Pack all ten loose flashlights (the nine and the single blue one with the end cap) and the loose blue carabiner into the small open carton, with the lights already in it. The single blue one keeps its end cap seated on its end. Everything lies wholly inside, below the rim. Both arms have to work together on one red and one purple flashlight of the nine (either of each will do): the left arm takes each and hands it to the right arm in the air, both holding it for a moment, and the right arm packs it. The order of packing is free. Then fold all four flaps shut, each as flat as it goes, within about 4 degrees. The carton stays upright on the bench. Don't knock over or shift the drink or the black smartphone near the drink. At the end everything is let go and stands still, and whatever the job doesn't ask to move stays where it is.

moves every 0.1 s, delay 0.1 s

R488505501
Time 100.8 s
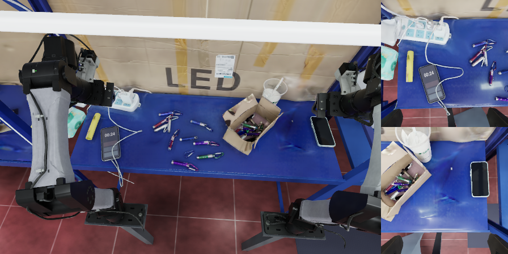C557 R606641355502587548600500495092 L430638366504586551600500492092

R477510502
R454518505501502500492
R440519507504505499492
R431520509507508499489
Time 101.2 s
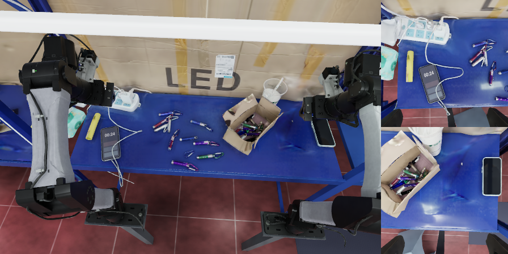C557 R598646356500590544600501499089 L430638366504586551600500492092

R432521512509513499493
R433523516509516500490
R433523518509517501493
R431527521508517501490
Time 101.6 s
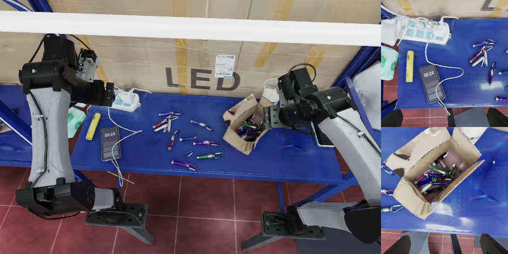C557 R568657356500589545600499502074 L430638366504586551600500492092

R429530521508516501493
R428530519508515501490
R427527520509515502493
R424522521510514503490
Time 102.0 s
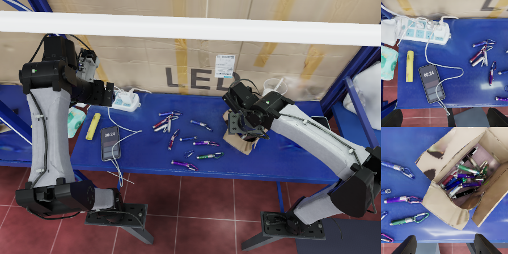C557 R546669358505589545600496497063 L430638366504586551600500492092

R421518522511513504493
R421519520510512503490
R422522518508511502493
R424525515507510501491
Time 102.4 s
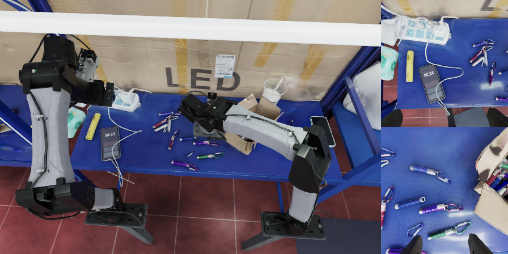C557 R519680363508587548599497489050 L430638366504586551600500492092

R427527512506509499494
R439533507504508497491
R450539503502508495494
R478540499501506492500
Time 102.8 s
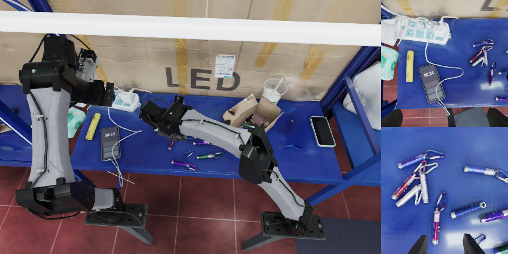C557 R485691369504584554598506483038 L430638366504586551600500492092

R498539496500505491500
R515528493499504489500
R513517497501503492500
R510513498501502493500
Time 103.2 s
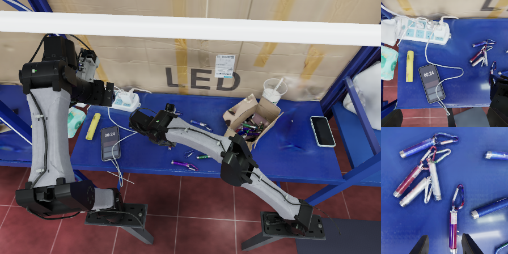C557 R479700369507584553598505480037 L430638366504586551600500492092

R509513498501502493500
R507507500502501495500
R506507500502501495500
R506507500502501495500
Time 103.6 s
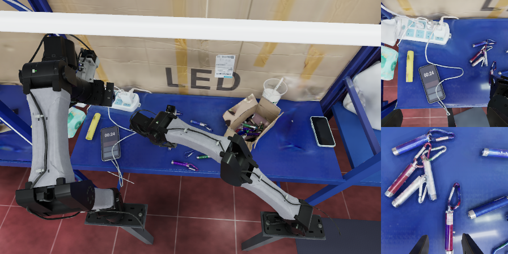C557 R480702369509585552598502479037 L430638366504586551600500492092

R505504500502501496500
R505504500502501496500
R505504500502501496500
R505504500502501496500
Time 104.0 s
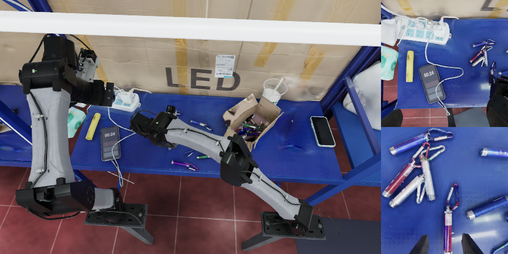C557 R481703369510584553598501479037 L430638366504586551600500492092

R504505499501501497500
R503506498
R502506498
R501505498
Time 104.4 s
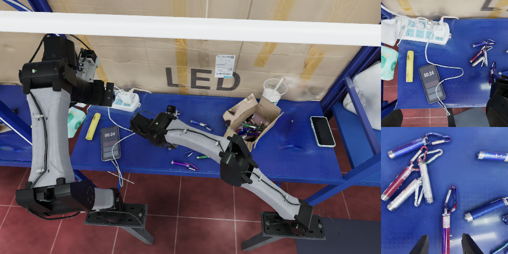C557 R481703369512583554598500478037 L430638366504586551600500492092

R500502499
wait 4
R500502500
R500505500
R500508499
R499511499
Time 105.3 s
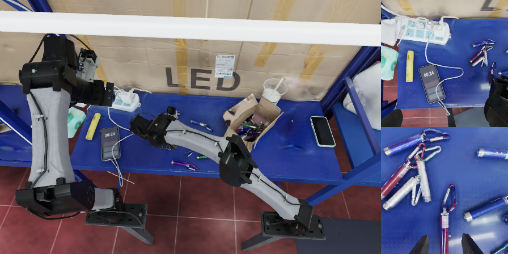C557 R482705369513583554598499478037 L430638366504586551600500492092

R497509500500501501500
R495506502
R495506502
R494505502501501503500
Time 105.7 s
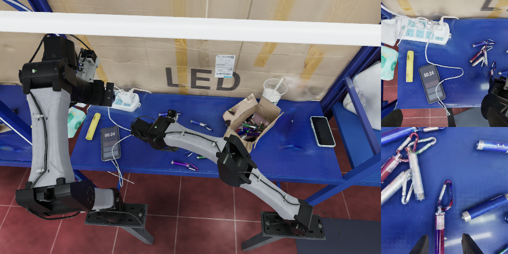C557 R483708368515584553597496478037 L430638366504586551600500492092

R495506502501501503500
R496508501
R497510501
R497511501
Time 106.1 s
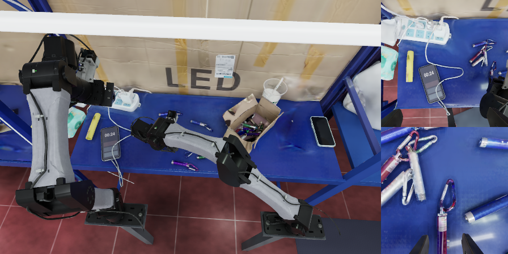C557 R482710368515584553597497477037 L430638366504586550600500492092

R497511501
R496510502
R496510502
R496510502
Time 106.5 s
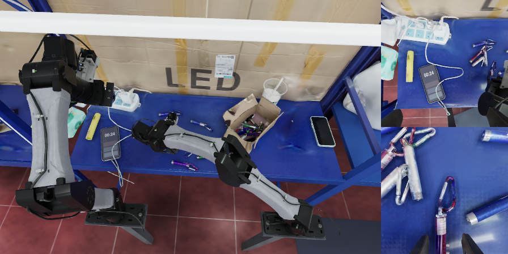C557 R482713368515584553597497477037 L430638366504586550600500492092

R497511501
R497511501
R497511501
R498514501
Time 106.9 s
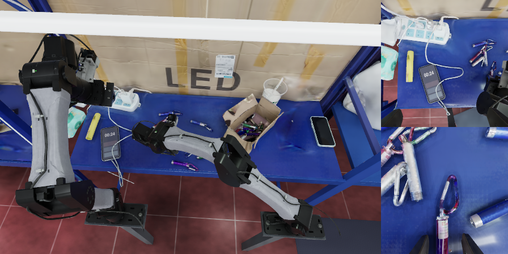C557 R482715368515583554597498477037 L430638366504586550600500492092

R500500500500500500500
R500500500500500500500
hold
hold
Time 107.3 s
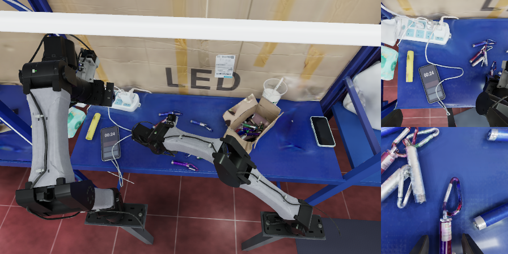C557 R481715369515582556597499476037 L430638366504586550600500492092

R501501500499500500470
R501500500499500500470
R501501499499500500487
R501501499
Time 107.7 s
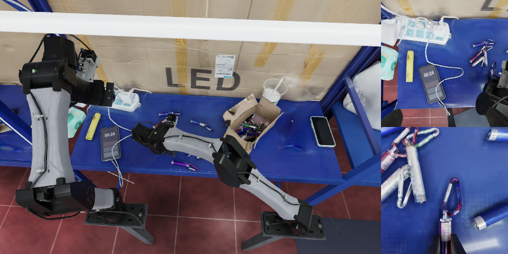C557 R481715369515582556597499476012 L430638366504586550600500492092

R501500500
R501500499
R500485499
R501469500
R514449503499503501490
R528436505499507503490
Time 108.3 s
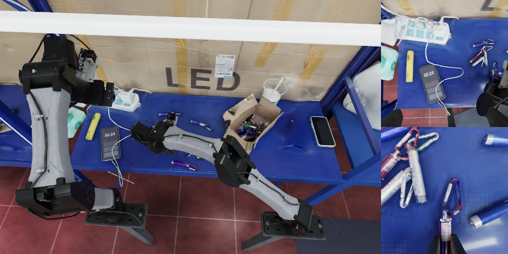C557 R481711369515582556597499476012 L430638366504586550600500492092

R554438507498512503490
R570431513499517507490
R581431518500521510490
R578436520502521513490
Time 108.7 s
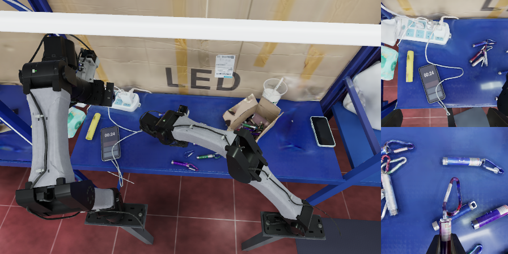C557 R497700370523583551594495466012 L430638366504586550600500492092

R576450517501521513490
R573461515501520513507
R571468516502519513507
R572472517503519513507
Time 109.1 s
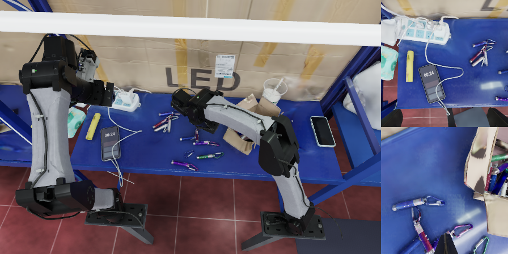C557 R521689375529585544585498448000 L430638366504586550600500492092

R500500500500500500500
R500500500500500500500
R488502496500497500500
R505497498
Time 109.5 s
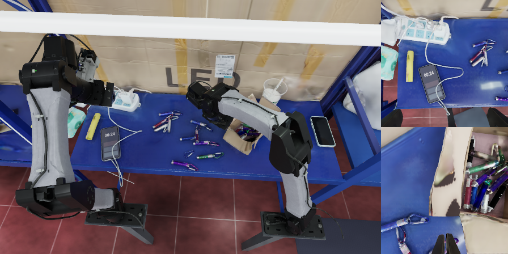C557 R533688377532586539580498439004 L430638366504586550600500492092

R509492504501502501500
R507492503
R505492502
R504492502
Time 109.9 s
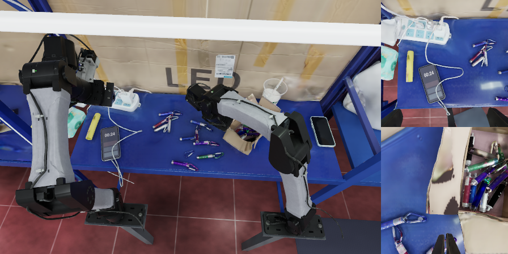C557 R534689377533586539579497439004 L430638366504586550600500492092

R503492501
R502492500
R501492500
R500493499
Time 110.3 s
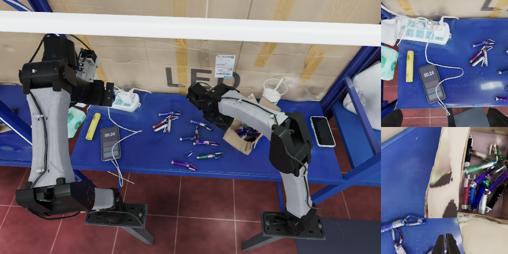C557 R535689378533586539579498438004 L430638366504586550600500492092

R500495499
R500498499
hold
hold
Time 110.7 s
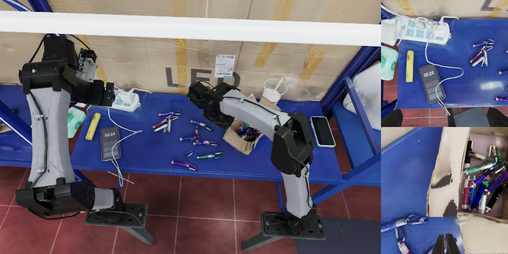C557 R535687378532586540579499438004 L430638366504586550600500492092

hold
R494503500498496501505
R489506501496491502505
R477511503493483503509
R466516505490476505508
R452521508488467507514
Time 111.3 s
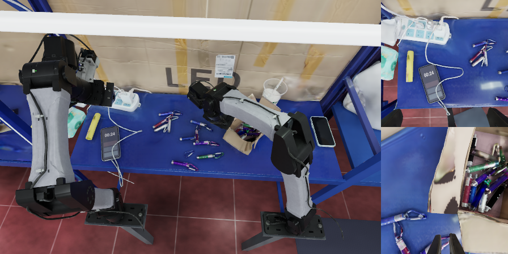C557 R533688377529588538583496445012 L430638366504586550600500492092

R440526512486461509510
R438531513485461509513
R441535512485462509508
R453540508488470507506
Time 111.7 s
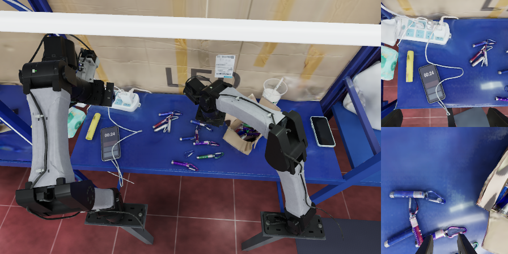C557 R522692379512594532597496474029 L430638366504586550600500492092

R462542506492477506500
R471544505496485505500
R477546506498491505500
R482545505498494503500
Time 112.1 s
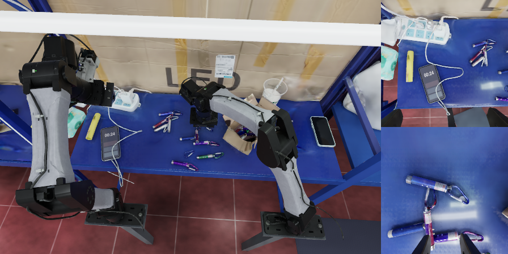C557 R514699379503597525600498494033 L430638366504586550600500492092

R484543505499496503500
R484536505499496503500
R486531504499497503500
R486527505499497503500
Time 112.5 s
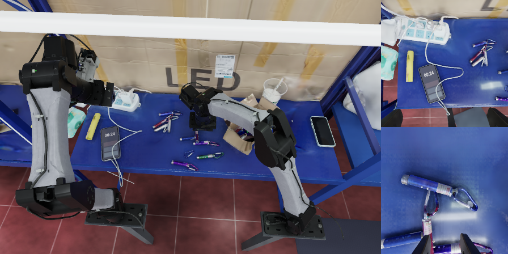C557 R514705379502597525600499496033 L430638366504586550600500492092

R487526503499497502500
R488526502498497502500
R489526501498497501500
R489526501498498501500
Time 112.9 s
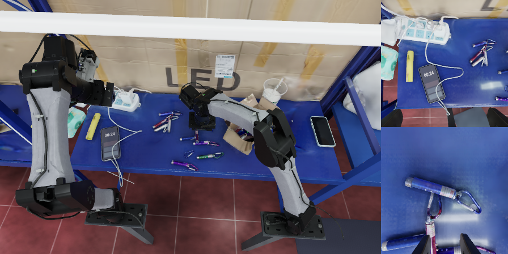C557 R513706380501597526600500496033 L430638366504586550600500492092

R489526501498498501500
R492522501
R494512501
R495502501
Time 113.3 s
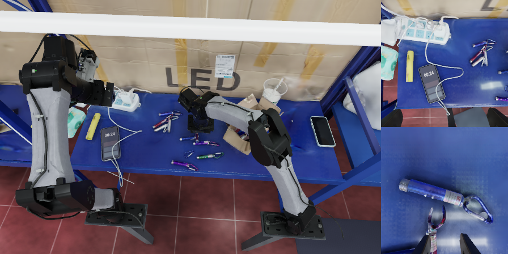C557 R512712380501597524600499497033 L430638366504586550600500492092

R497500500
hold
hold
hold
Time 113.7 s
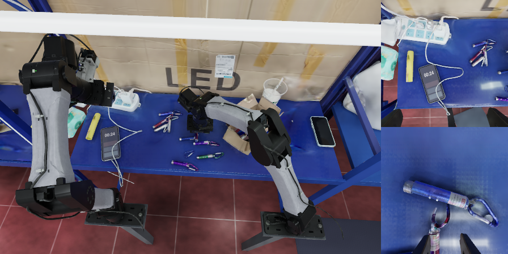C557 R511712380500597524600501497033 L430638366504586550600500492092

hold
R495500497
R490501495499499499500
R489503495
R491502497
R497499499
R499496501
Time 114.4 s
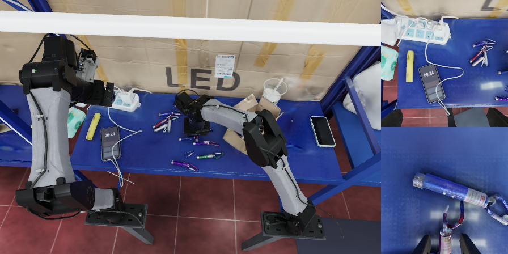C557 R508715379500597523600500500033 L430638366504586550600500492092

R500496502
R500496502
R499496502
R500496502
R500496502
R499496502
R500496502
R500497501
hold
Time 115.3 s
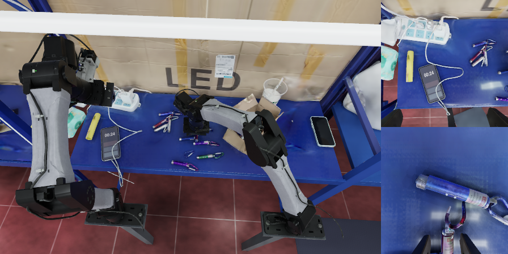C557 R507714379499597523600501499033 L430638366504586550600500492092

hold
R502500499
R502500499
R502500499
R502500499
hold
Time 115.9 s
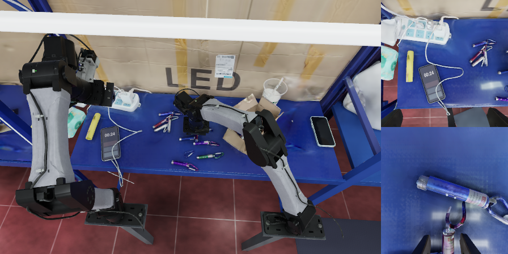C557 R507714379499597524600501499033 L430638366504586550600500492092

hold
hold
hold
R501500500500500499474
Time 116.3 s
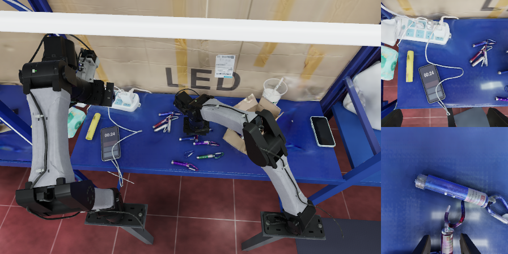C557 R507714379500597523600501499033 L430638366504586550600500492092

R501500501500500499474
R500500501500500499488
hold
hold
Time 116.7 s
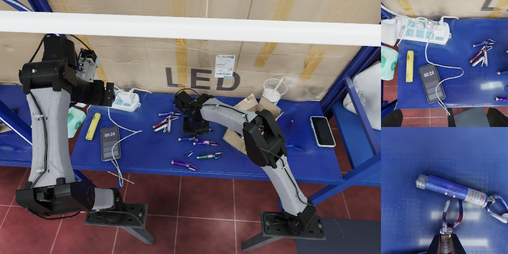C557 R507714379500597523600500499012 L430638366504586550600500492092

hold
R501484500
R500468500
R508446501503505500490
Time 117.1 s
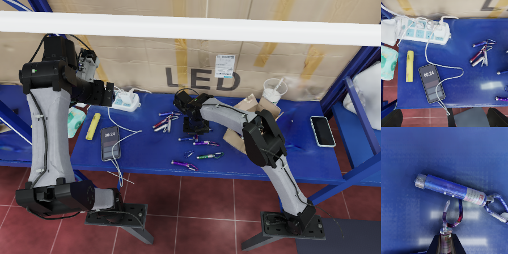C557 R507714379501597522600500499012 L430638366504586550600500492092

R518432500504510500490
R537424498507519499490
R550412499511527500490
R562408502516534501490
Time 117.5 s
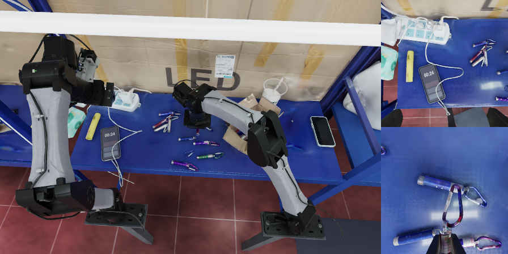C557 R510700379505597524599497489012 L430638366504586550600500492092

R572412505518539502490
R582442506519541501490
R590472503518542499490
R585501501515538499490
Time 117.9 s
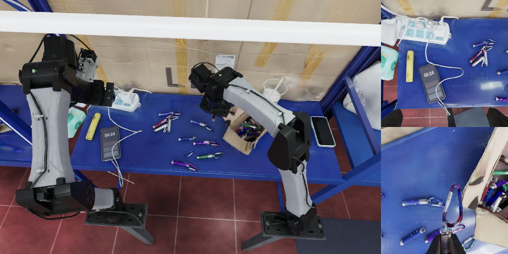C557 R531679381516592535589501455011 L430638366504586550600500492092

R571511508517533501490
R548511513517522503490
R532506515516512505490
R517497515514506505490
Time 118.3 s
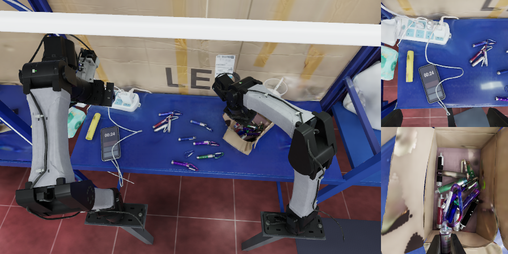C557 R554687379532589532572499431011 L430638366504586550600500492092

R510491514513503505490
R506487512511502504490
R506486508509501503490
R506485506508501503490
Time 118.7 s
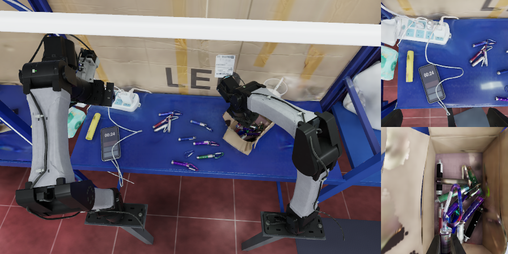C557 R556690381531588535570504428011 L430638366504586550600500492092

R506485505508501502490
R507485504507501502490
R507485504507501502490
R505486504506501502490
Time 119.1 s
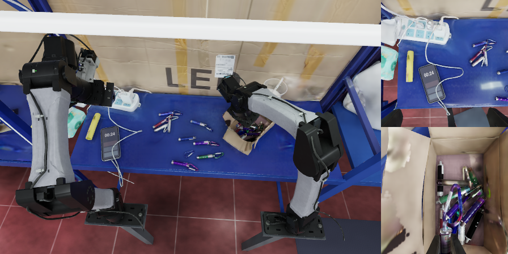C557 R557689381531588537569506428011 L430638366504586550600500492092

R503491503504500501490
R500498502
R500503500
R500503499
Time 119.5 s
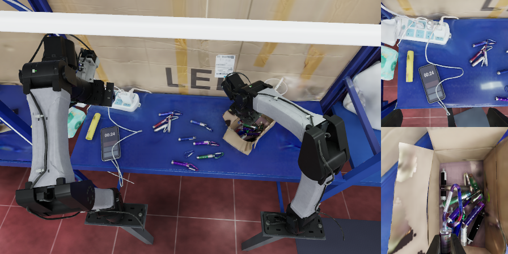C557 R558685383530586541568511428011 L430638366504586550600500492092

R500502499
hold
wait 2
R502514502500501500490
R504527504500502500490
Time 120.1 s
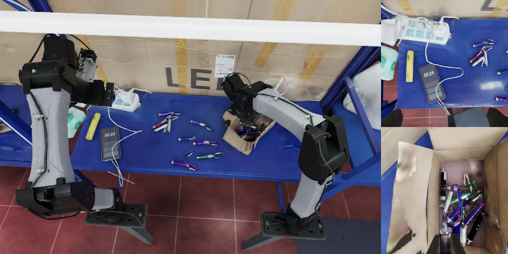C557 R558686382530586541569511428011 L430638366504586550600500492092

R504535505
R502536507500503500490
R499537508
R498540506
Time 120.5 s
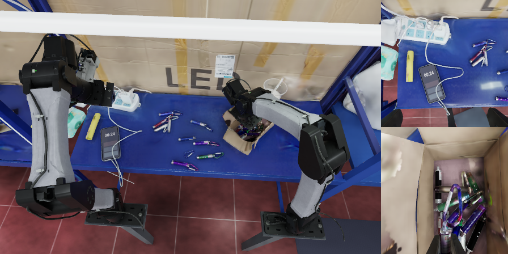C557 R560694383530586541568511427011 L430638366504586550600500492092

R499537504
R499532504
R499524505
R499520504
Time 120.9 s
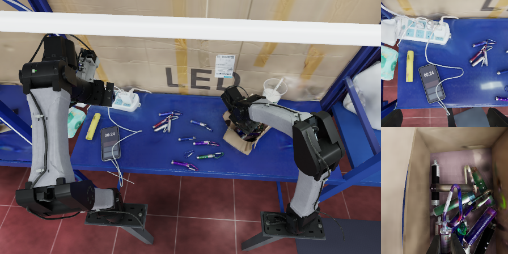C557 R560702383530586541568511427011 L430638366504586550600500492092

R499517503
R500517501
R501516500
R501515499
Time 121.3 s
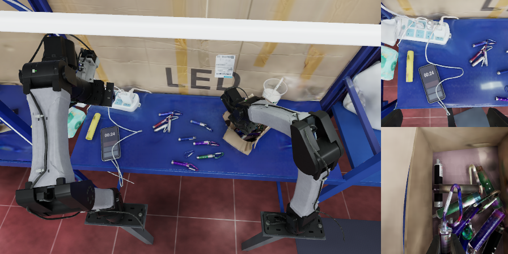C557 R559703384530586542567513427011 L430638366504586550600500492092

R501514499
R501514499
R501514499
R501511499
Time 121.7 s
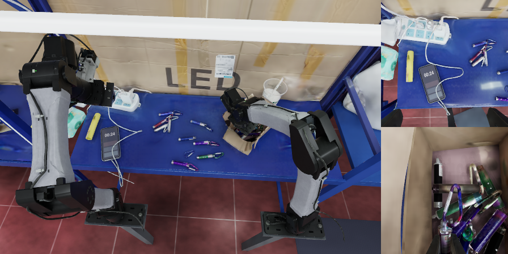C557 R559704384530586542567512427011 L430638366504586550600500492092

R501506499
hold
hold
hold
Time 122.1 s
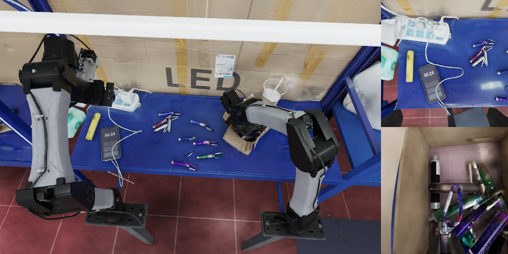C557 R559707384531586540567510427011 L430638366504586550600500492092

hold
R500501499500500500514
R500501499500500500512
R500501499499500500509
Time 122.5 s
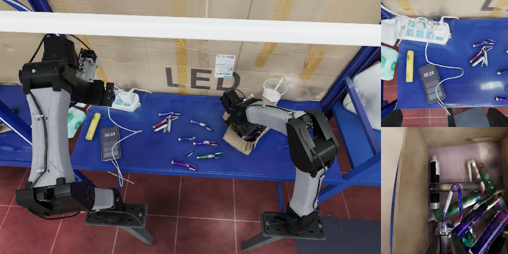C557 R559707384531586540567510426018 L430638366504586550600500492092

hold
hold
hold
R499480501
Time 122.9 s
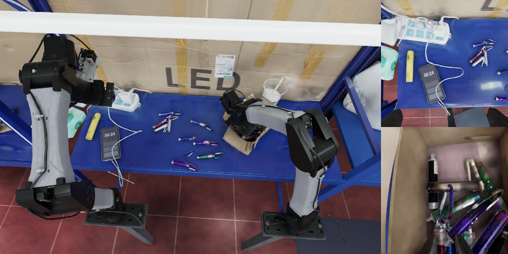C557 R560707383531586540567510426022 L430638366504586550600500492092

R498462501
R488436498
R480417493
R457429483500488499500
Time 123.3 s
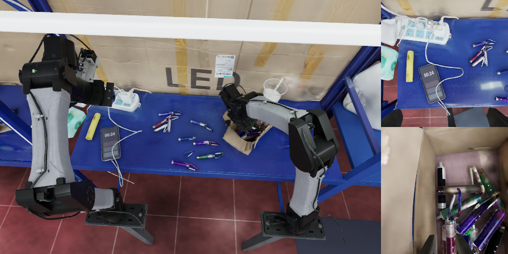C557 R558699386531586540566511426022 L430638366504586550600500492092

R436448472499476496500
R423473465498468493500
R419482471498465492500
R418491484499464492500
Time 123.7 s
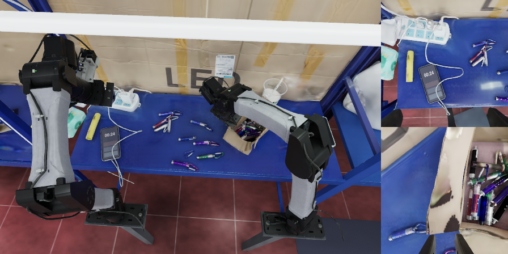C557 R535684381521585548580513442022 L430638366504586550600500492092

R417502492500463490500
R417514498500462490507
R414518503500460491507
R412520510501460493509
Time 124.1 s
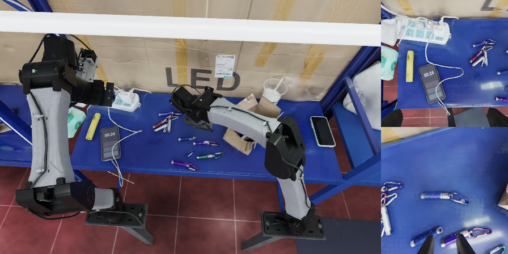C557 R509688378510584553596505474027 L430638366504586550600500492092

R408521514502459496505
R422527509501465498505
R437533504501470499500
R459536498500479500500
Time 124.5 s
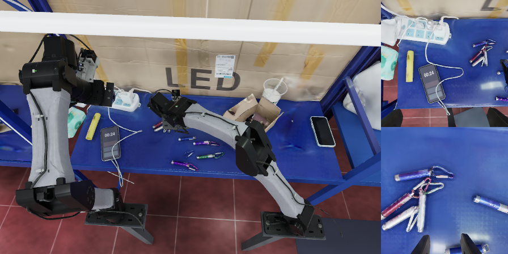C557 R488697383499584555600499503034 L430638366504586550600500492092

R471536498501486502500
R477527497501490504500
R480523496501492504500
R481516495500493504500
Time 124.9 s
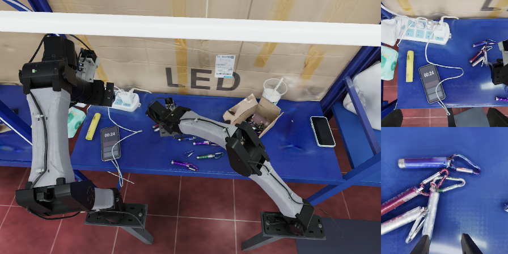C557 R482710383495584554599496516035 L430638366504586550600500492092

R482511495500494504500
R485510493500494503500
R487511493499495502500
R488510492499495501500
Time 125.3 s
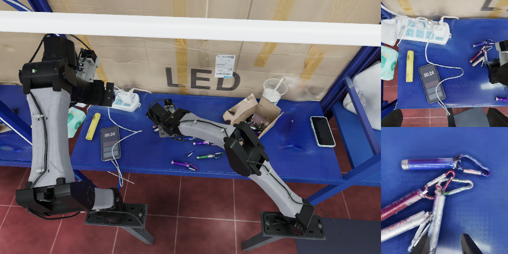C557 R481712384493583555599498517035 L430638366504586550600500492092

R489508491498495500500
R489507491498495501500
R489506491498495501500
R488504492499495501500
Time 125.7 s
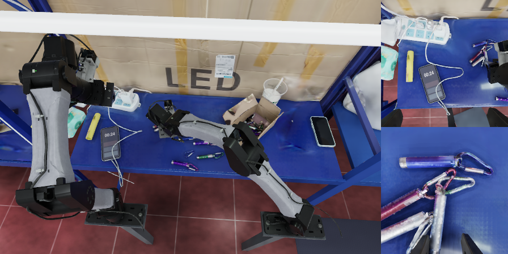C557 R481713384493583555599498517035 L430638366504586550600500492092

R489504492499495501500
R491503494499496501500
R495501497
hold
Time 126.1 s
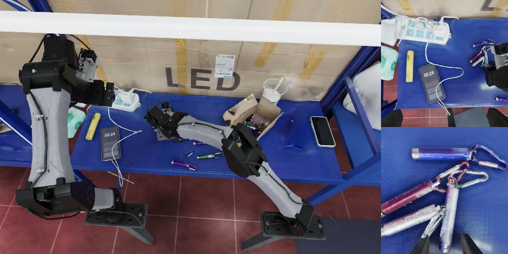C557 R478714382490584553598499521035 L430638366504586550600500492092

hold
R501501502
R502500501
R502500501
R502500501
R501500501
R501499502
R501499502
R501499501
hold
R503500502500509500494
R505500504500518500494
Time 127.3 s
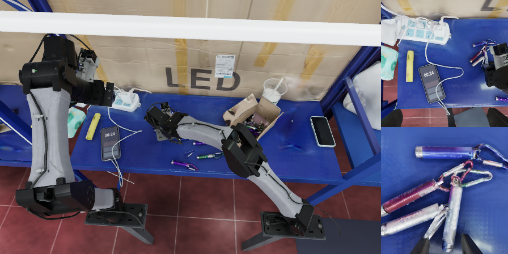C557 R477715381489584553598499522035 L430638366504586550600500492092

R506498504501517500473
R510498500500513498476
R512498496500508496490
R510498496500505496500
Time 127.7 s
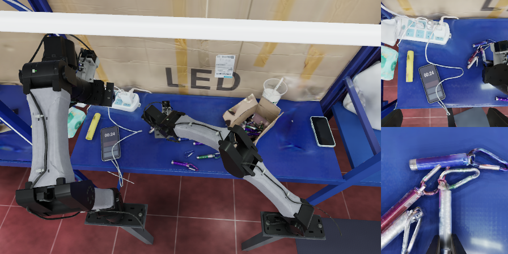C557 R476715384492583555599503511012 L430638366504586550600500492092

R508497497500504496495
R507498497500503496495
R506479497500503497490
R504462498
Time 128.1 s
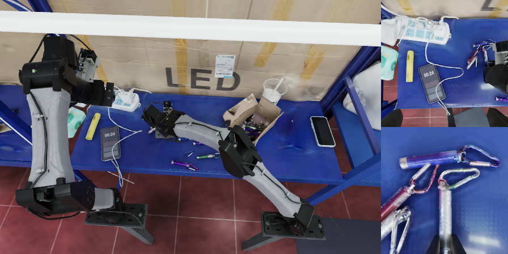C557 R478715383496584554600500507012 L430638366504586550600500492092

R520442498500507500490 L506507505499504501500
R539433497500512500490 L512514510497509502500
R567437494498520499490 L523528521495518505489
R582429496499525502490 L533540532493526507489
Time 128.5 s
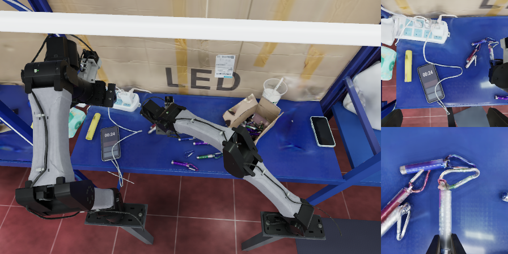C557 R483705382502585552600497501012 L432640366505587548599500489090

R594428501501530504490 L542551542491534510484
R597434503502532505490 L546556548492538511489
R598450499501532504490 L549558550493541512485
R598464494500532503490 L550559549493543512490
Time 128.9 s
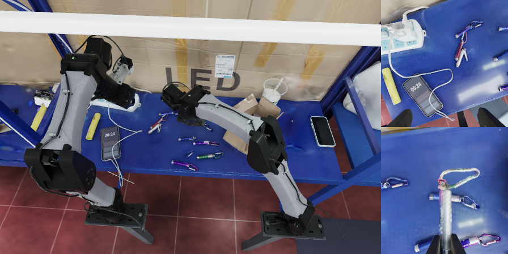C557 R510689382516586548596498473012 L446657378513594533590503456069

R599478492499531503490 L550558549493544512485
R598485492499531503490 L551553551494544511489
R595492492500530503490 L550550550495544510485
R590497491501530504490 L550551546494545510490
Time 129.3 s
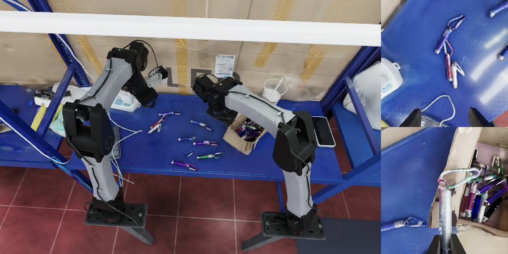C557 R541686381531588537582495443012 L463678394514598515563503422050

R563516491502520504490 L539551532492539510489
R536531494504512505490 L528551518491534510494
R510536498506504506490 L512545500490522508500
R495533503508501506490 L503538493492513506500
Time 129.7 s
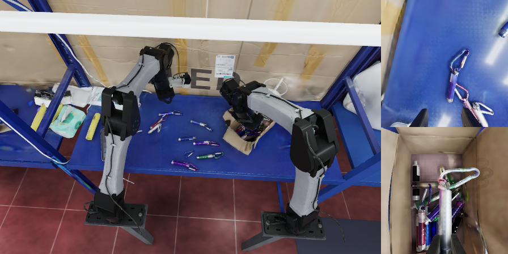C557 R563696377540588524567489427012 L478695410511599508530504405037

R491521508510501507490 L499526490494507504500
R489516508509501507490 L499521491495505503500
R490512505507500505490 L500517493497504502500
R492509503505500504490 L501514494497504502500
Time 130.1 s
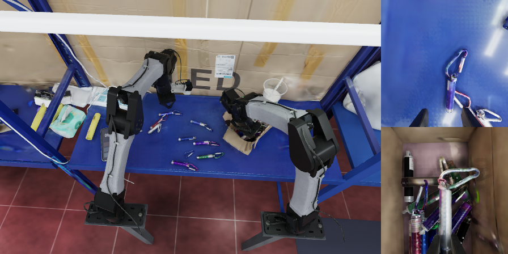C557 R563704377539588527566493426012 L478701408508600503524501403037

R494507501503500503490 L501512494497503502500
R496506501502500503490 L501508495497503502500
R497506499 L501508494497503502500
R498505498 L501508494497503501500
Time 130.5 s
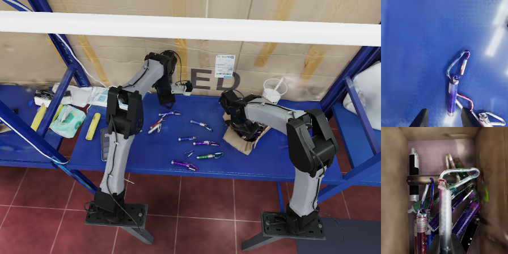C557 R562705378537588530566497425012 L478703409508600504523502403037

R498504498 L501508494497502501500
R498504498 L500508495497501501500
R498504498 L500508495497501501500
R498502498 L499506496
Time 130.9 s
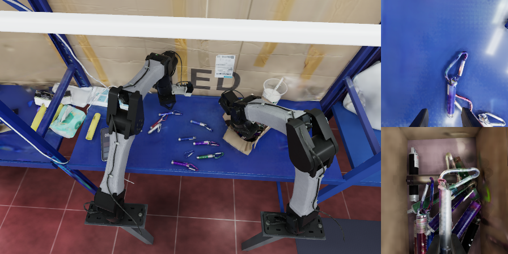C557 R562706378537588530566498425012 L479703408508600503522502402037

R497500499 L499504496
R497498500 L499501497
R498498500 L499500498
R499498500
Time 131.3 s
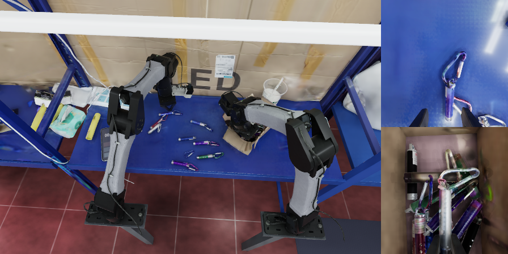C557 R561707377536588530566498425012 L479705408507600501521500402037

R499497500
R500497500
R500497500
R500497500
R500497501
R500497500
R500497500
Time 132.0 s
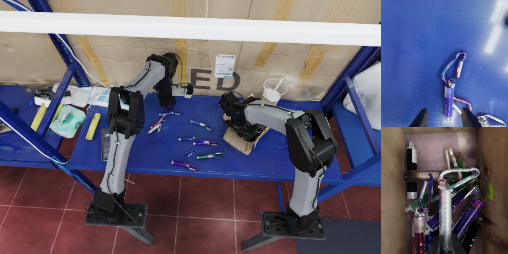C557 R561707377535589530567498425012 L479705408507600501521500402037

R500497500
R500497500
R500497500
hold
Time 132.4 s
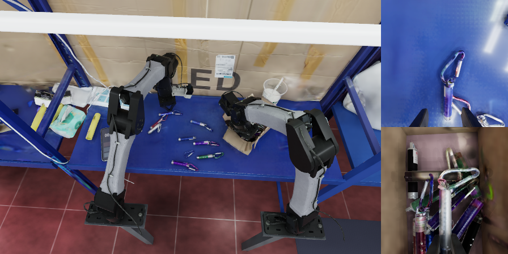C557 R561707377535589530567499425012 L479705407507600501521499402037

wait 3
L500502500
L500505499
L500508499
L501509500501501500500
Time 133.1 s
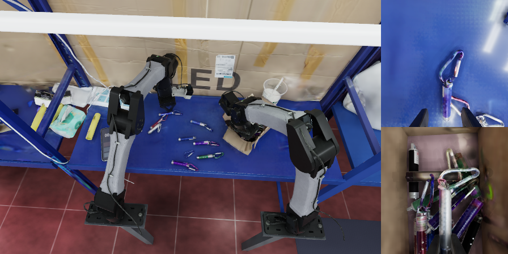C557 R561707377535589530567499425012 L478706406506600499521498402037

L502507504503501499500
L503506506504502498500
L504504506505502498500
L504503507505502498500
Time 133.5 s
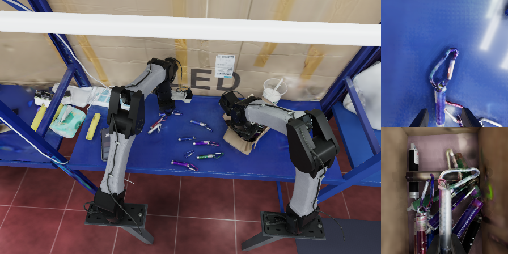C557 R561707377535589530567499425012 L477710404505600496520495402037

L505502508506502498500
L505502508506502498500
L505502507506502498500
L505499508506501498500
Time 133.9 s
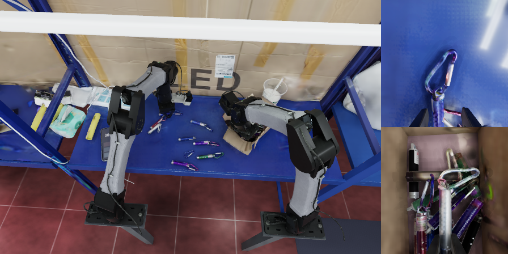C557 R561707377535589530567499425012 L477713404505600496519495402037

L505498509506501498500
L505498510506501497500
L505500509506501498500
L504502508505501498500
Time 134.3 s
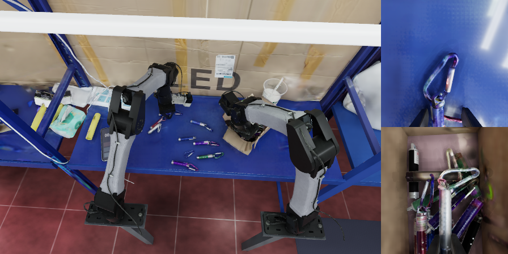C557 R561707377535589530567499425012 L477715404505600496519495402037

L500500500500500500500
L500500500
L500499501
L500498501
L500497501
L500497501
R501500500500500500514 L503497504501500500493
R500500500500500500512 L505496508501500500493
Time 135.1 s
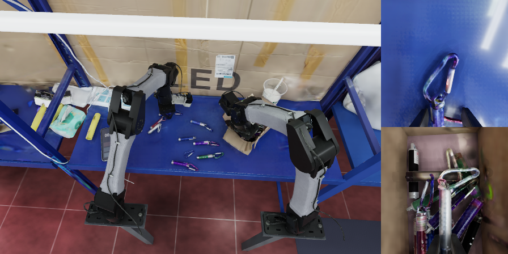C557 R561707377535589530567499425012 L477715404505600496519495402037

R500489500500500500509 L505496508501500500474
R500479500 L504497506501500500477
R497460500 L502482501500500500490
R493446502 L502466500
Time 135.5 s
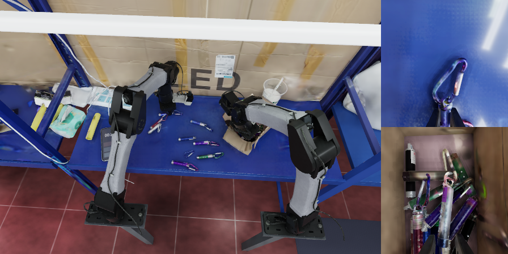C557 R562706376536589529567497425023 L478714405505600497518496402012

R487440498502499501500 L507451496502495495500
R484444491500499501500 L511446489502490491500
R484460486500493507500 L517449477496479486490
R485474485500488513500 L525445472492470480490
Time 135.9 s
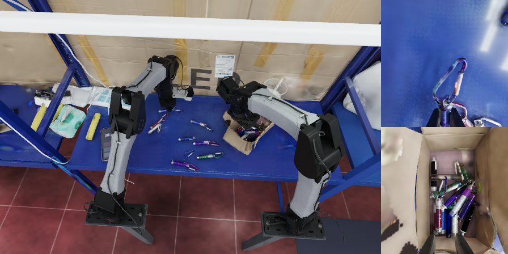C557 R556688378533588534569502427023 L479707406507600497520496402012

R483482485501483518500 L531445468488464476490
R476487489502479522500 L535450465485461474490
R468490496505476525506 L536454464480459476490
R463490500506475527506 L538453466477458478490
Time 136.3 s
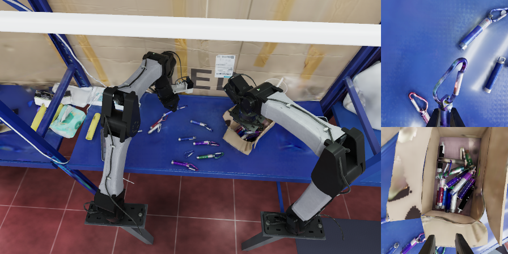C557 R552679369513592537578514439024 L485696396527596490549477416012

R462487503508474528505 L540451470479457477490
R460483505509474529500 L539451468481457476490
R459481505510474530500 L539450470484456475490
R459480504510473531500 L542446479488456474490
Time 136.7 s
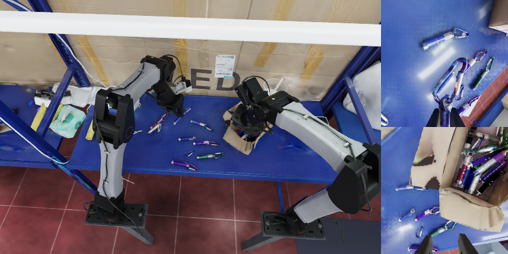C557 R544676365483591539584534457029 L493689383545587482573452451012

R459480504510474531505 L542451489491459474490
R459480505511474531505 L541457496493462474490
R461481506512475529500 L542467501496471478490
R464482507512477527500 L543472504499478482490
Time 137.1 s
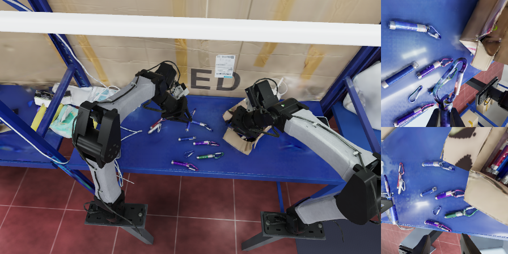C557 R536674361454582534580555475034 L501683373562578491577437488012

R463484508511482522500 L542475508503486485490
R460487509511487518500 L538479509506491487490
R463492510510491513500 L527479511507494489490
R466498509508494510500 L520480513508495491490
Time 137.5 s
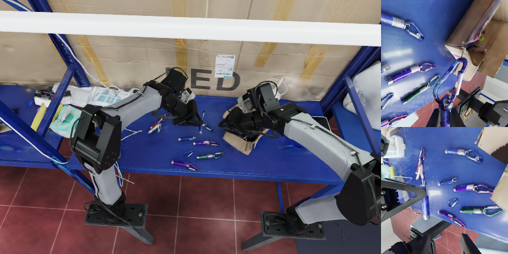C557 R529673360438572530573568488034 L512684370568573496573432501012

R473501511506496508500 L514481513508496493490
R478503513504498507500 L511484511507497494490
R483503513503499506500 L509484510507498494490
R486503512503499506500 L508484510507498494490
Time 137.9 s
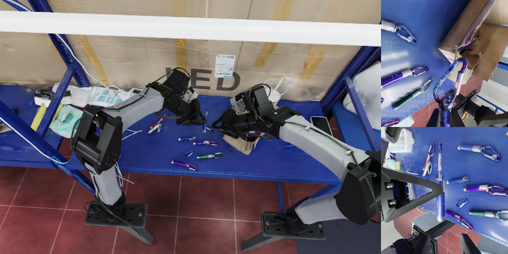C557 R524673360434569530571570493034 L514683371569572498572431502012

R488502512503499505500 L507485509507498494490
R489502511503499505500 L507485509507498494490
R489502511503499505500 L506486508507499495490
R489501511503499505500 L505486506506499496490
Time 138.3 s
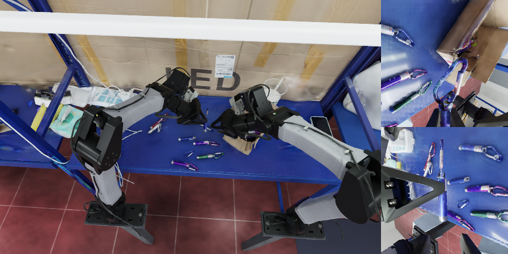C557 R523674360434569530570571493034 L515683372571571500571429502012

R490500510503499504500 L504487504505500497490
R491496507503499504500 L502489502503500498490
R493494505503499504500 L500493501
R495494503502499503500 L500497500
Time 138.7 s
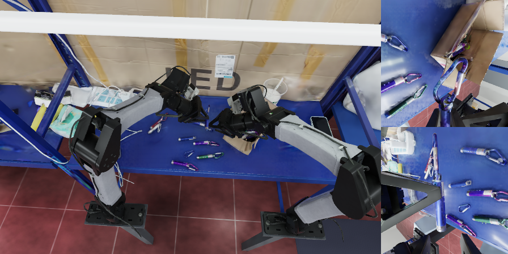C557 R521675362432567531569572494034 L516680373573569503569427500012

R498497501
hold
hold
hold
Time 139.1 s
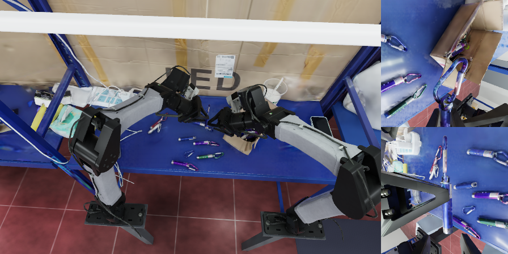C557 R520674363431565531567574496034 L516680373573569503569427499012

hold
R498506503
R495510506
R490514506
R486514504
R488509503
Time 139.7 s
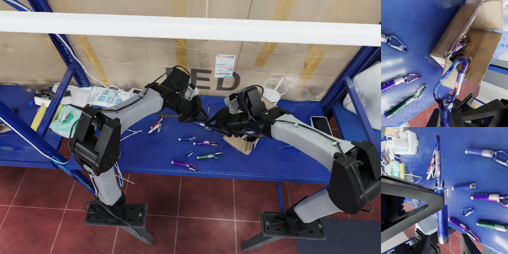C557 R519677364431566530568573494034 L516680373573569503569427499012

R492506504
R497503505502502500500
R498503505502502499500
R500503504502502499473
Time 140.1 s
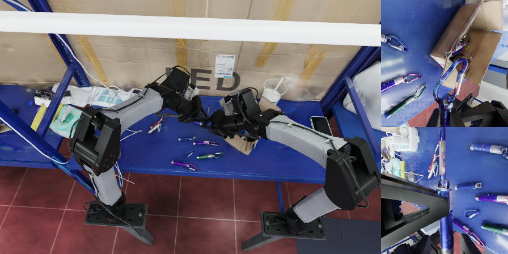C557 R515679364429565529567575496034 L516680373573569503569427499012

R501503503502502498473
R502503503502502498487
R501501503502502499495
R501501503502502499495
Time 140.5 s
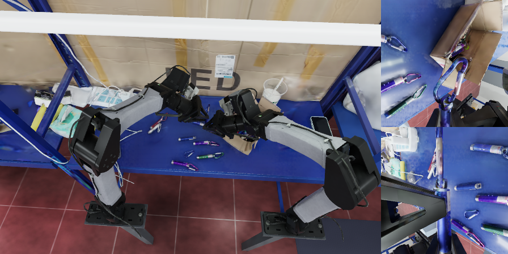C557 R515680364430565529567574496012 L516679374573569503569427499012

R502501503501502499495
R502500503
R501500503
R501500503
R501500503
R501500503
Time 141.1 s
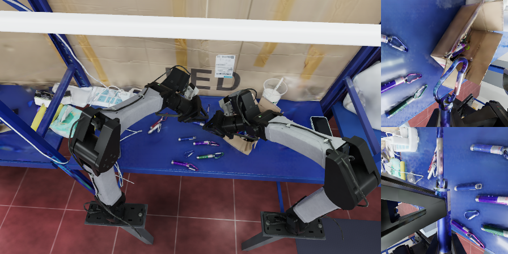C557 R515680364430565529567574496012 L516680374572569503569428499012

R501500502
R501500502
R502500502
R501500502
R501500502
R501500502
R501499502
R501500502
R501500502
R501500502
R501500502
hold
L501499500500500499517
L501499500500501499517
L500500500500500499513
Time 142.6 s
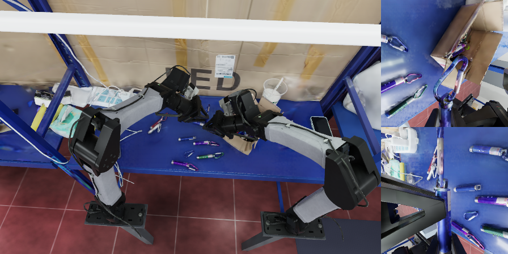C557 R515680364430565530567574496012 L516680374572569504569428499014

R497496497501497501490 L498503502
R497494496501496502490 L497505502
R497494496501496502490 L497505502
R497494496501496502490 L483495504
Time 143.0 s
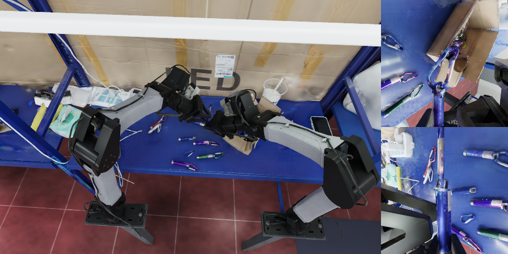C557 R516681365433567532569572493012 L517678373574567502567426499027

R496494496501496502490 L468485505
R504495498499500499490 L453489509504506510500
R512496500497503495490 L441495514507514518500
R527498504492510487490 L437515517510523527500
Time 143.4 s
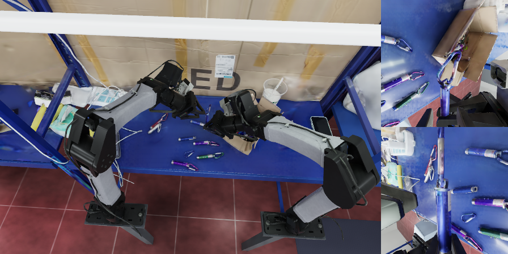C557 R515681365432566531568573494012 L509673377572569505569428496027

R542501507488516480490 L433546516509528536500
R560508509482523472490 L427571513506530543505
R573518507477527466490 L423575512505532546505
R582528504472531461490 L423565514507533545500
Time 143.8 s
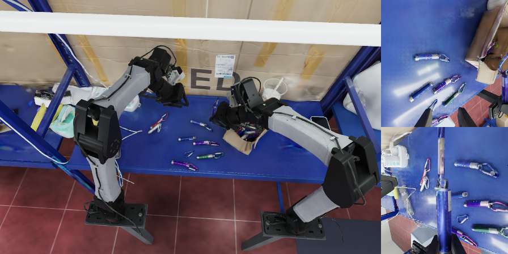C557 R523675370444575535575564482012 L493678387552585505582451470031

R587533498469532458490 L424557517509533544500
R590530494468533457490 L435554513507529538500
R592526490468533457490 L444553509504524534500
R583526485470530460490 L458554503500516524500
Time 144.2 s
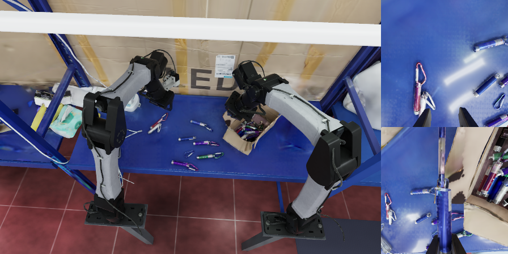C557 R542679379480594528580532450012 L476690395521597508581487443032

R574527480472527463490 L467557500497510517500
R555542472478519471490 L476549499496506511500
R541554470484512479490 L481539499495503509500
R527554469488507485490 L485529498496502507500
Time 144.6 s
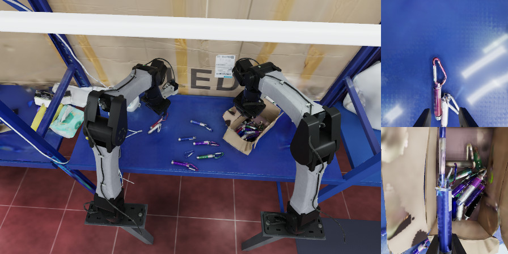C557 R556686381507599513572504430012 L470700395510599509576498435032

R516548477493505489490 L486526496495502506500
R508534486498505492490 L486525493494501506500
R506529488498504492490 L486524492493501506500
R505523486497503492490 L486524491493501506500
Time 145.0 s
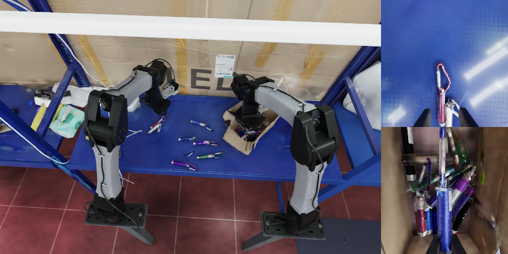C557 R560700375514599505569494428012 L470701397510599511575500434032

R506519485496502492490 L485524490492501507500
R509518484495502491490 L485524490492501507500
R512516484494503491490 L487521490493500506500
R512514483494503491490 L491513492495500504500
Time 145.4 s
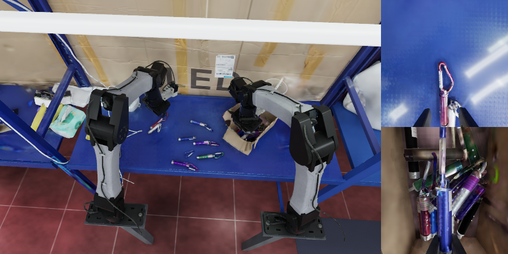C557 R558703376513599507568497427012 L469705397507599508575500434032

R513514483494502491490 L495504495498500502500
R513514482493502490490 L499499498
R513513482493502490490 L499499498
R513512482493502491490 L500499498
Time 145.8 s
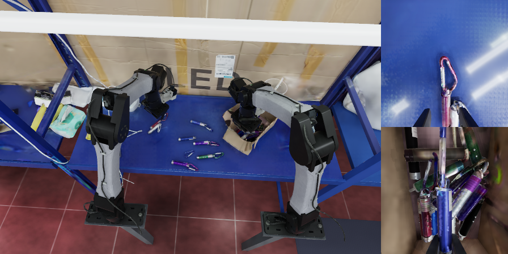C557 R558704376513599508568497426012 L467707396504600506575501434032

R512511483493501492490 L500499498
R511506486494501494490 L500499498
R507502490496501496490 L500499498
R505500492497500497490 L500499498
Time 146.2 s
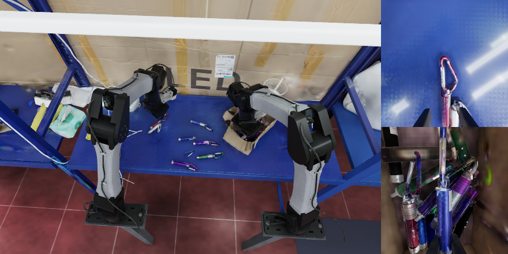C557 R560707373519598504566490426012 L467707396504600506575501434032

R503500494
R501499497
hold
hold
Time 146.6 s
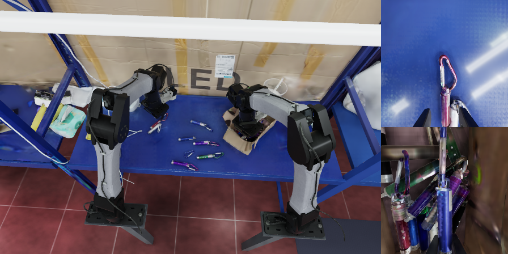C557 R561707371521598502566487426012 L467707395504600506575501434032

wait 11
L500506499497499502500
L499512498495499504500
L499517499496499503500
L500520502497499503500
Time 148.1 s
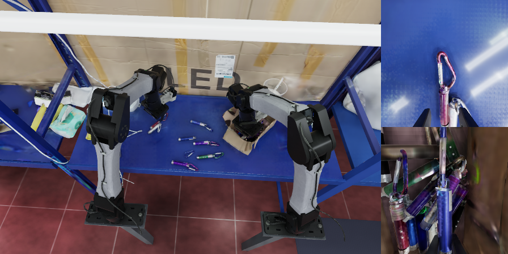C557 R561707371522598501566487426012 L466709394503600503575500434032

L500516504
L500514504
L500512505
L500512505
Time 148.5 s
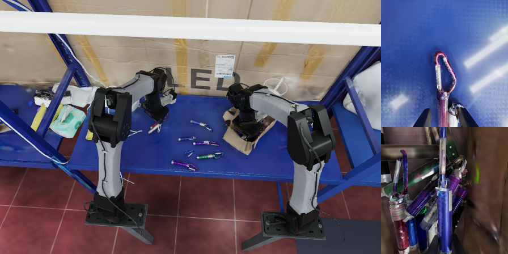C557 R561707371522598501566487426012 L466711393502600500575499434032

L501512505
L501512506
L500511506
L500511506
L501510506
L501510506
L500509505
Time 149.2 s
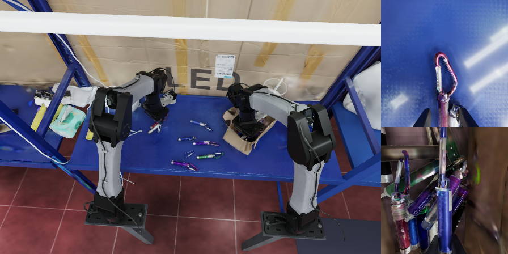C557 R561707371521598502566487426012 L466713394502600500575499434032

L500505504
L500501502
hold
hold
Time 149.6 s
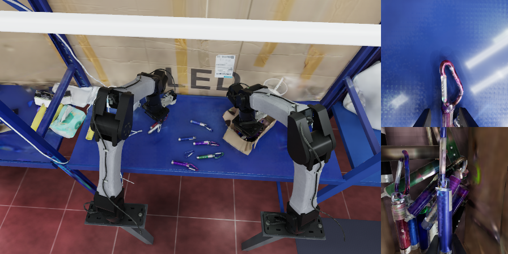C557 R561707371521598502566487426012 L466714395501600501576500435032

hold
hold
R499500500500500500514 L500500500500500500476
R500500500500500500512 L500499500500500500476
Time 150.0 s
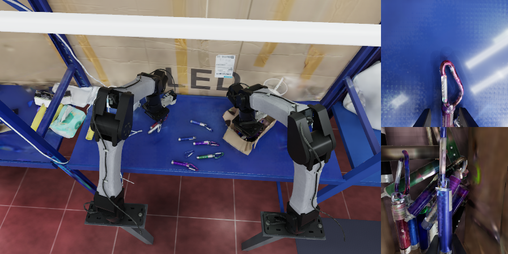C557 R561707371521598502566487426013 L466715395501600501576500435025

R500500500500500500509 L500499500500500500489
hold
hold
hold
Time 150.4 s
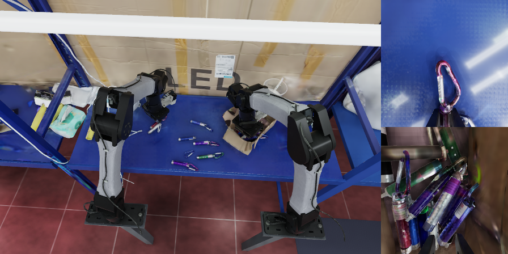C557 R561707371521598502566487426023 L466715395501600501576500435012

R500485499 L500483500
R499468499 L500466500
R493445496504500502500 L509448495498496495490
R487428490506500503500 L518434491497492490490
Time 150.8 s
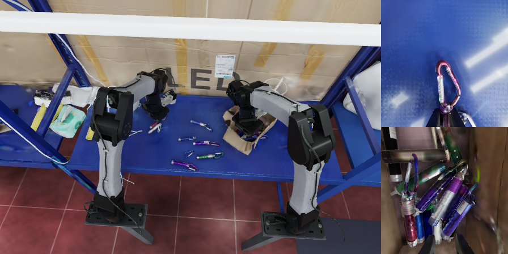C557 R560702373521598503566488426023 L466712395501600501576500435012

R482433483506494508500 L535433479492485480490
R480440482505490513500 L550434468489479472490
R478456481508484520500 L561435461486475465490
R474466484512479526500 L568435459485473462490
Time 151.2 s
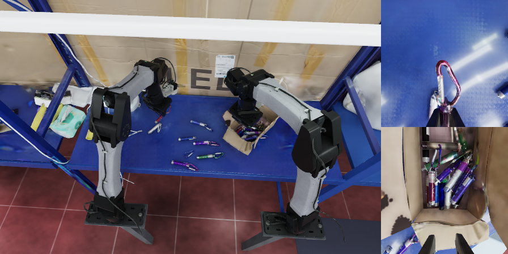C557 R553685372512599511572499431023 L474699392516599496584485448012

R467471486517475530507 L570436460485472460490
R460471493522473534507 L569439460484472460490
R455469501525472536507 L566446469486474461490
R453468505526472538500 L563450480489476463490
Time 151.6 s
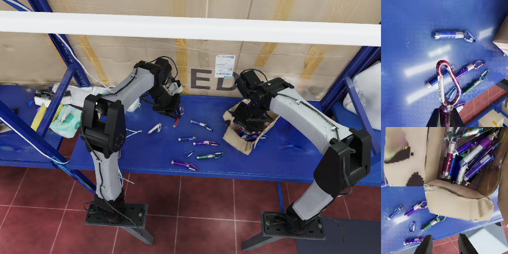C557 R548680364489598518581519445029 L489688381543590491586456474012

R453469507527472538500 L558460489494482470490
R455469508528473538500 L555467495498487476490
R458472510525478532500 L548474500502493482490
R458473511523482528500 L541479502503496486490
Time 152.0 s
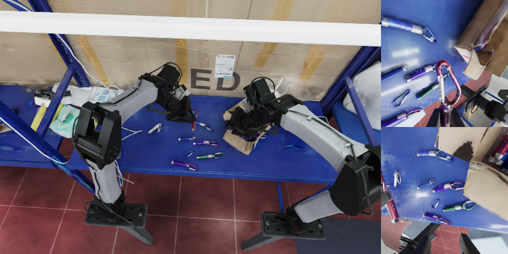C557 R535677360450583524579555474032 L506684373565576493576435500012

R460477512520488521500 L530479504505498489490
R463484510516492515500 L522481503505500491490
R469486507513495511500 L516484502504501492490
R478489508510497509500 L512486501504501493490
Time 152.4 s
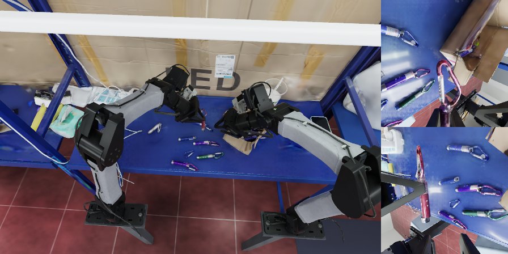C557 R527676361437573527573567488032 L513683374569572496572431502012

R487494509507500508500 L510487501504502494490
R491496508505501507500 L509488500504502494490
R492495506505500506500 L509487500504503494504
R492493505505500506500 L508487500504503495500
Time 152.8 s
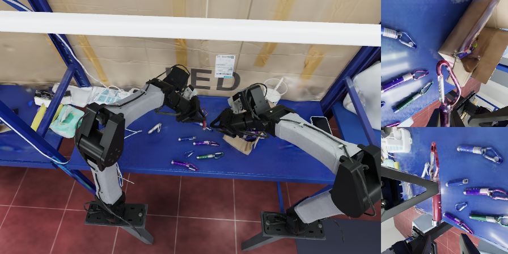C557 R522676362434570528571570493032 L514683374570572497572430503012

R493493505505500505500 L508486499504503495490
R494493505504500505500 L507487499503503495490
R495493505504500505500 L506488500503502495504
R495493505504500505500 L504490500502501497500
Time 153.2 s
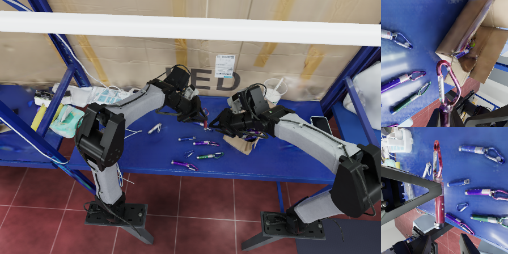C557 R522676362434569529570571493032 L515682374571571497571429502012

R495493504504500504500 L502491500502501498490
R496492504503500504500 L501493500
R497493503503500503500 L500493500502500499504
R498495501 L500494501
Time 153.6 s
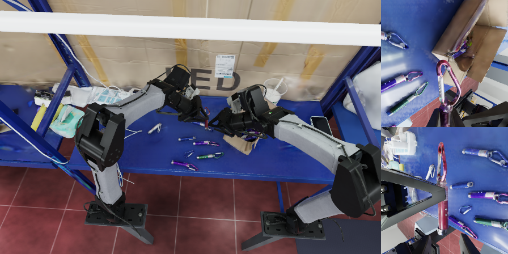C557 R521675363432566531568573494032 L516681374572569497569428501012

R500497500 L500495501502500499490
R501497499 L500497501
R501497499 L500500501500500500504
R501497499
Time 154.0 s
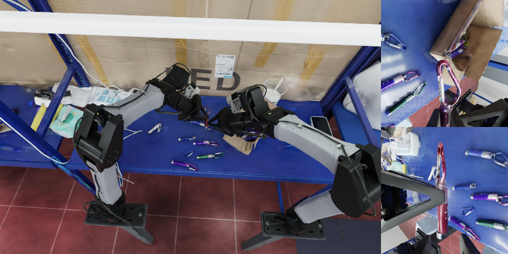C557 R520675364431565531567574495032 L516680374573568498568427499012

R501498499 L500501500500500500490
R501497499
R501498499 L500501501500500500504
R501498499 L500501500
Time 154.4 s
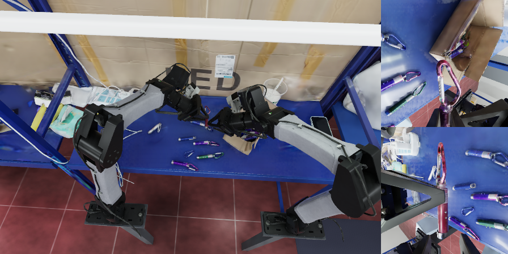C557 R520674364431565531567574495032 L516680374573568498568427499012

L500501500500500500490
hold
L500501500500500500504
hold
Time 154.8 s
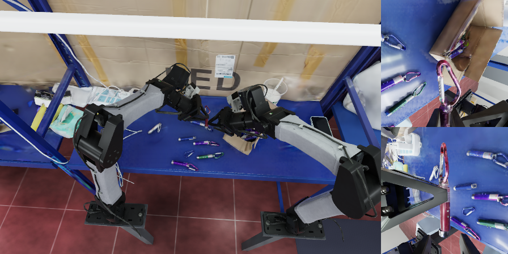C557 R521674364430565532567574496032 L516679374573568498568427499012

L499501500500500501490
R494506501
R488511502 L499501500499500501504
R484514503
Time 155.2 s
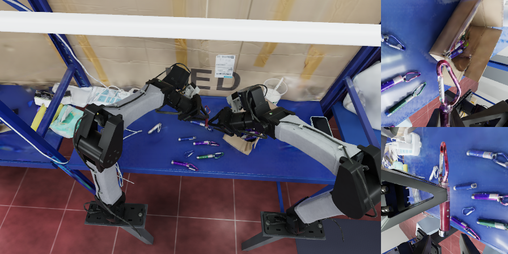C557 R520674363430564531567574496032 L516679374573568498568427499012

R484517507 L499501500500500501490
R489519510
R493518511499503498500 L499501500500500501504
R496515510500503498500
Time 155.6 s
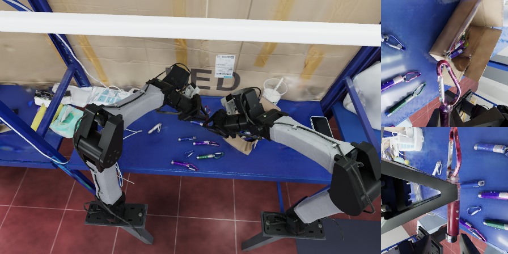C557 R516676362429564529566575497032 L516679374573568498568427499012

R496513510500503498500 L499501500500500500490
R497512509500502497475
R498512508500502497475 L499501500499500501504
R496508508500501499487
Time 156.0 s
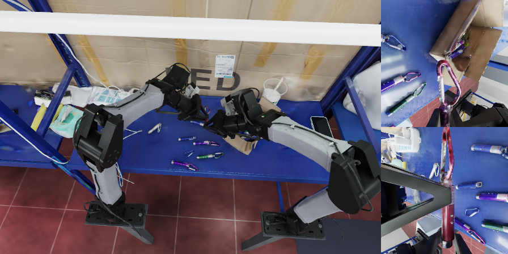C557 R516677363430565530567574495016 L516680374573568498568427499012

R495505508501501500495 L501500499500500500490
R495505507501501500495
R495505507501501500495 L502500499499500500504
R496504506 L502500498
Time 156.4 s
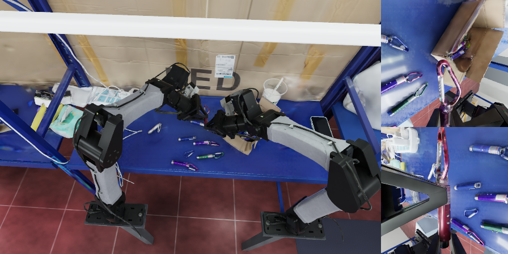C557 R515678363430565530567574495012 L515680375572569499569428499012

R497503505 L503498497499501498490
R498502504 L505497496498502498490
R499502504 L505497496498502498504
R499502504 L505497496498502498500
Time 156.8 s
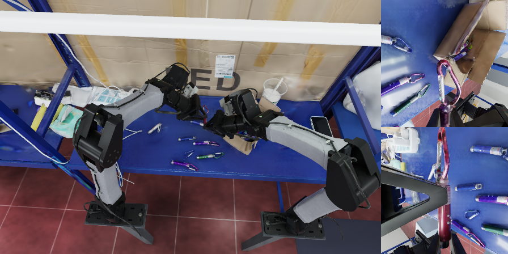C557 R515679364430565530567574496012 L515680375571570500570429499012

R499502504 L505497496499502497490
R499502504 L504497496499502498490
R499502504 L504497497499501498504
R499502504 L504497497499501498500
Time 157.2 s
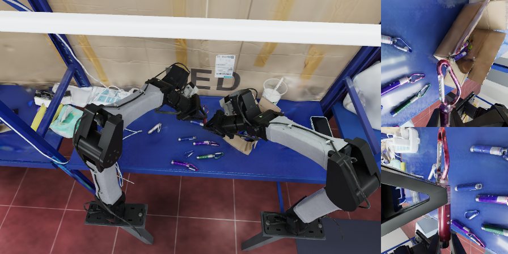C557 R515679364430565530567574496012 L515680375571570500570429499012

R499502504 L504498497499501498517
R499502504 L504498497499501498517
R499502503 L503498498499501498511
R500499502
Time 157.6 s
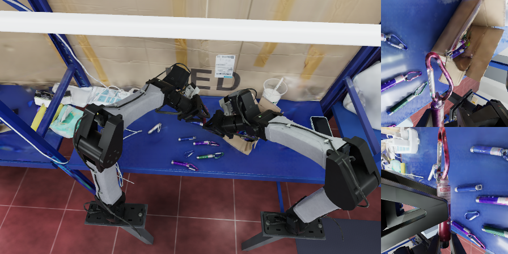C557 R515679364430565531567574495012 L516680374572569498569428499028

hold
hold
L487491503
L475482504
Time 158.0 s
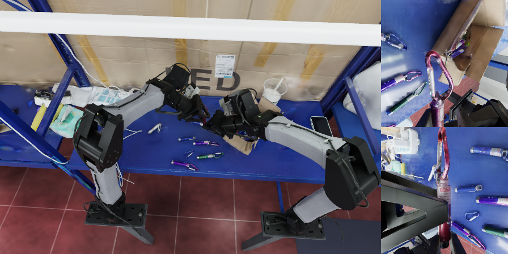C557 R514679364430565531567574495012 L516680374573569498569427499028

R506500503498503496490 L458483507503504506500
R515503505496506493490 L446487510508509512500
R529506508492512486490 L434507514513516523500
R541506511489517481490 L425534513514520533500
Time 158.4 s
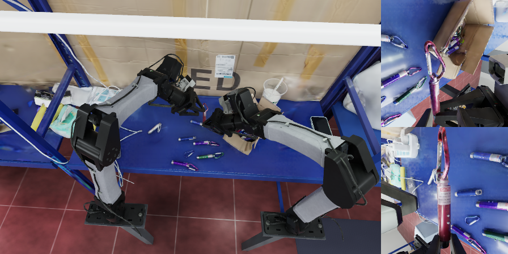C557 R515679366433566533569572494012 L509671377573568496567427492028

R555506516485524475490 L419559512513523541505
R568510518482529470490 L414571511512524546505
R577516516479532466490 L410569512514525548505
R582519511477534464490 L408561514515527548500
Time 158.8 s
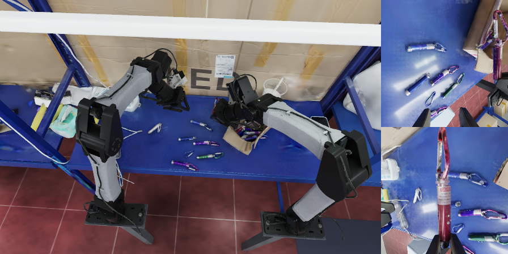C557 R522677374450578539577560478012 L496677382557582496577444470032

R584519506476534463490 L412555515515526546500
R586517502476534462490 L416554513513524544500
R578519495478530466490 L428561507507517537500
R570522489480527469490 L440565506504511529500
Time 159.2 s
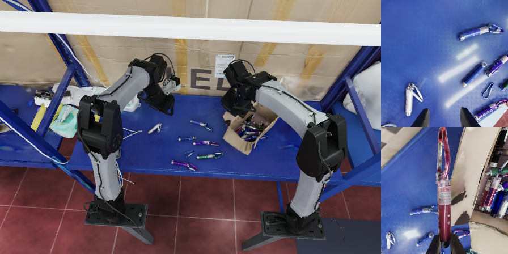C557 R541682386493594534577527442012 L478690387526597503579481442035

R554536479483518477490 L453563506503506522500
R539547476488512484490 L461560506502503518500
R527546474491507490490 L467549505502501515500
R517541479494505493490 L469540504501500514500
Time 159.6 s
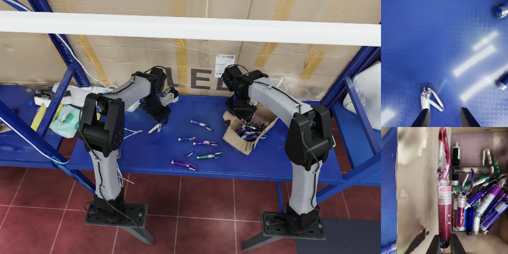C557 R552694385515596521570505428012 L472704387516599504576490435035

R509527487498504496490 L470532502501500513500
R507522489499503496490 L469528500500499513500
R506518487497502496490 L468526497499499514500
R507515486496501496490 L468525496498499514500
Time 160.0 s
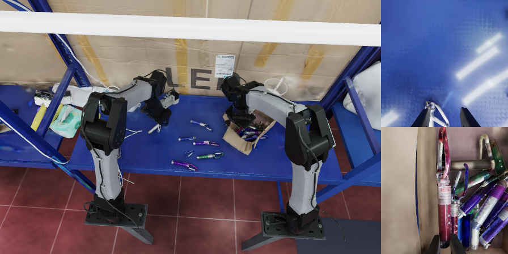C557 R553703383517596521568504426012 L472709389516598507575492434035

R509512487496502496490 L468523495497499514500
R511510486495502495490 L468523493497499514500
R511508485495501495490 L468522493496499514500
R512507484494501495490 L467522493496499514500
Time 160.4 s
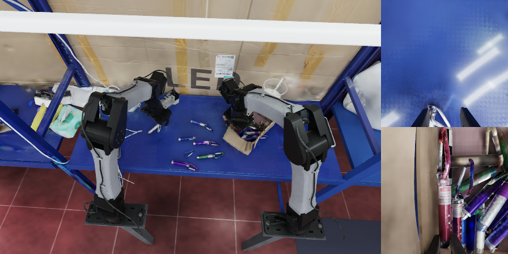C557 R552705383516596522567506426012 L472709390516598508575493434035

R512507484494501495490 L470518494497499513500
R512506484494501495490 L476511495498499511500
R512506484494501495490 L484506497499499509500
R510505486495501496490 L489503499500500507500
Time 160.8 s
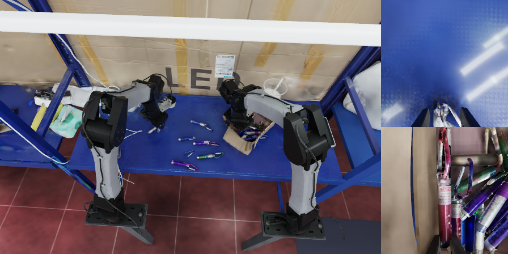C557 R552706382517596521567505426012 L467714389510599505576496435035

R508502489496501496490 L491502498500500505500
R507500491496500497490 L494501498500500503500
R505499493497500498490 L497501497
R503499495 L499499498
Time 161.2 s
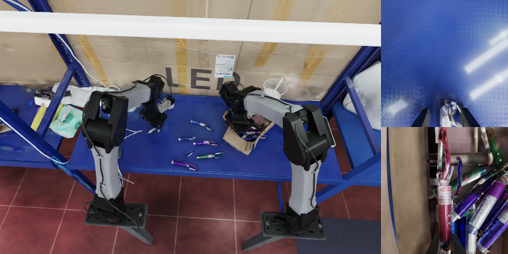C557 R554707380520596519567501425012 L465715389505600506576500435035

R502499497
R501499499
hold
hold
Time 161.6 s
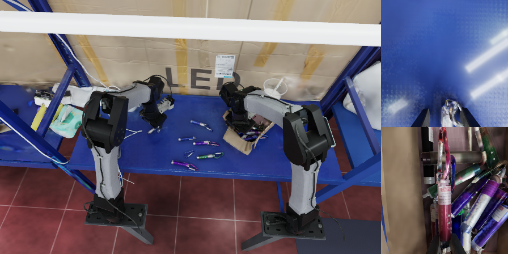C557 R555707379521596517567499425012 L464715388504600505576500435035

L501498500
L501498500
L501498500
L501498500
L501498500
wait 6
R500499501501500500514
R500499501501500500512
R500499501501500500509
hold
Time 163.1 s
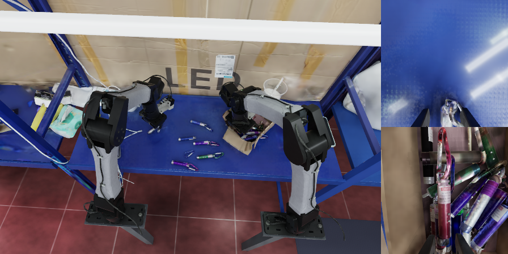C557 R555707379521596517567499425023 L464715388504600505576500435035

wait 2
R500490500
R500480500
R501478498497500503493
R501477496494500506493
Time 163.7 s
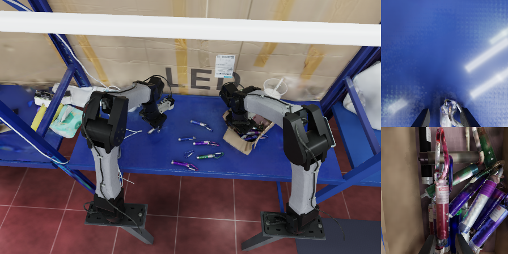C557 R555707379522596516567497425022 L464715388504600505576500435035

R500478493490500511488
R502483488485501515491
R501486487485500514494
R498489488487499513500
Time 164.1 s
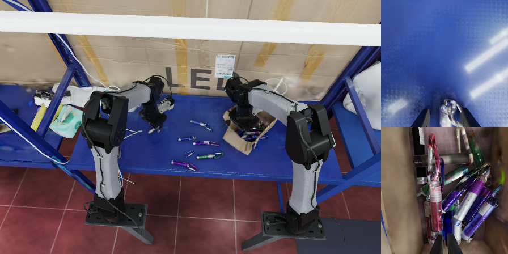C557 R557703378517598510566496425007 L464715388504600505576500435035

R494493489489498510500
R493495491491498508500
R493496493493498507496
R494498495494499506500
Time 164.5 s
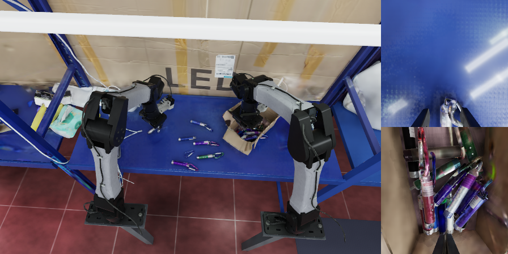C557 R558701376510600501566495425002 L464715388504600505576500435035

R495499496495499505500
R496499497496500504500
R496499498496500504500
R497499499497500503500
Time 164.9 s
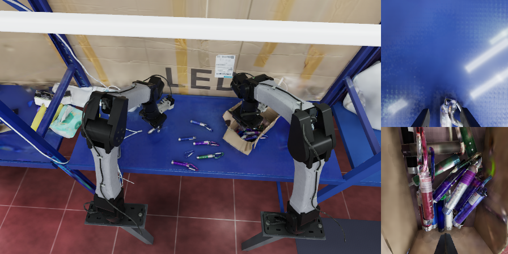C557 R557700375507600499566495425000 L464715388504600505576500435035

R498501499497500502500
R499504498
R500505498
R500503499
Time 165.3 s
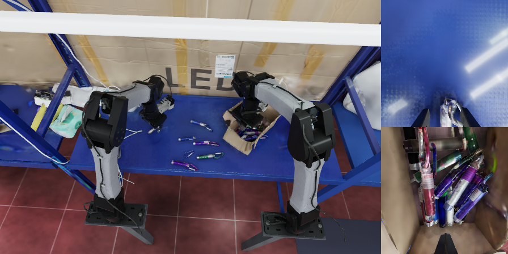C557 R556700375505600497566495425000 L464715388504600505576500435035

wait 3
R500503500
R500506499
R499508499500500501500
R499510498
R499513498
R498513499500500501500
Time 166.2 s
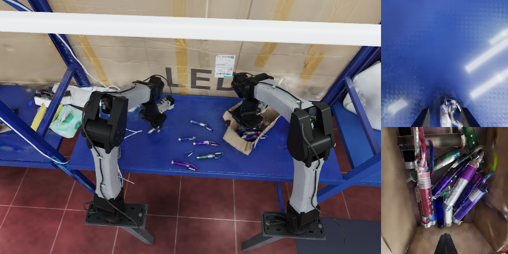C557 R556701374505600495566493426000 L464715388504600505576500435035

R497513501
R497515502
R497515502501500502500
R497515503
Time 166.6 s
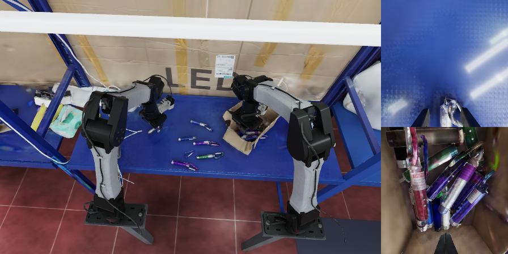C557 R556703373505600494566492426000 L464715388504600505576500435035

R497515504
R498514503501500501500
R499515503
R499515503
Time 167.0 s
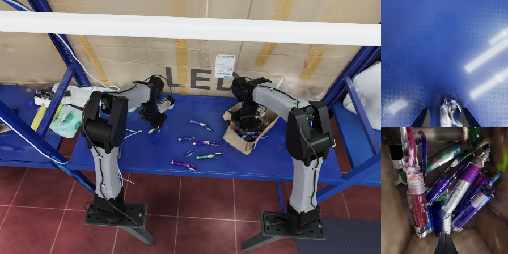C557 R556706373504600493566492426000 L464715388504600505576500435035

R499514503
R500513501500500499500
R502512499499500498500
R503510497498500497500
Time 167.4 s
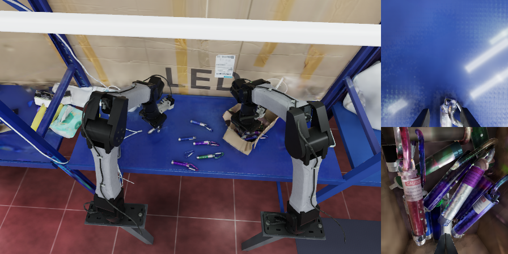C557 R556708373505600492566491426000 L464715388504600505576500435035

R505507496497500496500
R506505494496500495500
R508503492494500494500
R509500492494500493500
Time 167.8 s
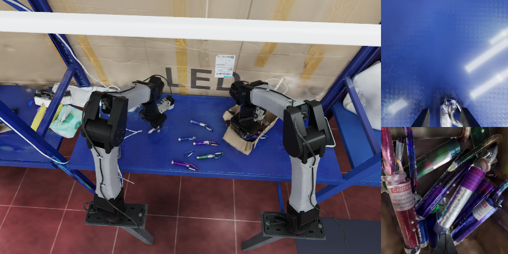C557 R557710372506599489566488426000 L464715388504600505576500435035

R510498492494500492500
R512498491493500491500
R512498490492500490500
R511499491494500491500
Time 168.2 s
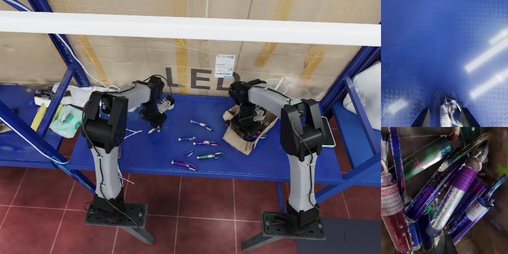C557 R558711370510598482566480427000 L464715388504600505576500435035

R509498492496500493500
R508498493498500494500
R507498496499500495500
R506498497499500495500
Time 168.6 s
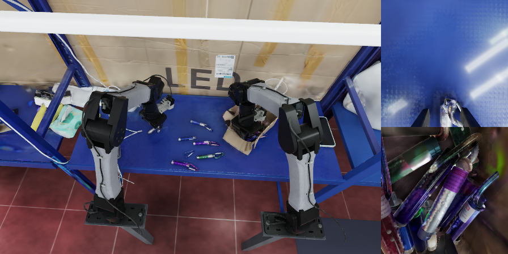C557 R559711369512597479565476428000 L464715388504600505576500435035

R506499497499500495500
R505499497499500496500
R503500498500500497500
R502500499
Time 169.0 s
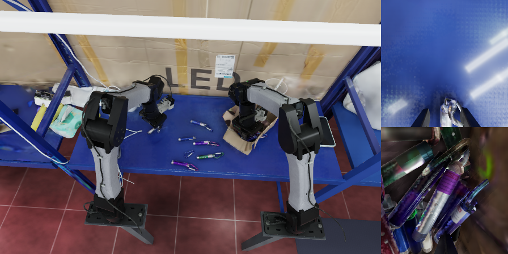C557 R560710368515596478565473429000 L464715388504600505576500435035

hold
hold
hold
hold
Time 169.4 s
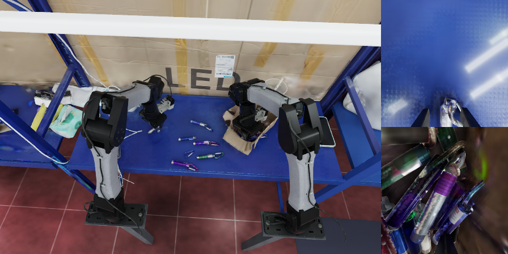C557 R561710368516596478564473428000 L464715388504600505576500435035

hold
R499497499
R499493499
R499492500500503500514
R498492500500505500508
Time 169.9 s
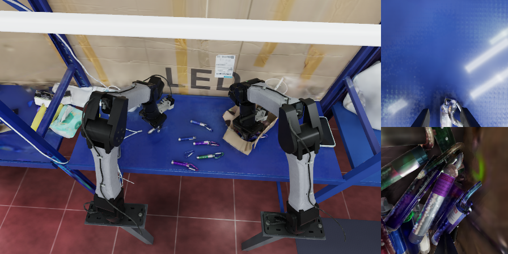C557 R561710368517596478564472428000 L464715388504600505576500435035

R496492502501507501508
R496494502500508501500
R496495501500507502505
R495497501500506502500
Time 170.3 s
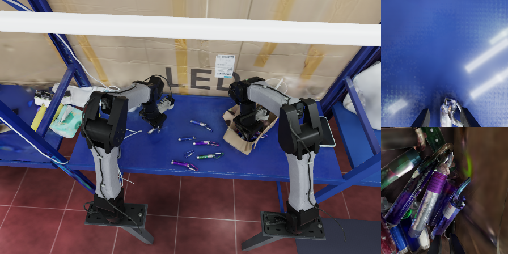C557 R561708368518596477560471425010 L464715388504600505576500435035

R495498500499505503500
R495498501500504503500
R495498501500503503500
R494499500500502503500
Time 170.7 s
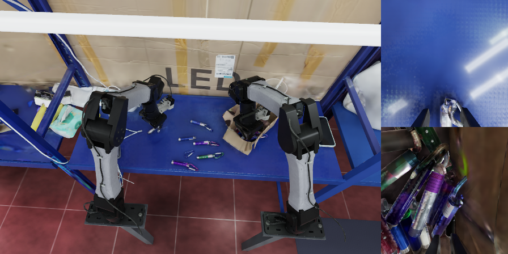C557 R561708369518596477557471423013 L464715388505600505576500435035

R495499500500501504500
R495499500499501503500
R496499500
R498499501
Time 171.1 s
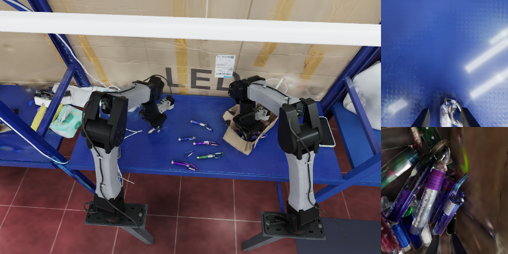C557 R561707369516596477556472422013 L464715388505600505576500435035

hold
hold
hold
hold
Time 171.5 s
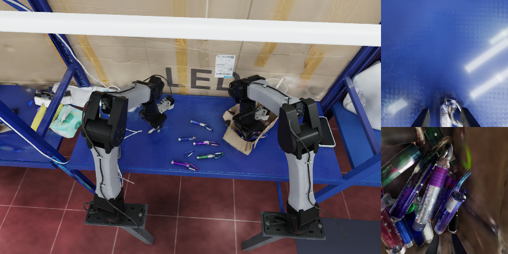C557 R560707369515596476556472422013 L464715388505600505576500435035

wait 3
R501501502498500498500
R502502504496501495500
R503504503496501495500
R504504499496501495500
R506503495498501496500
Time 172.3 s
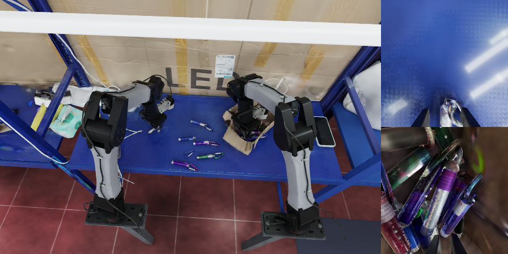C557 R559709370516595473555468423013 L464715388505600505576500435035

R506503497499500497500
R506505497
R506507497
R507509496
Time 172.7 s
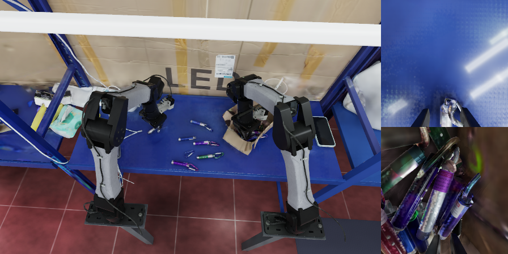C557 R560709369517594471555467423013 L464715388505600505576500435035

R507511496
R506509499
R505507502503500498500
R504506503503500498500
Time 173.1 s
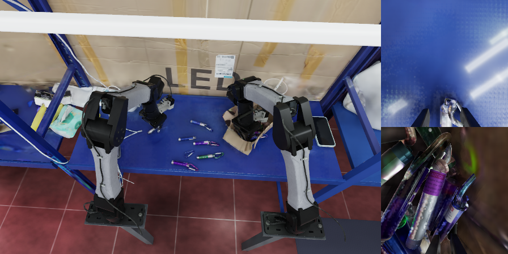C557 R561711368518593469554464424013 L464715388505600505576500435035

R504506503503500498500
R504506503503500498500
R504506503503500498500
R500500500500500500500
R500500500
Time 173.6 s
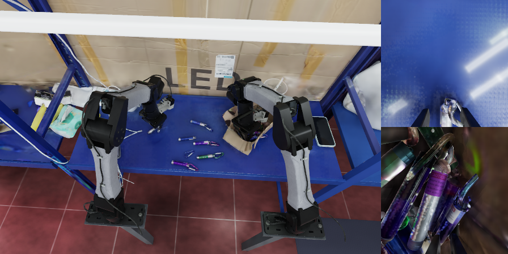C557 R560711368518593469554465424013 L464715388505600505576500435035

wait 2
R500497501500500500505
R500495502500500500505
R501494503501501499506
R502494504
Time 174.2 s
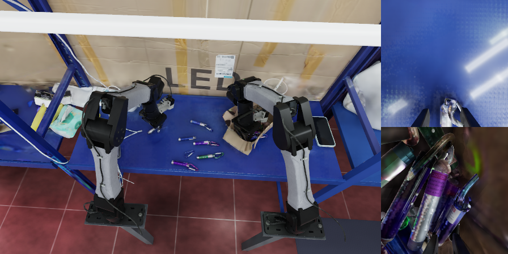C557 R560711368518594469554465424017 L464715388505600505576500435035

R502494504502502499500
R502494504
R502495504
R502495504
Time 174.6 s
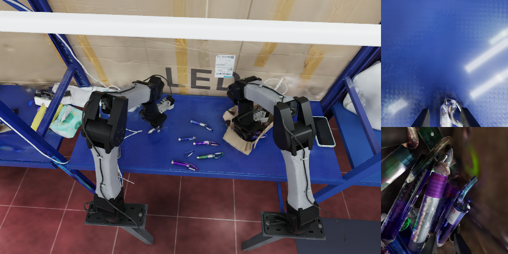C557 R561711368518594470553465423020 L464715388505600505576500435035

R502495504
R502495504
R501495503
R501496501
R501497499
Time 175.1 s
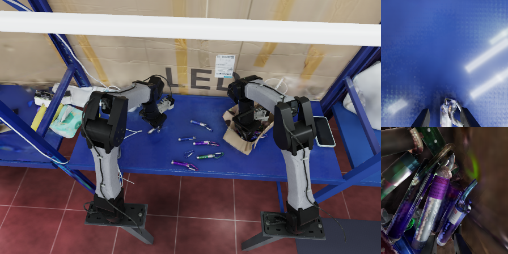C557 R561710370517594471553466422020 L464715388505600505576500435035

R501498498
R500498498
R500498499
hold
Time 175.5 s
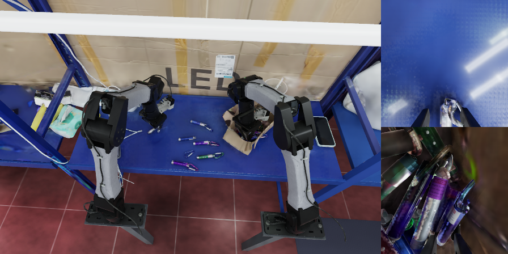C557 R561710370518594471553466422020 L464715388505600505576500435035

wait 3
R500501499
R500503499
R500504498
R501506498
R501507497
R501508497
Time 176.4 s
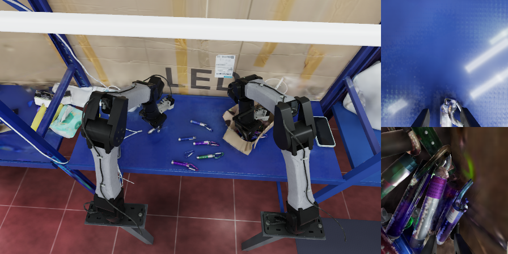C557 R561710369518594470552465422020 L464715388505600505576500435035

R501509497
R501509499
R500508501
R500507502
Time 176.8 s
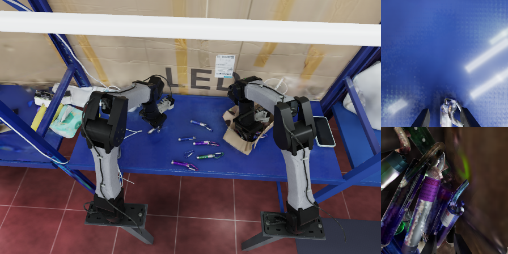C557 R562711368519593469552463423020 L464715388505600505576500435035

R500507502
R500507502
R500500500500500500500
hold
hold
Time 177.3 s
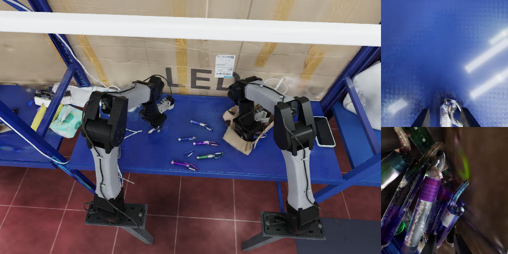C557 R562711368519593469552464423020 L464715388505600505576500435035

hold
R500501500
R500502500
R500502499500499500494
R501503499500499499494
R501503499499498499492
R501503499499498499495
R501504498499498499495
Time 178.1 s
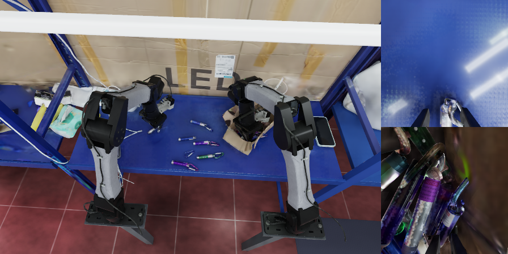C557 R562711368519593469552464423012 L464715388505600505576500435035

R501504498499497499500
R501505497499497499500
R502505497498497498500
R503505497498497498492
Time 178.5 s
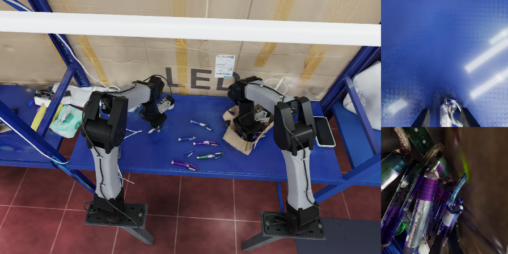C557 R562711368519593469552464423008 L464715388505600505576500435035

R503504497498497498492
R503505497498497498500
R502505497498497499500
R500500498499497500500
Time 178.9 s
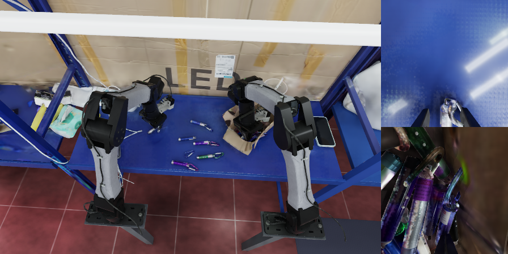C557 R563710368520593470552464423000 L464715388505600505576500435035

R498495500500497500500
R497492501501498501500
R496489503
R496488503
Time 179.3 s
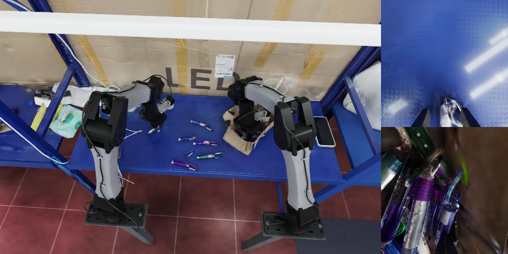C557 R563710368520593470553463424000 L464715388505600505576500435035

R495487503502499502500
R495489501
R496490500
R496490500
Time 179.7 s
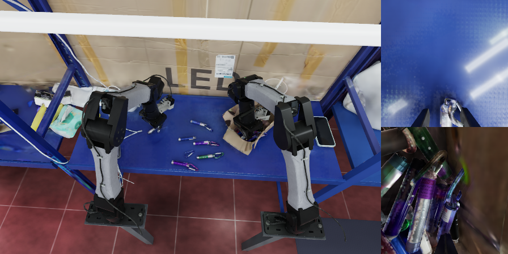C557 R562709369520593471553464423000 L464715388505600505576500435035

R495490500
R495490501
R495490501
R496491501
R496494500
R496495499
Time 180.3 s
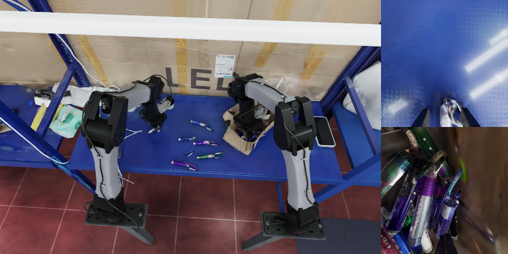C557 R562708369520593471554464423000 L464715388505600505576500435035

R497495500
R497496501
R498496501
R498496501
R498497500
R499497500
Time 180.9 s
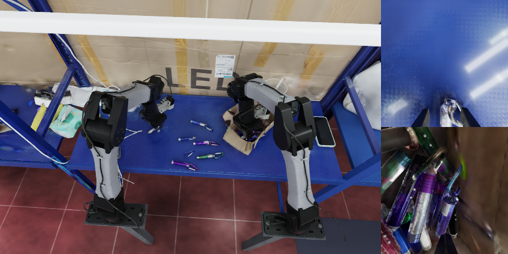C557 R562708369521593471554464424000 L464715388505600505576500435035

hold
hold
hold
hold
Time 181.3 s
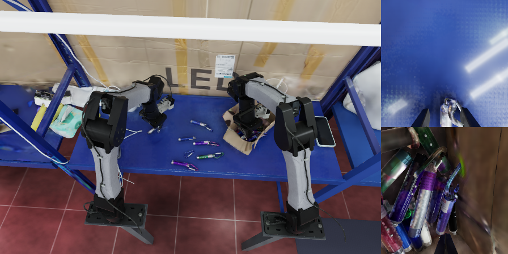C557 R562706369520594472554466423000 L464715388505600505576500435035

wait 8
R500486500505500502500 L500500500500500500473
R499470501511500504500 L500500500500500500473
R491446499516500506500 L500484500500500500488
R482430500520500508500 L500467500
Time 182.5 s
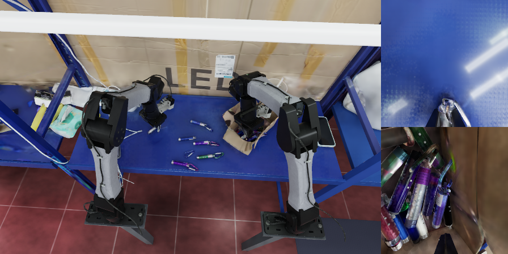C557 R562704368519595473555468423000 L464715388505600505576500435013

R476443498524495512514 L509449497498496496500
R474460497527490515507 L519438494497492491500
R474478499525487515507 L535441484491484481490
R468486509523483516500 L548451474486478473490
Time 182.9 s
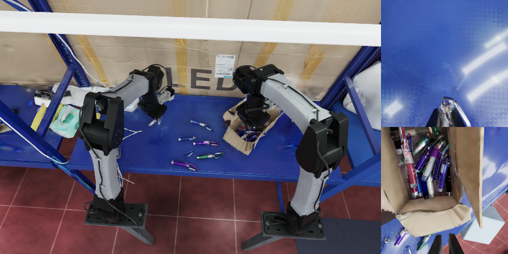C557 R557682364507600500562495422008 L467700391509599507578497438012

R462489518523481516509 L559459467481475468490
R459489518522480516507 L566460466480473465490
R459486516526479518510 L570456470481472463490
R458481516530479521507 L571452473482471462490
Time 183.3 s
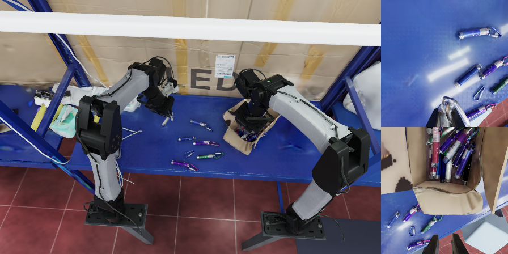C557 R549678362493599516574516435017 L482689383536593499585467460012

R457478517536479524509 L566460478483473464490
R454474520539479527506 L561468485485475466490
R453474523541480528509 L556481494489481473490
R452472526542480529506 L552489499493486480490
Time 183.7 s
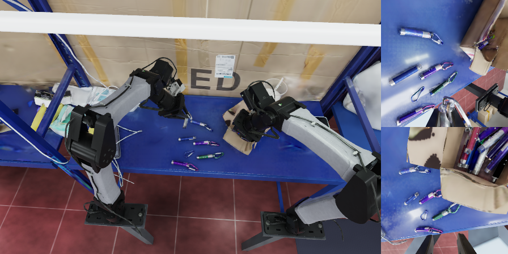C557 R543677358474591532580539454027 L498679375560580499579440486012

R450473527538483526506 L547494504498492486490
R449472527534485523500 L540499505501495490490
R449474526527490518500 L529502506502497492490
R453479523521494514500 L520505506501498495490
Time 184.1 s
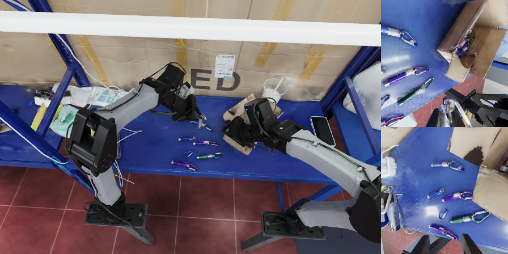C557 R534678358451574547575563479035 L511678373570572501572430499012

R463483521516497511500 L514507507501498496490
R474490521512500508500 L511508506501499497490
R483492519509502507500 L510509505
R486492518508502506500 L508510504
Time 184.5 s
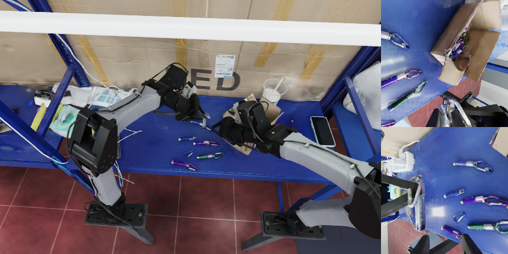C557 R524676359442565550571570492035 L514677373572569503569428500012

R488492517508503505500 L508510504
R489493517507503505500 L507510504
R490493516507503505500 L507510504
R490493516507503505500 L506510503
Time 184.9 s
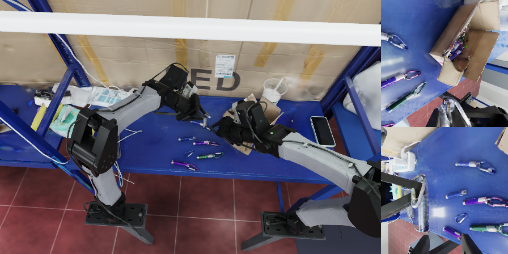C557 R523676360442564550571570493035 L515677373573569503569427500012

R491492516507503505500 L505508503
R491493516507503505500 L503503502
R492492515507502505500 L502499502
R493490512506502505500
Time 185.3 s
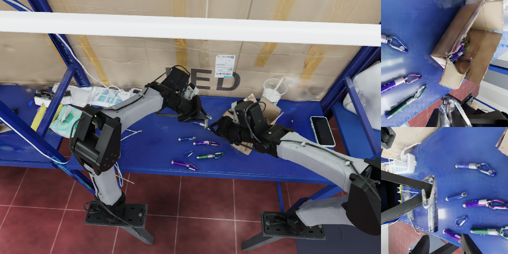C557 R522677361442563552570571493035 L516680374573569503569427500012

R493488510506501505500
R495488507505500504500
R496492505504500503500
R498496503
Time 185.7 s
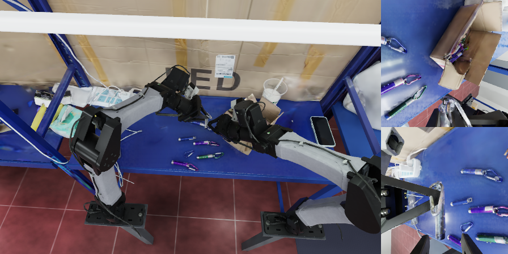C557 R521675363441559555568573495035 L516680374573568503568427499012

R499498501
hold
R500502499
R501502499
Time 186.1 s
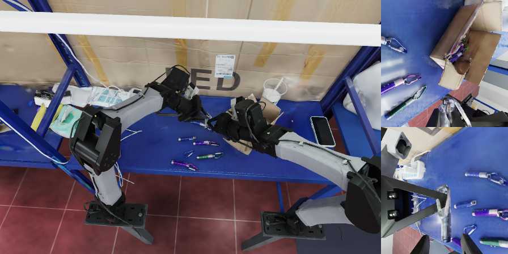C557 R521673364440557556567574496035 L516680374573568503568427499012

R500502499
R501502499
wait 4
R497504503
R493508507
R488511507
R484510505
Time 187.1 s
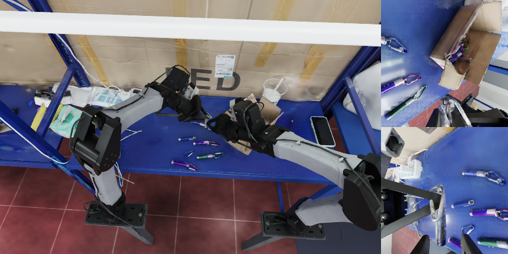C557 R520677365441559555568573495035 L516680374573568503568427499012

R485502504
R489498505502501502500
R494497506502501502500
R495496506502501502500
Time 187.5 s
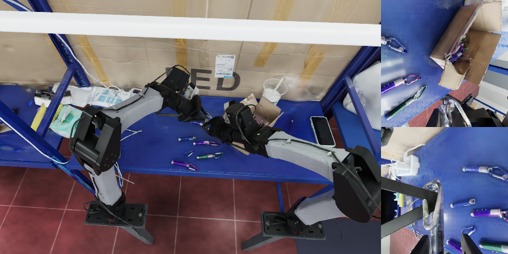C557 R516681365441560554569572495035 L516680374573568503568427499012

R496495505502501502472
R496494504502501502472
R499495503501502501486
R502498504500502500495
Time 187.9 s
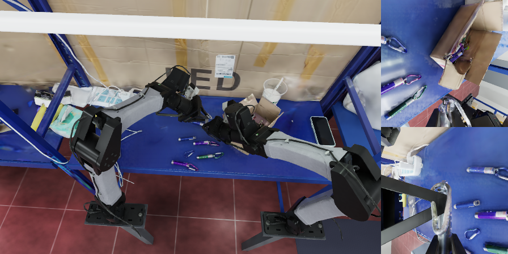C557 R515680365439558554567574497012 L516680374573568503568427499012

R502498504500502500495
R502498504500502500495
R502498503
R502498503
R502498503
R502498503
R501498503
R501499502
R501499502
R501499502
hold
L499500499500500500517
L499500499500500500517
L499501499500500500513
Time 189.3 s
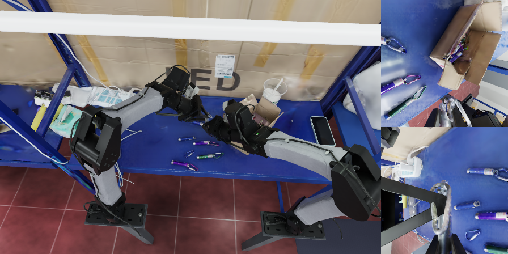C557 R515680366441558556567574495012 L517679374573568503568427499021

R497499498
R496498497501496501490
R496498497500496501490
R496498497500497501490 L485491498
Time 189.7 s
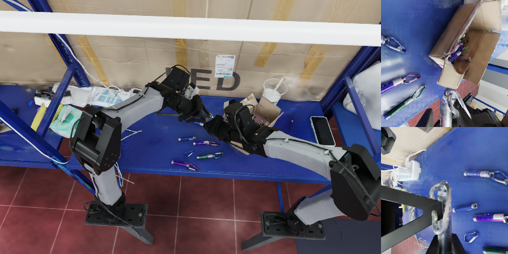C557 R516680366442558557568573494012 L517679374573568502568427499028

R497498497501497500490 L470481496
R505499500500500497490 L467483489506511504500
R513500503499504494490 L469486484512522507500
R529501510497511487490 L480499476516534511500
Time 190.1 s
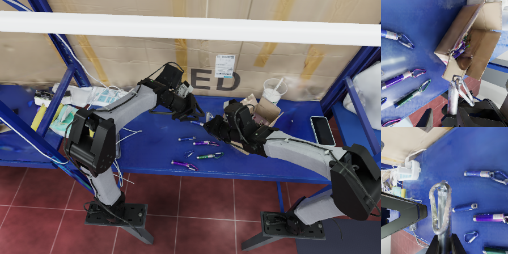C557 R516680366442558557568573494012 L511677374572569502569428500028

R545502516496517481490 L484511469518541513500
R564505523495525473490 L485524465519545516500
R577510525493530466490 L485534463519547518500
R586516524491533462490 L485538464519547520500
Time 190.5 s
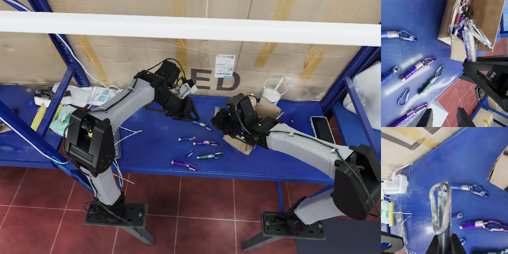C557 R525677372460567562576562481012 L506675367564577492568439459028

R592520521489535459490 L484537467520547520500
R596521517488536458490 L482536469521547520500
R596517516489537458490 L480537469520546520500
R588515511490535461490 L478540469520546521500
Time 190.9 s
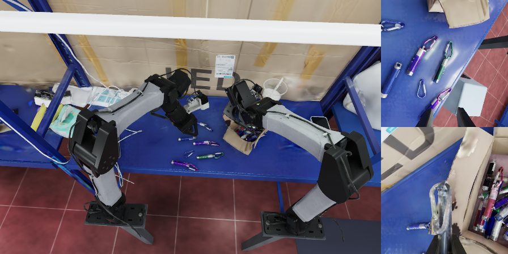C557 R547681384505578562582532453012 L505682358546587485548461421028

R580514506491533463490 L475539468520546522500
R565528500493523472490 L476534472521545521500
R553541498495515480490 L477529477522544519500
R540546493497509487490 L480526485520538515500
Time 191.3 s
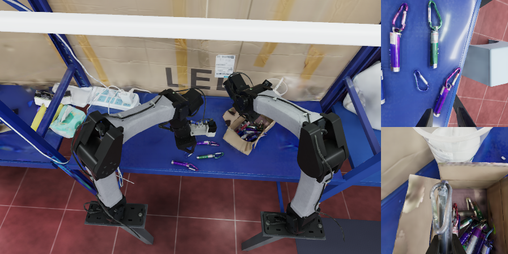C557 R566687391541576550571507430012 L502693347522596485513482402028

R528547495498505490490 L484526491518532512500
R516538498500503493490 L488529497514521508500
R511530499502502494490 L491532500510513505500
R512521498502502494490 L493525503507507503500
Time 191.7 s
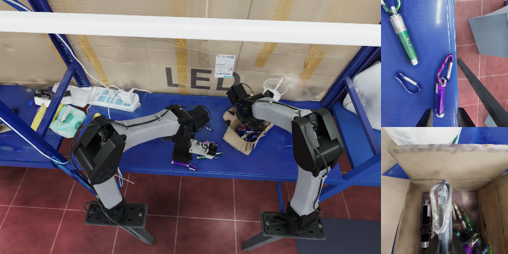C557 R571700390547576545569501427012 L499702341509599493485494401028

R513517496501502493490 L496517505506504501500
R513513495500502493490 L498511504505503501500
R514512494499502493490 L496509502504503502500
R514511492498502492490 L495508501503503503500
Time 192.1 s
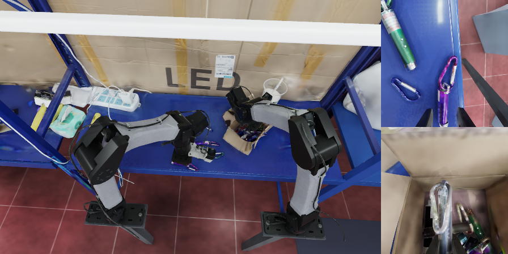C557 R571703391546575548569504427012 L499705342510599496483498402028

R514510491497502492490 L494507499502503503500
R515510490497502492490 L493507498502503504500
R515509490497502492490 L493507498502503504500
R515509490497502492490 L492507498501503504500
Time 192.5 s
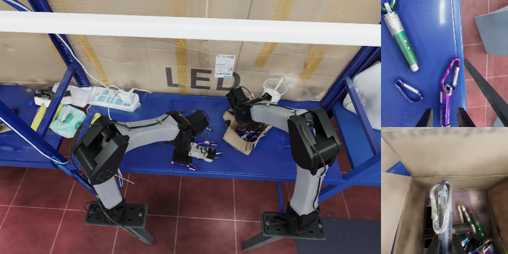C557 R571704391546575548569504427012 L499706342510599497482499402028

R513507492497502493490 L493505498501502503500
R509504495498502495490 L496503500
R505501497 L498502500
R503500497
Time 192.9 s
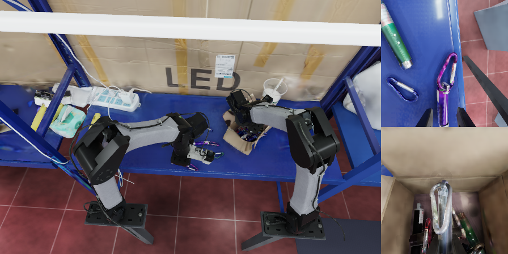C557 R574706390551573546568499426012 L497707342507600498480499402028

R501501498
R500501498
R500501498
R500501498
R500501498
R500501498
hold
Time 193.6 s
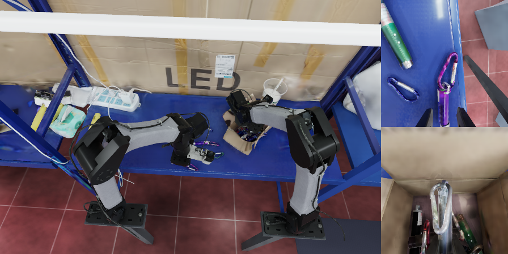C557 R574706390552572546567499426012 L497708342507600498480500402028

hold
hold
hold
hold
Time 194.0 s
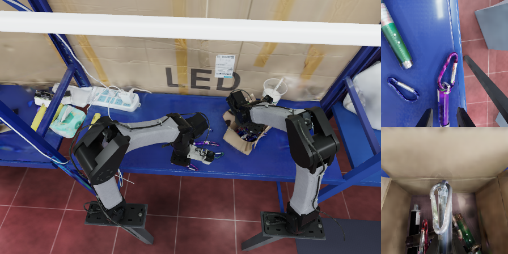C557 R574706389552572545567498426012 L497708342507600498480500402028

L498507501
L497515502
L497518502
L499517503
L501514504
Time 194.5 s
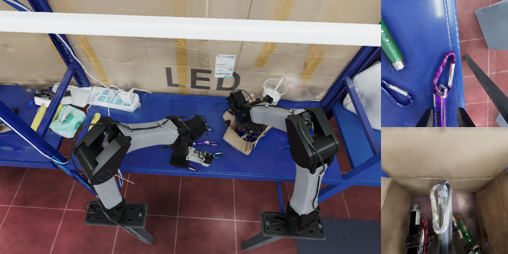C557 R575706389552572545567498426012 L496710341507600498480500402028

L501513504
L500511503
L499510502
L498508502
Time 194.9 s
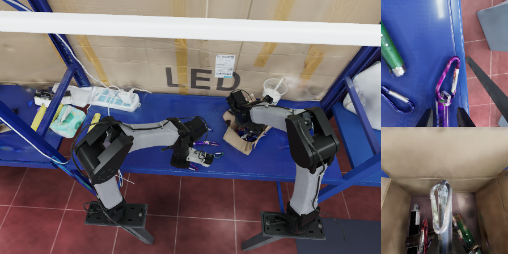C557 R575706389552572545567498426012 L497712342508600500480501402028

L497507501
L497507501
L497507500
L498506500
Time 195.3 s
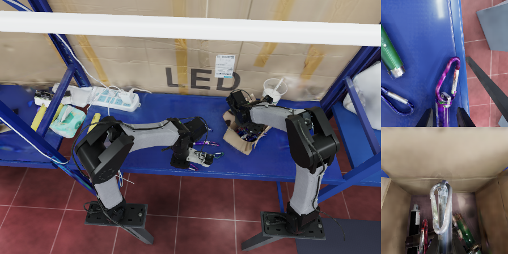C557 R575706389552572545567498426012 L497713342508600499479501402028

L499504500
L499501501
hold
hold
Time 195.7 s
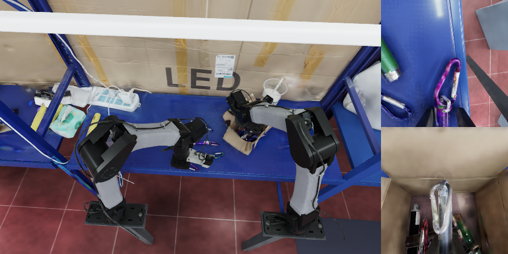C557 R575706389552572545567498426012 L497714342507600499479500402028

hold
hold
hold
R499500500501500501514 L500500501
R499500500500500501511 L501500503
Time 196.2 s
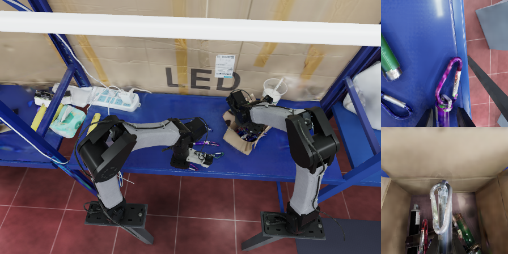C557 R574706389552572545567498426013 L496714342507600499479500402028

R500489501501500501509 L501500503500500500480
R500479501 L502499502500500500480
R497461500 L503480502500500500491
R494443500 L503463502501500500494
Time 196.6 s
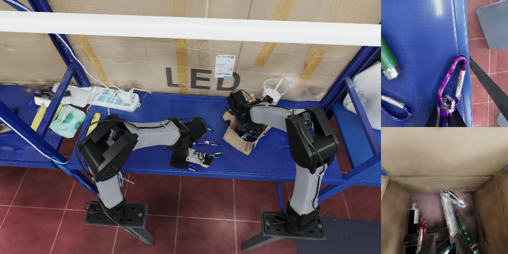C557 R575705389552573544567496426023 L496715342506600498480499402014

R487432496503499502500 L505449507498494497494
R482429490503498503500 L504441510495488495494
R476443483501491509500 L503444513490477492490
R474458478499485515500 L503451511485468489490
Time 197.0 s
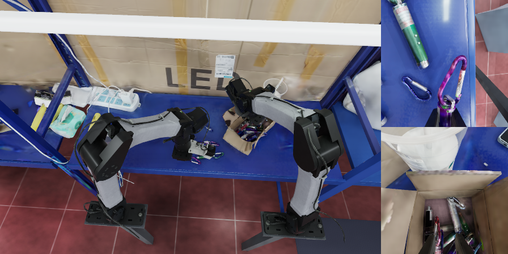C557 R571690390550573546568500426023 L499705347510599497485498401014

R473470475498481520500 L504459510480462487490
R468476474498477522500 L507464510478460486490
R462481476498474523505 L511466512477459485490
R458482480500473525505 L514469513476458485490
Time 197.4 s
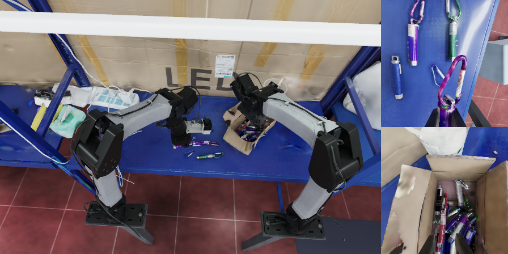C557 R564682382530582549576511436024 L499694355526596490520485403014

R454479483502472527505 L515470513475458485490
R453476484503472528500 L516469515475458485490
R452473485504472529500 L518467517475457484490
R452473485505472529500 L519466520476457483490
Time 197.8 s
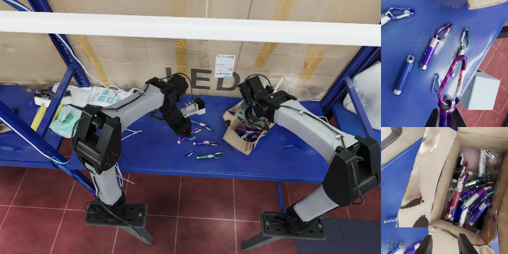C557 R553679375498588548584527453029 L500688362543589486553462424014

R454472485505472530500 L520467522477457482490
R455470485506472530500 L522465527479457481490
R455469486507472530505 L523467526481458481490
R455469486508473530505 L523469522483460482490
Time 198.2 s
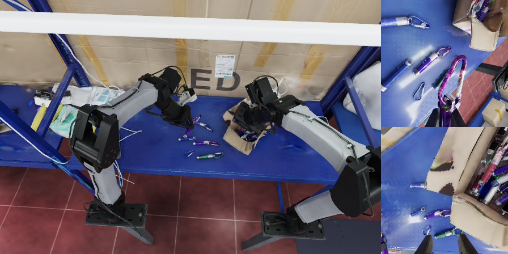C557 R544677369471586542584544468029 L502684367557581488571444457014

R458472489508475529500 L525474517487468484490
R462473491509477527500 L529472517492475486490
R462477494510482521500 L533475515498484488490
R460482496511487516500 L535482509501491490490
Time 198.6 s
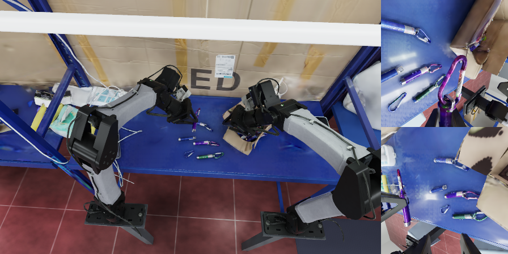C557 R534676364444577531576563481033 L506683372567574497574433495014

R464487498510491512500 L530487505502496493490
R466491499509493510500 L522491504502497495490
R475492502507495508500 L515494505502497497490
R480493504507496507500 L512496505502498497490
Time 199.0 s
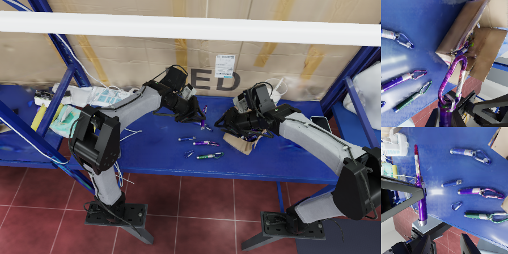C557 R526676362435571529571569490033 L513681373571570500570429500014

R484492504506497506500 L510496504502498498490
R486492503506497506500 L509496504502499498490
R487491503506497505500 L508495503502499498490
R489492503506497505500 L508495503503499498490
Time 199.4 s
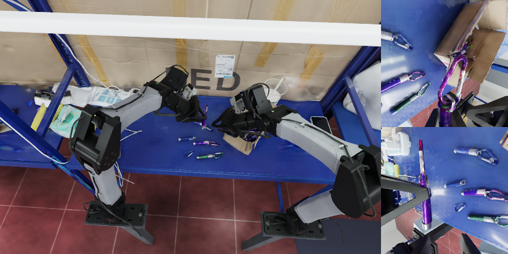C557 R524676363434570529570571490033 L514681374572570501570428501014

R489491502506497505500 L508495503503499498490
R490491502506497505500 L507496502503499498490
R490491502505497505500 L504497502
R490491502505497505500 L501498502
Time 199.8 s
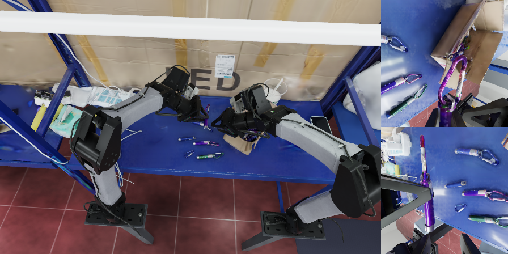C557 R524676363434569529570571490033 L516680374573569502569427500014

R491491501505497504500 L500498501
R493492501504498504500 L499498500
R496494501503498503500 L499498499
R498495500 L499498499
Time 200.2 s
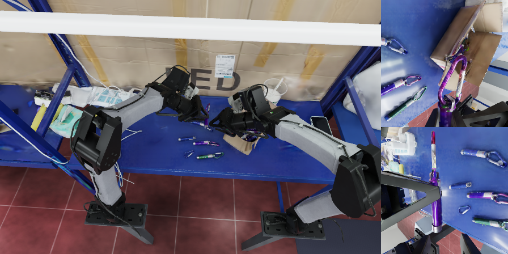C557 R522675363432567530568573494033 L516680375573568503568427500014

R499495500 L499497499
R500497500 L499497499
R501498500 L500497499
R501498500 L500498499
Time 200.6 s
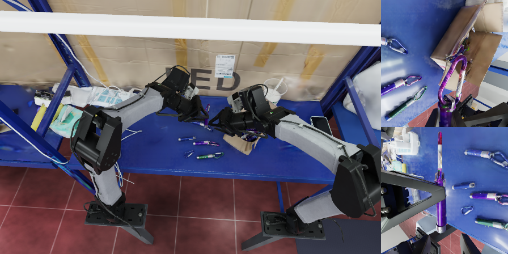C557 R521675364430565530567574495033 L516680375573568503568427500014

R501498500 L500498500
R501498500 L500497500
R501498500 L500497500
R501498500 L500497500
R501498500 L500498500
R501498500 L500498500
R501498500 L500498500
R501498500 L500498500
L500498500
L500498500
L500498500
L500498500
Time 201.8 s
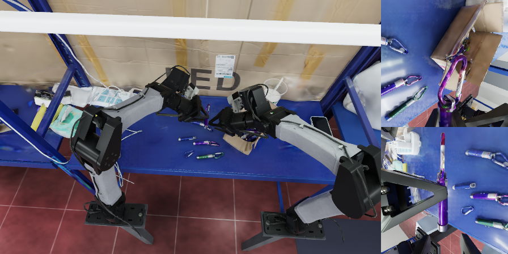C557 R521674363430565531567574496033 L516680375573568503568427500014

L500498500
R498501503
R495501506
R490505507
R486509508
R483512508
R482513509
R485511510
R489510511500504500500
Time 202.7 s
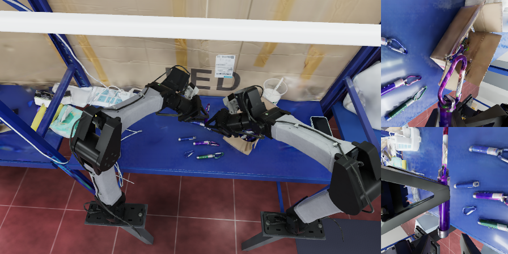C557 R518676363429565529567574497033 L516680375573568503568427500014

R492509511500504499500
R493509510499504499500
R494510509499504499473
R495509508499503499473
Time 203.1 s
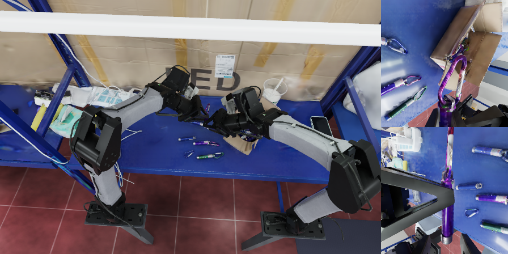C557 R516676363429564529567575498033 L516680375573568503568427500014

R495508508499503499488
R494507508
R494506508
R495506507
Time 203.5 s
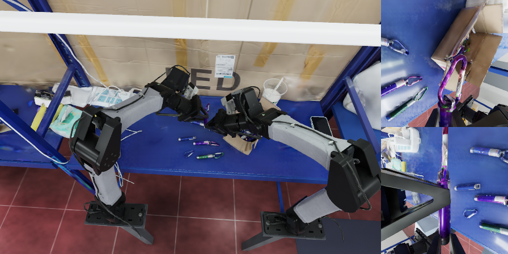C557 R516677364430565530567574497011 L516680375573569504569427500014

R496504506500502500504 L503498497
R497502504 L504496496498502498490
R499501503 L506496496498503497490
R499501503 L506495496498503497490
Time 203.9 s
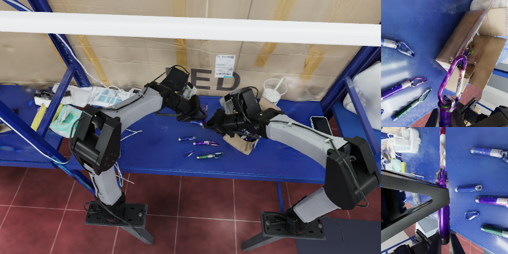C557 R515678365430565529567574496011 L514681376570571506571429500014

R499501503 L506495496498502497490
R499501503 L506495496498502497490
R499501503 L506495496498502497490
R499501503 L506495496498502497490
R499501503500501499520 L506495496498502497490
R499501503501501499520 L506495496498502497490
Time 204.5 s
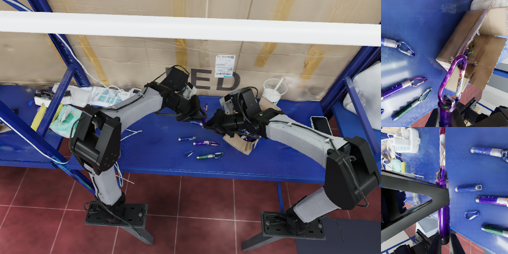C557 R515678365430565529567574496011 L514681376570571506571430500014

R500500503501501499512 L505496498499502498490
R501497501 L498503503
R502496501 L494507506501497503490
R502496500 L493508506500497503490
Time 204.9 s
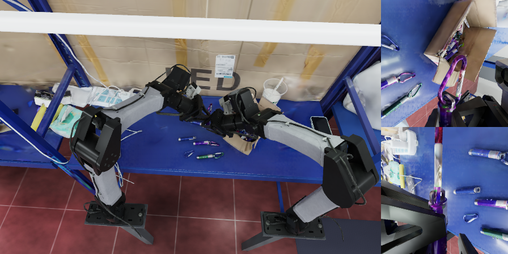C557 R515680366431566531568573495029 L518678373575566501566425498014

R501496500 L494508506500497503490
R501496500 L495508505500497503490
R501497500 L496508504500498503490
R502498499 L496507503500498503490
R502498499 L497507502
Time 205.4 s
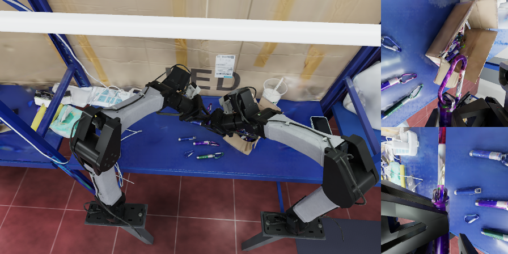C557 R515679366431565531568574495029 L518678374574567502567426498014

R502499499 L498506501
R502498499 L498505500
R501499498 L499505499
R501498498 L499504499
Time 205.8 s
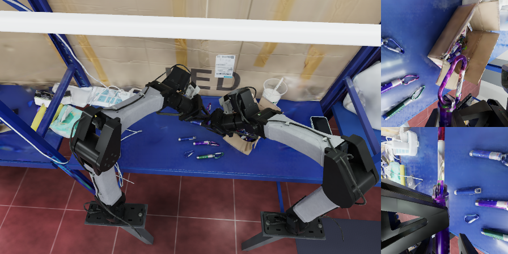C557 R515679366431565531567574495029 L517679374573568503568427498014

R501499498 L499504499
R501499498 L499504499
R501500498 L499504499
R501501498 L499504499
R501502498 L500504499
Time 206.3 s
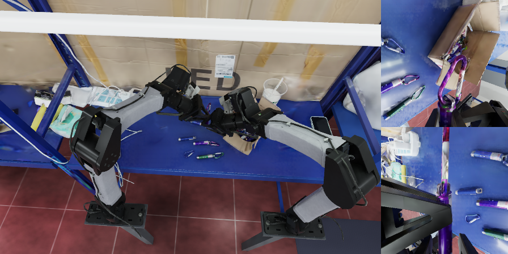C557 R515678366431565532567574496029 L517679374573568503568427498014

R501502498 L500503499
R501502498 L500502499
R500502499
hold
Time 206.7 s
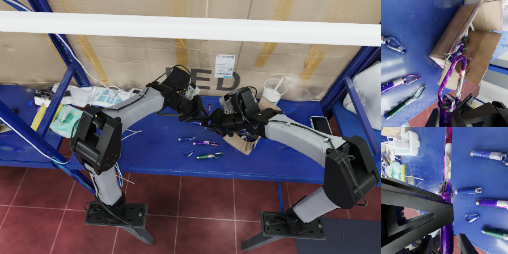C557 R515678366431565531567574496029 L517680374573569503569427499014

hold
hold
R500501500499500500477
R500501500500500500477
R500501500500499500490
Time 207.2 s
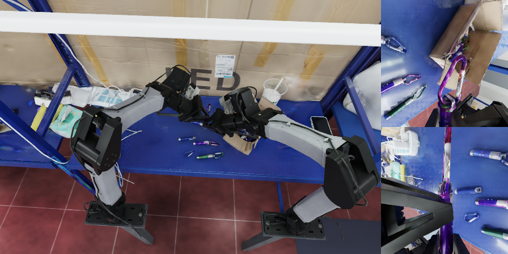C557 R515679365431565531567574495017 L517680374573569503569427499014

R499500500500499501495
R499500500500499501495
R498500499500499501495
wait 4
L500499500500500500516
L500499500500500500516
L500499500500500500512
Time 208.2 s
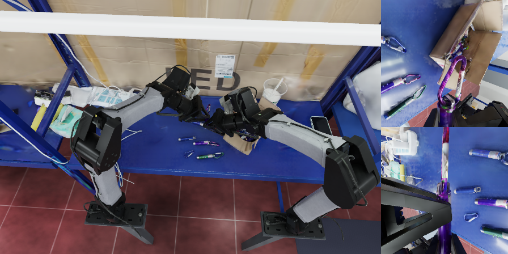C557 R515679365431565530568574495012 L517680374573569503569427499022

hold
R501501502
R501501502
R501501502 L486488500
R501501502 L471477501
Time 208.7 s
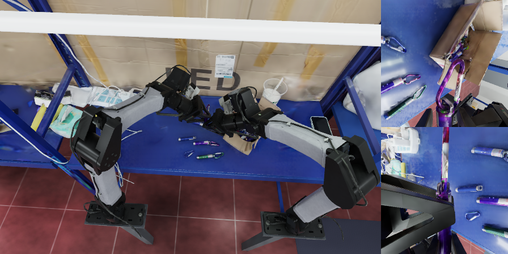C557 R514678365430565530567574496012 L517680374572569502569428500028

R507502504499504496490 L446469498504500507500
R515504506497507493490 L426461494509500513500
R530507510493514486490 L407465489512499523500
R541507513490519481490 L405471482514500527500
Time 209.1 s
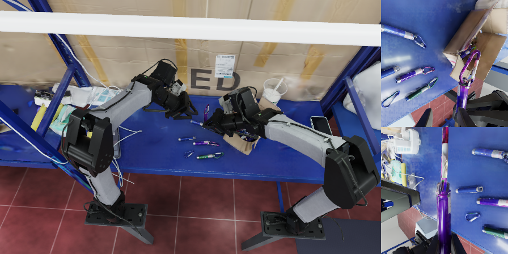C557 R515679365431566531568573495012 L500675375567574505574433503028

R554505517487525474490 L406478477514502531500
R563509518484530470490 L404484475513503533500
R572517516480533466490 L402486477513503534506
R578526511477535463490 L401486477512503534506
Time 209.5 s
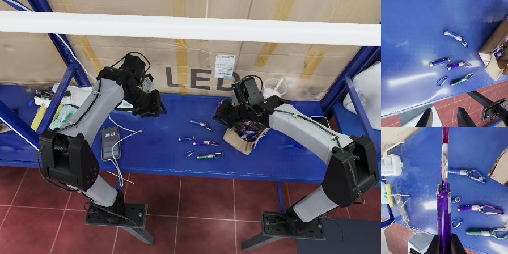C557 R526676373451578539577560477012 L471668371545588517589455500030

R582528507475536461490 L404486477512503534505
R583524504476536461490 L407487477511503534500
R576522499478533463490 L429491479507504528500
R569522493479531465490 L448495483504505522500
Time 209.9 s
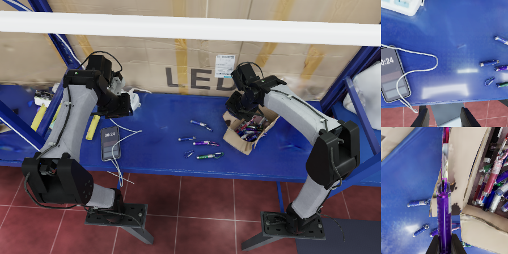C557 R542680380484592535579533449012 L445664368520594528598479500035

R553536486483522473490 L469497488502505515500
R541549481487515480490 L480498490502505511500
R529550478490509486490 L487496491502504508500
R518547482494507490490 L490494492502503506500
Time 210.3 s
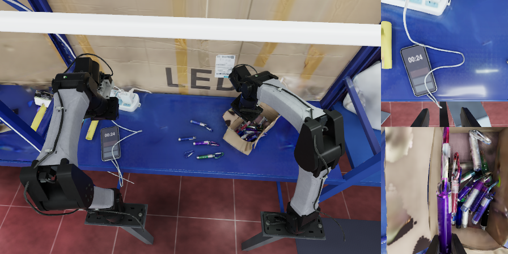C557 R556691380512597521571507430012 L433664365505595530600495498035

R509533492498506492490 L493494494502502505500
R506528495499505493490 L494494494502501504500
R506522495499504493490 L495494494502501504500
R506520492497503493490 L496494494502501503500
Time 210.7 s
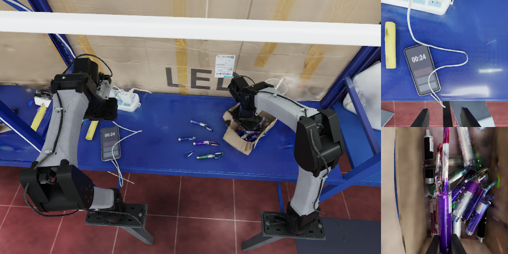C557 R557699379514597520569505427012 L432664365503595530600498497035

R506517491496503492490 L497495494502501503500
R507515490496503492490 L498498496
R508514490496503492490 L498501498
R510513489495503492490
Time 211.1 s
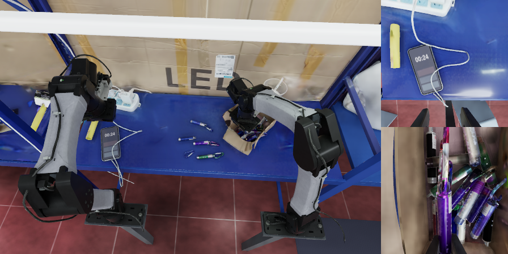C557 R556701379513597521568506427012 L431662363502595532600500496035

R510512489495503492490
R511512489495503492490
R511512489495503492490
R509510490495502493490
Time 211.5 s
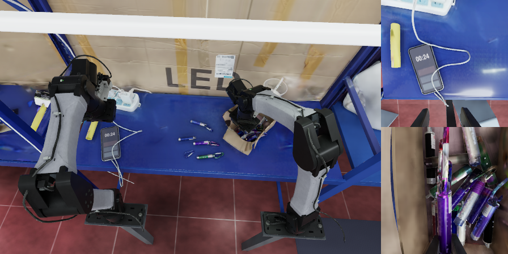C557 R556702379515597521568506427012 L431662363501595532600500495035

R507506492496502495490
R506502492497501496490
R504500493497500497490
R503500495
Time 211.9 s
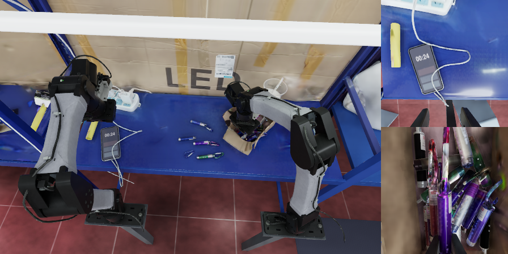C557 R558705378520596519566501425012 L431662363501595532600500495035

R501500496
hold
hold
hold
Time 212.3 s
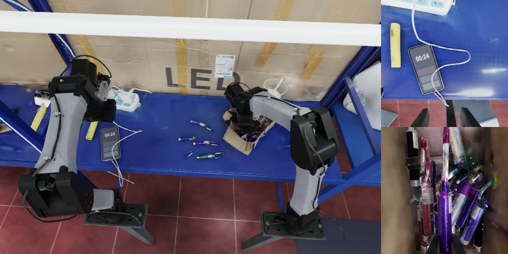C557 R559705376521596517567499425012 L431662363501595532600500495035

hold
R499499502
R499499502
R499499502
R499499502
R499499502
R499499502
R499499502
R499499502
R499499502
R499499502
R499499502501500501514
R499499501501500501509
R499499501501500501507
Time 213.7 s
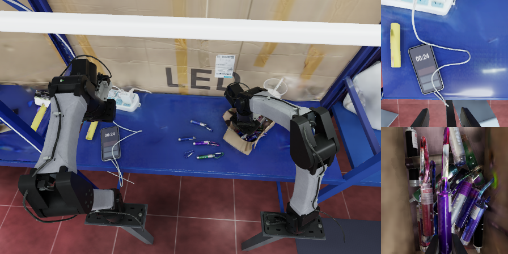C557 R559705376521596517567498425018 L431662363501595532600500495035

hold
hold
hold
R498481501
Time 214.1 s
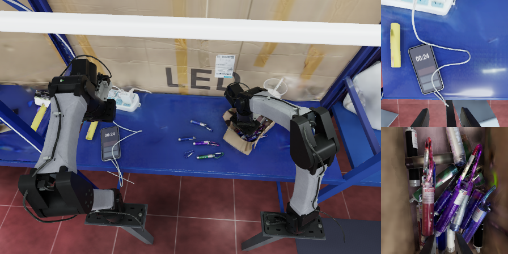C557 R559705376521596517567498425022 L431662363501595532600500495035

R498464500
R488445497501498501500
R480434490500495500500
R475450484499482500500
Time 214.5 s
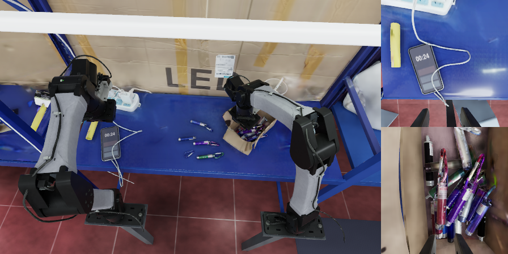C557 R555695379519596520568502426022 L431662363501595532600500495035

R477470481499470500500
R479491480499461499500
R475499485501456500500
R466501493504452503500
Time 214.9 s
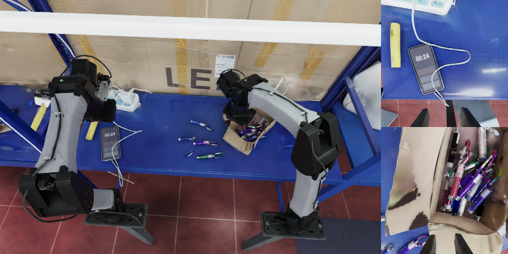C557 R548687375514596524585500447022 L431662363501595532600500495035

R459499500506450505500
R457498502508449507505
R456496503508448508505
R456495502508448508505
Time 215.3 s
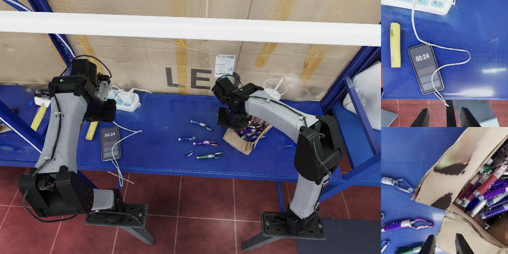C557 R538691373501596527600501492024 L431662363501595532600500495035

R454494502509448509500
R453496500509447509500
R452498498508447508500
R452500498507446508500
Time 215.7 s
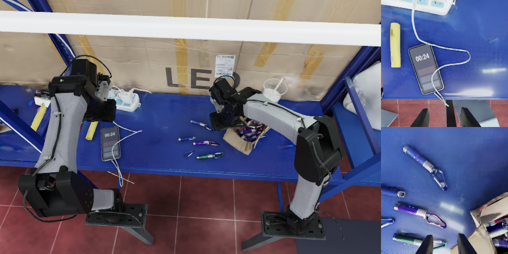C557 R527692372483595527592505540027 L431662363501595532600500495035

R452504498507446508500
R450505500506446508505
R449503500507446509505
R448500499507446510500
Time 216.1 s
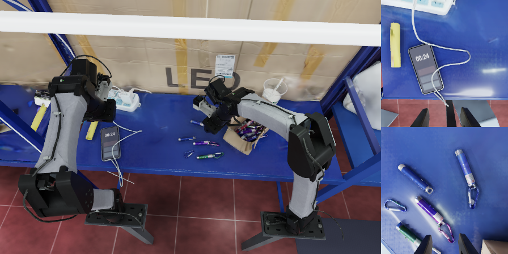C557 R519694371471594518566506575030 L431662363501595532600500495035

R451501494506446509500
R457504491504447507500
R463508487502448506500
R470518484500458505500
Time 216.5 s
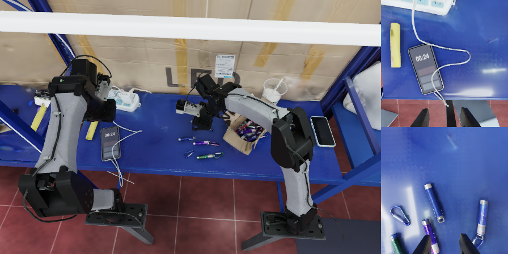C557 R505695374458591508522502597032 L431662363501595532600500495035

R477527482498467504500
R485537481496478503500
R489541486496486503500
R491533490497492504500
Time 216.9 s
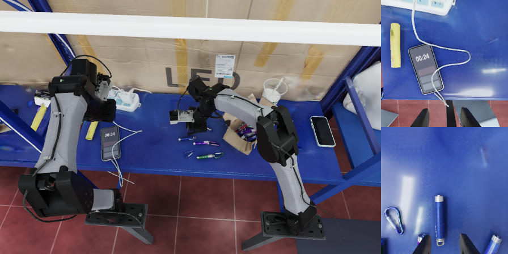C557 R499704372458591494487500599032 L431662363501595532600500495035

R492529492497495505500
R491521494498497506500
R491516495498497506500
R491512494498497505500
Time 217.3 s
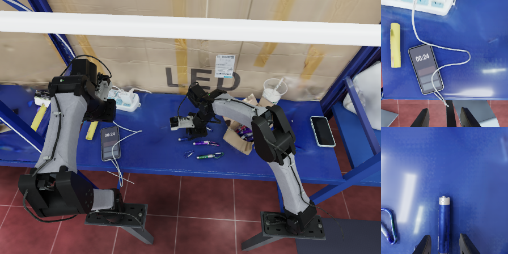C557 R499711371459591492484501599032 L431662363501595532600500495035

R491510494497498505500
R492510493497498504500
R493510492496498504500
R494511492496498504500
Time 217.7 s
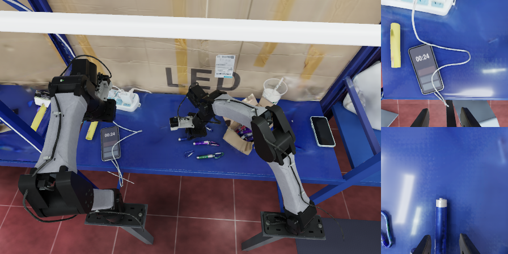C557 R499712371458590493483499599032 L431662363501595532600500495035

R494511491496498504500
R494511491496498504500
R495508493496498503500
R495503496498498502500
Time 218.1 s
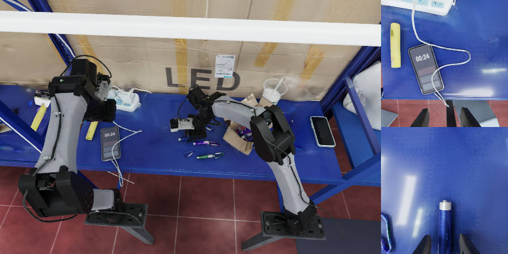C557 R498714370456590491483501598032 L431662363501595532600500495035

R496499498
R497497500
R498497501
R500498502
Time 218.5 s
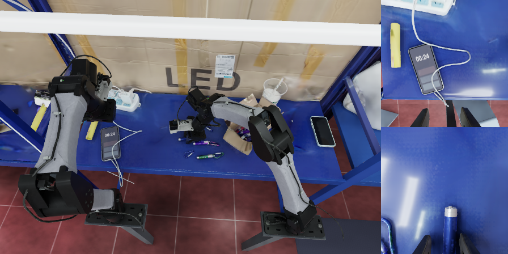C557 R497715369455589489481503598032 L431662363501595532600500495035

R500498502
R500498502
R500498502
R500498502
R500498502
R500498502
R500498502
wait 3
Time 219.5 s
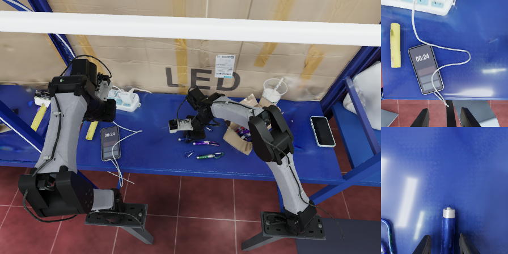C557 R497714369455589489481502598032 L431662363501595532600500495035

hold
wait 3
R501501500500501500475
R501500500500501500475
R501501500500501500488
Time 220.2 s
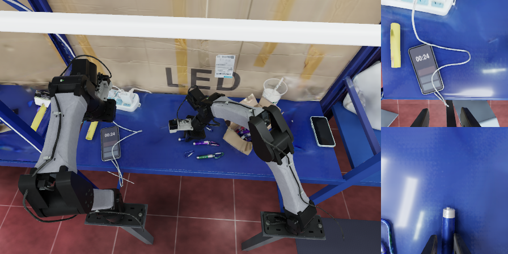C557 R497714369455589489481502598019 L431662363501595532600500495035

hold
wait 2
R502483500
R502466500
R509452501500508499490
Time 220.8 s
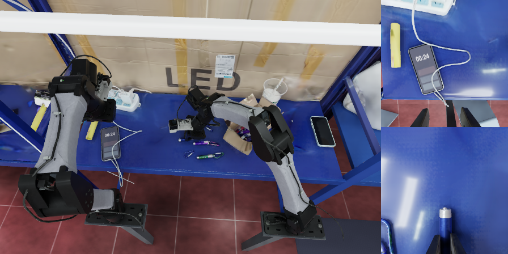C557 R497714369455589489481502598012 L431662363501595532600500495035

R516440503501516499490
R527443502502529498490
R534449502503539497490
R540462505503547497490
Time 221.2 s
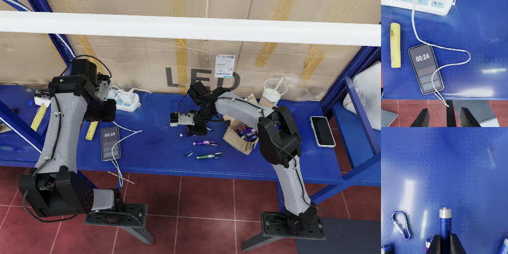C557 R500703368456590495495503600012 L431662363501595532600500495035

R539470513505551497490
R540473518506553497490
R540471520508554498490
R541469520509555498490
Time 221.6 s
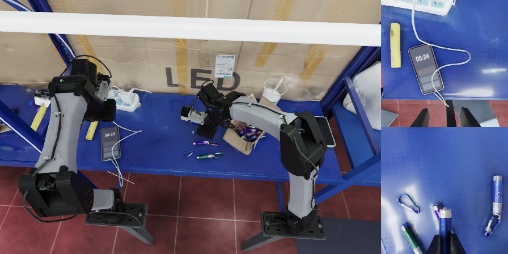C557 R510698367464593511533502594012 L431662363501595532600500495035

R543469519509555498490
R544470517509555498490
R547473513508555497490
R551477508507555496490
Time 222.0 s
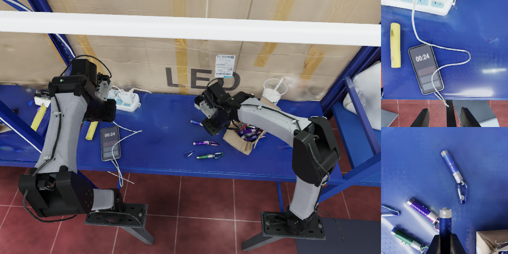C557 R520692371478593530574496567012 L431662363501595532600500495035

R554479504506555495490
R556479503506555494490
R556476504507555494490
R556474506508555494490
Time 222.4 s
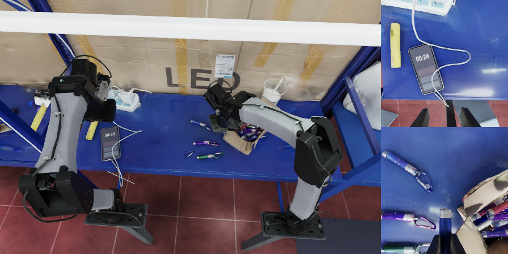C557 R533691373503593537598490518012 L431662363501595532600500495035

R558479506507555493490
R560488503505555492490
R561494500503555490490
R560495497505555492490
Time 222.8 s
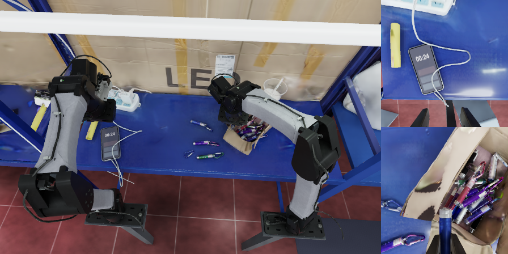C557 R546686377523591535594489467012 L431662363501595532600500495035

R559492496509554493490
R552493494512550495490
R545495495513547496490
R534515494504533493490
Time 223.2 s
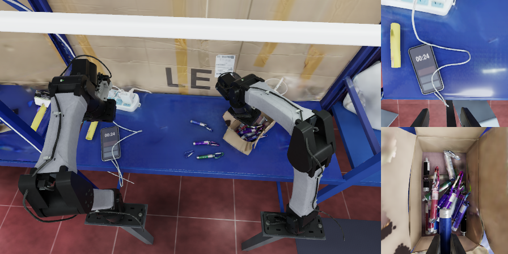C557 R559686377539589525565493425012 L431662363501595532600500495035

R528534491494521490490
R520541489490511489490
R514539486489506490490
R509528486494503492490
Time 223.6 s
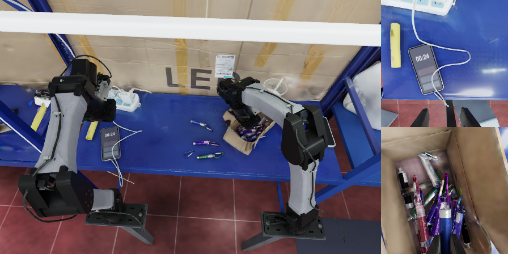C557 R564695377545588515548490413012 L431662363501595532600500495035

R504521490498502494490
R504515492499502496490
R502511494500501496490
R502508494499501496490
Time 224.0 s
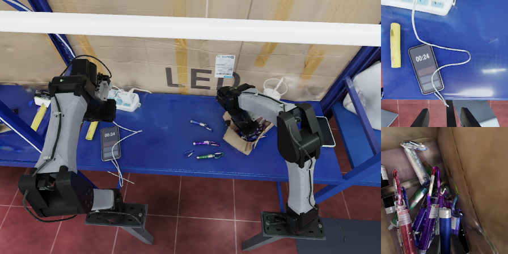C557 R565703374548587509545484412012 L431662363501595532600500495035

R503506494499500496490
R504505494498500495490
R505504494498500495490
R505503494498500495490
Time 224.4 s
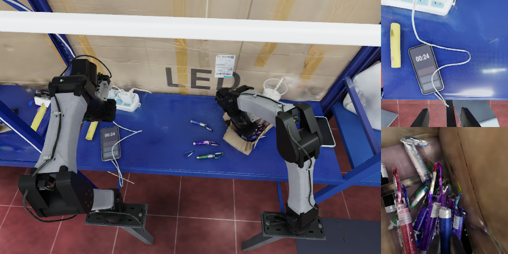C557 R564704374548587510545485412012 L431662363501595532600500495035

R505502494498500495490
R506502494498500495490
R506501494498500495490
R506500495498500496490
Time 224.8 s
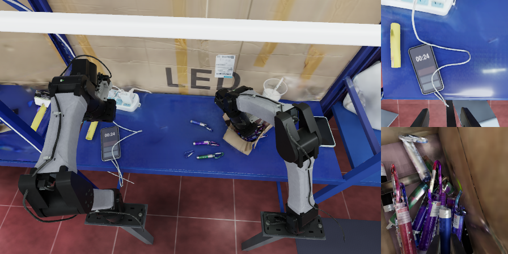C557 R564705374548587509545485412012 L431662363501595532600500495035

R506498496499500496490
R505498496499500497490
R504498496498500498490
R503498497
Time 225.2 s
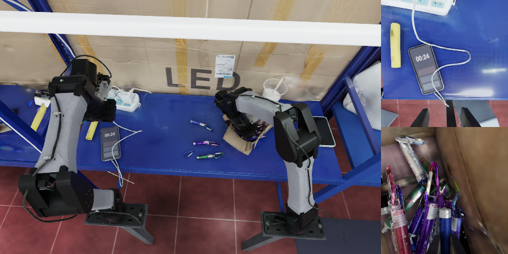C557 R565706373551586509544483412012 L431662363501595532600500495035

R502498498
R501498500
hold
hold
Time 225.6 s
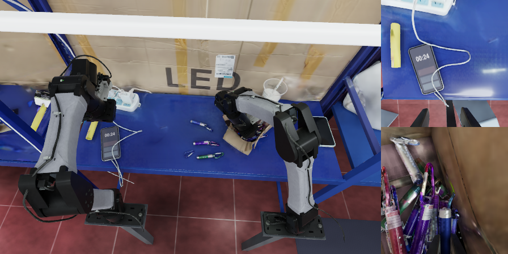C557 R565705372551585508544481412012 L431662363501595532600500495035

R500499502
R499499502
R499499502
R499499502
R499499502
R499499502
R499499502
R499499502
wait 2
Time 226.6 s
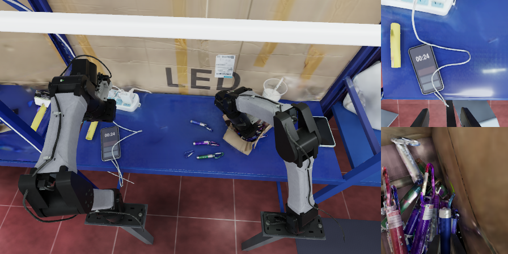C557 R565705373551585508544482412012 L431662363501595532600500495035

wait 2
R500500500500500500514
R500500500500500500510
R500500500500500500507
R500500500
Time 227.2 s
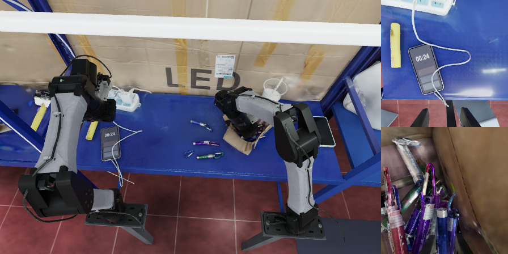C557 R565705373551585508544482412022 L431662363501595532600500495035

hold
hold
R499483499502500500500
R498465499504500501500
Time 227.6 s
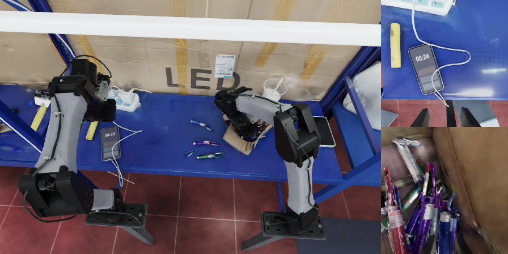C557 R565705373551585508544482412021 L431662363501595532600500495035

R489443498509498503500
R480426495515496505500
R472433495510483505500
R470450496503471502500
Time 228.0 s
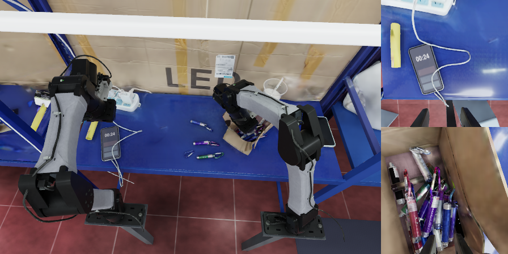C557 R561693373548586515548488413021 L431662363501595532600500495035

R470472499494461498500
R468486502490455496500
R462488507493451499500
R457490510497450503500
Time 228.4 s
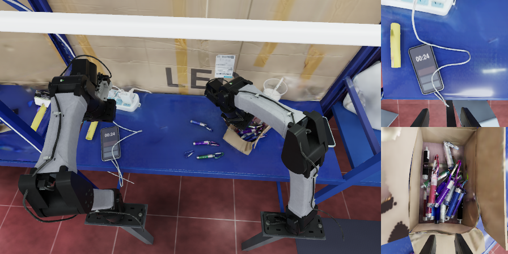C557 R551685372542587526575483436021 L431662363501595532600500496035

R453492514500449508500
R451493515502448511500
R450494519503447512500
R448496522503446513500
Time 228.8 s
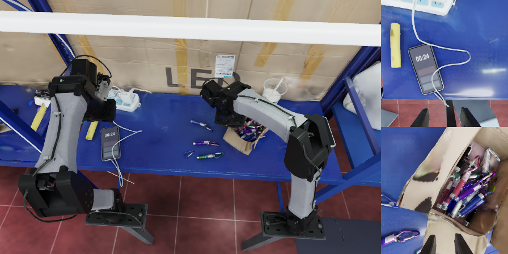C557 R542686374527590534596480479021 L431662363501595532600500496035

R447499525504446514505
R448500527504446515505
R450501530505446515506
R452503532505446515500
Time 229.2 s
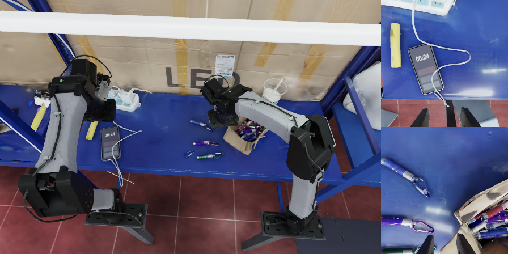C557 R530690377501593536595487529026 L431662363501595532600500496035

R451509531504445514505
R449512531503444514500
R448508531504446516505
R451503529505447517500
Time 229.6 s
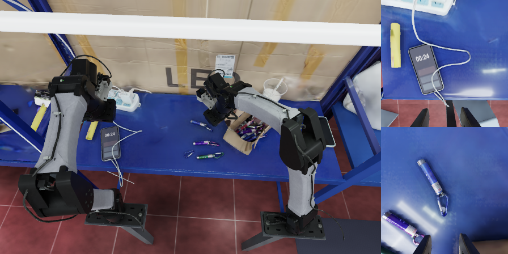C557 R523695382483595527575495566031 L431662363501595532600500496035

R458508522505457516500
R466517514504466513500
R476528505503477510500
R480534504503486510500
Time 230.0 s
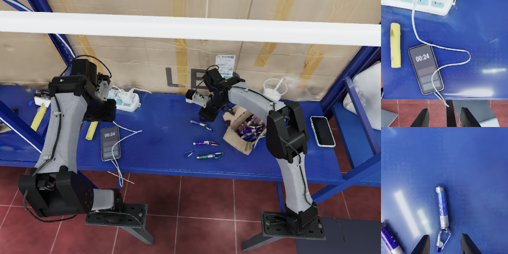C557 R514701389466593515542501591034 L431662363501595532600500496035

R483526507505492510500
R485521508505495510500
R485513510505496510500
R485507511505497510500
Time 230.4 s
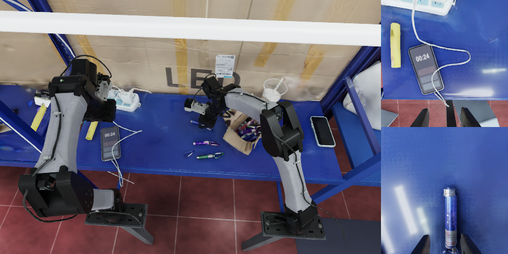C557 R513712387464593510534503594034 L431662363501595532600500496035

R486504509504497510500
R487504508504497509500
R488504506503497509500
R489503506503498508500
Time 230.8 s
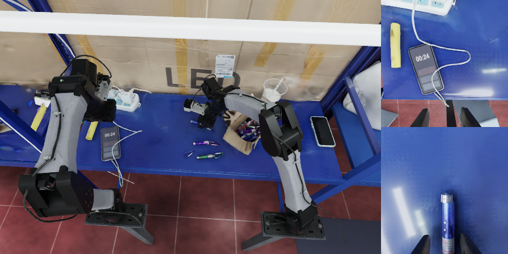C557 R512713388463592512533501594034 L431662363501595532600500496035

R489502506502498508500
R489502506502498508500
R489502505502498508500
R490501506503498507500
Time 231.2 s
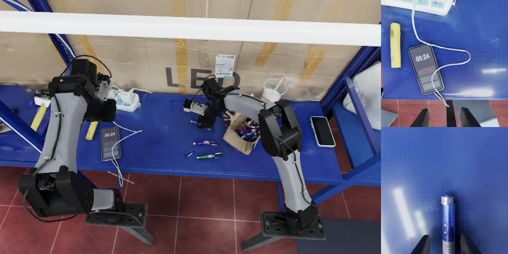C557 R512714388461592511532502595034 L431662363501595532600500496035

R492499506503498506500
R494497507503499504500
R496498505502500503500
R498499502
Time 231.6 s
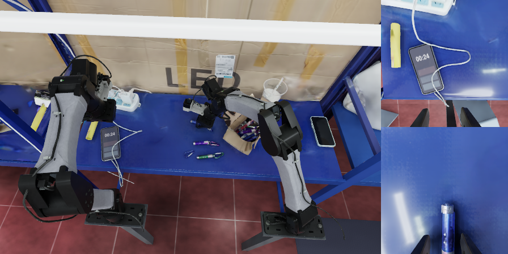C557 R510714390456589512531502595034 L431662363501595532600500496035

hold
hold
hold
hold
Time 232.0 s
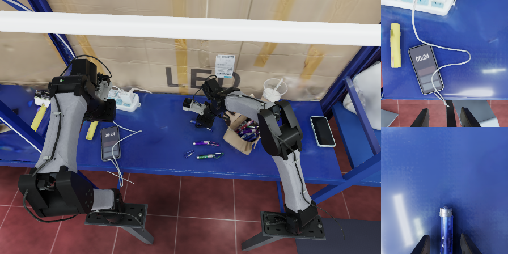C557 R509714390455589513531502595034 L431662363501595532600500496035

R501500499500500499473
R501500499500500499473
R501500499500500499487
R501500499500500499495
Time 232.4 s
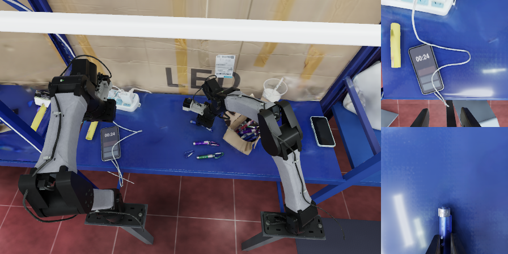C557 R509714390455589513531502595012 L431662363501595532600500496035

R501500499500500499495
R501500499500500499495
R501483499
R501466499
R508449498500507499490
R513433498502514499490
R524429495504528499490
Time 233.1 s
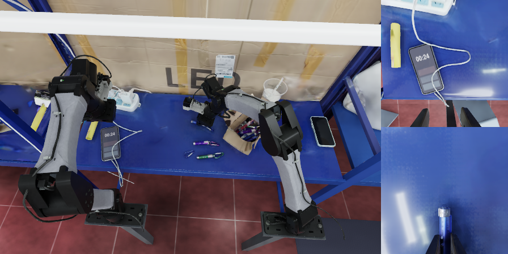C557 R510712389457590511532504595012 L431662363501595532600500496035

R532428494506538499490
R539436491506546499490
R541446493506550498490
R541453495506552498490
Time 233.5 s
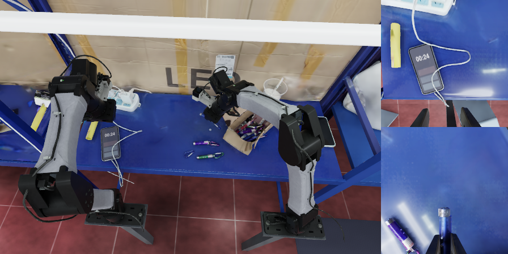C557 R520695386466591526562501579012 L431662363501595532600500496035

R541455494507553498490
R544459492507553498490
R548461492507553497490
R552468493506554497490
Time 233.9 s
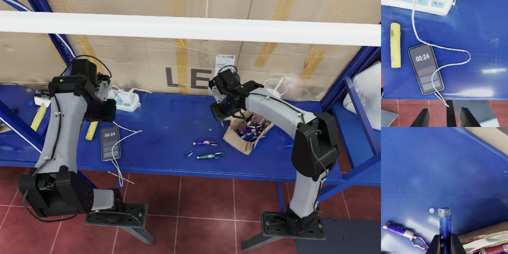C557 R530687385485590540591497541012 L431662363501595532600500496035

R555473494506554496490
R557477497507554496490
R559477502509554496490
R561480507510554496490
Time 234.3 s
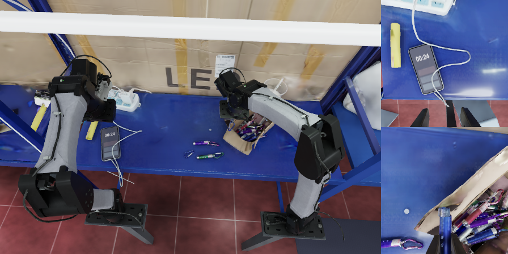C557 R542686383507591541600492500012 L431662363501595532600500496035

R563486509509554495490
R558497507507551494490
R552503503505548493490
R541516499504535493490
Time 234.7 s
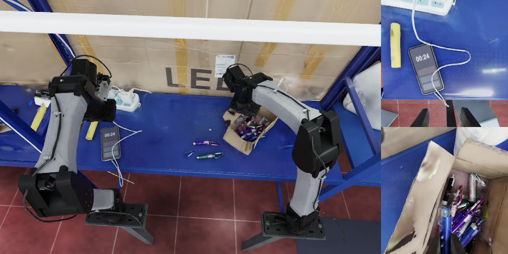C557 R559686387530588536584493447012 L431662363501595532600500496035

R532525498504524493490
R523530496503514494490
R515533499504508494490
R509526505505505495490
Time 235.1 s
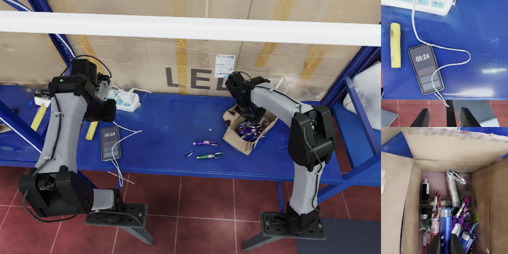C557 R567696385540588526570489429012 L431662363501595532600500496035

R507518508507504496490
R506509509507503496490
R507504508506503496490
R508501507505503495490
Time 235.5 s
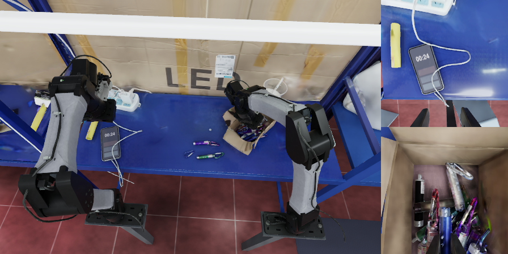C557 R567704385540588526569490428012 L431662363501595532600500496035

R508499505504503495490
R509498503504503494490
R510497502503503494490
R510496502503502494490
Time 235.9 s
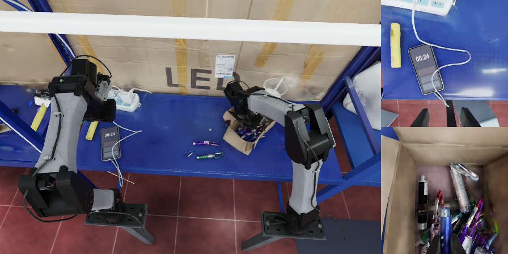C557 R567705386539588528569492428012 L431662363501595532600500496035

R509496502503502494490
R509496502503502494490
R508496502502502495490
R506497501502502497490
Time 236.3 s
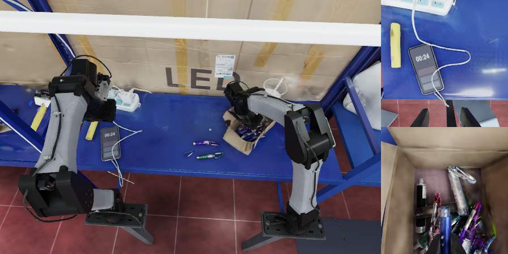C557 R568705387542586529568491427012 L431662363501595532600500496036

R504498501
R502499500
hold
hold
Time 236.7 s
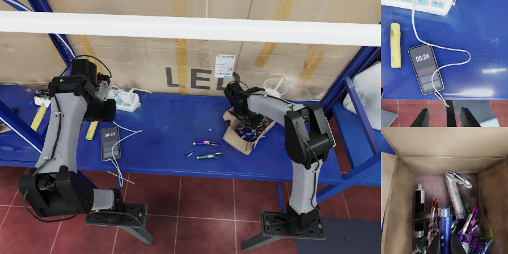C557 R569704387544585530567491426012 L431662363501595532600500496036

hold
R500500499499500500514
R500500499499500500510
R500500499499500500507
hold
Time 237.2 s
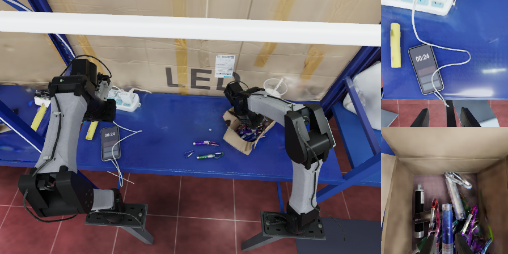C557 R569704387544585530567491426022 L431662363501595532600500496036

hold
hold
R499483499
R498465499
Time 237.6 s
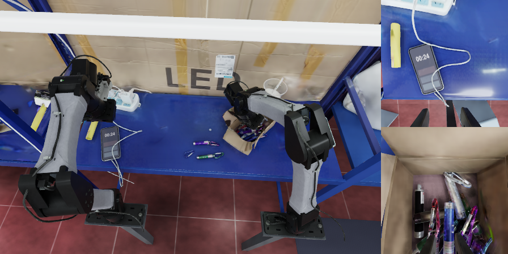C557 R569704387544585529567491426022 L431662363501595532600500496036

R488445496500497500500
R478433492500495501500
R473448485499481501500
R469463481498468501500
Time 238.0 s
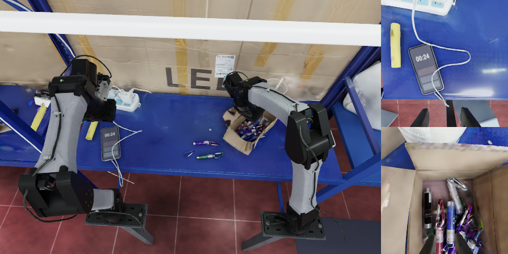C557 R568694389544585529567491426022 L431662363501595532600500496036

R467481479496458501500
R461489486498452503500
R453494494500449506504
R448494497501446507500
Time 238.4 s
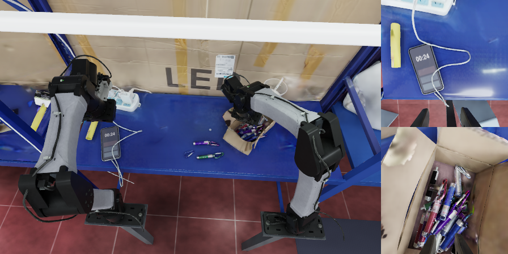C557 R560690380535587536588483455022 L431662363501595532600500496036

R445491499502445509500
R443489499503445510500
R442488498503444510500
R441488496503443510500
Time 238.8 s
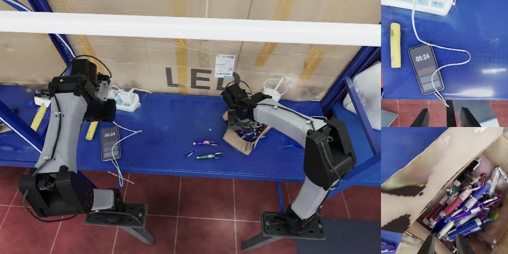C557 R552693377516590541599485495025 L431662363501595532600500496036

R440488495503443511505
R440487492504443511505
R440486491504442512500
R440487489503442512500
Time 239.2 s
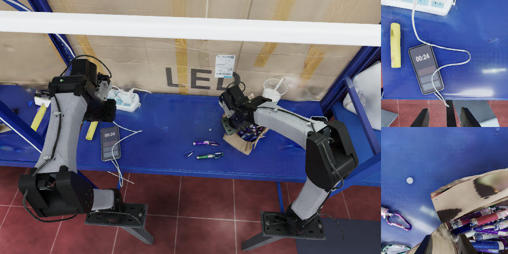C557 R540696374491593536588490547029 L431662363501595532600500496036

R440490488503442512500
R439492488502442512500
R438492488501442512505
R440491485500441511505
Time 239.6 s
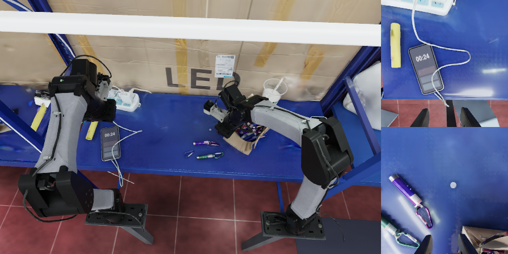C557 R529698371471593523556497583030 L431662363501595532600500496036

R445493481499442511500
R451495477498444510500
R459506476498454509500
R464515475497463509500
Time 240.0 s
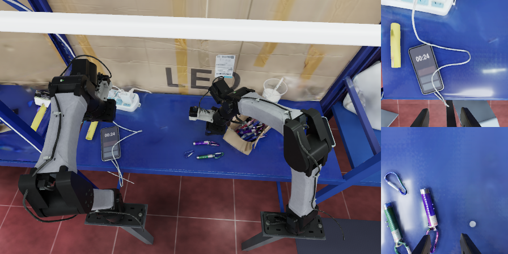C557 R517700370461592505511499599033 L431662363501595532600500496036

R473524478497475509500
R477528484498483509500
R481521489500489509500
R481517492501491510500
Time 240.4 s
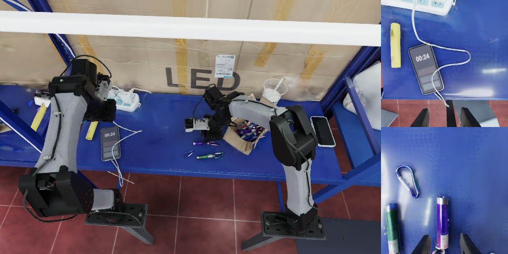C557 R515708366462592493492504600033 L431662363501595532600500496036

R479508495502492510500
R478503496502493510500
R479500495501493510500
R480499493500494510500
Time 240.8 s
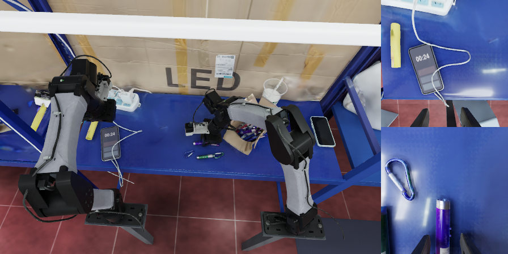C557 R515714366462592493490503599033 L431662363501595532600500496036

R481499492500494509500
R482498491499494509500
R482497492499494509500
R482497491499494509500
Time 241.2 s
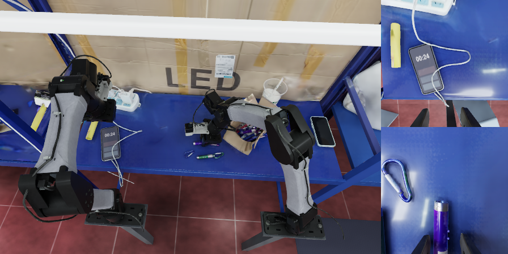C557 R514715366461592494490502599033 L431662363501595532600500496036

R482497491499494508500
R484497492499494507500
R488497493499495506500
R493498496499497504500
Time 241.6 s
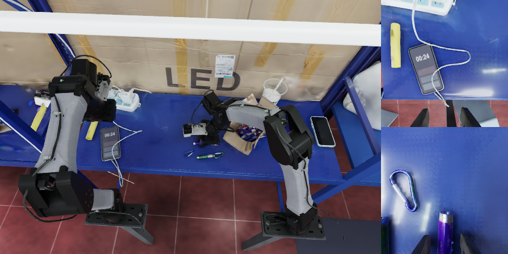C557 R512715365458590492486502599033 L431662363501595532600500496036

R497498499
hold
hold
hold
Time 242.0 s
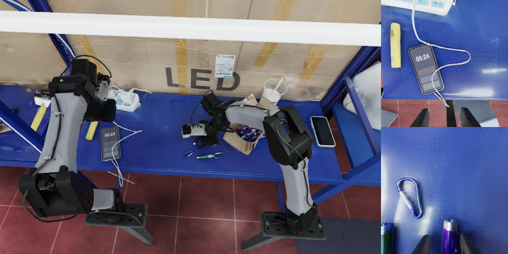C557 R510714363454588490483502599033 L431662363501595532600500496036

hold
hold
hold
R501499501
R501499501
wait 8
R500499504
R500499505
R500499505501501500473
R500500504501500500473
R500501503500500500488
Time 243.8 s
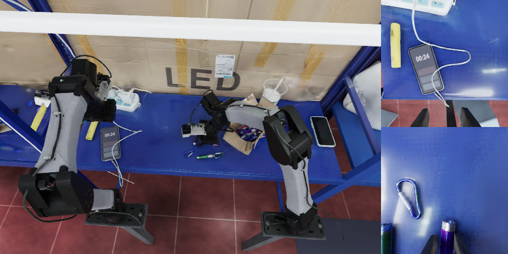C557 R509714364454588490483502599016 L431662363501595532600500496036

R500501503500500499494
R500500503500500500494
R501500501500500499494
R504496487
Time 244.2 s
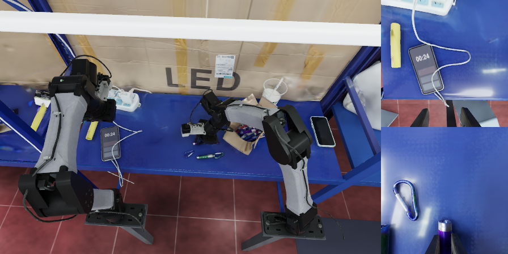C557 R509714365454588491483502599013 L431662363501595532600500496036

R505491475
R507472470
R507452469
R509435480502506501490
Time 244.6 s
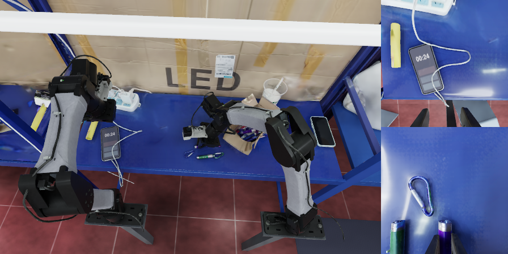C557 R510712360455589489482503598013 L431662363501595532600500496036

R516427487502512501490
R526439494502525501490
R533455498501537500490
R541470502500545500490
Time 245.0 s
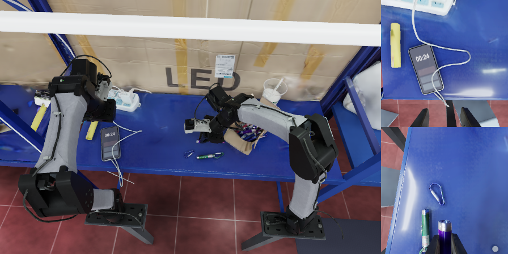C557 R512695357452588496489499599013 L431662363501595532600500496036

R544477509501550500490
R542476518505552502490
R541474523507553503490
R541474525509554504490
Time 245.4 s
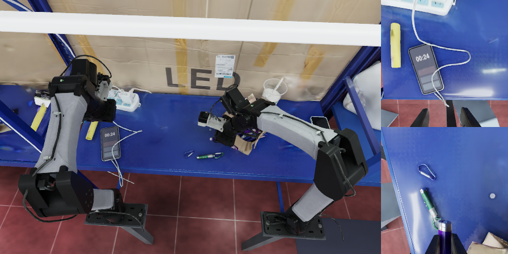C557 R525689356459590515536501593013 L431662363501595532600500496036

R542476527509555504490
R543479527510555504490
R544481528510555504490
R545483529511555503490
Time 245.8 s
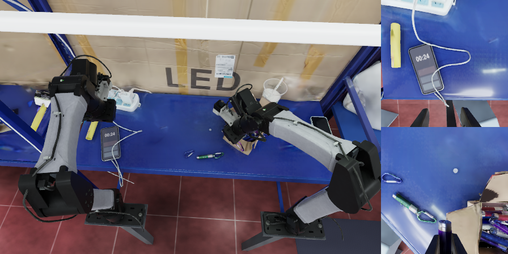C557 R535685360470590533571498571013 L431662363501595532600500496036

R547484530511555503490
R547485531512556503490
R548486532512556503490
R547489533511556502490
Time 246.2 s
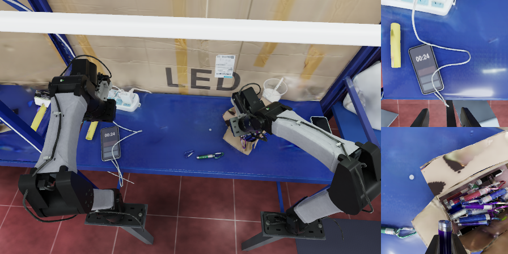C557 R546684367491588546596495529013 L431662363501595532600500496036

R548492533510555501490
R549494530509555500490
R550495526509555499490
R548495522508553499490
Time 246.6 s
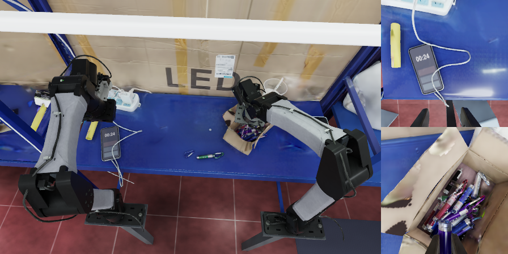C557 R558685380517586549596496473013 L431662363501595532600500496036

R546497517508551498490
R538510509507540497490
R532524502506529496490
R522531495504518496490
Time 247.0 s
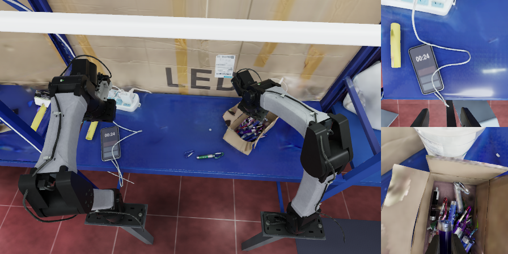C557 R568687387535584541576499435013 L431662363501595532600500496036

R515534494504512496490
R510528497505508496490
R506521501506506497490
R505512503507505497490
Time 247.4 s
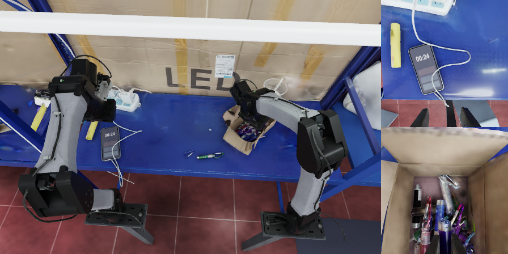C557 R571699384540585535570496429013 L431662363501595532600500496036

R505508503507504497490
R506505502506504496490
R506504501505503496490
R507502501505503495490
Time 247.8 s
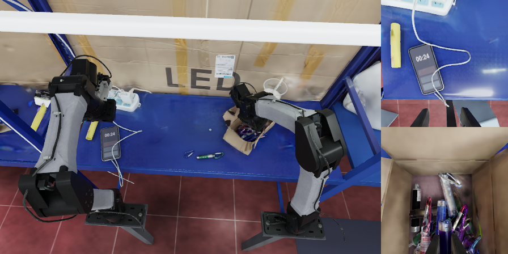C557 R571702384540585536569498427013 L431662363501595532600500496036

R507501500504503495490
R507500499504503495490
R507500499504503495490
R507500499504503495490
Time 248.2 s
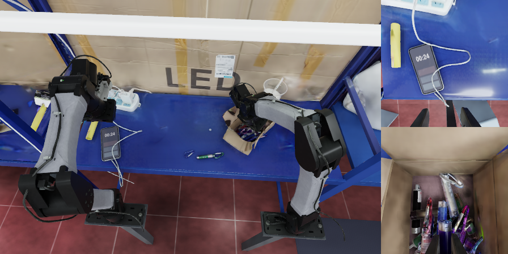C557 R571702385540584536569499427013 L431662363501595532600500496036

R505499499503502496490
R503498501503501498490
R501498501
hold
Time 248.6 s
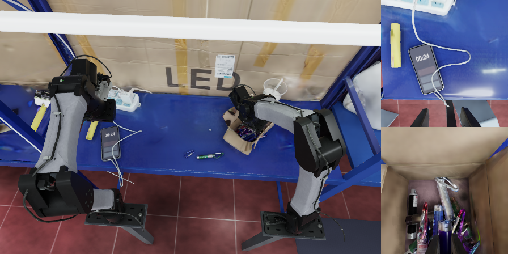C557 R572703385544582538567498426013 L431662363501595532600500496036

R500498500
R499497500
R499498500
R499498500
R499498500
R499498500
R500498500
R500498500
R499498500
R499498500
R499498500
R499498500
R499498500
R499498500
R499498500
R499498500
R494496504498500503490
R489495509495500505490
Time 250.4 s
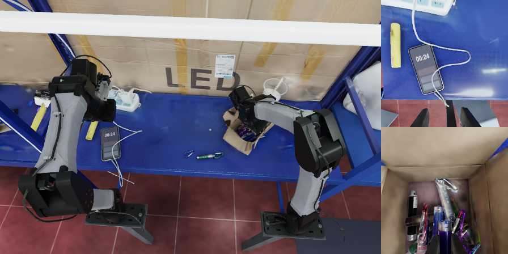C557 R572702385544581538567499426013 L431662363501595532600500496036

R487497510495500505490
R490506507494500504490
R496520498491501501490
R499526494490501499490
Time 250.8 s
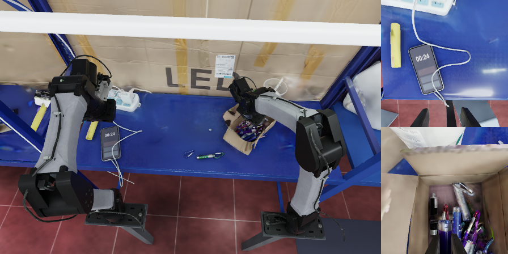C557 R569697389539582541567505426013 L431662363501595532600500496036

R499522496492501499490
R499517498494501500490
R499515498495501500490
R499515498495501500490
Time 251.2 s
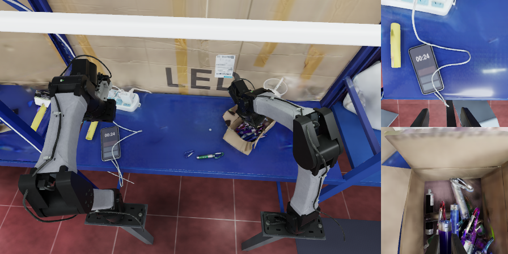C557 R569699388539584539567503426013 L431662363501595532600500496036

R500514498495501500490
R500514498495501500490
R500512498495501500490
R500508499497501499490
R501502499
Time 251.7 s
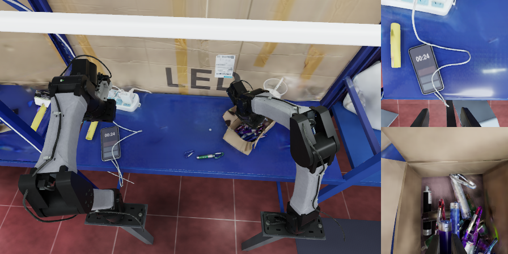C557 R568702388539585536567500426013 L431662363501595532600500496036

hold
hold
hold
hold
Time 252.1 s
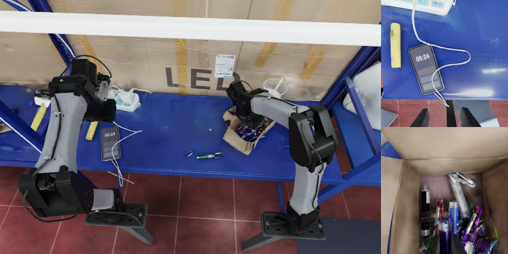C557 R568703388540585534567499425013 L431662363501595532600500496036

hold
R501499501500500500514
R501499501500500500508
R501499501500500500506
hold
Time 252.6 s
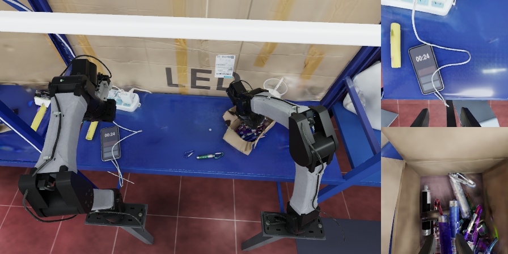C557 R568703388539585534567499425022 L431662363501595532600500496036

hold
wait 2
R499484499
R498466499
R488450494500496500500
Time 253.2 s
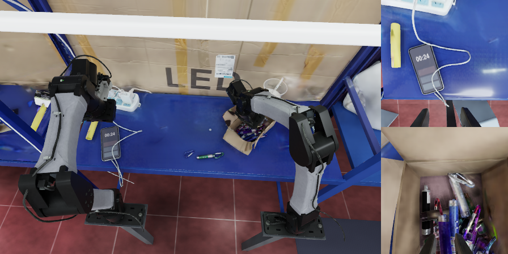C557 R568702388540585534567499425022 L431662363501595532600500496036

R481440487500494500500
R475455478499480499500
R474468474499468500500
R475485473498459499500
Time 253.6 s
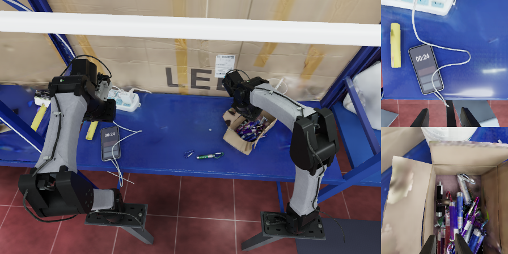C557 R562688387536585538574498432022 L431662363501595532600500496036

R470497478499454500500
R462502485501451502500
R456502488502449504500
R455498489503448505505
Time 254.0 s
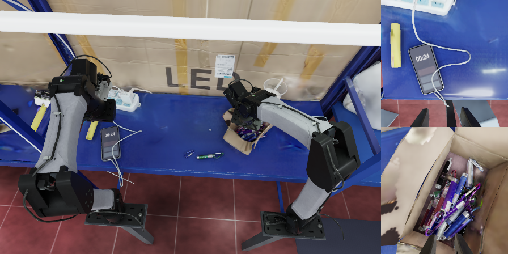C557 R558689377525587542592492462022 L431662363501595532600500496036

R453496490504447506505
R453495488505446506505
R452496486505446507500
R451496485504446507500
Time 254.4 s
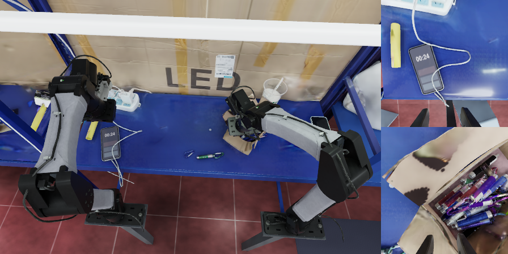C557 R547692370500590543599493515027 L431662363501595532600500496036

R451495484504446507500
R451495482504445508500
R452496479504445508500
R452498477503445508505
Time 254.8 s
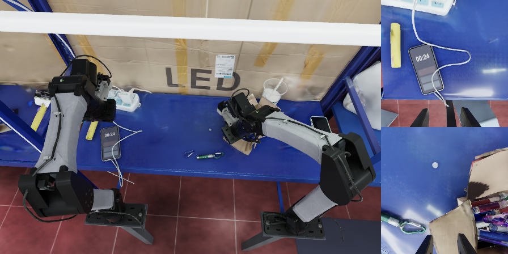C557 R538694365481591536584496554027 L431662363501595532600500496036

R452500476503445508505
R452502475502444507500
R453502475501445507500
R456501476500446507500
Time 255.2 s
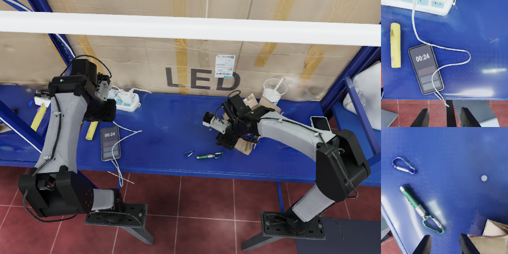C557 R529696358465591521549499587032 L431662363501595532600500496036

R461502474499447507500
R468513475499457506500
R474522476498467506500
R482532479498478506500
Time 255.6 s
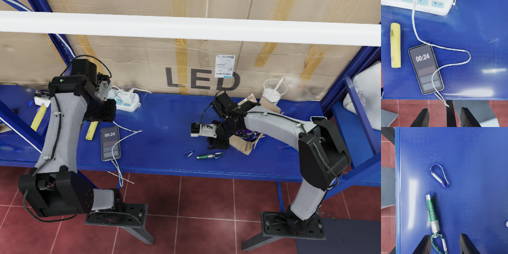C557 R519698354458591502504500600032 L431662363501595532600500496036

R486537486498486506500
R489533490499491506500
R488526494500494507500
R486514496502495509500
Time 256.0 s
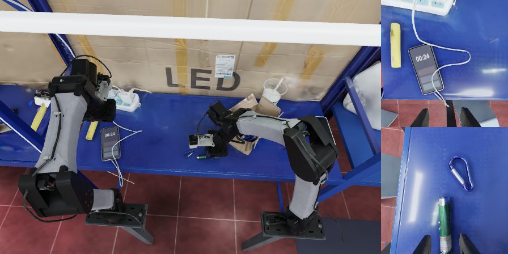C557 R518710349461592492490504599032 L431662363501595532600500496036

R486509496502495509500
R487506495501495508500
R488505495500495507500
R489505493499496507500
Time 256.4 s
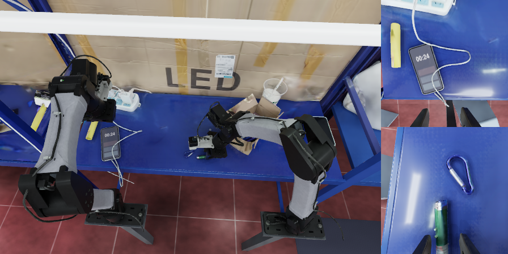C557 R517713350460591494489502599032 L431662363501595532600500496036

R489504492499496507500
R490504492499496507500
R490503492499496506500
R490503492498496506500
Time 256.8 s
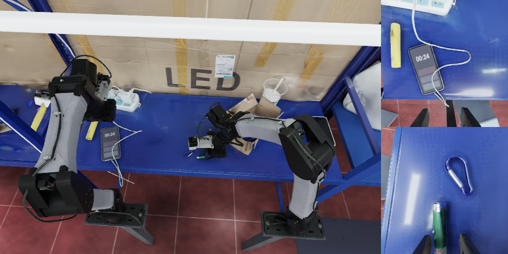C557 R517713350459591494489501599032 L431662363501595532600500496036

R491502493499496505500
R493501495499497504500
R497500497500498502500
R498500499
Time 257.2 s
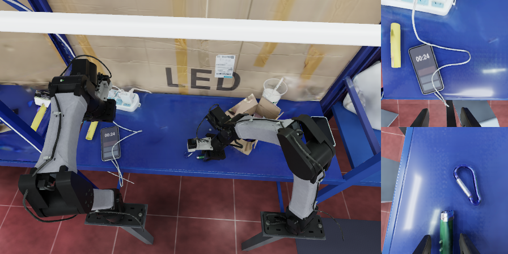C557 R515714348455589492486502599032 L431662363501595532600500496036

hold
hold
hold
hold
R502501500499500500475
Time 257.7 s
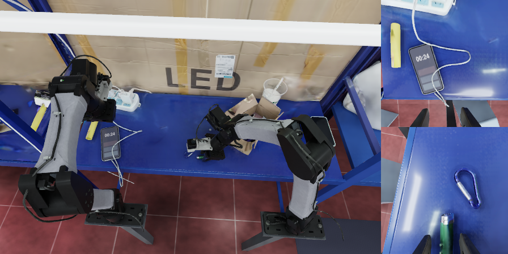C557 R514714348454589492485501599032 L431662363501595532600500496036

R502501500499500500475
R501500500500501500488
R502500500499501499494
R502500500499501499494
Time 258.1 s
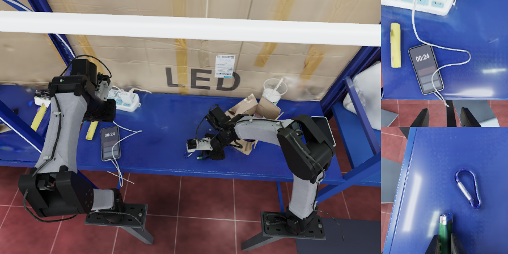C557 R514714348454588492485501599013 L431662363501595532600500496036

R502500500499501500494
R502483500
R502466500
R507453505500509500490
R512441511502517501490
R520444517503530501490
R527454523503541500490
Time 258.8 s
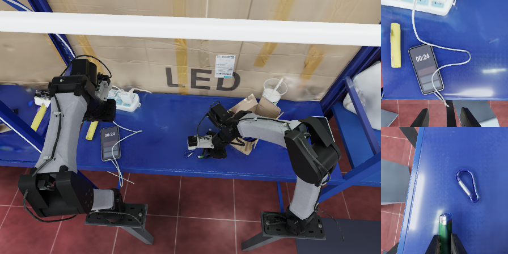C557 R516706347454588492491504600013 L431662363501595532600500496036

R535469525502548499490
R539481524501551498490
R538481530503553498490
R536477536506555500490
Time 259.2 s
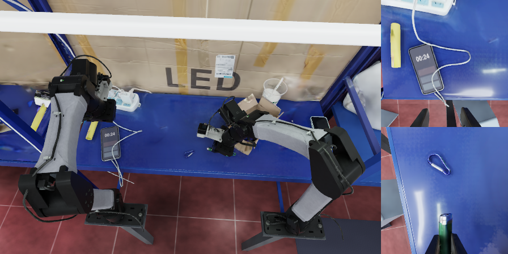C557 R525700350458590508531506595013 L431662363501595532600500496036

R536473538508556500490
R538473537508556500490
R539473536509556500490
R541474535509557500490
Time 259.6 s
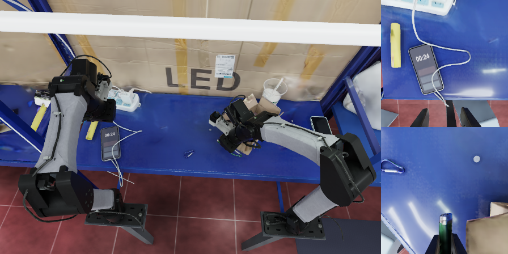C557 R533698357469592525572505569013 L431662363501595532600500496036

R543472534509557500490
R545470533509557499490
R546468533509557499490
R546467533509557498490
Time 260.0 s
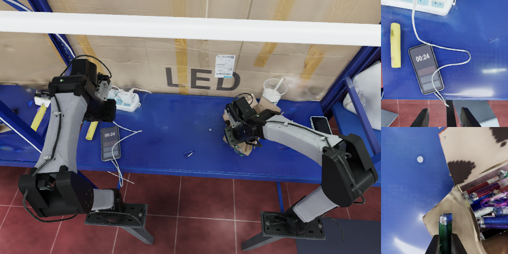C557 R543696364487592537596503527013 L431662363501595532600500496036

R547473530507557497490
R549479526505557496490
R551481522504557495490
R552479519504556494490
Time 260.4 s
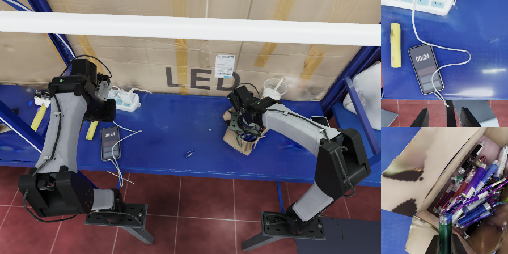C557 R552691373507591540597503477013 L431662363501595532600500496036

R552477518504556494490
R552478515503555493490
R549482511503553492490
R545486505502550492490
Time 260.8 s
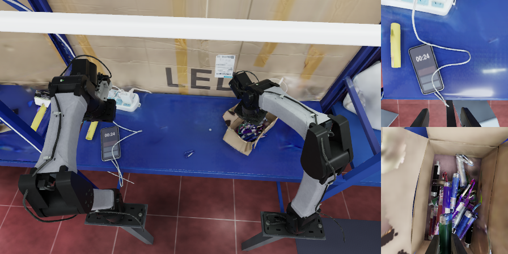C557 R561688380524591533577503437013 L431662363501595532600500496036

R537505498501537492490
R532522493501526491490
R523528490501515491490
R515530492502509492490
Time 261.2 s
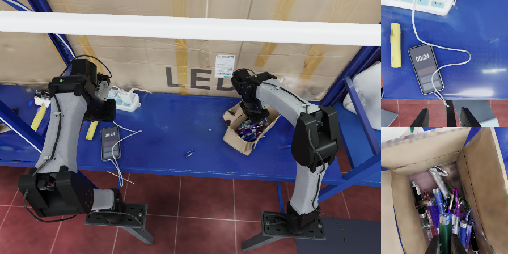C557 R569693382536592518547499412013 L431662363501595532600500496036

R509522500505506493490
R505515504507504494490
R505508506507504494490
R504504505506503493490
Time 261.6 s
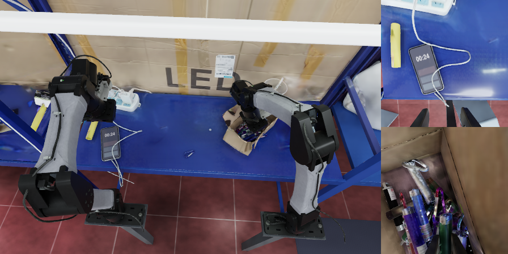C557 R571703378537592514542497409013 L431662363501595532600500496036

R505500505505502493490
R507498504505501493490
R509497503504501492490
R509495503504501492490
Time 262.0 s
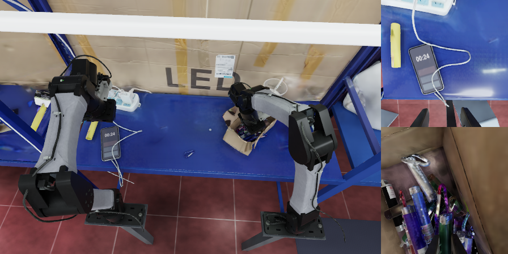C557 R569705378537592515541498409013 L431662363501595532600500496036

R509493504504501492490
R509493503504501493490
R509493503504502493490
R508494503503501493490
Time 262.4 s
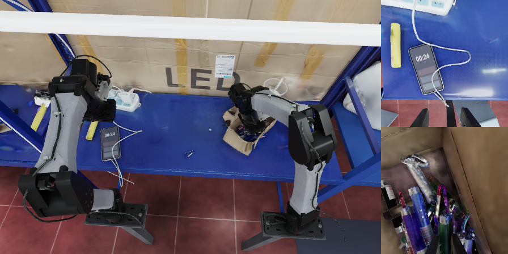C557 R570705379538591516541499409013 L431662363501595532600500496036

R507494502503501494490
R505496501502501496490
R504497501
R502498500
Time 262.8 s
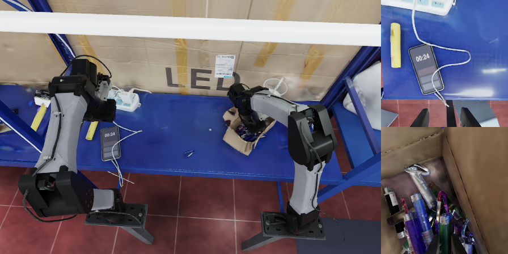C557 R571704379543589518540500408013 L431662363501595532600500496036

hold
hold
hold
R500499499499500500514
R500499499499500500508
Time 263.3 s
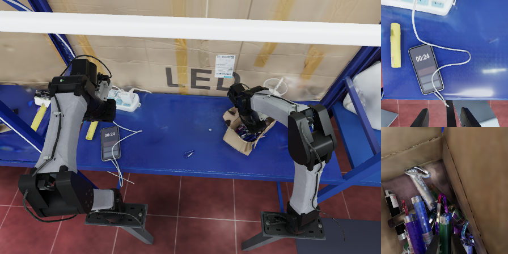C557 R572704380543588519540500408014 L431662363501595532600500496036

R500499499499500500506
hold
hold
hold
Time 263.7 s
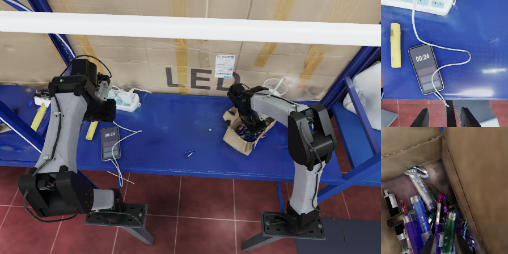C557 R572704379544588518540499408021 L431662363501595532600500496036

hold
R498483501
R498468500
R487449495500499501500
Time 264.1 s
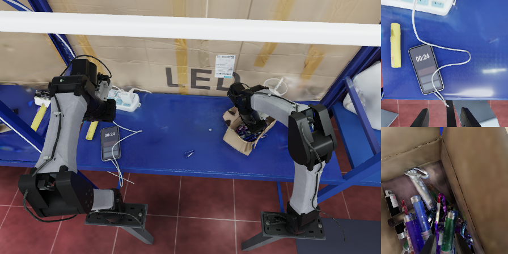C557 R572702380544588518540499408021 L431662363501595532600500496036

R477437488
R455455476497497504505
R440479466494495506505
R432506458490495508507
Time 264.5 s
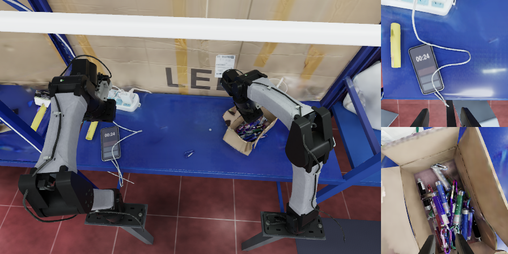C557 R564686381542588522542503409023 L431662363501595532600500496036

R428518459489496509505
R426523464492497513508
R425522466496497516506
R423519467496497517507
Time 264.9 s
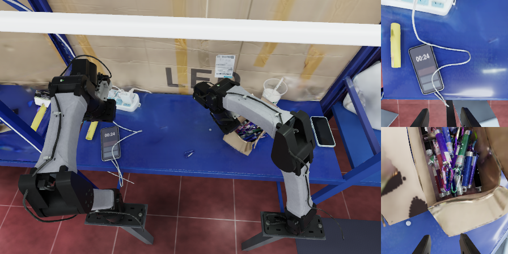C557 R538689368533592520551501414034 L431662363501595532600500496036

R418519472496497517505
R414522475494496517507
R415523474493496516505
R434532478491498510505
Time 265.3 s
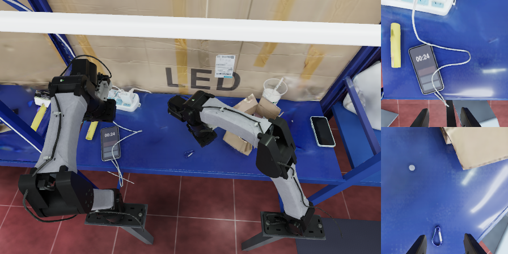C557 R513694359520596519557505418042 L431662363501595532600500496036

R453541482489499504500
R477546487490501500500
R493547489491501499500
R498535492494501501500
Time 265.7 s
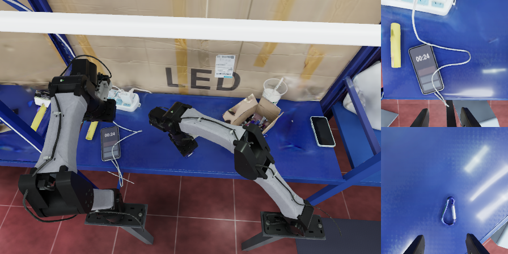C557 R498704355515598515559503419045 L431662363501595532600500496036

R495528495497501503500
R492522498498501504500
R492519498498501504500
R493517497498501504500
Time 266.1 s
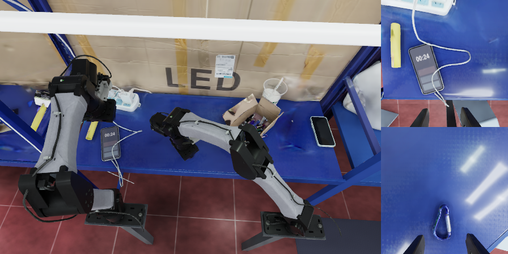C557 R500711354518598512559499419045 L431662363501595532600500496036

R495517496497501503500
R496515496497500503500
R495513496497500503500
R496513496497500503500
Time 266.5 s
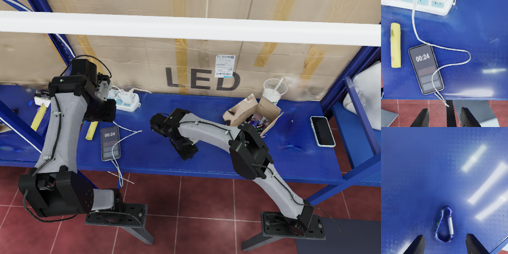C557 R499712354517598512558500419045 L431662363501595532600500496036

R495511496497500503500
R496509497497500502500
R497505498
R499504499
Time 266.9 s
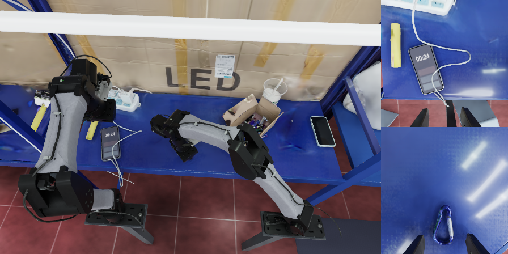C557 R498714353515598510558499419045 L431662363501595532600500496036

R500503500
R501502500
R502501500
hold
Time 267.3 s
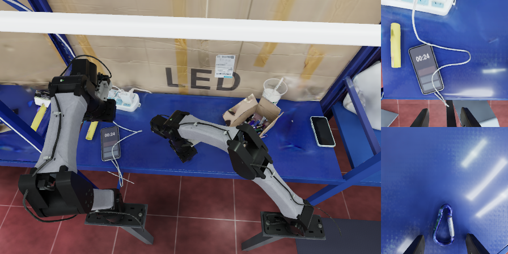C557 R498715353515599509558499419045 L431662363501595532600500496036

hold
hold
R501500500500500500466
R501500500500500500466
R501500500500500499483
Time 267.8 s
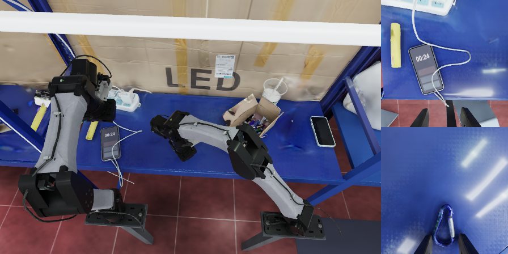C557 R498715353514599509558499419026 L431662363501595532600500496036

R501499499500500499491
R501499499500500499491
R502499500500500499491
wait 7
R501482500
R501465500
R517449509504499502490
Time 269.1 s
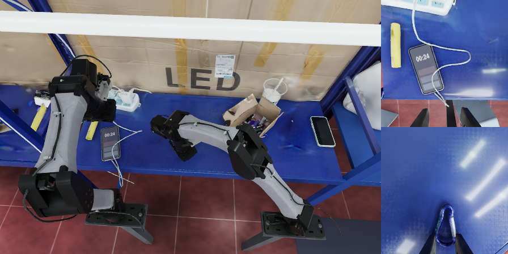C557 R498714353515598509558498419022 L431662363501595532600500496036

R536442516508499504490
R562447523506497498490
R572445537507496496490
R575451544508494496490
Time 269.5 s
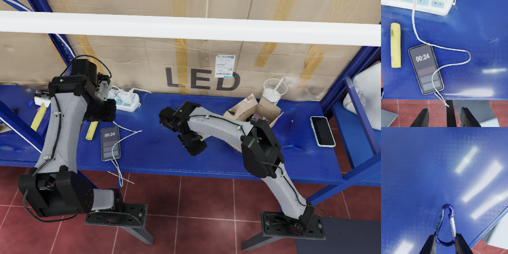C557 R508705353518598508558496419022 L431662363501595532600500496036

R581462538507493493490
R581465533507491493490
R577462535510490495490
R575460539512490496490
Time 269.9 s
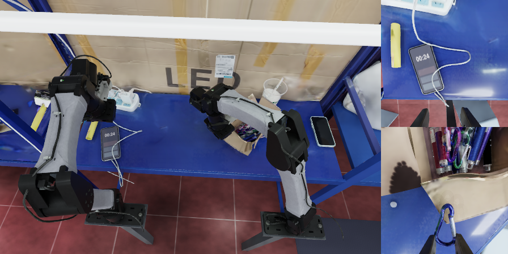C557 R537696366526596509559492419022 L431662363501595532600500496036

R574460543514489497490
R561482540513490498490
R548503535512491498490
R526518528511492499490
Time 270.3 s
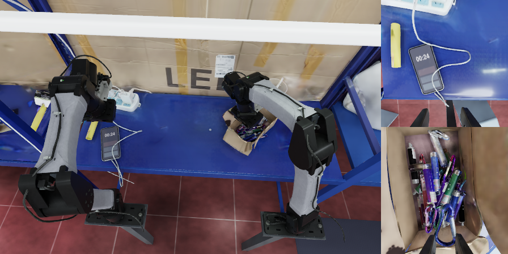C557 R561691375529595512561491421022 L431662363501595532600500496036

R509521525512493501490
R499514525514494502490
R496510524514496503490
R496503523513498502490
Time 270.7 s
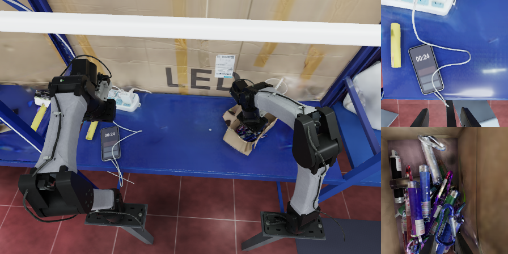C557 R566701376530594513565490425022 L431662363501595532600500496036

R497499521512499502490
R498497519511499502490
R499498516509499501490
R500496515508499501490
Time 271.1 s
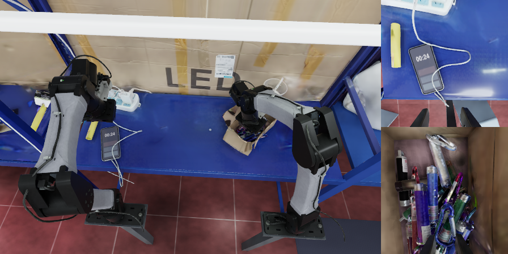C557 R566704377528594517566493425022 L431662363501595532600500496036

R499494515508499501490
R500494514508499500490
R500494514508500500490
R500494514508500501490
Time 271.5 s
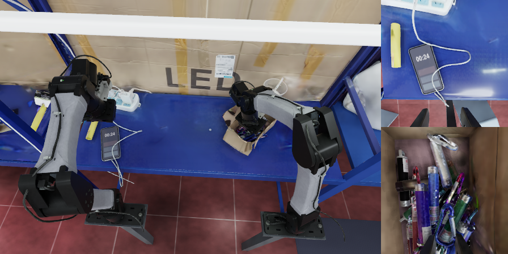C557 R566704378528594517567494426022 L431662363501595532600500496036

R500494512507500501490
R500495509506500501490
R500494506504500500490
R500494504
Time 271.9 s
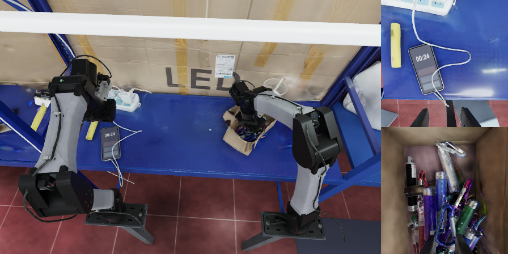C557 R565704380528593522567497426022 L431662363501595532600500496036

R500494502
R500494502
R500494501
R499494501
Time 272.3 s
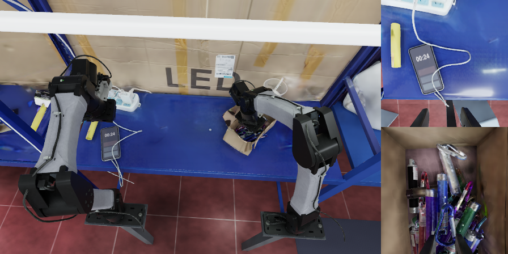C557 R566704381529593523567498426022 L431662363501595532600500496036

R499495501
R500497501
hold
hold
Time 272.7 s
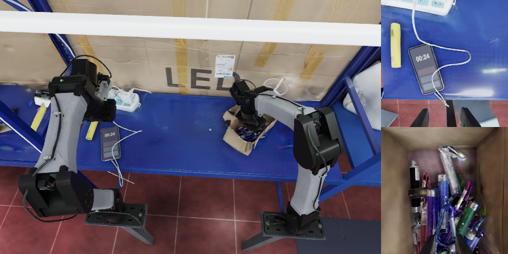C557 R566703381528593524567499426022 L431662363501595532600500496036

R500499500500500500514
R499499500500500500509
R499499500500500500505
hold
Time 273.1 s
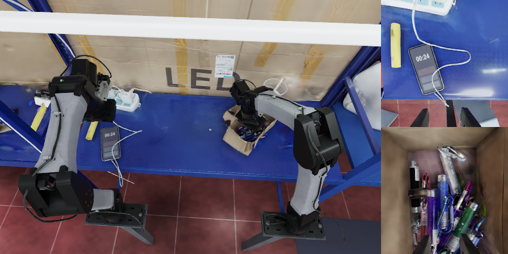C557 R566703381528593524567499426031 L431662363501595532600500496036

hold
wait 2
R499485499
R498470498
R489452492500500499500
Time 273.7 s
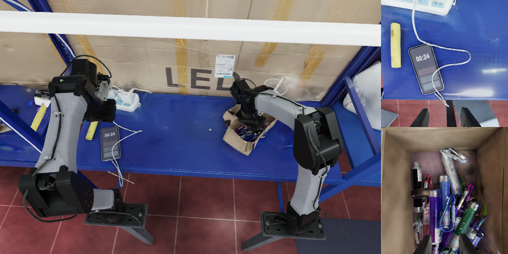C557 R565701382528593525567500426031 L431662363501595532600500496036

R481442483500500498500
R471458469504500491486
R463478457507501484486
R464498451509503479484
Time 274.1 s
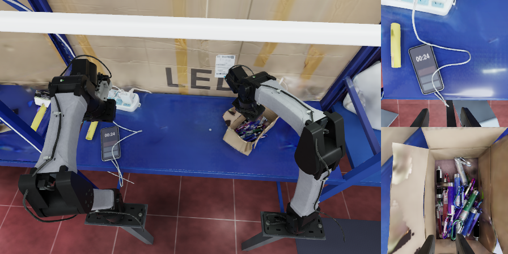C557 R557683381528590533569505427021 L431662363501595532600500496036

R468507454512505477490
R483510466510507479494
R494513476508508482500
R503516485504507485496
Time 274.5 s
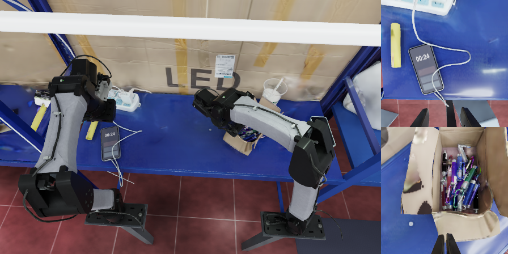C557 R542679368540580546571505430003 L431662363501595532600500496036

R505514491502506488500
R504512492500504490500
R502513493499502491500
R502513494498501492500
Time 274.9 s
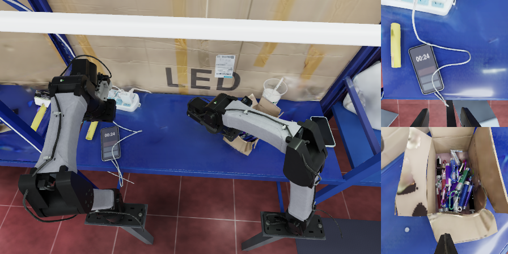C557 R543679366547575547567505426000 L431662363501595532600500496036

R502513494497501493500
R502513494496500493500
R502514494496500493500
R502512495497500494500
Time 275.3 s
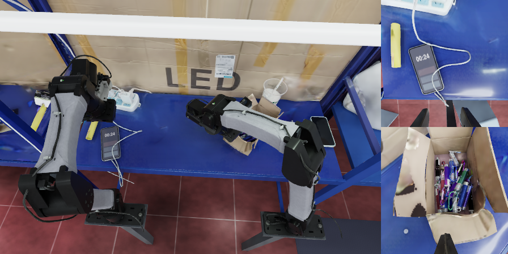C557 R543680366548574548566505425000 L431662363501595532600500496036

R502507496498500496500
R503503497
R502502498
R502502499
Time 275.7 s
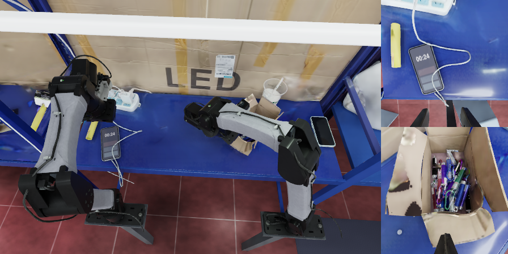C557 R543682365551572546567500425000 L431662363501595532600500496036

R501502499
R501502499
R501502499
R501502499
R501502499
R501502499
hold
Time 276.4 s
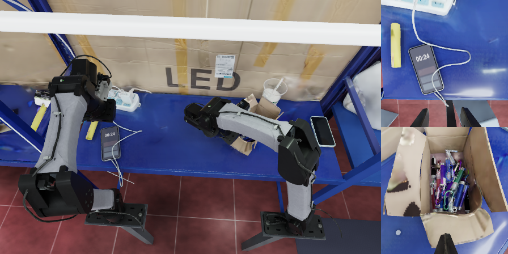C557 R543682365552572546567499425000 L431662363501595532600500496036

hold
hold
hold
R484521479502497497500
R469542457505494495500
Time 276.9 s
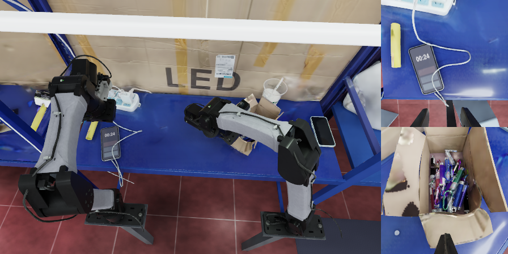C557 R543683364553572546567499426000 L431662363501595532600500496036

R470554460508492493500
R478553477512493495500
R500539512512499501500
R513530535511502506500
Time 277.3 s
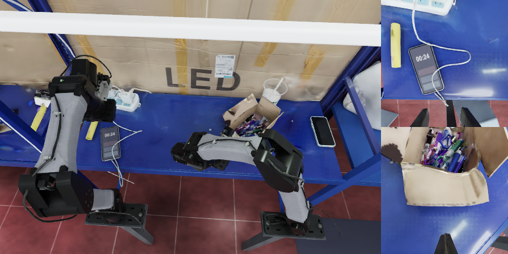C557 R537700350556563553575489435000 L431662363501595532600500496036

R513523539509502508500
R510520536507501507500
R500511528506499507500
R496506522505498506500
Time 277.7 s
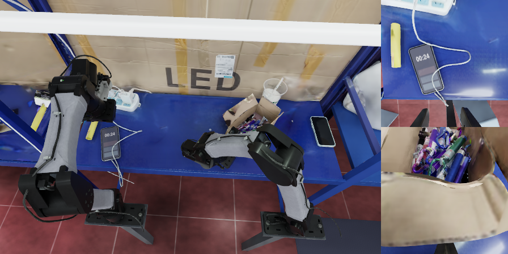C557 R544708357558561554572492431000 L431662363501595532600500496036

R496495517504498504500
R499487515503499504500
R498471512503500503500
R498456511504501504500
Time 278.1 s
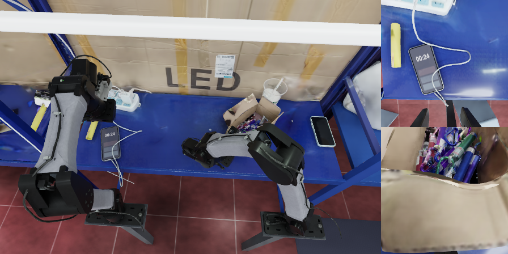C557 R543710359555562556575493434000 L431662363501595532600500496036

R501442515504502505500
R505433519504503505500
R515439526503504505500
R524450530501504504500
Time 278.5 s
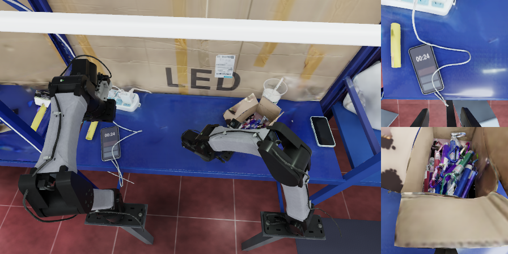C557 R543699362554563556574497433000 L431662363501595532600500496036

R530469533499504503500
R529480536499503503500
R523494535500502505500
R515503534502502508500
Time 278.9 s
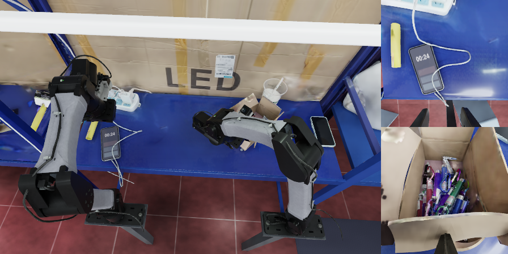C557 R553694370559563550569492428000 L431662363501595532600500496036

R503508525504501509500
R497513516503501509500
R492513509502501508500
R491512507501501508500
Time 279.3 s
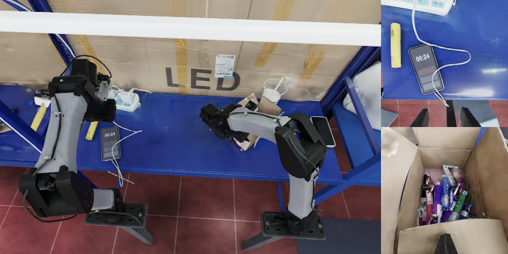C557 R558695375559564549568494427000 L431662363501595532600500496036

R492510506501502507500
R493508506501502507500
R493506506502502507500
R493504507502502507500
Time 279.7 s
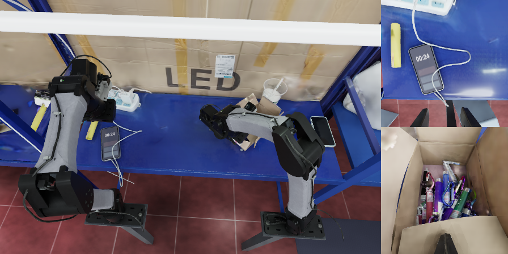C557 R557698375559565548568493427000 L431662363501595532600500496036

R493503507503502507500
R494503507503502507500
R493503506502501507500
R493503506502501507500
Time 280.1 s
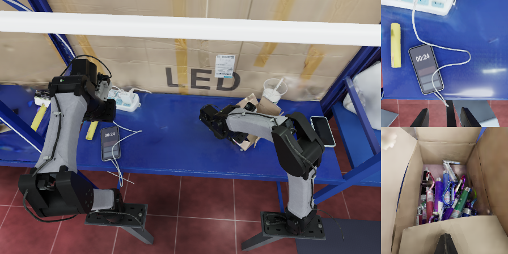C557 R557698376559565548568493427000 L431662363501595532600500496036

R494503505501501506500
R495502504501501505500
R496502503501501505500
R497502502500500503500
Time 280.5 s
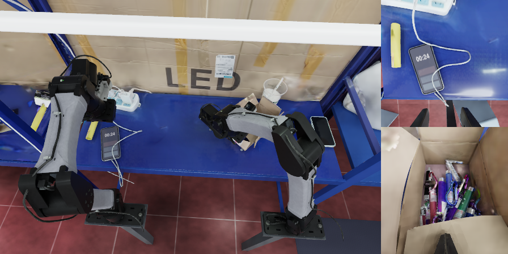C557 R556698376558565549567496426000 L431662363501595532600500496036

R498501501
hold
hold
hold
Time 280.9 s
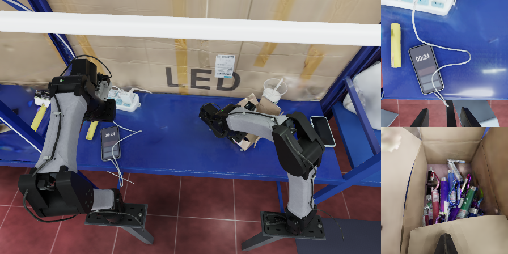C557 R556698377557566550567498426000 L431662363501595532600500496036

hold
R499490499497503506500
R500478499495505512500
R513464500492510521500
R531450497489514525500
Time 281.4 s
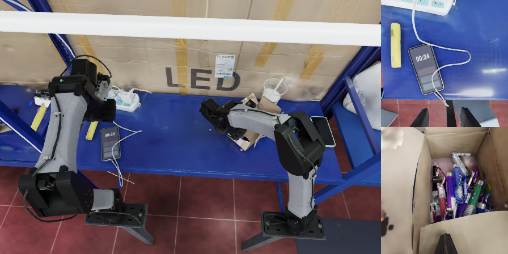C557 R554698379550573546564504423000 L431662363501595532600500496036

R555445497487517529500
R568445496487517532500
R570456495485514533500
R564467495483510534500
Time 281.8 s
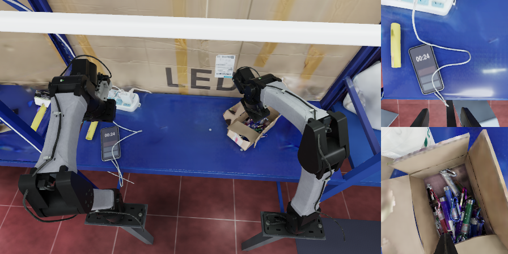C557 R572685386529591530539517410000 L431662363501595532600500496036

R546479499485498530500
R531491502487486526500
R519508504488477523500
R513513508491473522500
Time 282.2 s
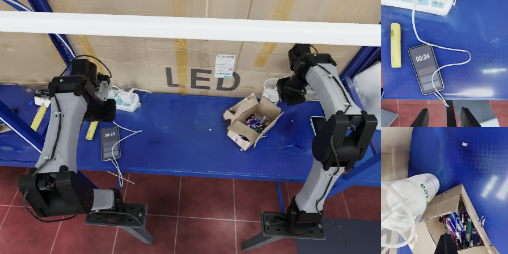C557 R593677393501597523525522406000 L431662363501595532600500496036

R509509507494475518500
R507503505496478514500
R499499496496482509500
R496497491496486506500
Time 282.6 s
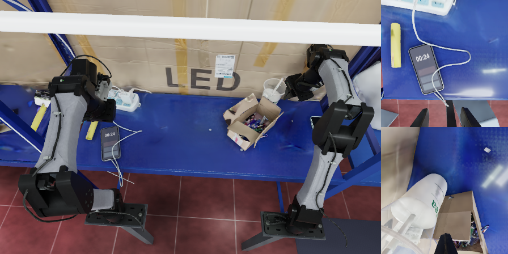C557 R598681400479596519537526411000 L431662363501595532600500496036

R494498485495490503500
R497498486495493501500
R499499487495495500500
R500499488495496499500
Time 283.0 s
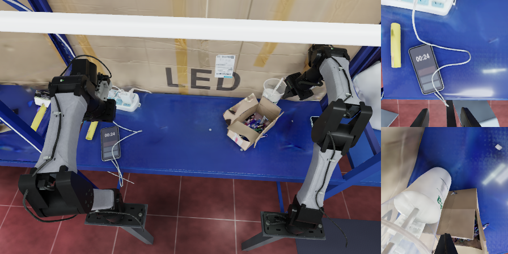C557 R597681401473595518542528414000 L431662363501595532600500496036

R501500487495497499500
R501500487495497499500
R501500489496498499500
R501499492497498499500
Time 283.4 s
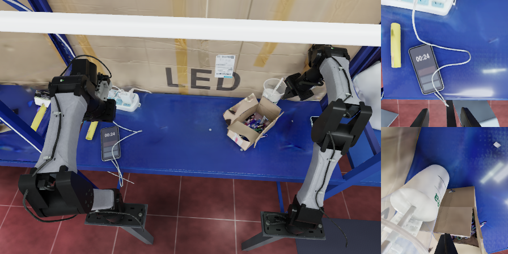C557 R597681399472595515544527414000 L431662363501595532600500496036

R502499495
R502499498
R502501499
R502501500
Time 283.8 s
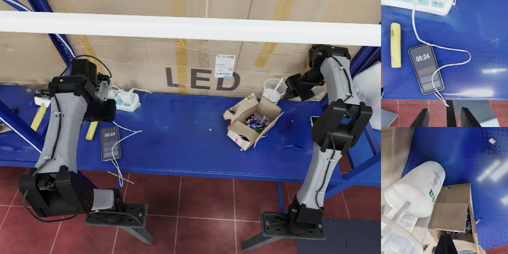C557 R596681398472595513545525414000 L431662363501595532600500496036

R502501500
R502501501
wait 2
R502512500
R503523499
R503528499
R503522502503500499500
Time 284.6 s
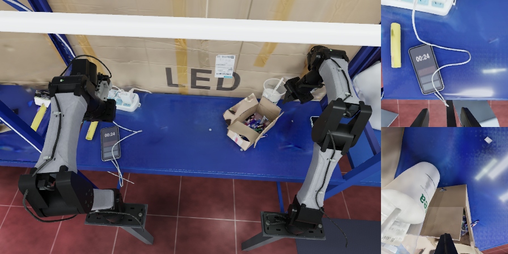C557 R597686396471595509545521413000 L431662363501595532600500496036

R500509506507500498500
R497503505508500498500
R491493501508500498500
R486482499509501497500
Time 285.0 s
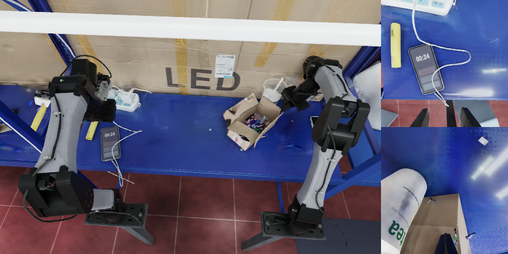C557 R597695394471596505545518412000 L431662363501595532600500496036

R482477500512504492500
R478479500513507486500
R473485501514511480500
R472489502515515476500
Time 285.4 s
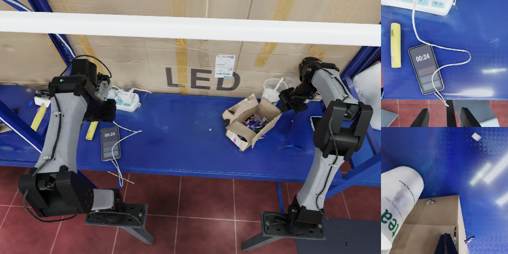C557 R596694392479597509545518412000 L431662363501595532600500496036

R474494504516519470500
R478496504518523467500
R484498504519525466500
R490498502519525467500
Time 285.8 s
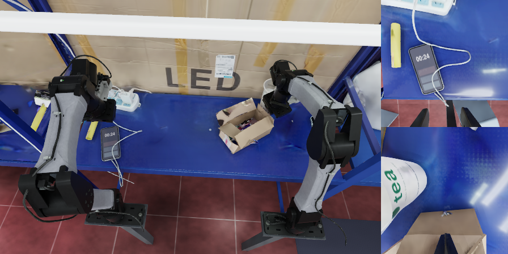C557 R585695390513597520540513409000 L431662363501595532600500496036

R500496503518523472500
R508499506517520476500
R512505506513516482500
R510507505510512486500
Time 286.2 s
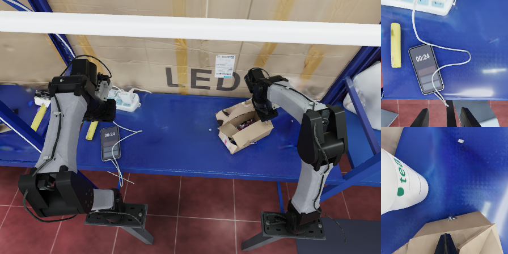C557 R582695390542587526528515405000 L431662363501595532600500496036

R505504503508508490500
R501502502507505493500
R499501502506503495500
R498502502505503496500
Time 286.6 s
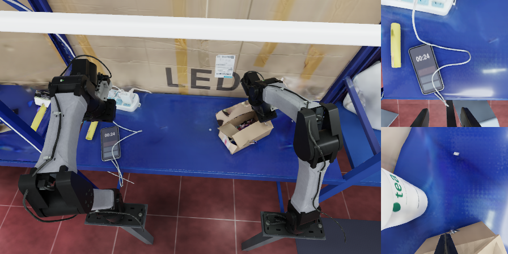C557 R584696391551582526522517404000 L431662363501595532600500496036

R498503501504502496500
R497503501504501497500
R497502501503501498500
hold
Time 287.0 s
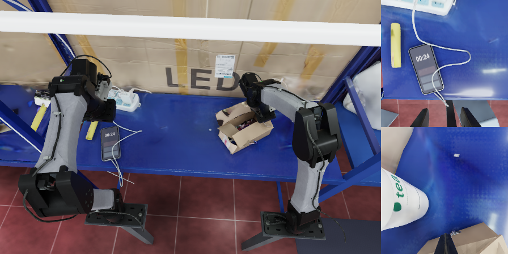C557 R584697391553580528522519404000 L431662363501595532600500496036

hold
hold
hold
hold
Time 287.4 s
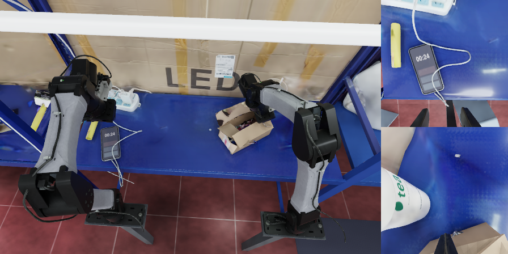C557 R584697391554579529521521404000 L431662363501595532600500496036

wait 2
R499490500
R498479501
R493472503497498499500
R488468504494498499500
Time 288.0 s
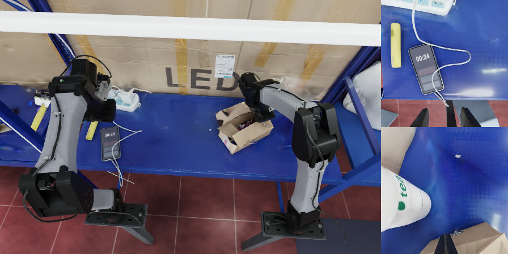C557 R584695392554579529521521404000 L431662363501595532600500496036

R482474501488497498500
R479482495482496498500
R483494487483497498500
R487502480485498499500
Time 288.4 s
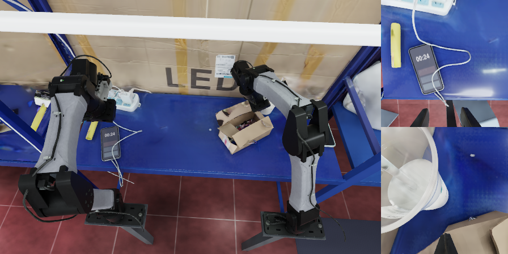C557 R576687398554579528525517405000 L431662363501595532600500496036

R491508477488500500500
R491510481492501501500
R490512484494501502500
R490515484494501502500
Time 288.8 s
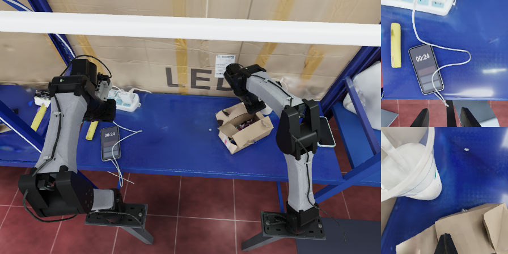C557 R573689395555580524527510404000 L431662363501595532600500496036

R491517485494501502500
R491518487495501502500
R493517490496501503500
R495516493497501503500
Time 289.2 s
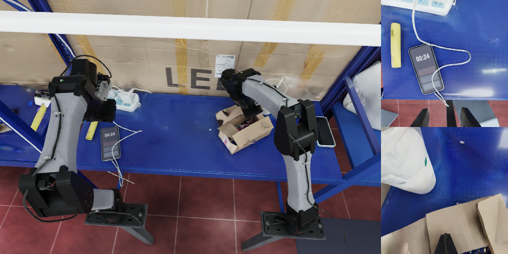C557 R571693392556580521527507404000 L431662363501595532600500496036

R496513495498501503500
R496511496498501503500
R496508496498501503500
R496507496498501503500
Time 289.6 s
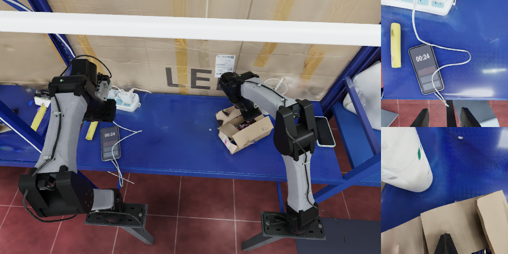C557 R571695391557580521526507404000 L431662363501595532600500496036

R496506496497500503500
R497506496497500503500
R497506496497500503500
R497506495497500503500
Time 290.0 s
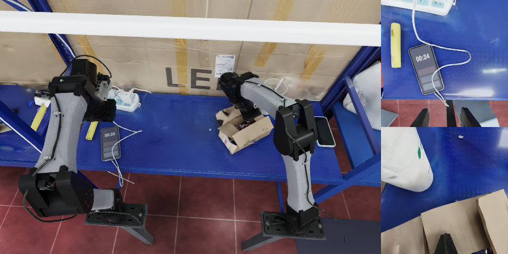C557 R570696391556580521526507404000 L431662363501595532600500496036

R497505496497500503500
R498504497
R499501498
hold
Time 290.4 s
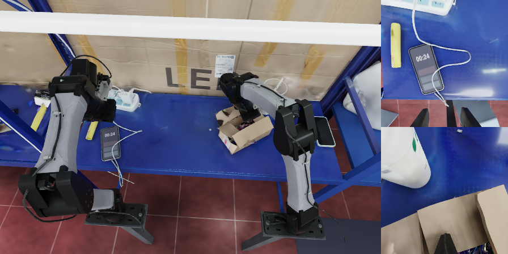C557 R569697390554582520526506404000 L431662363501595532600500496036

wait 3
R501501500
R501502500
R501504500
R501505500
R501506500
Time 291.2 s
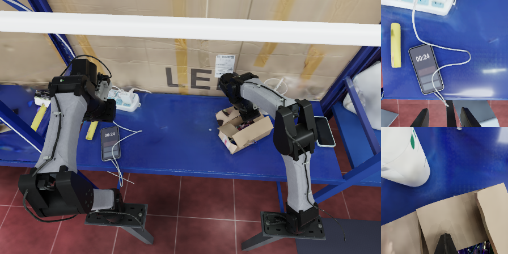C557 R569697390554582519525506403000 L431662363501595532600500496036

R501507500
R500500500
hold
R500499500
R500498500
R500497500
R499496500
R499495500
R499494500
R499494500
R499479500
R499463500
R493454489498496499500
R489455475496492498500
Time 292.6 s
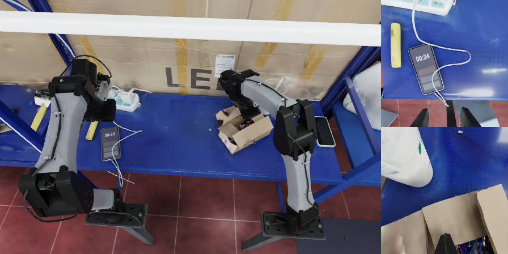C557 R569694391553582520525507404000 L431662363501595532600500496036

R482466456492488496500
R478467448492485496500
R478469444492483496500
R480473445492483497500
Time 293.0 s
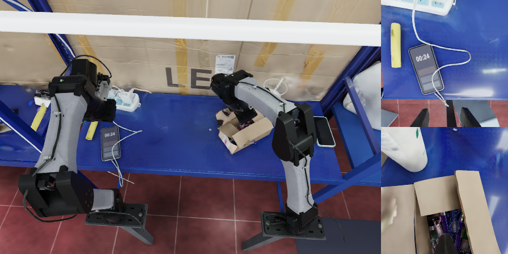C557 R561688381554582520537499407000 L431662363501595532600500496036

R486484458494488497500
R491494469496492498500
R496502482499496499500
R498507490
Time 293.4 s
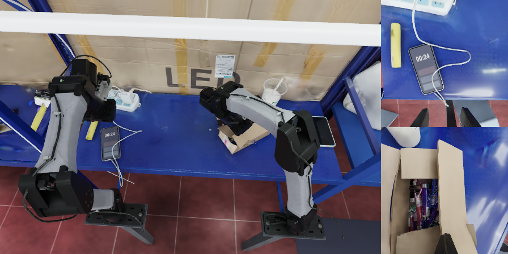C557 R554688368554581521549490414000 L431662363501595532600500496036

R495506500503500503500
R493506507505500504500
R493506507505501504500
R495508505504500503500
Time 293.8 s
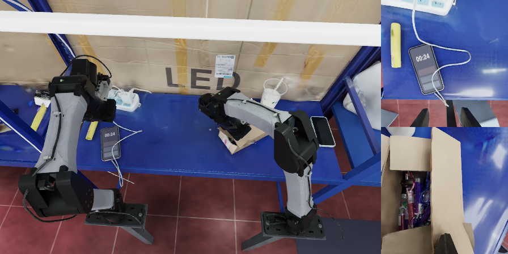C557 R554692367554581521550488414000 L431662363501595532600500496036

R496507504503500502500
R497506503
R497503503
R498503502
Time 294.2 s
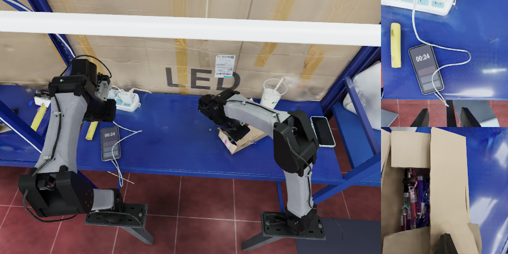C557 R553694368553582522550491414000 L431662363501595532600500496036

R498502502
R499501501
hold
hold
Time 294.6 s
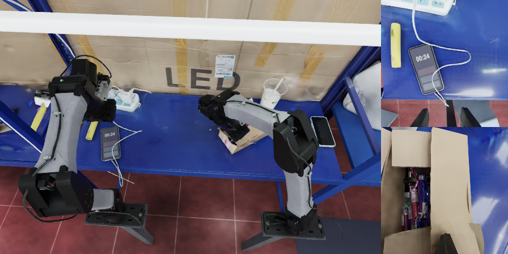C557 R553694368553582522550491414000 L431662363501595532600500496036

R499502501
R499503501
R500504501
R500504501
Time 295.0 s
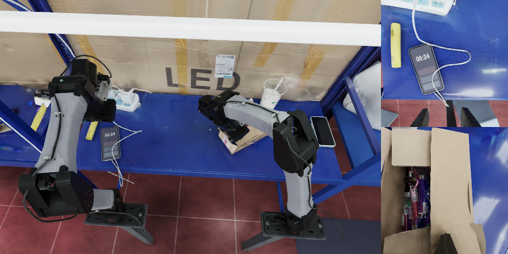C557 R553695368553582523550492414000 L431662363501595532600500496036

R500505500
R500505501
R500503501
R500500500
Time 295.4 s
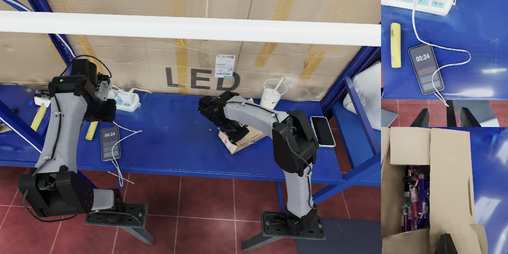C557 R553696368552582523550492414000 L431662363501595532600500496036

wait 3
R501484499 L513501503500505498500
R503467499 L525502506501509497500
R518455492499491502514 L549504513503518494511
R534446485498482504510 L569507519504525491511
R556449473496471505519 L583510525505530488513
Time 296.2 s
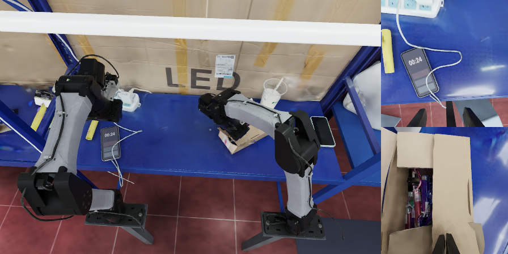C557 R554692367551582524554491416007 L439663364506594533599500484044

R567454474498465509512 L589512527505532487508
R568464477498460510520 L593511528506533486512
R562471481498455510514 L595508528507534485509
R550475487499454509517 L597504530509535484512
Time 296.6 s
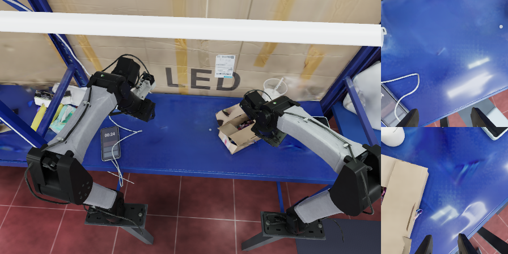C557 R578680354537588530574492434032 L465668371524593528588491454060

R542478489499454508511 L598498532510536483508
R524482495501461506508 L600494532511537482512
R511485499503467504500 L601494530511538482509
R499488503504475503500 L597497524510537482511
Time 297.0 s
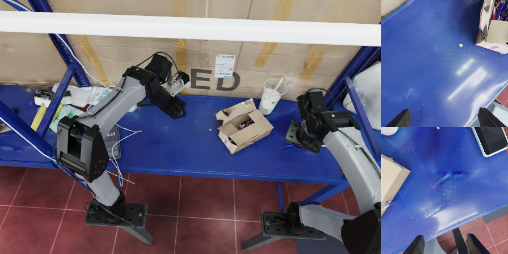C557 R595676348521592533590496456046 L490672379541589521569485430073

R497488505506482503500 L592500518509536483507
R499487505507488502500 L580504511507526486500
R499487505507492502500 L571505506505517490500
R499487506508495502500 L558506501503510492500
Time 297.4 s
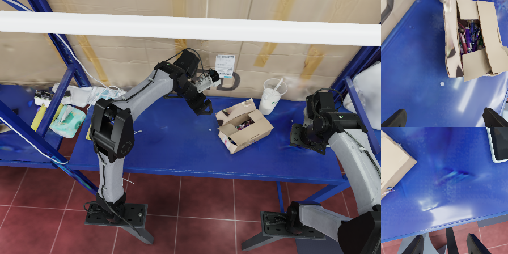C557 R595676347512594533596497474047 L517675387556582511542483411083

R499487506508497502500 L550505502502506493500
R500487506508498501500 L535503503501503494500
R500487506508498501500 L525501504500501495500
R500488506508499501500 L518500504500501496500
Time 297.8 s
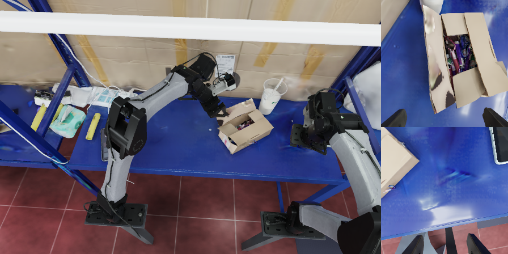C557 R595675347510593534597498477047 L531679386560580508534484407083

R500491506506499501500 L516498503501501496500
R500494505504500501500 L514499502500501496500
R500497504 L513500501500501497500
R500498503 L512501501500501497500
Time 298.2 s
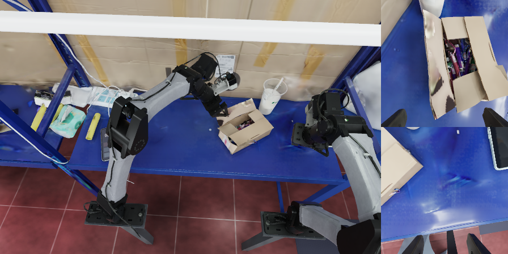C557 R595673347509592539598500478047 L533679387560579508534484407083

R500498502 L512500501500501497500
L512500502500501497500
L510500501500501497500
L507499500
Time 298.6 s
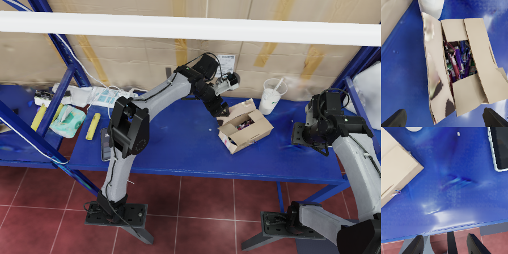C557 R595673348509591540598500478047 L534679387561579508534484407083

L503498500
L502499499
L501500498
hold
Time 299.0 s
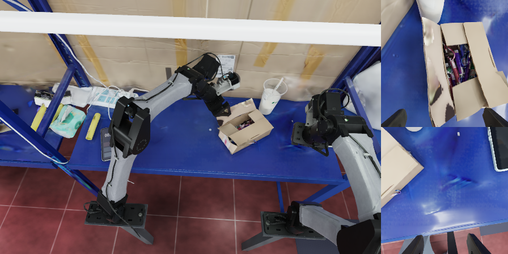C557 R595673348509591540598500478047 L536679388562578509533484407083

hold
hold
hold
hold
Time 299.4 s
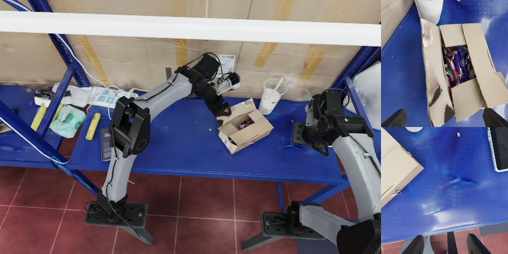C557 R595673348509591540598500478047 L536679388563577508533483407083

hold
hold
hold
hold
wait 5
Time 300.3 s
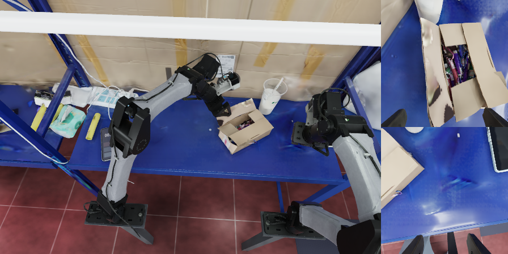C557 R595672348509591541598501478047 L536679387563577508533483407083

hold
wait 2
L502517501
L504536501500501500500
L505543500
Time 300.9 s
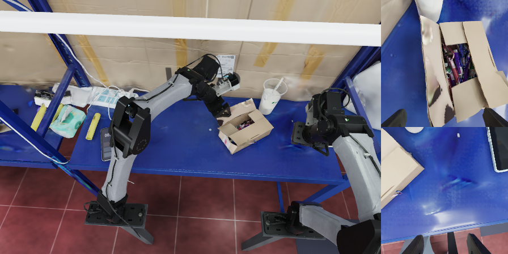C557 R595672348509591540598501478047 L535682387562578508533483407083

L507537502501502499500
L511527500502502498500
L513521497503503498500
L514508488503502498500
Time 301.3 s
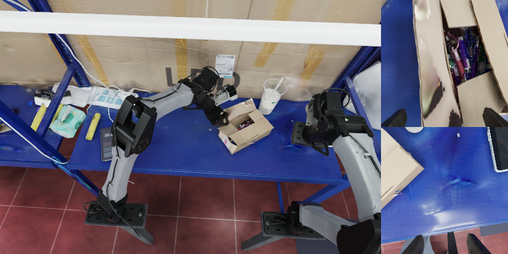C557 R595672348509591540598501478047 L536694386561579506532482407083

L516498482
L514486482
L512471486503499499500
L510463489504498498500
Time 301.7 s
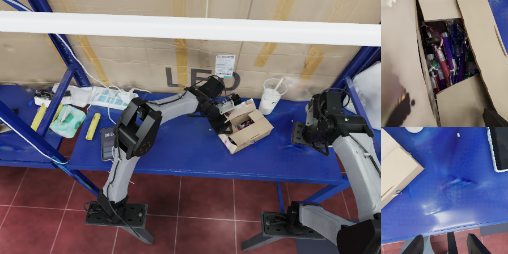C557 R595672348509591540598501478047 L540698379561579502529480406083

L509459488504497498500
L513462480503497498500
L517468472503498498500
L518481467501497499500
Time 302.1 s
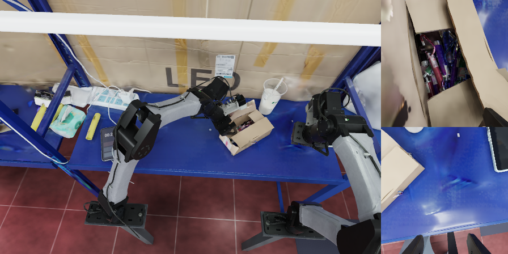C557 R595672348509591540598501478047 L544694375561579504530482406083

L515493468501495500500
L510500479500494500500
L505502490500493500500
L499500502501493500500
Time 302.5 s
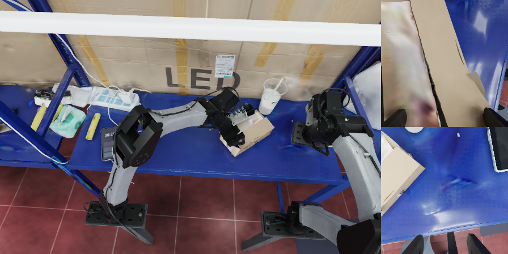C557 R595672348509591540598501478047 L549694365561579504531481407084

L495502505500494501500
L495503504501496502500
L494504503501496503500
L494504503501496503500
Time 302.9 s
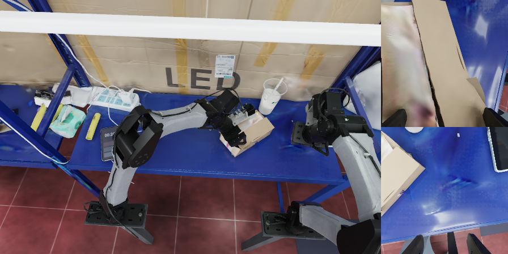C557 R595672348509591540598501478047 L550694365562578506533481408084

L493504502500496503500
L493504502500497503500
L493504502500497503500
L493504502500497504500
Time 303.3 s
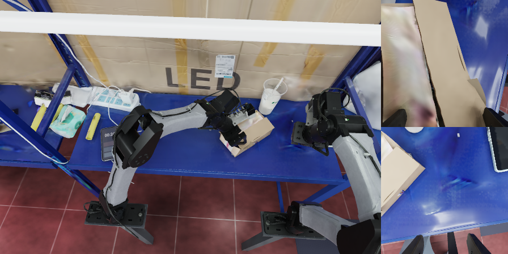C557 R595672348509591540598501478047 L550694365563578507534481408084

L493504502500497504500
L493503501500497503500
L494503500500498503500
L494503500499498503500
L495503499
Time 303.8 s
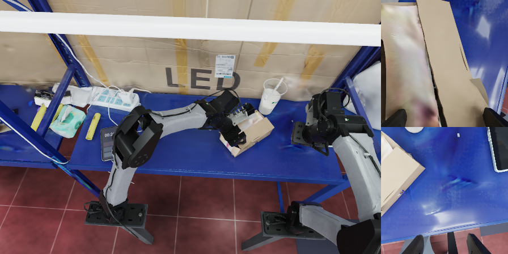C557 R595672348509591540598501478047 L550694366562578508535482408084

L496502498
L497501499
L497501499
L497501498
L498501498
L498501498
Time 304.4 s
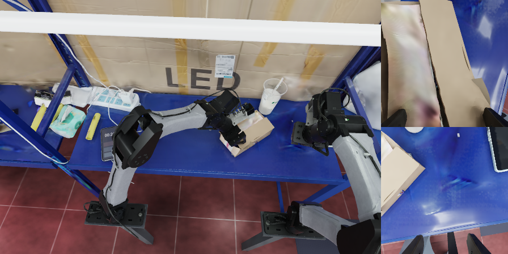C557 R595672348509591540598501478047 L549695366561579509536483409084

L498501498
L499501499
hold
L499497500503498502500
L499492502507495504500
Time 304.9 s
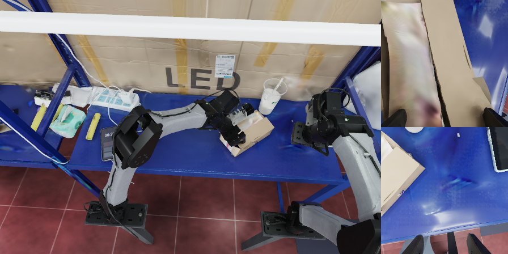C557 R595672348509591540598501478047 L549695366560579510537483409084

L499491511512490506492
L502489519517488506492
L505488522518490505492
L505489525518491504495
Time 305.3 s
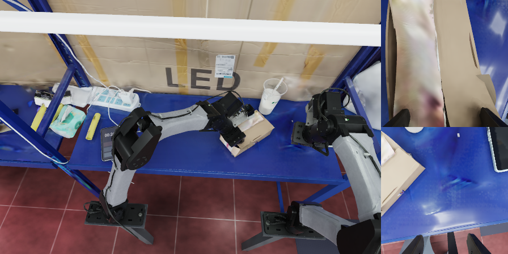C557 R595672348509591540598501478047 L547695366553583519545491411076

L506489523515493501500
L507490520512495499500
L508491518510497498500
L509491517509498498500
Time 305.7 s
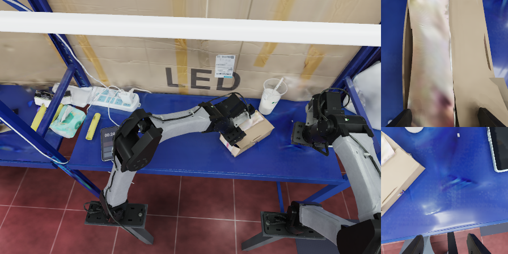C557 R595672348509591540598501478047 L546694369547584528551501414072

L509491516509499497500
L510491515508499497500
L511492514508500497500
L511492514508500497500
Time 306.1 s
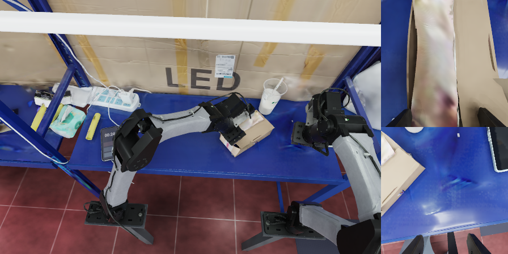C557 R595672348509591540598501478047 L545694370545584530552503415072

L511492512506500496500
L513493509505502495500
L513493506504502495500
L512493504503502495500
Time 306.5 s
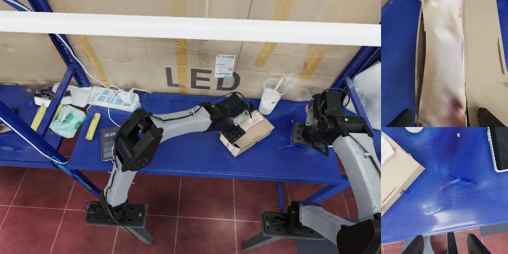C557 R595672348509591540598501478047 L545694372544583534553506416072

L510493503502502496500
L508493502502501496500
L505495501501501497500
L503497499
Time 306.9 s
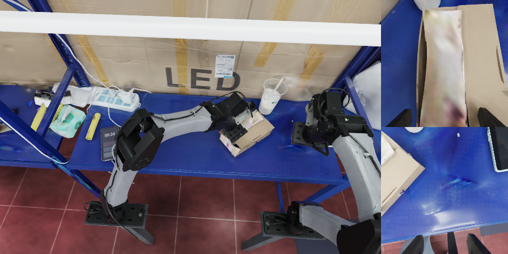C557 R595672348509591540598501478047 L548693373546581536553507415072

L501499498
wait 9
L499502499
L499504498
L499507499
L499509499
L499511498
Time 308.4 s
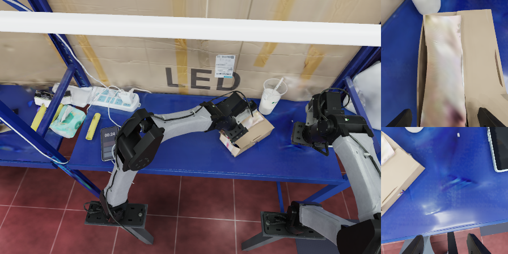C557 R595672348509591540598501478047 L548692373547580536553507415072

L498514498
L498515498
L498515498
L498515498
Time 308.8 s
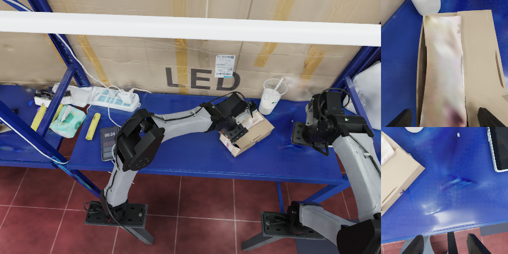C557 R595672348509591540598501478047 L549693374548580537553507415072

L497515497
L497515497
L497514497
L497513498
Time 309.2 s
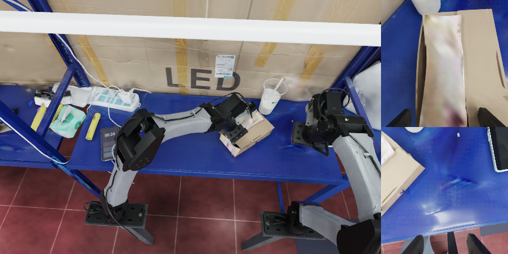C557 R595672348509591540598501478047 L548693374548579537553507415072

L497513498
L497513497
L498512498
L499509498
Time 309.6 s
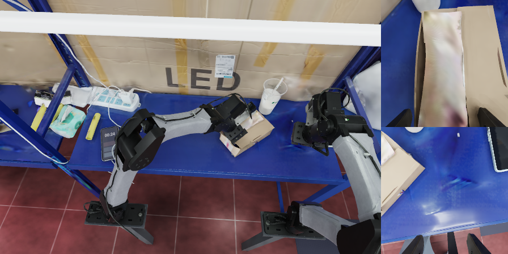C557 R595672348509591540598501478047 L548694373548580537553507415072

L498508498
L497508498
L497508498
L496508498
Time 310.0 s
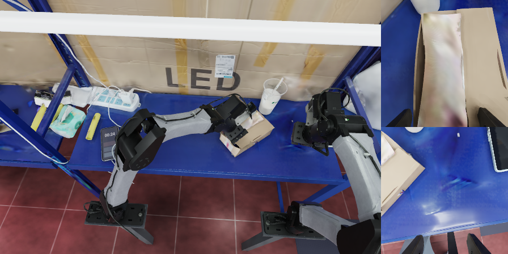C557 R595672348509591540598501478047 L549694374549579537553507415072

L500500500500500500500
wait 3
L500501500
L500502500
L500503500
L500503500
L499503500
L499503500
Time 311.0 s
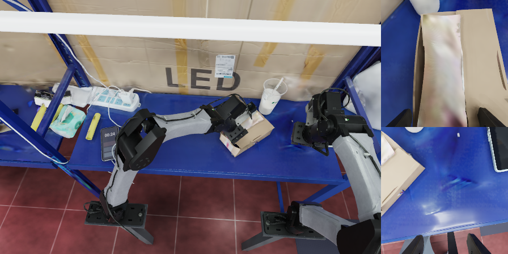C557 R595672348509591540598501478048 L549695374550579537553507415072

L499503500
L499503500
L499503499
L499503500
L499503500
L499502500
L499502500
L498502500
L499502500
L499502499
L499502500
L499502500
L496490497500499499500
L493478494500499497500
L477478478500498494494
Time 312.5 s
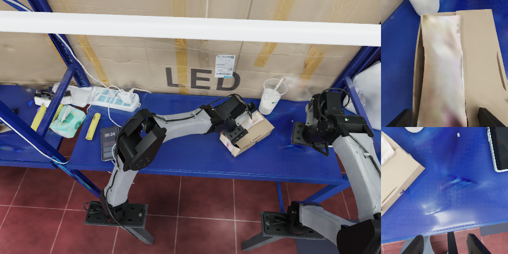C557 R595672348509591540598501478048 L549695374550578537552507415072

L461477463501498491494
L449476451501498489492
L448479450501498489495
L466502464501498490500
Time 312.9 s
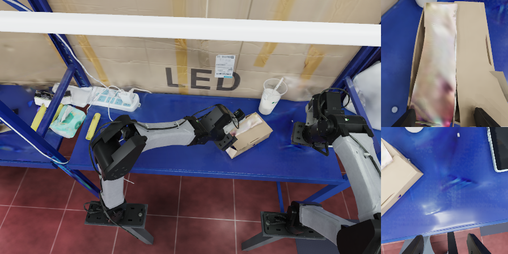C557 R595672348509591540598501478048 L536694362554575538554503416063

L485517480503498489500
L513508504507497484500
L529499517509497482500
L537488524509497482500
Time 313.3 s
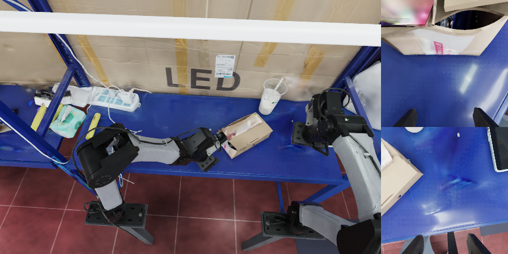C557 R595672348509591540598501478048 L524711350549581533554501416062

L536481523509498483500
L529478519507498486500
L523480516505498489500
L518481513504498492500
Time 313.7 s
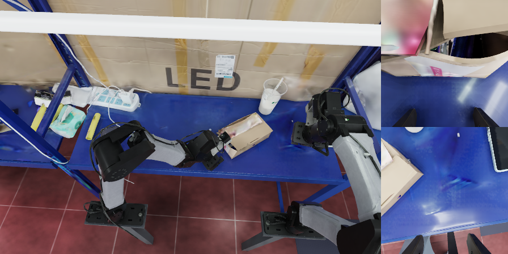C557 R595672348509591540598501478048 L530714354556575536554501416062

L515482511503498493500
L512482510503498494500
L511482509502498494500
L510482509502498495500
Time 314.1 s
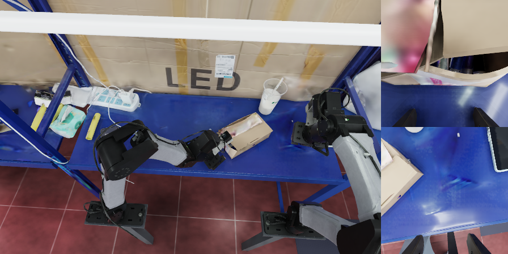C557 R595672348509591540598501478048 L532714355557573538554501416062

L510482508502498495500
L510482508502498495500
L509482508502498495500
L508483507502499495500
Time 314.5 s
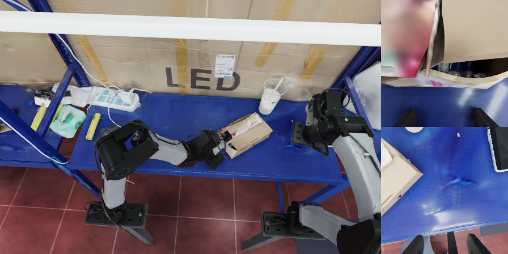C557 R595672348509591540598501478048 L532714355558572538555500416062

L507484506502499495500
L505487504502499496500
L504489503502500497500
L503490503502500497500
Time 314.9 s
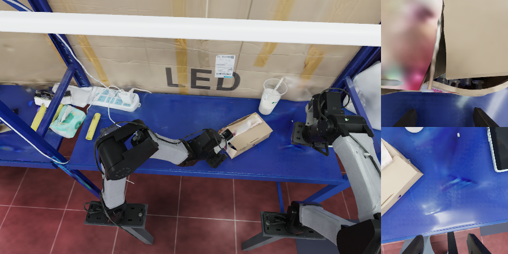C557 R595672348509591540598501478048 L534712356558572538555500417062

L503490503502500497500
L503491502
L503491502
L503491502
L503492502
L502495501
L502497501
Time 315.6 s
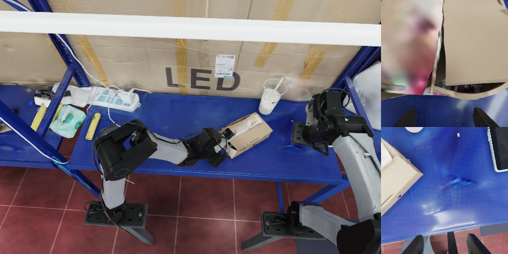C557 R595672348509591540598501478048 L534711356559570539555499417062

hold
hold
hold
L502502501501502499500
L504503503502503498500
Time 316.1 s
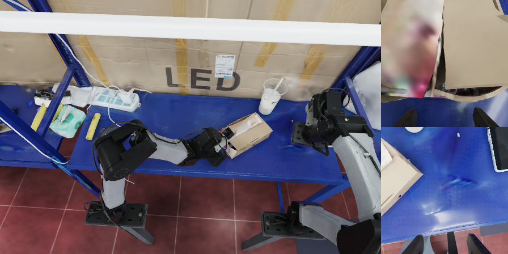C557 R595672348509591540598501478048 L535710357560569540555499417062

L505505503502504497500
L506509503502503499500
L505514503
L506516503500501500500
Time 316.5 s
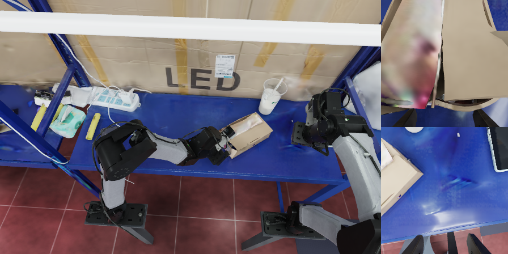C557 R595672348509591540598501478048 L536707358563566541554500416062

L508515504500500501500
L509515504499498501500
L510515504499497502500
L509515505499496502500
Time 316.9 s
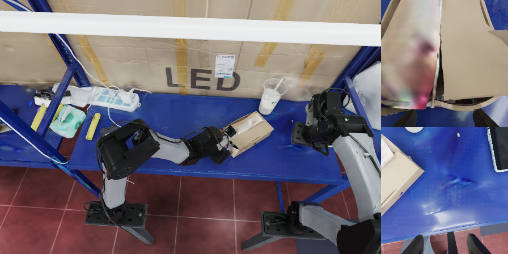C557 R595672348509591540598501478048 L539708359565564541554500416062

L508515505499494502500
L508516504498494502500
L507516504498493503500
L507517504498493503500
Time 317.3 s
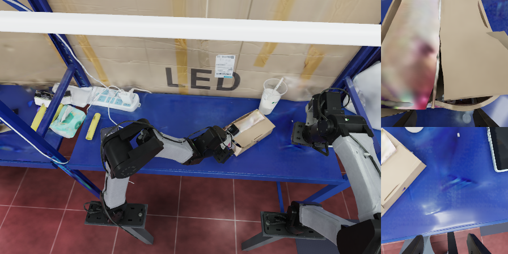C557 R595672348509591540598501478048 L542707360564563544557500418062

L506518504498493504500
L505520504497493504500
L504520504497492504500
L503521503497492505500
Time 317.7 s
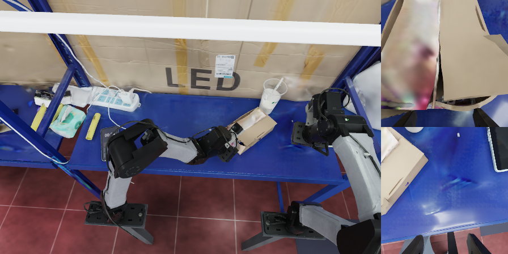C557 R595672348509591540598501478048 L545706362563562547560500420062

L503521503497492505500
L503522503497493505500
L501522503497494505500
L499523502497494505500
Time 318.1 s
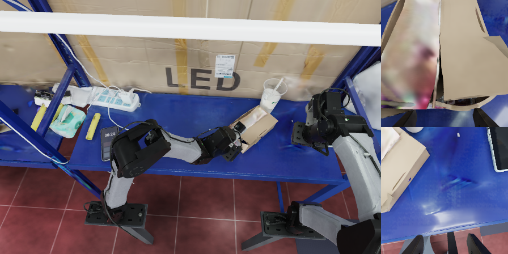C557 R595672348509591540598501478048 L548706363561562550564499423062

L498523501497495505500
L497523501497496505500
L496523501497496506500
L496523500497497506500
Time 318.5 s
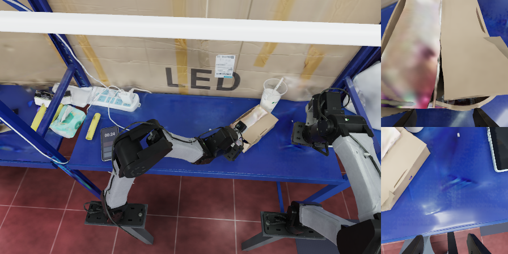C557 R595672348509591540598501478048 L548706363560562551565499424062

L496523500497497506500
L496523500498497505500
L495522500498497505500
L494517499498498504500
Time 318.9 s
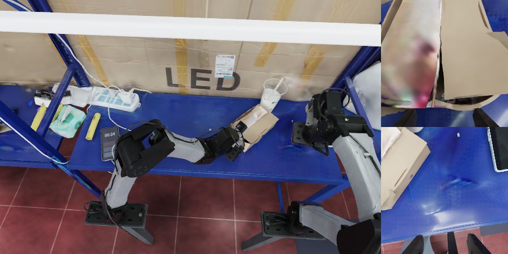C557 R595672348509591540598501478048 L549708364558563551567499425062

L496508498499500503500
L498503497
L499502497
L499501497
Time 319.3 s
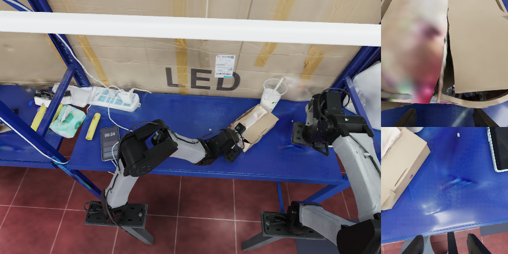C557 R595672348509591540598501478048 L547711364555565552568500427062

L500501498
L500500498
hold
hold
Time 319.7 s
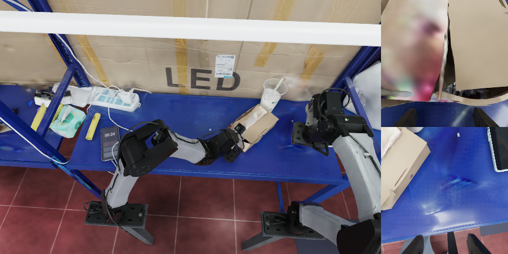C557 R595672348509591540598501478048 L547712364555566552568501427062

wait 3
L493498492500501500492
L484496486500501500492
L480496483499507502483
L482489485498513502487
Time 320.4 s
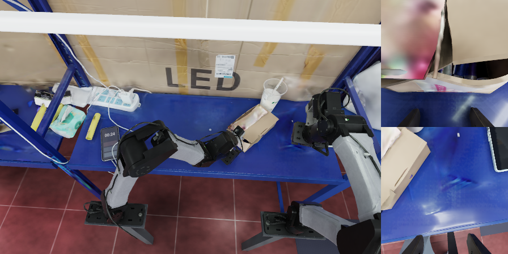C557 R595672348509591540598501478048 L545714362554567551568501426055

L485490487497518504479
L484492486496521505484
L480495487496522506478
L479498485496523507486
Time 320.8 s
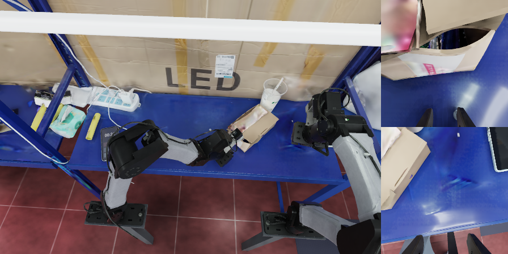C557 R595672348509591540598501478048 L542712357559571539555501416024

L482499485496520506490
L486498486497517504500
L489497489498512503500
L491496492498508501500
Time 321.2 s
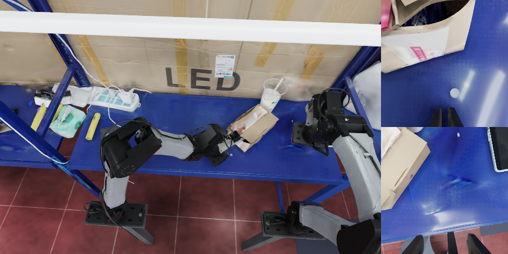C557 R595672348509591540598501478048 L538713354560576526539500408010

L492494495499505500500
L493492498499504499500
L493492500
L493492500
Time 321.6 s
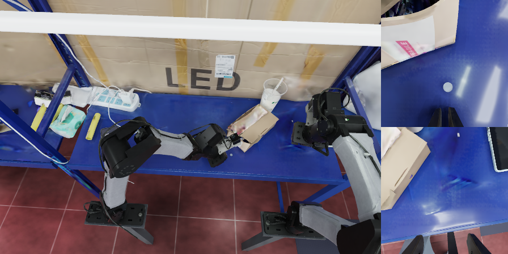C557 R595672348509591540598501478048 L537713352560577522534500406010

L494492500
L495493500
L497497500
L498501499
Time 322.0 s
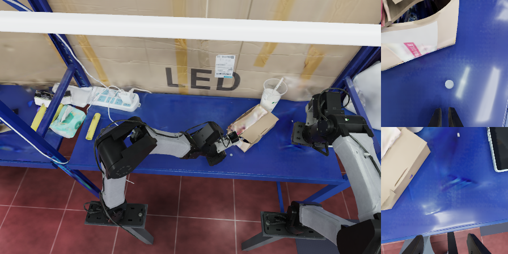C557 R595672348509591540598501478048 L536711352561576521533499406010

L498503499
L499502499
hold
hold
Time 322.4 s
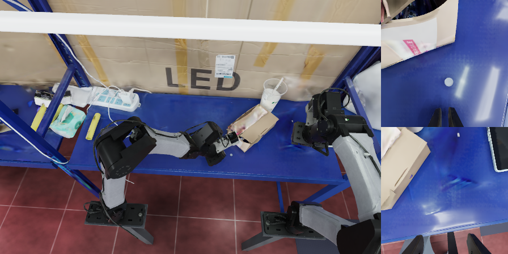C557 R595672348509591540598501478048 L536711352561577520533499406010

hold
L503501500501497499500
L506503500501495498500
L508503501502492496500
L512502503503490495500
L513501503503491495500
L514501504504490494500
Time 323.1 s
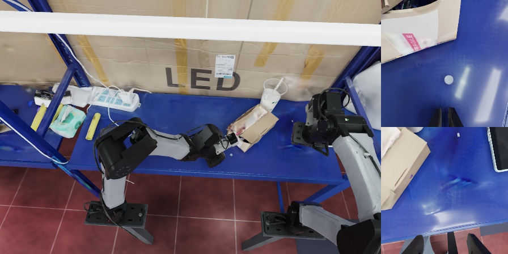C557 R595672348509591540598501478048 L536712351561576523536499407010

L513505505503489494500
L512507505503488494500
L511510505502491495500
L509512505502493497500
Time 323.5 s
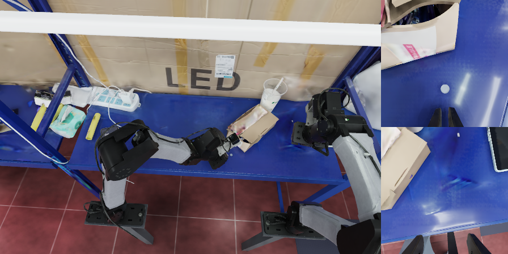C557 R595672348509591540598501478048 L538711351563572528542499409010

L506514505501494498500
L505514504501495498500
L505515502501496499500
L505515502501496499500
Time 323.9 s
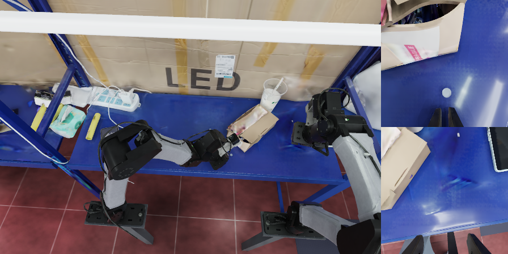C557 R595672348509591540598501478048 L539712352563571531544500410010

L505513502501497499500
L505511502500497499500
L504510502500497499500
L504510502500497499500
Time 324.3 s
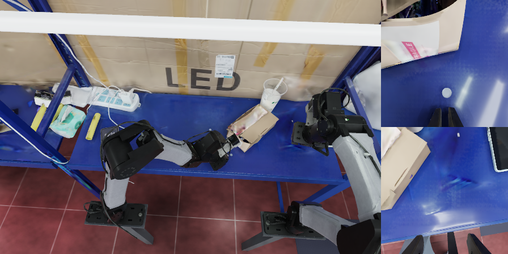C557 R595672348509591540598501478048 L539714352563571531544500410010

L504510502501496499500
L503509501500497500500
L500509500
L497509499
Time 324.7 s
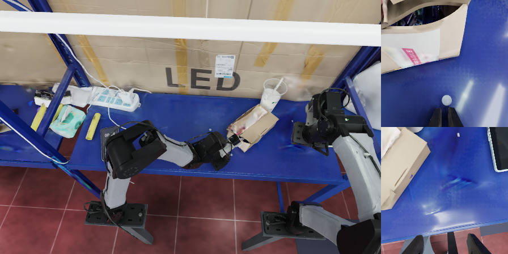C557 R595672348509591540598501478048 L541714353565569533546500411010

L500500500500500500500
L500500500
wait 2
L503500500
L505500499
L508500501
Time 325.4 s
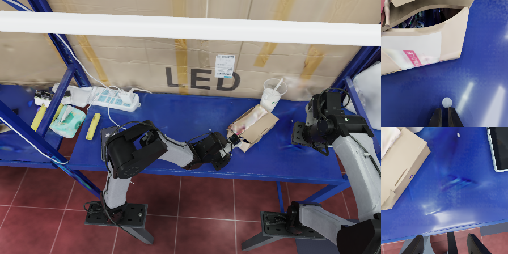C557 R595672348509591540598501478048 L541714353565568534547500412010

L510500502
L508500502
L507500502
L507500503
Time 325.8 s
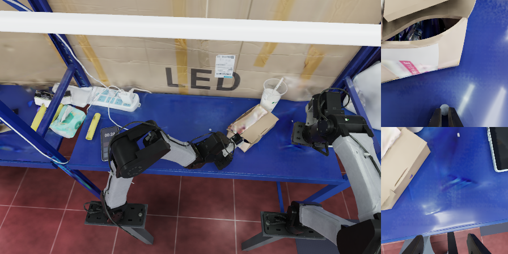C557 R595672348509591540598501478048 L544714354566567534547500412010

L507500502
L507500502
L507500502
L506500502
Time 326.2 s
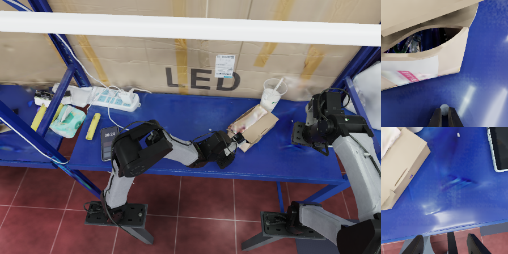C557 R595672348509591540598501478048 L546714355566567535547500412010

L506500502
L507500502
L506500502
L507500502
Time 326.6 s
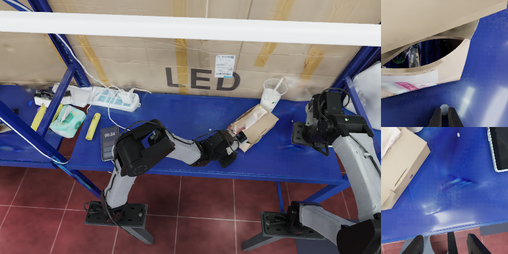C557 R595672348509591540598501478048 L548714356566567535547500412010

L507501502
L506500502
L506500502
L505501502
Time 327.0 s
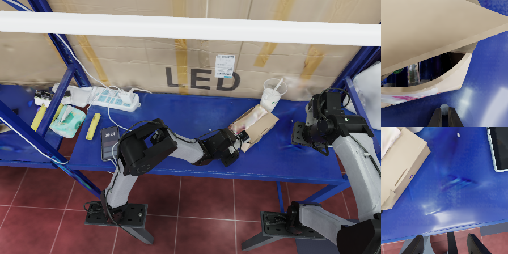C557 R595672348509591540598501478048 L550714357566567535547500412010

L505501501
L504501501
L502501500
hold
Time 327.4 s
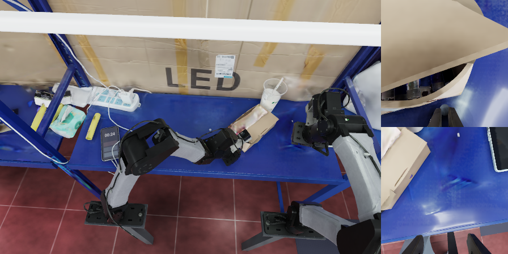C557 R595672348509591540598501478048 L552714358566567535547500412010

hold
hold
hold
hold
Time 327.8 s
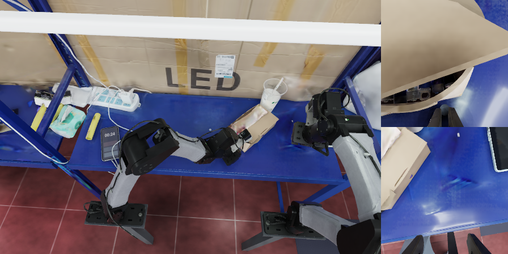C557 R595672348509591540598501478048 L552714358565568534547500412010

hold
hold
hold
L492499496
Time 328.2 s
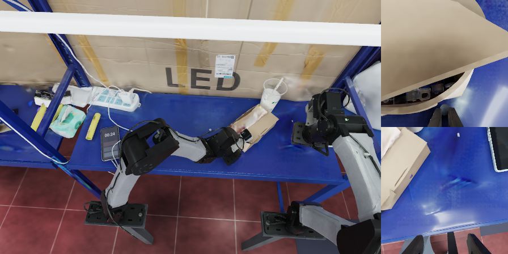C557 R595672348509591540598501478048 L552714358565568534547500412010

L483497492
L476494488
L469491484
L466476483498498503508
L466461484497496505508
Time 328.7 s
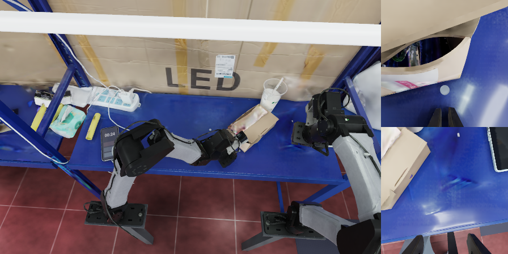C557 R595672348509591540598501478048 L546714355563570534547500412011

L468441488496494506520
L472426494497492505516
L475420500497491506525
L478418504497491506518
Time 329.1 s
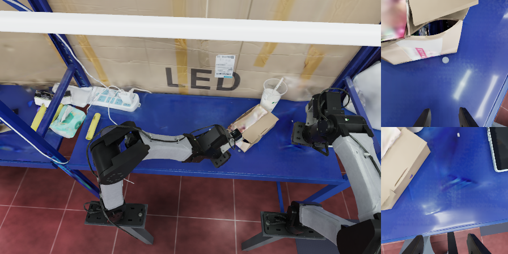C557 R595672348509591540598501478048 L537704350555577531550499413032

L477432504497492506517
L475447503497493506509
L478465500498495504506
L482472502499495502500
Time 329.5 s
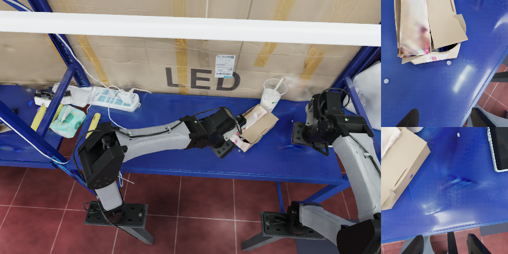C557 R595672348509591540598501478048 L534684350547583530554500416058

L487473504501496498500
L493470507503496495500
L497469509504496493500
L499468509504497492500
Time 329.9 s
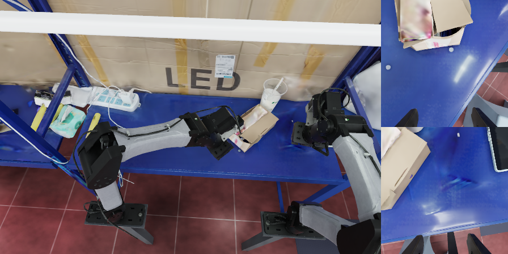C557 R595672348509591540598501478048 L531685349540587527555501416059

L501468510505497491500
L501469510505497491500
L501469509505497491500
L502471508505498492500
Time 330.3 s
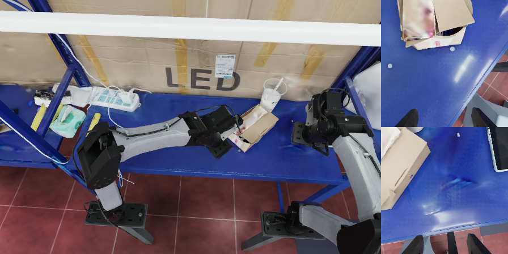C557 R595672348509591540598501478048 L530684349541587528556501417059

L503478506504499494500
L503489504502499496500
L502499502
L502502502
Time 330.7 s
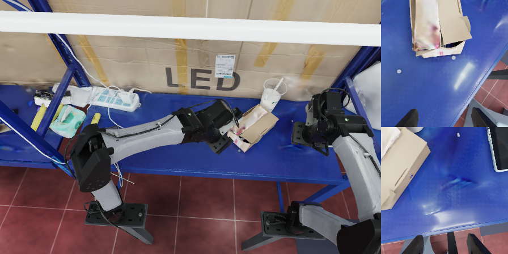C557 R595672348509591540598501478048 L530677351545583532557500418059

L502502501
L502502501
L501503501
L501503500
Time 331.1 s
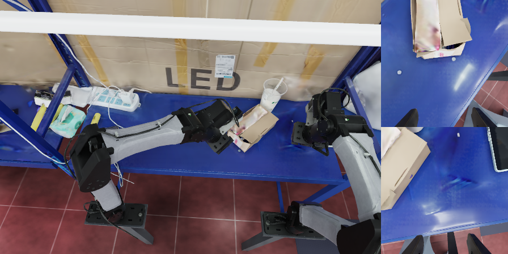C557 R595672348509591540598501478048 L531676351546583532558500418059

L500504500
L499504499
L499504499
L499504499
L499504499
L499504499
L499504499
L499504499
L499504499
L499504499
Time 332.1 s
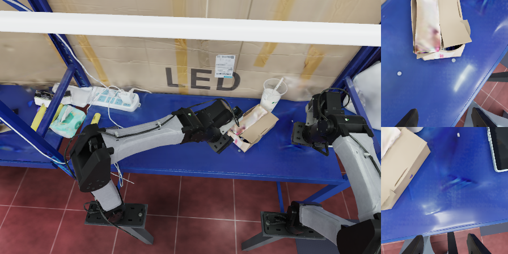C557 R595672348509591540598501478048 L531676351546582532558500418059

L500503500
hold
hold
hold
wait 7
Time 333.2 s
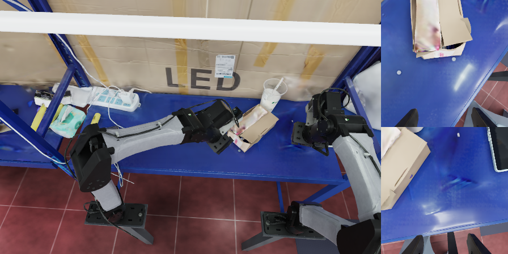C557 R595672348509591540598501478048 L531677351546583532558500418059

hold
hold
hold
hold
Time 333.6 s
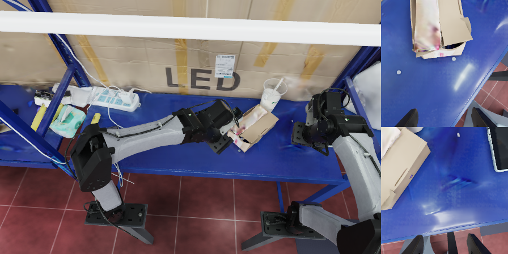C557 R595672348509591540598501478048 L531677351546583532558500418059

done
